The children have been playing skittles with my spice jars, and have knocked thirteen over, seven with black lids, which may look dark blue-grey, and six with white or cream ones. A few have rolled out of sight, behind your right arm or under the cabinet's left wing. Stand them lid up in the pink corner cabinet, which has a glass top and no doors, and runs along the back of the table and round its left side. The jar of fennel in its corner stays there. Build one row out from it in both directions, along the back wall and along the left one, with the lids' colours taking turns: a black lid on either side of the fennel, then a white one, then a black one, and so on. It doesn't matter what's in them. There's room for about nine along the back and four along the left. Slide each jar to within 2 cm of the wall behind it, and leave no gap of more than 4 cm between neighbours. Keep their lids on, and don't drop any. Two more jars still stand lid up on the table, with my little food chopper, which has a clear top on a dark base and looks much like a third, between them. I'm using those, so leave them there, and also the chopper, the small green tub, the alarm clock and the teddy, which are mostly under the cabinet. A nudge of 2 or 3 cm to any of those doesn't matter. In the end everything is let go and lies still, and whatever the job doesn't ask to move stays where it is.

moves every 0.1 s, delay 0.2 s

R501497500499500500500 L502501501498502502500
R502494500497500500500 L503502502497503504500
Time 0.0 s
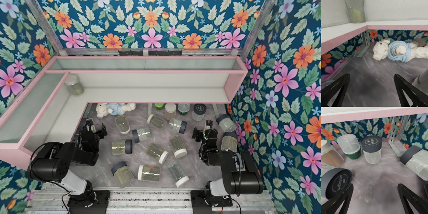C551 R565703368510542590599506486094 L394697370470522593595507529094

R504488499496500500500 L505504503494506507500
R507479501496501500500 L507504505493508509500
R509474500493501500500 L508505507491511511500
R509475496489500500500 L510503509491513513500
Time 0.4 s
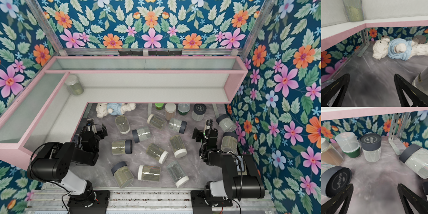C551 R566700367511545589599506485094 L395699370472525593596513525094

R510474491485500500500 L509503509489516514500
R511474486482500500500 L509505508488518515500
R511474480479500501500 L509506508487519515500
R512474476477499501500 L511509507487520514500
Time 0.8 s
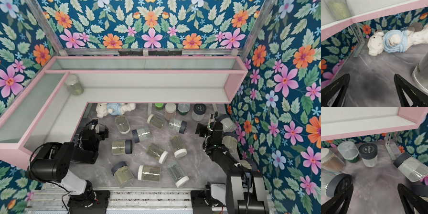C551 R569688368512550586598505483094 L397702372481532593596526511094

R507486477481499501500 L510507505490517510500
R506486475480499501500 L510506504490516508500
R506484473480498502500 L510505504490517507500
R508478476483499502500 L508503505491515506500
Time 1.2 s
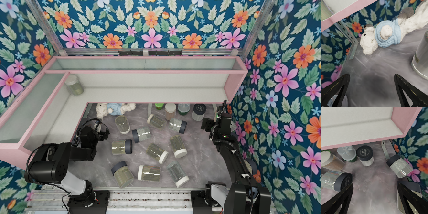C551 R573679364513563577598503482094 L399705373491542590593536492094

R509472477484499502500 L508502504490516506500
R507477473481499502500 L509504502489516505500
R507479473480499502500 L509502502489516505500
R508476472481499502500 L511501500489516504500
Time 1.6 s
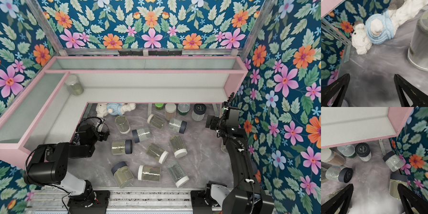C551 R577667360513572568598501480094 L401707374500551586589540476094

R508477469480499503500 L512501499487517504500
R506481471481498503500 L511500498489516504500
R501492476486498503500 L513496496487517505500
R496503481489497502500 L516495493486519506500
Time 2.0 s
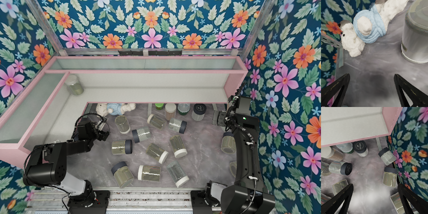C551 R582656355514580558598499478094 L403708375509561579582540460094

R495508486492498502500 L519488491484521508500
R496504492495498502500 L522483488484522509500
R497501495497499501500 L524480483483522510500
R498500497 L528478478482522511500
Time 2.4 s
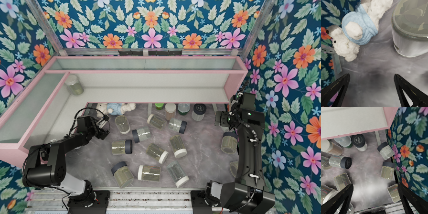C551 R581656351512585552598499479094 L405705376515570570573540445094

R499499498 L530476473481520512500
R499498500 L529474469481518513500
L520481471484513511500
L518484466484511511500
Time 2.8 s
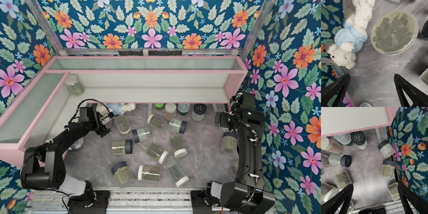C551 R581657350511586550598499480094 L415696373520581555553539424094

L519486462484511511500
L520485464486510510500
L521484462487510510500
L520488458487510511500
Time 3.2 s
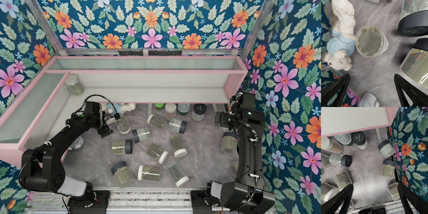C551 R580657350511586550598499480094 L423691366517589542539533414094

L519491458487509511500
L519497457487509511500
L516500459488508511500
L515502461489507511500
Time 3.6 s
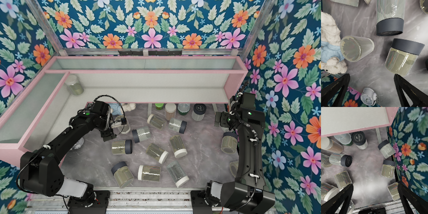C551 R580657350511586550598499480094 L430689357513594532527527408094

L509500470492504508500
L505501476493502507500
L503503480494501506500
L504504481494502506500
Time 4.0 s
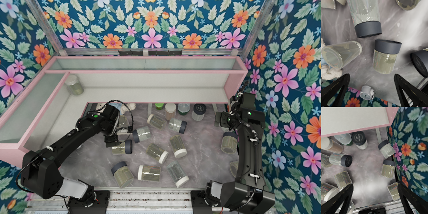C551 R580657350511586550598499480094 L436691347506597521514520403094

L504505482494502505500
L502506483494501505500
L501507484494500505500
L500509484494500505500
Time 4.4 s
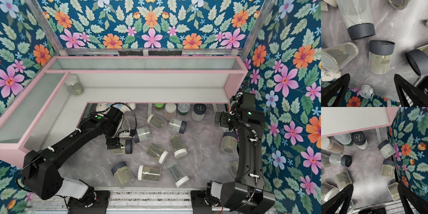C551 R580657350511586550598499480094 L439691344504598520510519402094

L500509484494500505500
L499510484493500505500
L498508486494500504500
L496507487494499504500
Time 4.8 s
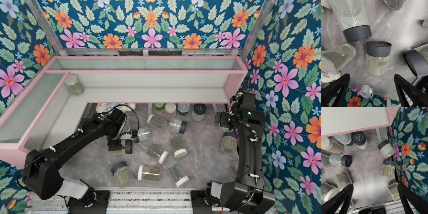C551 R580657350511586550598499480094 L441692342502598518507518402094

L495506489495499503500
L496505490495499503500
L495505490495499503500
L496505490496499503500
L496504491496499503500
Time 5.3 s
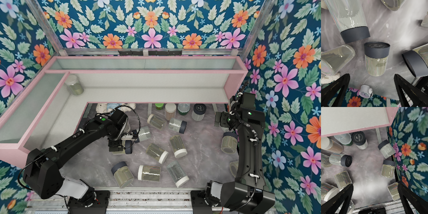C551 R580657350511586550598499480094 L441693341502598517507517402094

L497503494497499502500
L498501497
hold
hold
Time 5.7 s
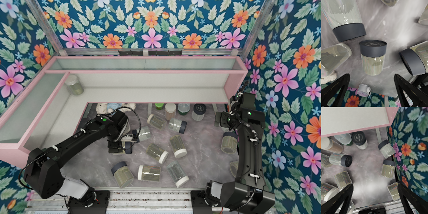C551 R580657350511586550598499480094 L440694339499599513508514401094

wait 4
L499508502
L498517504
L497528506501501500500
L497533508
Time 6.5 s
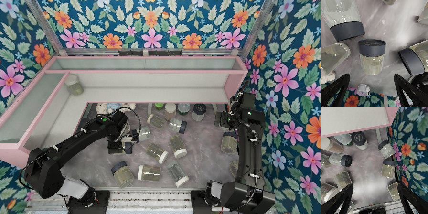C551 R581657350511586550598499480094 L440696338498599512508512401094

L499533512503502499500
L500529514504502498500
L502524514504502498500
L502516513504502498500
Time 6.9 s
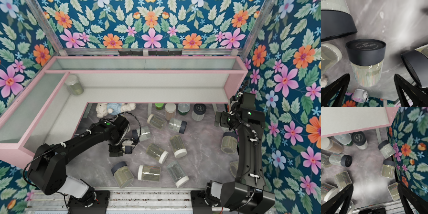C551 R581657350511586550598499480094 L439707338497599510508510401094

L502513511504502498500
L500512508503501498500
L500512507
L499512506
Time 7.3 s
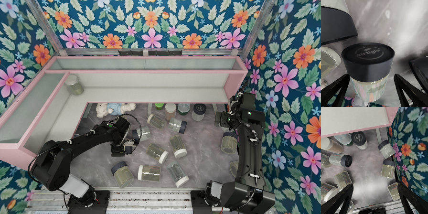C551 R581657350511586550598499480094 L439711340498599513507513401094

L500511505
L500511505
L500510505
L499508504
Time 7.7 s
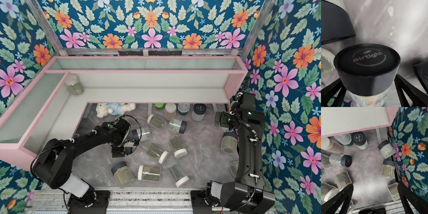C551 R581657350511586550598499480094 L439715341498599513508513401094

L499505503
L499503503
L499503502
L499503501
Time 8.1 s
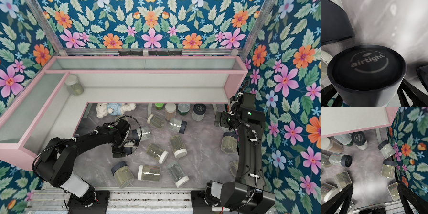C551 R581657350511586550598499480094 L439716342498599514508514401094

L500502501
hold
hold
hold
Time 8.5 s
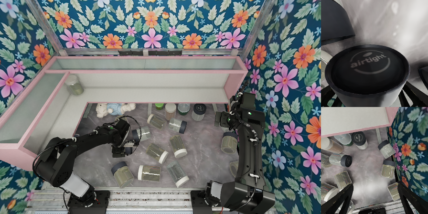C551 R581657350511586550598499480094 L439717342498599514507514401094

hold
hold
L500500499499500500460
L500500500499500500460
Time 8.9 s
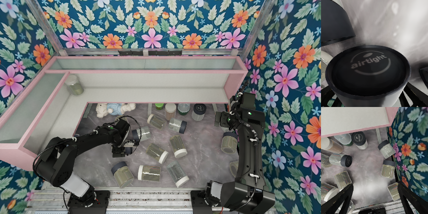C551 R581657350511586550598499480094 L439717342499599514507514401094

L500500500499500500460
L500500500500500500460
L500500501500500500460
L500491501
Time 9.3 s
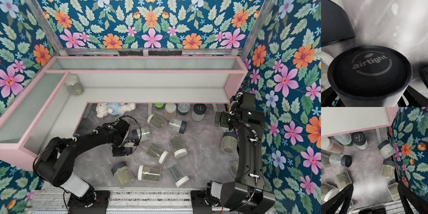C551 R581657350511586550598499480094 L439717342499599514507514401084

L500482501
L497468501502499499490
L495456503504498498490
L488449503509494494490
L483447503513491491490
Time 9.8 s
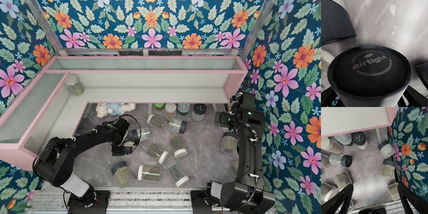C551 R581657350511586550598499480094 L438713342499599512508512401084

L480452504516488488490
L481459505517487486490
L485468507516487485490
L489471512517486484490
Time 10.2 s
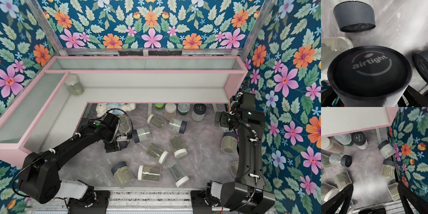C551 R581657350511586550598499480094 L432699343506597524519522404084

L493471519520486483490
L495469524522485482490
L495468529523485482490
L494466533524485482490
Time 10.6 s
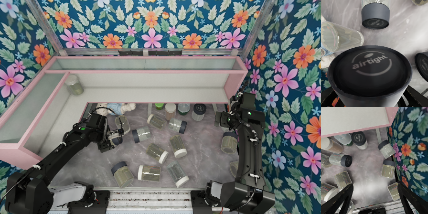C551 R581657350511586550598499480094 L426693345515591538538531413084

L494465536525485482490
L493464538525485481490
L492461540526485481490
L491459542527485481490
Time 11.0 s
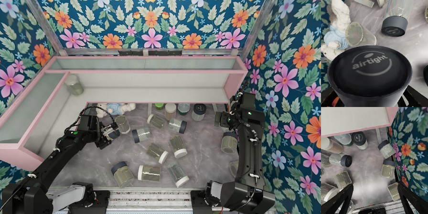C551 R581657350511586550598499480094 L422689351520583552554535423084

L490455542528485481490
L489452541529485481490
L487449541530485481490
L485447540530485481490
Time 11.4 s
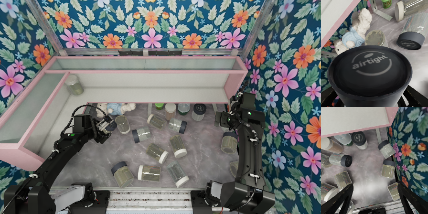C551 R581657350511586550598499480094 L417685360522569569573535441084

L484446539530485482490
L482445539530485482490
L481445537530485482490
L479444536531485482490
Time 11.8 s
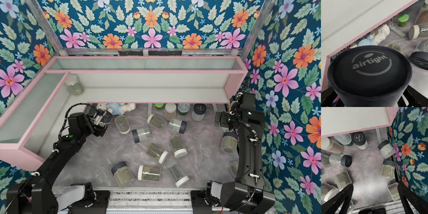C551 R581657350511586550598499480094 L412678369519553582587530460084

L478442534531484482490
L477441533532484482490
L476442530531484484490
L476445525529485486490
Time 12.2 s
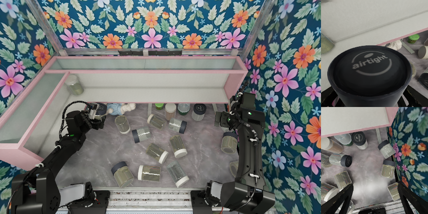C551 R581657350511586550598499480094 L406673379514537592596519478084

L478447520527487488490
L483450514524490492490
L485453512522491493490
L487456510521492495490
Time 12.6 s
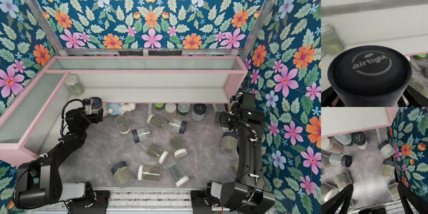C551 R581657350511586550598499480094 L401669385507525597599509491084

L487457510520492495490
L487458509520492496490
L488457508520492496490
L488457508520493496490
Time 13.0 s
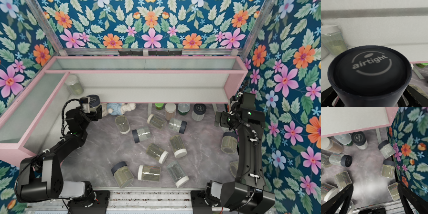C551 R581657350511586550598499480094 L399669388503520598600504496084

L489457507519493497490
L490457504518494498490
L493457503517495499490
L494457502517496500490
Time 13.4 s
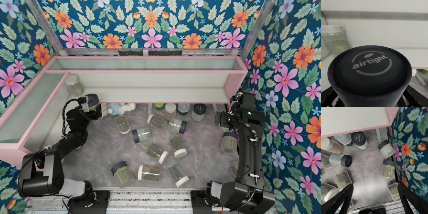C551 R581657350511586550598499480094 L397669390500516599600500500084

L495458502516496501490
L495460501515497501490
L495461501515497501490
L496463501514497501490
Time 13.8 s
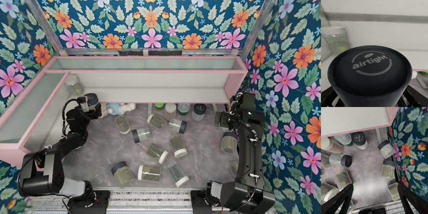C551 R581657350511586550598499480094 L396667390499514599600499501084

L497466501512498501490
L499471500510499501490
L500478499507500501490
L501486499505500501490
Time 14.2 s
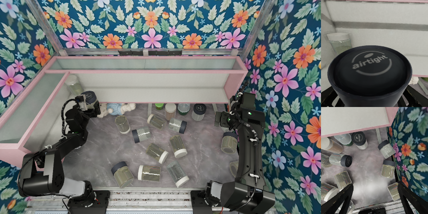C551 R581657350511586550598499480094 L395662391496506600600499504084

L501494499
hold
L501503500
L501504500
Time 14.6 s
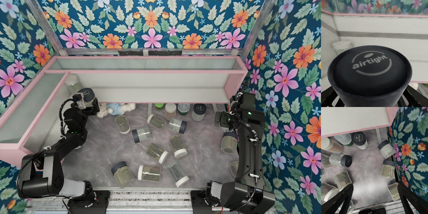C551 R581657350511586550598499480094 L395657390496501600600499504084

L501504500
L501504500
L501503500
L501504500
L501504500
L501504500
L500503500
L495504509498497500490
L491504518498494500490
L485505532498490500490
L482509540498487500490
L481513543497485500490
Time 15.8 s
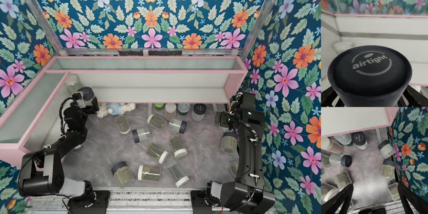C551 R581657350511586550598499480094 L393656393493501600600499507084

L480513542498484500490
L481509534499486500490
L481510534499486500490
L482511534498486500490
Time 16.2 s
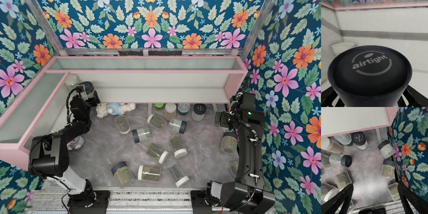C551 R581657350511586550598499480094 L388658407480502598598500520084

L486512529498489500490
L489516526497491500490
L491518522497493500490
L492517523497494500490
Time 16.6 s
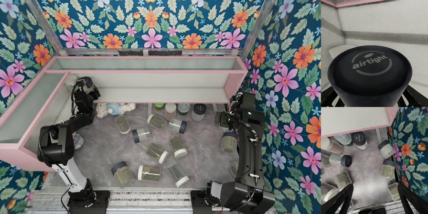C551 R581657350511586550598499480094 L383659417467501594594500533084

L496516517497496500490
L498517514497498500490
L499516513
L500516514
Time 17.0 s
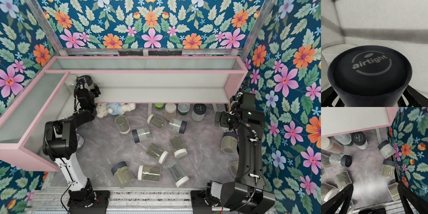C551 R581657350511586550598499480094 L381661423462501593593500538084

L500516514
L500516512
L500517509
L501519506
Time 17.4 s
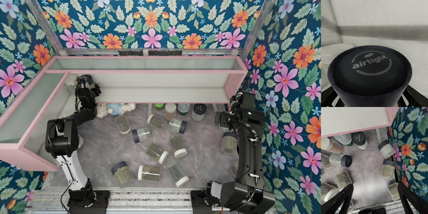C551 R581657350511586550598499480094 L380662426462501593593500538084

L501519505
L501516504
L501514504
L501512503
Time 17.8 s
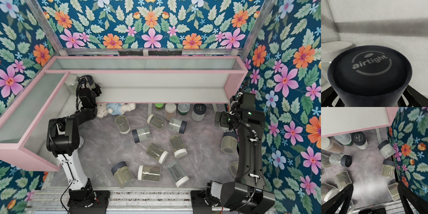C551 R581657350511586550598499480094 L380664427462502593593500538084

L501512503
L501512503
L501511503
L501507502499500500514
L501505501499500500510
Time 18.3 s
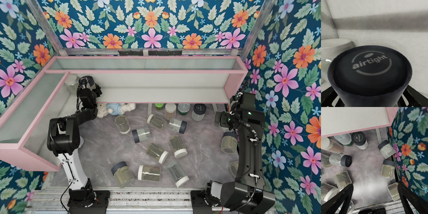C551 R581657350511586550598499480094 L380666427462502593593500538084

L501505501499500500510
L501507501
L501509501496500499500
L501509501496500499500
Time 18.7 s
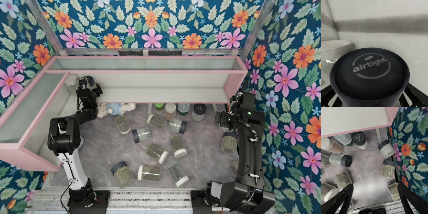C551 R581657350511586550598499480094 L380665427462500593593500538093

L500508500497500500500
L500508500497500500500
L500507500
L500505500
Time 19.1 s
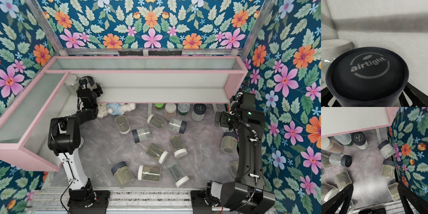C551 R581657350511586550598499480094 L380665428462501593593500538093

L500503499
hold
hold
hold
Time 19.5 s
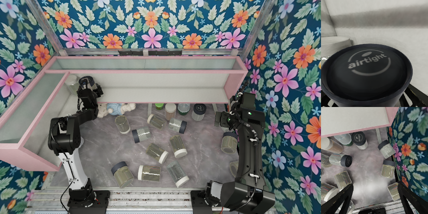C551 R581657350511586550598499480094 L380667428462503592593501538093

L502497494
L505494488498500500500
L511490475
L516480464
L521470457503501501500
L523469457503502502500
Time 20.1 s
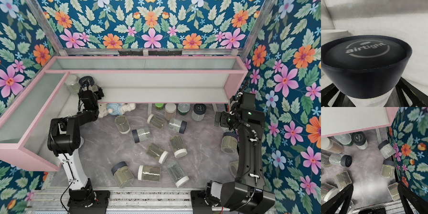C551 R581657350511586550598499480094 L383670423463508592593502537093

L521476461502502503500
L526483467500505506500
L531488471497508509500
L532491475496510510500
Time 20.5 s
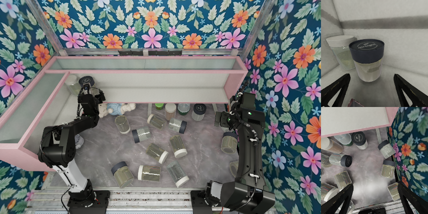C551 R581657350511586550598499480094 L391664411466508594594505534093

L535492477495513512500
L538495478494514514500
L533497482495513512500
L536499483494515513500
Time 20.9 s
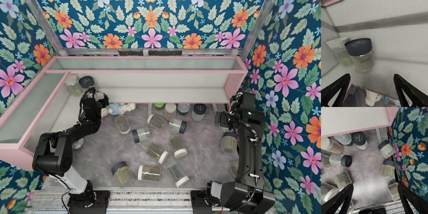C551 R581657350511586550598499480094 L401664404474510596596517524093

L537501482493516514500
L532500484494514511500
L535501483493515512500
L537504482493516513500
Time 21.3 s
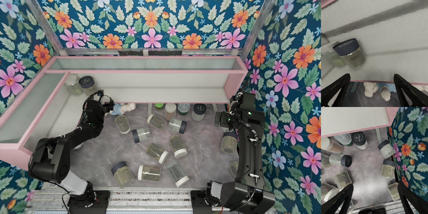C551 R581657350511586550598499480094 L410665400485514598595529511093

L531505483494514511500
L534506481493515512500
L534506479493515513500
L530504480494514511500
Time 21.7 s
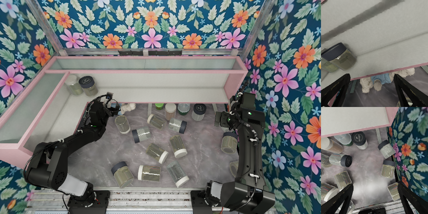C551 R581657350511586550598499480094 L421668395497521598591541494093

L532504478494515511500
L533505477493515512500
L530505479494514511500
L532506477494515512500
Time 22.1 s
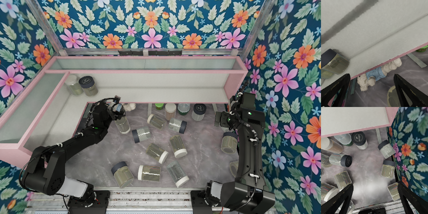C551 R581657350511586550598499480094 L431669390507528596583551479093

L532507475493515512500
L528506477494514510500
L531505475494515511500
L531504475494515512500
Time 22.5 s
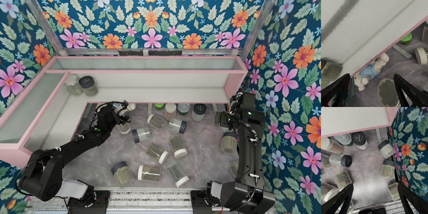C551 R581657350511586550598499480094 L442672384518536591572559463093

L528502477495514510500
L529499477495514510500
L529496477495515510500
L527492480497513508500
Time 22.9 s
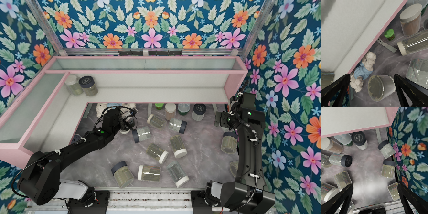C551 R581657350511586550598499480094 L450677377524545586559563450093

L529494477497514509500
L529497475496515510500
L526496478496513509500
L526496477496513510500
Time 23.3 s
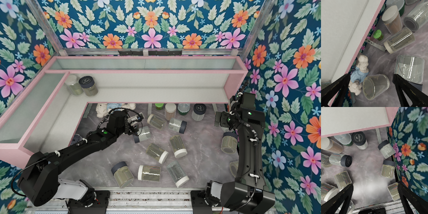C551 R581657350511586550598499480094 L461679370531554578542566437093

L527500476495514511500
L524502478495512510500
L525506477494513511500
L525508475493513512500
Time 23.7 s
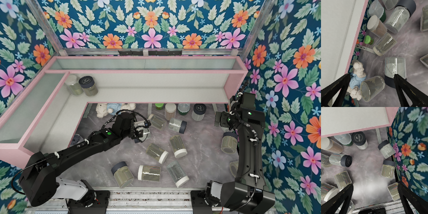C551 R581657350511586550598499480094 L471679362537561570524567429093

L522506478495512511500
L523506475495512511500
L523507474494513512500
L521506477495511511500
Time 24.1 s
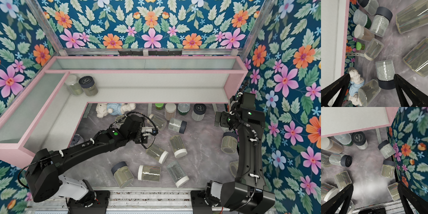C551 R581657350511586550598499480094 L479682355539569561506564424093

L522506475495512512500
L521508473494513513500
L519506476495511511500
L520507474494512512500
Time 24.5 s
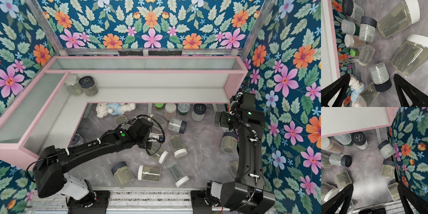C551 R581657350511586550598499480094 L487684348539575553490561421093

L520508471494513513500
L518506474495512512500
L518507471494513512500
L517507470494513514500
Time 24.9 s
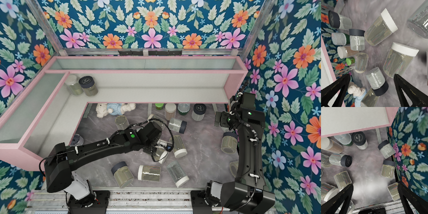C551 R581657350511586550598499480094 L497686338536583543469554422093

L515505473494511512500
L516506469494513513500
L514507466493513514500
L512506469494512513500
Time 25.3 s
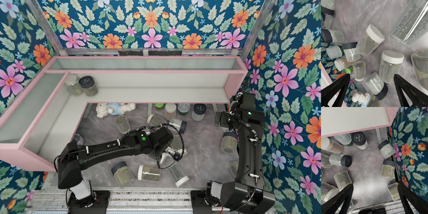C551 R581657350511586550598499480094 L504688331532588536455548425093

L512507466493513513500
L510509464493514515500
L509507468493512513500
L509509465492513514500
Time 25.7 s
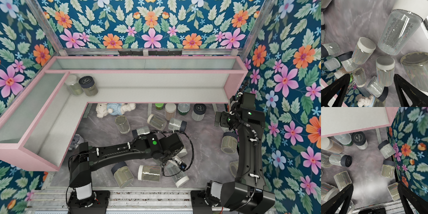C551 R581657350511586550598499480094 L512689321525592528438538432093

L505510465492513514500
L504510467492512513500
L499509473493509511500
L496507477494508510500
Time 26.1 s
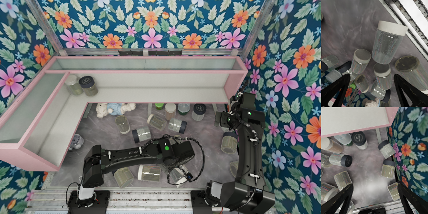C551 R581657350511586550598499480094 L518692311519596522425529440093

L496505480494506509500
L497505481495506508500
L497505482495505507500
L495506484495505507500
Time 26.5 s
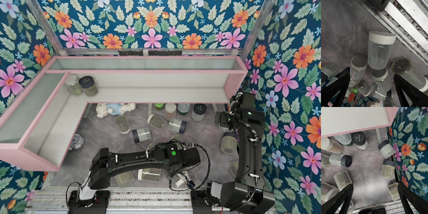C551 R581657350511586550598499480094 L520693306514597519420523445093

L495505486495504506500
L496504486495504506500
L496504486495504506500
L496503487495503505500
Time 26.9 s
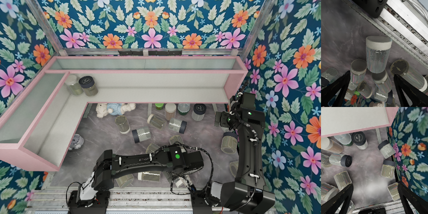C551 R581657350511586550598499480094 L521695303512598517416519449093

L494503489495502505500
L493502492496501504500
L493501493496500503500
L493501494496500503500
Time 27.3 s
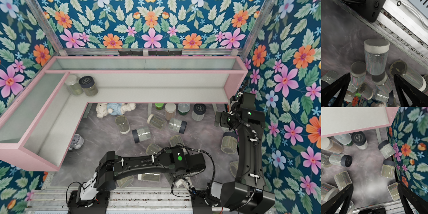C551 R581657350511586550598499480094 L522695302510598516415517451093

L493501494496500503500
L494501495497500503500
L497501496
L499500498
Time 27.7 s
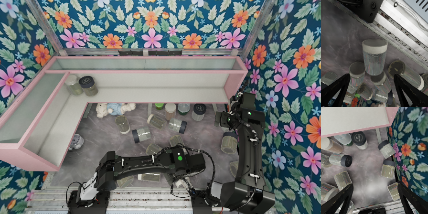C551 R581657350511586550598499480094 L520695301508599514414514450093

hold
hold
hold
hold
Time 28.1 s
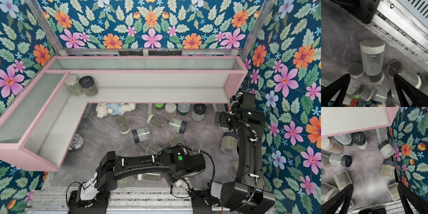C551 R581657350511586550598499480094 L520695300507599513414512450093

hold
L501509503
L501518505
L500529508501499500500
L499535511
L502535511
L505532512502499497500
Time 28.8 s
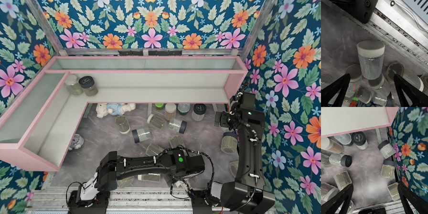C551 R581657350511586550598499480094 L519702300505599512414511450093

L506528512502499497500
L505520511502499498500
L504517511
L502515510
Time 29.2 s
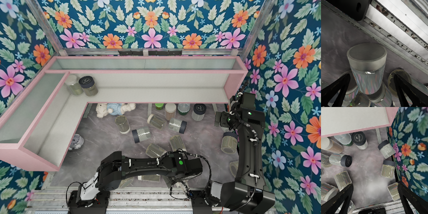C551 R581657350511586550598499480094 L520710301506599513414512450093

L500515510
L498516510
L498516510
L497515509
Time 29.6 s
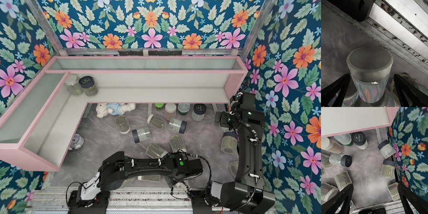C551 R581657350511586550598499480094 L522713301508599513414513450093

L497515509
L497512509
L497509509
L496507508
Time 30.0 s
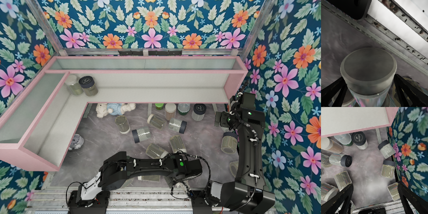C551 R581657350511586550598499480094 L522716302508599513414513450093

L496506508
L496505508
L496504507
L498502505
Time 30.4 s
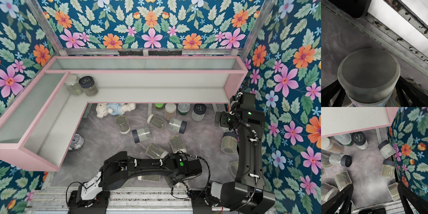C551 R581657350511586550598499480094 L522717303507599513414513450093

L498501502
hold
hold
hold
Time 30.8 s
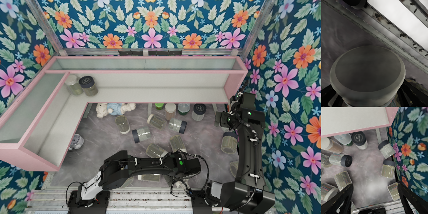C551 R581657350511586550598499480094 L521718304507599514415513450093

hold
L500499499500501499460
L500499499500500500460
L500499499500500500460
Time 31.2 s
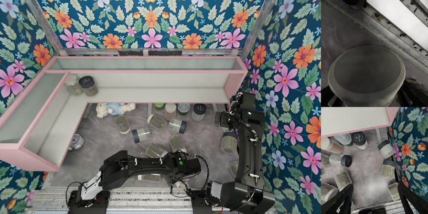C551 R581657350511586550598499480094 L521718304507599514414513450077

L500499499500500500460
L500498499500500500460
L500490499
L500482499
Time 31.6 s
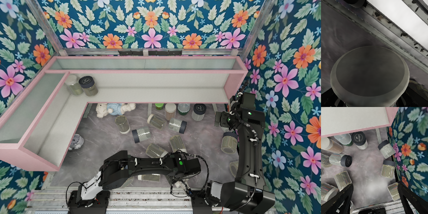C551 R581657350511586550598499480094 L521718304507599514414513450078

L500470499499500497490
L502457499500501494490
L505447498500501486490
L508437496501501478490
L509434498501497473490
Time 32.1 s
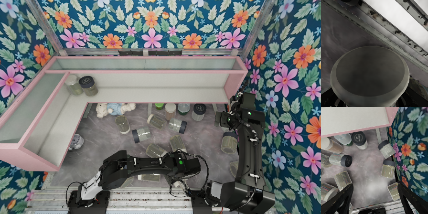C551 R581657350511586550598499480094 L519714304506599514414512450078

L510436501501494470490
L509442509501489470490
L504447516500485471490
L498450525500482471490
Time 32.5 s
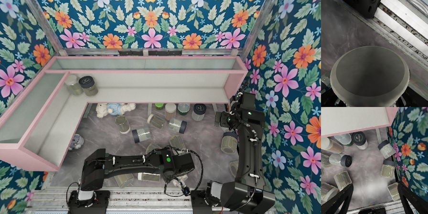C551 R581657350511586550598499480094 L517698303526595516420530449078

L494451530500481471490
L491454533501480471490
L490457534501481471490
L497464525501485476490
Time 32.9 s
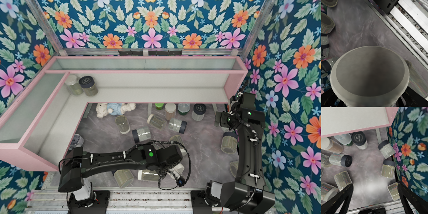C551 R581657350511586550598499480094 L510689311540589522437544436078

L497465526501486476490
L495465528502485475490
L495469525502487477490
L491465529502486476490
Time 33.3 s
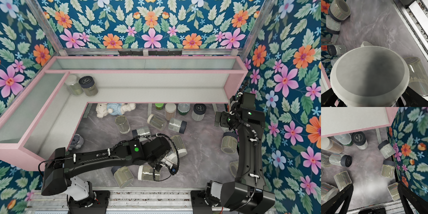C551 R581657350511586550598499480094 L504685319548582529455552427078

L492462530503486474490
L494465526503488477490
L491464528504486476490
L490463529504486475490
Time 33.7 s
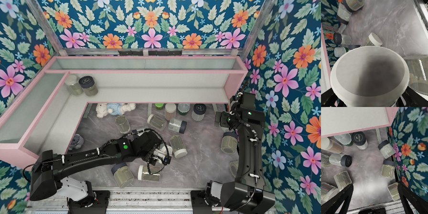C551 R581657350511586550598499480094 L495683327553576537473557422078

L491467526504488477490
L488464529505487476490
L488462530506486474490
L491464526505488476490
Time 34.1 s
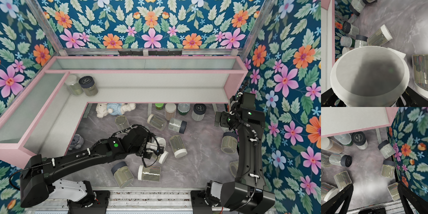C551 R581657350511586550598499480094 L489681334555570545489559420078

L488462528506487476490
L487460529507487475490
L488463526507489477490
L485462527508488476490
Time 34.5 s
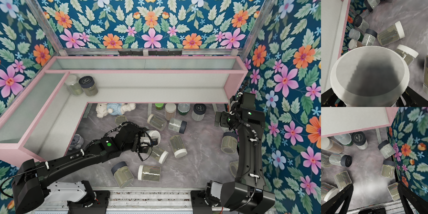C551 R581657350511586550598499480094 L481678342556562554511560420078

L484460528508487475490
L487462525508489477490
L484460527509488476490
L482458528510488475490
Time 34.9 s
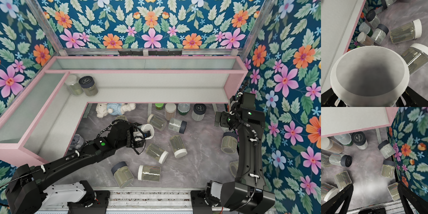C551 R581657350511586550598499480094 L472677350554555564531558424078

L484460524509489478490
L482458525510488477490
L480457526511488476490
L481460523511489478490
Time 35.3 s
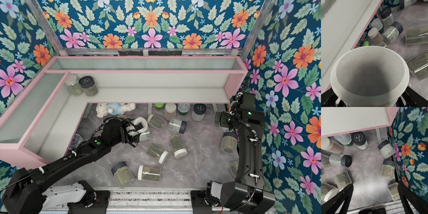C551 R581657350511586550598499480094 L465675356551549571546554429078

L478459525511488478490
L477456525512488477490
L480457523512489479490
L476458524512488479490
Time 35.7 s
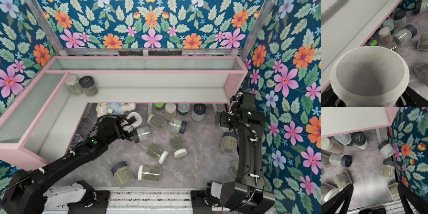C551 R581657350511586550598499480094 L456673363546541579564547439078

L475459524512488479490
L477462522512489481490
L475464524512488481490
L474465524512488480490
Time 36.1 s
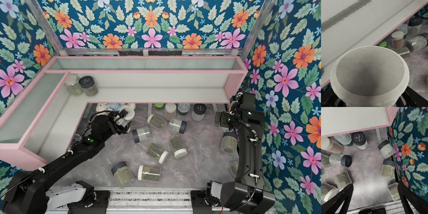C551 R581657350511586550598499480094 L446669370537533587578539451078

L475466522511489482490
L472465523512488481490
L470463524513487481490
L473463522513488482490
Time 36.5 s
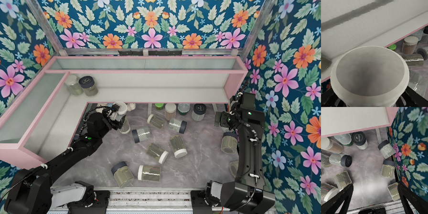C551 R581657350511586550598499480094 L438668375530529591587530461078

L472461523513488483490
L474458522514488483490
L473456523515488484490
L479455519516490487490
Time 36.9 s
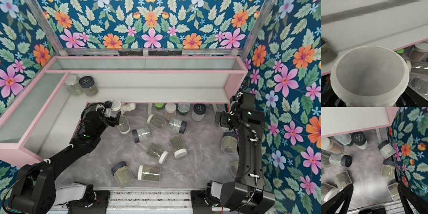C551 R581657350511586550598499480094 L429669381521527594595517474078

L482454517516492488490
L485454516516493490490
L485455516516493491490
L486457515515494492490
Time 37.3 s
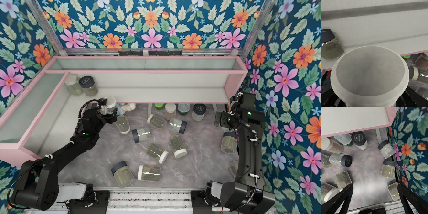C551 R581657350511586550598499480094 L424668384515524596598510482078

L488458513515494492490
L488458513515495493490
L489458513515495493490
L489458513514495494490
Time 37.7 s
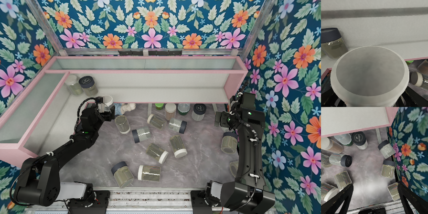C551 R581657350511586550598499480094 L420667386511523597599505488078

L491458511514496494490
L493459509514497496490
L495461508514497496490
L496462507514498497490
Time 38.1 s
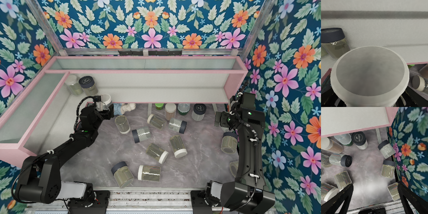C551 R581657350511586550598499480094 L418666388508522597600502491078

L497462507514498497490
L497463507513498497490
L498465507512499498490
L498473505510499499490
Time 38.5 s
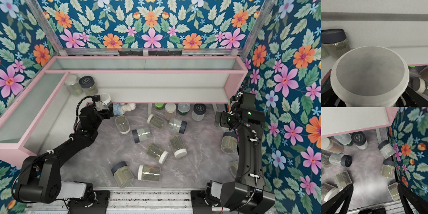C551 R581657350511586550598499480094 L417664389507519598600501492078

L499483502507499499490
L500493500503500500490
hold
hold
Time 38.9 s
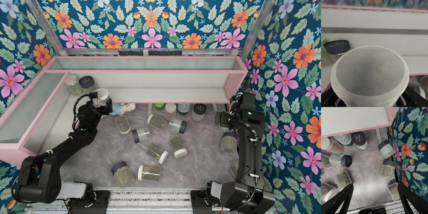C551 R581657350511586550598499480094 L417657390506509599600500494078

hold
L500502499
L501502499
L500502499
hold
hold
L500502499
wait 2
L497502507500497500490
L495502514500493500490
L492502524500489500490
L489500531500485500490
L487498537502482500490
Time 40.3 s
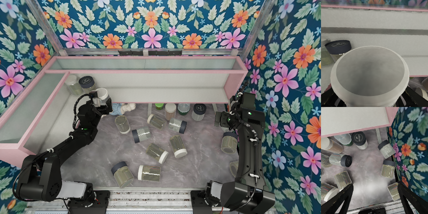C551 R581657350511586550598499480094 L415658392503511599600500497078

L487498539502479499490
L485500541502477499490
L483501541502476499490
L483502539502477499490
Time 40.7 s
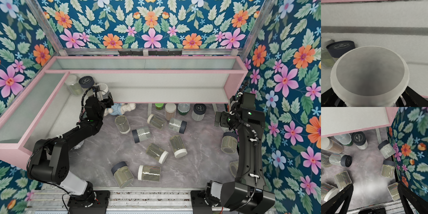C551 R581657350511586550598499480094 L412659406484511598599502516078

L484504536501478499490
L489506523500484499490
L492508520499488499490
L494511518498490499490
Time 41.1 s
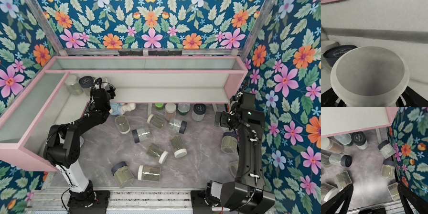C551 R581657350511586550598499480094 L407658419465508593594501535078

L496511521498491499490
L498513515497494499490
L500515511497496499490
L501514510497497499490
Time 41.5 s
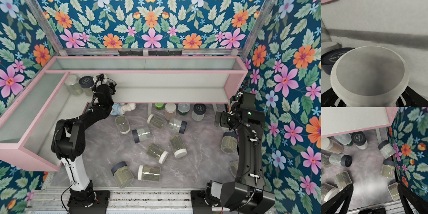C551 R581657350511586550598499480094 L405659424458507590591500542078

L501513512
L501514512
L501514510
L501516507
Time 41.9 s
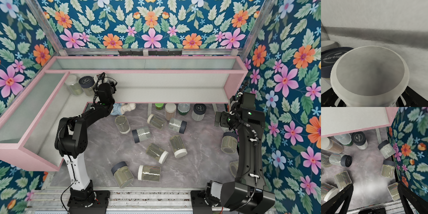C551 R581657350511586550598499480094 L405660427456508590590500544078

L502517505
L503516503
L503514503
L503512502
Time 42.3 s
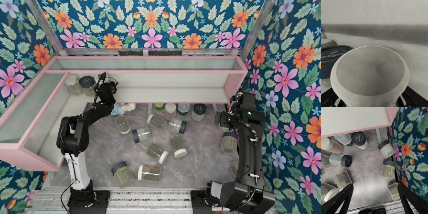C551 R581657350511586550598499480094 L405661428456508590590501544078

L503512502
L503512502
L502512502
L501511502
L500506501500500500515
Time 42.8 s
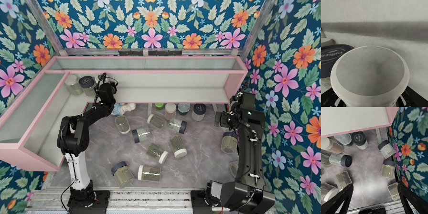C551 R581657350511586550598499480094 L405663428456509589590501544078

L501502500500500500515
L501502500499500500514
L501505500
L501505500
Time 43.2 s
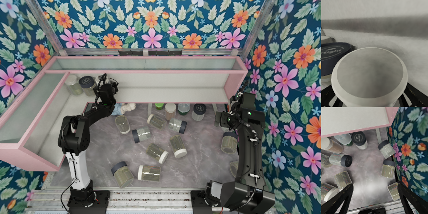C551 R581657350511586550598499480094 L405663429455508589589500545092

L501505500
L501505500
L501504500
L501504500
L501502500
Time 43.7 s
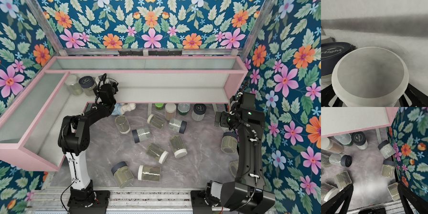C551 R581657350511586550598499480094 L405664429455509589589500545092

hold
hold
hold
hold
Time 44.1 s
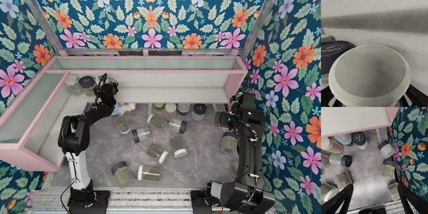C551 R581657350511586550598499480094 L405665428455510589589501545092

L503494494
L505489488
L511485476
L515480464
L517475456502499499500
L516473453503498498500
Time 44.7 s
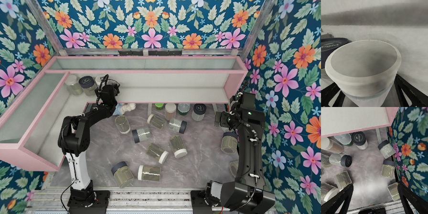C551 R581657350511586550598499480094 L408666426456513589590503544092

L512479457502497498500
L508492456497497495500
L506502455493498493500
L505509452490499491500
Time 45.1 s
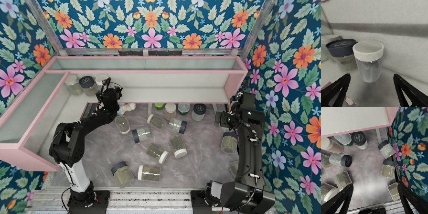C551 R581657350511586550598499480094 L416661412458513590590501543092

L502506462492498493500
L502510462491498492500
L502517460488499491500
L504522454486499490500
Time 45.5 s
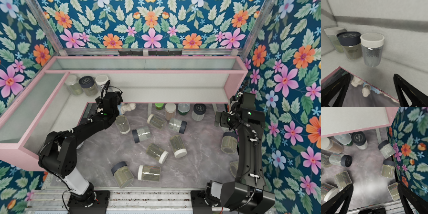C551 R581657350511586550598499480094 L419662401459523588591497542092

L505521451485500488500
L506521450484500487500
L505524451484500488500
L505527450483500488500
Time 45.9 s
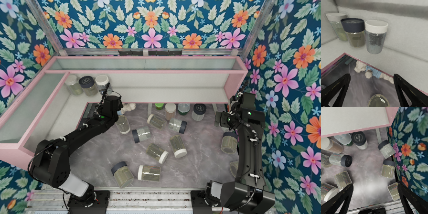C551 R581657350511586550598499480094 L421666389463538585590494543092

L506529448482501488500
L506527450482501488500
L507525449482500488500
L507525448482500487500
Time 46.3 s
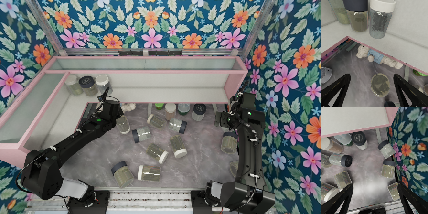C551 R581657350511586550598499480094 L424672376469554578590490543092

L507525449482500488500
L506524447482499488500
L507524446481499488500
L507523447482499489500
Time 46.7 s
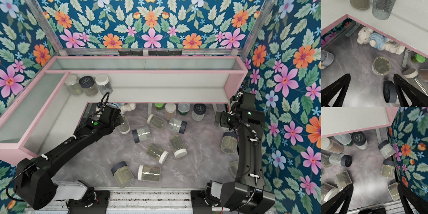C551 R581657350511586550598499480094 L427676364477569569589486544092

L507523445481499489500
L507522444481499489500
L506521445481499489500
L506520445481498489500
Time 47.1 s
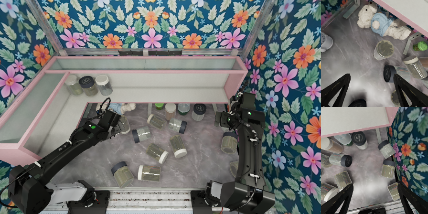C551 R581657350511586550598499480094 L431681351486581557587483546092

L507520444481498490500
L508519445481498490500
L507519444480498490500
L506518443480498490500
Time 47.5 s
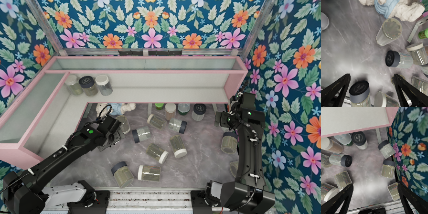C551 R581657350511586550598499480094 L435685337495590544585481549092

L506517444480498490500
L507516443480498490500
L506516446481497491500
L505515449482498492500
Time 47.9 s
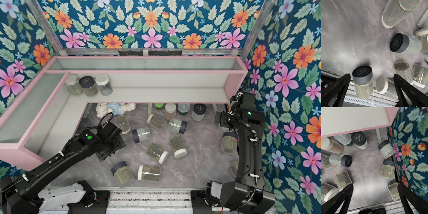C551 R581657350511586550598499480094 L438688324505595529583480552092

L502512459485497494500
L501510464486497495500
L500509468488498496500
L499510470489499497500
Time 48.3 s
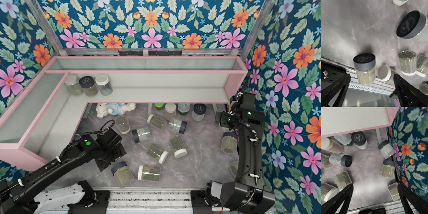C551 R581657350511586550598499480094 L442691314513598518581479555092

L497509473490499498500
L496508476491499499500
L496507478492499499500
L495507479492499499500
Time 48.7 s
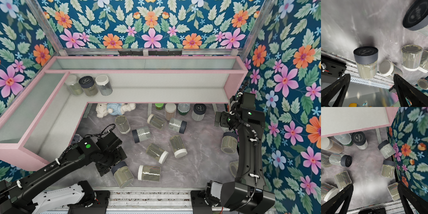C551 R581657350511586550598499480094 L443692309516598512580480557092

L495507479492499499500
L495507479492499499500
L494506482493499500500
L493505485495499501500
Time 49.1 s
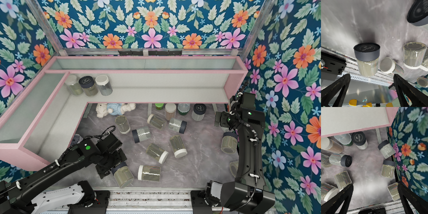C551 R581657350511586550598499480094 L444693306519598508579480558092

L492505487496499502500
L492505488496500502500
L491505489496500502500
L491505489496500502500
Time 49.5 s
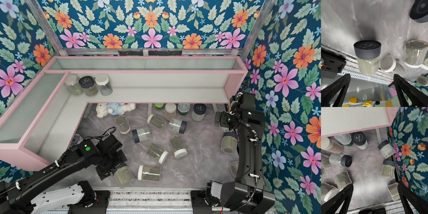C551 R581657350511586550598499480094 L444693305520598507578480559092

L492504491496500502500
L495502494
L498501497
hold
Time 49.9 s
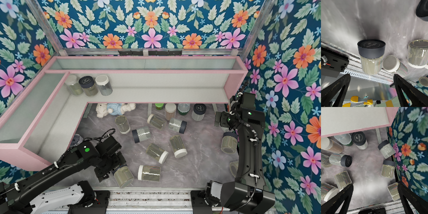C551 R581657350511586550598499480094 L443694302518598504579483559092

hold
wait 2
L502510500
L504519500
L507528501
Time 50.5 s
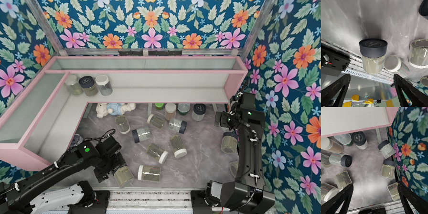C551 R581657350511586550598499480094 L442695301518598502579484559092

L511529504502499498500
L514529507504499497500
L515526509504499497500
L515521510505499496500
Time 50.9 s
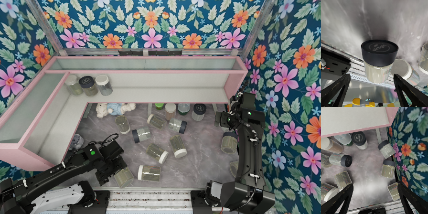C551 R581657350511586550598499480094 L442705299515599499580488559092

L512514509504499497500
L508513506503499498500
L505513503
L504512503
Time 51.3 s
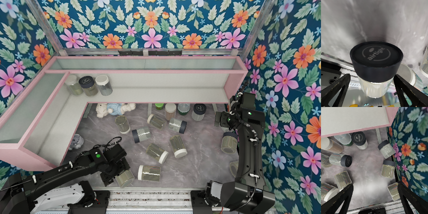C551 R581657350511586550598499480094 L445711301518598502579484559092

L504510503
L505509504
L506509505
L506508505
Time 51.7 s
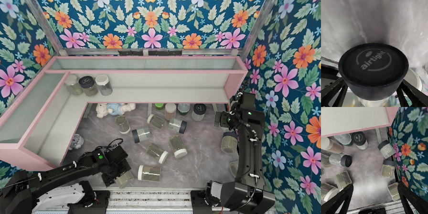C551 R581657350511586550598499480094 L445715300517598501579485559092

L506506505
L505503505
L505501505
L504500505
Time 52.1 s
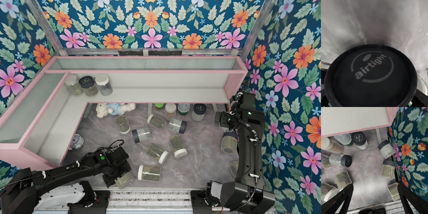C551 R581657350511586550598499480094 L446717301518598501579485559092

L503500504
L502500504
L502500503
L501500503
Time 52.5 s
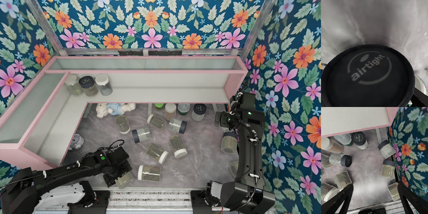C551 R581657350511586550598499480094 L446717301518598502579484559092

hold
hold
hold
hold
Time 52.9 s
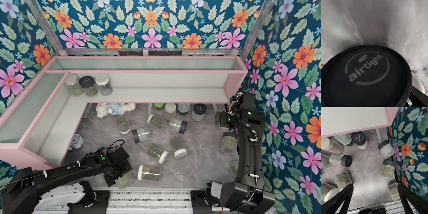C551 R581657350511586550598499480094 L447717301518598503579484559092

hold
L500499500500500500460
L500499500500500500460
L500499500500500500460
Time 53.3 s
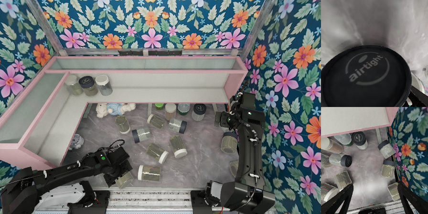C551 R581657350511586550598499480094 L447717302518598503579484559088

L500499500499500500460
L500499500499500500460
L500491499
L501482499
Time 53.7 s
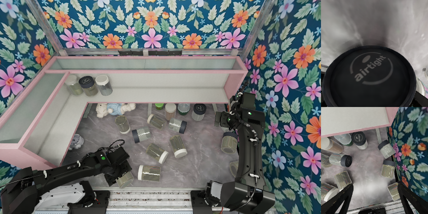C551 R581657350511586550598499480094 L447717302518598503579484559084

L499468503501501500490
L499457509504501500490
L494456523511502504490
L487460533515502509490
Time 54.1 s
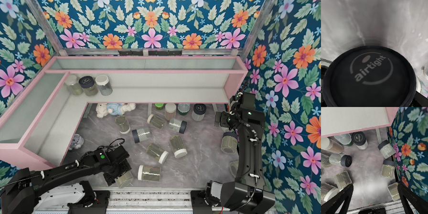C551 R581657350511586550598499480094 L447711302518598504579483559084

L484469540517503512490
L485474544519503514490
L488479539517504512490
L491478541518504512490
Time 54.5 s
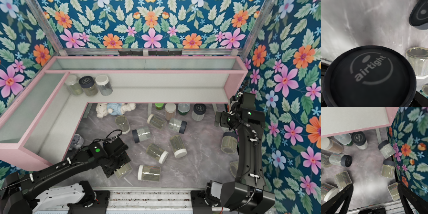C551 R581657350511586550598499480093 L445700313511598518581481556084

L492476545520504511490
L495476543519504510490
L496475546521504510490
L497472549522504510490
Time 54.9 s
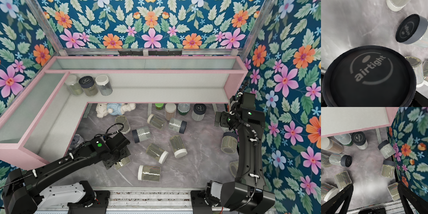C551 R581657350511586550598499480093 L443697321501595530584483551084

L498473546521503509490
L499469549523502509490
L499467551524503510490
L499467547522502509490
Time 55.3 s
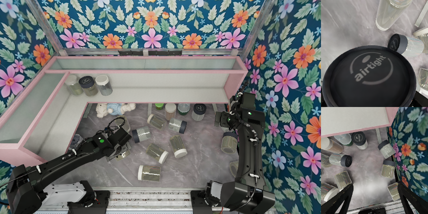C551 R581657350511586550598499480093 L442692333493589546588484545084

L499462552525502510490
L498456555527502512490
L498450560530502513490
L497446562532501514490
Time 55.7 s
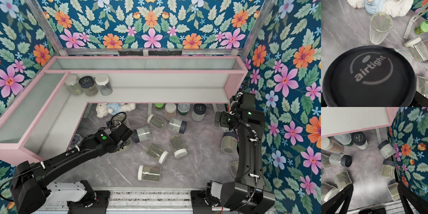C551 R581657350511586550598499480093 L442687344487579560591485539084

L497444563533501515490
L497442564533500516490
L497443562532499515490
L497443560532498514490
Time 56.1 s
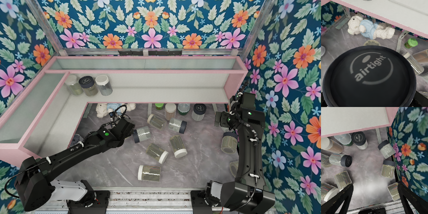C551 R581657350511586550598499480093 L442679359480561577594491532084

L497448549528498510490
L497450545526497509490
L497453540524497508490
L496457537523497508490
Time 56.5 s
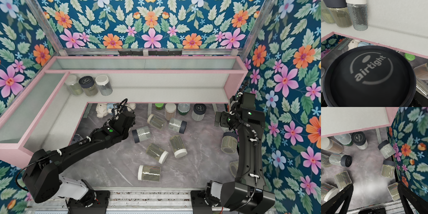C551 R581657350511586550598499480093 L442672372475544587596497529084

L496460530520497505490
L496461525519497503490
L496464521518497502490
L497467519516497502490
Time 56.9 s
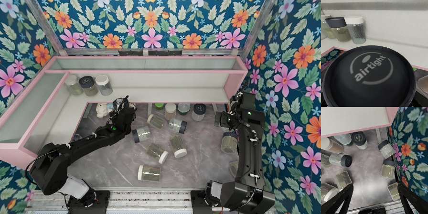C551 R581657350511586550598499480093 L442667381472529592596502528084

L496470516515497501490
L496471515514497500490
L495471514514497500490
L495472514513497500490
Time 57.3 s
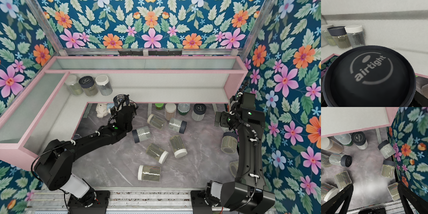C551 R581657350511586550598499480093 L443665385471521593596505529084

L496473512513498499490
L496473509512498498490
L497474507511498497490
L497475505510498497490
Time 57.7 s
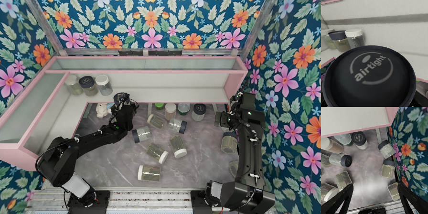C551 R581657350511586550598499480093 L442664388470516594595507529084

L496477505509498497490
L497479505508498497490
L497480504508498496490
L499483503507499496490
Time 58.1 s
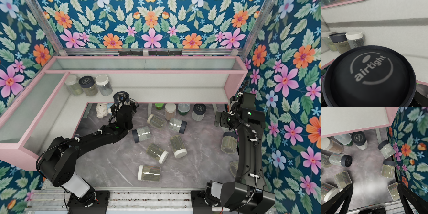C551 R581657350511586550598499480093 L442662389469514594595506530084

L500487503505500497490
L500492502503500498490
L501496501
hold
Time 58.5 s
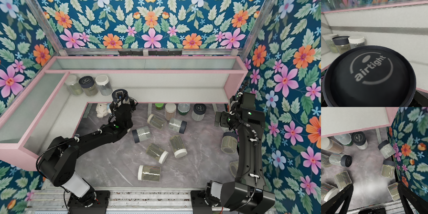C551 R581657350511586550598499480093 L441658390468510594595501532084

hold
hold
L501502499
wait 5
L497501509
L493500519
L490501532
L487504540
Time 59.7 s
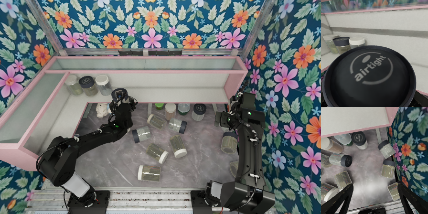C551 R581657350511586550598499480093 L441657391467509594594500533084

L489506543
L491507544499503501490
L495504536499504501490
L494504536499504501490
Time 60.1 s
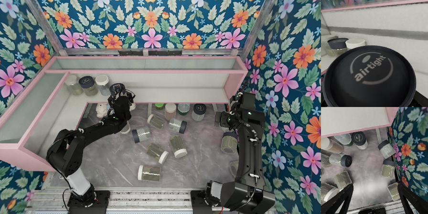C551 R581657350511586550598499480093 L435658404465509593593500536084

L494505536499504501490
L495504531500504501490
L495508528499504501490
L497508524499504501490
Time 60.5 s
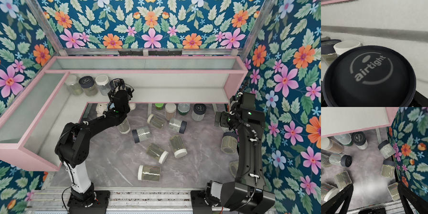C551 R581657350511586550598499480093 L432659416465509593594499535084

L499506524499504501490
L500504517499503501490
L500505514499503501490
L500505513
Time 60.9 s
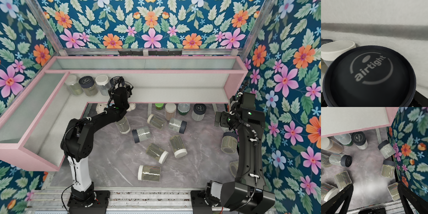C551 R581657350511586550598499480093 L431662422466510594594500534084

L500505514
L499505513
L499505511
L500506508
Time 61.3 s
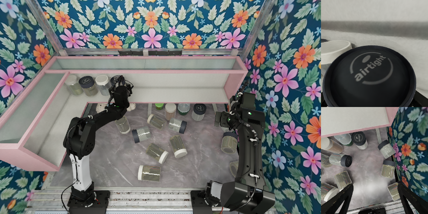C551 R581657350511586550598499480093 L431663425467510594594500533084

L500507506
L500507505
L500505504
L500503504
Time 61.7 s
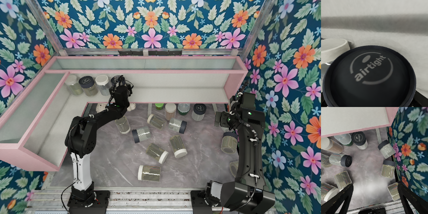C551 R581657350511586550598499480093 L431665426467511594594500533084

L500501503
L500501503
L500501503
L500501503
L500501503501501501514
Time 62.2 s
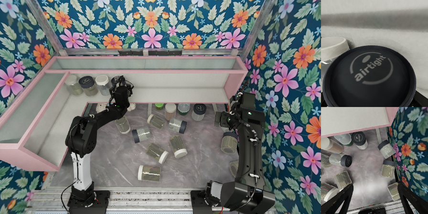C551 R581657350511586550598499480093 L431665426467511594594501533084

L500500502501501501510
L501500501501500500510
L500504500
L500507500
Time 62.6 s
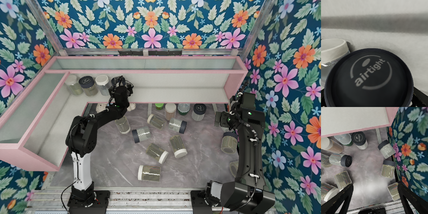C551 R581657350511586550598499480093 L431664427468508594595499532093

L500508500497500501500
L500508500497500501500
L501508499497500501500
L500508500497500501500
L500507500
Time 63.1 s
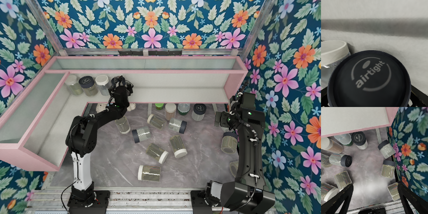C551 R581657350511586550598499480093 L431664427468508594595499532093

L500505500
L500503499
hold
hold
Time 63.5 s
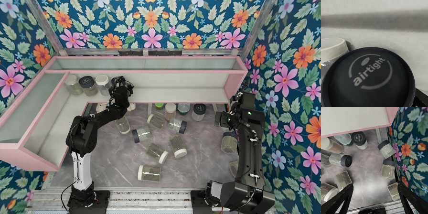C551 R581657350511586550598499480093 L431665427468510594595501532093

hold
L502494494
L503488488
L508484476
L511479465
L517472456502500500500
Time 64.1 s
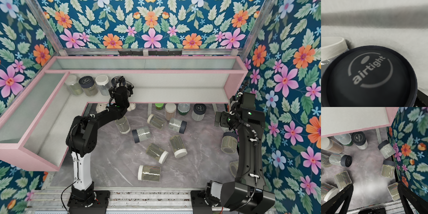C551 R581657350511586550598499480093 L431667427468511594595502532093

L520470453503501500500
L516475458
L517486465498504504500
L522495471494509507500
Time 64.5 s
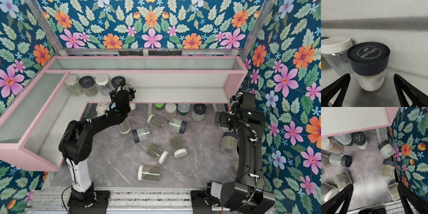C551 R581657350511586550598499480093 L437662413472512595596504528093

L525501473490513511500
L529502475489516512500
L529502475488518513500
L529502474487519514500
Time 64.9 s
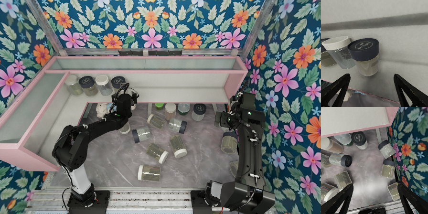C551 R581657350511586550598499480093 L444664406479518596597514518093

L527505472487520514500
L527507471486520514500
L526510469486520514500
L527511468486520514500
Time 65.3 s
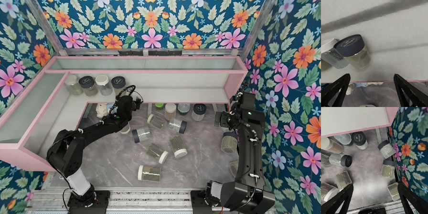C551 R581657350511586550598499480093 L450665401492527596596527500093

L526512466486520514500
L525512465486520514500
L523512464486520515500
L522511463487521514500
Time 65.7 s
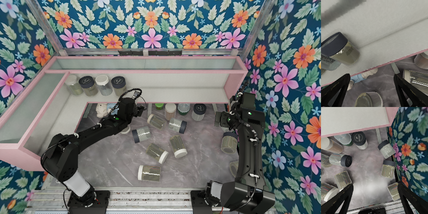C551 R581657350511586550598499480093 L459670392507542590588540475093

L522510463487521514500
L522507463488521513500
L522506462488520513500
L522503463489520513500
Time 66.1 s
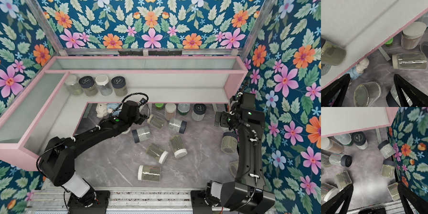C551 R581657350511586550598499480093 L464675383515555582576546454093

L522500463489520512500
L521500463489520512500
L520501462489520512500
L519504461489520512500
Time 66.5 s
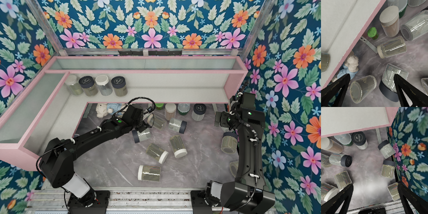C551 R581657350511586550598499480093 L471681372522570568555549432093

L518507460488520513500
L517510461487520513500
L517513461487520514500
L516516460486520515500
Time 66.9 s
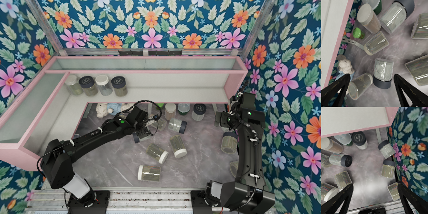C551 R581657350511586550598499480093 L477682361525580555534546418093

L516517458486520515500
L515515458486520515500
L514514458486520514500
L512514459486520514500
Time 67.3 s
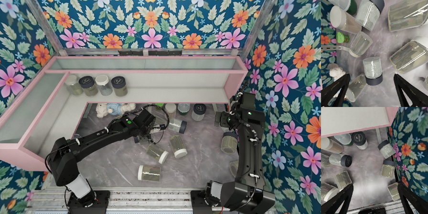C551 R581657350511586550598499480093 L483687351522589540510539408093

L506510469489514510500
L505509471490513510500
L504507473491512509500
L507506473492512509500
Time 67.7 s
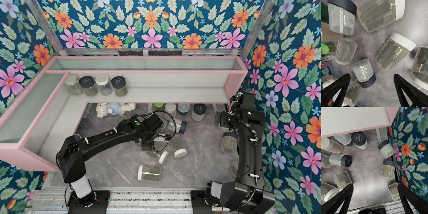C551 R581657350511586550598499480093 L487691343517594528492530405093

L505506477493510507500
L503505479493508506500
L501504482494507505500
L502502484495506505500
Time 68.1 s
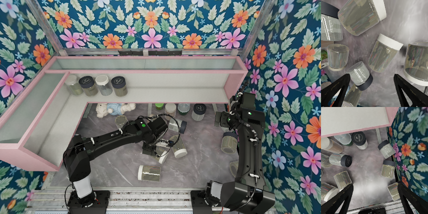C551 R581657350511586550598499480093 L489694336512597520479522405093

L503502484495506505500
L503502484495506504500
L502503484495505504500
L501503484495505504500
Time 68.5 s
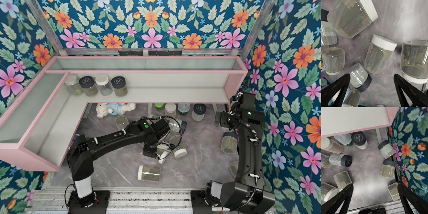C551 R581657350511586550598499480093 L490695334510598517474519405093

L501501487497516505500
L500500490499526506500
L499499492499523505500
L499498493499516504500
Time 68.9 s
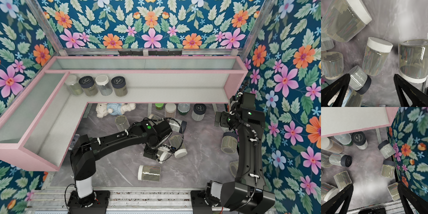C551 R581657350511586550598499480093 L491696332508599514465516408093

L500498493498509503500
L499499493498505502500
L499499492498503502500
L498499492
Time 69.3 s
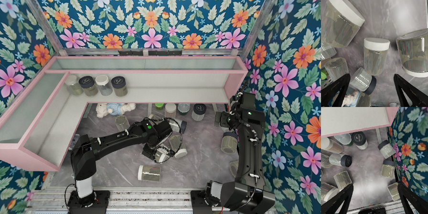C551 R581657350511586550598499480093 L492696332508599514451516414093

L499499493
L499499495
L500499498
hold
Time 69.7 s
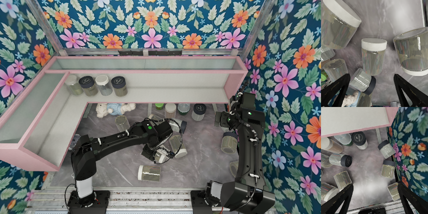C551 R581657350511586550598499480093 L491696331507599513449514415093

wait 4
L501512503
L501524505500502499500
L502537506
L501543507
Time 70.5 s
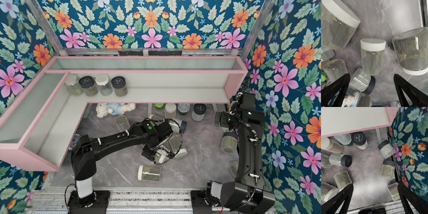C551 R581657350511586550598499480093 L492697330507599512449514415093

L503539508
L503525508
L502519508
L501518507
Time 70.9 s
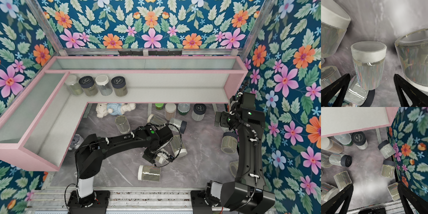C551 R581657350511586550598499480093 L492708330506599510447512416093

L498521506
L497521505
L496519505
L496517505
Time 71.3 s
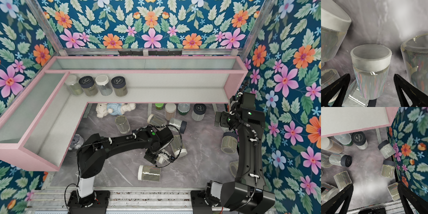C551 R581657350511586550598499480093 L493712331507599511447513417093

L496517505
L495517504
L495516504
L494512503
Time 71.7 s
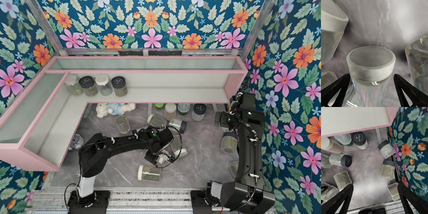C551 R581657350511586550598499480093 L494714332508599512447514417093

L494510503
L494508503
L493508502
L493508502
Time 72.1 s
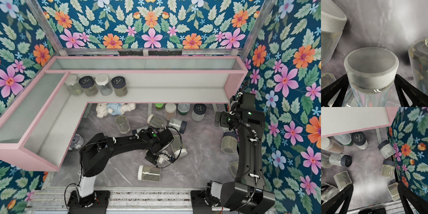C551 R581657350511586550598499480093 L494715332508599512447514417093

L493508502
L494507502
L497505501
L499502500
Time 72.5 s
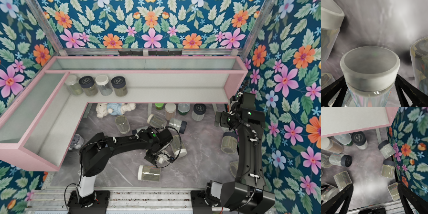C551 R581657350511586550598499480093 L493717333507599511447513416093

hold
hold
hold
L500500500500501500460
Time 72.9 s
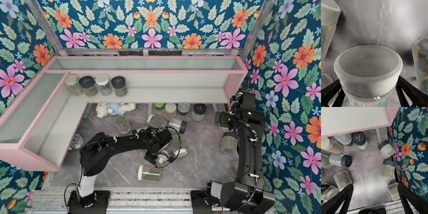C551 R581657350511586550598499480093 L493718333507599511447513416093

L500500500500501500460
L500500500500501500460
L499500499500500500460
L499500499500500500460
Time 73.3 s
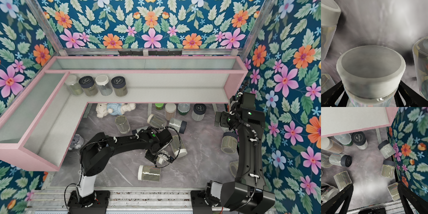C551 R581657350511586550598499480093 L493718333507599511447514416078

L499491500
L500482500
L500467500501498498490
L501453501502497497490
L502442506505492490490
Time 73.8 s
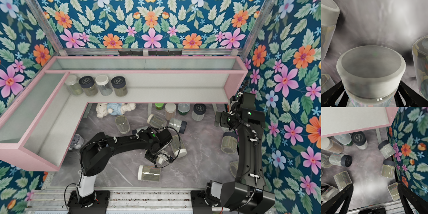C551 R581657350511586550598499480093 L492717332506599510446512416078

L503435509508487485490
L501439514510483481490
L499448518510480480490
L497460520510479480490
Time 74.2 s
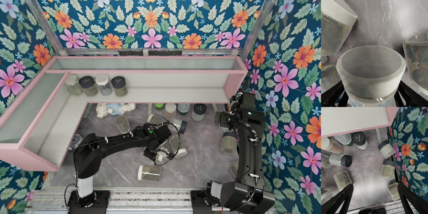C551 R581657350511586550598499480093 L492705333512598514452518414078

L499464524511478479490
L502462527512478477490
L504458531514478475490
L504456534515478475490
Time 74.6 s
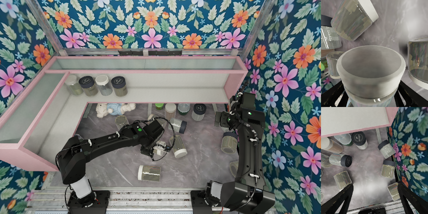C551 R581657350511586550598499480093 L488697337524594524474530408078

L503456535516478474490
L503457536516477474490
L501457538517477474490
L501455539517477473490
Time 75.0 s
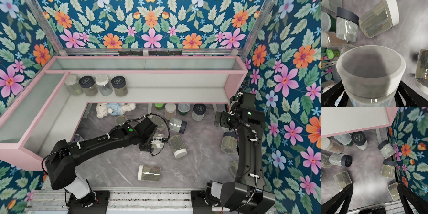C551 R581657350511586550598499480093 L487691344535587536497540408078

L500453540518477473490
L499451540518477472490
L498448540519477472490
L497447540519477471490
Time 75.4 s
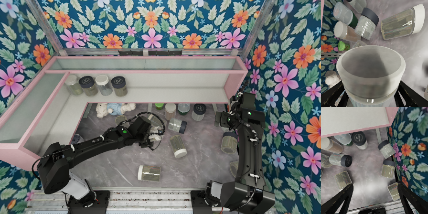C551 R581657350511586550598499480093 L485688352540576550522546414078

L495446540520477471490
L494445540520477471490
L492443539520477470490
L491441538520477470490
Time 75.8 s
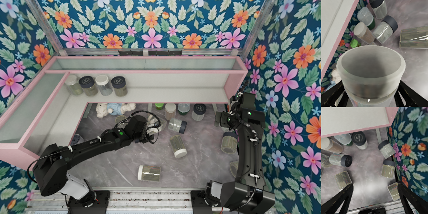C551 R581657350511586550598499480093 L483684359542565563542547423078

L489440537521476469490
L488440536521476469490
L486442535521477469490
L484444534520477470490
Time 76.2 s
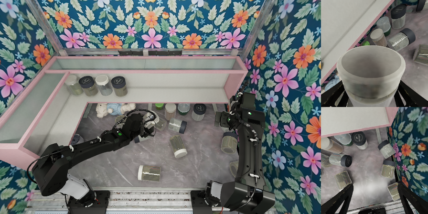C551 R581657350511586550598499480093 L480677368539548578567543440078

L483448534520477470490
L482452532519477470490
L481454530519478471490
L484458522516482476490
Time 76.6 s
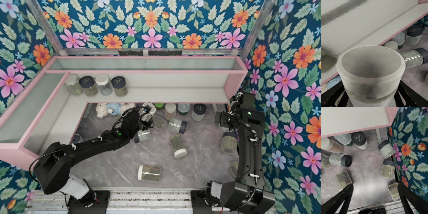C551 R581657350511586550598499480093 L476670377532531590585534458078

L484458519516484477490
L485459517515485478490
L485460517515485479490
L487463515514487481490
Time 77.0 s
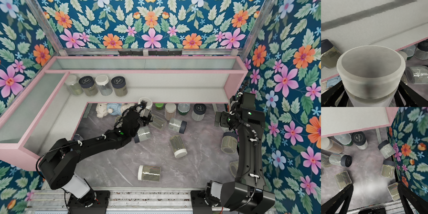C551 R581657350511586550598499480093 L473668382524522595592525471078

L489462513514488482490
L490461512514489482490
L489460512514489483490
L489460513514489483490
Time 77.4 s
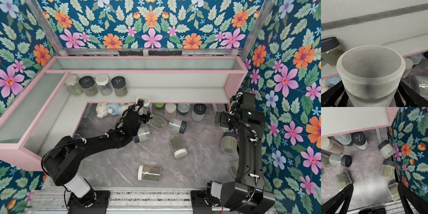C551 R581657350511586550598499480093 L471667385516516597597517481078

L489459513514489482490
L491460511513491484490
L493462508512493486490
L494463505511495488490
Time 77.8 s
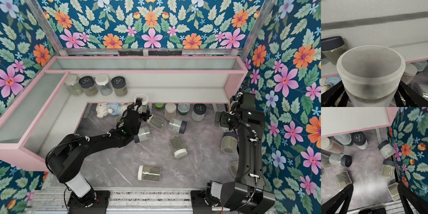C551 R581657350511586550598499480093 L469666388511512599599511488078

L495465505510495489490
L496466504510495490490
L496466504510496490490
L497470503509497491490
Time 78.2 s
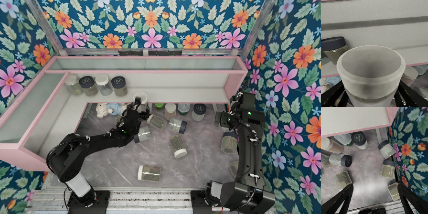C551 R581657350511586550598499480093 L469665388510510599599509489078

L497480502506498494490
L498488500503499497490
L499494500
L500497499
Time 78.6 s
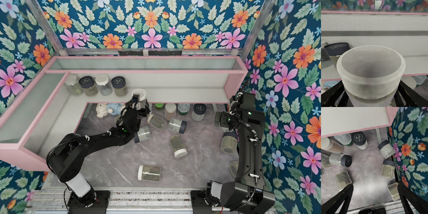C551 R581657350511586550598499480093 L468658389507502600600501493078

L500498499
L500498499
L500498499
L500498499
L500498499
L500498499
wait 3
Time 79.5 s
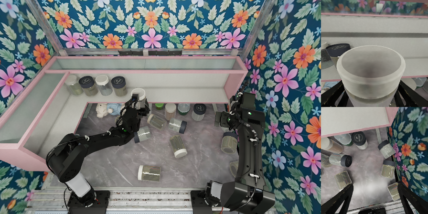C551 R581657350511586550598499480093 L468657389507501600600501493078

L500502500
L500502500
hold
hold
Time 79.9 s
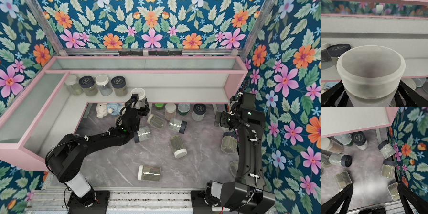C551 R581657350511586550598499480093 L468657389506501600600501493078

hold
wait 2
L498499507501496499490
L496498514501493499490
L493499524500489499490
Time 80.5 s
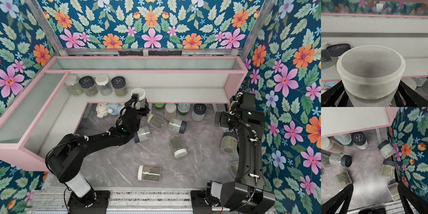C551 R581657350511586550598499480093 L468657389506502600600501494078

L491508531498486501490
L488519538496482502490
L486525541495479503490
L484525543495477503490
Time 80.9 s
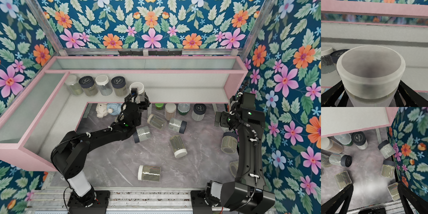C551 R581657350511586550598499480093 L466651398495498600600498505078

L483524542495477502490
L482525540495478502490
L483526538495479503490
L488527525495485503490
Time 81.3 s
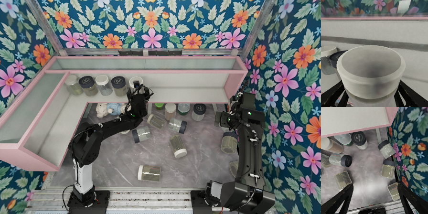C551 R581657350511586550598499480093 L462652412474498596596497526078

L491530522494488503490
L493530519494491503490
L495527522495492503490
L495528516495494503490
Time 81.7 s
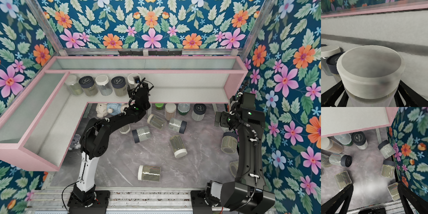C551 R581657350511586550598499480093 L459654420461498592592497539078

L497529514495496503490
L499529512495498503490
L501527513495499503490
L501528513495499503490
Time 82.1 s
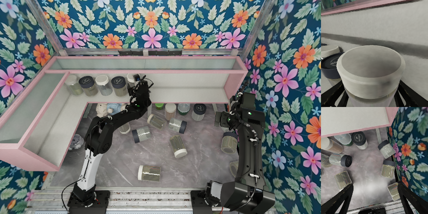C551 R581657350511586550598499480093 L457655424457498590590497543078

L502527512495499503490
L502530510495499503490
L503532507495500503490
L503532505495500503490
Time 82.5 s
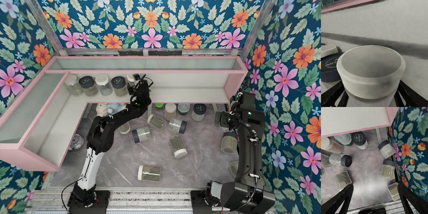C551 R581657350511586550598499480093 L456656426456498590590497544078

L503529504495500503490
L502528504495500502490
L502528504495500502490
L503528504495500503490
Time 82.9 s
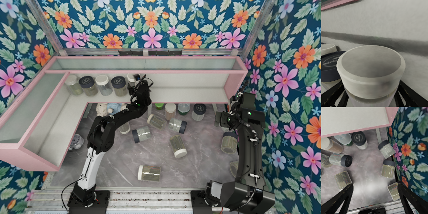C551 R581657350511586550598499480093 L456657427456498590590498544078

L502528504495500503490
L502526503496500503490
L501518502497500502515
L500509500499500501515
L500500500500500500514
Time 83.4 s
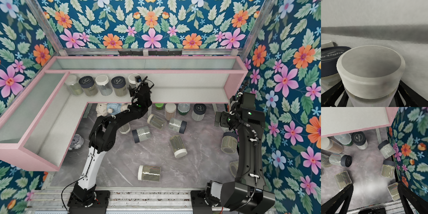C551 R581657350511586550598499480093 L457664428456501590590502544078

hold
hold
hold
hold
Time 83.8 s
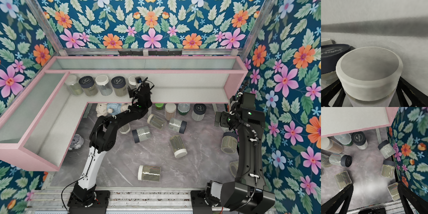C551 R581657350511586550598499480093 L457664428456500590590501544092

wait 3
R495501501500497499500 L503495494
R489502502499494498500 L506488489500500500500
R482503504498490497500 L513484477
R476505505497487495500 L517475467
R474506505496485494500 L521469456502501498500
R474508505495485493500 L521465451503502497500
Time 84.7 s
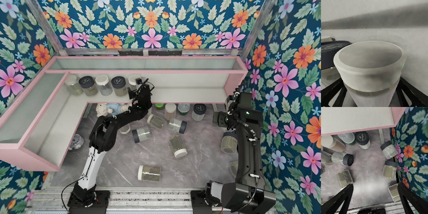C551 R575657352507586551599498489093 L458667425455503589589505544092

R479508505495487493500 L514469456503501497500
R479508504495487493500 L497476459499502496500
R479506504496487493500 L485482460495504495500
R476505504496486493500 L478485457491506495500
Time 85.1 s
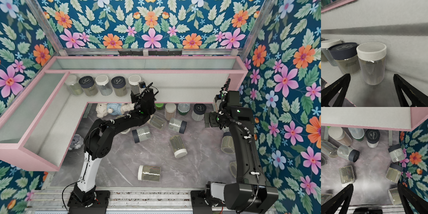C551 R566659354504588548600493505093 L464661411459504591591506541092

R484503503497490494500 L487483469495506495500
R483503503498489494500 L486486472493508495500
R481503503498488493500 L483495473490510496500
R476504505497485492500 L475501467486511497500
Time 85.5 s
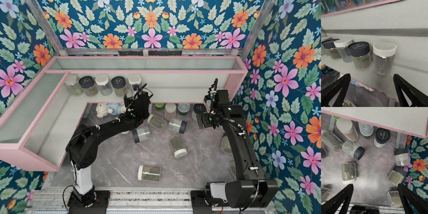C551 R558661355501589546598489519093 L457656400463511592593506537092

R482503505498489494500 L481495476490508496500
R484504504498490494500 L481492476490508495500
R481504503498489493500 L481498473488510495500
R476505505498486492500 L475503467485511496500
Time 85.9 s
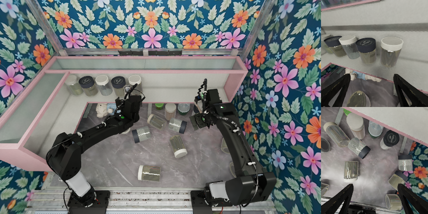C551 R551663356499590544594485532093 L449655392471523593596508528092

R481504505498489494500 L480499474489508496500
R483504504498489494500 L482497473490509495500
R481503504498488493500 L483502471488510496500
R475504505498486492500 L476505465485511496500
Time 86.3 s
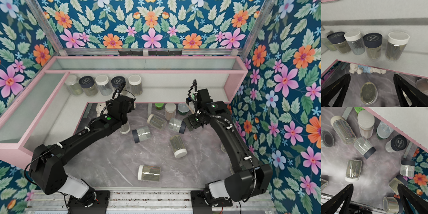C551 R543665357498591541588482544093 L441654385477533592597508521092

R480505503498488494500 L482500472489508496500
R482506502498489494500 L484500471489509496500
R480506502498488493500 L484505468487511497500
R475507503498486492500 L477507463485511497500
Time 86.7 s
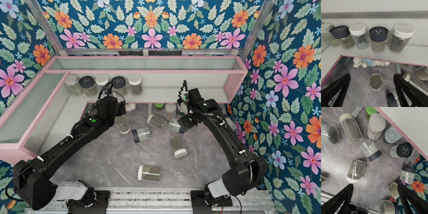C551 R535667358497592539580479556093 L433653376486544589599506513092

R479506502498488493500 L483503469489509498500
R481507502498489493500 L487502468489511498500
R480506502499488493500 L487506466487512498500
R475508503499486492500 L481506462485512498500
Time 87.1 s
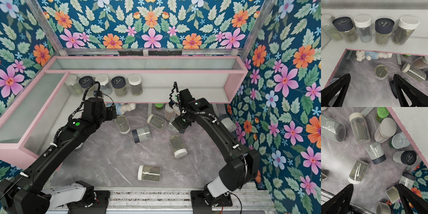C551 R527669358497593537571476567093 L424653368492554584600504507092

R480507501499488493500 L487502468489510498500
R479508502499488493500 L491500467490512497500
R476508503499486493500 L491497466490513497500
R472509503499485492500 L486494464491512497500
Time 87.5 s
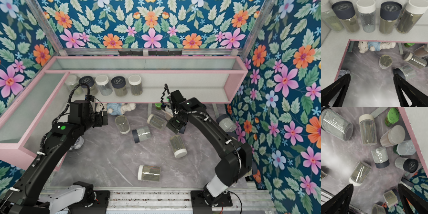C551 R519672358497594535560474575093 L416656358498566575600502500092

R466513501499482491500 L494491473495510497500
R464515501499481490500 L505492484498509498500
R472512501499484492500 L510493493500508499500
R471513502499483492500 L508492497501506499500
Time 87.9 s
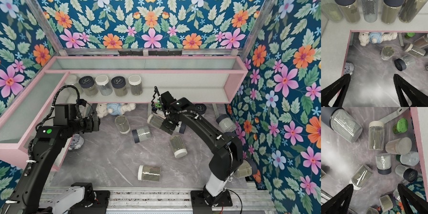C551 R508675359497594533544471585093 L410657350503572569600499496092

R469514501500482491500 L506490499502504499500
R472512501500484492500 L505489500503504500500
R469515498500482491500 L504490501503503500500
R468516499500481491500 L502494500
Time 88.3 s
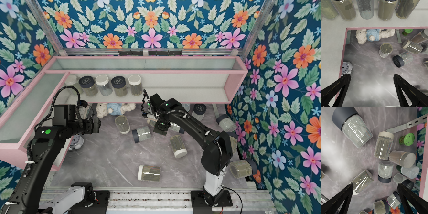C551 R498679359497595532527470592093 L411656349506573568600499493092

R473514500500484492500 L501496500
R470517498500482491500 L501497500
R469519497500481491500 L500498500
R473516498500483492500
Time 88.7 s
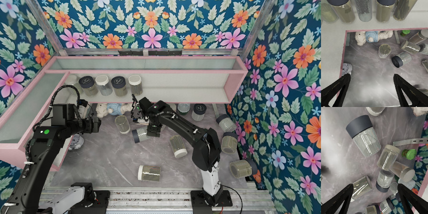C551 R487684358497595531509469595093 L412655350507572569600499491092

R473518497500483491500
R476517497500484491500
R477517497500484492500
R485515496500487492500
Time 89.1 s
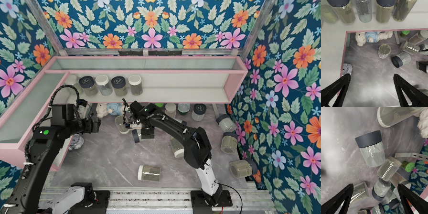C551 R478688358496595531493469595093 L412655349507572569600499491092

R489514496500489493500
R491511498500491493500
R490511498500492494500
R491511498500493494500
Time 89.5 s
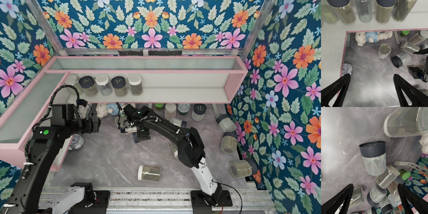C551 R471691357496595532479468592093 L412655349507572569600499491092

R495512496499493494500
R496511497499494494500
R496511497499494494500
R495511497499494494500
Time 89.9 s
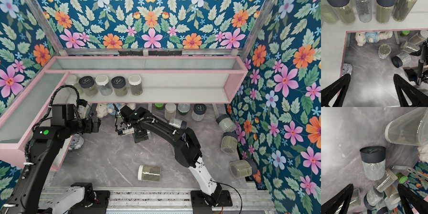C551 R468693357496595532472468591093 L412655349507572569600499491092

R497510497499495494500
R500509497499497495500
R503508497499498495500
R504507498499499495500
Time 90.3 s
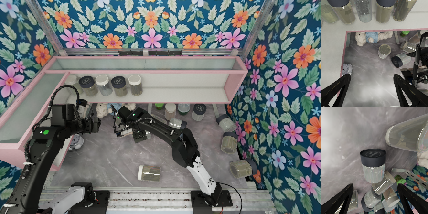C551 R466694357495595532468468589093 L412655349507572569600499491092

R504507498499499496500
R504507498499499496500
R503507498499499496500
R503506498499499497500
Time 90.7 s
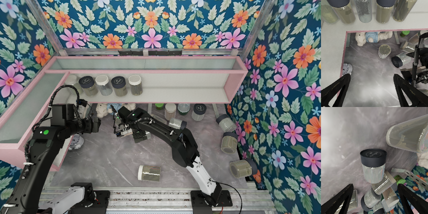C551 R466694357496595532467468589093 L412655350507571570600499491092

R502504498
hold
hold
hold
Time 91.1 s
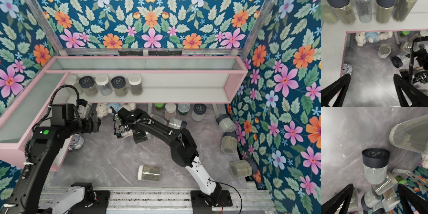C551 R467696356499595531466470589093 L412655350507571570600499491092

R500508503
R500516506
R500525511
R499530515500501501500
R497533516
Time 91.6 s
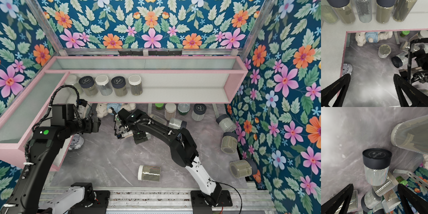C551 R467699356499595531465471589093 L412655350507571570600499491092

R498534516
R498530514
R497521511
R497517510
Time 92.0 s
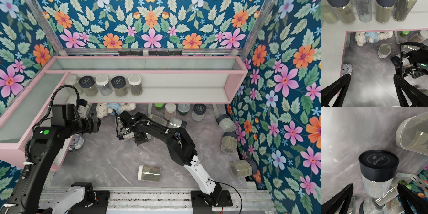C551 R467708359500595531465471589093 L412655350507571570600499491092

R498515508
R499516507
R500517507
R500517506
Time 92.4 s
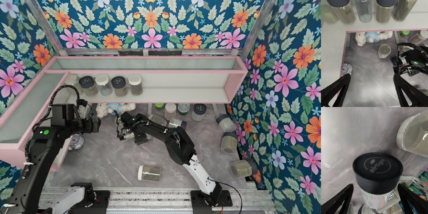C551 R466711361499595532465470589093 L412655350507571570600499491092

R501517506
R501517506
R501514505
R501511504
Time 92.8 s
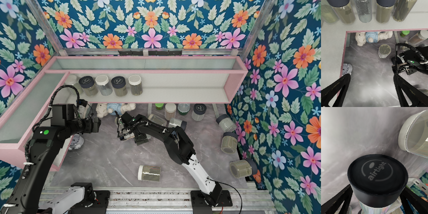C551 R466714362499595532465470589093 L412655350507571570600499491092

R501508503
R501507502
R502507502
R502507502
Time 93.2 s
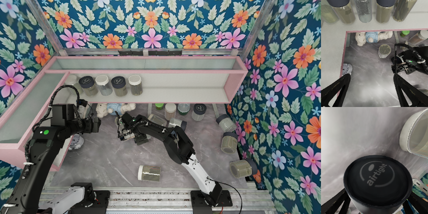C551 R466715363499595532465469589093 L412655350507571570600499491092

R501506501
R500503500
hold
hold
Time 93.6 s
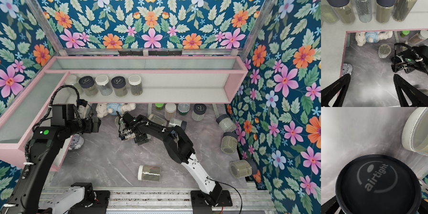C551 R466717364499595532466470589093 L412655350507571570600499491092

hold
hold
hold
hold
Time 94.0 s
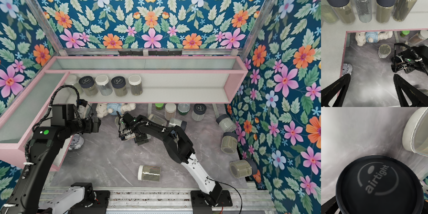C551 R466717363499595531466470589093 L412655350507571570600499491092

R500499500500500500460
R500498500500500500460
R500499499500500500460
R500499499500500500460
R500499499500500500460
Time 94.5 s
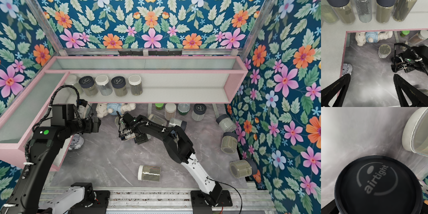C551 R466717363499595531466470589084 L412655350507571570600499491092

R500490499
R500482499
R502468498500501501490
R502455498501502503490
R503445499502506510490
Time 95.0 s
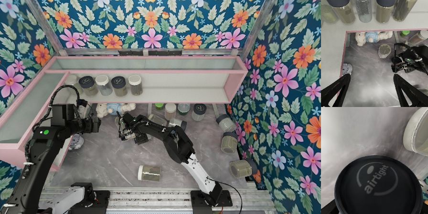C551 R467716362501596529465473590084 L412655350507572570600499491092

R505437500504510517490
R505433506506513523490
R503435513507515527490
R499444522508516529490
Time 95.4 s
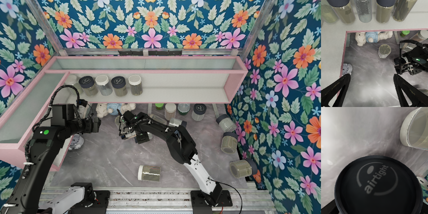C551 R469709360497596527470473591084 L412655350507571570600499491092

R498452525508516530490
R498455527508516530490
R497452529509516531490
R497448531511516532490
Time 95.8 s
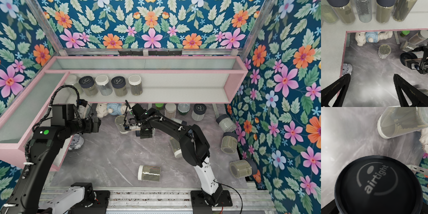C551 R474698364483593532490466593084 L412655350507572570600499491092

R497446532512516533490
R498445532512515534490
R499443532513515534490
R499442530513515535490
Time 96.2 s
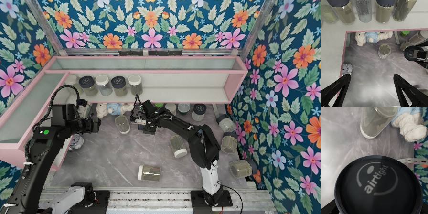C551 R478693371468586540515463592084 L412655350507572570600499491092

R500439529514515535490
R500435524514514535490
R501432521515514535490
R502429517515514536490
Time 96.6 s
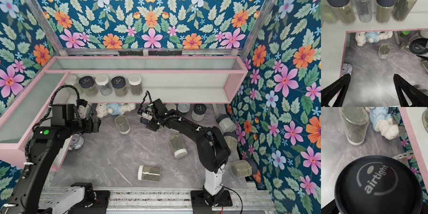C551 R483688376457575550537464586084 L412655350507572570600499491092

R503427515516514536490
R505426515516514536490
R507425516516514536490
R508426518517514536490
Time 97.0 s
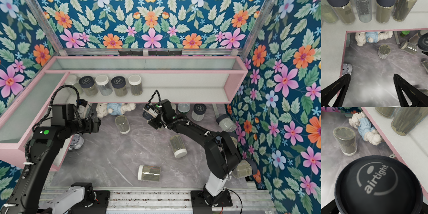C551 R487680377449561561556471577084 L412655350507572570600499491092

R510427519517514536490
R509431519517513534490
R509434519517511532490
R508437518517510528490
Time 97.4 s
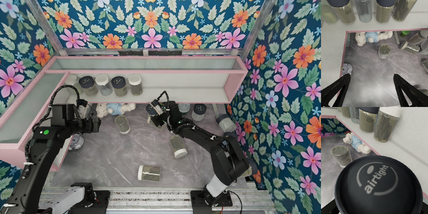C551 R491673381446545571572482567084 L412655350507572570600499491092

R506440515516508523490
R505443513516507521490
R506447512515507519490
R508451512514507519490
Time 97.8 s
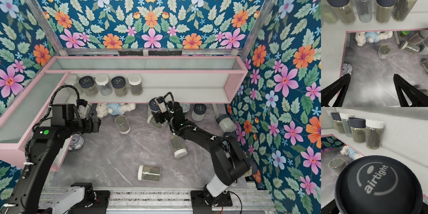C551 R493669384445533577579490561084 L412655350507572570600499491092

R509454513514507518490
R509455514514507518490
R508458512513506515490
R505462510511505513490
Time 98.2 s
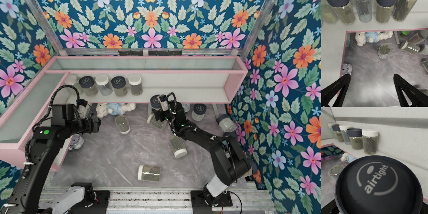C551 R495666386445526580582495558084 L412655350507572570600499491092

R504467508510504510490
R503470507510504509490
R503471507509504508490
R503472506509504508490
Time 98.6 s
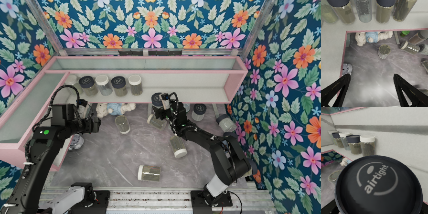C551 R495663387446521581583498556084 L412655350507572570600499491092

R503474505508503507490
R502477504508502505490
R501482503506501504490
R500487502504501502490
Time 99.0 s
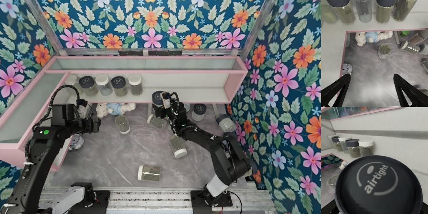C551 R496660388447516583584499554084 L412655350507572570600499491092

R500491501
R500495500
R499495500
R499496500
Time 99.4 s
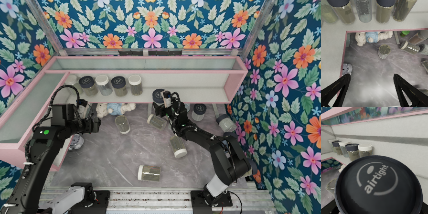C551 R496657388448512585585499552084 L412655350507572570600499491092

R499496500
R499496500
R499496499
R499498499
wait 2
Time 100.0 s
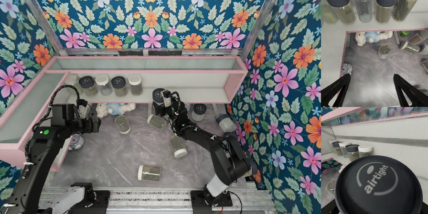C551 R496656389448511585585499552084 L412655350507572570600499491092

hold
R496500509
R492499518
R486501531
R482511539
R488520529496500498490
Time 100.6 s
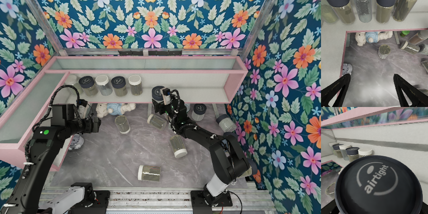C551 R494651393448507585585499552084 L412655350507572570600499491092

R488524529495500497490
R487521531496499498490
R485516534497499498490
R485519536497499498490
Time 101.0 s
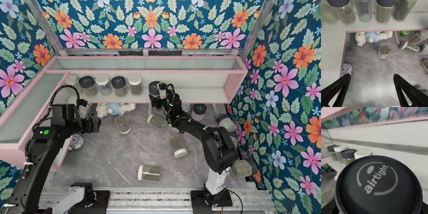C551 R489653403448508585585499552084 L412655350507572570600499491092

R486523536496499498490
R488524530496499498490
R489527527496498498490
R491528523496498497490
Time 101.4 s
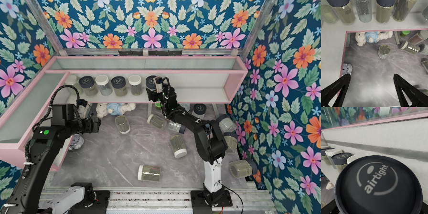C551 R485653415449506586586499551084 L412655350507572570600499491092

R491525523496498498490
R494524516496498498490
R495524513496498498490
R496524512496498498490
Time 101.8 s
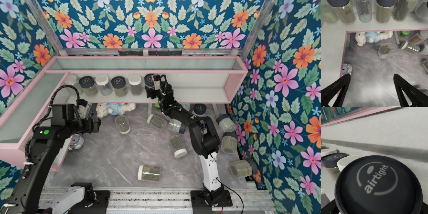C551 R483655421449507586586499551084 L412655350507572570600499491092

R496523513497498498490
R497525512496499498490
R497525511496499498490
R498527508496499498490
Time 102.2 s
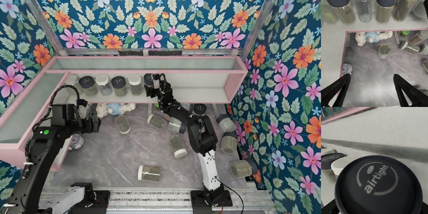C551 R482656424449507586586499551084 L412655350507572570600499491092

R498528506497498498490
R499527504497498498490
R499525504497498498490
R500522503497499498490
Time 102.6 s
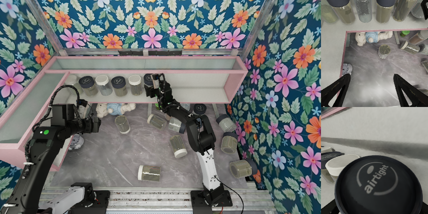C551 R482658425449508585586499551084 L412655350507572570600499491092

R500521503498499499490
R499521503498499499490
R499521503498499499490
R500520502497499498490
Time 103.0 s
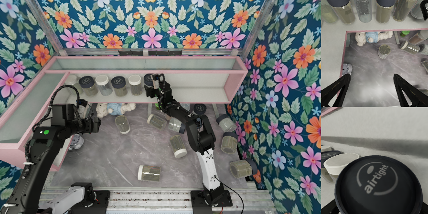C551 R482659425449508585586499552084 L412655350507572570600499491092

R500514501498499499514
R500507500499499499510
R500503499500499500509
R500506499
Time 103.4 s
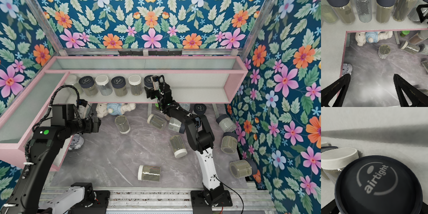C551 R482662426448509585585499552092 L412655350507572570600499491092

R500509499497500498500
R500509499497500498500
R501508499497500498500
R501508499497500498500
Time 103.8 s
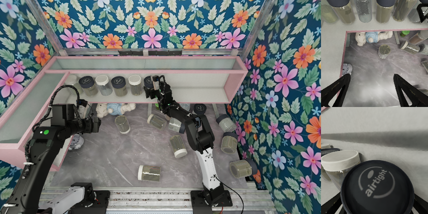C551 R481662426447508585585499553093 L412655350507572570600499491092

R501507499
R500503500
hold
hold
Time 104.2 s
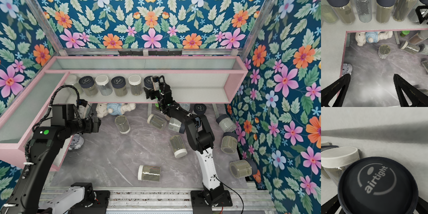C551 R482664426448511584585499553093 L412655350507572570600499491092

R500497500
R500496500
R500496500
R500496500
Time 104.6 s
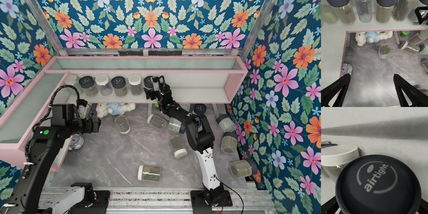C551 R482665426448512584585499553093 L412655350507572570600499491092

R500497500
R500497500
R500497500
R504492494
R508488488
R515484477
R520471468
R523463461504500501500
R522461459505499500500
R519468462504499500500
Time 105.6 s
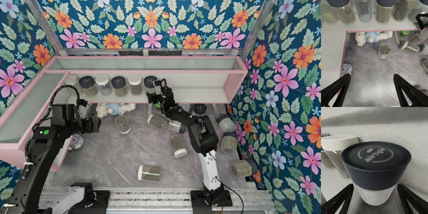C551 R487667418449518584585500552093 L412655350507572570600499491092

R513484461499498493500
R507498459494498487500
R503503468493498488500
R501510469490498485500
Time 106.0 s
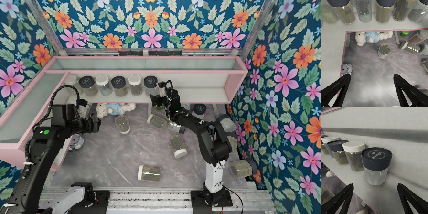C551 R493661406449521583585496553093 L412655350507572570600499491092

R499518467488498481500
R499524463485498477500
R499521461485498475500
R500518464485498475500
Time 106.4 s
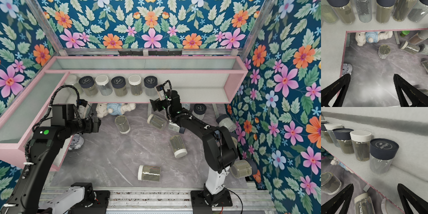C551 R492665399450535579582490557093 L412655350507572570600499491092

R503515467486498475500
R505517469486498475500
R506522471485498474500
R506528475484498474500
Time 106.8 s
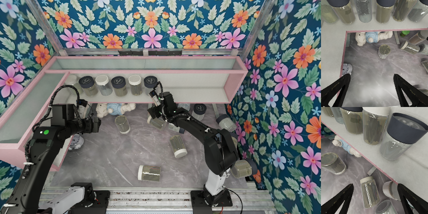C551 R489672389457557570576482562093 L412655350507572570600499491092

R505536479483497473500
R507546482482497471500
R509549483481497471500
R509536486486498478500
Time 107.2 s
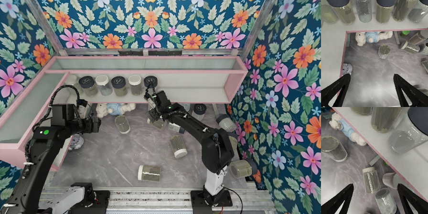C551 R488676384468573560569475568093 L412655350507572570600499491092

R510529488488498480500
R510524490489498481500
R506522493490497482500
R506520492491498485500
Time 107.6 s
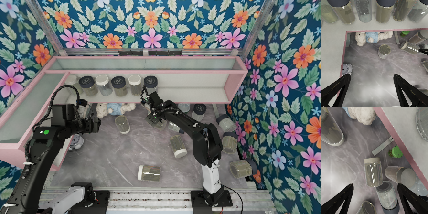C551 R489687382484587547561472574093 L412655350507572570600499491092

R508520491492498486500
R508517493493498488500
R506514496494498488500
R505515496494498489500
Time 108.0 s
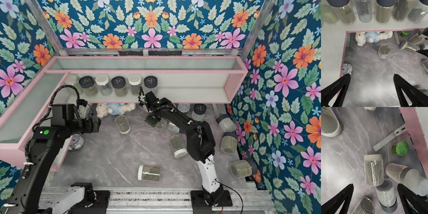C551 R489691381492591541556471577093 L412655350507572570600499491092

R506515496493498488500
R506516495493498488500
R506513494494498490500
R507511492495499492500
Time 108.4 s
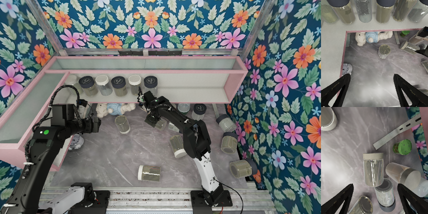C551 R489693383496593538554470579093 L412655350507572570600499491092

R506508492496499494500
R504506494498500495500
R503505495498500495500
R503505495498500495500
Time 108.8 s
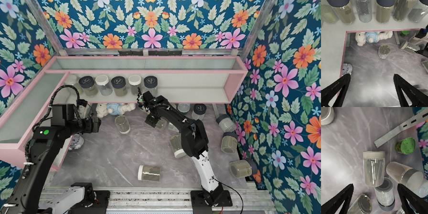C551 R490695382499594535552471580093 L412655350507572570600499491092

R502505495498500496500
R502504496498500497500
R502503498
hold
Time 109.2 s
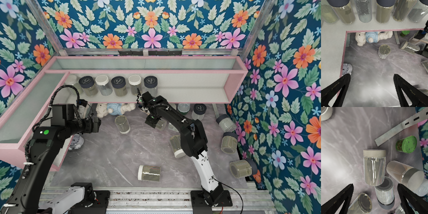C551 R491696381502594533550470581093 L412655350507572570600499491092

hold
hold
hold
R499511505
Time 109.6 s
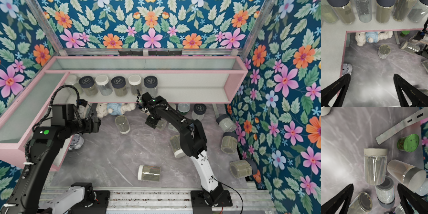C551 R491697381503594533550470581093 L412655350507572570600499491092

R499522509501501501500
R499534513
R500539513
R500537514500501501500
R501524512
R501518511
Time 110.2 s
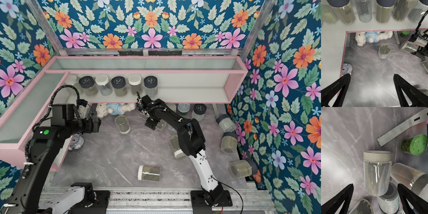C551 R490705383504595532550470581093 L412655350507572570600499491092

R501516508
R501518507
R502520505
R503519504
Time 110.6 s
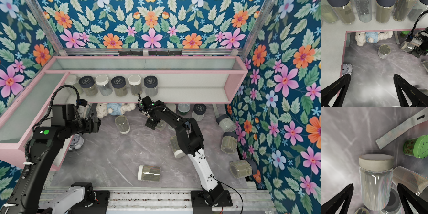C551 R490710386503594534551469580093 L412655350507572570600499491092

R503517504
R502516504
R502516504
R502515502
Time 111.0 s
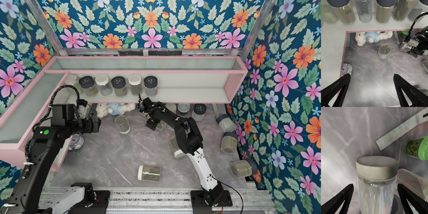C551 R490714388503594534551469580093 L412655350507572570600499491092

R502511501
R503508501
R503507500
R503507500
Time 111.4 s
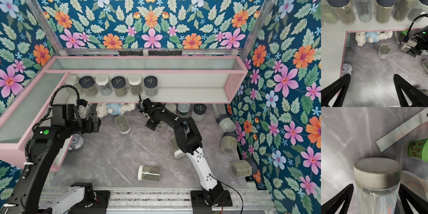C551 R490715388503594534551469580093 L412655350507572570600499491092

R503508499
R502507499
R501505499
hold
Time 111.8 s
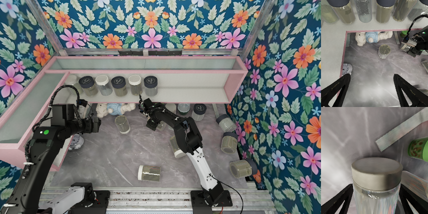C551 R491717388504594534551469580093 L412655350507572570600499491092

hold
hold
hold
hold
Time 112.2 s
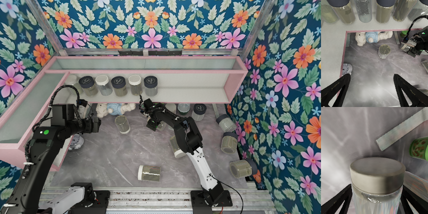C551 R490717389503594534551470580093 L412655350507572570600499491092

R500500499500501500460
R500500499500500500460
R501500499500500500460
R500500499500500499460
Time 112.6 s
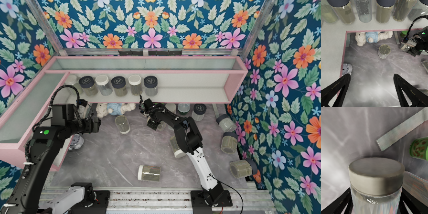C551 R490717389503594534551470580079 L412655350507572570600499491092

R501500499500501500460
R501491500
R501481500
R496472495502500502490
R491463491503500504490
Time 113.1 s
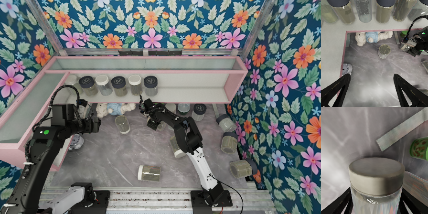C551 R491717388503594533551470581079 L412655350507572570600499491092

R484457487509500511490
R481451482513500517490
R478444483518501523490
R473437493522502529490
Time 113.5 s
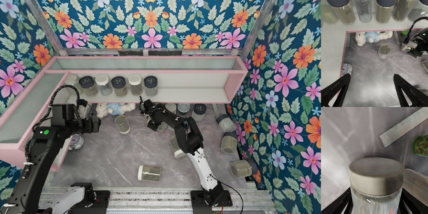C551 R492716382502595532551472581079 L412655350507572570600499491092

R477436501525503531490
R482436504525504532490
R487435506525504532490
R489432509525504533490
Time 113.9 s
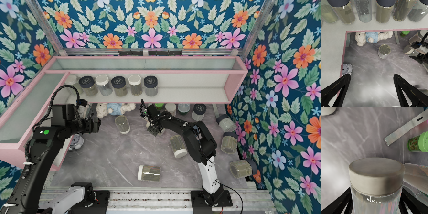C551 R490708374485588545557471576079 L412655350507572570600499491092

R494428514526504533490
R497425517527504533490
R505422521527505533490
R508421522527505533490
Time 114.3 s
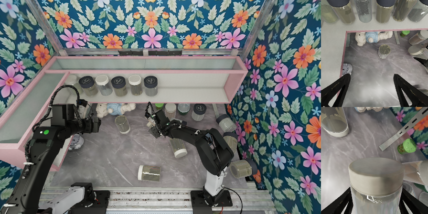C551 R492699372468575559566473570079 L412655350507572570600499491092

R511419522527504533490
R503429519523503526490
R505427518523502526490
R508425517525502527490
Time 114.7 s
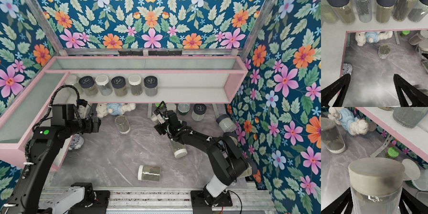C551 R499689376459556572576477561079 L412655350507572570600499491092

R515422515526502529490
R512429514523503524490
R511425513524502525490
R513423512526501526490
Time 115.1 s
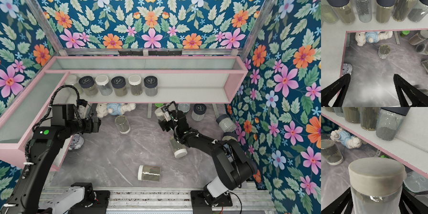C551 R505681379455539580582482555079 L412655350507572570600499491092

R520422513527502529490
R517429511524502523490
R516427511525501524490
R510437508523500521490
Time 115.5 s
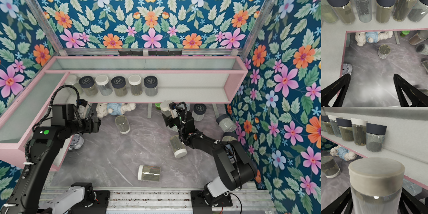C551 R512672383453519586587490549079 L412655350507572570600499491092

R509447507520500518490
R509459507516500514490
R506463505514500512490
R506464504514500511490
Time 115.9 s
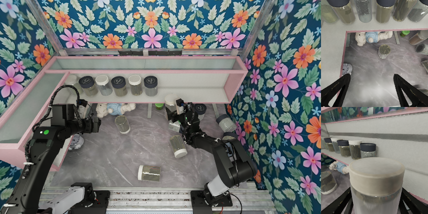C551 R515664386453502588588495547079 L412655350507572570600499491092

R506465503513500511490
R507466503513500511490
R506467502512500509490
R504469500511500507490
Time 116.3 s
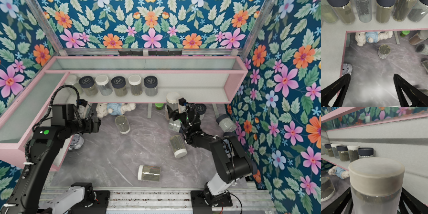C551 R516662388454495589589498546079 L412655350507572570600499491092

R502471498509499506490
R501472498509499505490
R501473498508500505490
R502474499508500505490
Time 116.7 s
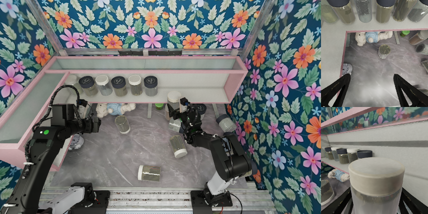C551 R517661388454492588589499546079 L412655350507572570600499491092

R502476499507500504490
R502479499506500503490
R501483499505500502490
R500486499504500502490
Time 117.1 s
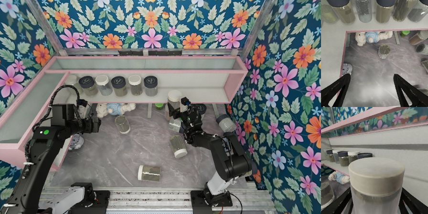C551 R518658388454488588589500546079 L412655350507572570600499491092

R499488500503500501490
R499492500
R500495499
R500498499
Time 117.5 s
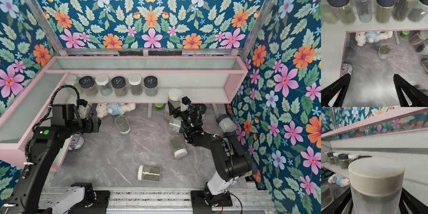C551 R518655388454484588589499546079 L412655350507572570600499491092

hold
R499503500
R499504500
R500504500
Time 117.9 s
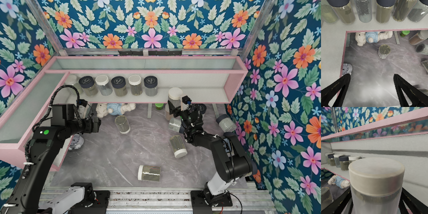C551 R518654388454483587589499546079 L412655350507572570600499491092

R500504500
R500504500
R499504500
R499504500
R500503500
R501503501
R500502500
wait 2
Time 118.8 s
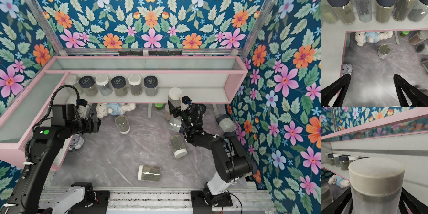C551 R518654388454484588589499546079 L412655350507572570600499491092

R497501509
R494500518
R489500532
R486506542
R489512533
R489515533497500499490
R488514535
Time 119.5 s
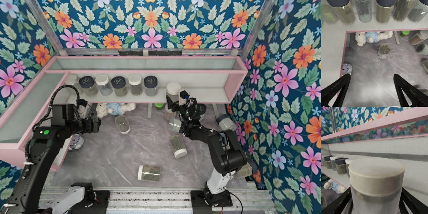C551 R514652398454482587589499546079 L412655350507572570600499491092

R488511538
R487515540
R488518540
R489517534
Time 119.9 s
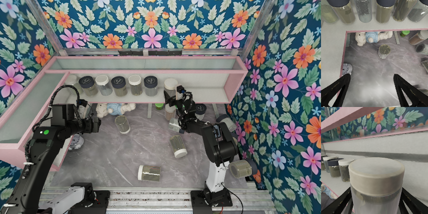C551 R511653408454482587589499546079 L412655350507572570600499491092

R491520531497500499490
R492520527497500499490
R492520526
R494519519497500499490
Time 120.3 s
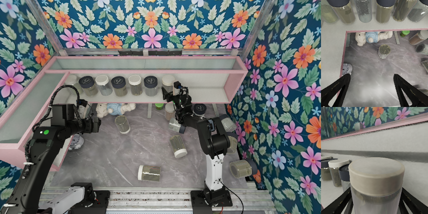C551 R509654417454482587589499546079 L412655350507572570600499491092

R496519516497500499490
R497518515
R497517516
R498518515
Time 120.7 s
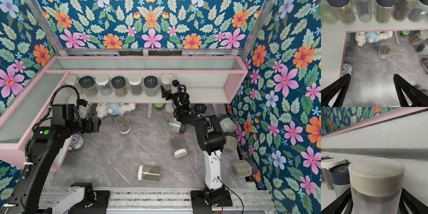C551 R507656423454482587589499546079 L412655350507572570600499491092

R499518514
R499519511
R500521509
R501521507
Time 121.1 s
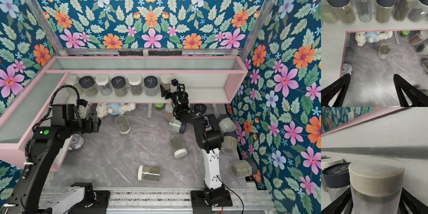C551 R506658425454482587589499546079 L412655350507572570600499491092

R501518506
R501513506
R501511505
R501511505
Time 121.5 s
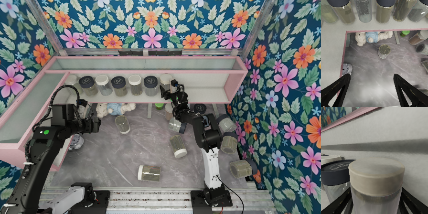C551 R506660426454484588589499546079 L412655350507572570600499491092

R502510504
R502505503
R501501501500500500514
R500501501500500500514
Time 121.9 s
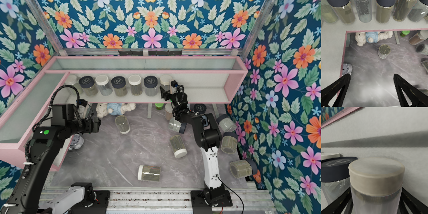C551 R507663427454484588589499546079 L412655350507572570600499491092

R500501500500500500512
R499502500
R499505500
R499505500
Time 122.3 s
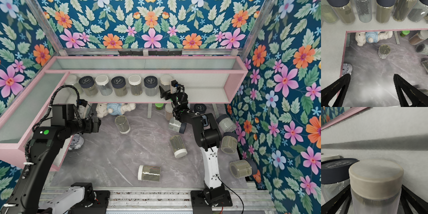C551 R507662427454483587589499546091 L412655350507572570600499491092

R499505500
R499505500
R500505500
R500504500
R500504500
R500504500
R500504500
R500504500
R500503500
R500503500
R500502500
hold
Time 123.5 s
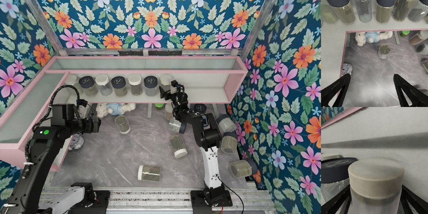C551 R507662427454484587589499546091 L412655350507572570600499491092

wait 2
R503495494
R506488488
R512482477
R517472469
R523469462
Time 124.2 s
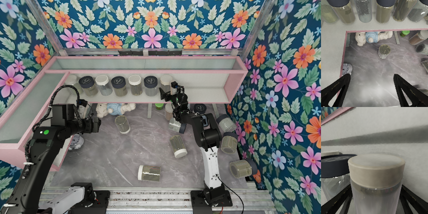C551 R507665425454486588589500546091 L412655350507572570600499491092

R526465461503501502500
R523463465505500502500
R526463467502501503500
R530468469498502503500
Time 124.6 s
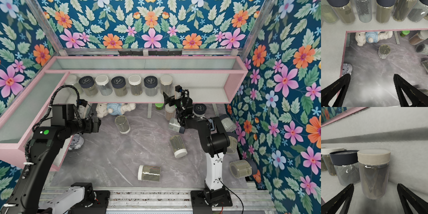C551 R515665414455492589589500545091 L412655350507572570600499491092

R534474469494503502500
R536482472490504502500
R537491474486504502500
R531498478485503502500
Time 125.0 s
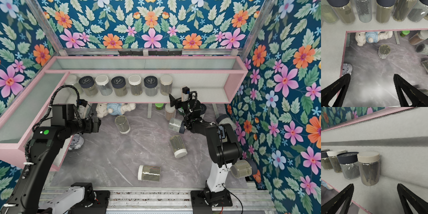C551 R525660405459497591591503541091 L412655350507572570600499491092

R531505478483503502500
R531508477481504502500
R527508478483503502500
R529507477483504502500
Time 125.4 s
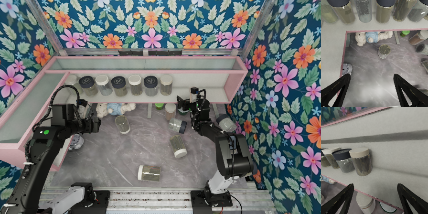C551 R536662400464512593593510535091 L412655350507572570600499491092

R530509475483504502500
R527508477484503502500
R528508475484504502500
R528508473483504502500
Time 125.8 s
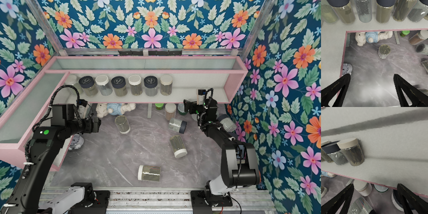C551 R547666394470528591595516526091 L412655350507572570600499491092

R524504476485503502500
R526501475485504501500
R527499475485504501500
R524494478488503501500
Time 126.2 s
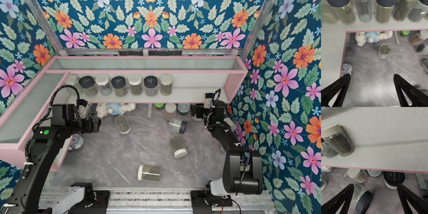C551 R556674388475546585596523516091 L412655350507572570600499491092

R525494476488503500500
R525496474487502500500
R522494476489502500500
R524495475488502500500
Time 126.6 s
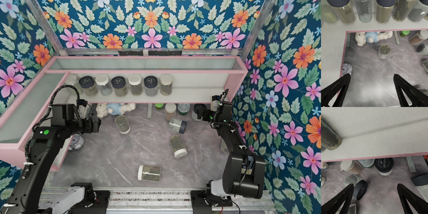C551 R566678382480560577596526505091 L412655350507572570600499491092

R524496473486502500500
R521495476488502500500
R523500475486502500500
R523507473484503501500
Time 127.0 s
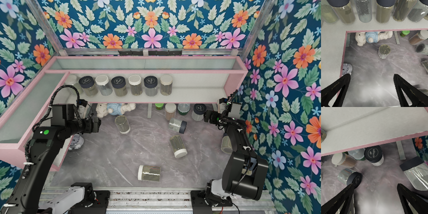C551 R576679375485571569596526495091 L412655350507572570600499491092

R521507475485502501500
R523507473484503501500
R525506472483503500500
R523504475485503500500
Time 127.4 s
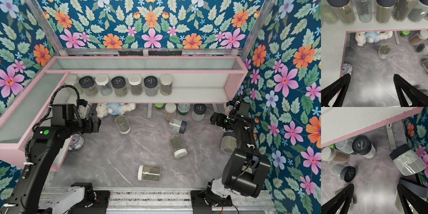C551 R584683368486581557595527485091 L412655350507572570600499491092

R525506473484503499500
R526507470482503500500
R523505474484503499500
R523505473484503500500
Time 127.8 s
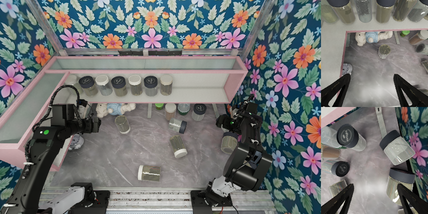C551 R593687361487589544594525476091 L412655350507572570600499491092

R519505472484503500500
R520504474485503500500
R515502479488502499500
R510501482490501500500
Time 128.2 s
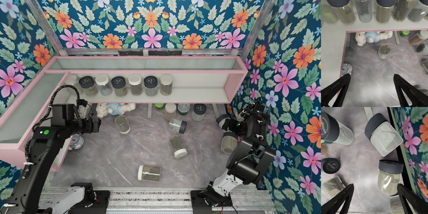C551 R601691355488595530592522467091 L412655350507572570600499491092

R508500485491500500500
R509500486492501500500
R508500488493501500500
R506499488494501500500
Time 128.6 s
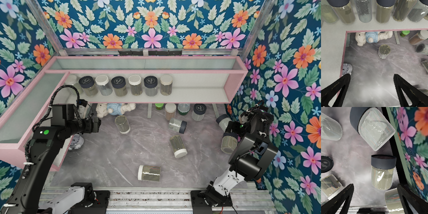C551 R605693351489597522591519463091 L412655350507572570600499491092

R506497490494500500500
R506497490495500499500
R506497490495500500500
R503497491496500500500
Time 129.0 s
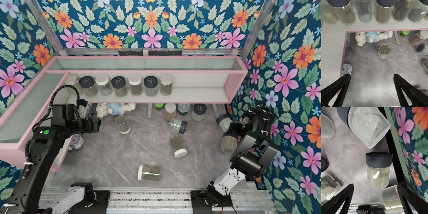C551 R607695349488598517590518461091 L412655350507572570600499491092

R502495493497500500500
R500494495
R500493496
R500493496
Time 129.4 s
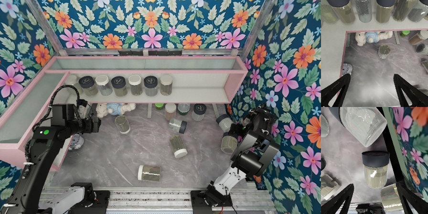C551 R608696348488598515590517460091 L412655350507572570600499491092

R500493496
R500494497
R499495497
R499497498
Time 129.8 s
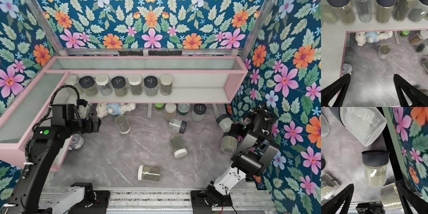C551 R608695347488598514590516460091 L412655350507572570600499491092

R500498499
R500498500
R500497501
R500498501
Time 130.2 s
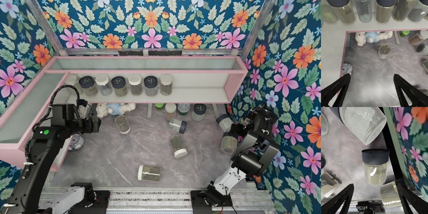C551 R608695347488598513590516460091 L412655350507572570600499491092

R500498501
R500498501
R500498501
R500498501
R500498501
R500498501
R499511502
R498524503500499500500
R496537503
R495542503
R496541505499499500500
R497531506
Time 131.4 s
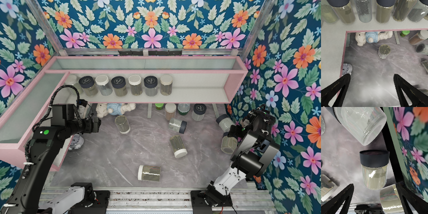C551 R607700347489598514590516460091 L412655350507572570600499491092

R498530505
R498529503
R496531501497501502500
R495531499496501503500
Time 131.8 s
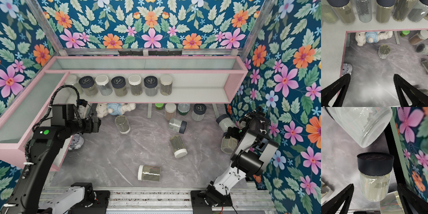C551 R607705349491598516591515462091 L412655350507572570600499491092

R495528499497501503500
R495526499497501503500
R494526499497502503500
R494526499496501503500
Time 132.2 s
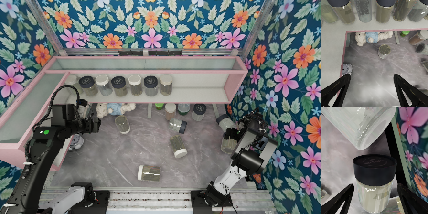C551 R607709349491598516592515463091 L412655350507572570600499491092

R493525498496501503500
R494522497496501503500
R494519495496502503500
R495518495496502503500
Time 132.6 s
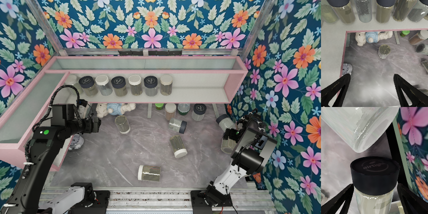C551 R607712350491598516592515463091 L412655350507572570600499491092

R494518495496501503500
R494517494495501503500
R494514495496501503500
R497508497497501502500
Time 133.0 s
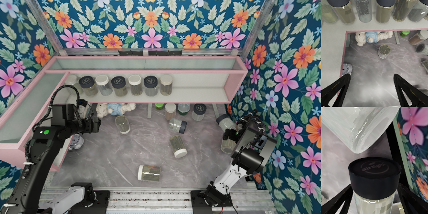C551 R607713350490598516591515462091 L412655350507572570600499491092

R499503499
hold
hold
hold
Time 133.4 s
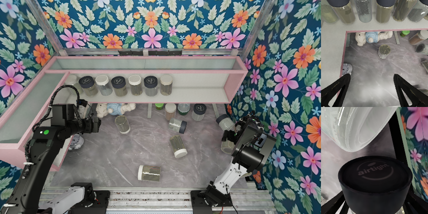C551 R606716349489598513591516461091 L412655350507572570600499491092

R500500500500500500460
R500500500500500500460
R500499500500500500460
R501500500500500500460
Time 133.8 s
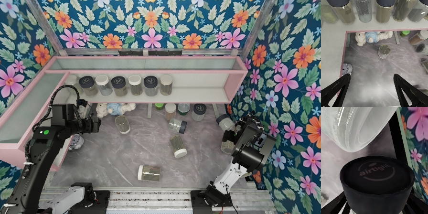C551 R606716349488598513591516461085 L412655350507572570600499491092

R501500500500500500460
R500491500
R500482500
R498468498501500499490
R496456497503499499490
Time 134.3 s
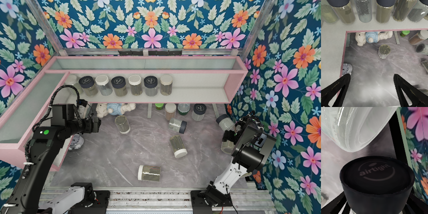C551 R605716349488599512591516461085 L412655350507572570600499491092

R486444494509498498490
R476435491514497497490
R466437497521495497490
R457447504524493499490
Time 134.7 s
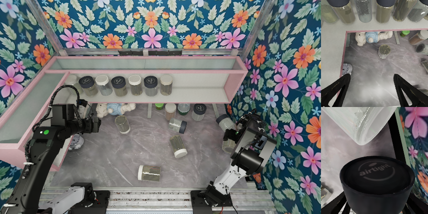C551 R604705347491598516591515461085 L412655350507572570600499491092

R456460514526492501490
R459465523527492501490
R465465532531492500490
R467462537533492499490
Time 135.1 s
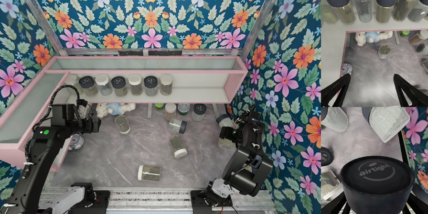C551 R591693347491594533594519472085 L412655350507572570600499491092

R468460540535492498490
R469458542536492498490
R469456543537492498490
R470452543538492498490
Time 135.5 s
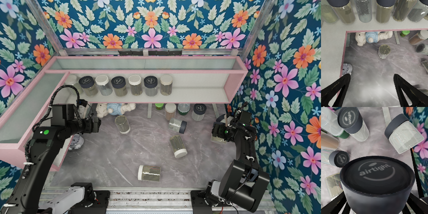C551 R580688354489584553596522485085 L412655350507572570600499491092

R470449543538492498490
R470445543540491498490
R470442542540491498490
R469439541541491498490
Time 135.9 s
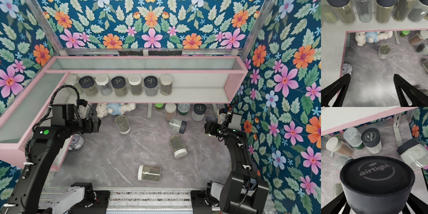C551 R570683363486570570598522498085 L412655350507572570600499491092

R468435540542491498490
R468432538543491498490
R470432537544492498490
R472433535543493498490
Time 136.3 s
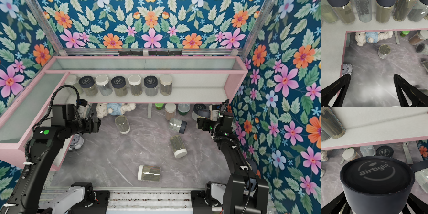C551 R561678370480553582597520511085 L412655350507572570600499491092

R481443527535496499490
R483443523534497499490
R485442520533497499490
R484445518532497499490
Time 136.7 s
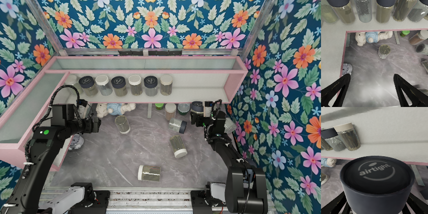C551 R552672379473533590596514524085 L412655350507572570600499491092

R487450513528497500490
R490453510526498500490
R492455509525498500490
R492457508524499499490
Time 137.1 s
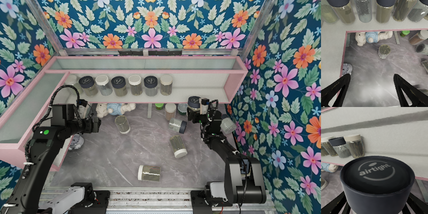C551 R547667384469518593595509529085 L412655350507572570600499491092

R492460507522499499490
R493459506522499499490
R494459505522499499490
R495459505522499499490
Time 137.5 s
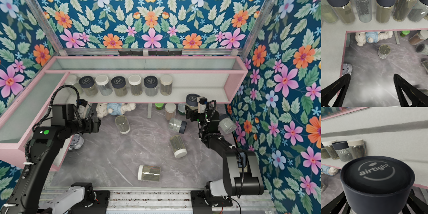C551 R544666387468511594595507532085 L412655350507572570600499491092

R496458503521499499490
R498458501519499499490
R499459499518500499490
R499460499517500500490
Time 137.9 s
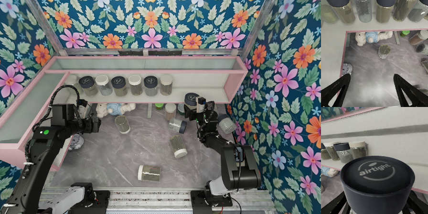C551 R543666389467507594594505533085 L412655350507572570600499491092

R499461499516500500490
R499463499515500500490
R500466499514500499490
R500470499512500500490
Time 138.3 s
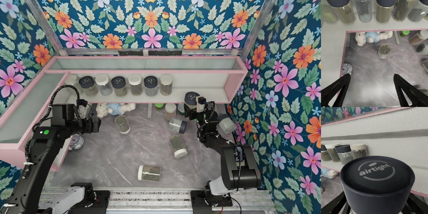C551 R542663389466503594594504533085 L412655350507572570600499491092

R500474499510500500490
R500479499508500500490
R500484499505500500490
R500490499
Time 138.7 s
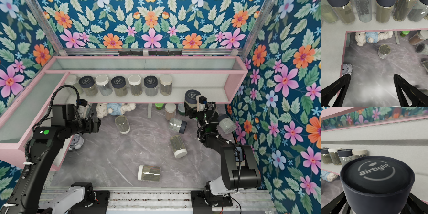C551 R542658389466496594594500534085 L412655350507572570600499491092

R501495499
hold
R500503500
R500504500
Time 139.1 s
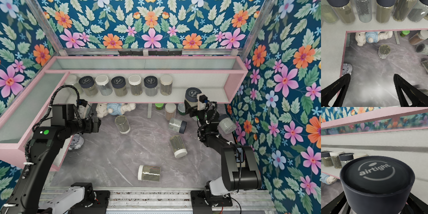C551 R542655388466492594594499534085 L412655350507572570600499491092

R500504500
R501504500
R501503500
R500504500
R500504500
R500503500
R500503500
R500502500
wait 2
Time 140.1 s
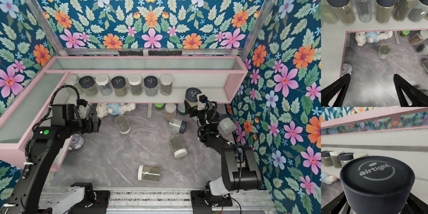C551 R542656389466493594594499534085 L412655350507572570600499491092

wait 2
R497499509
R493499517
R490500531
R487507541
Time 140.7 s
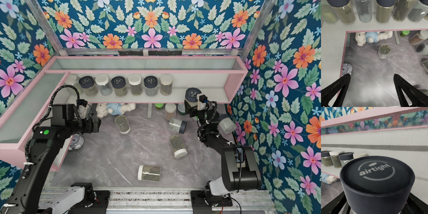C551 R542654390466493594594499534085 L412655350507572570600499491092

R487514546
R488516546
R491514538
R491514538
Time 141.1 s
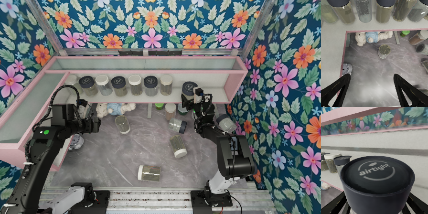C551 R538654401465492593594499535085 L412655350507572570600499491092

R491515538
R492516532
R493519529497501499490
R494520526497501499490
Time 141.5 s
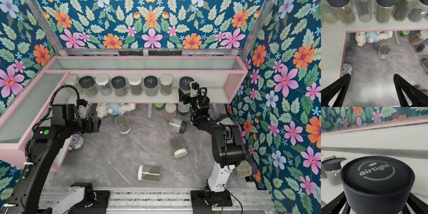C551 R535654412465491593594499535085 L412655350507572570600499491092

R494519526
R495518520
R497519516497501499490
R497518515
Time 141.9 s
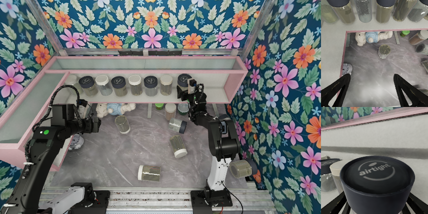C551 R534656419466491593594499534085 L412655350507572570600499491092

R498518516
R498520515
R498520513
R498521510
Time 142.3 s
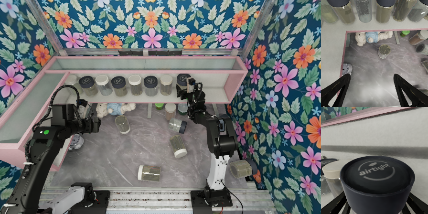C551 R533657423466491594594499534085 L412655350507572570600499491092

R498522508
R498521506
R498519506
R499515505
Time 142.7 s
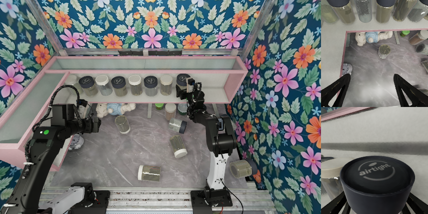C551 R533660424466493594594500534085 L412655350507572570600499491092

R499513505
R499513505
R499513504
R499511504
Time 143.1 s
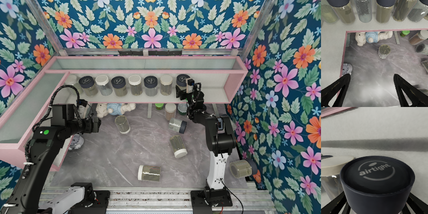C551 R533661425466493594594500534085 L412655350507572570600499491092

R499504502501500500514
R500497501502500500509
R500495500502500500508
R500503500
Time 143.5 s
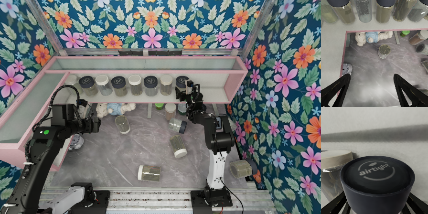C551 R533664426466494594594499534089 L412655350507572570600499491092

R500512500495500500500
R500514500495500500500
R500514500495500500500
R500514500495500500500
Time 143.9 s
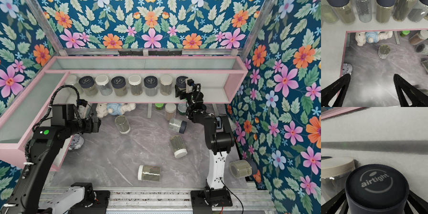C551 R533660426466489593594498534092 L412655350507572570600499491092

R500513500495500500500
R500511499496500500500
R500508499
R500505499
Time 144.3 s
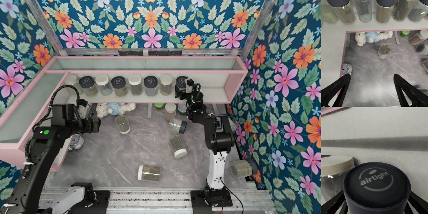C551 R533662426466492594594499534092 L412655350507572570600499491092

hold
hold
hold
R503493493
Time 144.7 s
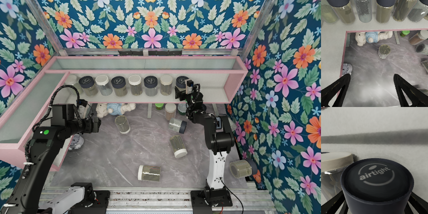C551 R533664426466494594594499534092 L412655350507572570600499491092

R505487487
R509481474
R513467464504500500500
R512464456504499499500
R511466455504498498500
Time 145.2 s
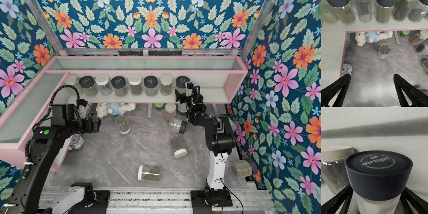C551 R533667421466498594594500534092 L412655350507572570600499491092

R510473459503497497500
R498485461499495493500
R487494462495492489500
R481499464494491487500
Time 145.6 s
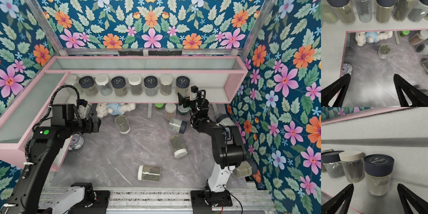C551 R536660406466499594594499534092 L412655350507572570600499491092

R476503463492490486500
R472509462491489484500
R475511467491490485500
R476512466490490484500
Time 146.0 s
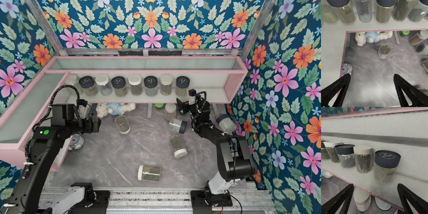C551 R530662396460511591591492541092 L412655350507572570600499491092

R477514465489490484500
R480513467490491485500
R481513465490491485500
R482514464490491484500
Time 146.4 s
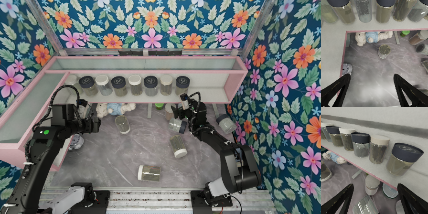C551 R521666386453527584584485552092 L412655350507572570600499491092

R484511468491492485500
R484509466491491485500
R484506466491491484500
R486500470494492486500
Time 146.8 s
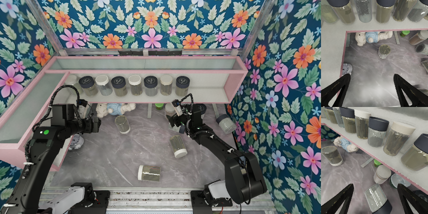C551 R515672377451542576578482560092 L412655350507572570600499491092

R485497469494491486500
R486499467493491485500
R488498471494492487500
R487499468493492487500
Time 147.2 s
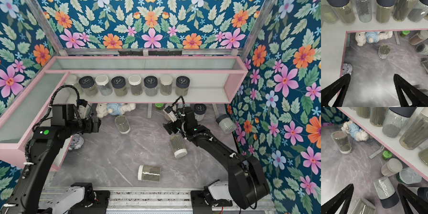C551 R508677365452560564568479570092 L412655350507572570600499491092

R488500465492492486500
R489498469494492488500
R489499467493491487500
R491503466491492486500
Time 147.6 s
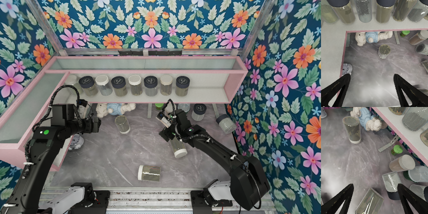C551 R502680356454570554559478578092 L412655350507572570600499491092

R492502470492493487500
R489506467491492486500
R491510465490492485500
R492508468490493486500
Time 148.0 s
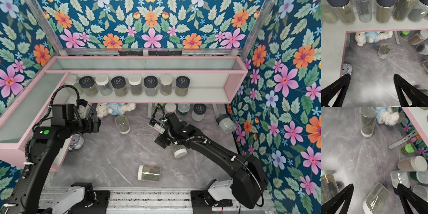C551 R497682346459580544548478585092 L412655350507572570600499491092

R492507466490493486500
R493507465489493486500
R493506468490494487500
R494507465489494486500
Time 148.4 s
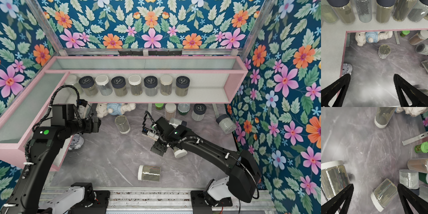C551 R492686334468590530534481592092 L412655350507572570600499491092

R494508463489494485500
R494506466490494487500
R495507464490494486500
R497506466490495486500
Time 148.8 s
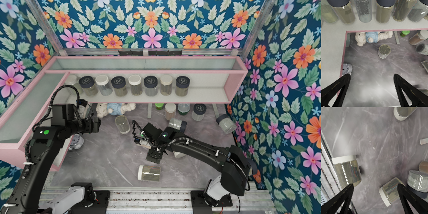C551 R487690323479596518523487596092 L412655350507572570600499491092

R496505467490495487500
R499503475492497490500
R502502479493498491500
R502500482494498492500
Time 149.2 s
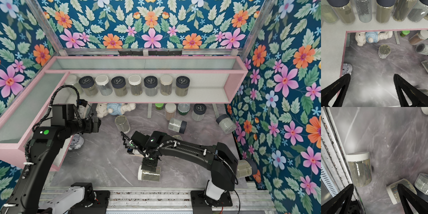C551 R483693313489599510515492599092 L412655350507572570600499491092

R500500482494498493500
R500500483494498494500
R501499485494498495500
R501498486494499495500
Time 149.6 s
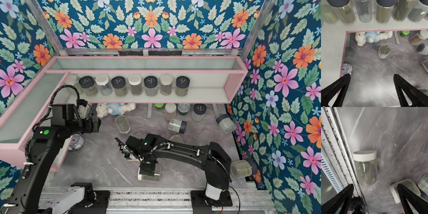C551 R482695309495600507512494599092 L412655350507572570600499491092

R500498486494499496500
R500499486494499496500
R501499487494499496500
R501498489495499497500
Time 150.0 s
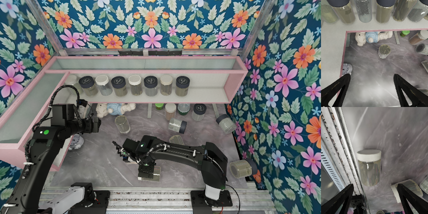C551 R482695307498600504510496599092 L412655350507572570600499491092

R502496492496500498500
R502495493496500498500
R502495494496500498500
R502495494496500498500
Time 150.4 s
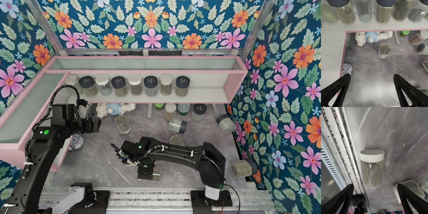C551 R481696305500600503509497600092 L412655350507572570600499491092

R502496494496500498500
R502497495497500499500
R502499496
R502500498
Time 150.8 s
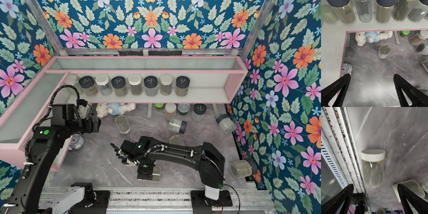C551 R481695305501600501509499600092 L412655350507572570600499491092

hold
hold
hold
hold
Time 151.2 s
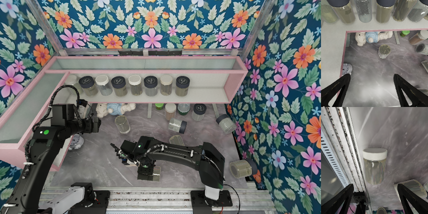C551 R482695304501600500509500600092 L412655350507572570600499491092

R500509500
R501519500
R502529500
R501535500
R497535501
R495533502
R494530502
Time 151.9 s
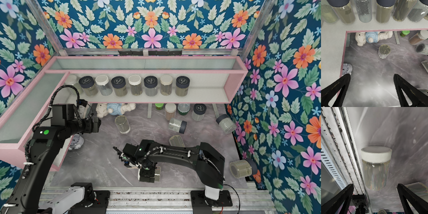C551 R484704303503600499509501600092 L412655350507572570600499491092

R495521502
R495518502
R497516502
R498517501
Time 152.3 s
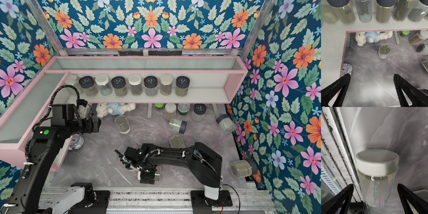C551 R483710303502600500509500600092 L412655350507572570600499491092

R500517501
R500515501
R500515501
R500515501
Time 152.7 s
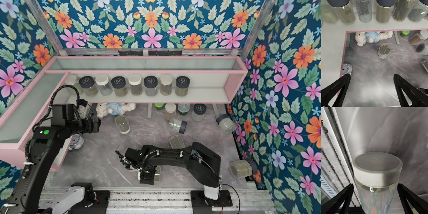C551 R482714303501600500509500600092 L412655350507572570600499491092

R501513501
R502510500
R502507501
R502506501
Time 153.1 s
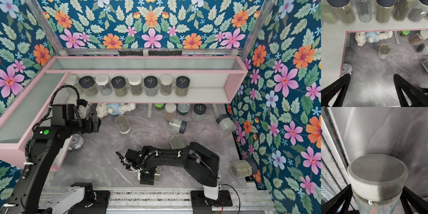C551 R482716304501600500509500600092 L412655350507572570600499491092

R502505500
R502505500
R502505500
R501503501
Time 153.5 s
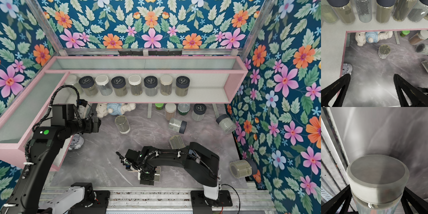C551 R482717303501600500509500600092 L412655350507572570600499491092

R501502501
hold
hold
hold
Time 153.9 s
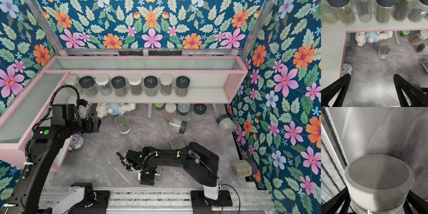C551 R482718303501600500509500600092 L412655350507572570600499491092

R500500500500500500460
R500500500500500500460
R500500500500500500460
R500500500500500500460
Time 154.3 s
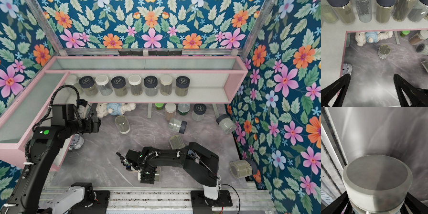C551 R482718303501600500509500600079 L412655350507572570600499491092

R500500500500500499460
R500491500
R500483500
R502469503501501501490
R501457507502501503490
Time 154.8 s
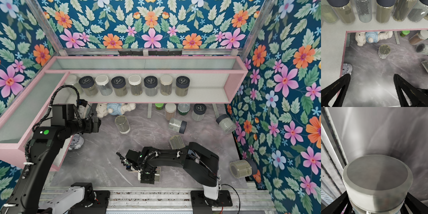C551 R483717303502600500509500600079 L412655350507572570600499491092

R507448518505504509490
R512440529507506514490
R520441541510509519490
R526448545512509520490
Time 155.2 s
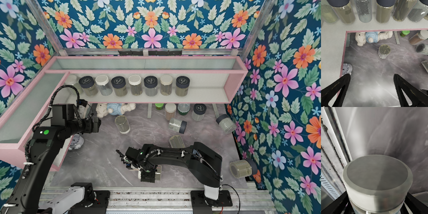C551 R484707307497600502513499599079 L412655350507572570600499491092

R527460541512508518490
R521466538512506518490
R511471533511504517490
R509471532512504518490
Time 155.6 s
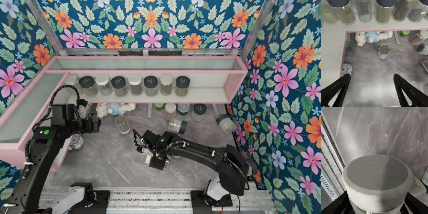C551 R496695320483598513527492596079 L412655350507572570600499491092

R509469533513504520490
R508470531512504519490
R508467533513504520490
R507466535514504521490
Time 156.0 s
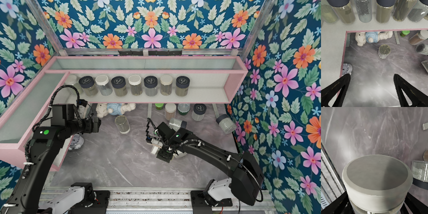C551 R503691329473594523536488592079 L412655350507572570600499491092

R507468531514503519490
R509466532515504519490
R509465534516504520490
R509467532516503519490
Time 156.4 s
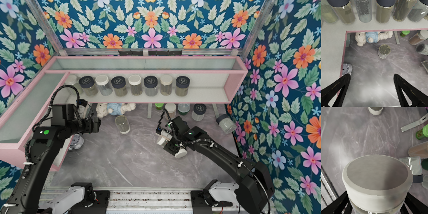C551 R510686338464587533546486588079 L412655350507572570600499491092

R511465534517503519490
R511463534518503520490
R510463532518503519490
R512461533519503519490
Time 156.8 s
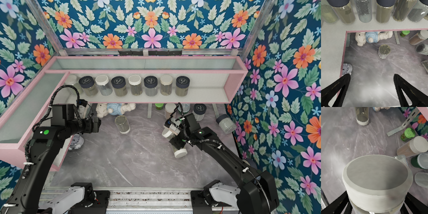C551 R518683346457579543556486581079 L412655350507572570600499491092

R513460534520502519490
R514460533520502518490
R516458533521503518490
R516456532522502518490
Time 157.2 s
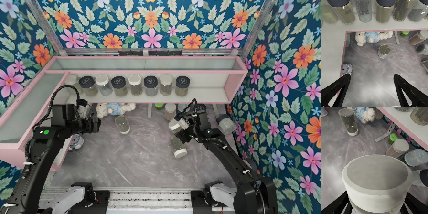C551 R525680354452570553565488575079 L412655350507572570600499491092

R516457531522502517490
R518456531522503517490
R519457532521503517490
R521459531520503516490
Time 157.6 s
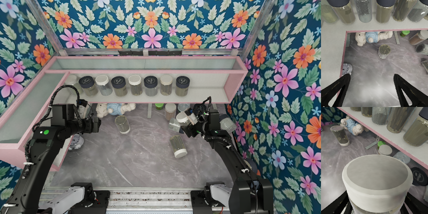C551 R535675363448554566573488567079 L412655350507572570600499491092

R524458531520503516490
R525457530520503516490
R526456529521503515490
R527456528521503514490
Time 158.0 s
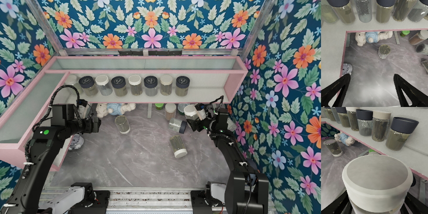C551 R545671372448540576580492559079 L412655350507572570600499491092

R528456526521503514490
R526456524520503512490
R520458518518502510490
R515459515517501507490
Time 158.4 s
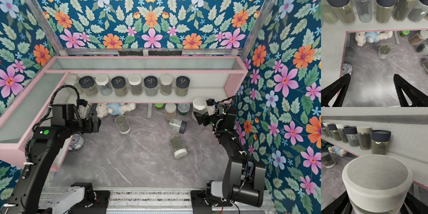C551 R557667380451525583586498551079 L412655350507572570600499491092

R513460513517500506490
R513462513516500505490
R512463512515500503490
R509462510515500502490
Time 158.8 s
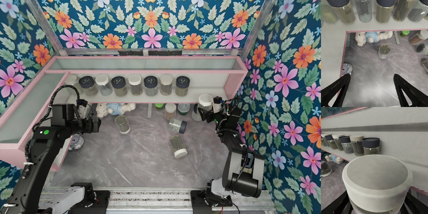C551 R562665384452516586588503548079 L412655350507572570600499491092

R508461509515500501490
R508462508514500500490
R508464508514500500490
R508465508513501500490
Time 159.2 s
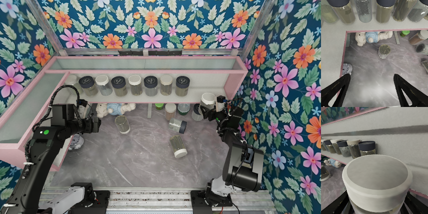C551 R565663386453512587588505547079 L412655350507572570600499491092

R507466507513500500490
R505467505512500499490
R503468504512500498490
R502468503511500497490
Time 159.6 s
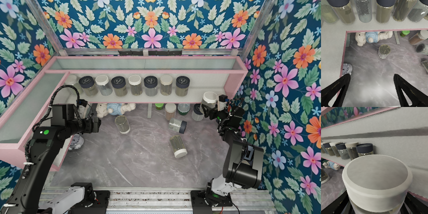C551 R567662388454509588589506546079 L412655350507572570600499491092

R501470503511500497490
R501470503511500497490
R501474502510500498490
R501481500507500498490
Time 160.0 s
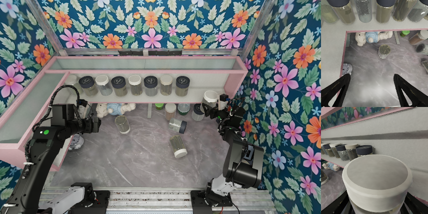C551 R567659388454506588589504546079 L412655350507572570600499491092

R500489499504500499490
R500494499
R500496498
R500497499
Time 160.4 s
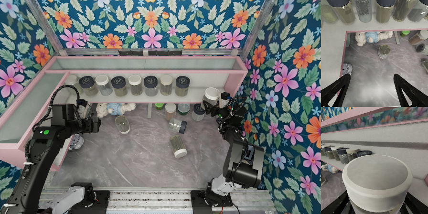C551 R567656389454502589589500546079 L412655350507572570600499491092

R500497499
R500497499
R500498499
hold
hold
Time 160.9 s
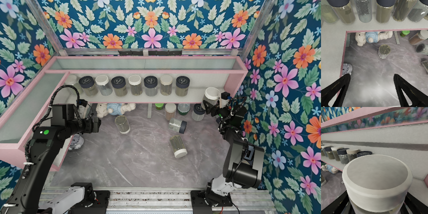C551 R567655388454501589589500546079 L412655350507572570600499491092

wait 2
R497501510
R493500519
R490502532
R488513542497500501490
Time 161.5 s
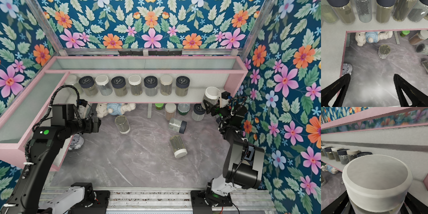C551 R567652389453499589588497547079 L412655350507572570600499491092

R489523548495501501490
R490526549494503501490
R493522541495503501490
R493521541496504501490
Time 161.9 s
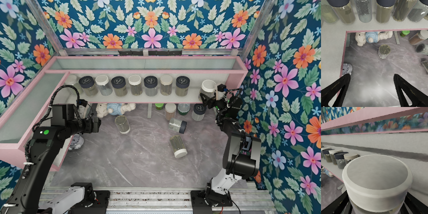C551 R563651401451498587587497549079 L412655350507572570600499491092

R493522541496503501490
R495523535496503500490
R494527531495503501490
R496528527495503500490
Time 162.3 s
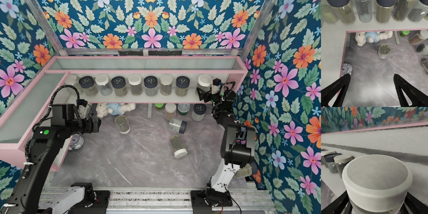C551 R560652414451498587587497549079 L412655350507572570600499491092

R496527528495503500490
R497525521495503500490
R498525518495502500490
R498525516496502500490
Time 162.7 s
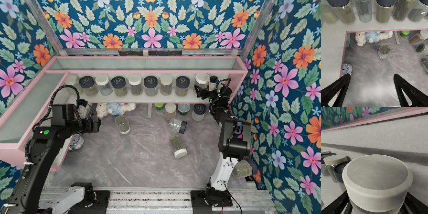C551 R559654420452498588588498548079 L412655350507572570600499491092

R498525517496502500490
R497527516496502500490
R497526515496502500490
R498526512496502500490
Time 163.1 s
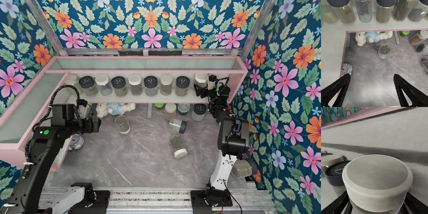C551 R559655423452498588588498548079 L412655350507572570600499491092

R499527509496502500490
R499527507496501500490
R499525507497501500490
R498523506497501500490
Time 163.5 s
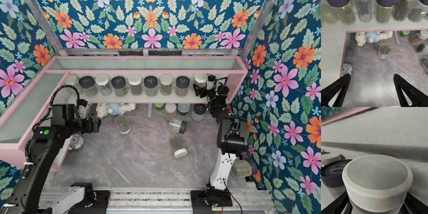C551 R559657425453499588588499547079 L412655350507572570600499491092

R498521506
R498519505
R498519505
R498517505
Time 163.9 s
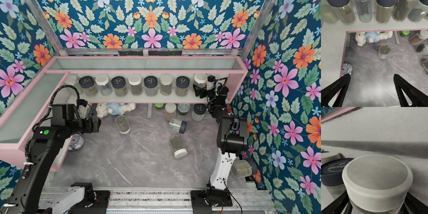C551 R559659425453500588588499547079 L412655350507572570600499491092

R499512503498501499514
R500505501500501499513
R501500500501501499512
hold
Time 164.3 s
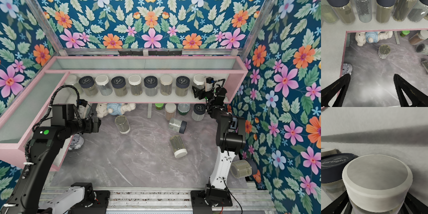C551 R558663426453501588588500547091 L412655350507572570600499491092

R500504499
R500504499
R500504499
R500504499
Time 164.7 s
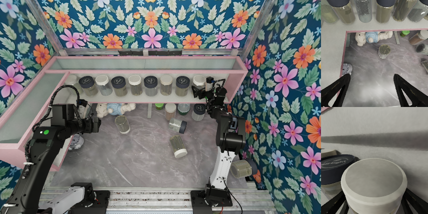C551 R559662427454500589589499546091 L412655350507572570600499491092

R500504499
R500504499
R500504499
R500504499
R500503499
hold
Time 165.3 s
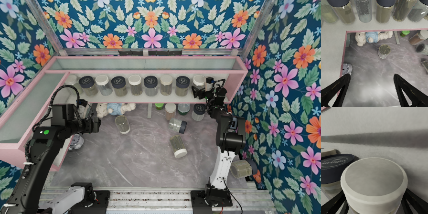C551 R559662427454501589589499546091 L412655350507572570600499491092

hold
hold
hold
R500498500
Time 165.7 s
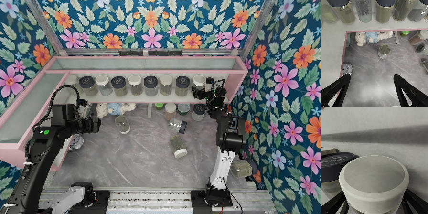C551 R559663426454502589589500546091 L412655350507572570600499491092

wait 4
R502493494
R505488489
R510484478
R515475468
R522473461502500498500
R525475459502500498500
R520482463501499497500
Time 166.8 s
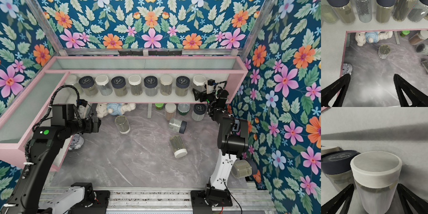C551 R562662419455504589589501545091 L412655350507572570600499491092

R521495467495501493500
R523504469489504488500
R525511470485506485500
R525516471482507483500
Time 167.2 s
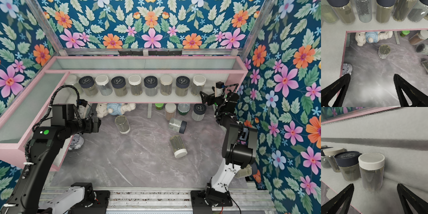C551 R570659408459509591591498542091 L412655350507572570600499491092

R524524473480508483500
R524530475478509482500
R525527474478510482500
R526520473480510481500
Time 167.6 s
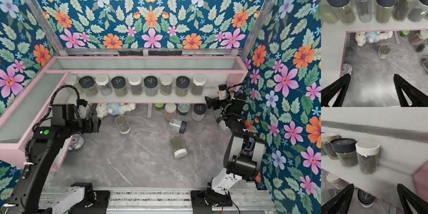C551 R577664400468531590593491536091 L412655350507572570600499491092

R526516471481509481500
R526516471481509480500
R527519472480509481500
R527521473479508481500
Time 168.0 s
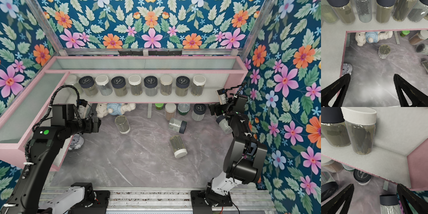C551 R583672392483554583594482530091 L412655350507572570600499491092

R528522473479508481500
R528522474479508481500
R528525474479508482500
R528527475478507482500
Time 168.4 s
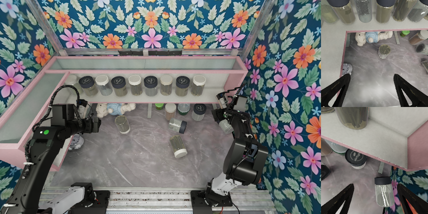C551 R589680384500572569592473528091 L412655350507572570600499491092

R528529477478507483500
R527529480478507484500
R521522485483505488500
R518517488485504489500
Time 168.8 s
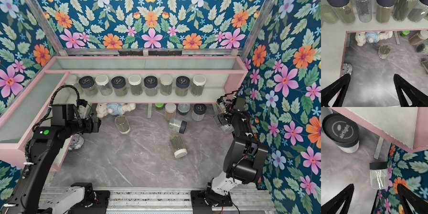C551 R597689377517584552589464528091 L412655350507572570600499491092

R516513491487504490500
R515512493488504490500
R513511494489503492500
R511510495490503493500
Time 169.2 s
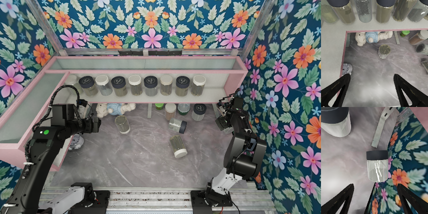C551 R601694374527588540587460530091 L412655350507572570600499491092

R510508498491502494500
R509507499491502494500
R508508499492502494500
R508508498492502494500
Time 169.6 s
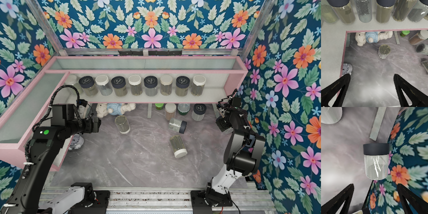C551 R604697372533589532585458531091 L412655350507572570600499491092

R507508498492502495500
R506505500494502497500
R504502500496501498500
R502501500497501499500
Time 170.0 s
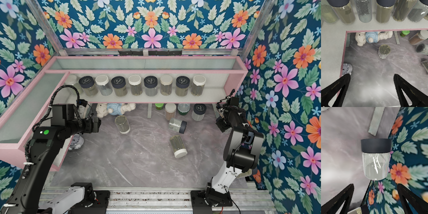C551 R606699372537589526584456532091 L412655350507572570600499491092

hold
hold
hold
hold
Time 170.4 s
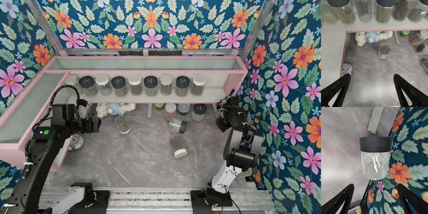C551 R606699372538589524583455533091 L412655350507572570600499491092

R500502500
hold
hold
hold
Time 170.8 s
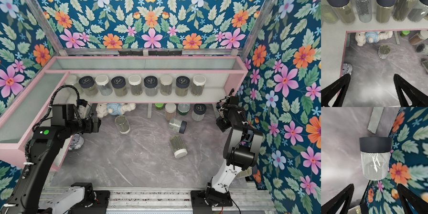C551 R606700372539589522583456533091 L412655350507572570600499491092

hold
R504507503
R507515505
R511523507
R513526510
R514527509
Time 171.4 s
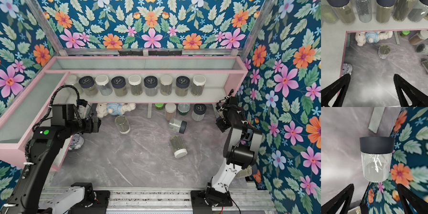C551 R607703373538590521583456534091 L412655350507572570600499491092

R515528508
R513527507
R512527506
R505520510
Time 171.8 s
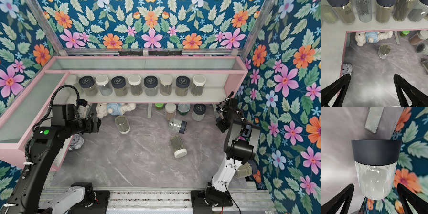C551 R611711376539589521583456533091 L412655350507572570600499491092

R500514512
R497507512
R497501515503499500500
R497498515503499500500
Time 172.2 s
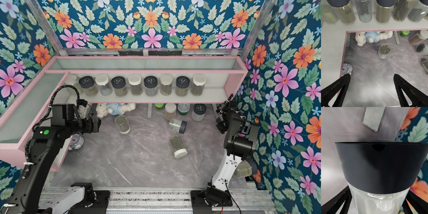C551 R613716377539590520584456533091 L412655350507572570600499491092

R496500514
R498502509
R498503507
R497503506
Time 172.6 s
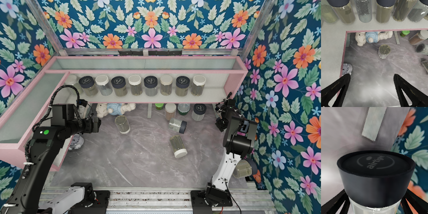C551 R612716382539589522583455534091 L412655350507572570600499491092

R497502508
R497502506
R499502502
R500503499
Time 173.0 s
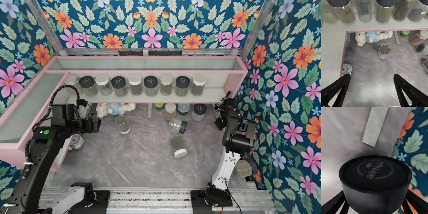C551 R611716384539589523583455534091 L412655350507572570600499491092

R500503498
R500503498
R500503498
R500502498
R500502498
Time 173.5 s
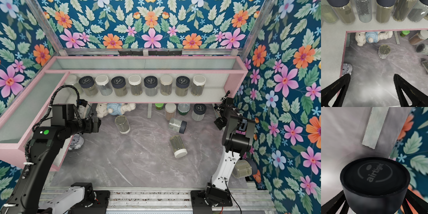C551 R611716385539589523583455533091 L412655350507572570600499491092

R500502498
R500502499
R500502499
hold
hold
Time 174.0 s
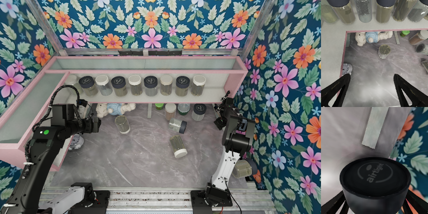C551 R611716385539589523583455533091 L412655350507572570600499491092

hold
hold
R500500499500500500460
R500500499500500500460
R500500499500500500460
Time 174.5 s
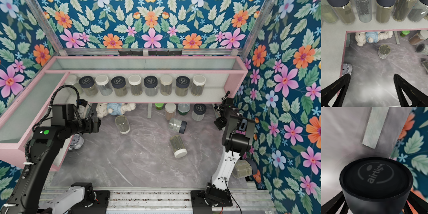C551 R611716385539589523583455533084 L412655350507572570600499491092

R500500500500500500460
R500500500500500500460
R502497494
R504494489
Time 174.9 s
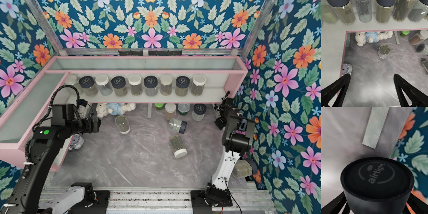C551 R611716385539589523583455533085 L412655350507572570600499491092

R505491479
R507487469
R499471469
R490455474
R479438484507498502490
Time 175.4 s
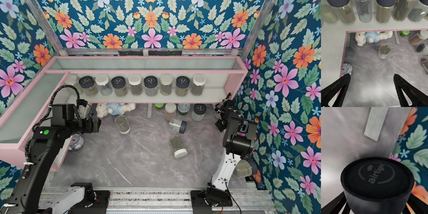C551 R611716379539590521584456533085 L412655350507572570600499491092

R475427488514497503490
R474434493520498506490
R476447497522498509490
R479460503524498511490
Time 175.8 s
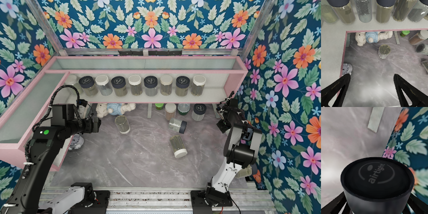C551 R606699371537589527584455531085 L412655350507572570600499491092

R480464509526497512490
R483461514530497512490
R486455518533498512490
R487451521534498511490
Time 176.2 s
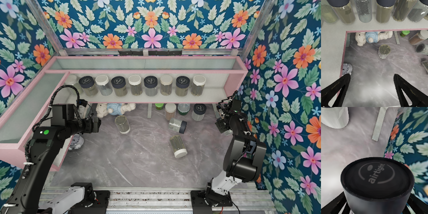C551 R599694369527587542589461525085 L412655350507572570600499491092

R486449523535497511490
R485449524535496511490
R486448523536496511490
R486445524536496511490
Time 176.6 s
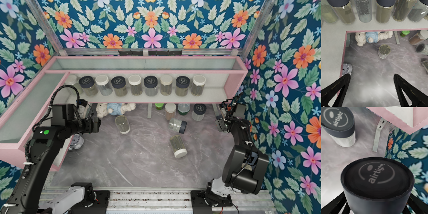C551 R595687371518577561593466515085 L412655350507572570600499491092

R486442525537496511490
R486439525537496510490
R486437524538495510490
R487435523538495510490
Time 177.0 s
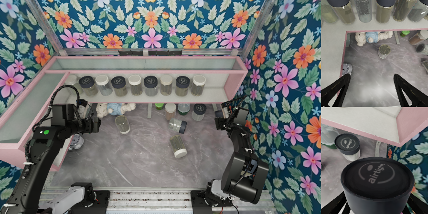C551 R592681374510563577597475508085 L412655350507572570600499491092

R487434522539495510490
R487432521539495509490
R487430519539495509490
R486429520540494509490
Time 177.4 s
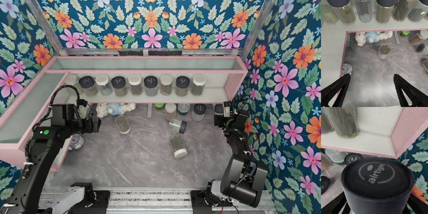C551 R589676379503543590599486503085 L412655350507572570600499491092

R486432521539494509490
R488443519534494507490
R489451515528494504490
R490454510525495502490
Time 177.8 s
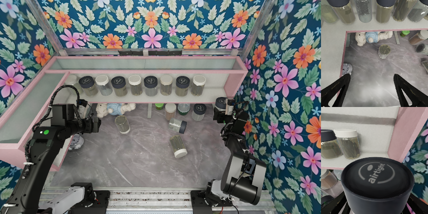C551 R587667384499519598600497501085 L412655350507572570600499491092

R491455508524496501490
R491460507522496501490
R492465504518496500490
R494467501515497498490
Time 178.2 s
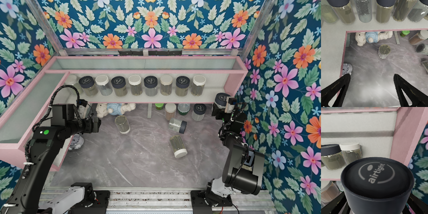C551 R586663388497506600600502503085 L412655350507572570600499491092

R495468498513497497490
R495470498512498496490
R495473498511498496490
R495474498510498496490
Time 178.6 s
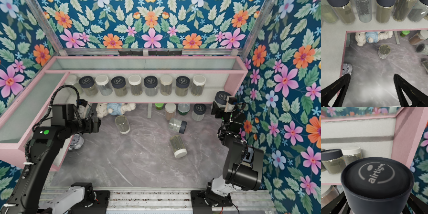C551 R586662389496502600600503504085 L412655350507572570600499491092

R495476498509498497490
R496480498508498497490
R497484498506499498490
R498488498504499499490
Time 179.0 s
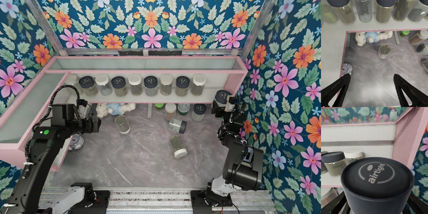C551 R585659388495497600600501505085 L412655350507572570600499491092

R499493499
R500496499
R500497499
R501498499
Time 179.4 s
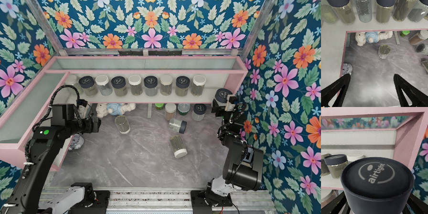C551 R584656388494493600600500506085 L412655350507572570600499491092

hold
hold
hold
hold
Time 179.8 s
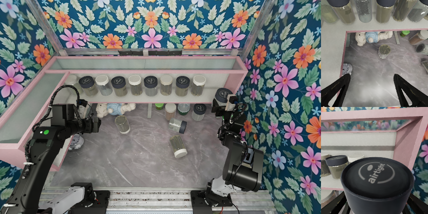C551 R584655388494493600600500506085 L412655350507572570600499491092

R500501510
R500501519
R501502532
R502508542
R504514547497502501490
R505515549497503500490
R506514539497503500490
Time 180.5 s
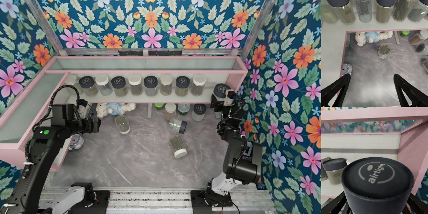C551 R583653398490491599600499509085 L412655350507572570600499491092

R506515539497504500490
R506517539497504500490
R506517534497504500490
R504521531496503500490
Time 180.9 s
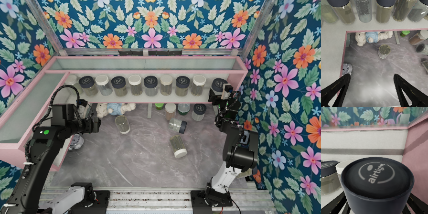C551 R583653410491490599600499509085 L412655350507572570600499491092

R505521527496503500490
R505519527497503500490
R504518520496503500490
R504519517496503500490
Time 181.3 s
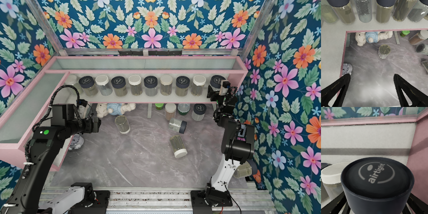C551 R583655418491490599600500509085 L412655350507572570600499491092

R504519516496503499490
R505519518497503499490
R505521517496503499490
R505521515496503499490
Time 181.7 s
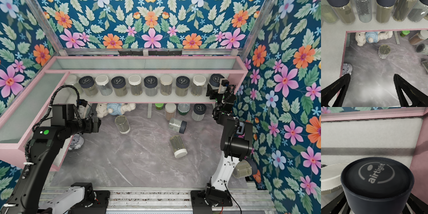C551 R583656421491490599600500509085 L412655350507572570600499491092

R504521511496503499490
R504522509497503499490
R504522508497502499490
R504520507497502499490
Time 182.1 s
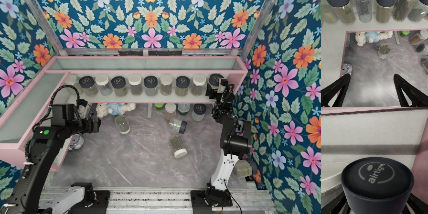C551 R583658423492491599600500508085 L412655350507572570600499491092

R504517506498502499490
R504513506
R504513505
R504513505
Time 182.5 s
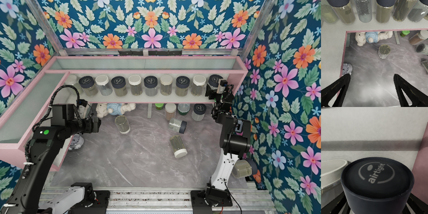C551 R583660424492492599600501508085 L412655350507572570600499491092

R504511505
R503506504500502499514
R502499502501501499509
R501497500501501499509
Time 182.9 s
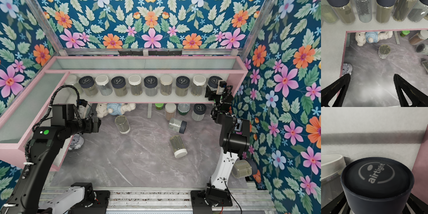C551 R584664425493494600600501507085 L412655350507572570600499491092

R499503500
R499508500497500501500
R499509500497500501500
R499509500497499501500
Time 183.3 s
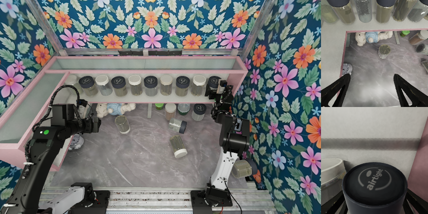C551 R585661425494490599600499506093 L412655350507572570600499491092

R499509500497500501500
R499508500497500501500
R500508499497500501500
R500507499
R500506499
R500504499
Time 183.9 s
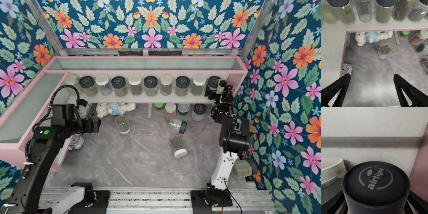C551 R584662425494492599600499506093 L412655350507572570600499491092

R500502499
hold
hold
hold
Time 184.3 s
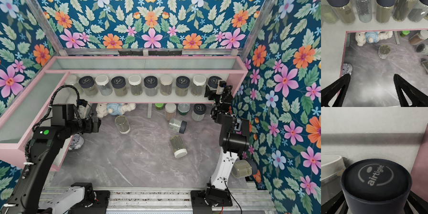C551 R584663425494493600600500506093 L412655350507572570600499491092

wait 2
R501493493
R501488486
R502482473
R501469463503499499500
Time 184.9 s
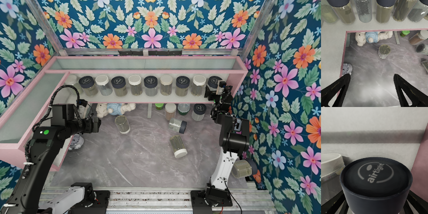C551 R584666424494496600600500506093 L412655350507572570600499491092

R500463456504500499500
R501465453504501500500
R498474457
R498486458498504503500
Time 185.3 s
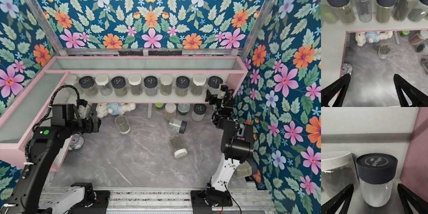C551 R584663414496497600600501504093 L412655350507572570600499491092

R499493458494508506500
R500495461493509507500
R506497462491513509500
R510504462489515510500
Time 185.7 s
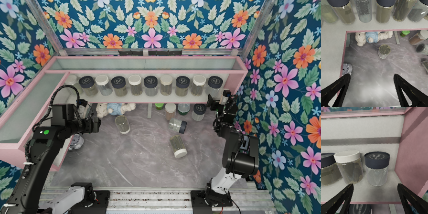C551 R583660400500501600600503500093 L412655350507572570600499491092

R511508469489513509500
R513511467488514509500
R515514465487515510500
R513514469489513509500
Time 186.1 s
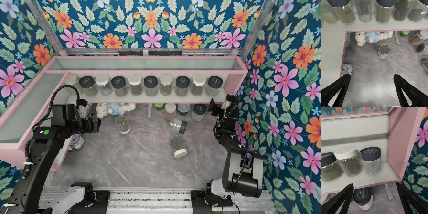C551 R584660389512511599599510487093 L412655350507572570600499491092

R514513466489514509500
R515515464488516510500
R513514467489514509500
R514513464489515509500
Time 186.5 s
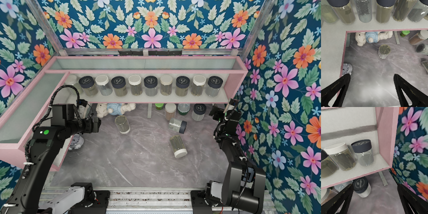C551 R588665378525525594594516471093 L412655350507572570600499491092

R515516461488516510500
R514516465489514509500
R515516462489515509500
R516518459488516509500
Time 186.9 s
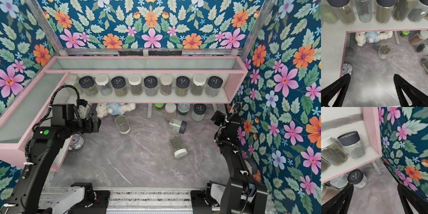C551 R591668368535537586588519457093 L412655350507572570600499491092

R514516462489515508500
R513516460489516509500
R513517457488516509500
R512514461490515508500
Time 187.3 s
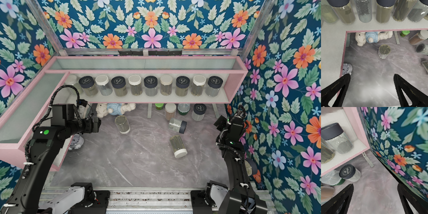C551 R594673357542548577580520443093 L412655350507572570600499491092

R512512459490516508500
R510512458489517509500
R509510462490515508500
R509507460491516508500
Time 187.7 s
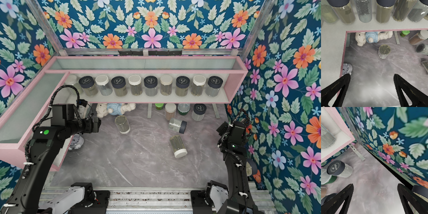C551 R597679346548561563569518430093 L412655350507572570600499491092

R509505459491517507500
R509501464493515506500
R508503462492516506500
R507505459491517507500
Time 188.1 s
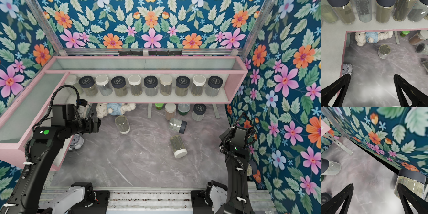C551 R599684334551572548557514419093 L412655350507572570600499491092

R505503464492515506500
R504505464492515506500
R504505466493514505500
R504506467493514505500
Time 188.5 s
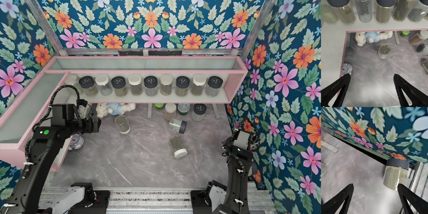C551 R601688325551579534545510411093 L412655350507572570600499491092

R503503475495511503500
R501504480495509503500
R500505482496508502500
R501506483496508502500
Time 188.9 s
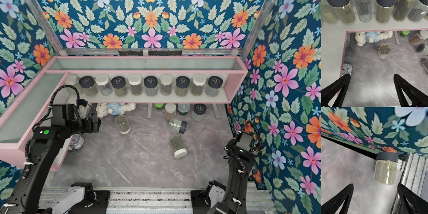C551 R601691316550584522534505406093 L412655350507572570600499491092

R501507483496508502500
R501507484496507502500
R500507486496507502500
R500507486496506502500
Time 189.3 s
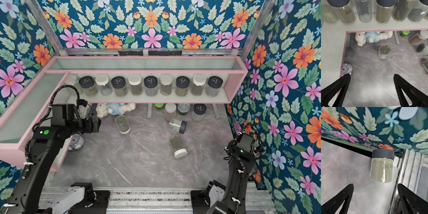C551 R602693313549586517529503404093 L412655350507572570600499491092

R500507486496506502500
R500506487497506502500
R500504490497505501500
R500502492498504501500
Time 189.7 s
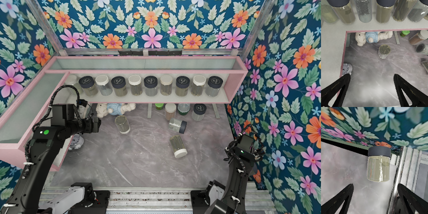C551 R601695311548587514525501403093 L412655350507572570600499491092

R500501493498503500500
R500501494
R500501494
R500500495
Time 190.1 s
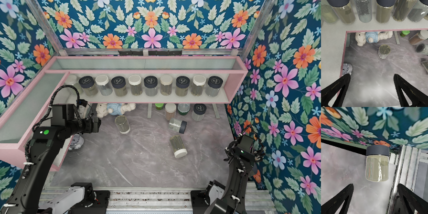C551 R601695310548587512524501403093 L412655350507572570600499491092

R500500496
R501499498
hold
hold
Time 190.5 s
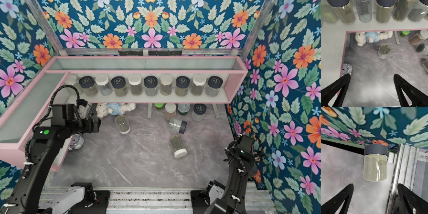C551 R601696309548587510522499402093 L412655350507572570600499491092

hold
hold
R505508502
R509517503
R514526506501501500500
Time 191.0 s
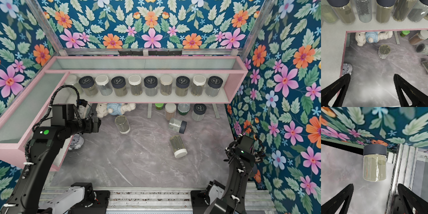C551 R602696308548587509521499402093 L412655350507572570600499491092

R517529510
R519527515503498499500
R519524516504497499500
R517519518505496498500
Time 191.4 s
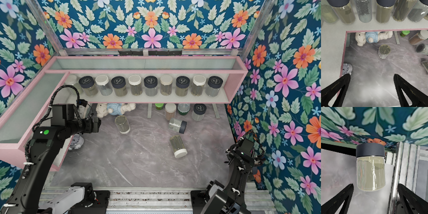C551 R606706306547588504516496401093 L412655350507572570600499491092

R513513515505496498500
R510511513504495499500
R508509512504496500500
R508510511503496500500
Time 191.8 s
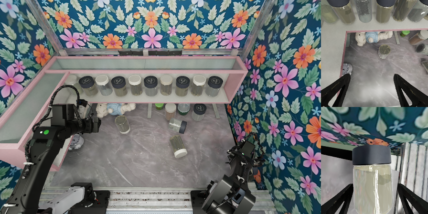C551 R610711308548588506516497401093 L412655350507572570600499491092

R506510510502496500500
R505510510502496500500
R505509510503496500500
R505509509503496500500
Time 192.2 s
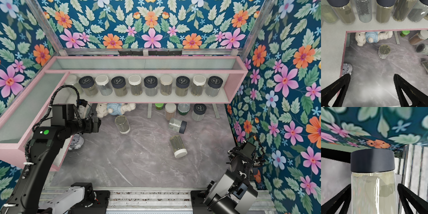C551 R612713309548587506517497401093 L412655350507572570600499491092

R504507508503497501500
R502504508502496501500
R501503508502496501500
R500502508502496501500
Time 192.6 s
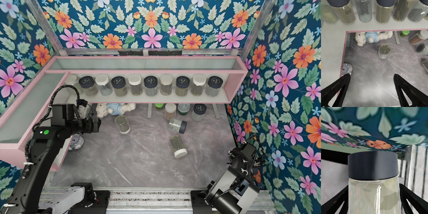C551 R613716309548587506517498401093 L412655350507572570600499491092

R500502507502497501500
R499502507502497501500
R499501506502497501500
R500501504
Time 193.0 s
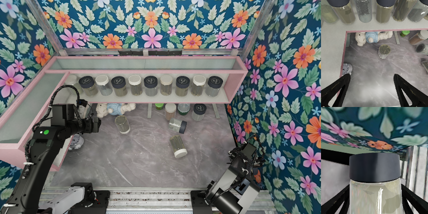C551 R613716310548587508518499402093 L412655350507572570600499491092

R499501502
hold
hold
hold
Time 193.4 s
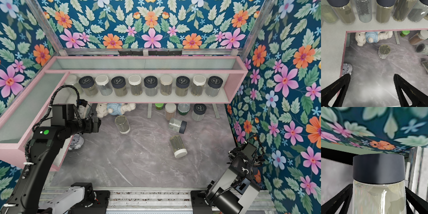C551 R613716311548587510520500402093 L412655350507572570600499491092

hold
R500500500500501500460
R500500500500501500460
R500500500500501500460
R500500500499501500460
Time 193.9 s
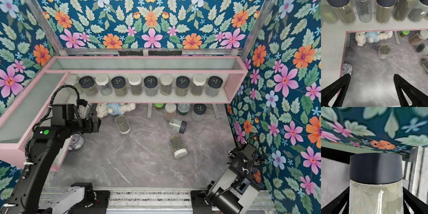C551 R613716311547588510520500402084 L412655350507572570600499491092

R500500500499501500460
R501491499
R501481499500501500490
R497469501500499500490
R494457506501497498490
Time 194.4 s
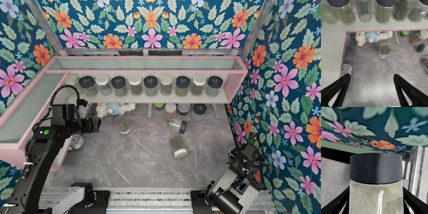C551 R612716311546588509520499402084 L412655350507572570600499491092

R481452516502492498490
R468455523502488499490
R461465521500487500490
R461473515499489500490
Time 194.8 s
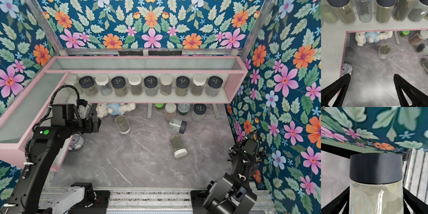C551 R607704316545588515529501404084 L412655350507572570600499491092

R465476512499491499490
R478480507500495498490
R480478510502495497490
R477477512503494496490
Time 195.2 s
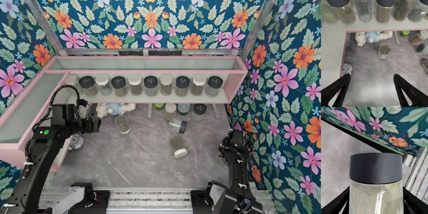C551 R593700323539590521546501411084 L412655350507572570600499491092

R469475518503491496490
R478477515504494497490
R480478513504495497490
R478480512503495497490
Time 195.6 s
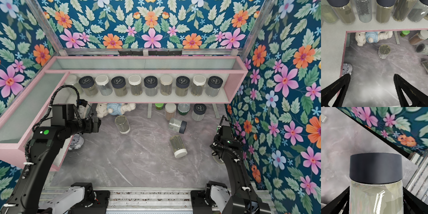C551 R582696328535590526557501418084 L412655350507572570600499491092

R469480516503491496490
R477481514504494497490
R479481513504495497490
R476481513504495497490
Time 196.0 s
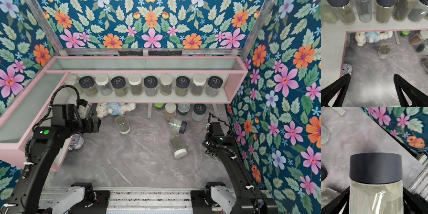C551 R572694332532590531567502426084 L412655350507572570600499491092

R468479516504491496490
R476482514504494497490
R478482513505495497490
R476482513504495497490
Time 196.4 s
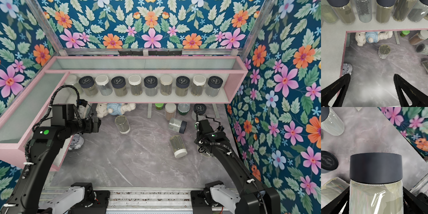C551 R561691336528590534575502434084 L412655350507572570600499491092

R467480516505492497490
R475482514505494498490
R476483513505494497490
R473483513505494497490
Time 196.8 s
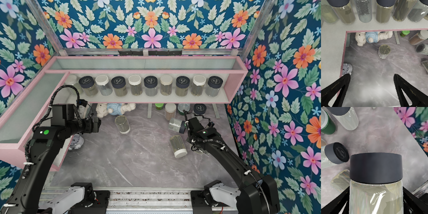C551 R550689339524590537581502442084 L412655350507572570600499491092

R465482516505491497490
R473483513506494498490
R474485512506494498490
R471486513506494498490
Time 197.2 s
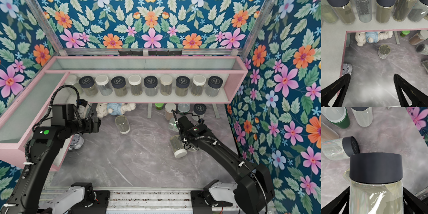C551 R539688342521589540587502451084 L412655350507572570600499491092

R463486516506492498490
R471486514506494498490
R471487514507494499490
R469488513507493499490
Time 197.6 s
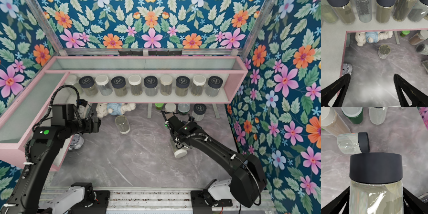C551 R530688344518589541591501458084 L412655350507572570600499491092

R460489515507491499490
R467489513506493499490
R468492513506494499490
R467494511506493499490
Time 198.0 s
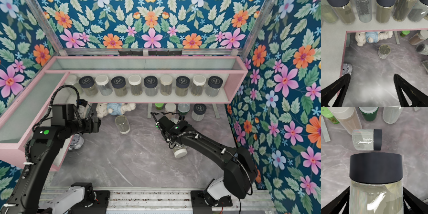C551 R517689346514589544595501468084 L412655350507572570600499491092

R460497511506491499490
R468495510506493500490
R468497510506493500490
R466499510506492500490
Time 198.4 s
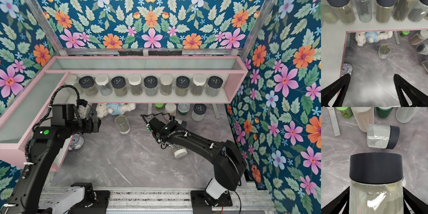C551 R506692347511589545597500476084 L412655350507572570600499491092

R459503509505490499490
R466500508505492499490
R467502508505492500490
R466503508505492500490
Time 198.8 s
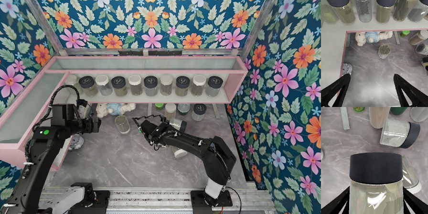C551 R496696347508589545599499484084 L412655350507572570600499491092

R462506508505491500490
R459512506504490500490
R462513505504490501490
R469509506504492501490
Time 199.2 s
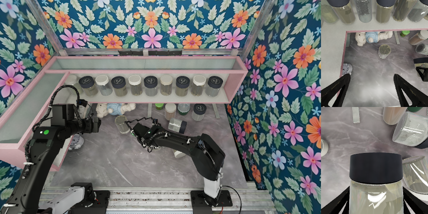C551 R488701347506589546600498490084 L412655350507572570600499491092

R474508506504494502490
R477507506504495502490
R480506506504496502490
R483505505503496502490
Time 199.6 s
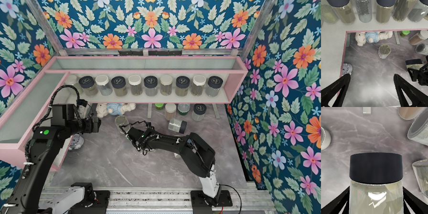C551 R480709347504589546600497498084 L412655350507572570600499491092

R486503505503497502490
R489501505503497502490
R492502504503498502490
R494504503502498501490
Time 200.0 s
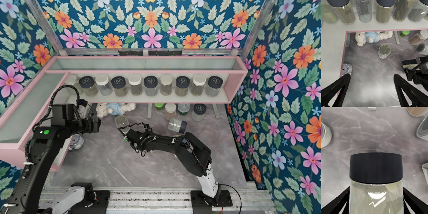C551 R478712348502589546600498499084 L412655350507572570600499491092

R496507502
R497508501
R498506501
R498502501
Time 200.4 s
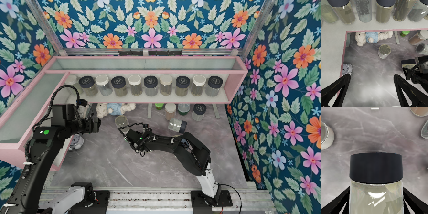C551 R476714348500588547600500500084 L412655350507572570600499491092

R498500501
R498499501
hold
hold
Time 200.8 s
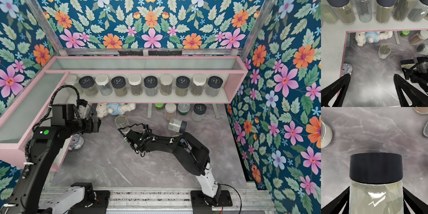C551 R476715348500588547600500500084 L412655350507572570600499491092

R499499501502499499514
R500500501502499499510
R500500501501499499509
R502500501
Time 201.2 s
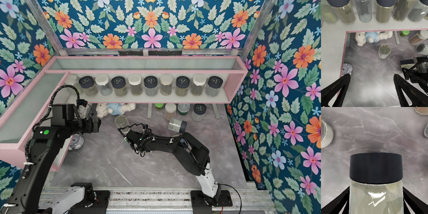C551 R476715348500588548600500501088 L412655350507572570600499491092

R503501500
R504501500
R503501500
R503501499
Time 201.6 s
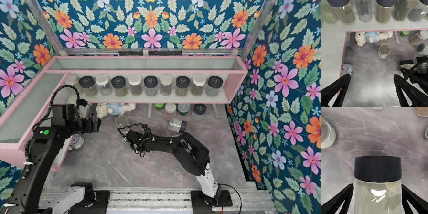C551 R475714349499587549600500502093 L412655350507572570600499491092

R503501499
R502501499
R502501499
hold
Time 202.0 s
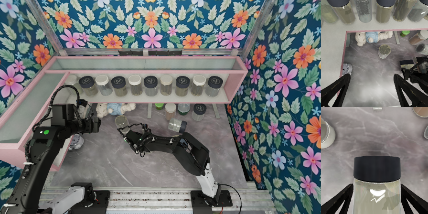C551 R476715349500587549600499502093 L412655350507572570600499491092

hold
hold
R500493496
R500485491
R499473485 L507504501497500500500
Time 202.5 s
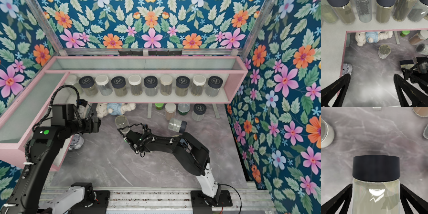C551 R476715348500588548600499502093 L412655350507572570600499491092

R497460481 L513508502494500500500
R497446480502501504500 L520513503490500499500
R499437482503502506500 L521514503488498499500
R501442485503502506500 L517511502490496500500
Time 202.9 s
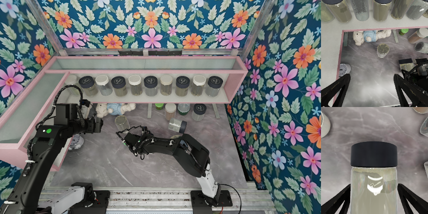C551 R477711342504589546600494504093 L416657350510575566599498488092

R514450491502503504500 L519512501489496500500
R525457497501504503500 L521514500488495500500
R533457500501504503500 L525516501486495500500
R526466501501503503500 L516512500489495501500
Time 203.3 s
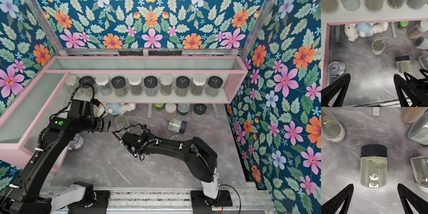C551 R479698338502588547600496504093 L424662352510582557599497487092

R530471503500503502500 L518514499488495501500
R533476504 L522516498487494501500
R541476505499502501500 L532520499484495501500
R530477503 L522517498487495502500
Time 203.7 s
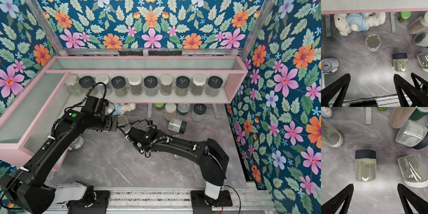C551 R486690339502588548600497500093 L431666352509587548599496489092

R528477503499500504500 L520518496487495502500
R529479502499499503500 L522517495487494502500
R537479503498499503500 L531520497485495502500
R527481502499500503500 L522518496487496503500
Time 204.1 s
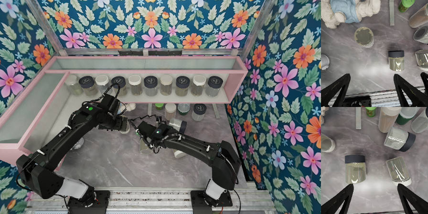C551 R499685342505588548600496497093 L442672353508593535599495491092

R526481501499499504500 L521520494486495503500
R528483501498499503500 L524519492485495502500
R536482502498499503500 L533521493484496502500
R528482502499499503500 L525519492486497502500
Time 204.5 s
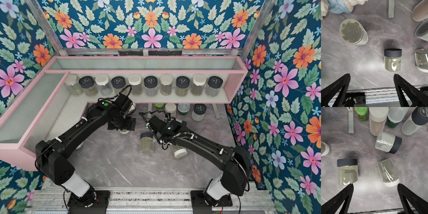C551 R509681344506588548600496495093 L452678354505597524600497494092

R526482500499498504500 L523520489485496502500
R528484500499498503500 L524519488484495502500
R534483501499498504500 L532523489483496502500
R526485500500498504500 L523521487485497502500
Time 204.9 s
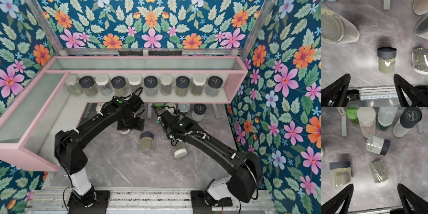C551 R520676346507588547600496492093 L461684355504599514600497496092

R524484499500497504500 L520522485484497503500
R526485500500497503500 L520519485484496503500
R533483501500498504500 L527521487484496503500
R525485500501498504500 L519519485485497503500
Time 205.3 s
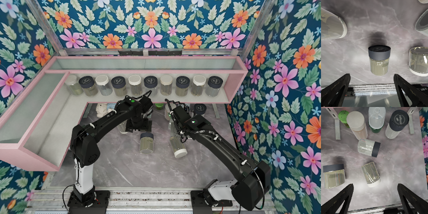C551 R531673348508588546599496489093 L471690355504600504600497498092

R523484499501497504500 L506513483488497504500
R524484500501497504500 L496504485491497503500
R532482501502498504500 L494500488494498503500
R522482501503497504500 L494500490494498503500
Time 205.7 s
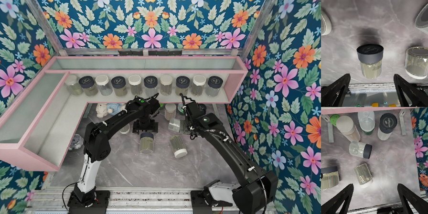C551 R543670348510589545599496486093 L477695353503600496600497499092

R520479501505496504500 L494500490495498503500
R522477503505496504500 L495500492495499502500
R530474505506497505500 L496502494496499502500
R520475504506497504500 L498502496
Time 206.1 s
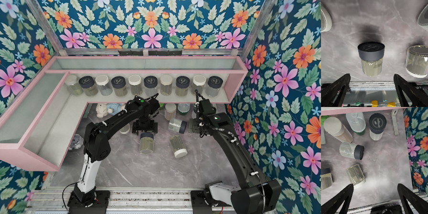C551 R554668348512589543598495483093 L477694352502600493600498500092

R518475504507495504500 L499503498
R520476504507495504500 L500503500
R527475505507497504500 L500502501
R520476505507497503500
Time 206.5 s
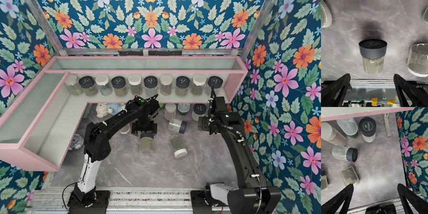C551 R565665349512589544598496481093 L476694351501600491600499501092

R512478505507495503500
R509482506506494503500
R509484506506495503500
R507484507506496503500
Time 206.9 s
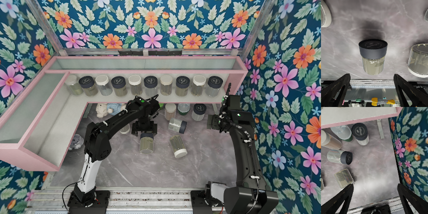C551 R575661349514588545598496478093 L476695351500600490600500501092

R503485507506496503500
R502485507506496503500
R502485507506496503500
R502485507506497503500
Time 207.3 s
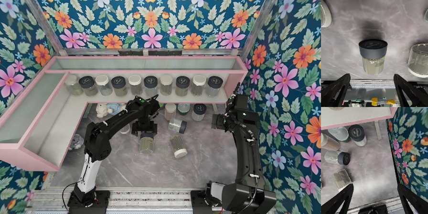C551 R579660349514588546598496478093 L476695351500600490600500501092

R502485507506497503500
R500485507506497503500
R498487506506497503500
R495487506506496503500
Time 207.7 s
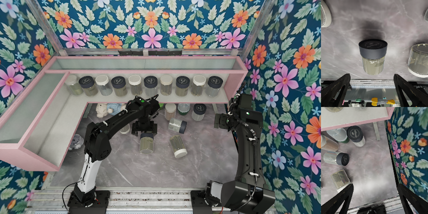C551 R581660349513588546597497478093 L476695351501600490600500501092

R494488506506497502500
R494488506506497502500
R495488506506497502500
R495488506506497502500
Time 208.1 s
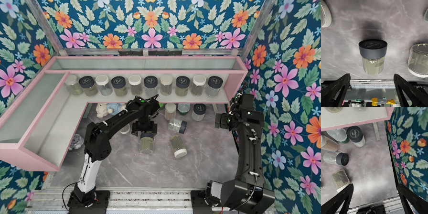C551 R582660349513588546598497479093 L476695351501600490600500501092

R497490505505498501500
R498493503504499501500
R500495502
R501496501
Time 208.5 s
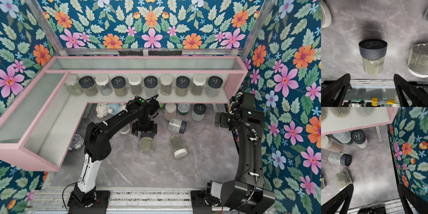C551 R580658350510587549598500481093 L476695351501600490600500501092

R501497500
R500498500
hold
hold
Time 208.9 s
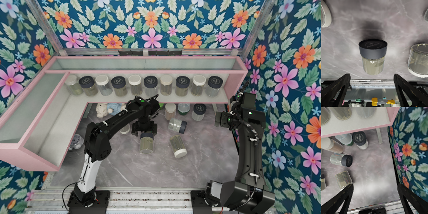C551 R580657350509586551598500481093 L476695351501600490600500501092

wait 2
L501512498
L501525496501499500500
L500536493
L501535493501498500500
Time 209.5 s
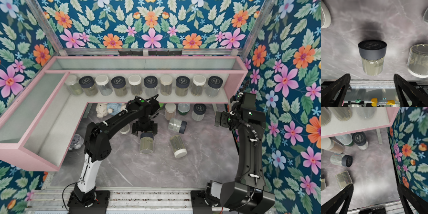C551 R580657350509586551598500481093 L476698351500600490600500501092

L505525497504498497500
L507511500505498496500
L506508500504498497500
L505505501504498497500
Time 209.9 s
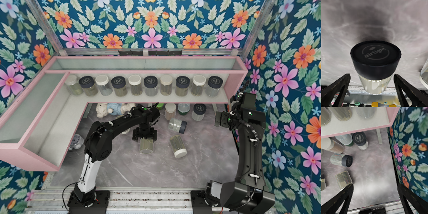C551 R580657350509586551598500481093 L475710348498599488600502502092

L503507498503499498500
L501507496
L501505496
L501504496
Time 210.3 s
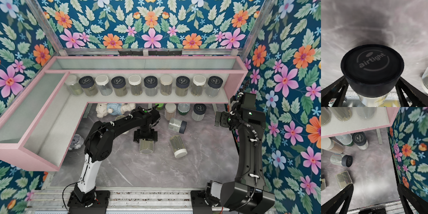C551 R580657350509586551598500481093 L476714349500599490600500503092

L501504496
L501504496
L501504496
L500502495
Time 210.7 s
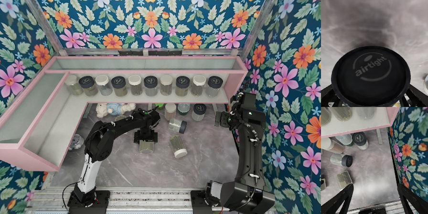C551 R580657350509586551598500481093 L476716349501600491600500503092

L499501494
L499499494
L499499494
L499498494
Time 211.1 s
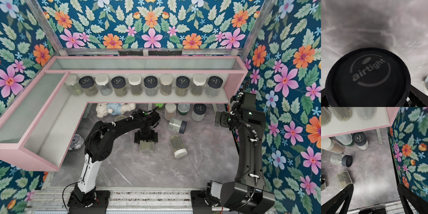C551 R580657350509586551598500481093 L476717349501600491600499503092

L499498494
L499498495
L499496498
L500495500
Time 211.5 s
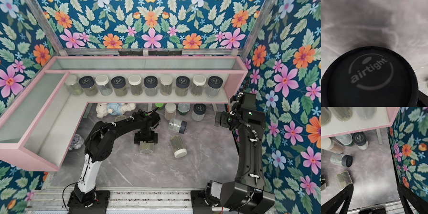C551 R580656350509586551598500481093 L476718347500600490600500503092

L500496501
hold
hold
hold
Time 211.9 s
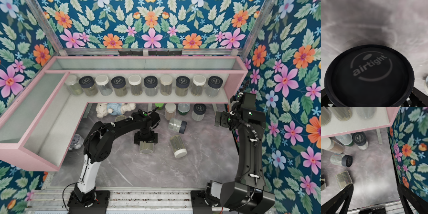C551 R580656350509586551598500481093 L476717348501600492600499503092

hold
L499501500499500500460
L500501500499500500460
L499501500499500500460
L499501500500500500460
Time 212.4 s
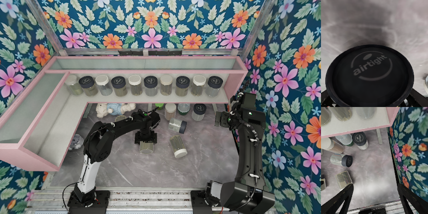C551 R580656350509586551598500481093 L476717348501600492600499503084

L499501500500500500460
L500492500
L500482500
L498468501502500501490
L495455504504499501490
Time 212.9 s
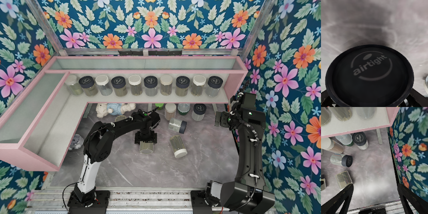C551 R580656350509586551598500481093 L476717347501600491600499503084

L485444510510497503490
L473438514516495505490
L461438517521494508490
L453442522524492510490
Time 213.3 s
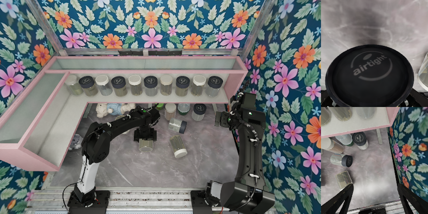C551 R580656350509586551598500481093 L475705349500600496600500504084

L448450524525490512490
L445458524525490514490
L446462524526490515490
L447461526528490514490
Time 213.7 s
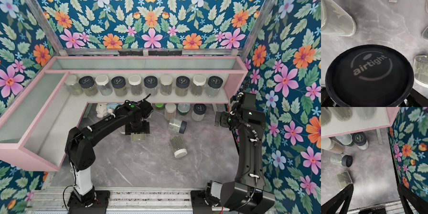C551 R580656350509586551598500481093 L462689354493598519599505512084

L448459529530490513490
L449457532532489512490
L451459532531490512490
L454461532530491512490
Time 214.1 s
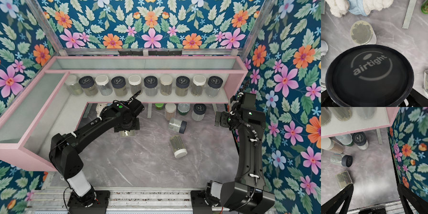C551 R580656350509586551598500481093 L447680358480590538597512522084

L464468528525493510490
L464469529526493510490
L463469530527492511490
L468472527524493510490
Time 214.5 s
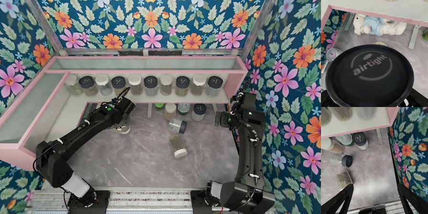C551 R580656350509586551598500481093 L435674364470579553594514532084

L465469529526492510490
L463467531528491510490
L468470526525492509490
L465466527527491510490
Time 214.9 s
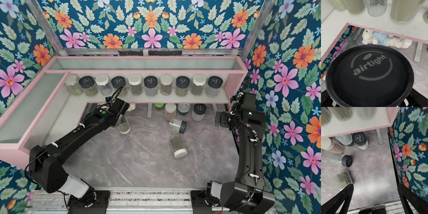C551 R580656350509586551598500481093 L427672368462569562591516539084

L464464529529491510490
L469466524526491508490
L465463524528490509490
L466459524530490509490
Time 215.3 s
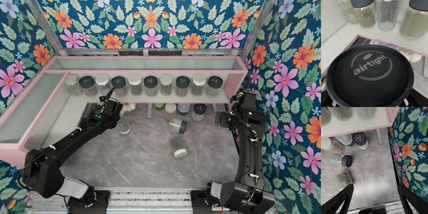C551 R580656350509586551598500481093 L415671374452553569586516548084

L470462520527491508490
L469460519526490508490
L474459517526491507490
L474462515525491506490
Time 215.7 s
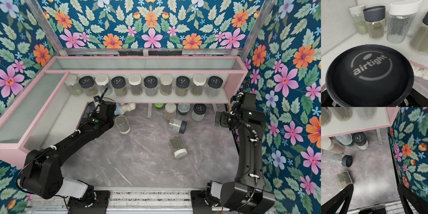C551 R580656350509586551598500481093 L407669379445539574583514555084

L478466511522492505490
L481468510520492504490
L484472509518493504490
L485476508516494503490
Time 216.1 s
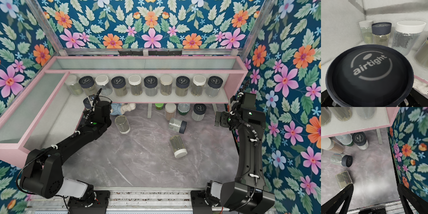C551 R580656350509586551598500481093 L401664381440526576579510560084

L485479507514494503490
L486480506514494503490
L487480506514494503490
L487481505513494502490
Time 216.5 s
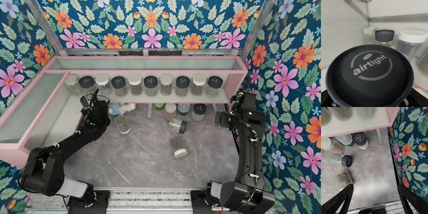C551 R580656350509586551598500481093 L398662383437519575577507563084

L490481504512495502490
L492482502511496501490
L494483502509497501490
L495486501508497500490
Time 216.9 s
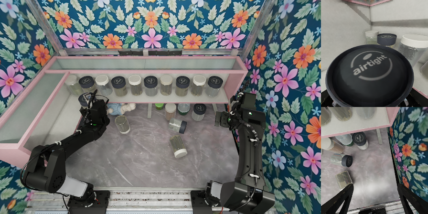C551 R580656350509586551598500481093 L396661384435515575576506565084

L495486501508497500490
L495486502508497500490
L496487502507497500490
L497489502506498500490
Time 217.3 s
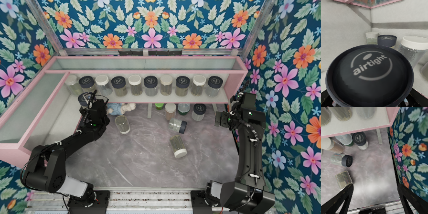C551 R580656350509586551598500481093 L396660384435513575576505565084

L499491501505499500490
L500492501504500499490
L500495501
L500498501
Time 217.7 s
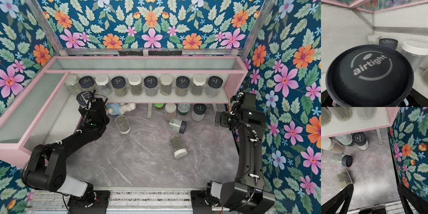C551 R580656350509586551598500481093 L395658384433509574574502567084

L501498501
L501498501
L501498501
L501498501
L501498501
L501498501
L501499501
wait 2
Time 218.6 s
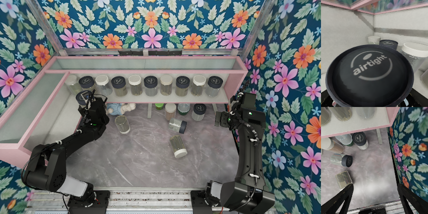C551 R580657350509586551598500481093 L394657384433509573574501567084

hold
L491501506499498500490
L481502511500497500490
L470503518500495500490
L465508522499494500490
L475507518499496500490
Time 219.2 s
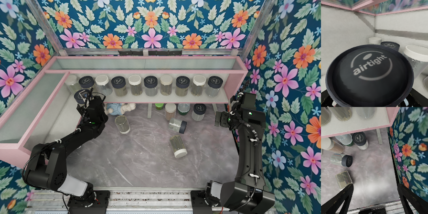C551 R580657350509586551598500481093 L391657386431508572572500569084

L476504519500497501490
L474503520500497501490
L470503522500497501490
L466505521500496501490
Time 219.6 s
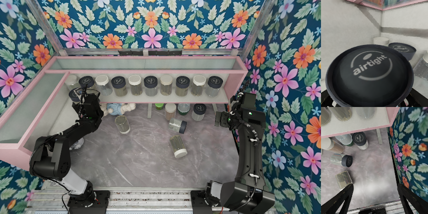C551 R580657350509586551598500481093 L380658393426510566567501574084

L466506521500496501490
L473505518
L475506516500498501490
L479506513
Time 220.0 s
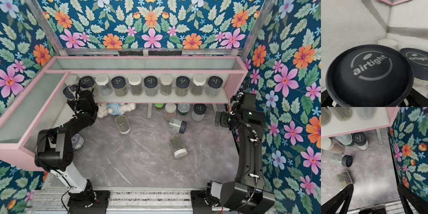C551 R580657350509586551598500481093 L368660399422510561562500579084

L480505513
L486505509499500502490
L489505508
L492505507
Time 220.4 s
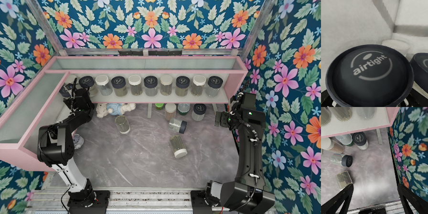C551 R580657350509586551598500481093 L361662402421510560560500580084

L491505507
L490505506
L491504505
L494502505
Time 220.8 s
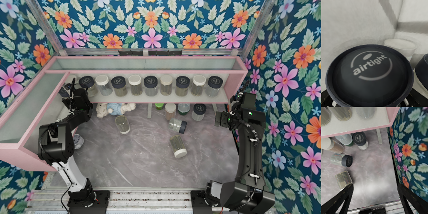C551 R580657350509586551598500481093 L358663404421511560560501580084

L498504504
L499506504
L500507503
L500507503
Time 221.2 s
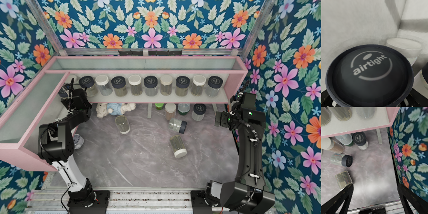C551 R580657350509586551598500481093 L357664404421510560560501580084

L500506502
L500506501
L500506501
L500506501
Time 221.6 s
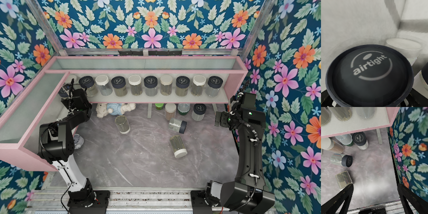C551 R580657350509586551598500481093 L357664405421510560561500580084

L500507501
L500507500499500501514
L500506499499500500511
L500504499499500500510
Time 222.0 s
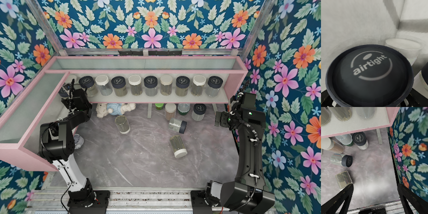C551 R580657350509586551598500481093 L357664405421509560561501579084

L500506499
L500509498496500499500
L500509498496500499500
L500508499497500499500
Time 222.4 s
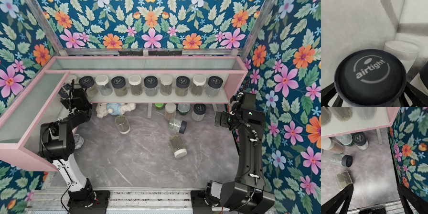C551 R580657350509586551598500481093 L357663405421507561561499579093

L500506499
L500504500
L500503500
hold
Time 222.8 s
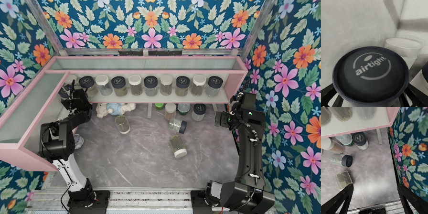C551 R580657350509586551598500481093 L357665405421508561561501579093

hold
hold
hold
L506495496
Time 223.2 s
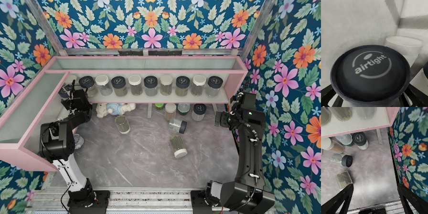C551 R580657350509586551598500481093 L357666405421509560561501579093

L511490493
L522485485
L530476477
L541471474503501501500
L543473474503501502500
L538481476501500502500
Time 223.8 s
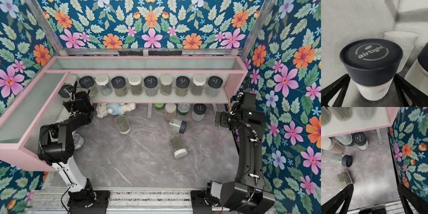C551 R580657350509586551598500481093 L362666401422512562562504578093

L537491481497503503500
L539495485493506505500
L539495488492508506500
L542494491490511507500
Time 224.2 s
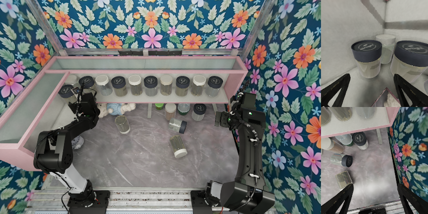C551 R580657350509586551598500481093 L375663395425511566566506575093

L543494492489512508500
L535494493490511507500
L537496494489513508500
L539498495488515508500
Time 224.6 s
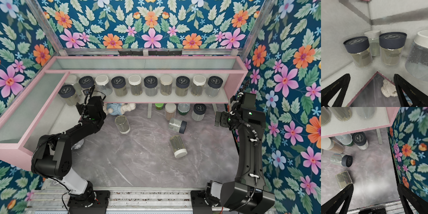C551 R580657350509586551598500481093 L388664393433514573574517565093

L534498496490513507500
L538499496490515508500
L540500495489516509500
L533499495491513507500
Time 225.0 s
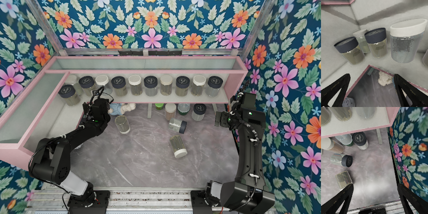C551 R580657350509586551598500481093 L400665392443519580581530550093

L536498495491515507500
L538499495490516508500
L533497495492513507500
L537499494491515508500
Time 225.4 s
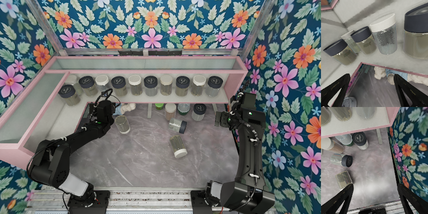C551 R580657350509586551598500481093 L409667391452524584584540536093

L539499492490516509500
L532495493493514507500
L536493492492515507500
L538492491492517507500
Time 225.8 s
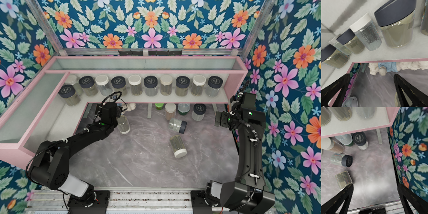C551 R580657350509586551598500481093 L420671389464531588585550517093

L533490493494514506500
L534488493495515506500
L531487493496514505500
L533486493496514505500
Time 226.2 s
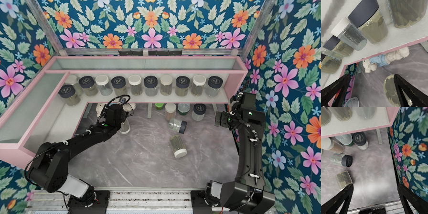C551 R580657350509586551598500481093 L430674386475540588582557497093

L525484495498510503500
L522483496499509503500
L518484496500508502500
L519485496500508502500
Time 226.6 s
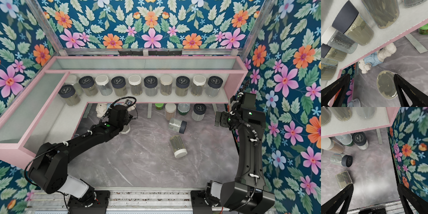C551 R580657350509586551598500481093 L437676384483545588578561484093

L519484496500507501500
L517482497501506501500
L516482498502506501500
L515483498502506501500
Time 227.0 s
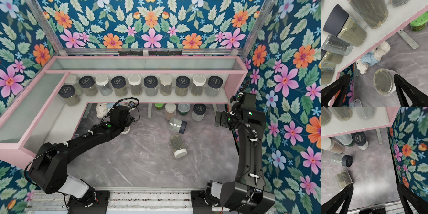C551 R580657350509586551598500481093 L441677382487548586575562476093

L515484498501506501500
L513483499502505500500
L511481500503504499500
L508482501504502499500
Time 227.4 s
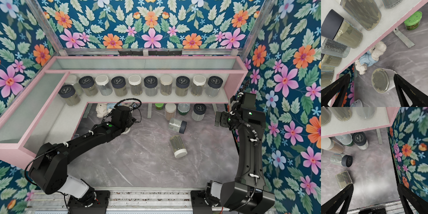C551 R580657350509586551598500481093 L444677381490550586572563471093

L507482501504502498500
L507481502504502498500
L507481502504501498500
L506482501504501498500
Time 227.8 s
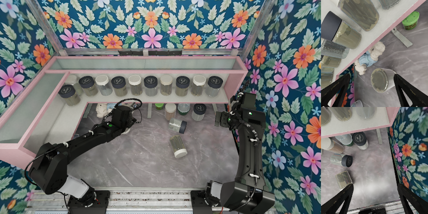C551 R580657350509586551598500481093 L444677381491551586572563470093

L503487500503501499500
L500494499
hold
hold
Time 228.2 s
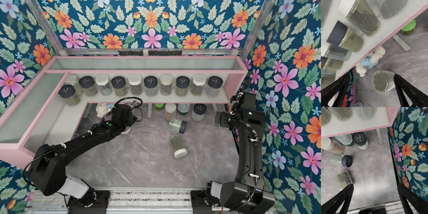C551 R580657350509586551598500481093 L446673381493548587572563471093

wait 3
L514504496497506503500
L528508491493512506500
L527508491493512506500
L532511489490515507500
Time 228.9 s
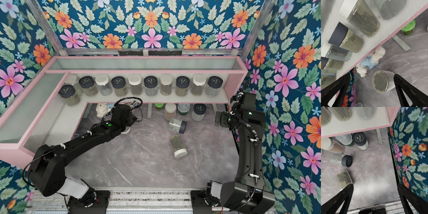C551 R580657350509586551598500481093 L448672380494548587571564469093

L533518486487516509500
L528519488488514508500
L532522485487516509500
L533524483487517511500
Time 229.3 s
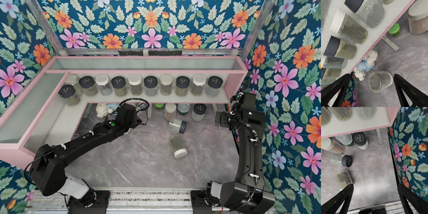C551 R580657350509586551598500481093 L459672377505554584560565454093

L528520486489514509500
L531521484488516509500
L532522483487517510500
L526519486489515508500
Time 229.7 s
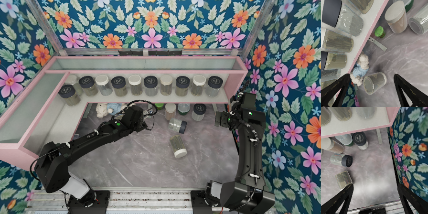C551 R580657350509586551598500481093 L468675372513562578547565441093

L530522482488517509500
L531524479487518510500
L527521483489515509500
L530523480488517509500
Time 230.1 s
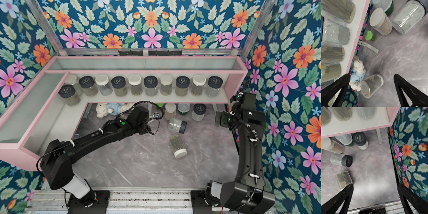C551 R580657350509586551598500481093 L477677368519569570532563429093

L530524478487518510500
L525521482489515509500
L528523479488517510500
L528526476487518511500
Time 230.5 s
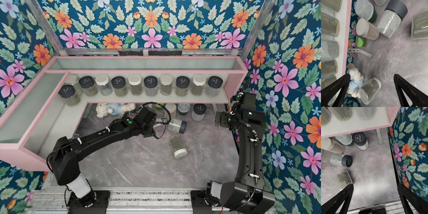C551 R580657350509586551598500481093 L486679364524574562518560422093

L524523480489515509500
L526526476488517510500
L526527473487519511500
L522524478489516509500
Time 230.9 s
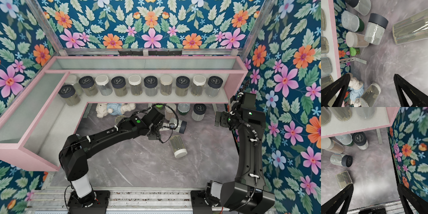C551 R580657350509586551598500481093 L496683358528581551499554416093

L524526475488517510500
L525528472487519511500
L521525477489516509500
L520527474488516509500
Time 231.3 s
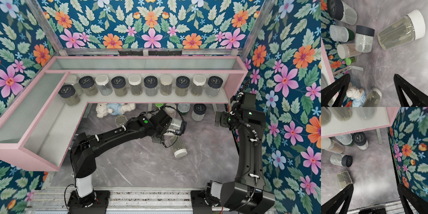C551 R580657350509586551598500481093 L505686353530586541481547414093

L516527474488515510500
L518525476489515509500
L512524478490512508500
L507524479490511508500
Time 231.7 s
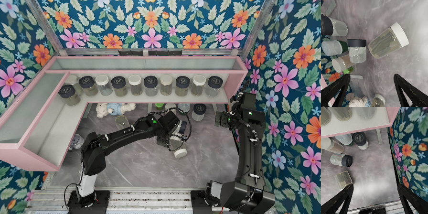C551 R580657350509586551598500481093 L514689348531590531466541415093

L505521482491509507500
L506520484492509507500
L504521484492508507500
L504521484492507506500
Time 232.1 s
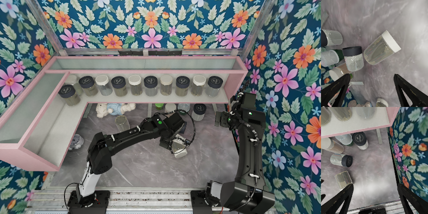C551 R580657350509586551598500481093 L517691345530592525457537417093

L502521485492506506500
L503520485492506506500
L503519486493506506500
L501518487499523509500
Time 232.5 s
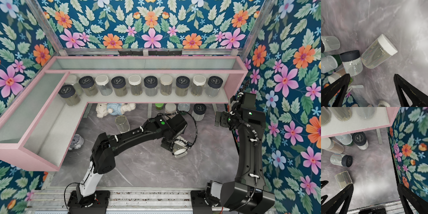C551 R580657350509586551598500481093 L519693343529593522452534419093

L498518488505539513500
L496517490509553516500
L496517491512560517500
L497517492507546514500
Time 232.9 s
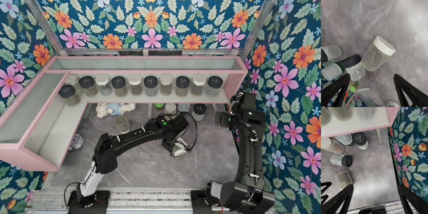C551 R580657350509586551598500481093 L520693342528594520430535438093

L497517492503529510500
L497517492498515507500
L496517491496508506500
L496517492495505505500
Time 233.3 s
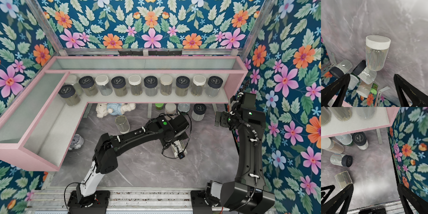C551 R580657350509586551598500481093 L521693342528594520411533468093

L496517492495503505500
L496515493495502504500
L497510495496501503500
L498504496
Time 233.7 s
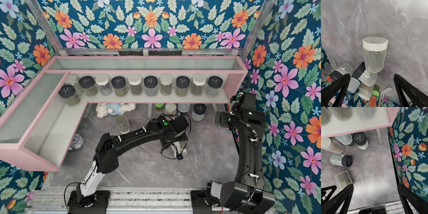C551 R580657350509586551598500481093 L520696341526595518409530473093

hold
hold
hold
L501498501
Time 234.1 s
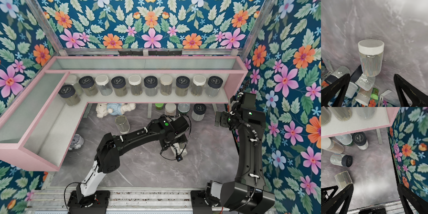C551 R580657350509586551598500481093 L519698339524596515408527473093

L501498501
hold
hold
hold
hold
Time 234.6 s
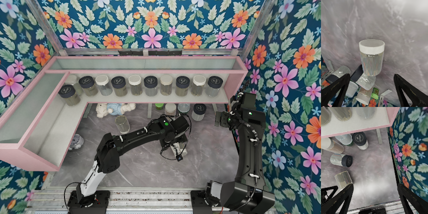C551 R580657350509586551598500481093 L520697339524596515408528473093

L503512504
L506523508
L510534511
L510538512
L510534511
L506522507
L505518506
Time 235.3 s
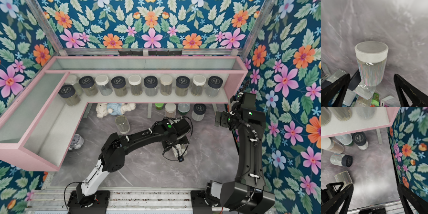C551 R580657350509586551598500481093 L523706341523596514407526473093

L504516505
L504518505
L502520504
L501519504
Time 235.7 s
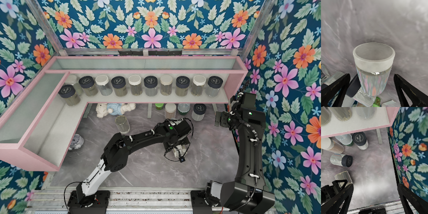C551 R580657350509586551598500481093 L525711342525596515408528473093

L501516504
L500515504
L500515504
L500514503
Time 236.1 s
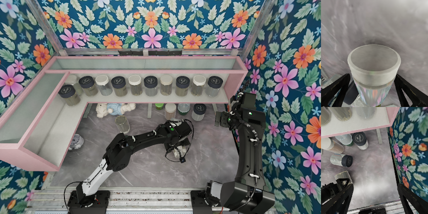C551 R580657350509586551598500481093 L526714343525596515408528473093

L499512503
L498510502
L497508502
L497507502
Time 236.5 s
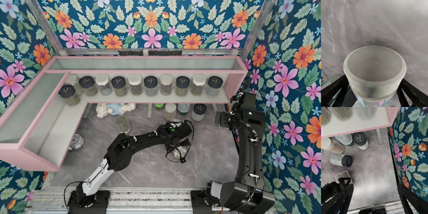C551 R580657350509586551598500481093 L527716343525596515408528473093

L497507502
L497507501
L497507501
L497505501
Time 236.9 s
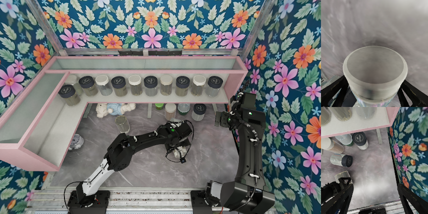C551 R580657350509586551598500481093 L527717343525596515408528473093

L498503502
L499500502
hold
hold
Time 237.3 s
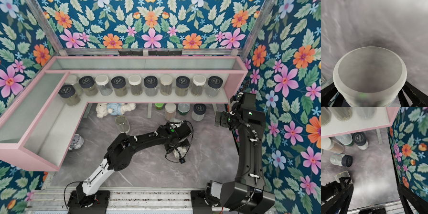C551 R580657350509586551598500481093 L526718343524596515408528473093

hold
hold
L500500499501500500460
L500500499501500500460
L500500499501500500460
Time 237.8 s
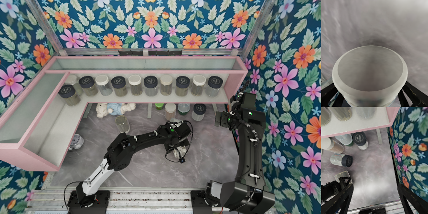C551 R580657350509586551598500481093 L526718344524596515408528473079

L499500499500500500460
L499500499500500500460
L498491499
L498483499
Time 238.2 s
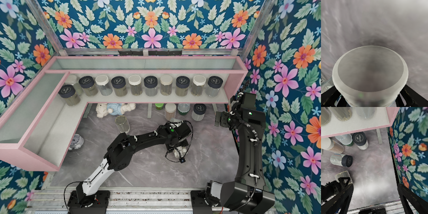C551 R580657350509586551598500481093 L526718344525596515408528473079

L495468500500498500490
L495453501501496498490
L489441505502490493490
L484431509504484487490
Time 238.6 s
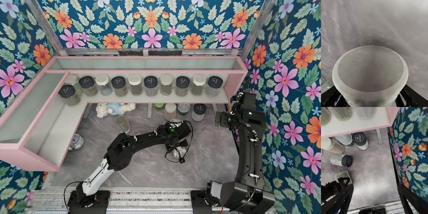C551 R580657350509586551598500481093 L524717343521597513407524473079

L477427513506478483490
L475429518507475480490
L477439521508473478490
L477447521509473478490
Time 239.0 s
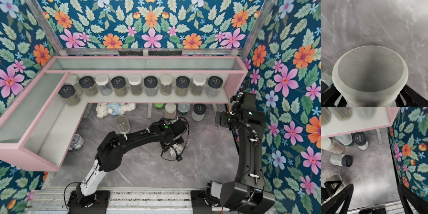C551 R580657350509586551598500481093 L516704343526595517414531459079

L477452521509473478490
L478450522510473477490
L478448523511472475490
L477447524512472475490
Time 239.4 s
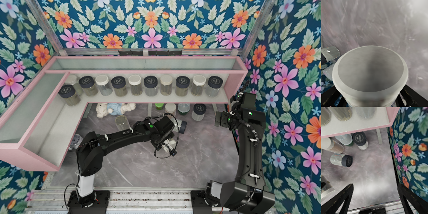C551 R580657350509586551598500481093 L504697345533591527431542442079

L475448523512473475490
L475448524513473474490
L473450523513473474490
L472450522513473474490
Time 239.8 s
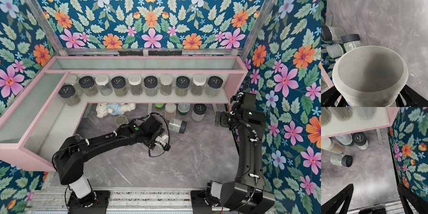C551 R580657350509586551598500481093 L493690348538583540454555430079

L472450522513473474490
L471450522514473474490
L469451521514473474490
L468451520515473474490
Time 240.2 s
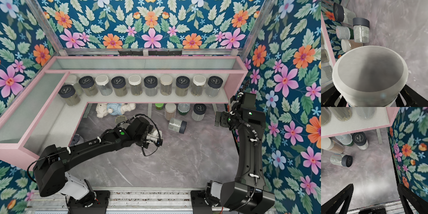C551 R580657350509586551598500481093 L482685350540574553481564425079

L467451520515474473490
L466451520515474473490
L464451519516474473490
L463452518516474473490
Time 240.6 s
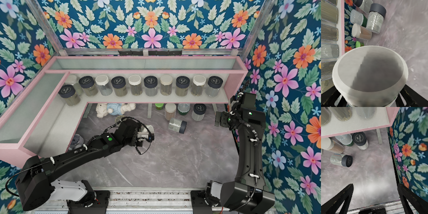C551 R580657350509586551598500481093 L470681352538564566509569428079

L462453516516474473490
L461453516517474473490
L461453515517474473490
L459453514518474473490
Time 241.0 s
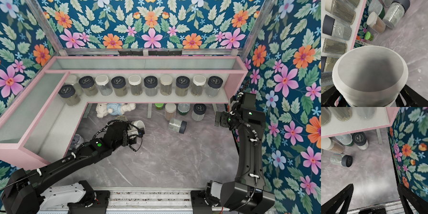C551 R580657350509586551598500481093 L459677354533555577533570436079

L458454512518474474490
L457454511518474474490
L456455510519474474490
L455456509519474474490
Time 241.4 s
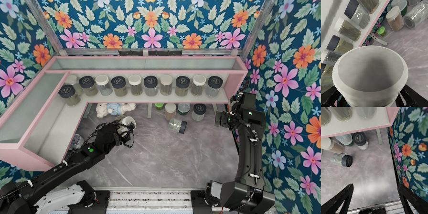C551 R580657350509586551598500481093 L445673355521543588560565454079

L454457507519475474490
L454457506520475474490
L454457504520475474490
L454458503521475475490
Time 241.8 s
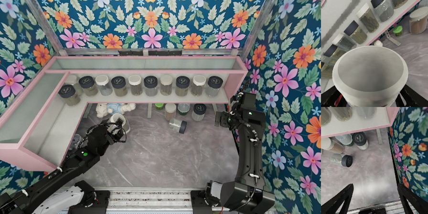C551 R580657350509586551598500481093 L432670357506533594579555475079

L453459502521476475490
L452460501521476476490
L452461499521476476490
L454462498522476477490
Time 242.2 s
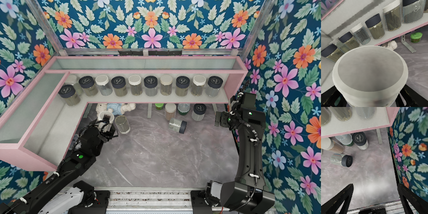C551 R580657350509586551598500481093 L418667358489526596591541499079

L467465498519482482490
L469467498519484484490
L471467497519485485490
L470467497518484485490
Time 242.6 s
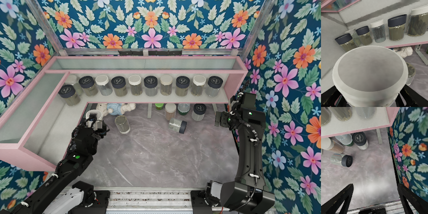C551 R580657350509586551598500481093 L408665358475521595594527519079

L477468497517487488490
L480468497517489489490
L481468498516490491490
L481469497516490491490
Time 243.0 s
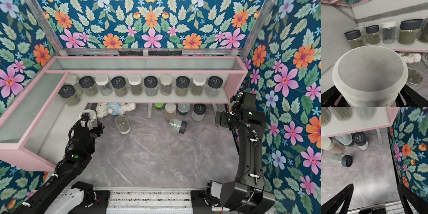C551 R580657350509586551598500481093 L402665357467519592594517530079

L483470497515491492490
L485470498515491493490
L485470498514491493490
L484470498514491493490
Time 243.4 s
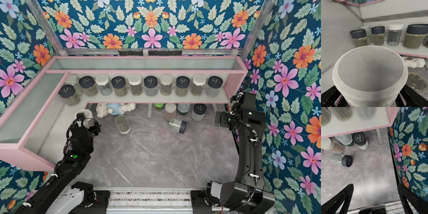C551 R580657350509586551598500481093 L398664357462518591593511536079

L487470498514492494490
L490470498513494496490
L493469499513495497490
L493469499512496497490
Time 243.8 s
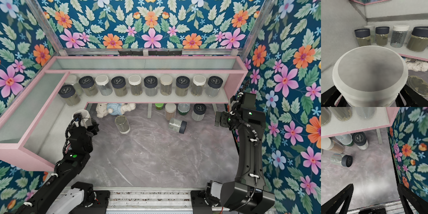C551 R580657350509586551598500481093 L396664357459518589591508540079

L493469499512496497490
L494469499512496498490
L496470499512497498490
L497474500510497499490
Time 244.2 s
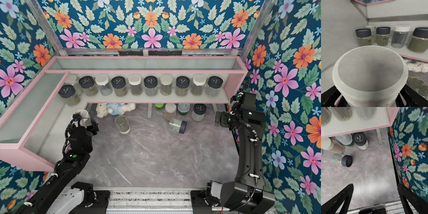C551 R580657350509586551598500481093 L395663357458517589591506542079

L498482500507498499490
L499493500
hold
L501504500
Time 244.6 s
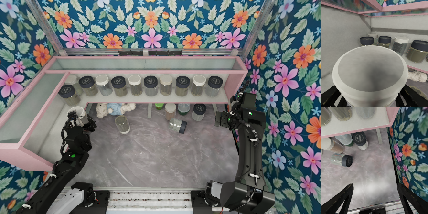C551 R580657350509586551598500481093 L394656357455508589589500545079

L502504500
L501504500
L501504500
L500504500
L501504500
L501503500
L501503500
L500503500
L493503504499497500490
L486502509500493500490
L477501516500489500490
L470496521502485499490
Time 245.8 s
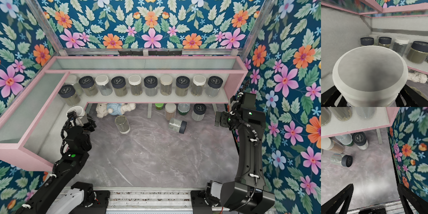C551 R580657350509586551598500481093 L393657357454509588589501546079

L465490524504483499490
L463487524506481500490
L469484519508484500490
L468487518507484500490
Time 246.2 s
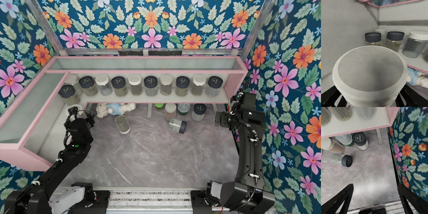C551 R580657350509586551598500481093 L385662364442515580582504558079

L465489519507484500490
L466490518506484500490
L465492519506485501490
L465493518505485501490
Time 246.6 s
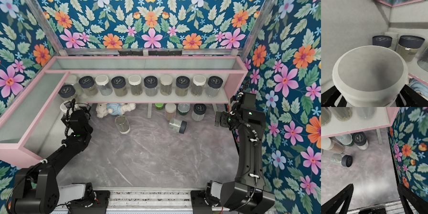C551 R580657350509586551598500481093 L374661373429513569570504571079

L471492514505488501490
L473494511504490501490
L477496508504492501490
L476497509504493500490
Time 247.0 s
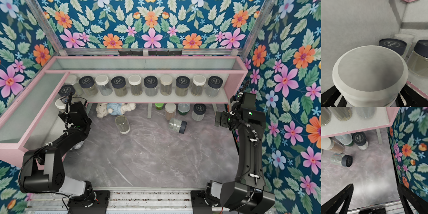C551 R580657350509586551598500481093 L365661378421512560561503579079

L483498507503495500490
L486499505503497500490
L488499505503498501490
L487499505503498501490
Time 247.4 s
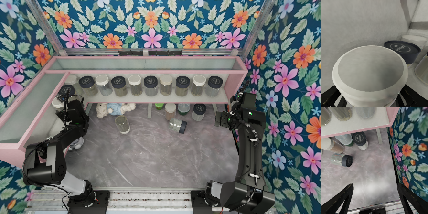C551 R580657350509586551598500481093 L360662380418511556557503582079

L488500506
L490499507
L494500506
L496502506
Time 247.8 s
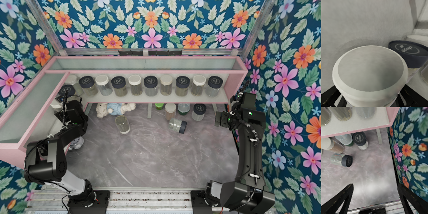C551 R580657350509586551598500481093 L356664380416511554554502584079

L498502505
L498502505
L498502504
L499502503
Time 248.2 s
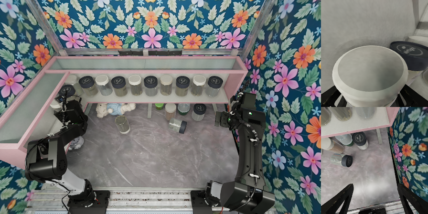C551 R580657350509586551598500481093 L355664381416509554554501584079

L499503503
L499503503
L499503503
L499502502499501500514
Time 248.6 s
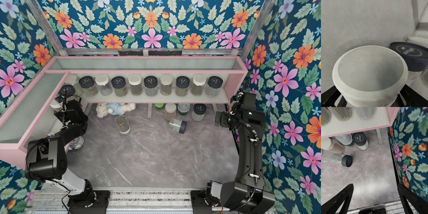C551 R580657350509586551598500481093 L355664381416509554554500584079

L499502501499501500514
L500502500499501500513
L500502500
L501503500
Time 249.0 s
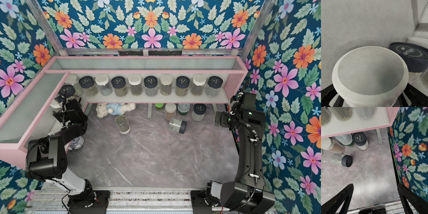C551 R580657350509586551598500481093 L355664382417508555555499584091

L500503499
L500503499
L500503499
L500503499
L500503499
L500503499
L500502499
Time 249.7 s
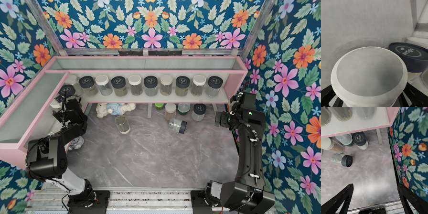C551 R580657350509586551598500481093 L355664382417508555555500583091

hold
hold
hold
hold
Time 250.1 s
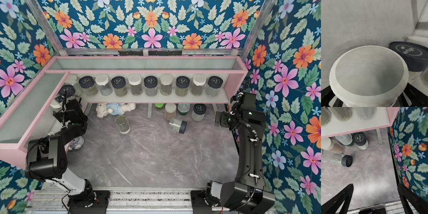C551 R580657350509586551598500481093 L355664382417509555555501583091

R496502502499497499500 L505495496502501500500
R492505505498494498500 L510490493504502501500
R487509508497490497500 L520485487505504501500
R483512511495487496500 L529477483507506501500
R481515514495484495500 L538475481508510501500
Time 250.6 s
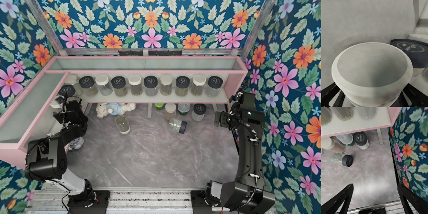C551 R578657351508586550599500485093 L356666379417510555556502583091

R479516515494482494500 L542479481507511501500
R484512513496485495500 L534487485505510500500
R481514515496482494500 L532495493500513498500
R477515518496480493500 L532502498495517497500
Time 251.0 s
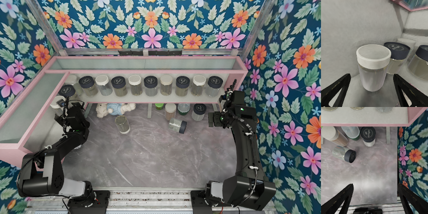C551 R571662355503589545600496502093 L367659372423506564564497577091

R471518521495476492500 L534507499491520495500
R468519522495474491500 L535509500488522494500
R469517523496474491500 L535509498485522493500
R470516522496474491500 L536510495483522493500
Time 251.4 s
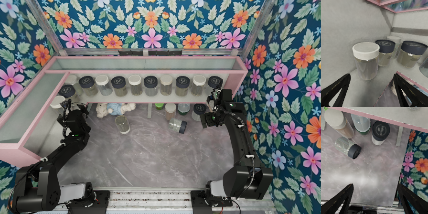C551 R562669359499593538597492524093 L375659371434512574575500566091

R469517522496474492500 L537505492483522492500
R469519521496473492500 L537498490484522492500
R468521519496473492500 L537495487484522492500
R468521519496473492500 L538495485483522492500
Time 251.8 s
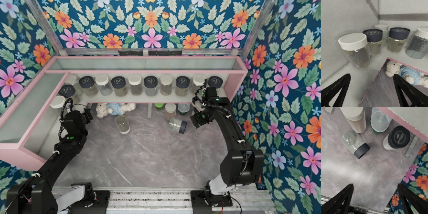C551 R552676365496595531586487549093 L383661368451529582587506549091

R467522518496473492500 L539497482482522493500
R467523518496473492500 L540497479481523493500
R467524516496472492500 L541497476481523494500
R469524515496473492500 L540497476482522494500
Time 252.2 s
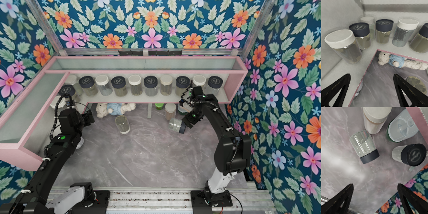C551 R541684371496597524569485571093 L392659363470545584595505531091

R479517511497480494500 L532498481487517496500
R482515509497483494500 L528498481488515496500
R485513507497485495500 L525497482489514496500
R484513507497485495500 L525491483491513496500
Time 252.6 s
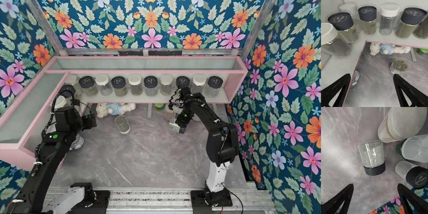C551 R532691374497598519550485585093 L401659357487559580599504513091

R487513502496487496500 L521491487494511497500
R493509499497491497500 L519494489494510498500
R498505498497495498500 L516495491495508498500
R501503498498497498500 L515493492496508498500
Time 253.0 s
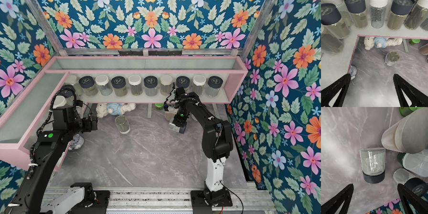C551 R528693377498598518540484590093 L405657353496565576600502504091

R500503498498498499500 L514491493497507498500
R501504497497499499500 L513491494497507498500
R500504497497499499500 L513491494498507498500
R500503498 L513492495498507498500
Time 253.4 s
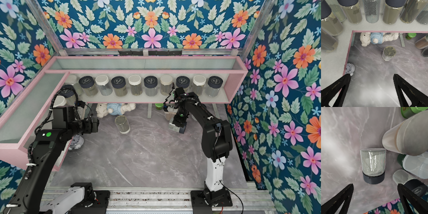C551 R528693377498598518538483591093 L409657350502570571600500497091

R500503498 L510492496499505499500
R500501498 L508492499500504499500
L506492500502503499500
L506492501502502499500
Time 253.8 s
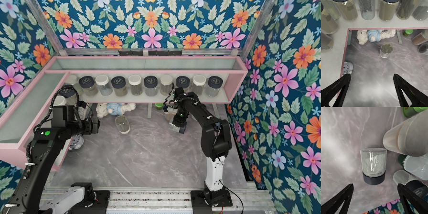C551 R528694377499599517537485592093 L410657349505573569600499493091

L505491501503502500500
L504491501
L503491501
L502492501
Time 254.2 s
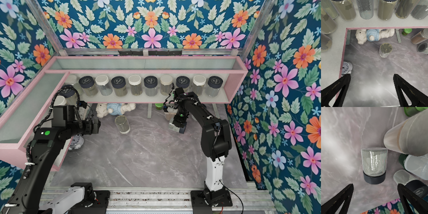C551 R528694377499599516537485592093 L411657349506573568600499492091

L502495501
L501497500
hold
hold
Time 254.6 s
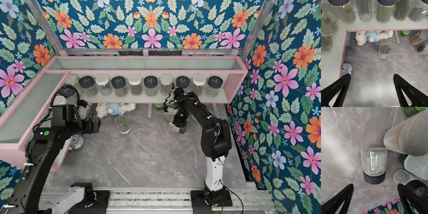C551 R528694377499599516537485592093 L412655349507572570600499491091

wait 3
R500509501
R500518503
R500530502500499500500
R500539502
R500540503
R499534507
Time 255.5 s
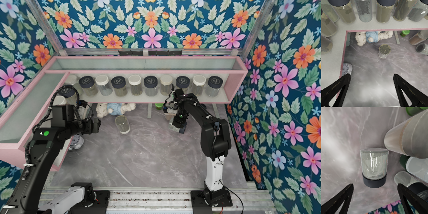C551 R528700377499599515537486592093 L412655349507571570600499491091

R499528508
R499519506
R500517504
R501516503
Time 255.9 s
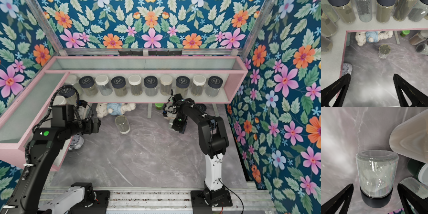C551 R528709378499599515536486592093 L412655349507571570600499491091

R501517501
R502517499
R502516499
R502515499
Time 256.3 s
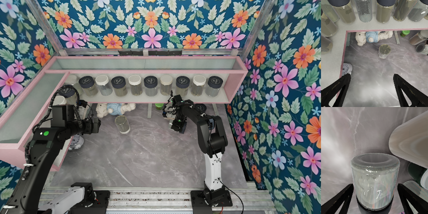C551 R527712380499599517536485592093 L412655349507571570600499491091

R502515499
R502513498
R503511497
R503508497
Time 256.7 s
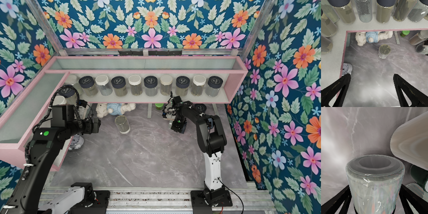C551 R527715380499599517536484592093 L412655349507571570600499491091

R503507496
R503507496
R503507496
R503505496
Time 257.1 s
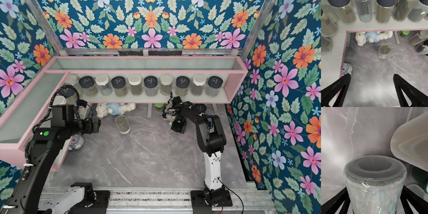C551 R527716381499598517536484592093 L412655349507571570600499491091

R501503498
hold
hold
hold
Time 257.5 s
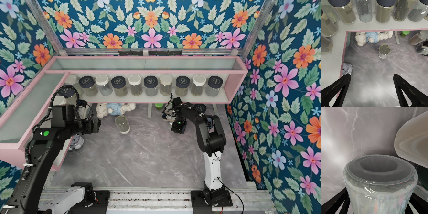C551 R527717380499599516536485592093 L412655349507571570600499491091

hold
hold
R500500499500500500460
R500500500500500500460
R500500499499500500460
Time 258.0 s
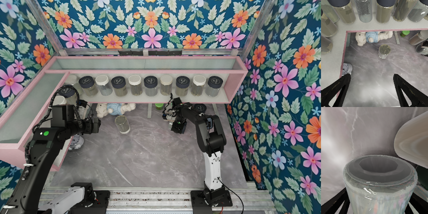C551 R527717380499598517536484592084 L412655349507571570600499491091

R500500498499500500460
R500500498499500500460
R500491498
R501482498
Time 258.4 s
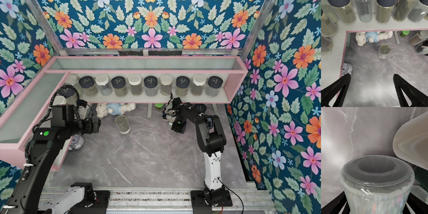C551 R527717380499598517536484592085 L412655349507571570600499491091

R498471492499498500490
R495460488499495500490
R483460483500489501490
R472459479502483503490
R474464486504486503490
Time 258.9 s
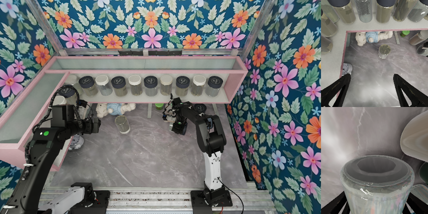C551 R528715375501600510533491594085 L412655349507571570600499491091

R470471486503483504490
R469478485501482503490
R474480489502484503490
R469480488502482503490
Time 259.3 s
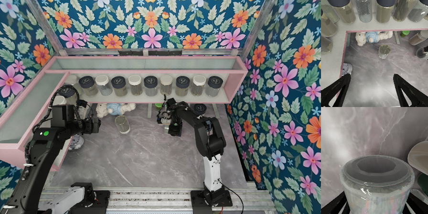C551 R518711369497600507516493599085 L412655349507571570600499491091

R463480487502480504490
R468480492502483504490
R465482490501482503490
R465486487500481502490
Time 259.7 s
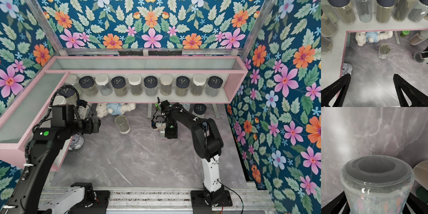C551 R508710363495600505497495600085 L412655349507571570600499491091

R471490489500484501490
R469493485498482501490
R466493482498480501490
R471492487499483501490
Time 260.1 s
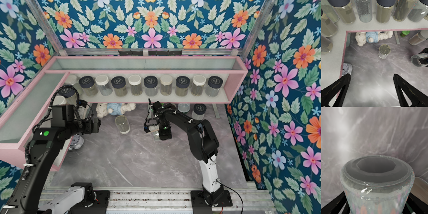C551 R500708359494600503481496598085 L412655349507571570600499491091

R468491484499481501490
R467491482498480501490
R472492486499483501490
R470494482499482501490
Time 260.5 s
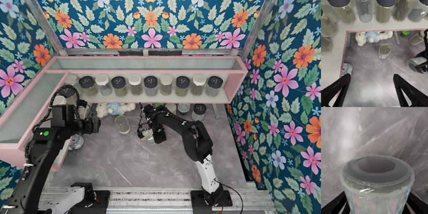C551 R489708354494600499461498592085 L412655349507571570600499491091

R469495478498481500490
R475494484499485500490
R473495482499484501490
R476496482499485501490
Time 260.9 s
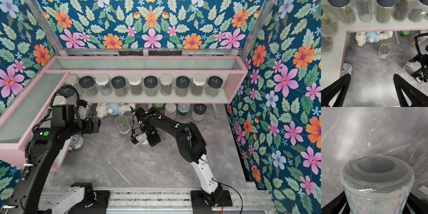C551 R479708348495600497444500583085 L412655349507571570600499491091

R480495486499488501490
R483501489499490501490
R486504490499492501490
R487506492500493501490
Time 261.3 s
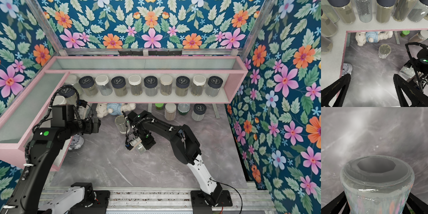C551 R473710343495600495434501575085 L412655349507571570600499491091

R488505494500494501490
R489504498501496502490
R492503501501498502490
R494503503501499503490
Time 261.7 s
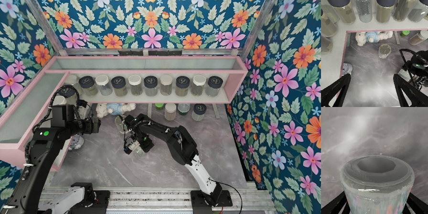C551 R471713340498600493429503571085 L412655349507571570600499491091

R495504502
R496506501
R497507500
R497505500
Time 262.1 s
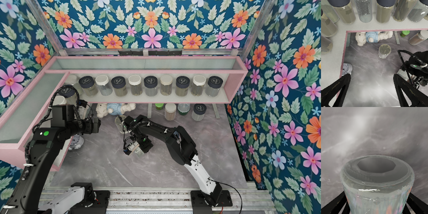C551 R470715340496600494429502570085 L412655349507571570600499491091

R498502500
R497500500
R498499500
R498499500
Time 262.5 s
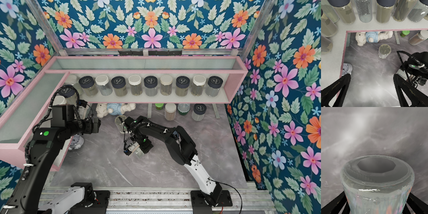C551 R470717340496600494429502570085 L412655349507571570600499491091

R498499500
R499499500500500501514
R499499500500500500509
R499499500500500500508
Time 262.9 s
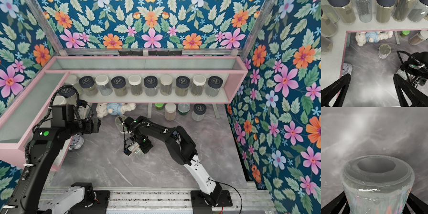C551 R470717341495600494429501570085 L412655349507571570600499491091

hold
hold
hold
hold
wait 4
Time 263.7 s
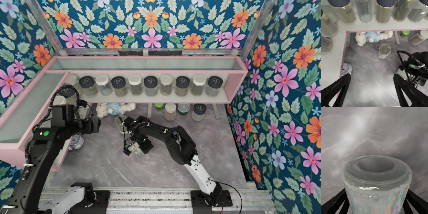C551 R469716341495600494429501570092 L412655349507571570600499491091

hold
hold
R501492500
R501482501
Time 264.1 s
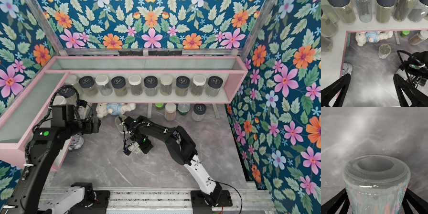C551 R469716341495600494429501570092 L412655349507571570600499491091

R502468502
R504460502
R508454502500501500500
R512452502
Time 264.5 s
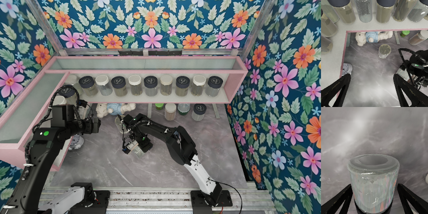C551 R468709341494600494429500570092 L412655349507571570600499491091

R514455501499502499500
R522457503499509500500
R532460506499515500500
R533465505499517500500
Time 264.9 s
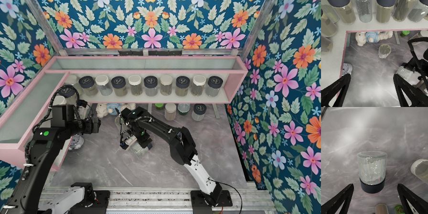C551 R468697342493600495429498571092 L412655349507571570600499491091

R535461507500521503500 L505504500498501501500
R536460506502524504500 L510507499496503502500
R540463506502527505500 L517512499493506504500
R541465509502529506500 L520516498491506505500
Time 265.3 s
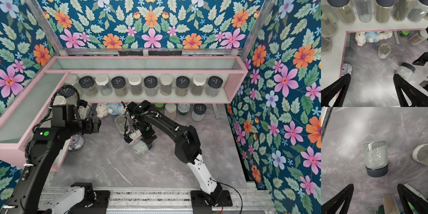C551 R478690345493600495442500582092 L414655349508571570599499489091

R540467510503530507500 L525521496488507507500
R537470511504530508500 L528525495486508508500
R534473509504529508500 L530527494485508509500
R532475508505528508500 L530528493484508510500
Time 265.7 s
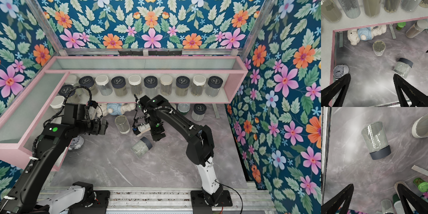C551 R492682347491600498467499594092 L423660349512578562597503477091

R523478507505522507500 L522523493487505509500
R523480507505521507500 L521522492488505509500
R524480507505522507500 L523523491487505510500
R524482506505520507500 L522522492488505509500
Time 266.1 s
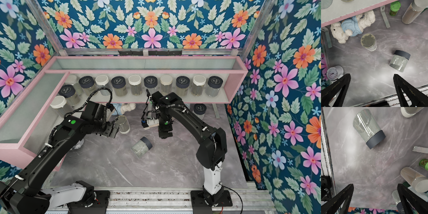C551 R501677349487599503489496599092 L434667348511586550594508466091

R525480506506521507500 L523524491487506510500
R525480506506521507500 L523526490487506510500
R523482506506520507500 L522523490488506510500
R525482506506520507500 L524525489487506510500
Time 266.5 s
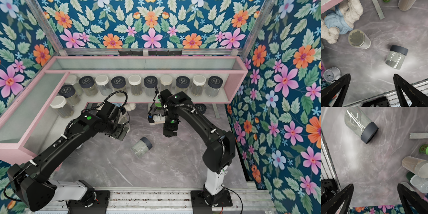C551 R509674350486599506509495599092 L445674347508592539589511455091

R526483505506521507500 L524526488487506511500
R525483505506520507500 L523524488488506511500
R525483505507520507500 L523527487487507512500
R525483505507520507500 L523527486487507512500
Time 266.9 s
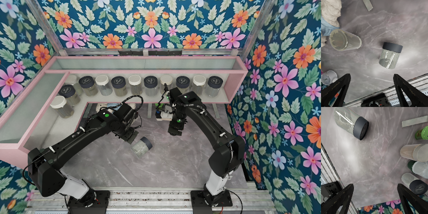C551 R517672351485598510525494597092 L454680345505595530584512446091

R524484504507520506500 L521526486488507512500
R526484504507521506500 L522528484487507512500
R528484504508522507500 L522528484487507513500
R525486504508520506500 L518525485488506512500
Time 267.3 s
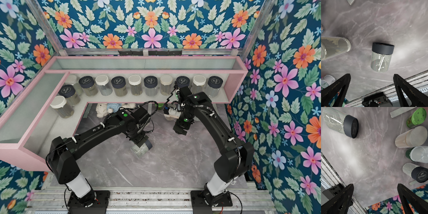C551 R525669352485598516543492590092 L466687343500598521577513437091

R529484505508522506500 L507517486490504509500
R531484505509524506500 L494509487493501507500
R537484505509527507500 L489503489495499505500
R539484504510528507500 L490502491495499505500
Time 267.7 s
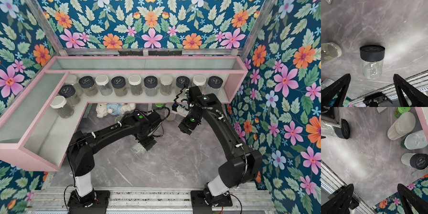C551 R535666352485596522562492578092 L474694341494599514570514430091

R538483504511528507500 L490502491495499505500
R537484504511529507500 L490502492495499504500
R536485504511529506500 L492503493496499504500
R536485504511529506500 L495503495497499503500
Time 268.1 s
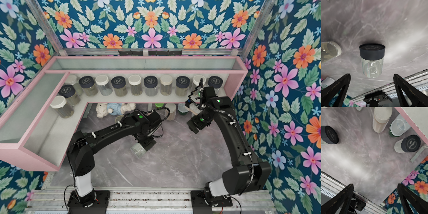C551 R548664352489595530582492557092 L473694340492599512570514430091

R537486503511528506500 L497503496
R539486503512529505500 L499503498
R539486502512529505500 L500503500
R538486503512528504500 L501502500
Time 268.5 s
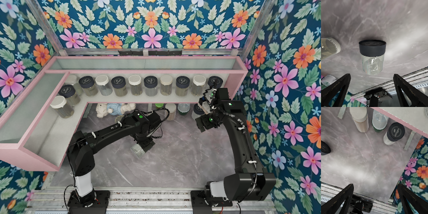C551 R558662351493593536593493535092 L471694339490599510570514430091

R527488504511520503500
R525488504511519502500
R523489503511517502500
R525488503511518501500
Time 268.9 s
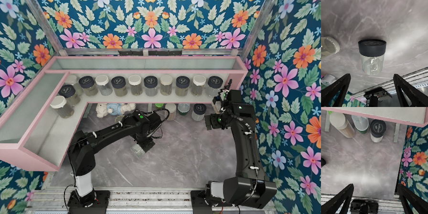C551 R568660350499591541599496510092 L471695339489599509571514431091

R521488503510515500500
R517489504510512500500
R517489503509511500500
R517489503509511499500
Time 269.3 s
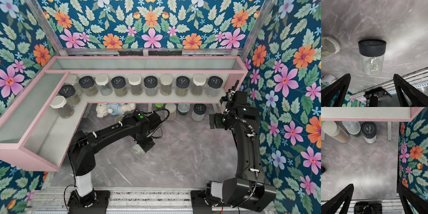C551 R574660350503590543600499497092 L471695339489599509571514431091

R515489503509511499500
R514489503509510499500
R516489503509510499500
R515489502509509498500
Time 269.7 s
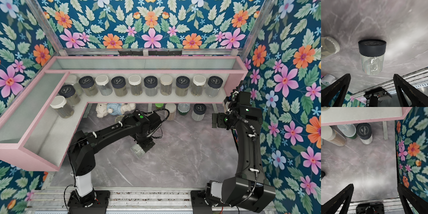C551 R577659350505590544599500489092 L471695339489599509571514431091

R512490503509507498500
R508490503508505497500
R507490503508505497500
R507490503508504497500
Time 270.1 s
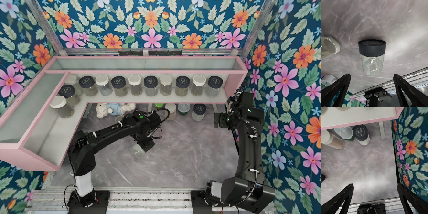C551 R579659350506589545599501485092 L471695339489599510571514431091

R507490503508504497500
R506490503507503497500
R505493504505502498500
R503498503
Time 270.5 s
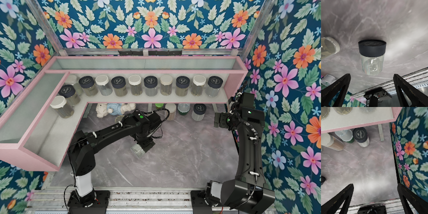C551 R580657350508587549598501482092 L471695339489599510571514431091

R502501502
hold
hold
hold
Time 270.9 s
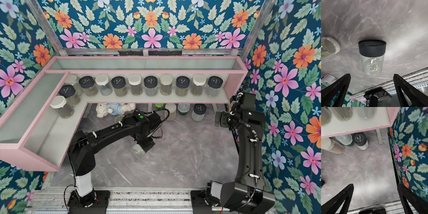C551 R580657351510585551598500481092 L471695339489599510571514431091

hold
L498509501
L496518502
L494529502
L492534501
L494534504
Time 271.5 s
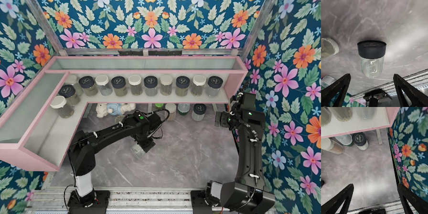C551 R580657351510585551598500481092 L471699339489599509571514431091

L496531506
L498527507
L498521505
L497519504
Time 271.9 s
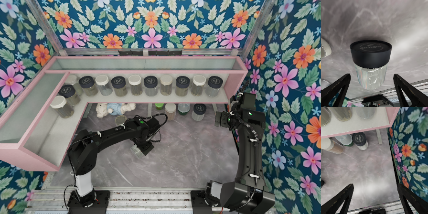C551 R580657351510585551598500481092 L469707339489599510571514431091

L497517502
L496517501
L495517500
L494516500
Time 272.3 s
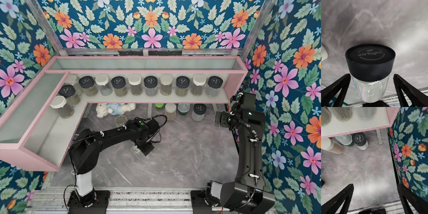C551 R580657351510585551598500481092 L470711341491599511572514432091

L494515500
L494515500
L495513500
L495510499
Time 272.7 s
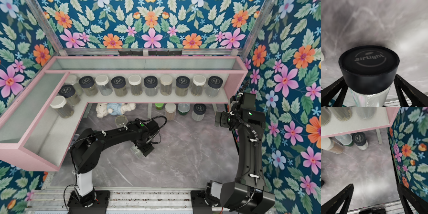C551 R580657350510585551598500481092 L469714341491599511572514432091

L495508498
L494507498
L494507497498502502500
L493506497498502502500
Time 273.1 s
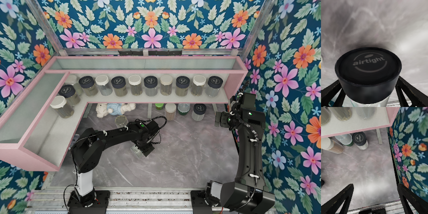C551 R580657350510586551598500481092 L470715342491599511572514432091

L494505497
L497503499
L499502500
hold
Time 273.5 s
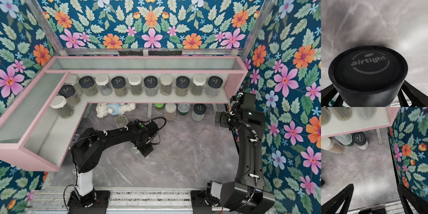C551 R580657350510586551598500481092 L468717341490599510570514430091

hold
hold
hold
L500499500500500500460
L500499500500500500460
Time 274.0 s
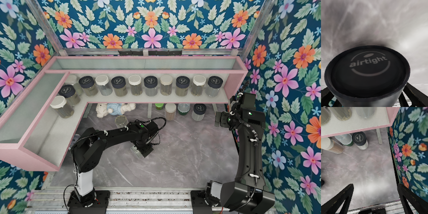C551 R580657350510586551598500481092 L468717341490599510570514430091

L500499499500500500460
L500499499500500500460
L500499499500500500460
L500491500
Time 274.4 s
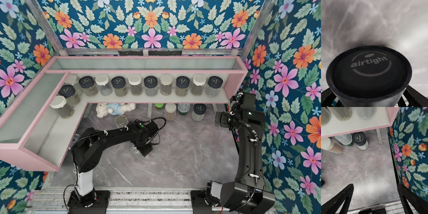C551 R580657350510586551598500481092 L468717341489599510570514430084

L500483500
L498469500501499500490
L497457501503498499490
L489448505510495497490
L479442506516493496490
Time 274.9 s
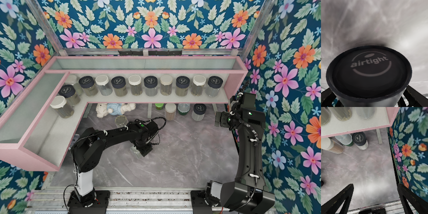C551 R580657350510586551598500481092 L467714340488599508570514430084

L469445508522489496490
L461454509524487498490
L460464510525485499490
L462468514527485498490
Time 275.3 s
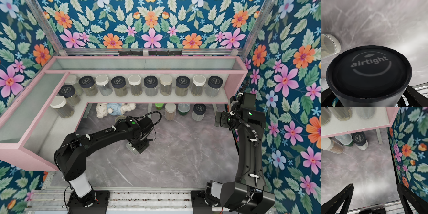C551 R580657350510586551598500481092 L460700340492597522575520437084

L464468516529484497490
L465465518531484496490
L466464519532484495490
L466464519532484495490
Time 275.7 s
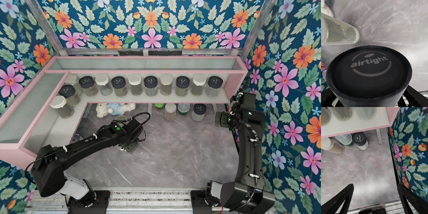C551 R580657350510586551598500481092 L448694341489591539582530451084

L465464518532484495490
L465463518532483495490
L466462516533483495490
L466461515533483495490
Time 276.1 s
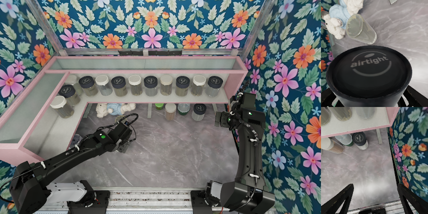C551 R580657350510586551598500481092 L437688342487580558588537470084

L466460514533483494490
L465459513533482494490
L465458511533482494490
L466457509533482494490
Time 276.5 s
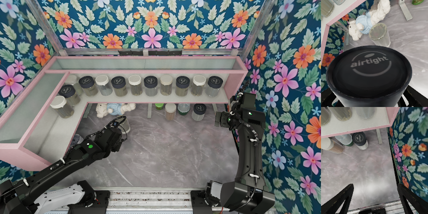C551 R580657350510586551598500481092 L426682343481565573592538490084

L466456506533482494490
L466455504533481495490
L465454502533481495490
L465454500533481495490
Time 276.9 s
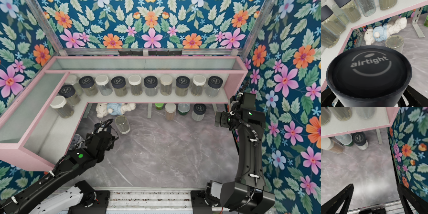C551 R580657350510586551598500481092 L417676343472548583593534512084

L464454497533481495490
L465454494533481494490
L468456492531482494490
L472458491528484494490
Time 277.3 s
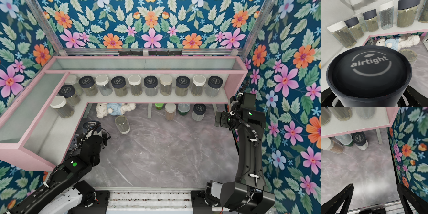C551 R580657350510586551598500481092 L407670342460528587591526533084

L476463492524486495490
L481468493520489495490
L484472493518491495490
L486474493517492495490
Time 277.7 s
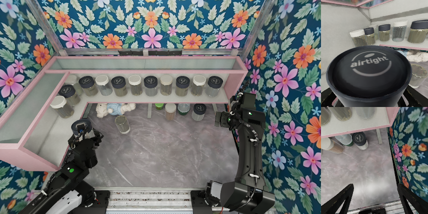C551 R580657350510586551598500481092 L400664341451515586587517546084

L487477493516492496490
L487477493515493496490
L487478492515493496490
L487477491515493495490
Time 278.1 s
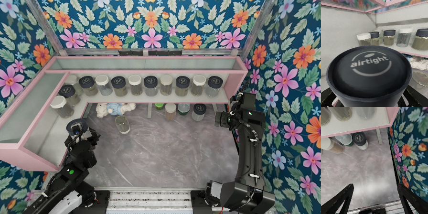C551 R580657350510586551598500481092 L397662340446509584584512553084

L489479492514494495490
L492481494512495496490
L494483495511496496490
L496484496510497497490
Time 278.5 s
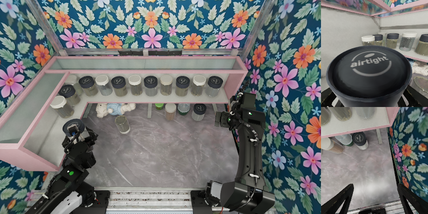C551 R580657350510586551598500481092 L394660338443505582582507557084

L496484496509498497490
L497485496508498497490
L497487496507498497490
L498490498506499498490
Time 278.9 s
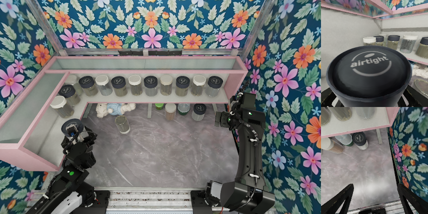C551 R580657350510586551598500481092 L394659338442503581581505558084

L499493499504500499490
L500495500
hold
hold
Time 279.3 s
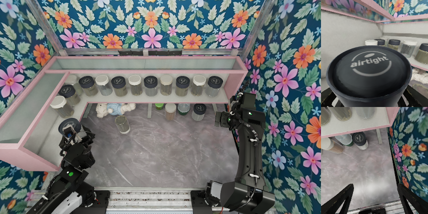C551 R580657350510586551598500481092 L393656337441499580580499559084

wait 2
L491501506499496500490
L481501511500493500490
L472502519500490499490
L470499525502490499490
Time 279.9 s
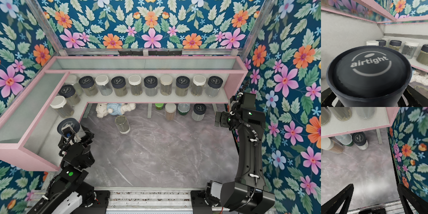C551 R580657350510586551598500481092 L389657338436500576576501564084

L481494522504495498490
L480488522507496498490
L477485523508496498490
L472483523509494498490
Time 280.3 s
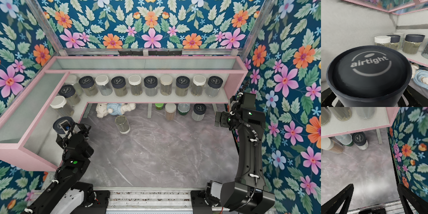C551 R580657350510586551598500481092 L380662344426505568568508573084

L469488525508494499490
L470492526507495499490
L475489520508496500490
L479488519509498500490
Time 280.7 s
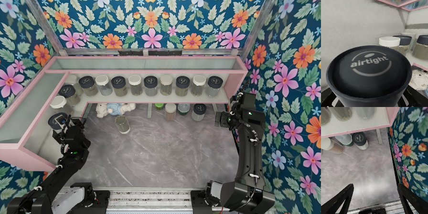C551 R580657350510586551598500481092 L369663350419505558559508581084

L482489516509499500490
L482492515508499500490
L488492513507500500490
L491491511507502500490
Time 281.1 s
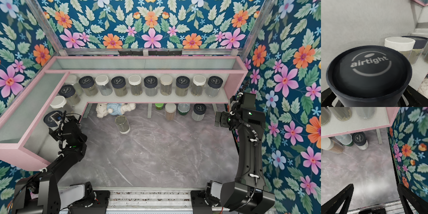C551 R580657350510586551598500481092 L362664354416505554555506584084

L492491510507502500490
L491492509507502500490
L492493510506502500490
L494493510506503500490
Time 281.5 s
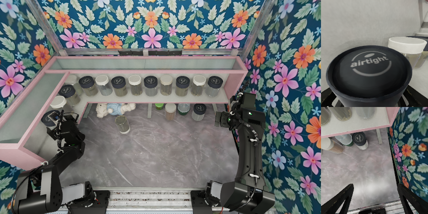C551 R580657350510586551598500481092 L358665355415504553553505584084

L496493509505503500490
L499496508505503500490
L501499507504502500490
L501500506504502500490
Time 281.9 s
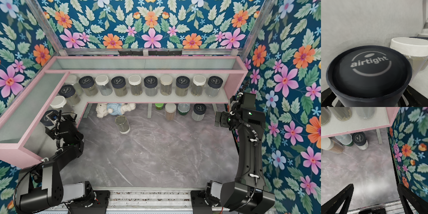C551 R580657350510586551598500481092 L355665356416503554554504584084

L501500505503502500490
L502499504503502500490
L502499504502502500490
L502500503
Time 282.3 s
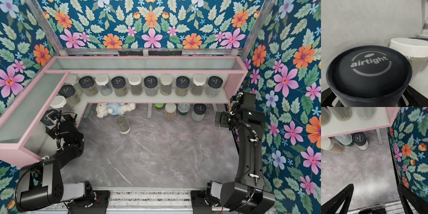C551 R580657350510586551598500481092 L355665357416502554554503584084

L502501503
L501501503
L501501502501501499514
L501501501501500499510
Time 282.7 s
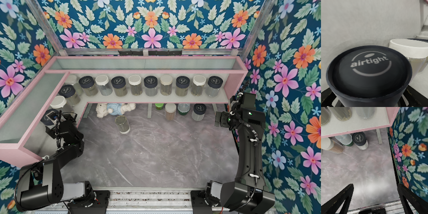C551 R580657350510586551598500481092 L355665358416501555555502584084

L501501500501500499510
L500502500
L500503500
L500504500
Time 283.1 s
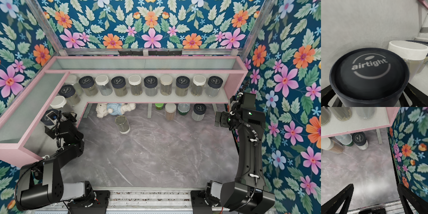C551 R580657350510586551598500481092 L355664358417500555555500583093

L500504500
L500504500
L500503500
L500502500
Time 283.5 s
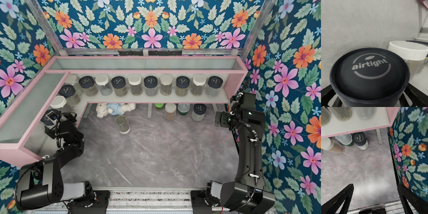C551 R580657350510586551598500481092 L355665358417500555555500583093

hold
hold
hold
hold
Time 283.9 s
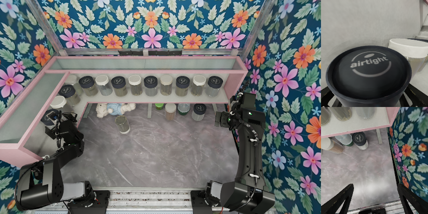C551 R580657350510586551598500481092 L355666358417502555555501583093

hold
L505494496503501501500
L510490493505503501500
L521486486507506501500
L530485481508508502500
L538488482508511502500
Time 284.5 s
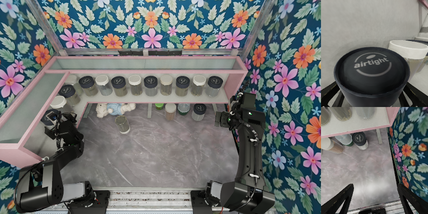C551 R580657350510586551598500481092 L356664356417500556556499583093

L540492483507512502500
L535497486505510501500
L536499493501509501500
L538501500498507501500
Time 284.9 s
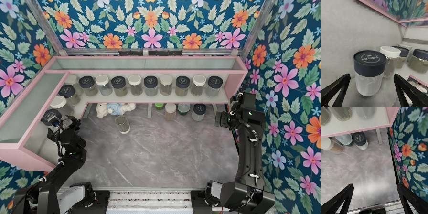C551 R580657350510586551598500481092 L370657350426491567567490573093

L541505504495507501500
L526507501494503501500
L523512500493501501500
L526516501493501501500
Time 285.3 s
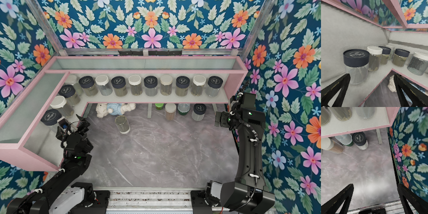C551 R580657350510586551598500481092 L385656352436490576577489563093

L536520504492504500500
L524517502493502501500
L521518500494501500500
L523520500495501500500
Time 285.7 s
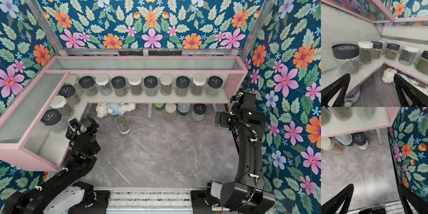C551 R580657350510586551598500481092 L394659353440494580580492560093

L533526502494503499500
L523521500496502499500
L520520498498501498500
L521522497499501498500
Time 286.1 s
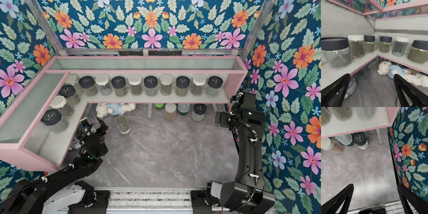C551 R580657350510586551598500481092 L406667355446500584584498554093

L529530498497503498500
L521523497497502499500
L518521496499501498500
L519524495499502497500
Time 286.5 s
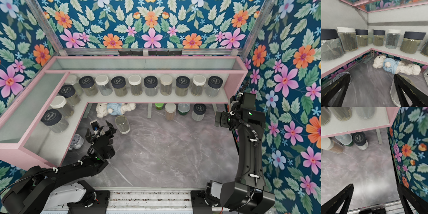C551 R580657350510586551598500481092 L414674355450504587587500550093

L527532496498504498500
L518525496498502498500
L517524497499502498500
L518525498499502497500
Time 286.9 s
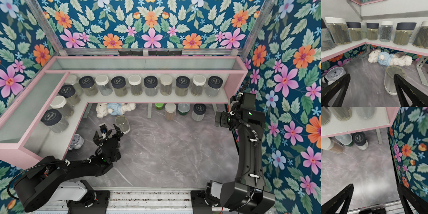C551 R580657350510586551598500481092 L423682355456507589590501544093

L525532499498504498500
L518523499499502498500
L518520503500502497500
L519520507501501495500
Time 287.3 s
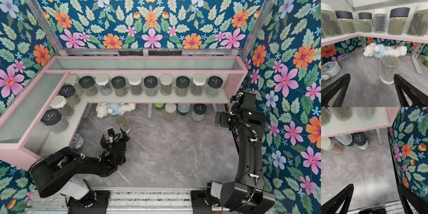C551 R580657350510586551598500481092 L429690354460511591592504540093

L522526509500502496500
L517523507499502497500
L514518507500502497500
L512514508500502496500
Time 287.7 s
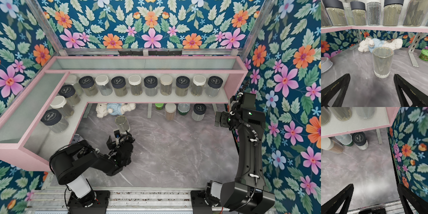C551 R580657350510586551598500481092 L435700356463514592593504537093

L512515508500503497500
L510514506499503498500
L508512505
L507509505
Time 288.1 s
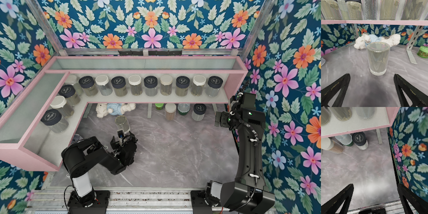C551 R580657350510586551598500481092 L438704359465516592594502535093

L507509505
L506509504499501499500
L505509504
L504508503
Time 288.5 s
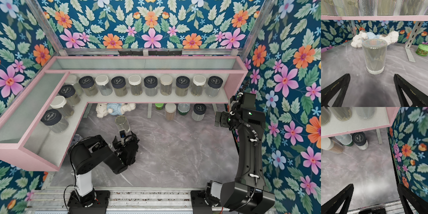C551 R580657350510586551598500481092 L441706360466517593594501534093

L502509501
L500508500
L500505499
L500504499
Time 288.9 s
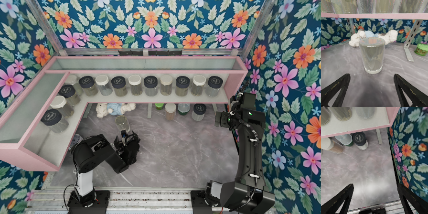C551 R580657350510586551598500481092 L442707361467517593594500534093

L500504500
L500504500
L500504499
L499502499
hold
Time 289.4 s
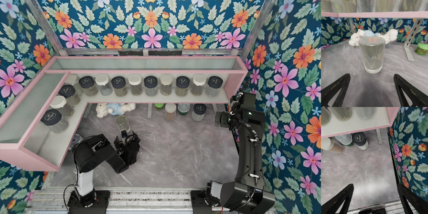C551 R580657350510586551598500481092 L442708361467518593594501534093

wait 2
L496502511
L491505523
L488506534
L487504537
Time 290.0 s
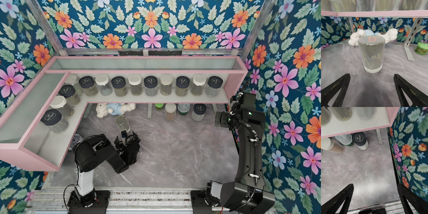C551 R580657350510586551598500481092 L441709363467518593594500534093

L493501533501503500500
L499499521500504501500
L499500517500504501500
L498500516500503501500
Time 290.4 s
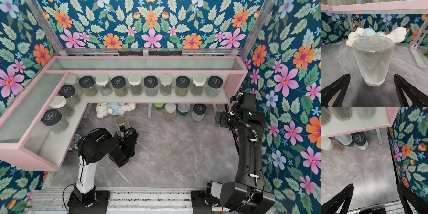C551 R580657350510586551598500481092 L437712373465518592594499535093

L496501517
L496501515
L497500513
L497500512
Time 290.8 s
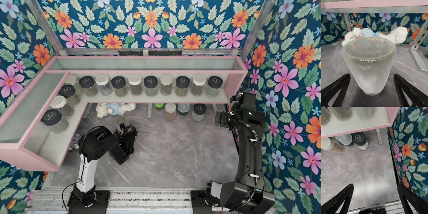C551 R580657350510586551598500481092 L436712377467518593594499534093

L496500511
L496500511
L496500509
L498499507
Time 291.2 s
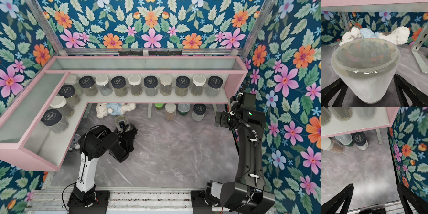C551 R580657350510586551598500481092 L435713380467518593594499533093

L499499505
L499499503
L499499503
L498499503
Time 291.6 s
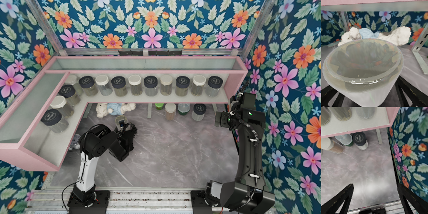C551 R580657350510586551598500481092 L435713381468518593594499533093

L498499503
L498499502
hold
hold
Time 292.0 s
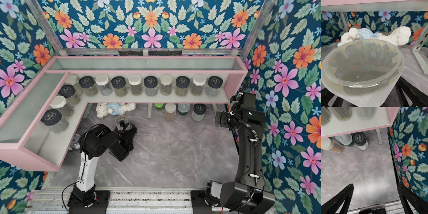C551 R580657350510586551598500481092 L435713381468518593594500533093

hold
hold
L500500500500500500460
L500501500500500500460
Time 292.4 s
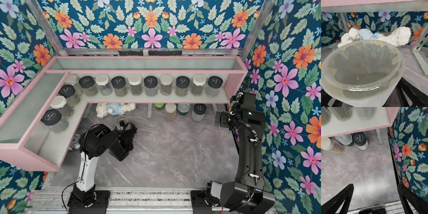C551 R580657350510586551598500481092 L435712381468518593595500533093

L500501500500500500460
L500500500500500500460
L500500500500500500460
L500492500
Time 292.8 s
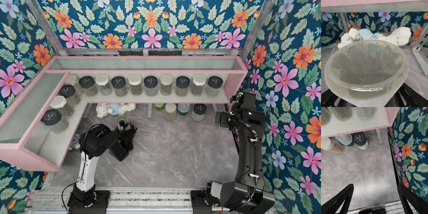C551 R580657350510586551598500481092 L435713382468518593595500532079

L500483500
L500472499498501501490
L500461498497502501490
L499461497493506503490
L498472495488509506490
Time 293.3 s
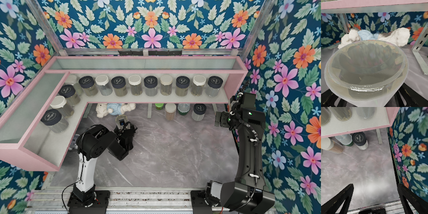C551 R580657350510586551598500481092 L435707382469519593595501532079

L497490494481512510490
L498503493477514512490
L499508493476516513490
L501506494477517512490
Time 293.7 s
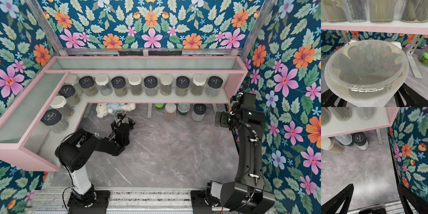C551 R580657350510586551598500481092 L435699382474525593597507525079

L502501496478518511490
L504497497479518510490
L503495496480518510490
L503496494480518510490
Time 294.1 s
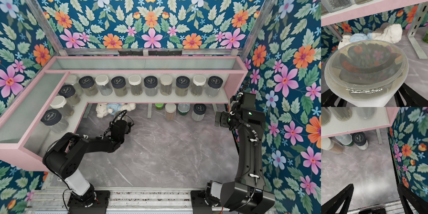C551 R580657350510586551598500481092 L433702381483545588597524506079

L502496492480519510490
L501496491480519509490
L501494491480519509490
L501493490480518509490
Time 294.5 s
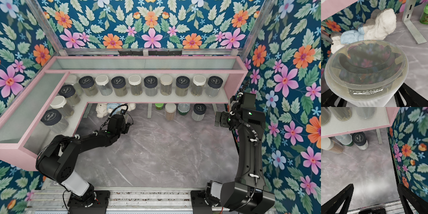C551 R580657350510586551598500481092 L432703380492563577593533482079

L501493489480519509490
L499495488480519509490
L498500486479519509490
L497504485478518509490
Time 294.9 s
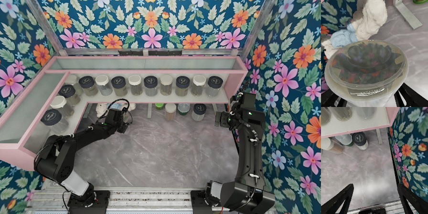C551 R580657350510586551598500481092 L431701380498576565584536460079

L497508484477519510490
L497508483477519509490
L496507482477519509490
L496506482477518509490
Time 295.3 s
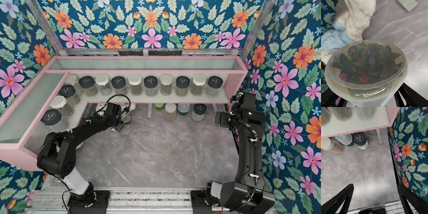C551 R580657350510586551598500481092 L430703378499587549573534440079

L495506482477518509490
L494506481477518509490
L492506480477518509490
L491505479476518509490
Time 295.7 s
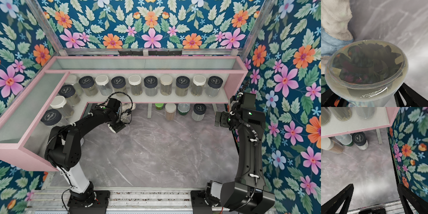C551 R580657350510586551598500481092 L428705377497595531558527423079

L491503479477518508490
L490502478477517508490
L489503476478516508490
L489504477479514508490
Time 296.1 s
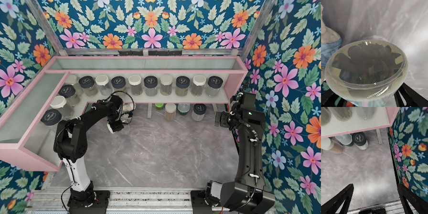C551 R580657350510586551598500481092 L427707376493598516544518412079

L490510478482512507490
L490513480485509506490
L491513482488506505490
L492508486491504504490
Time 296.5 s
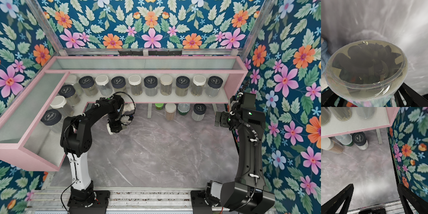C551 R580657350510586551598500481092 L425710374488599502531506405079

L494506487493503503490
L495505488494501503490
L496506488495501503490
L496509488495500503490
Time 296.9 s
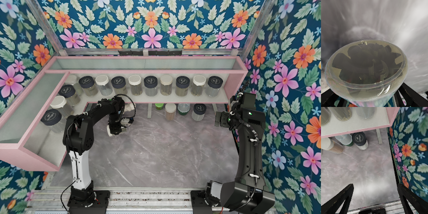C551 R580657350510586551598500481092 L424714373486599498526502404079

L496511488495500502490
L496511488495500502490
L496508488495500502490
L496504489495500502490
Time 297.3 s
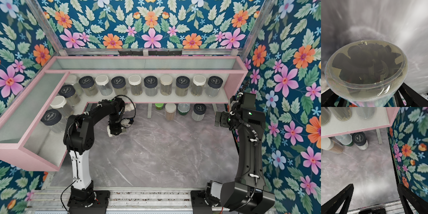C551 R580657350510586551598500481092 L424716373486599498526501403079

L497503488495500502490
L496503489495500502490
L497503488495500502490
L497503488495500502490
L497503489495500502516
L496503489495500502516
L497503489495500502514
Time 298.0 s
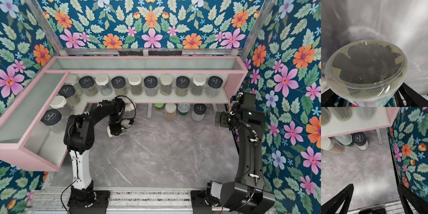C551 R580657350510586551598500481092 L424717373486599498526501403079

L498501493
L500499498
hold
hold
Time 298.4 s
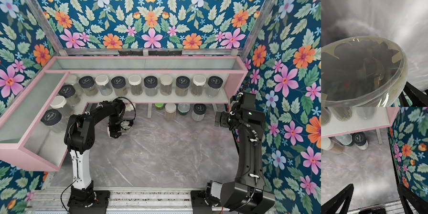C551 R580657350510586551598500481092 L423718370483598493526498403093

L501498501
L501498501
L501498501
L501498501
hold
L501498501
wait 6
L501491501
L503484501
L505471502
L507460504
L508448504
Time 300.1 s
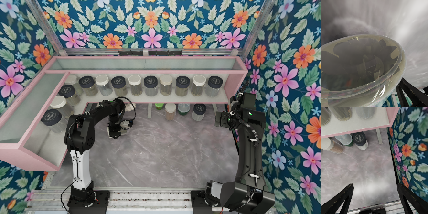C551 R580657350510586551598500481092 L423716370483598492526496404093

L510440501501498499500
L505449496502492494500
L499462490502486490500
L495481486501481486500
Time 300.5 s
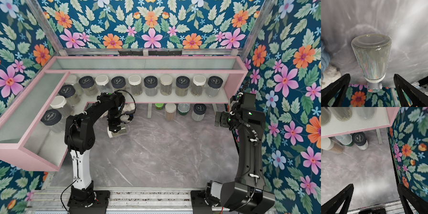C551 R580657350510586551598500481092 L425702373484599495526499404093

L492491490503479483500
L495497493502484487500
L500499499504486487500
L503498505507486486500
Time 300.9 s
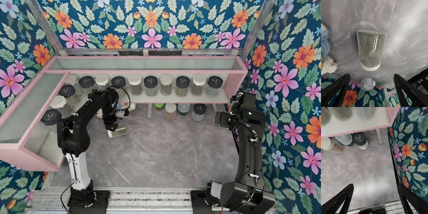C551 R580657350510586551598500481092 L421696369496600492543495410093

L502498505507486486500
L499496506508484486500
L498495508509484486500
L501496507508487487500
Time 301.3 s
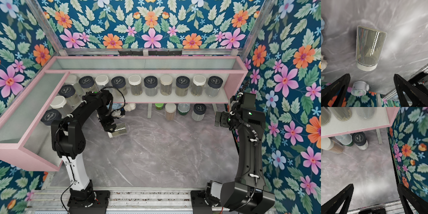C551 R580657350510586551598500481092 L419697368506600494553492416093

L503496508505469490500
L505496510500451492500
L506496509496435493500
L505496508494426494500
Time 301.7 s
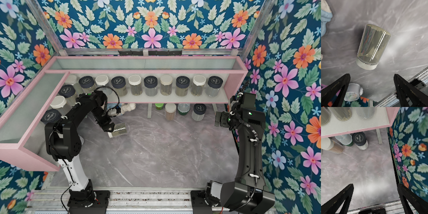C551 R580657350510586551598500481092 L418697368514599499572489431093

L504496507493422495500
L503496507492420495500
L503496506492419495500
L502496506492419495500
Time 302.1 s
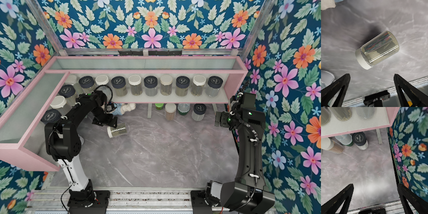C551 R580657350510586551598500481092 L419697368515599500599485495093

L502496506491418495500
L502496506491418495500
L501496506491418495500
L501496506491418496500
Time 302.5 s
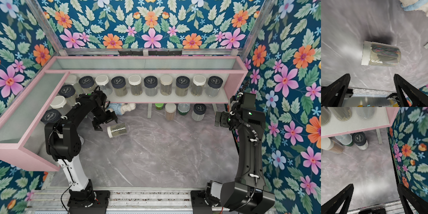C551 R580657350510586551598500481092 L419697368516599501574487566093

L500496505491418496500
L500496505490418496500
L500496504494440497500
L500496504497462498500
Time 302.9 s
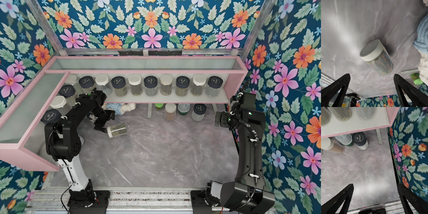C551 R580657350510586551598500481092 L420697368515599502517496598093

L500496504500480498500
L500496504502489498500
L500496504502493499500
L500496504503496499500
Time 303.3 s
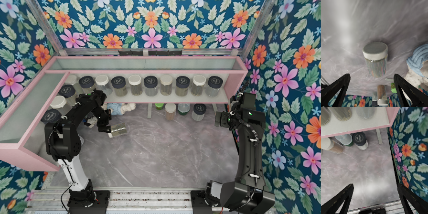C551 R580657350510586551598500481092 L420697368515599502479501598093

L500497503502497499500
L500498502
hold
hold
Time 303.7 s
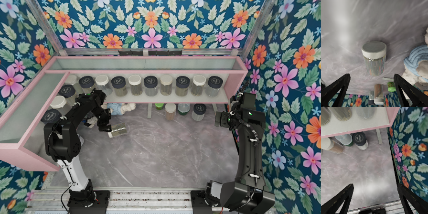C551 R580657350510586551598500481092 L420695369516599505474500596093

hold
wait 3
L503509502500500500500
L507517504500498500500
L512525507500496500500
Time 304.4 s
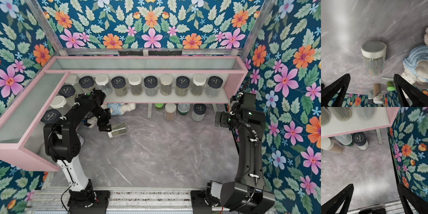C551 R580657350510586551598500481092 L420696369516599505473500596093

L516530511500493500500
L517534512500495500500
L514537510499496501500
L509536508
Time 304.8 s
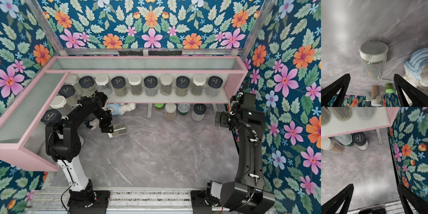C551 R580657350510586551598500481092 L423702371516598507469499595093

L506528506
L505524506
L505522504
L505522503
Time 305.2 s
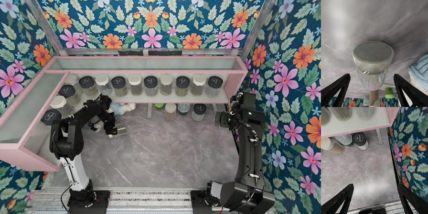C551 R580657350510586551598500481092 L424709372516598507466499594093

L505522501
L505522501
L504521501
L504521500
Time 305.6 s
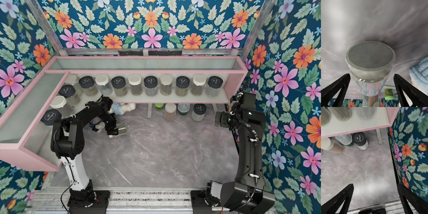C551 R580657350510586551598500481092 L425712373516598508466498594093

L504519500
L504516499
L503514499
L503513498
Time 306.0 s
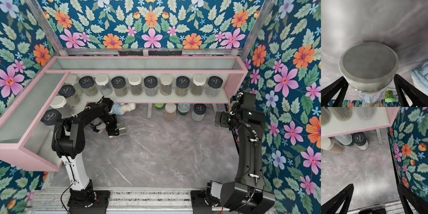C551 R580657350510586551598500481092 L426714373516598508466498594093

L503513498497501501500
L503513498497501501500
L502510498
L501506498
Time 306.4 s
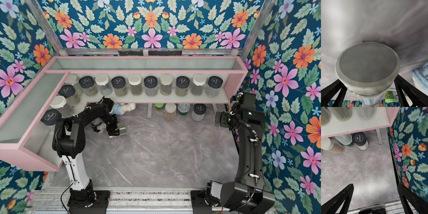C551 R580657350510586551598500481092 L426715373516598508466498594093

hold
hold
hold
hold
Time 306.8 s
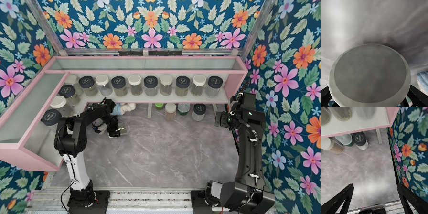C551 R580657350510586551598500481092 L427718373516598506467500594093

L499500500500500501460
L499500500500500501460
L499499500500500500460
L500499500500500500460
L500500500500500500460
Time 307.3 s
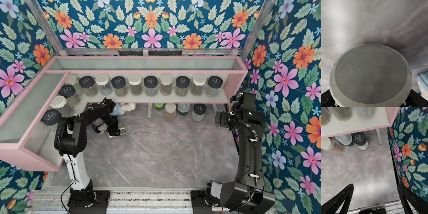C551 R580657350510586551598500481092 L426718373516599506467500594078

L500491500
L500483500
L498469498501501502490
L497456497502502503490
L491448495505506508490
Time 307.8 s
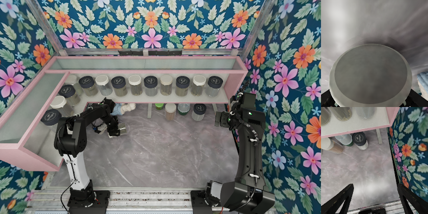C551 R580657350510586551598500481092 L426717372515599504467501594078

L486444491508509512490
L480448487509513517490
L476454485509514520490
L474462484508515523490
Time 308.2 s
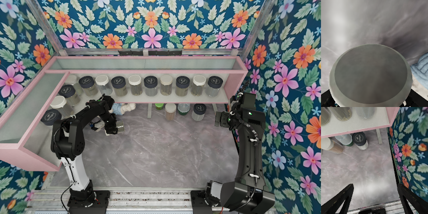C551 R580657350510586551598500481092 L424707370508599507471496595078

L474468483507515524490
L475469484507516525490
L475467487508516526490
L476465488509515526490
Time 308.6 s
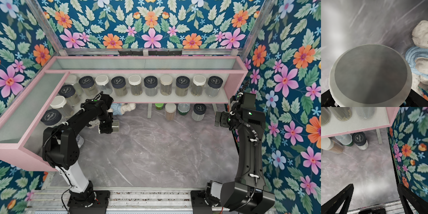C551 R580657350510586551598500481092 L418697365487598516488483598078

L476464489509515526490
L476464490509514527490
L476463492509514527490
L476462493510514527490
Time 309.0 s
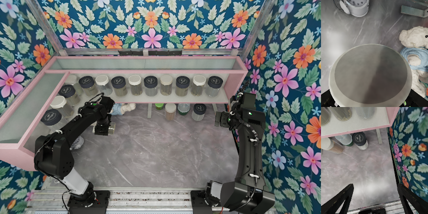C551 R580657350510586551598500481092 L413689360468592525507476597078

L476461494510514528490
L477459494510513528490
L477458495510513528490
L478458495510512529490
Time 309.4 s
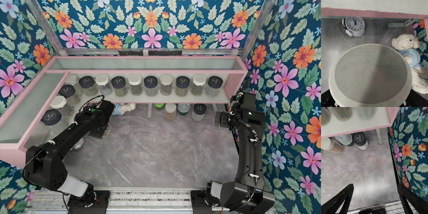C551 R580657350510586551598500481092 L408682356452580535526475593078

L478457494510512529490
L479456493510511530490
L480454493510511530490
L481453492510510530490
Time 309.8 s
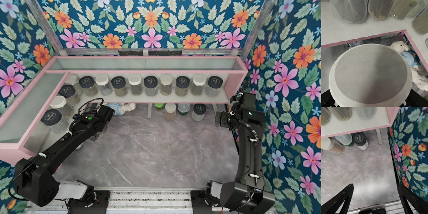C551 R580657350510586551598500481092 L403674352441565548545478587078

L482453491509509530490
L483454488509508531490
L484456486508506531490
L486463488507504526490
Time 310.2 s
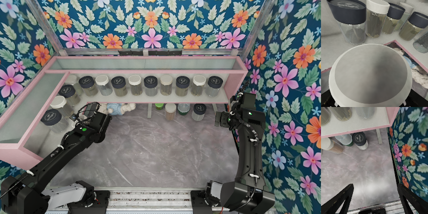C551 R580657350510586551598500481092 L398666348433545559560486579078

L488468492507501520490
L490474495506499515490
L492478495506499512490
L493479494506499511490
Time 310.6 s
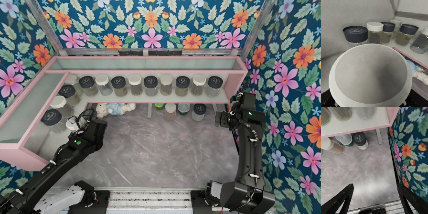C551 R580657350510586551598500481092 L395661344429529564567498575078

L493480494506499509490
L495480496507498506490
L496482498506498504490
L497484499506498502490
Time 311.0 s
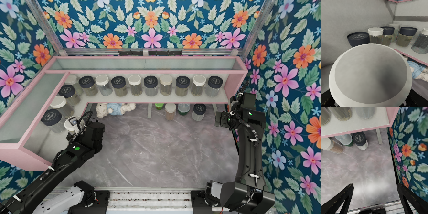C551 R580657350510586551598500481092 L394660343428523565568503574078

L497486499506498501490
L497487499506498500490
L497487498506498500490
L498489498505498500490
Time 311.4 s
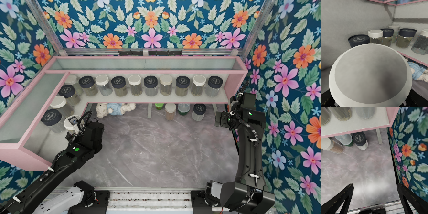C551 R580657350510586551598500481092 L394659343427521565567504574078

L498492499504499500490
L499495500
L500498501
hold
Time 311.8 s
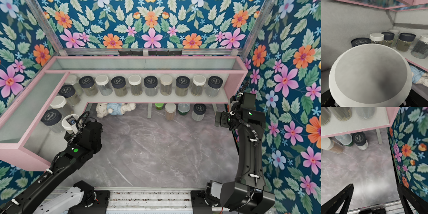C551 R580657350510586551598500481092 L393656343426518565566501575078

hold
L500502500
L500502500
L501502500
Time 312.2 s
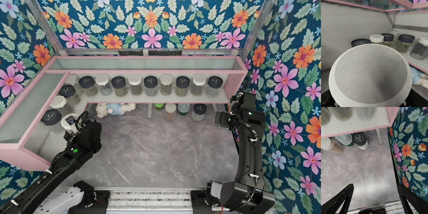C551 R580657350510586551598500481092 L393655343426517565566500575078

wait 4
L491503496500497500490
L481504493500494501490
L469505488501490501490
L462503486502488501490
L461501487503488500490
L461500489502489500490
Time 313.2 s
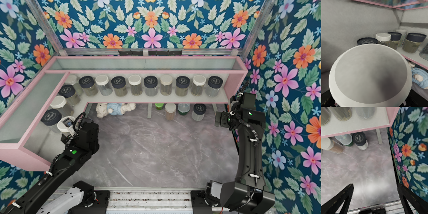C551 R580657350510586551598500481092 L384658339419516556557503582078

L469499493502492500490
L469498494502493499490
L468497496503494499490
L473496498503496499490
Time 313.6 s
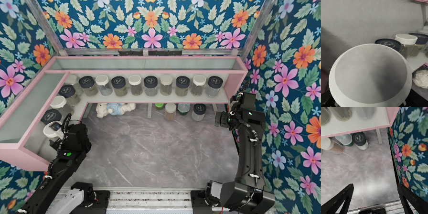C551 R580657350510586551598500481092 L372660334411516543544504590078

L477498503503499499490
L481499507503501498490
L481500508503502498490
L487499509503503498490
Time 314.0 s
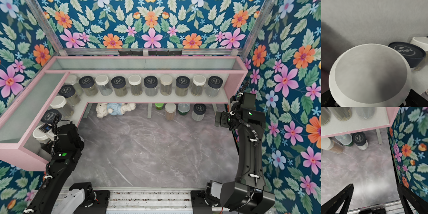C551 R580657350510586551598500481092 L362660331408517534535502594078

L490498509503504499490
L492498509504505500490
L491498506504504500490
L492498507504504500490
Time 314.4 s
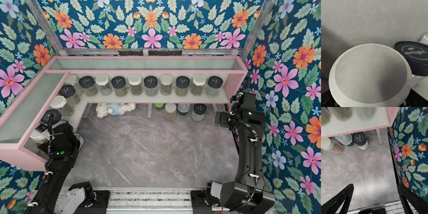C551 R580657350510586551598500481092 L357662331408519533534503594078

L493497507504504501490
L495499508504504501490
L498501507503504501490
L499499507504504501490
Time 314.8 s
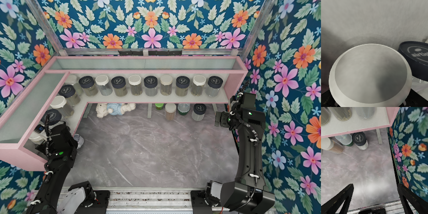C551 R580657350510586551598500481092 L355664331408520533534503594078

L500498507503503501490
L500498506502503500490
L500498506502503500490
L500498505502503500490
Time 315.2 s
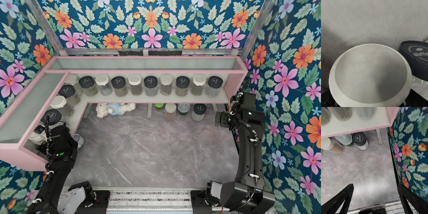C551 R580657350510586551598500481092 L354664332408519534535502594078

L500498505502503500490
L500498504502503500490
L500498503501502500515
L500498502501501501515
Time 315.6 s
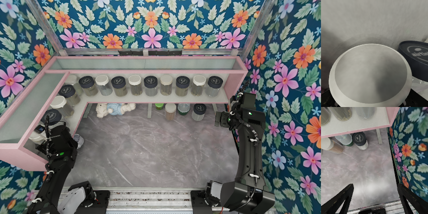C551 R580657350510586551598500481092 L355664332408519535536501593078

L500498501501500501514
hold
hold
L501503499
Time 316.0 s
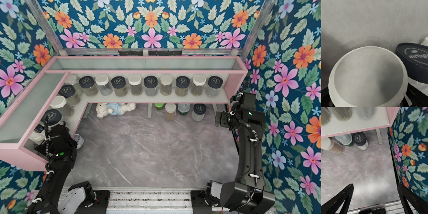C551 R580657350510586551598500481092 L354663333409517537537500593092

L501503499
L500502499
hold
hold
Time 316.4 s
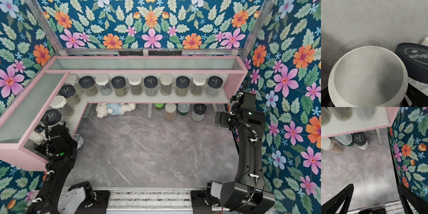C551 R580657350510586551598500481092 L354664333409517537537500593092

L504496499502501501500
L507490498505503502500
L514486494508505503500
L520483494511508503500
L526485493513511503500
L529488492513512503500
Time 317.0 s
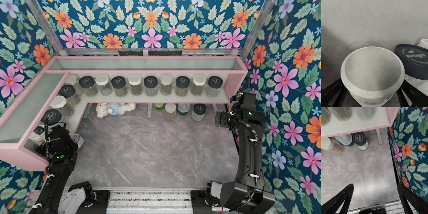C551 R580657350510586551598500481092 L358661331410513541541495591092

L533492494514514503500
L536492495515515503500
L538493502509514503500
L539491507505513503500
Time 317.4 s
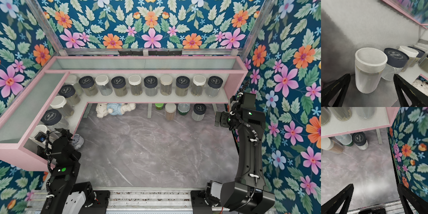C551 R580657350510586551598500481092 L369658328417502556555482581092

L535490509501510504500
L528490506497507505500
L522489504495505506500
L518490504494504507500
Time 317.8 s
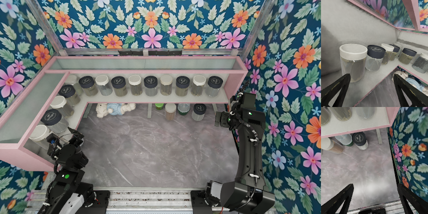C551 R580657350510586551598500481092 L382656332429498570569482570092

L514488504495504506500
L511485503496503504500
L509484503497503503500
L509486503497503503500
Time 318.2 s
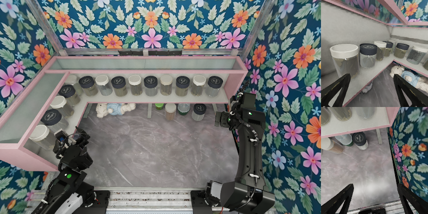C551 R580657350510586551598500481092 L388655333433499574574491567092

L509491504496503504500
L509492504496504504500
L509491504496504503500
L508489504497504503500
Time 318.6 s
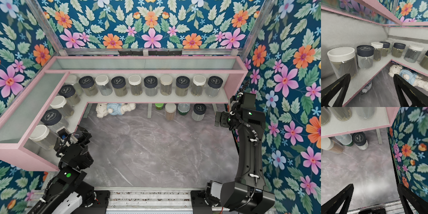C551 R580657350510586551598500481092 L390654335435499576576496565092

L506490503498503502500
L504492502
L503493501
L502492501
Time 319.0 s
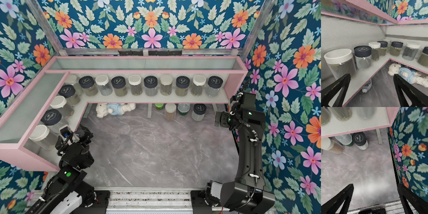C551 R580657350510586551598500481092 L392653335437500578578500563092

L502492500
L502492500
L502494500
L500497500
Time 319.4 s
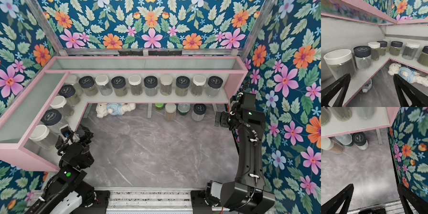C551 R580657350510586551598500481092 L392652335438500578578500562092

hold
hold
hold
hold
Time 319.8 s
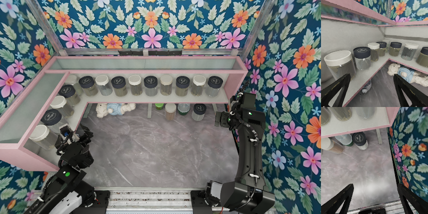C551 R580657350510586551598500481092 L393651335438500579579500562092

hold
hold
hold
hold
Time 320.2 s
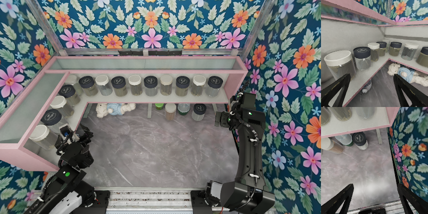C551 R580657350510586551598500481092 L393651335438500579579500562092

hold
hold
hold
hold
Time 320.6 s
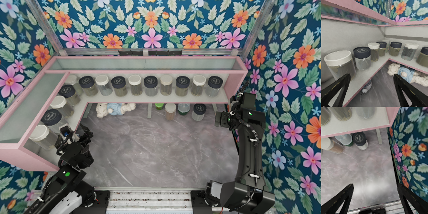C551 R580657350510586551598500481092 L393651335438500579579500562092

hold
hold
hold
hold
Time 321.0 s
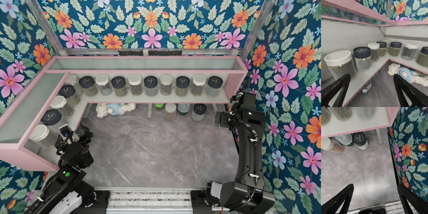C551 R580657350510586551598500481092 L393651335438500579579500562092

done
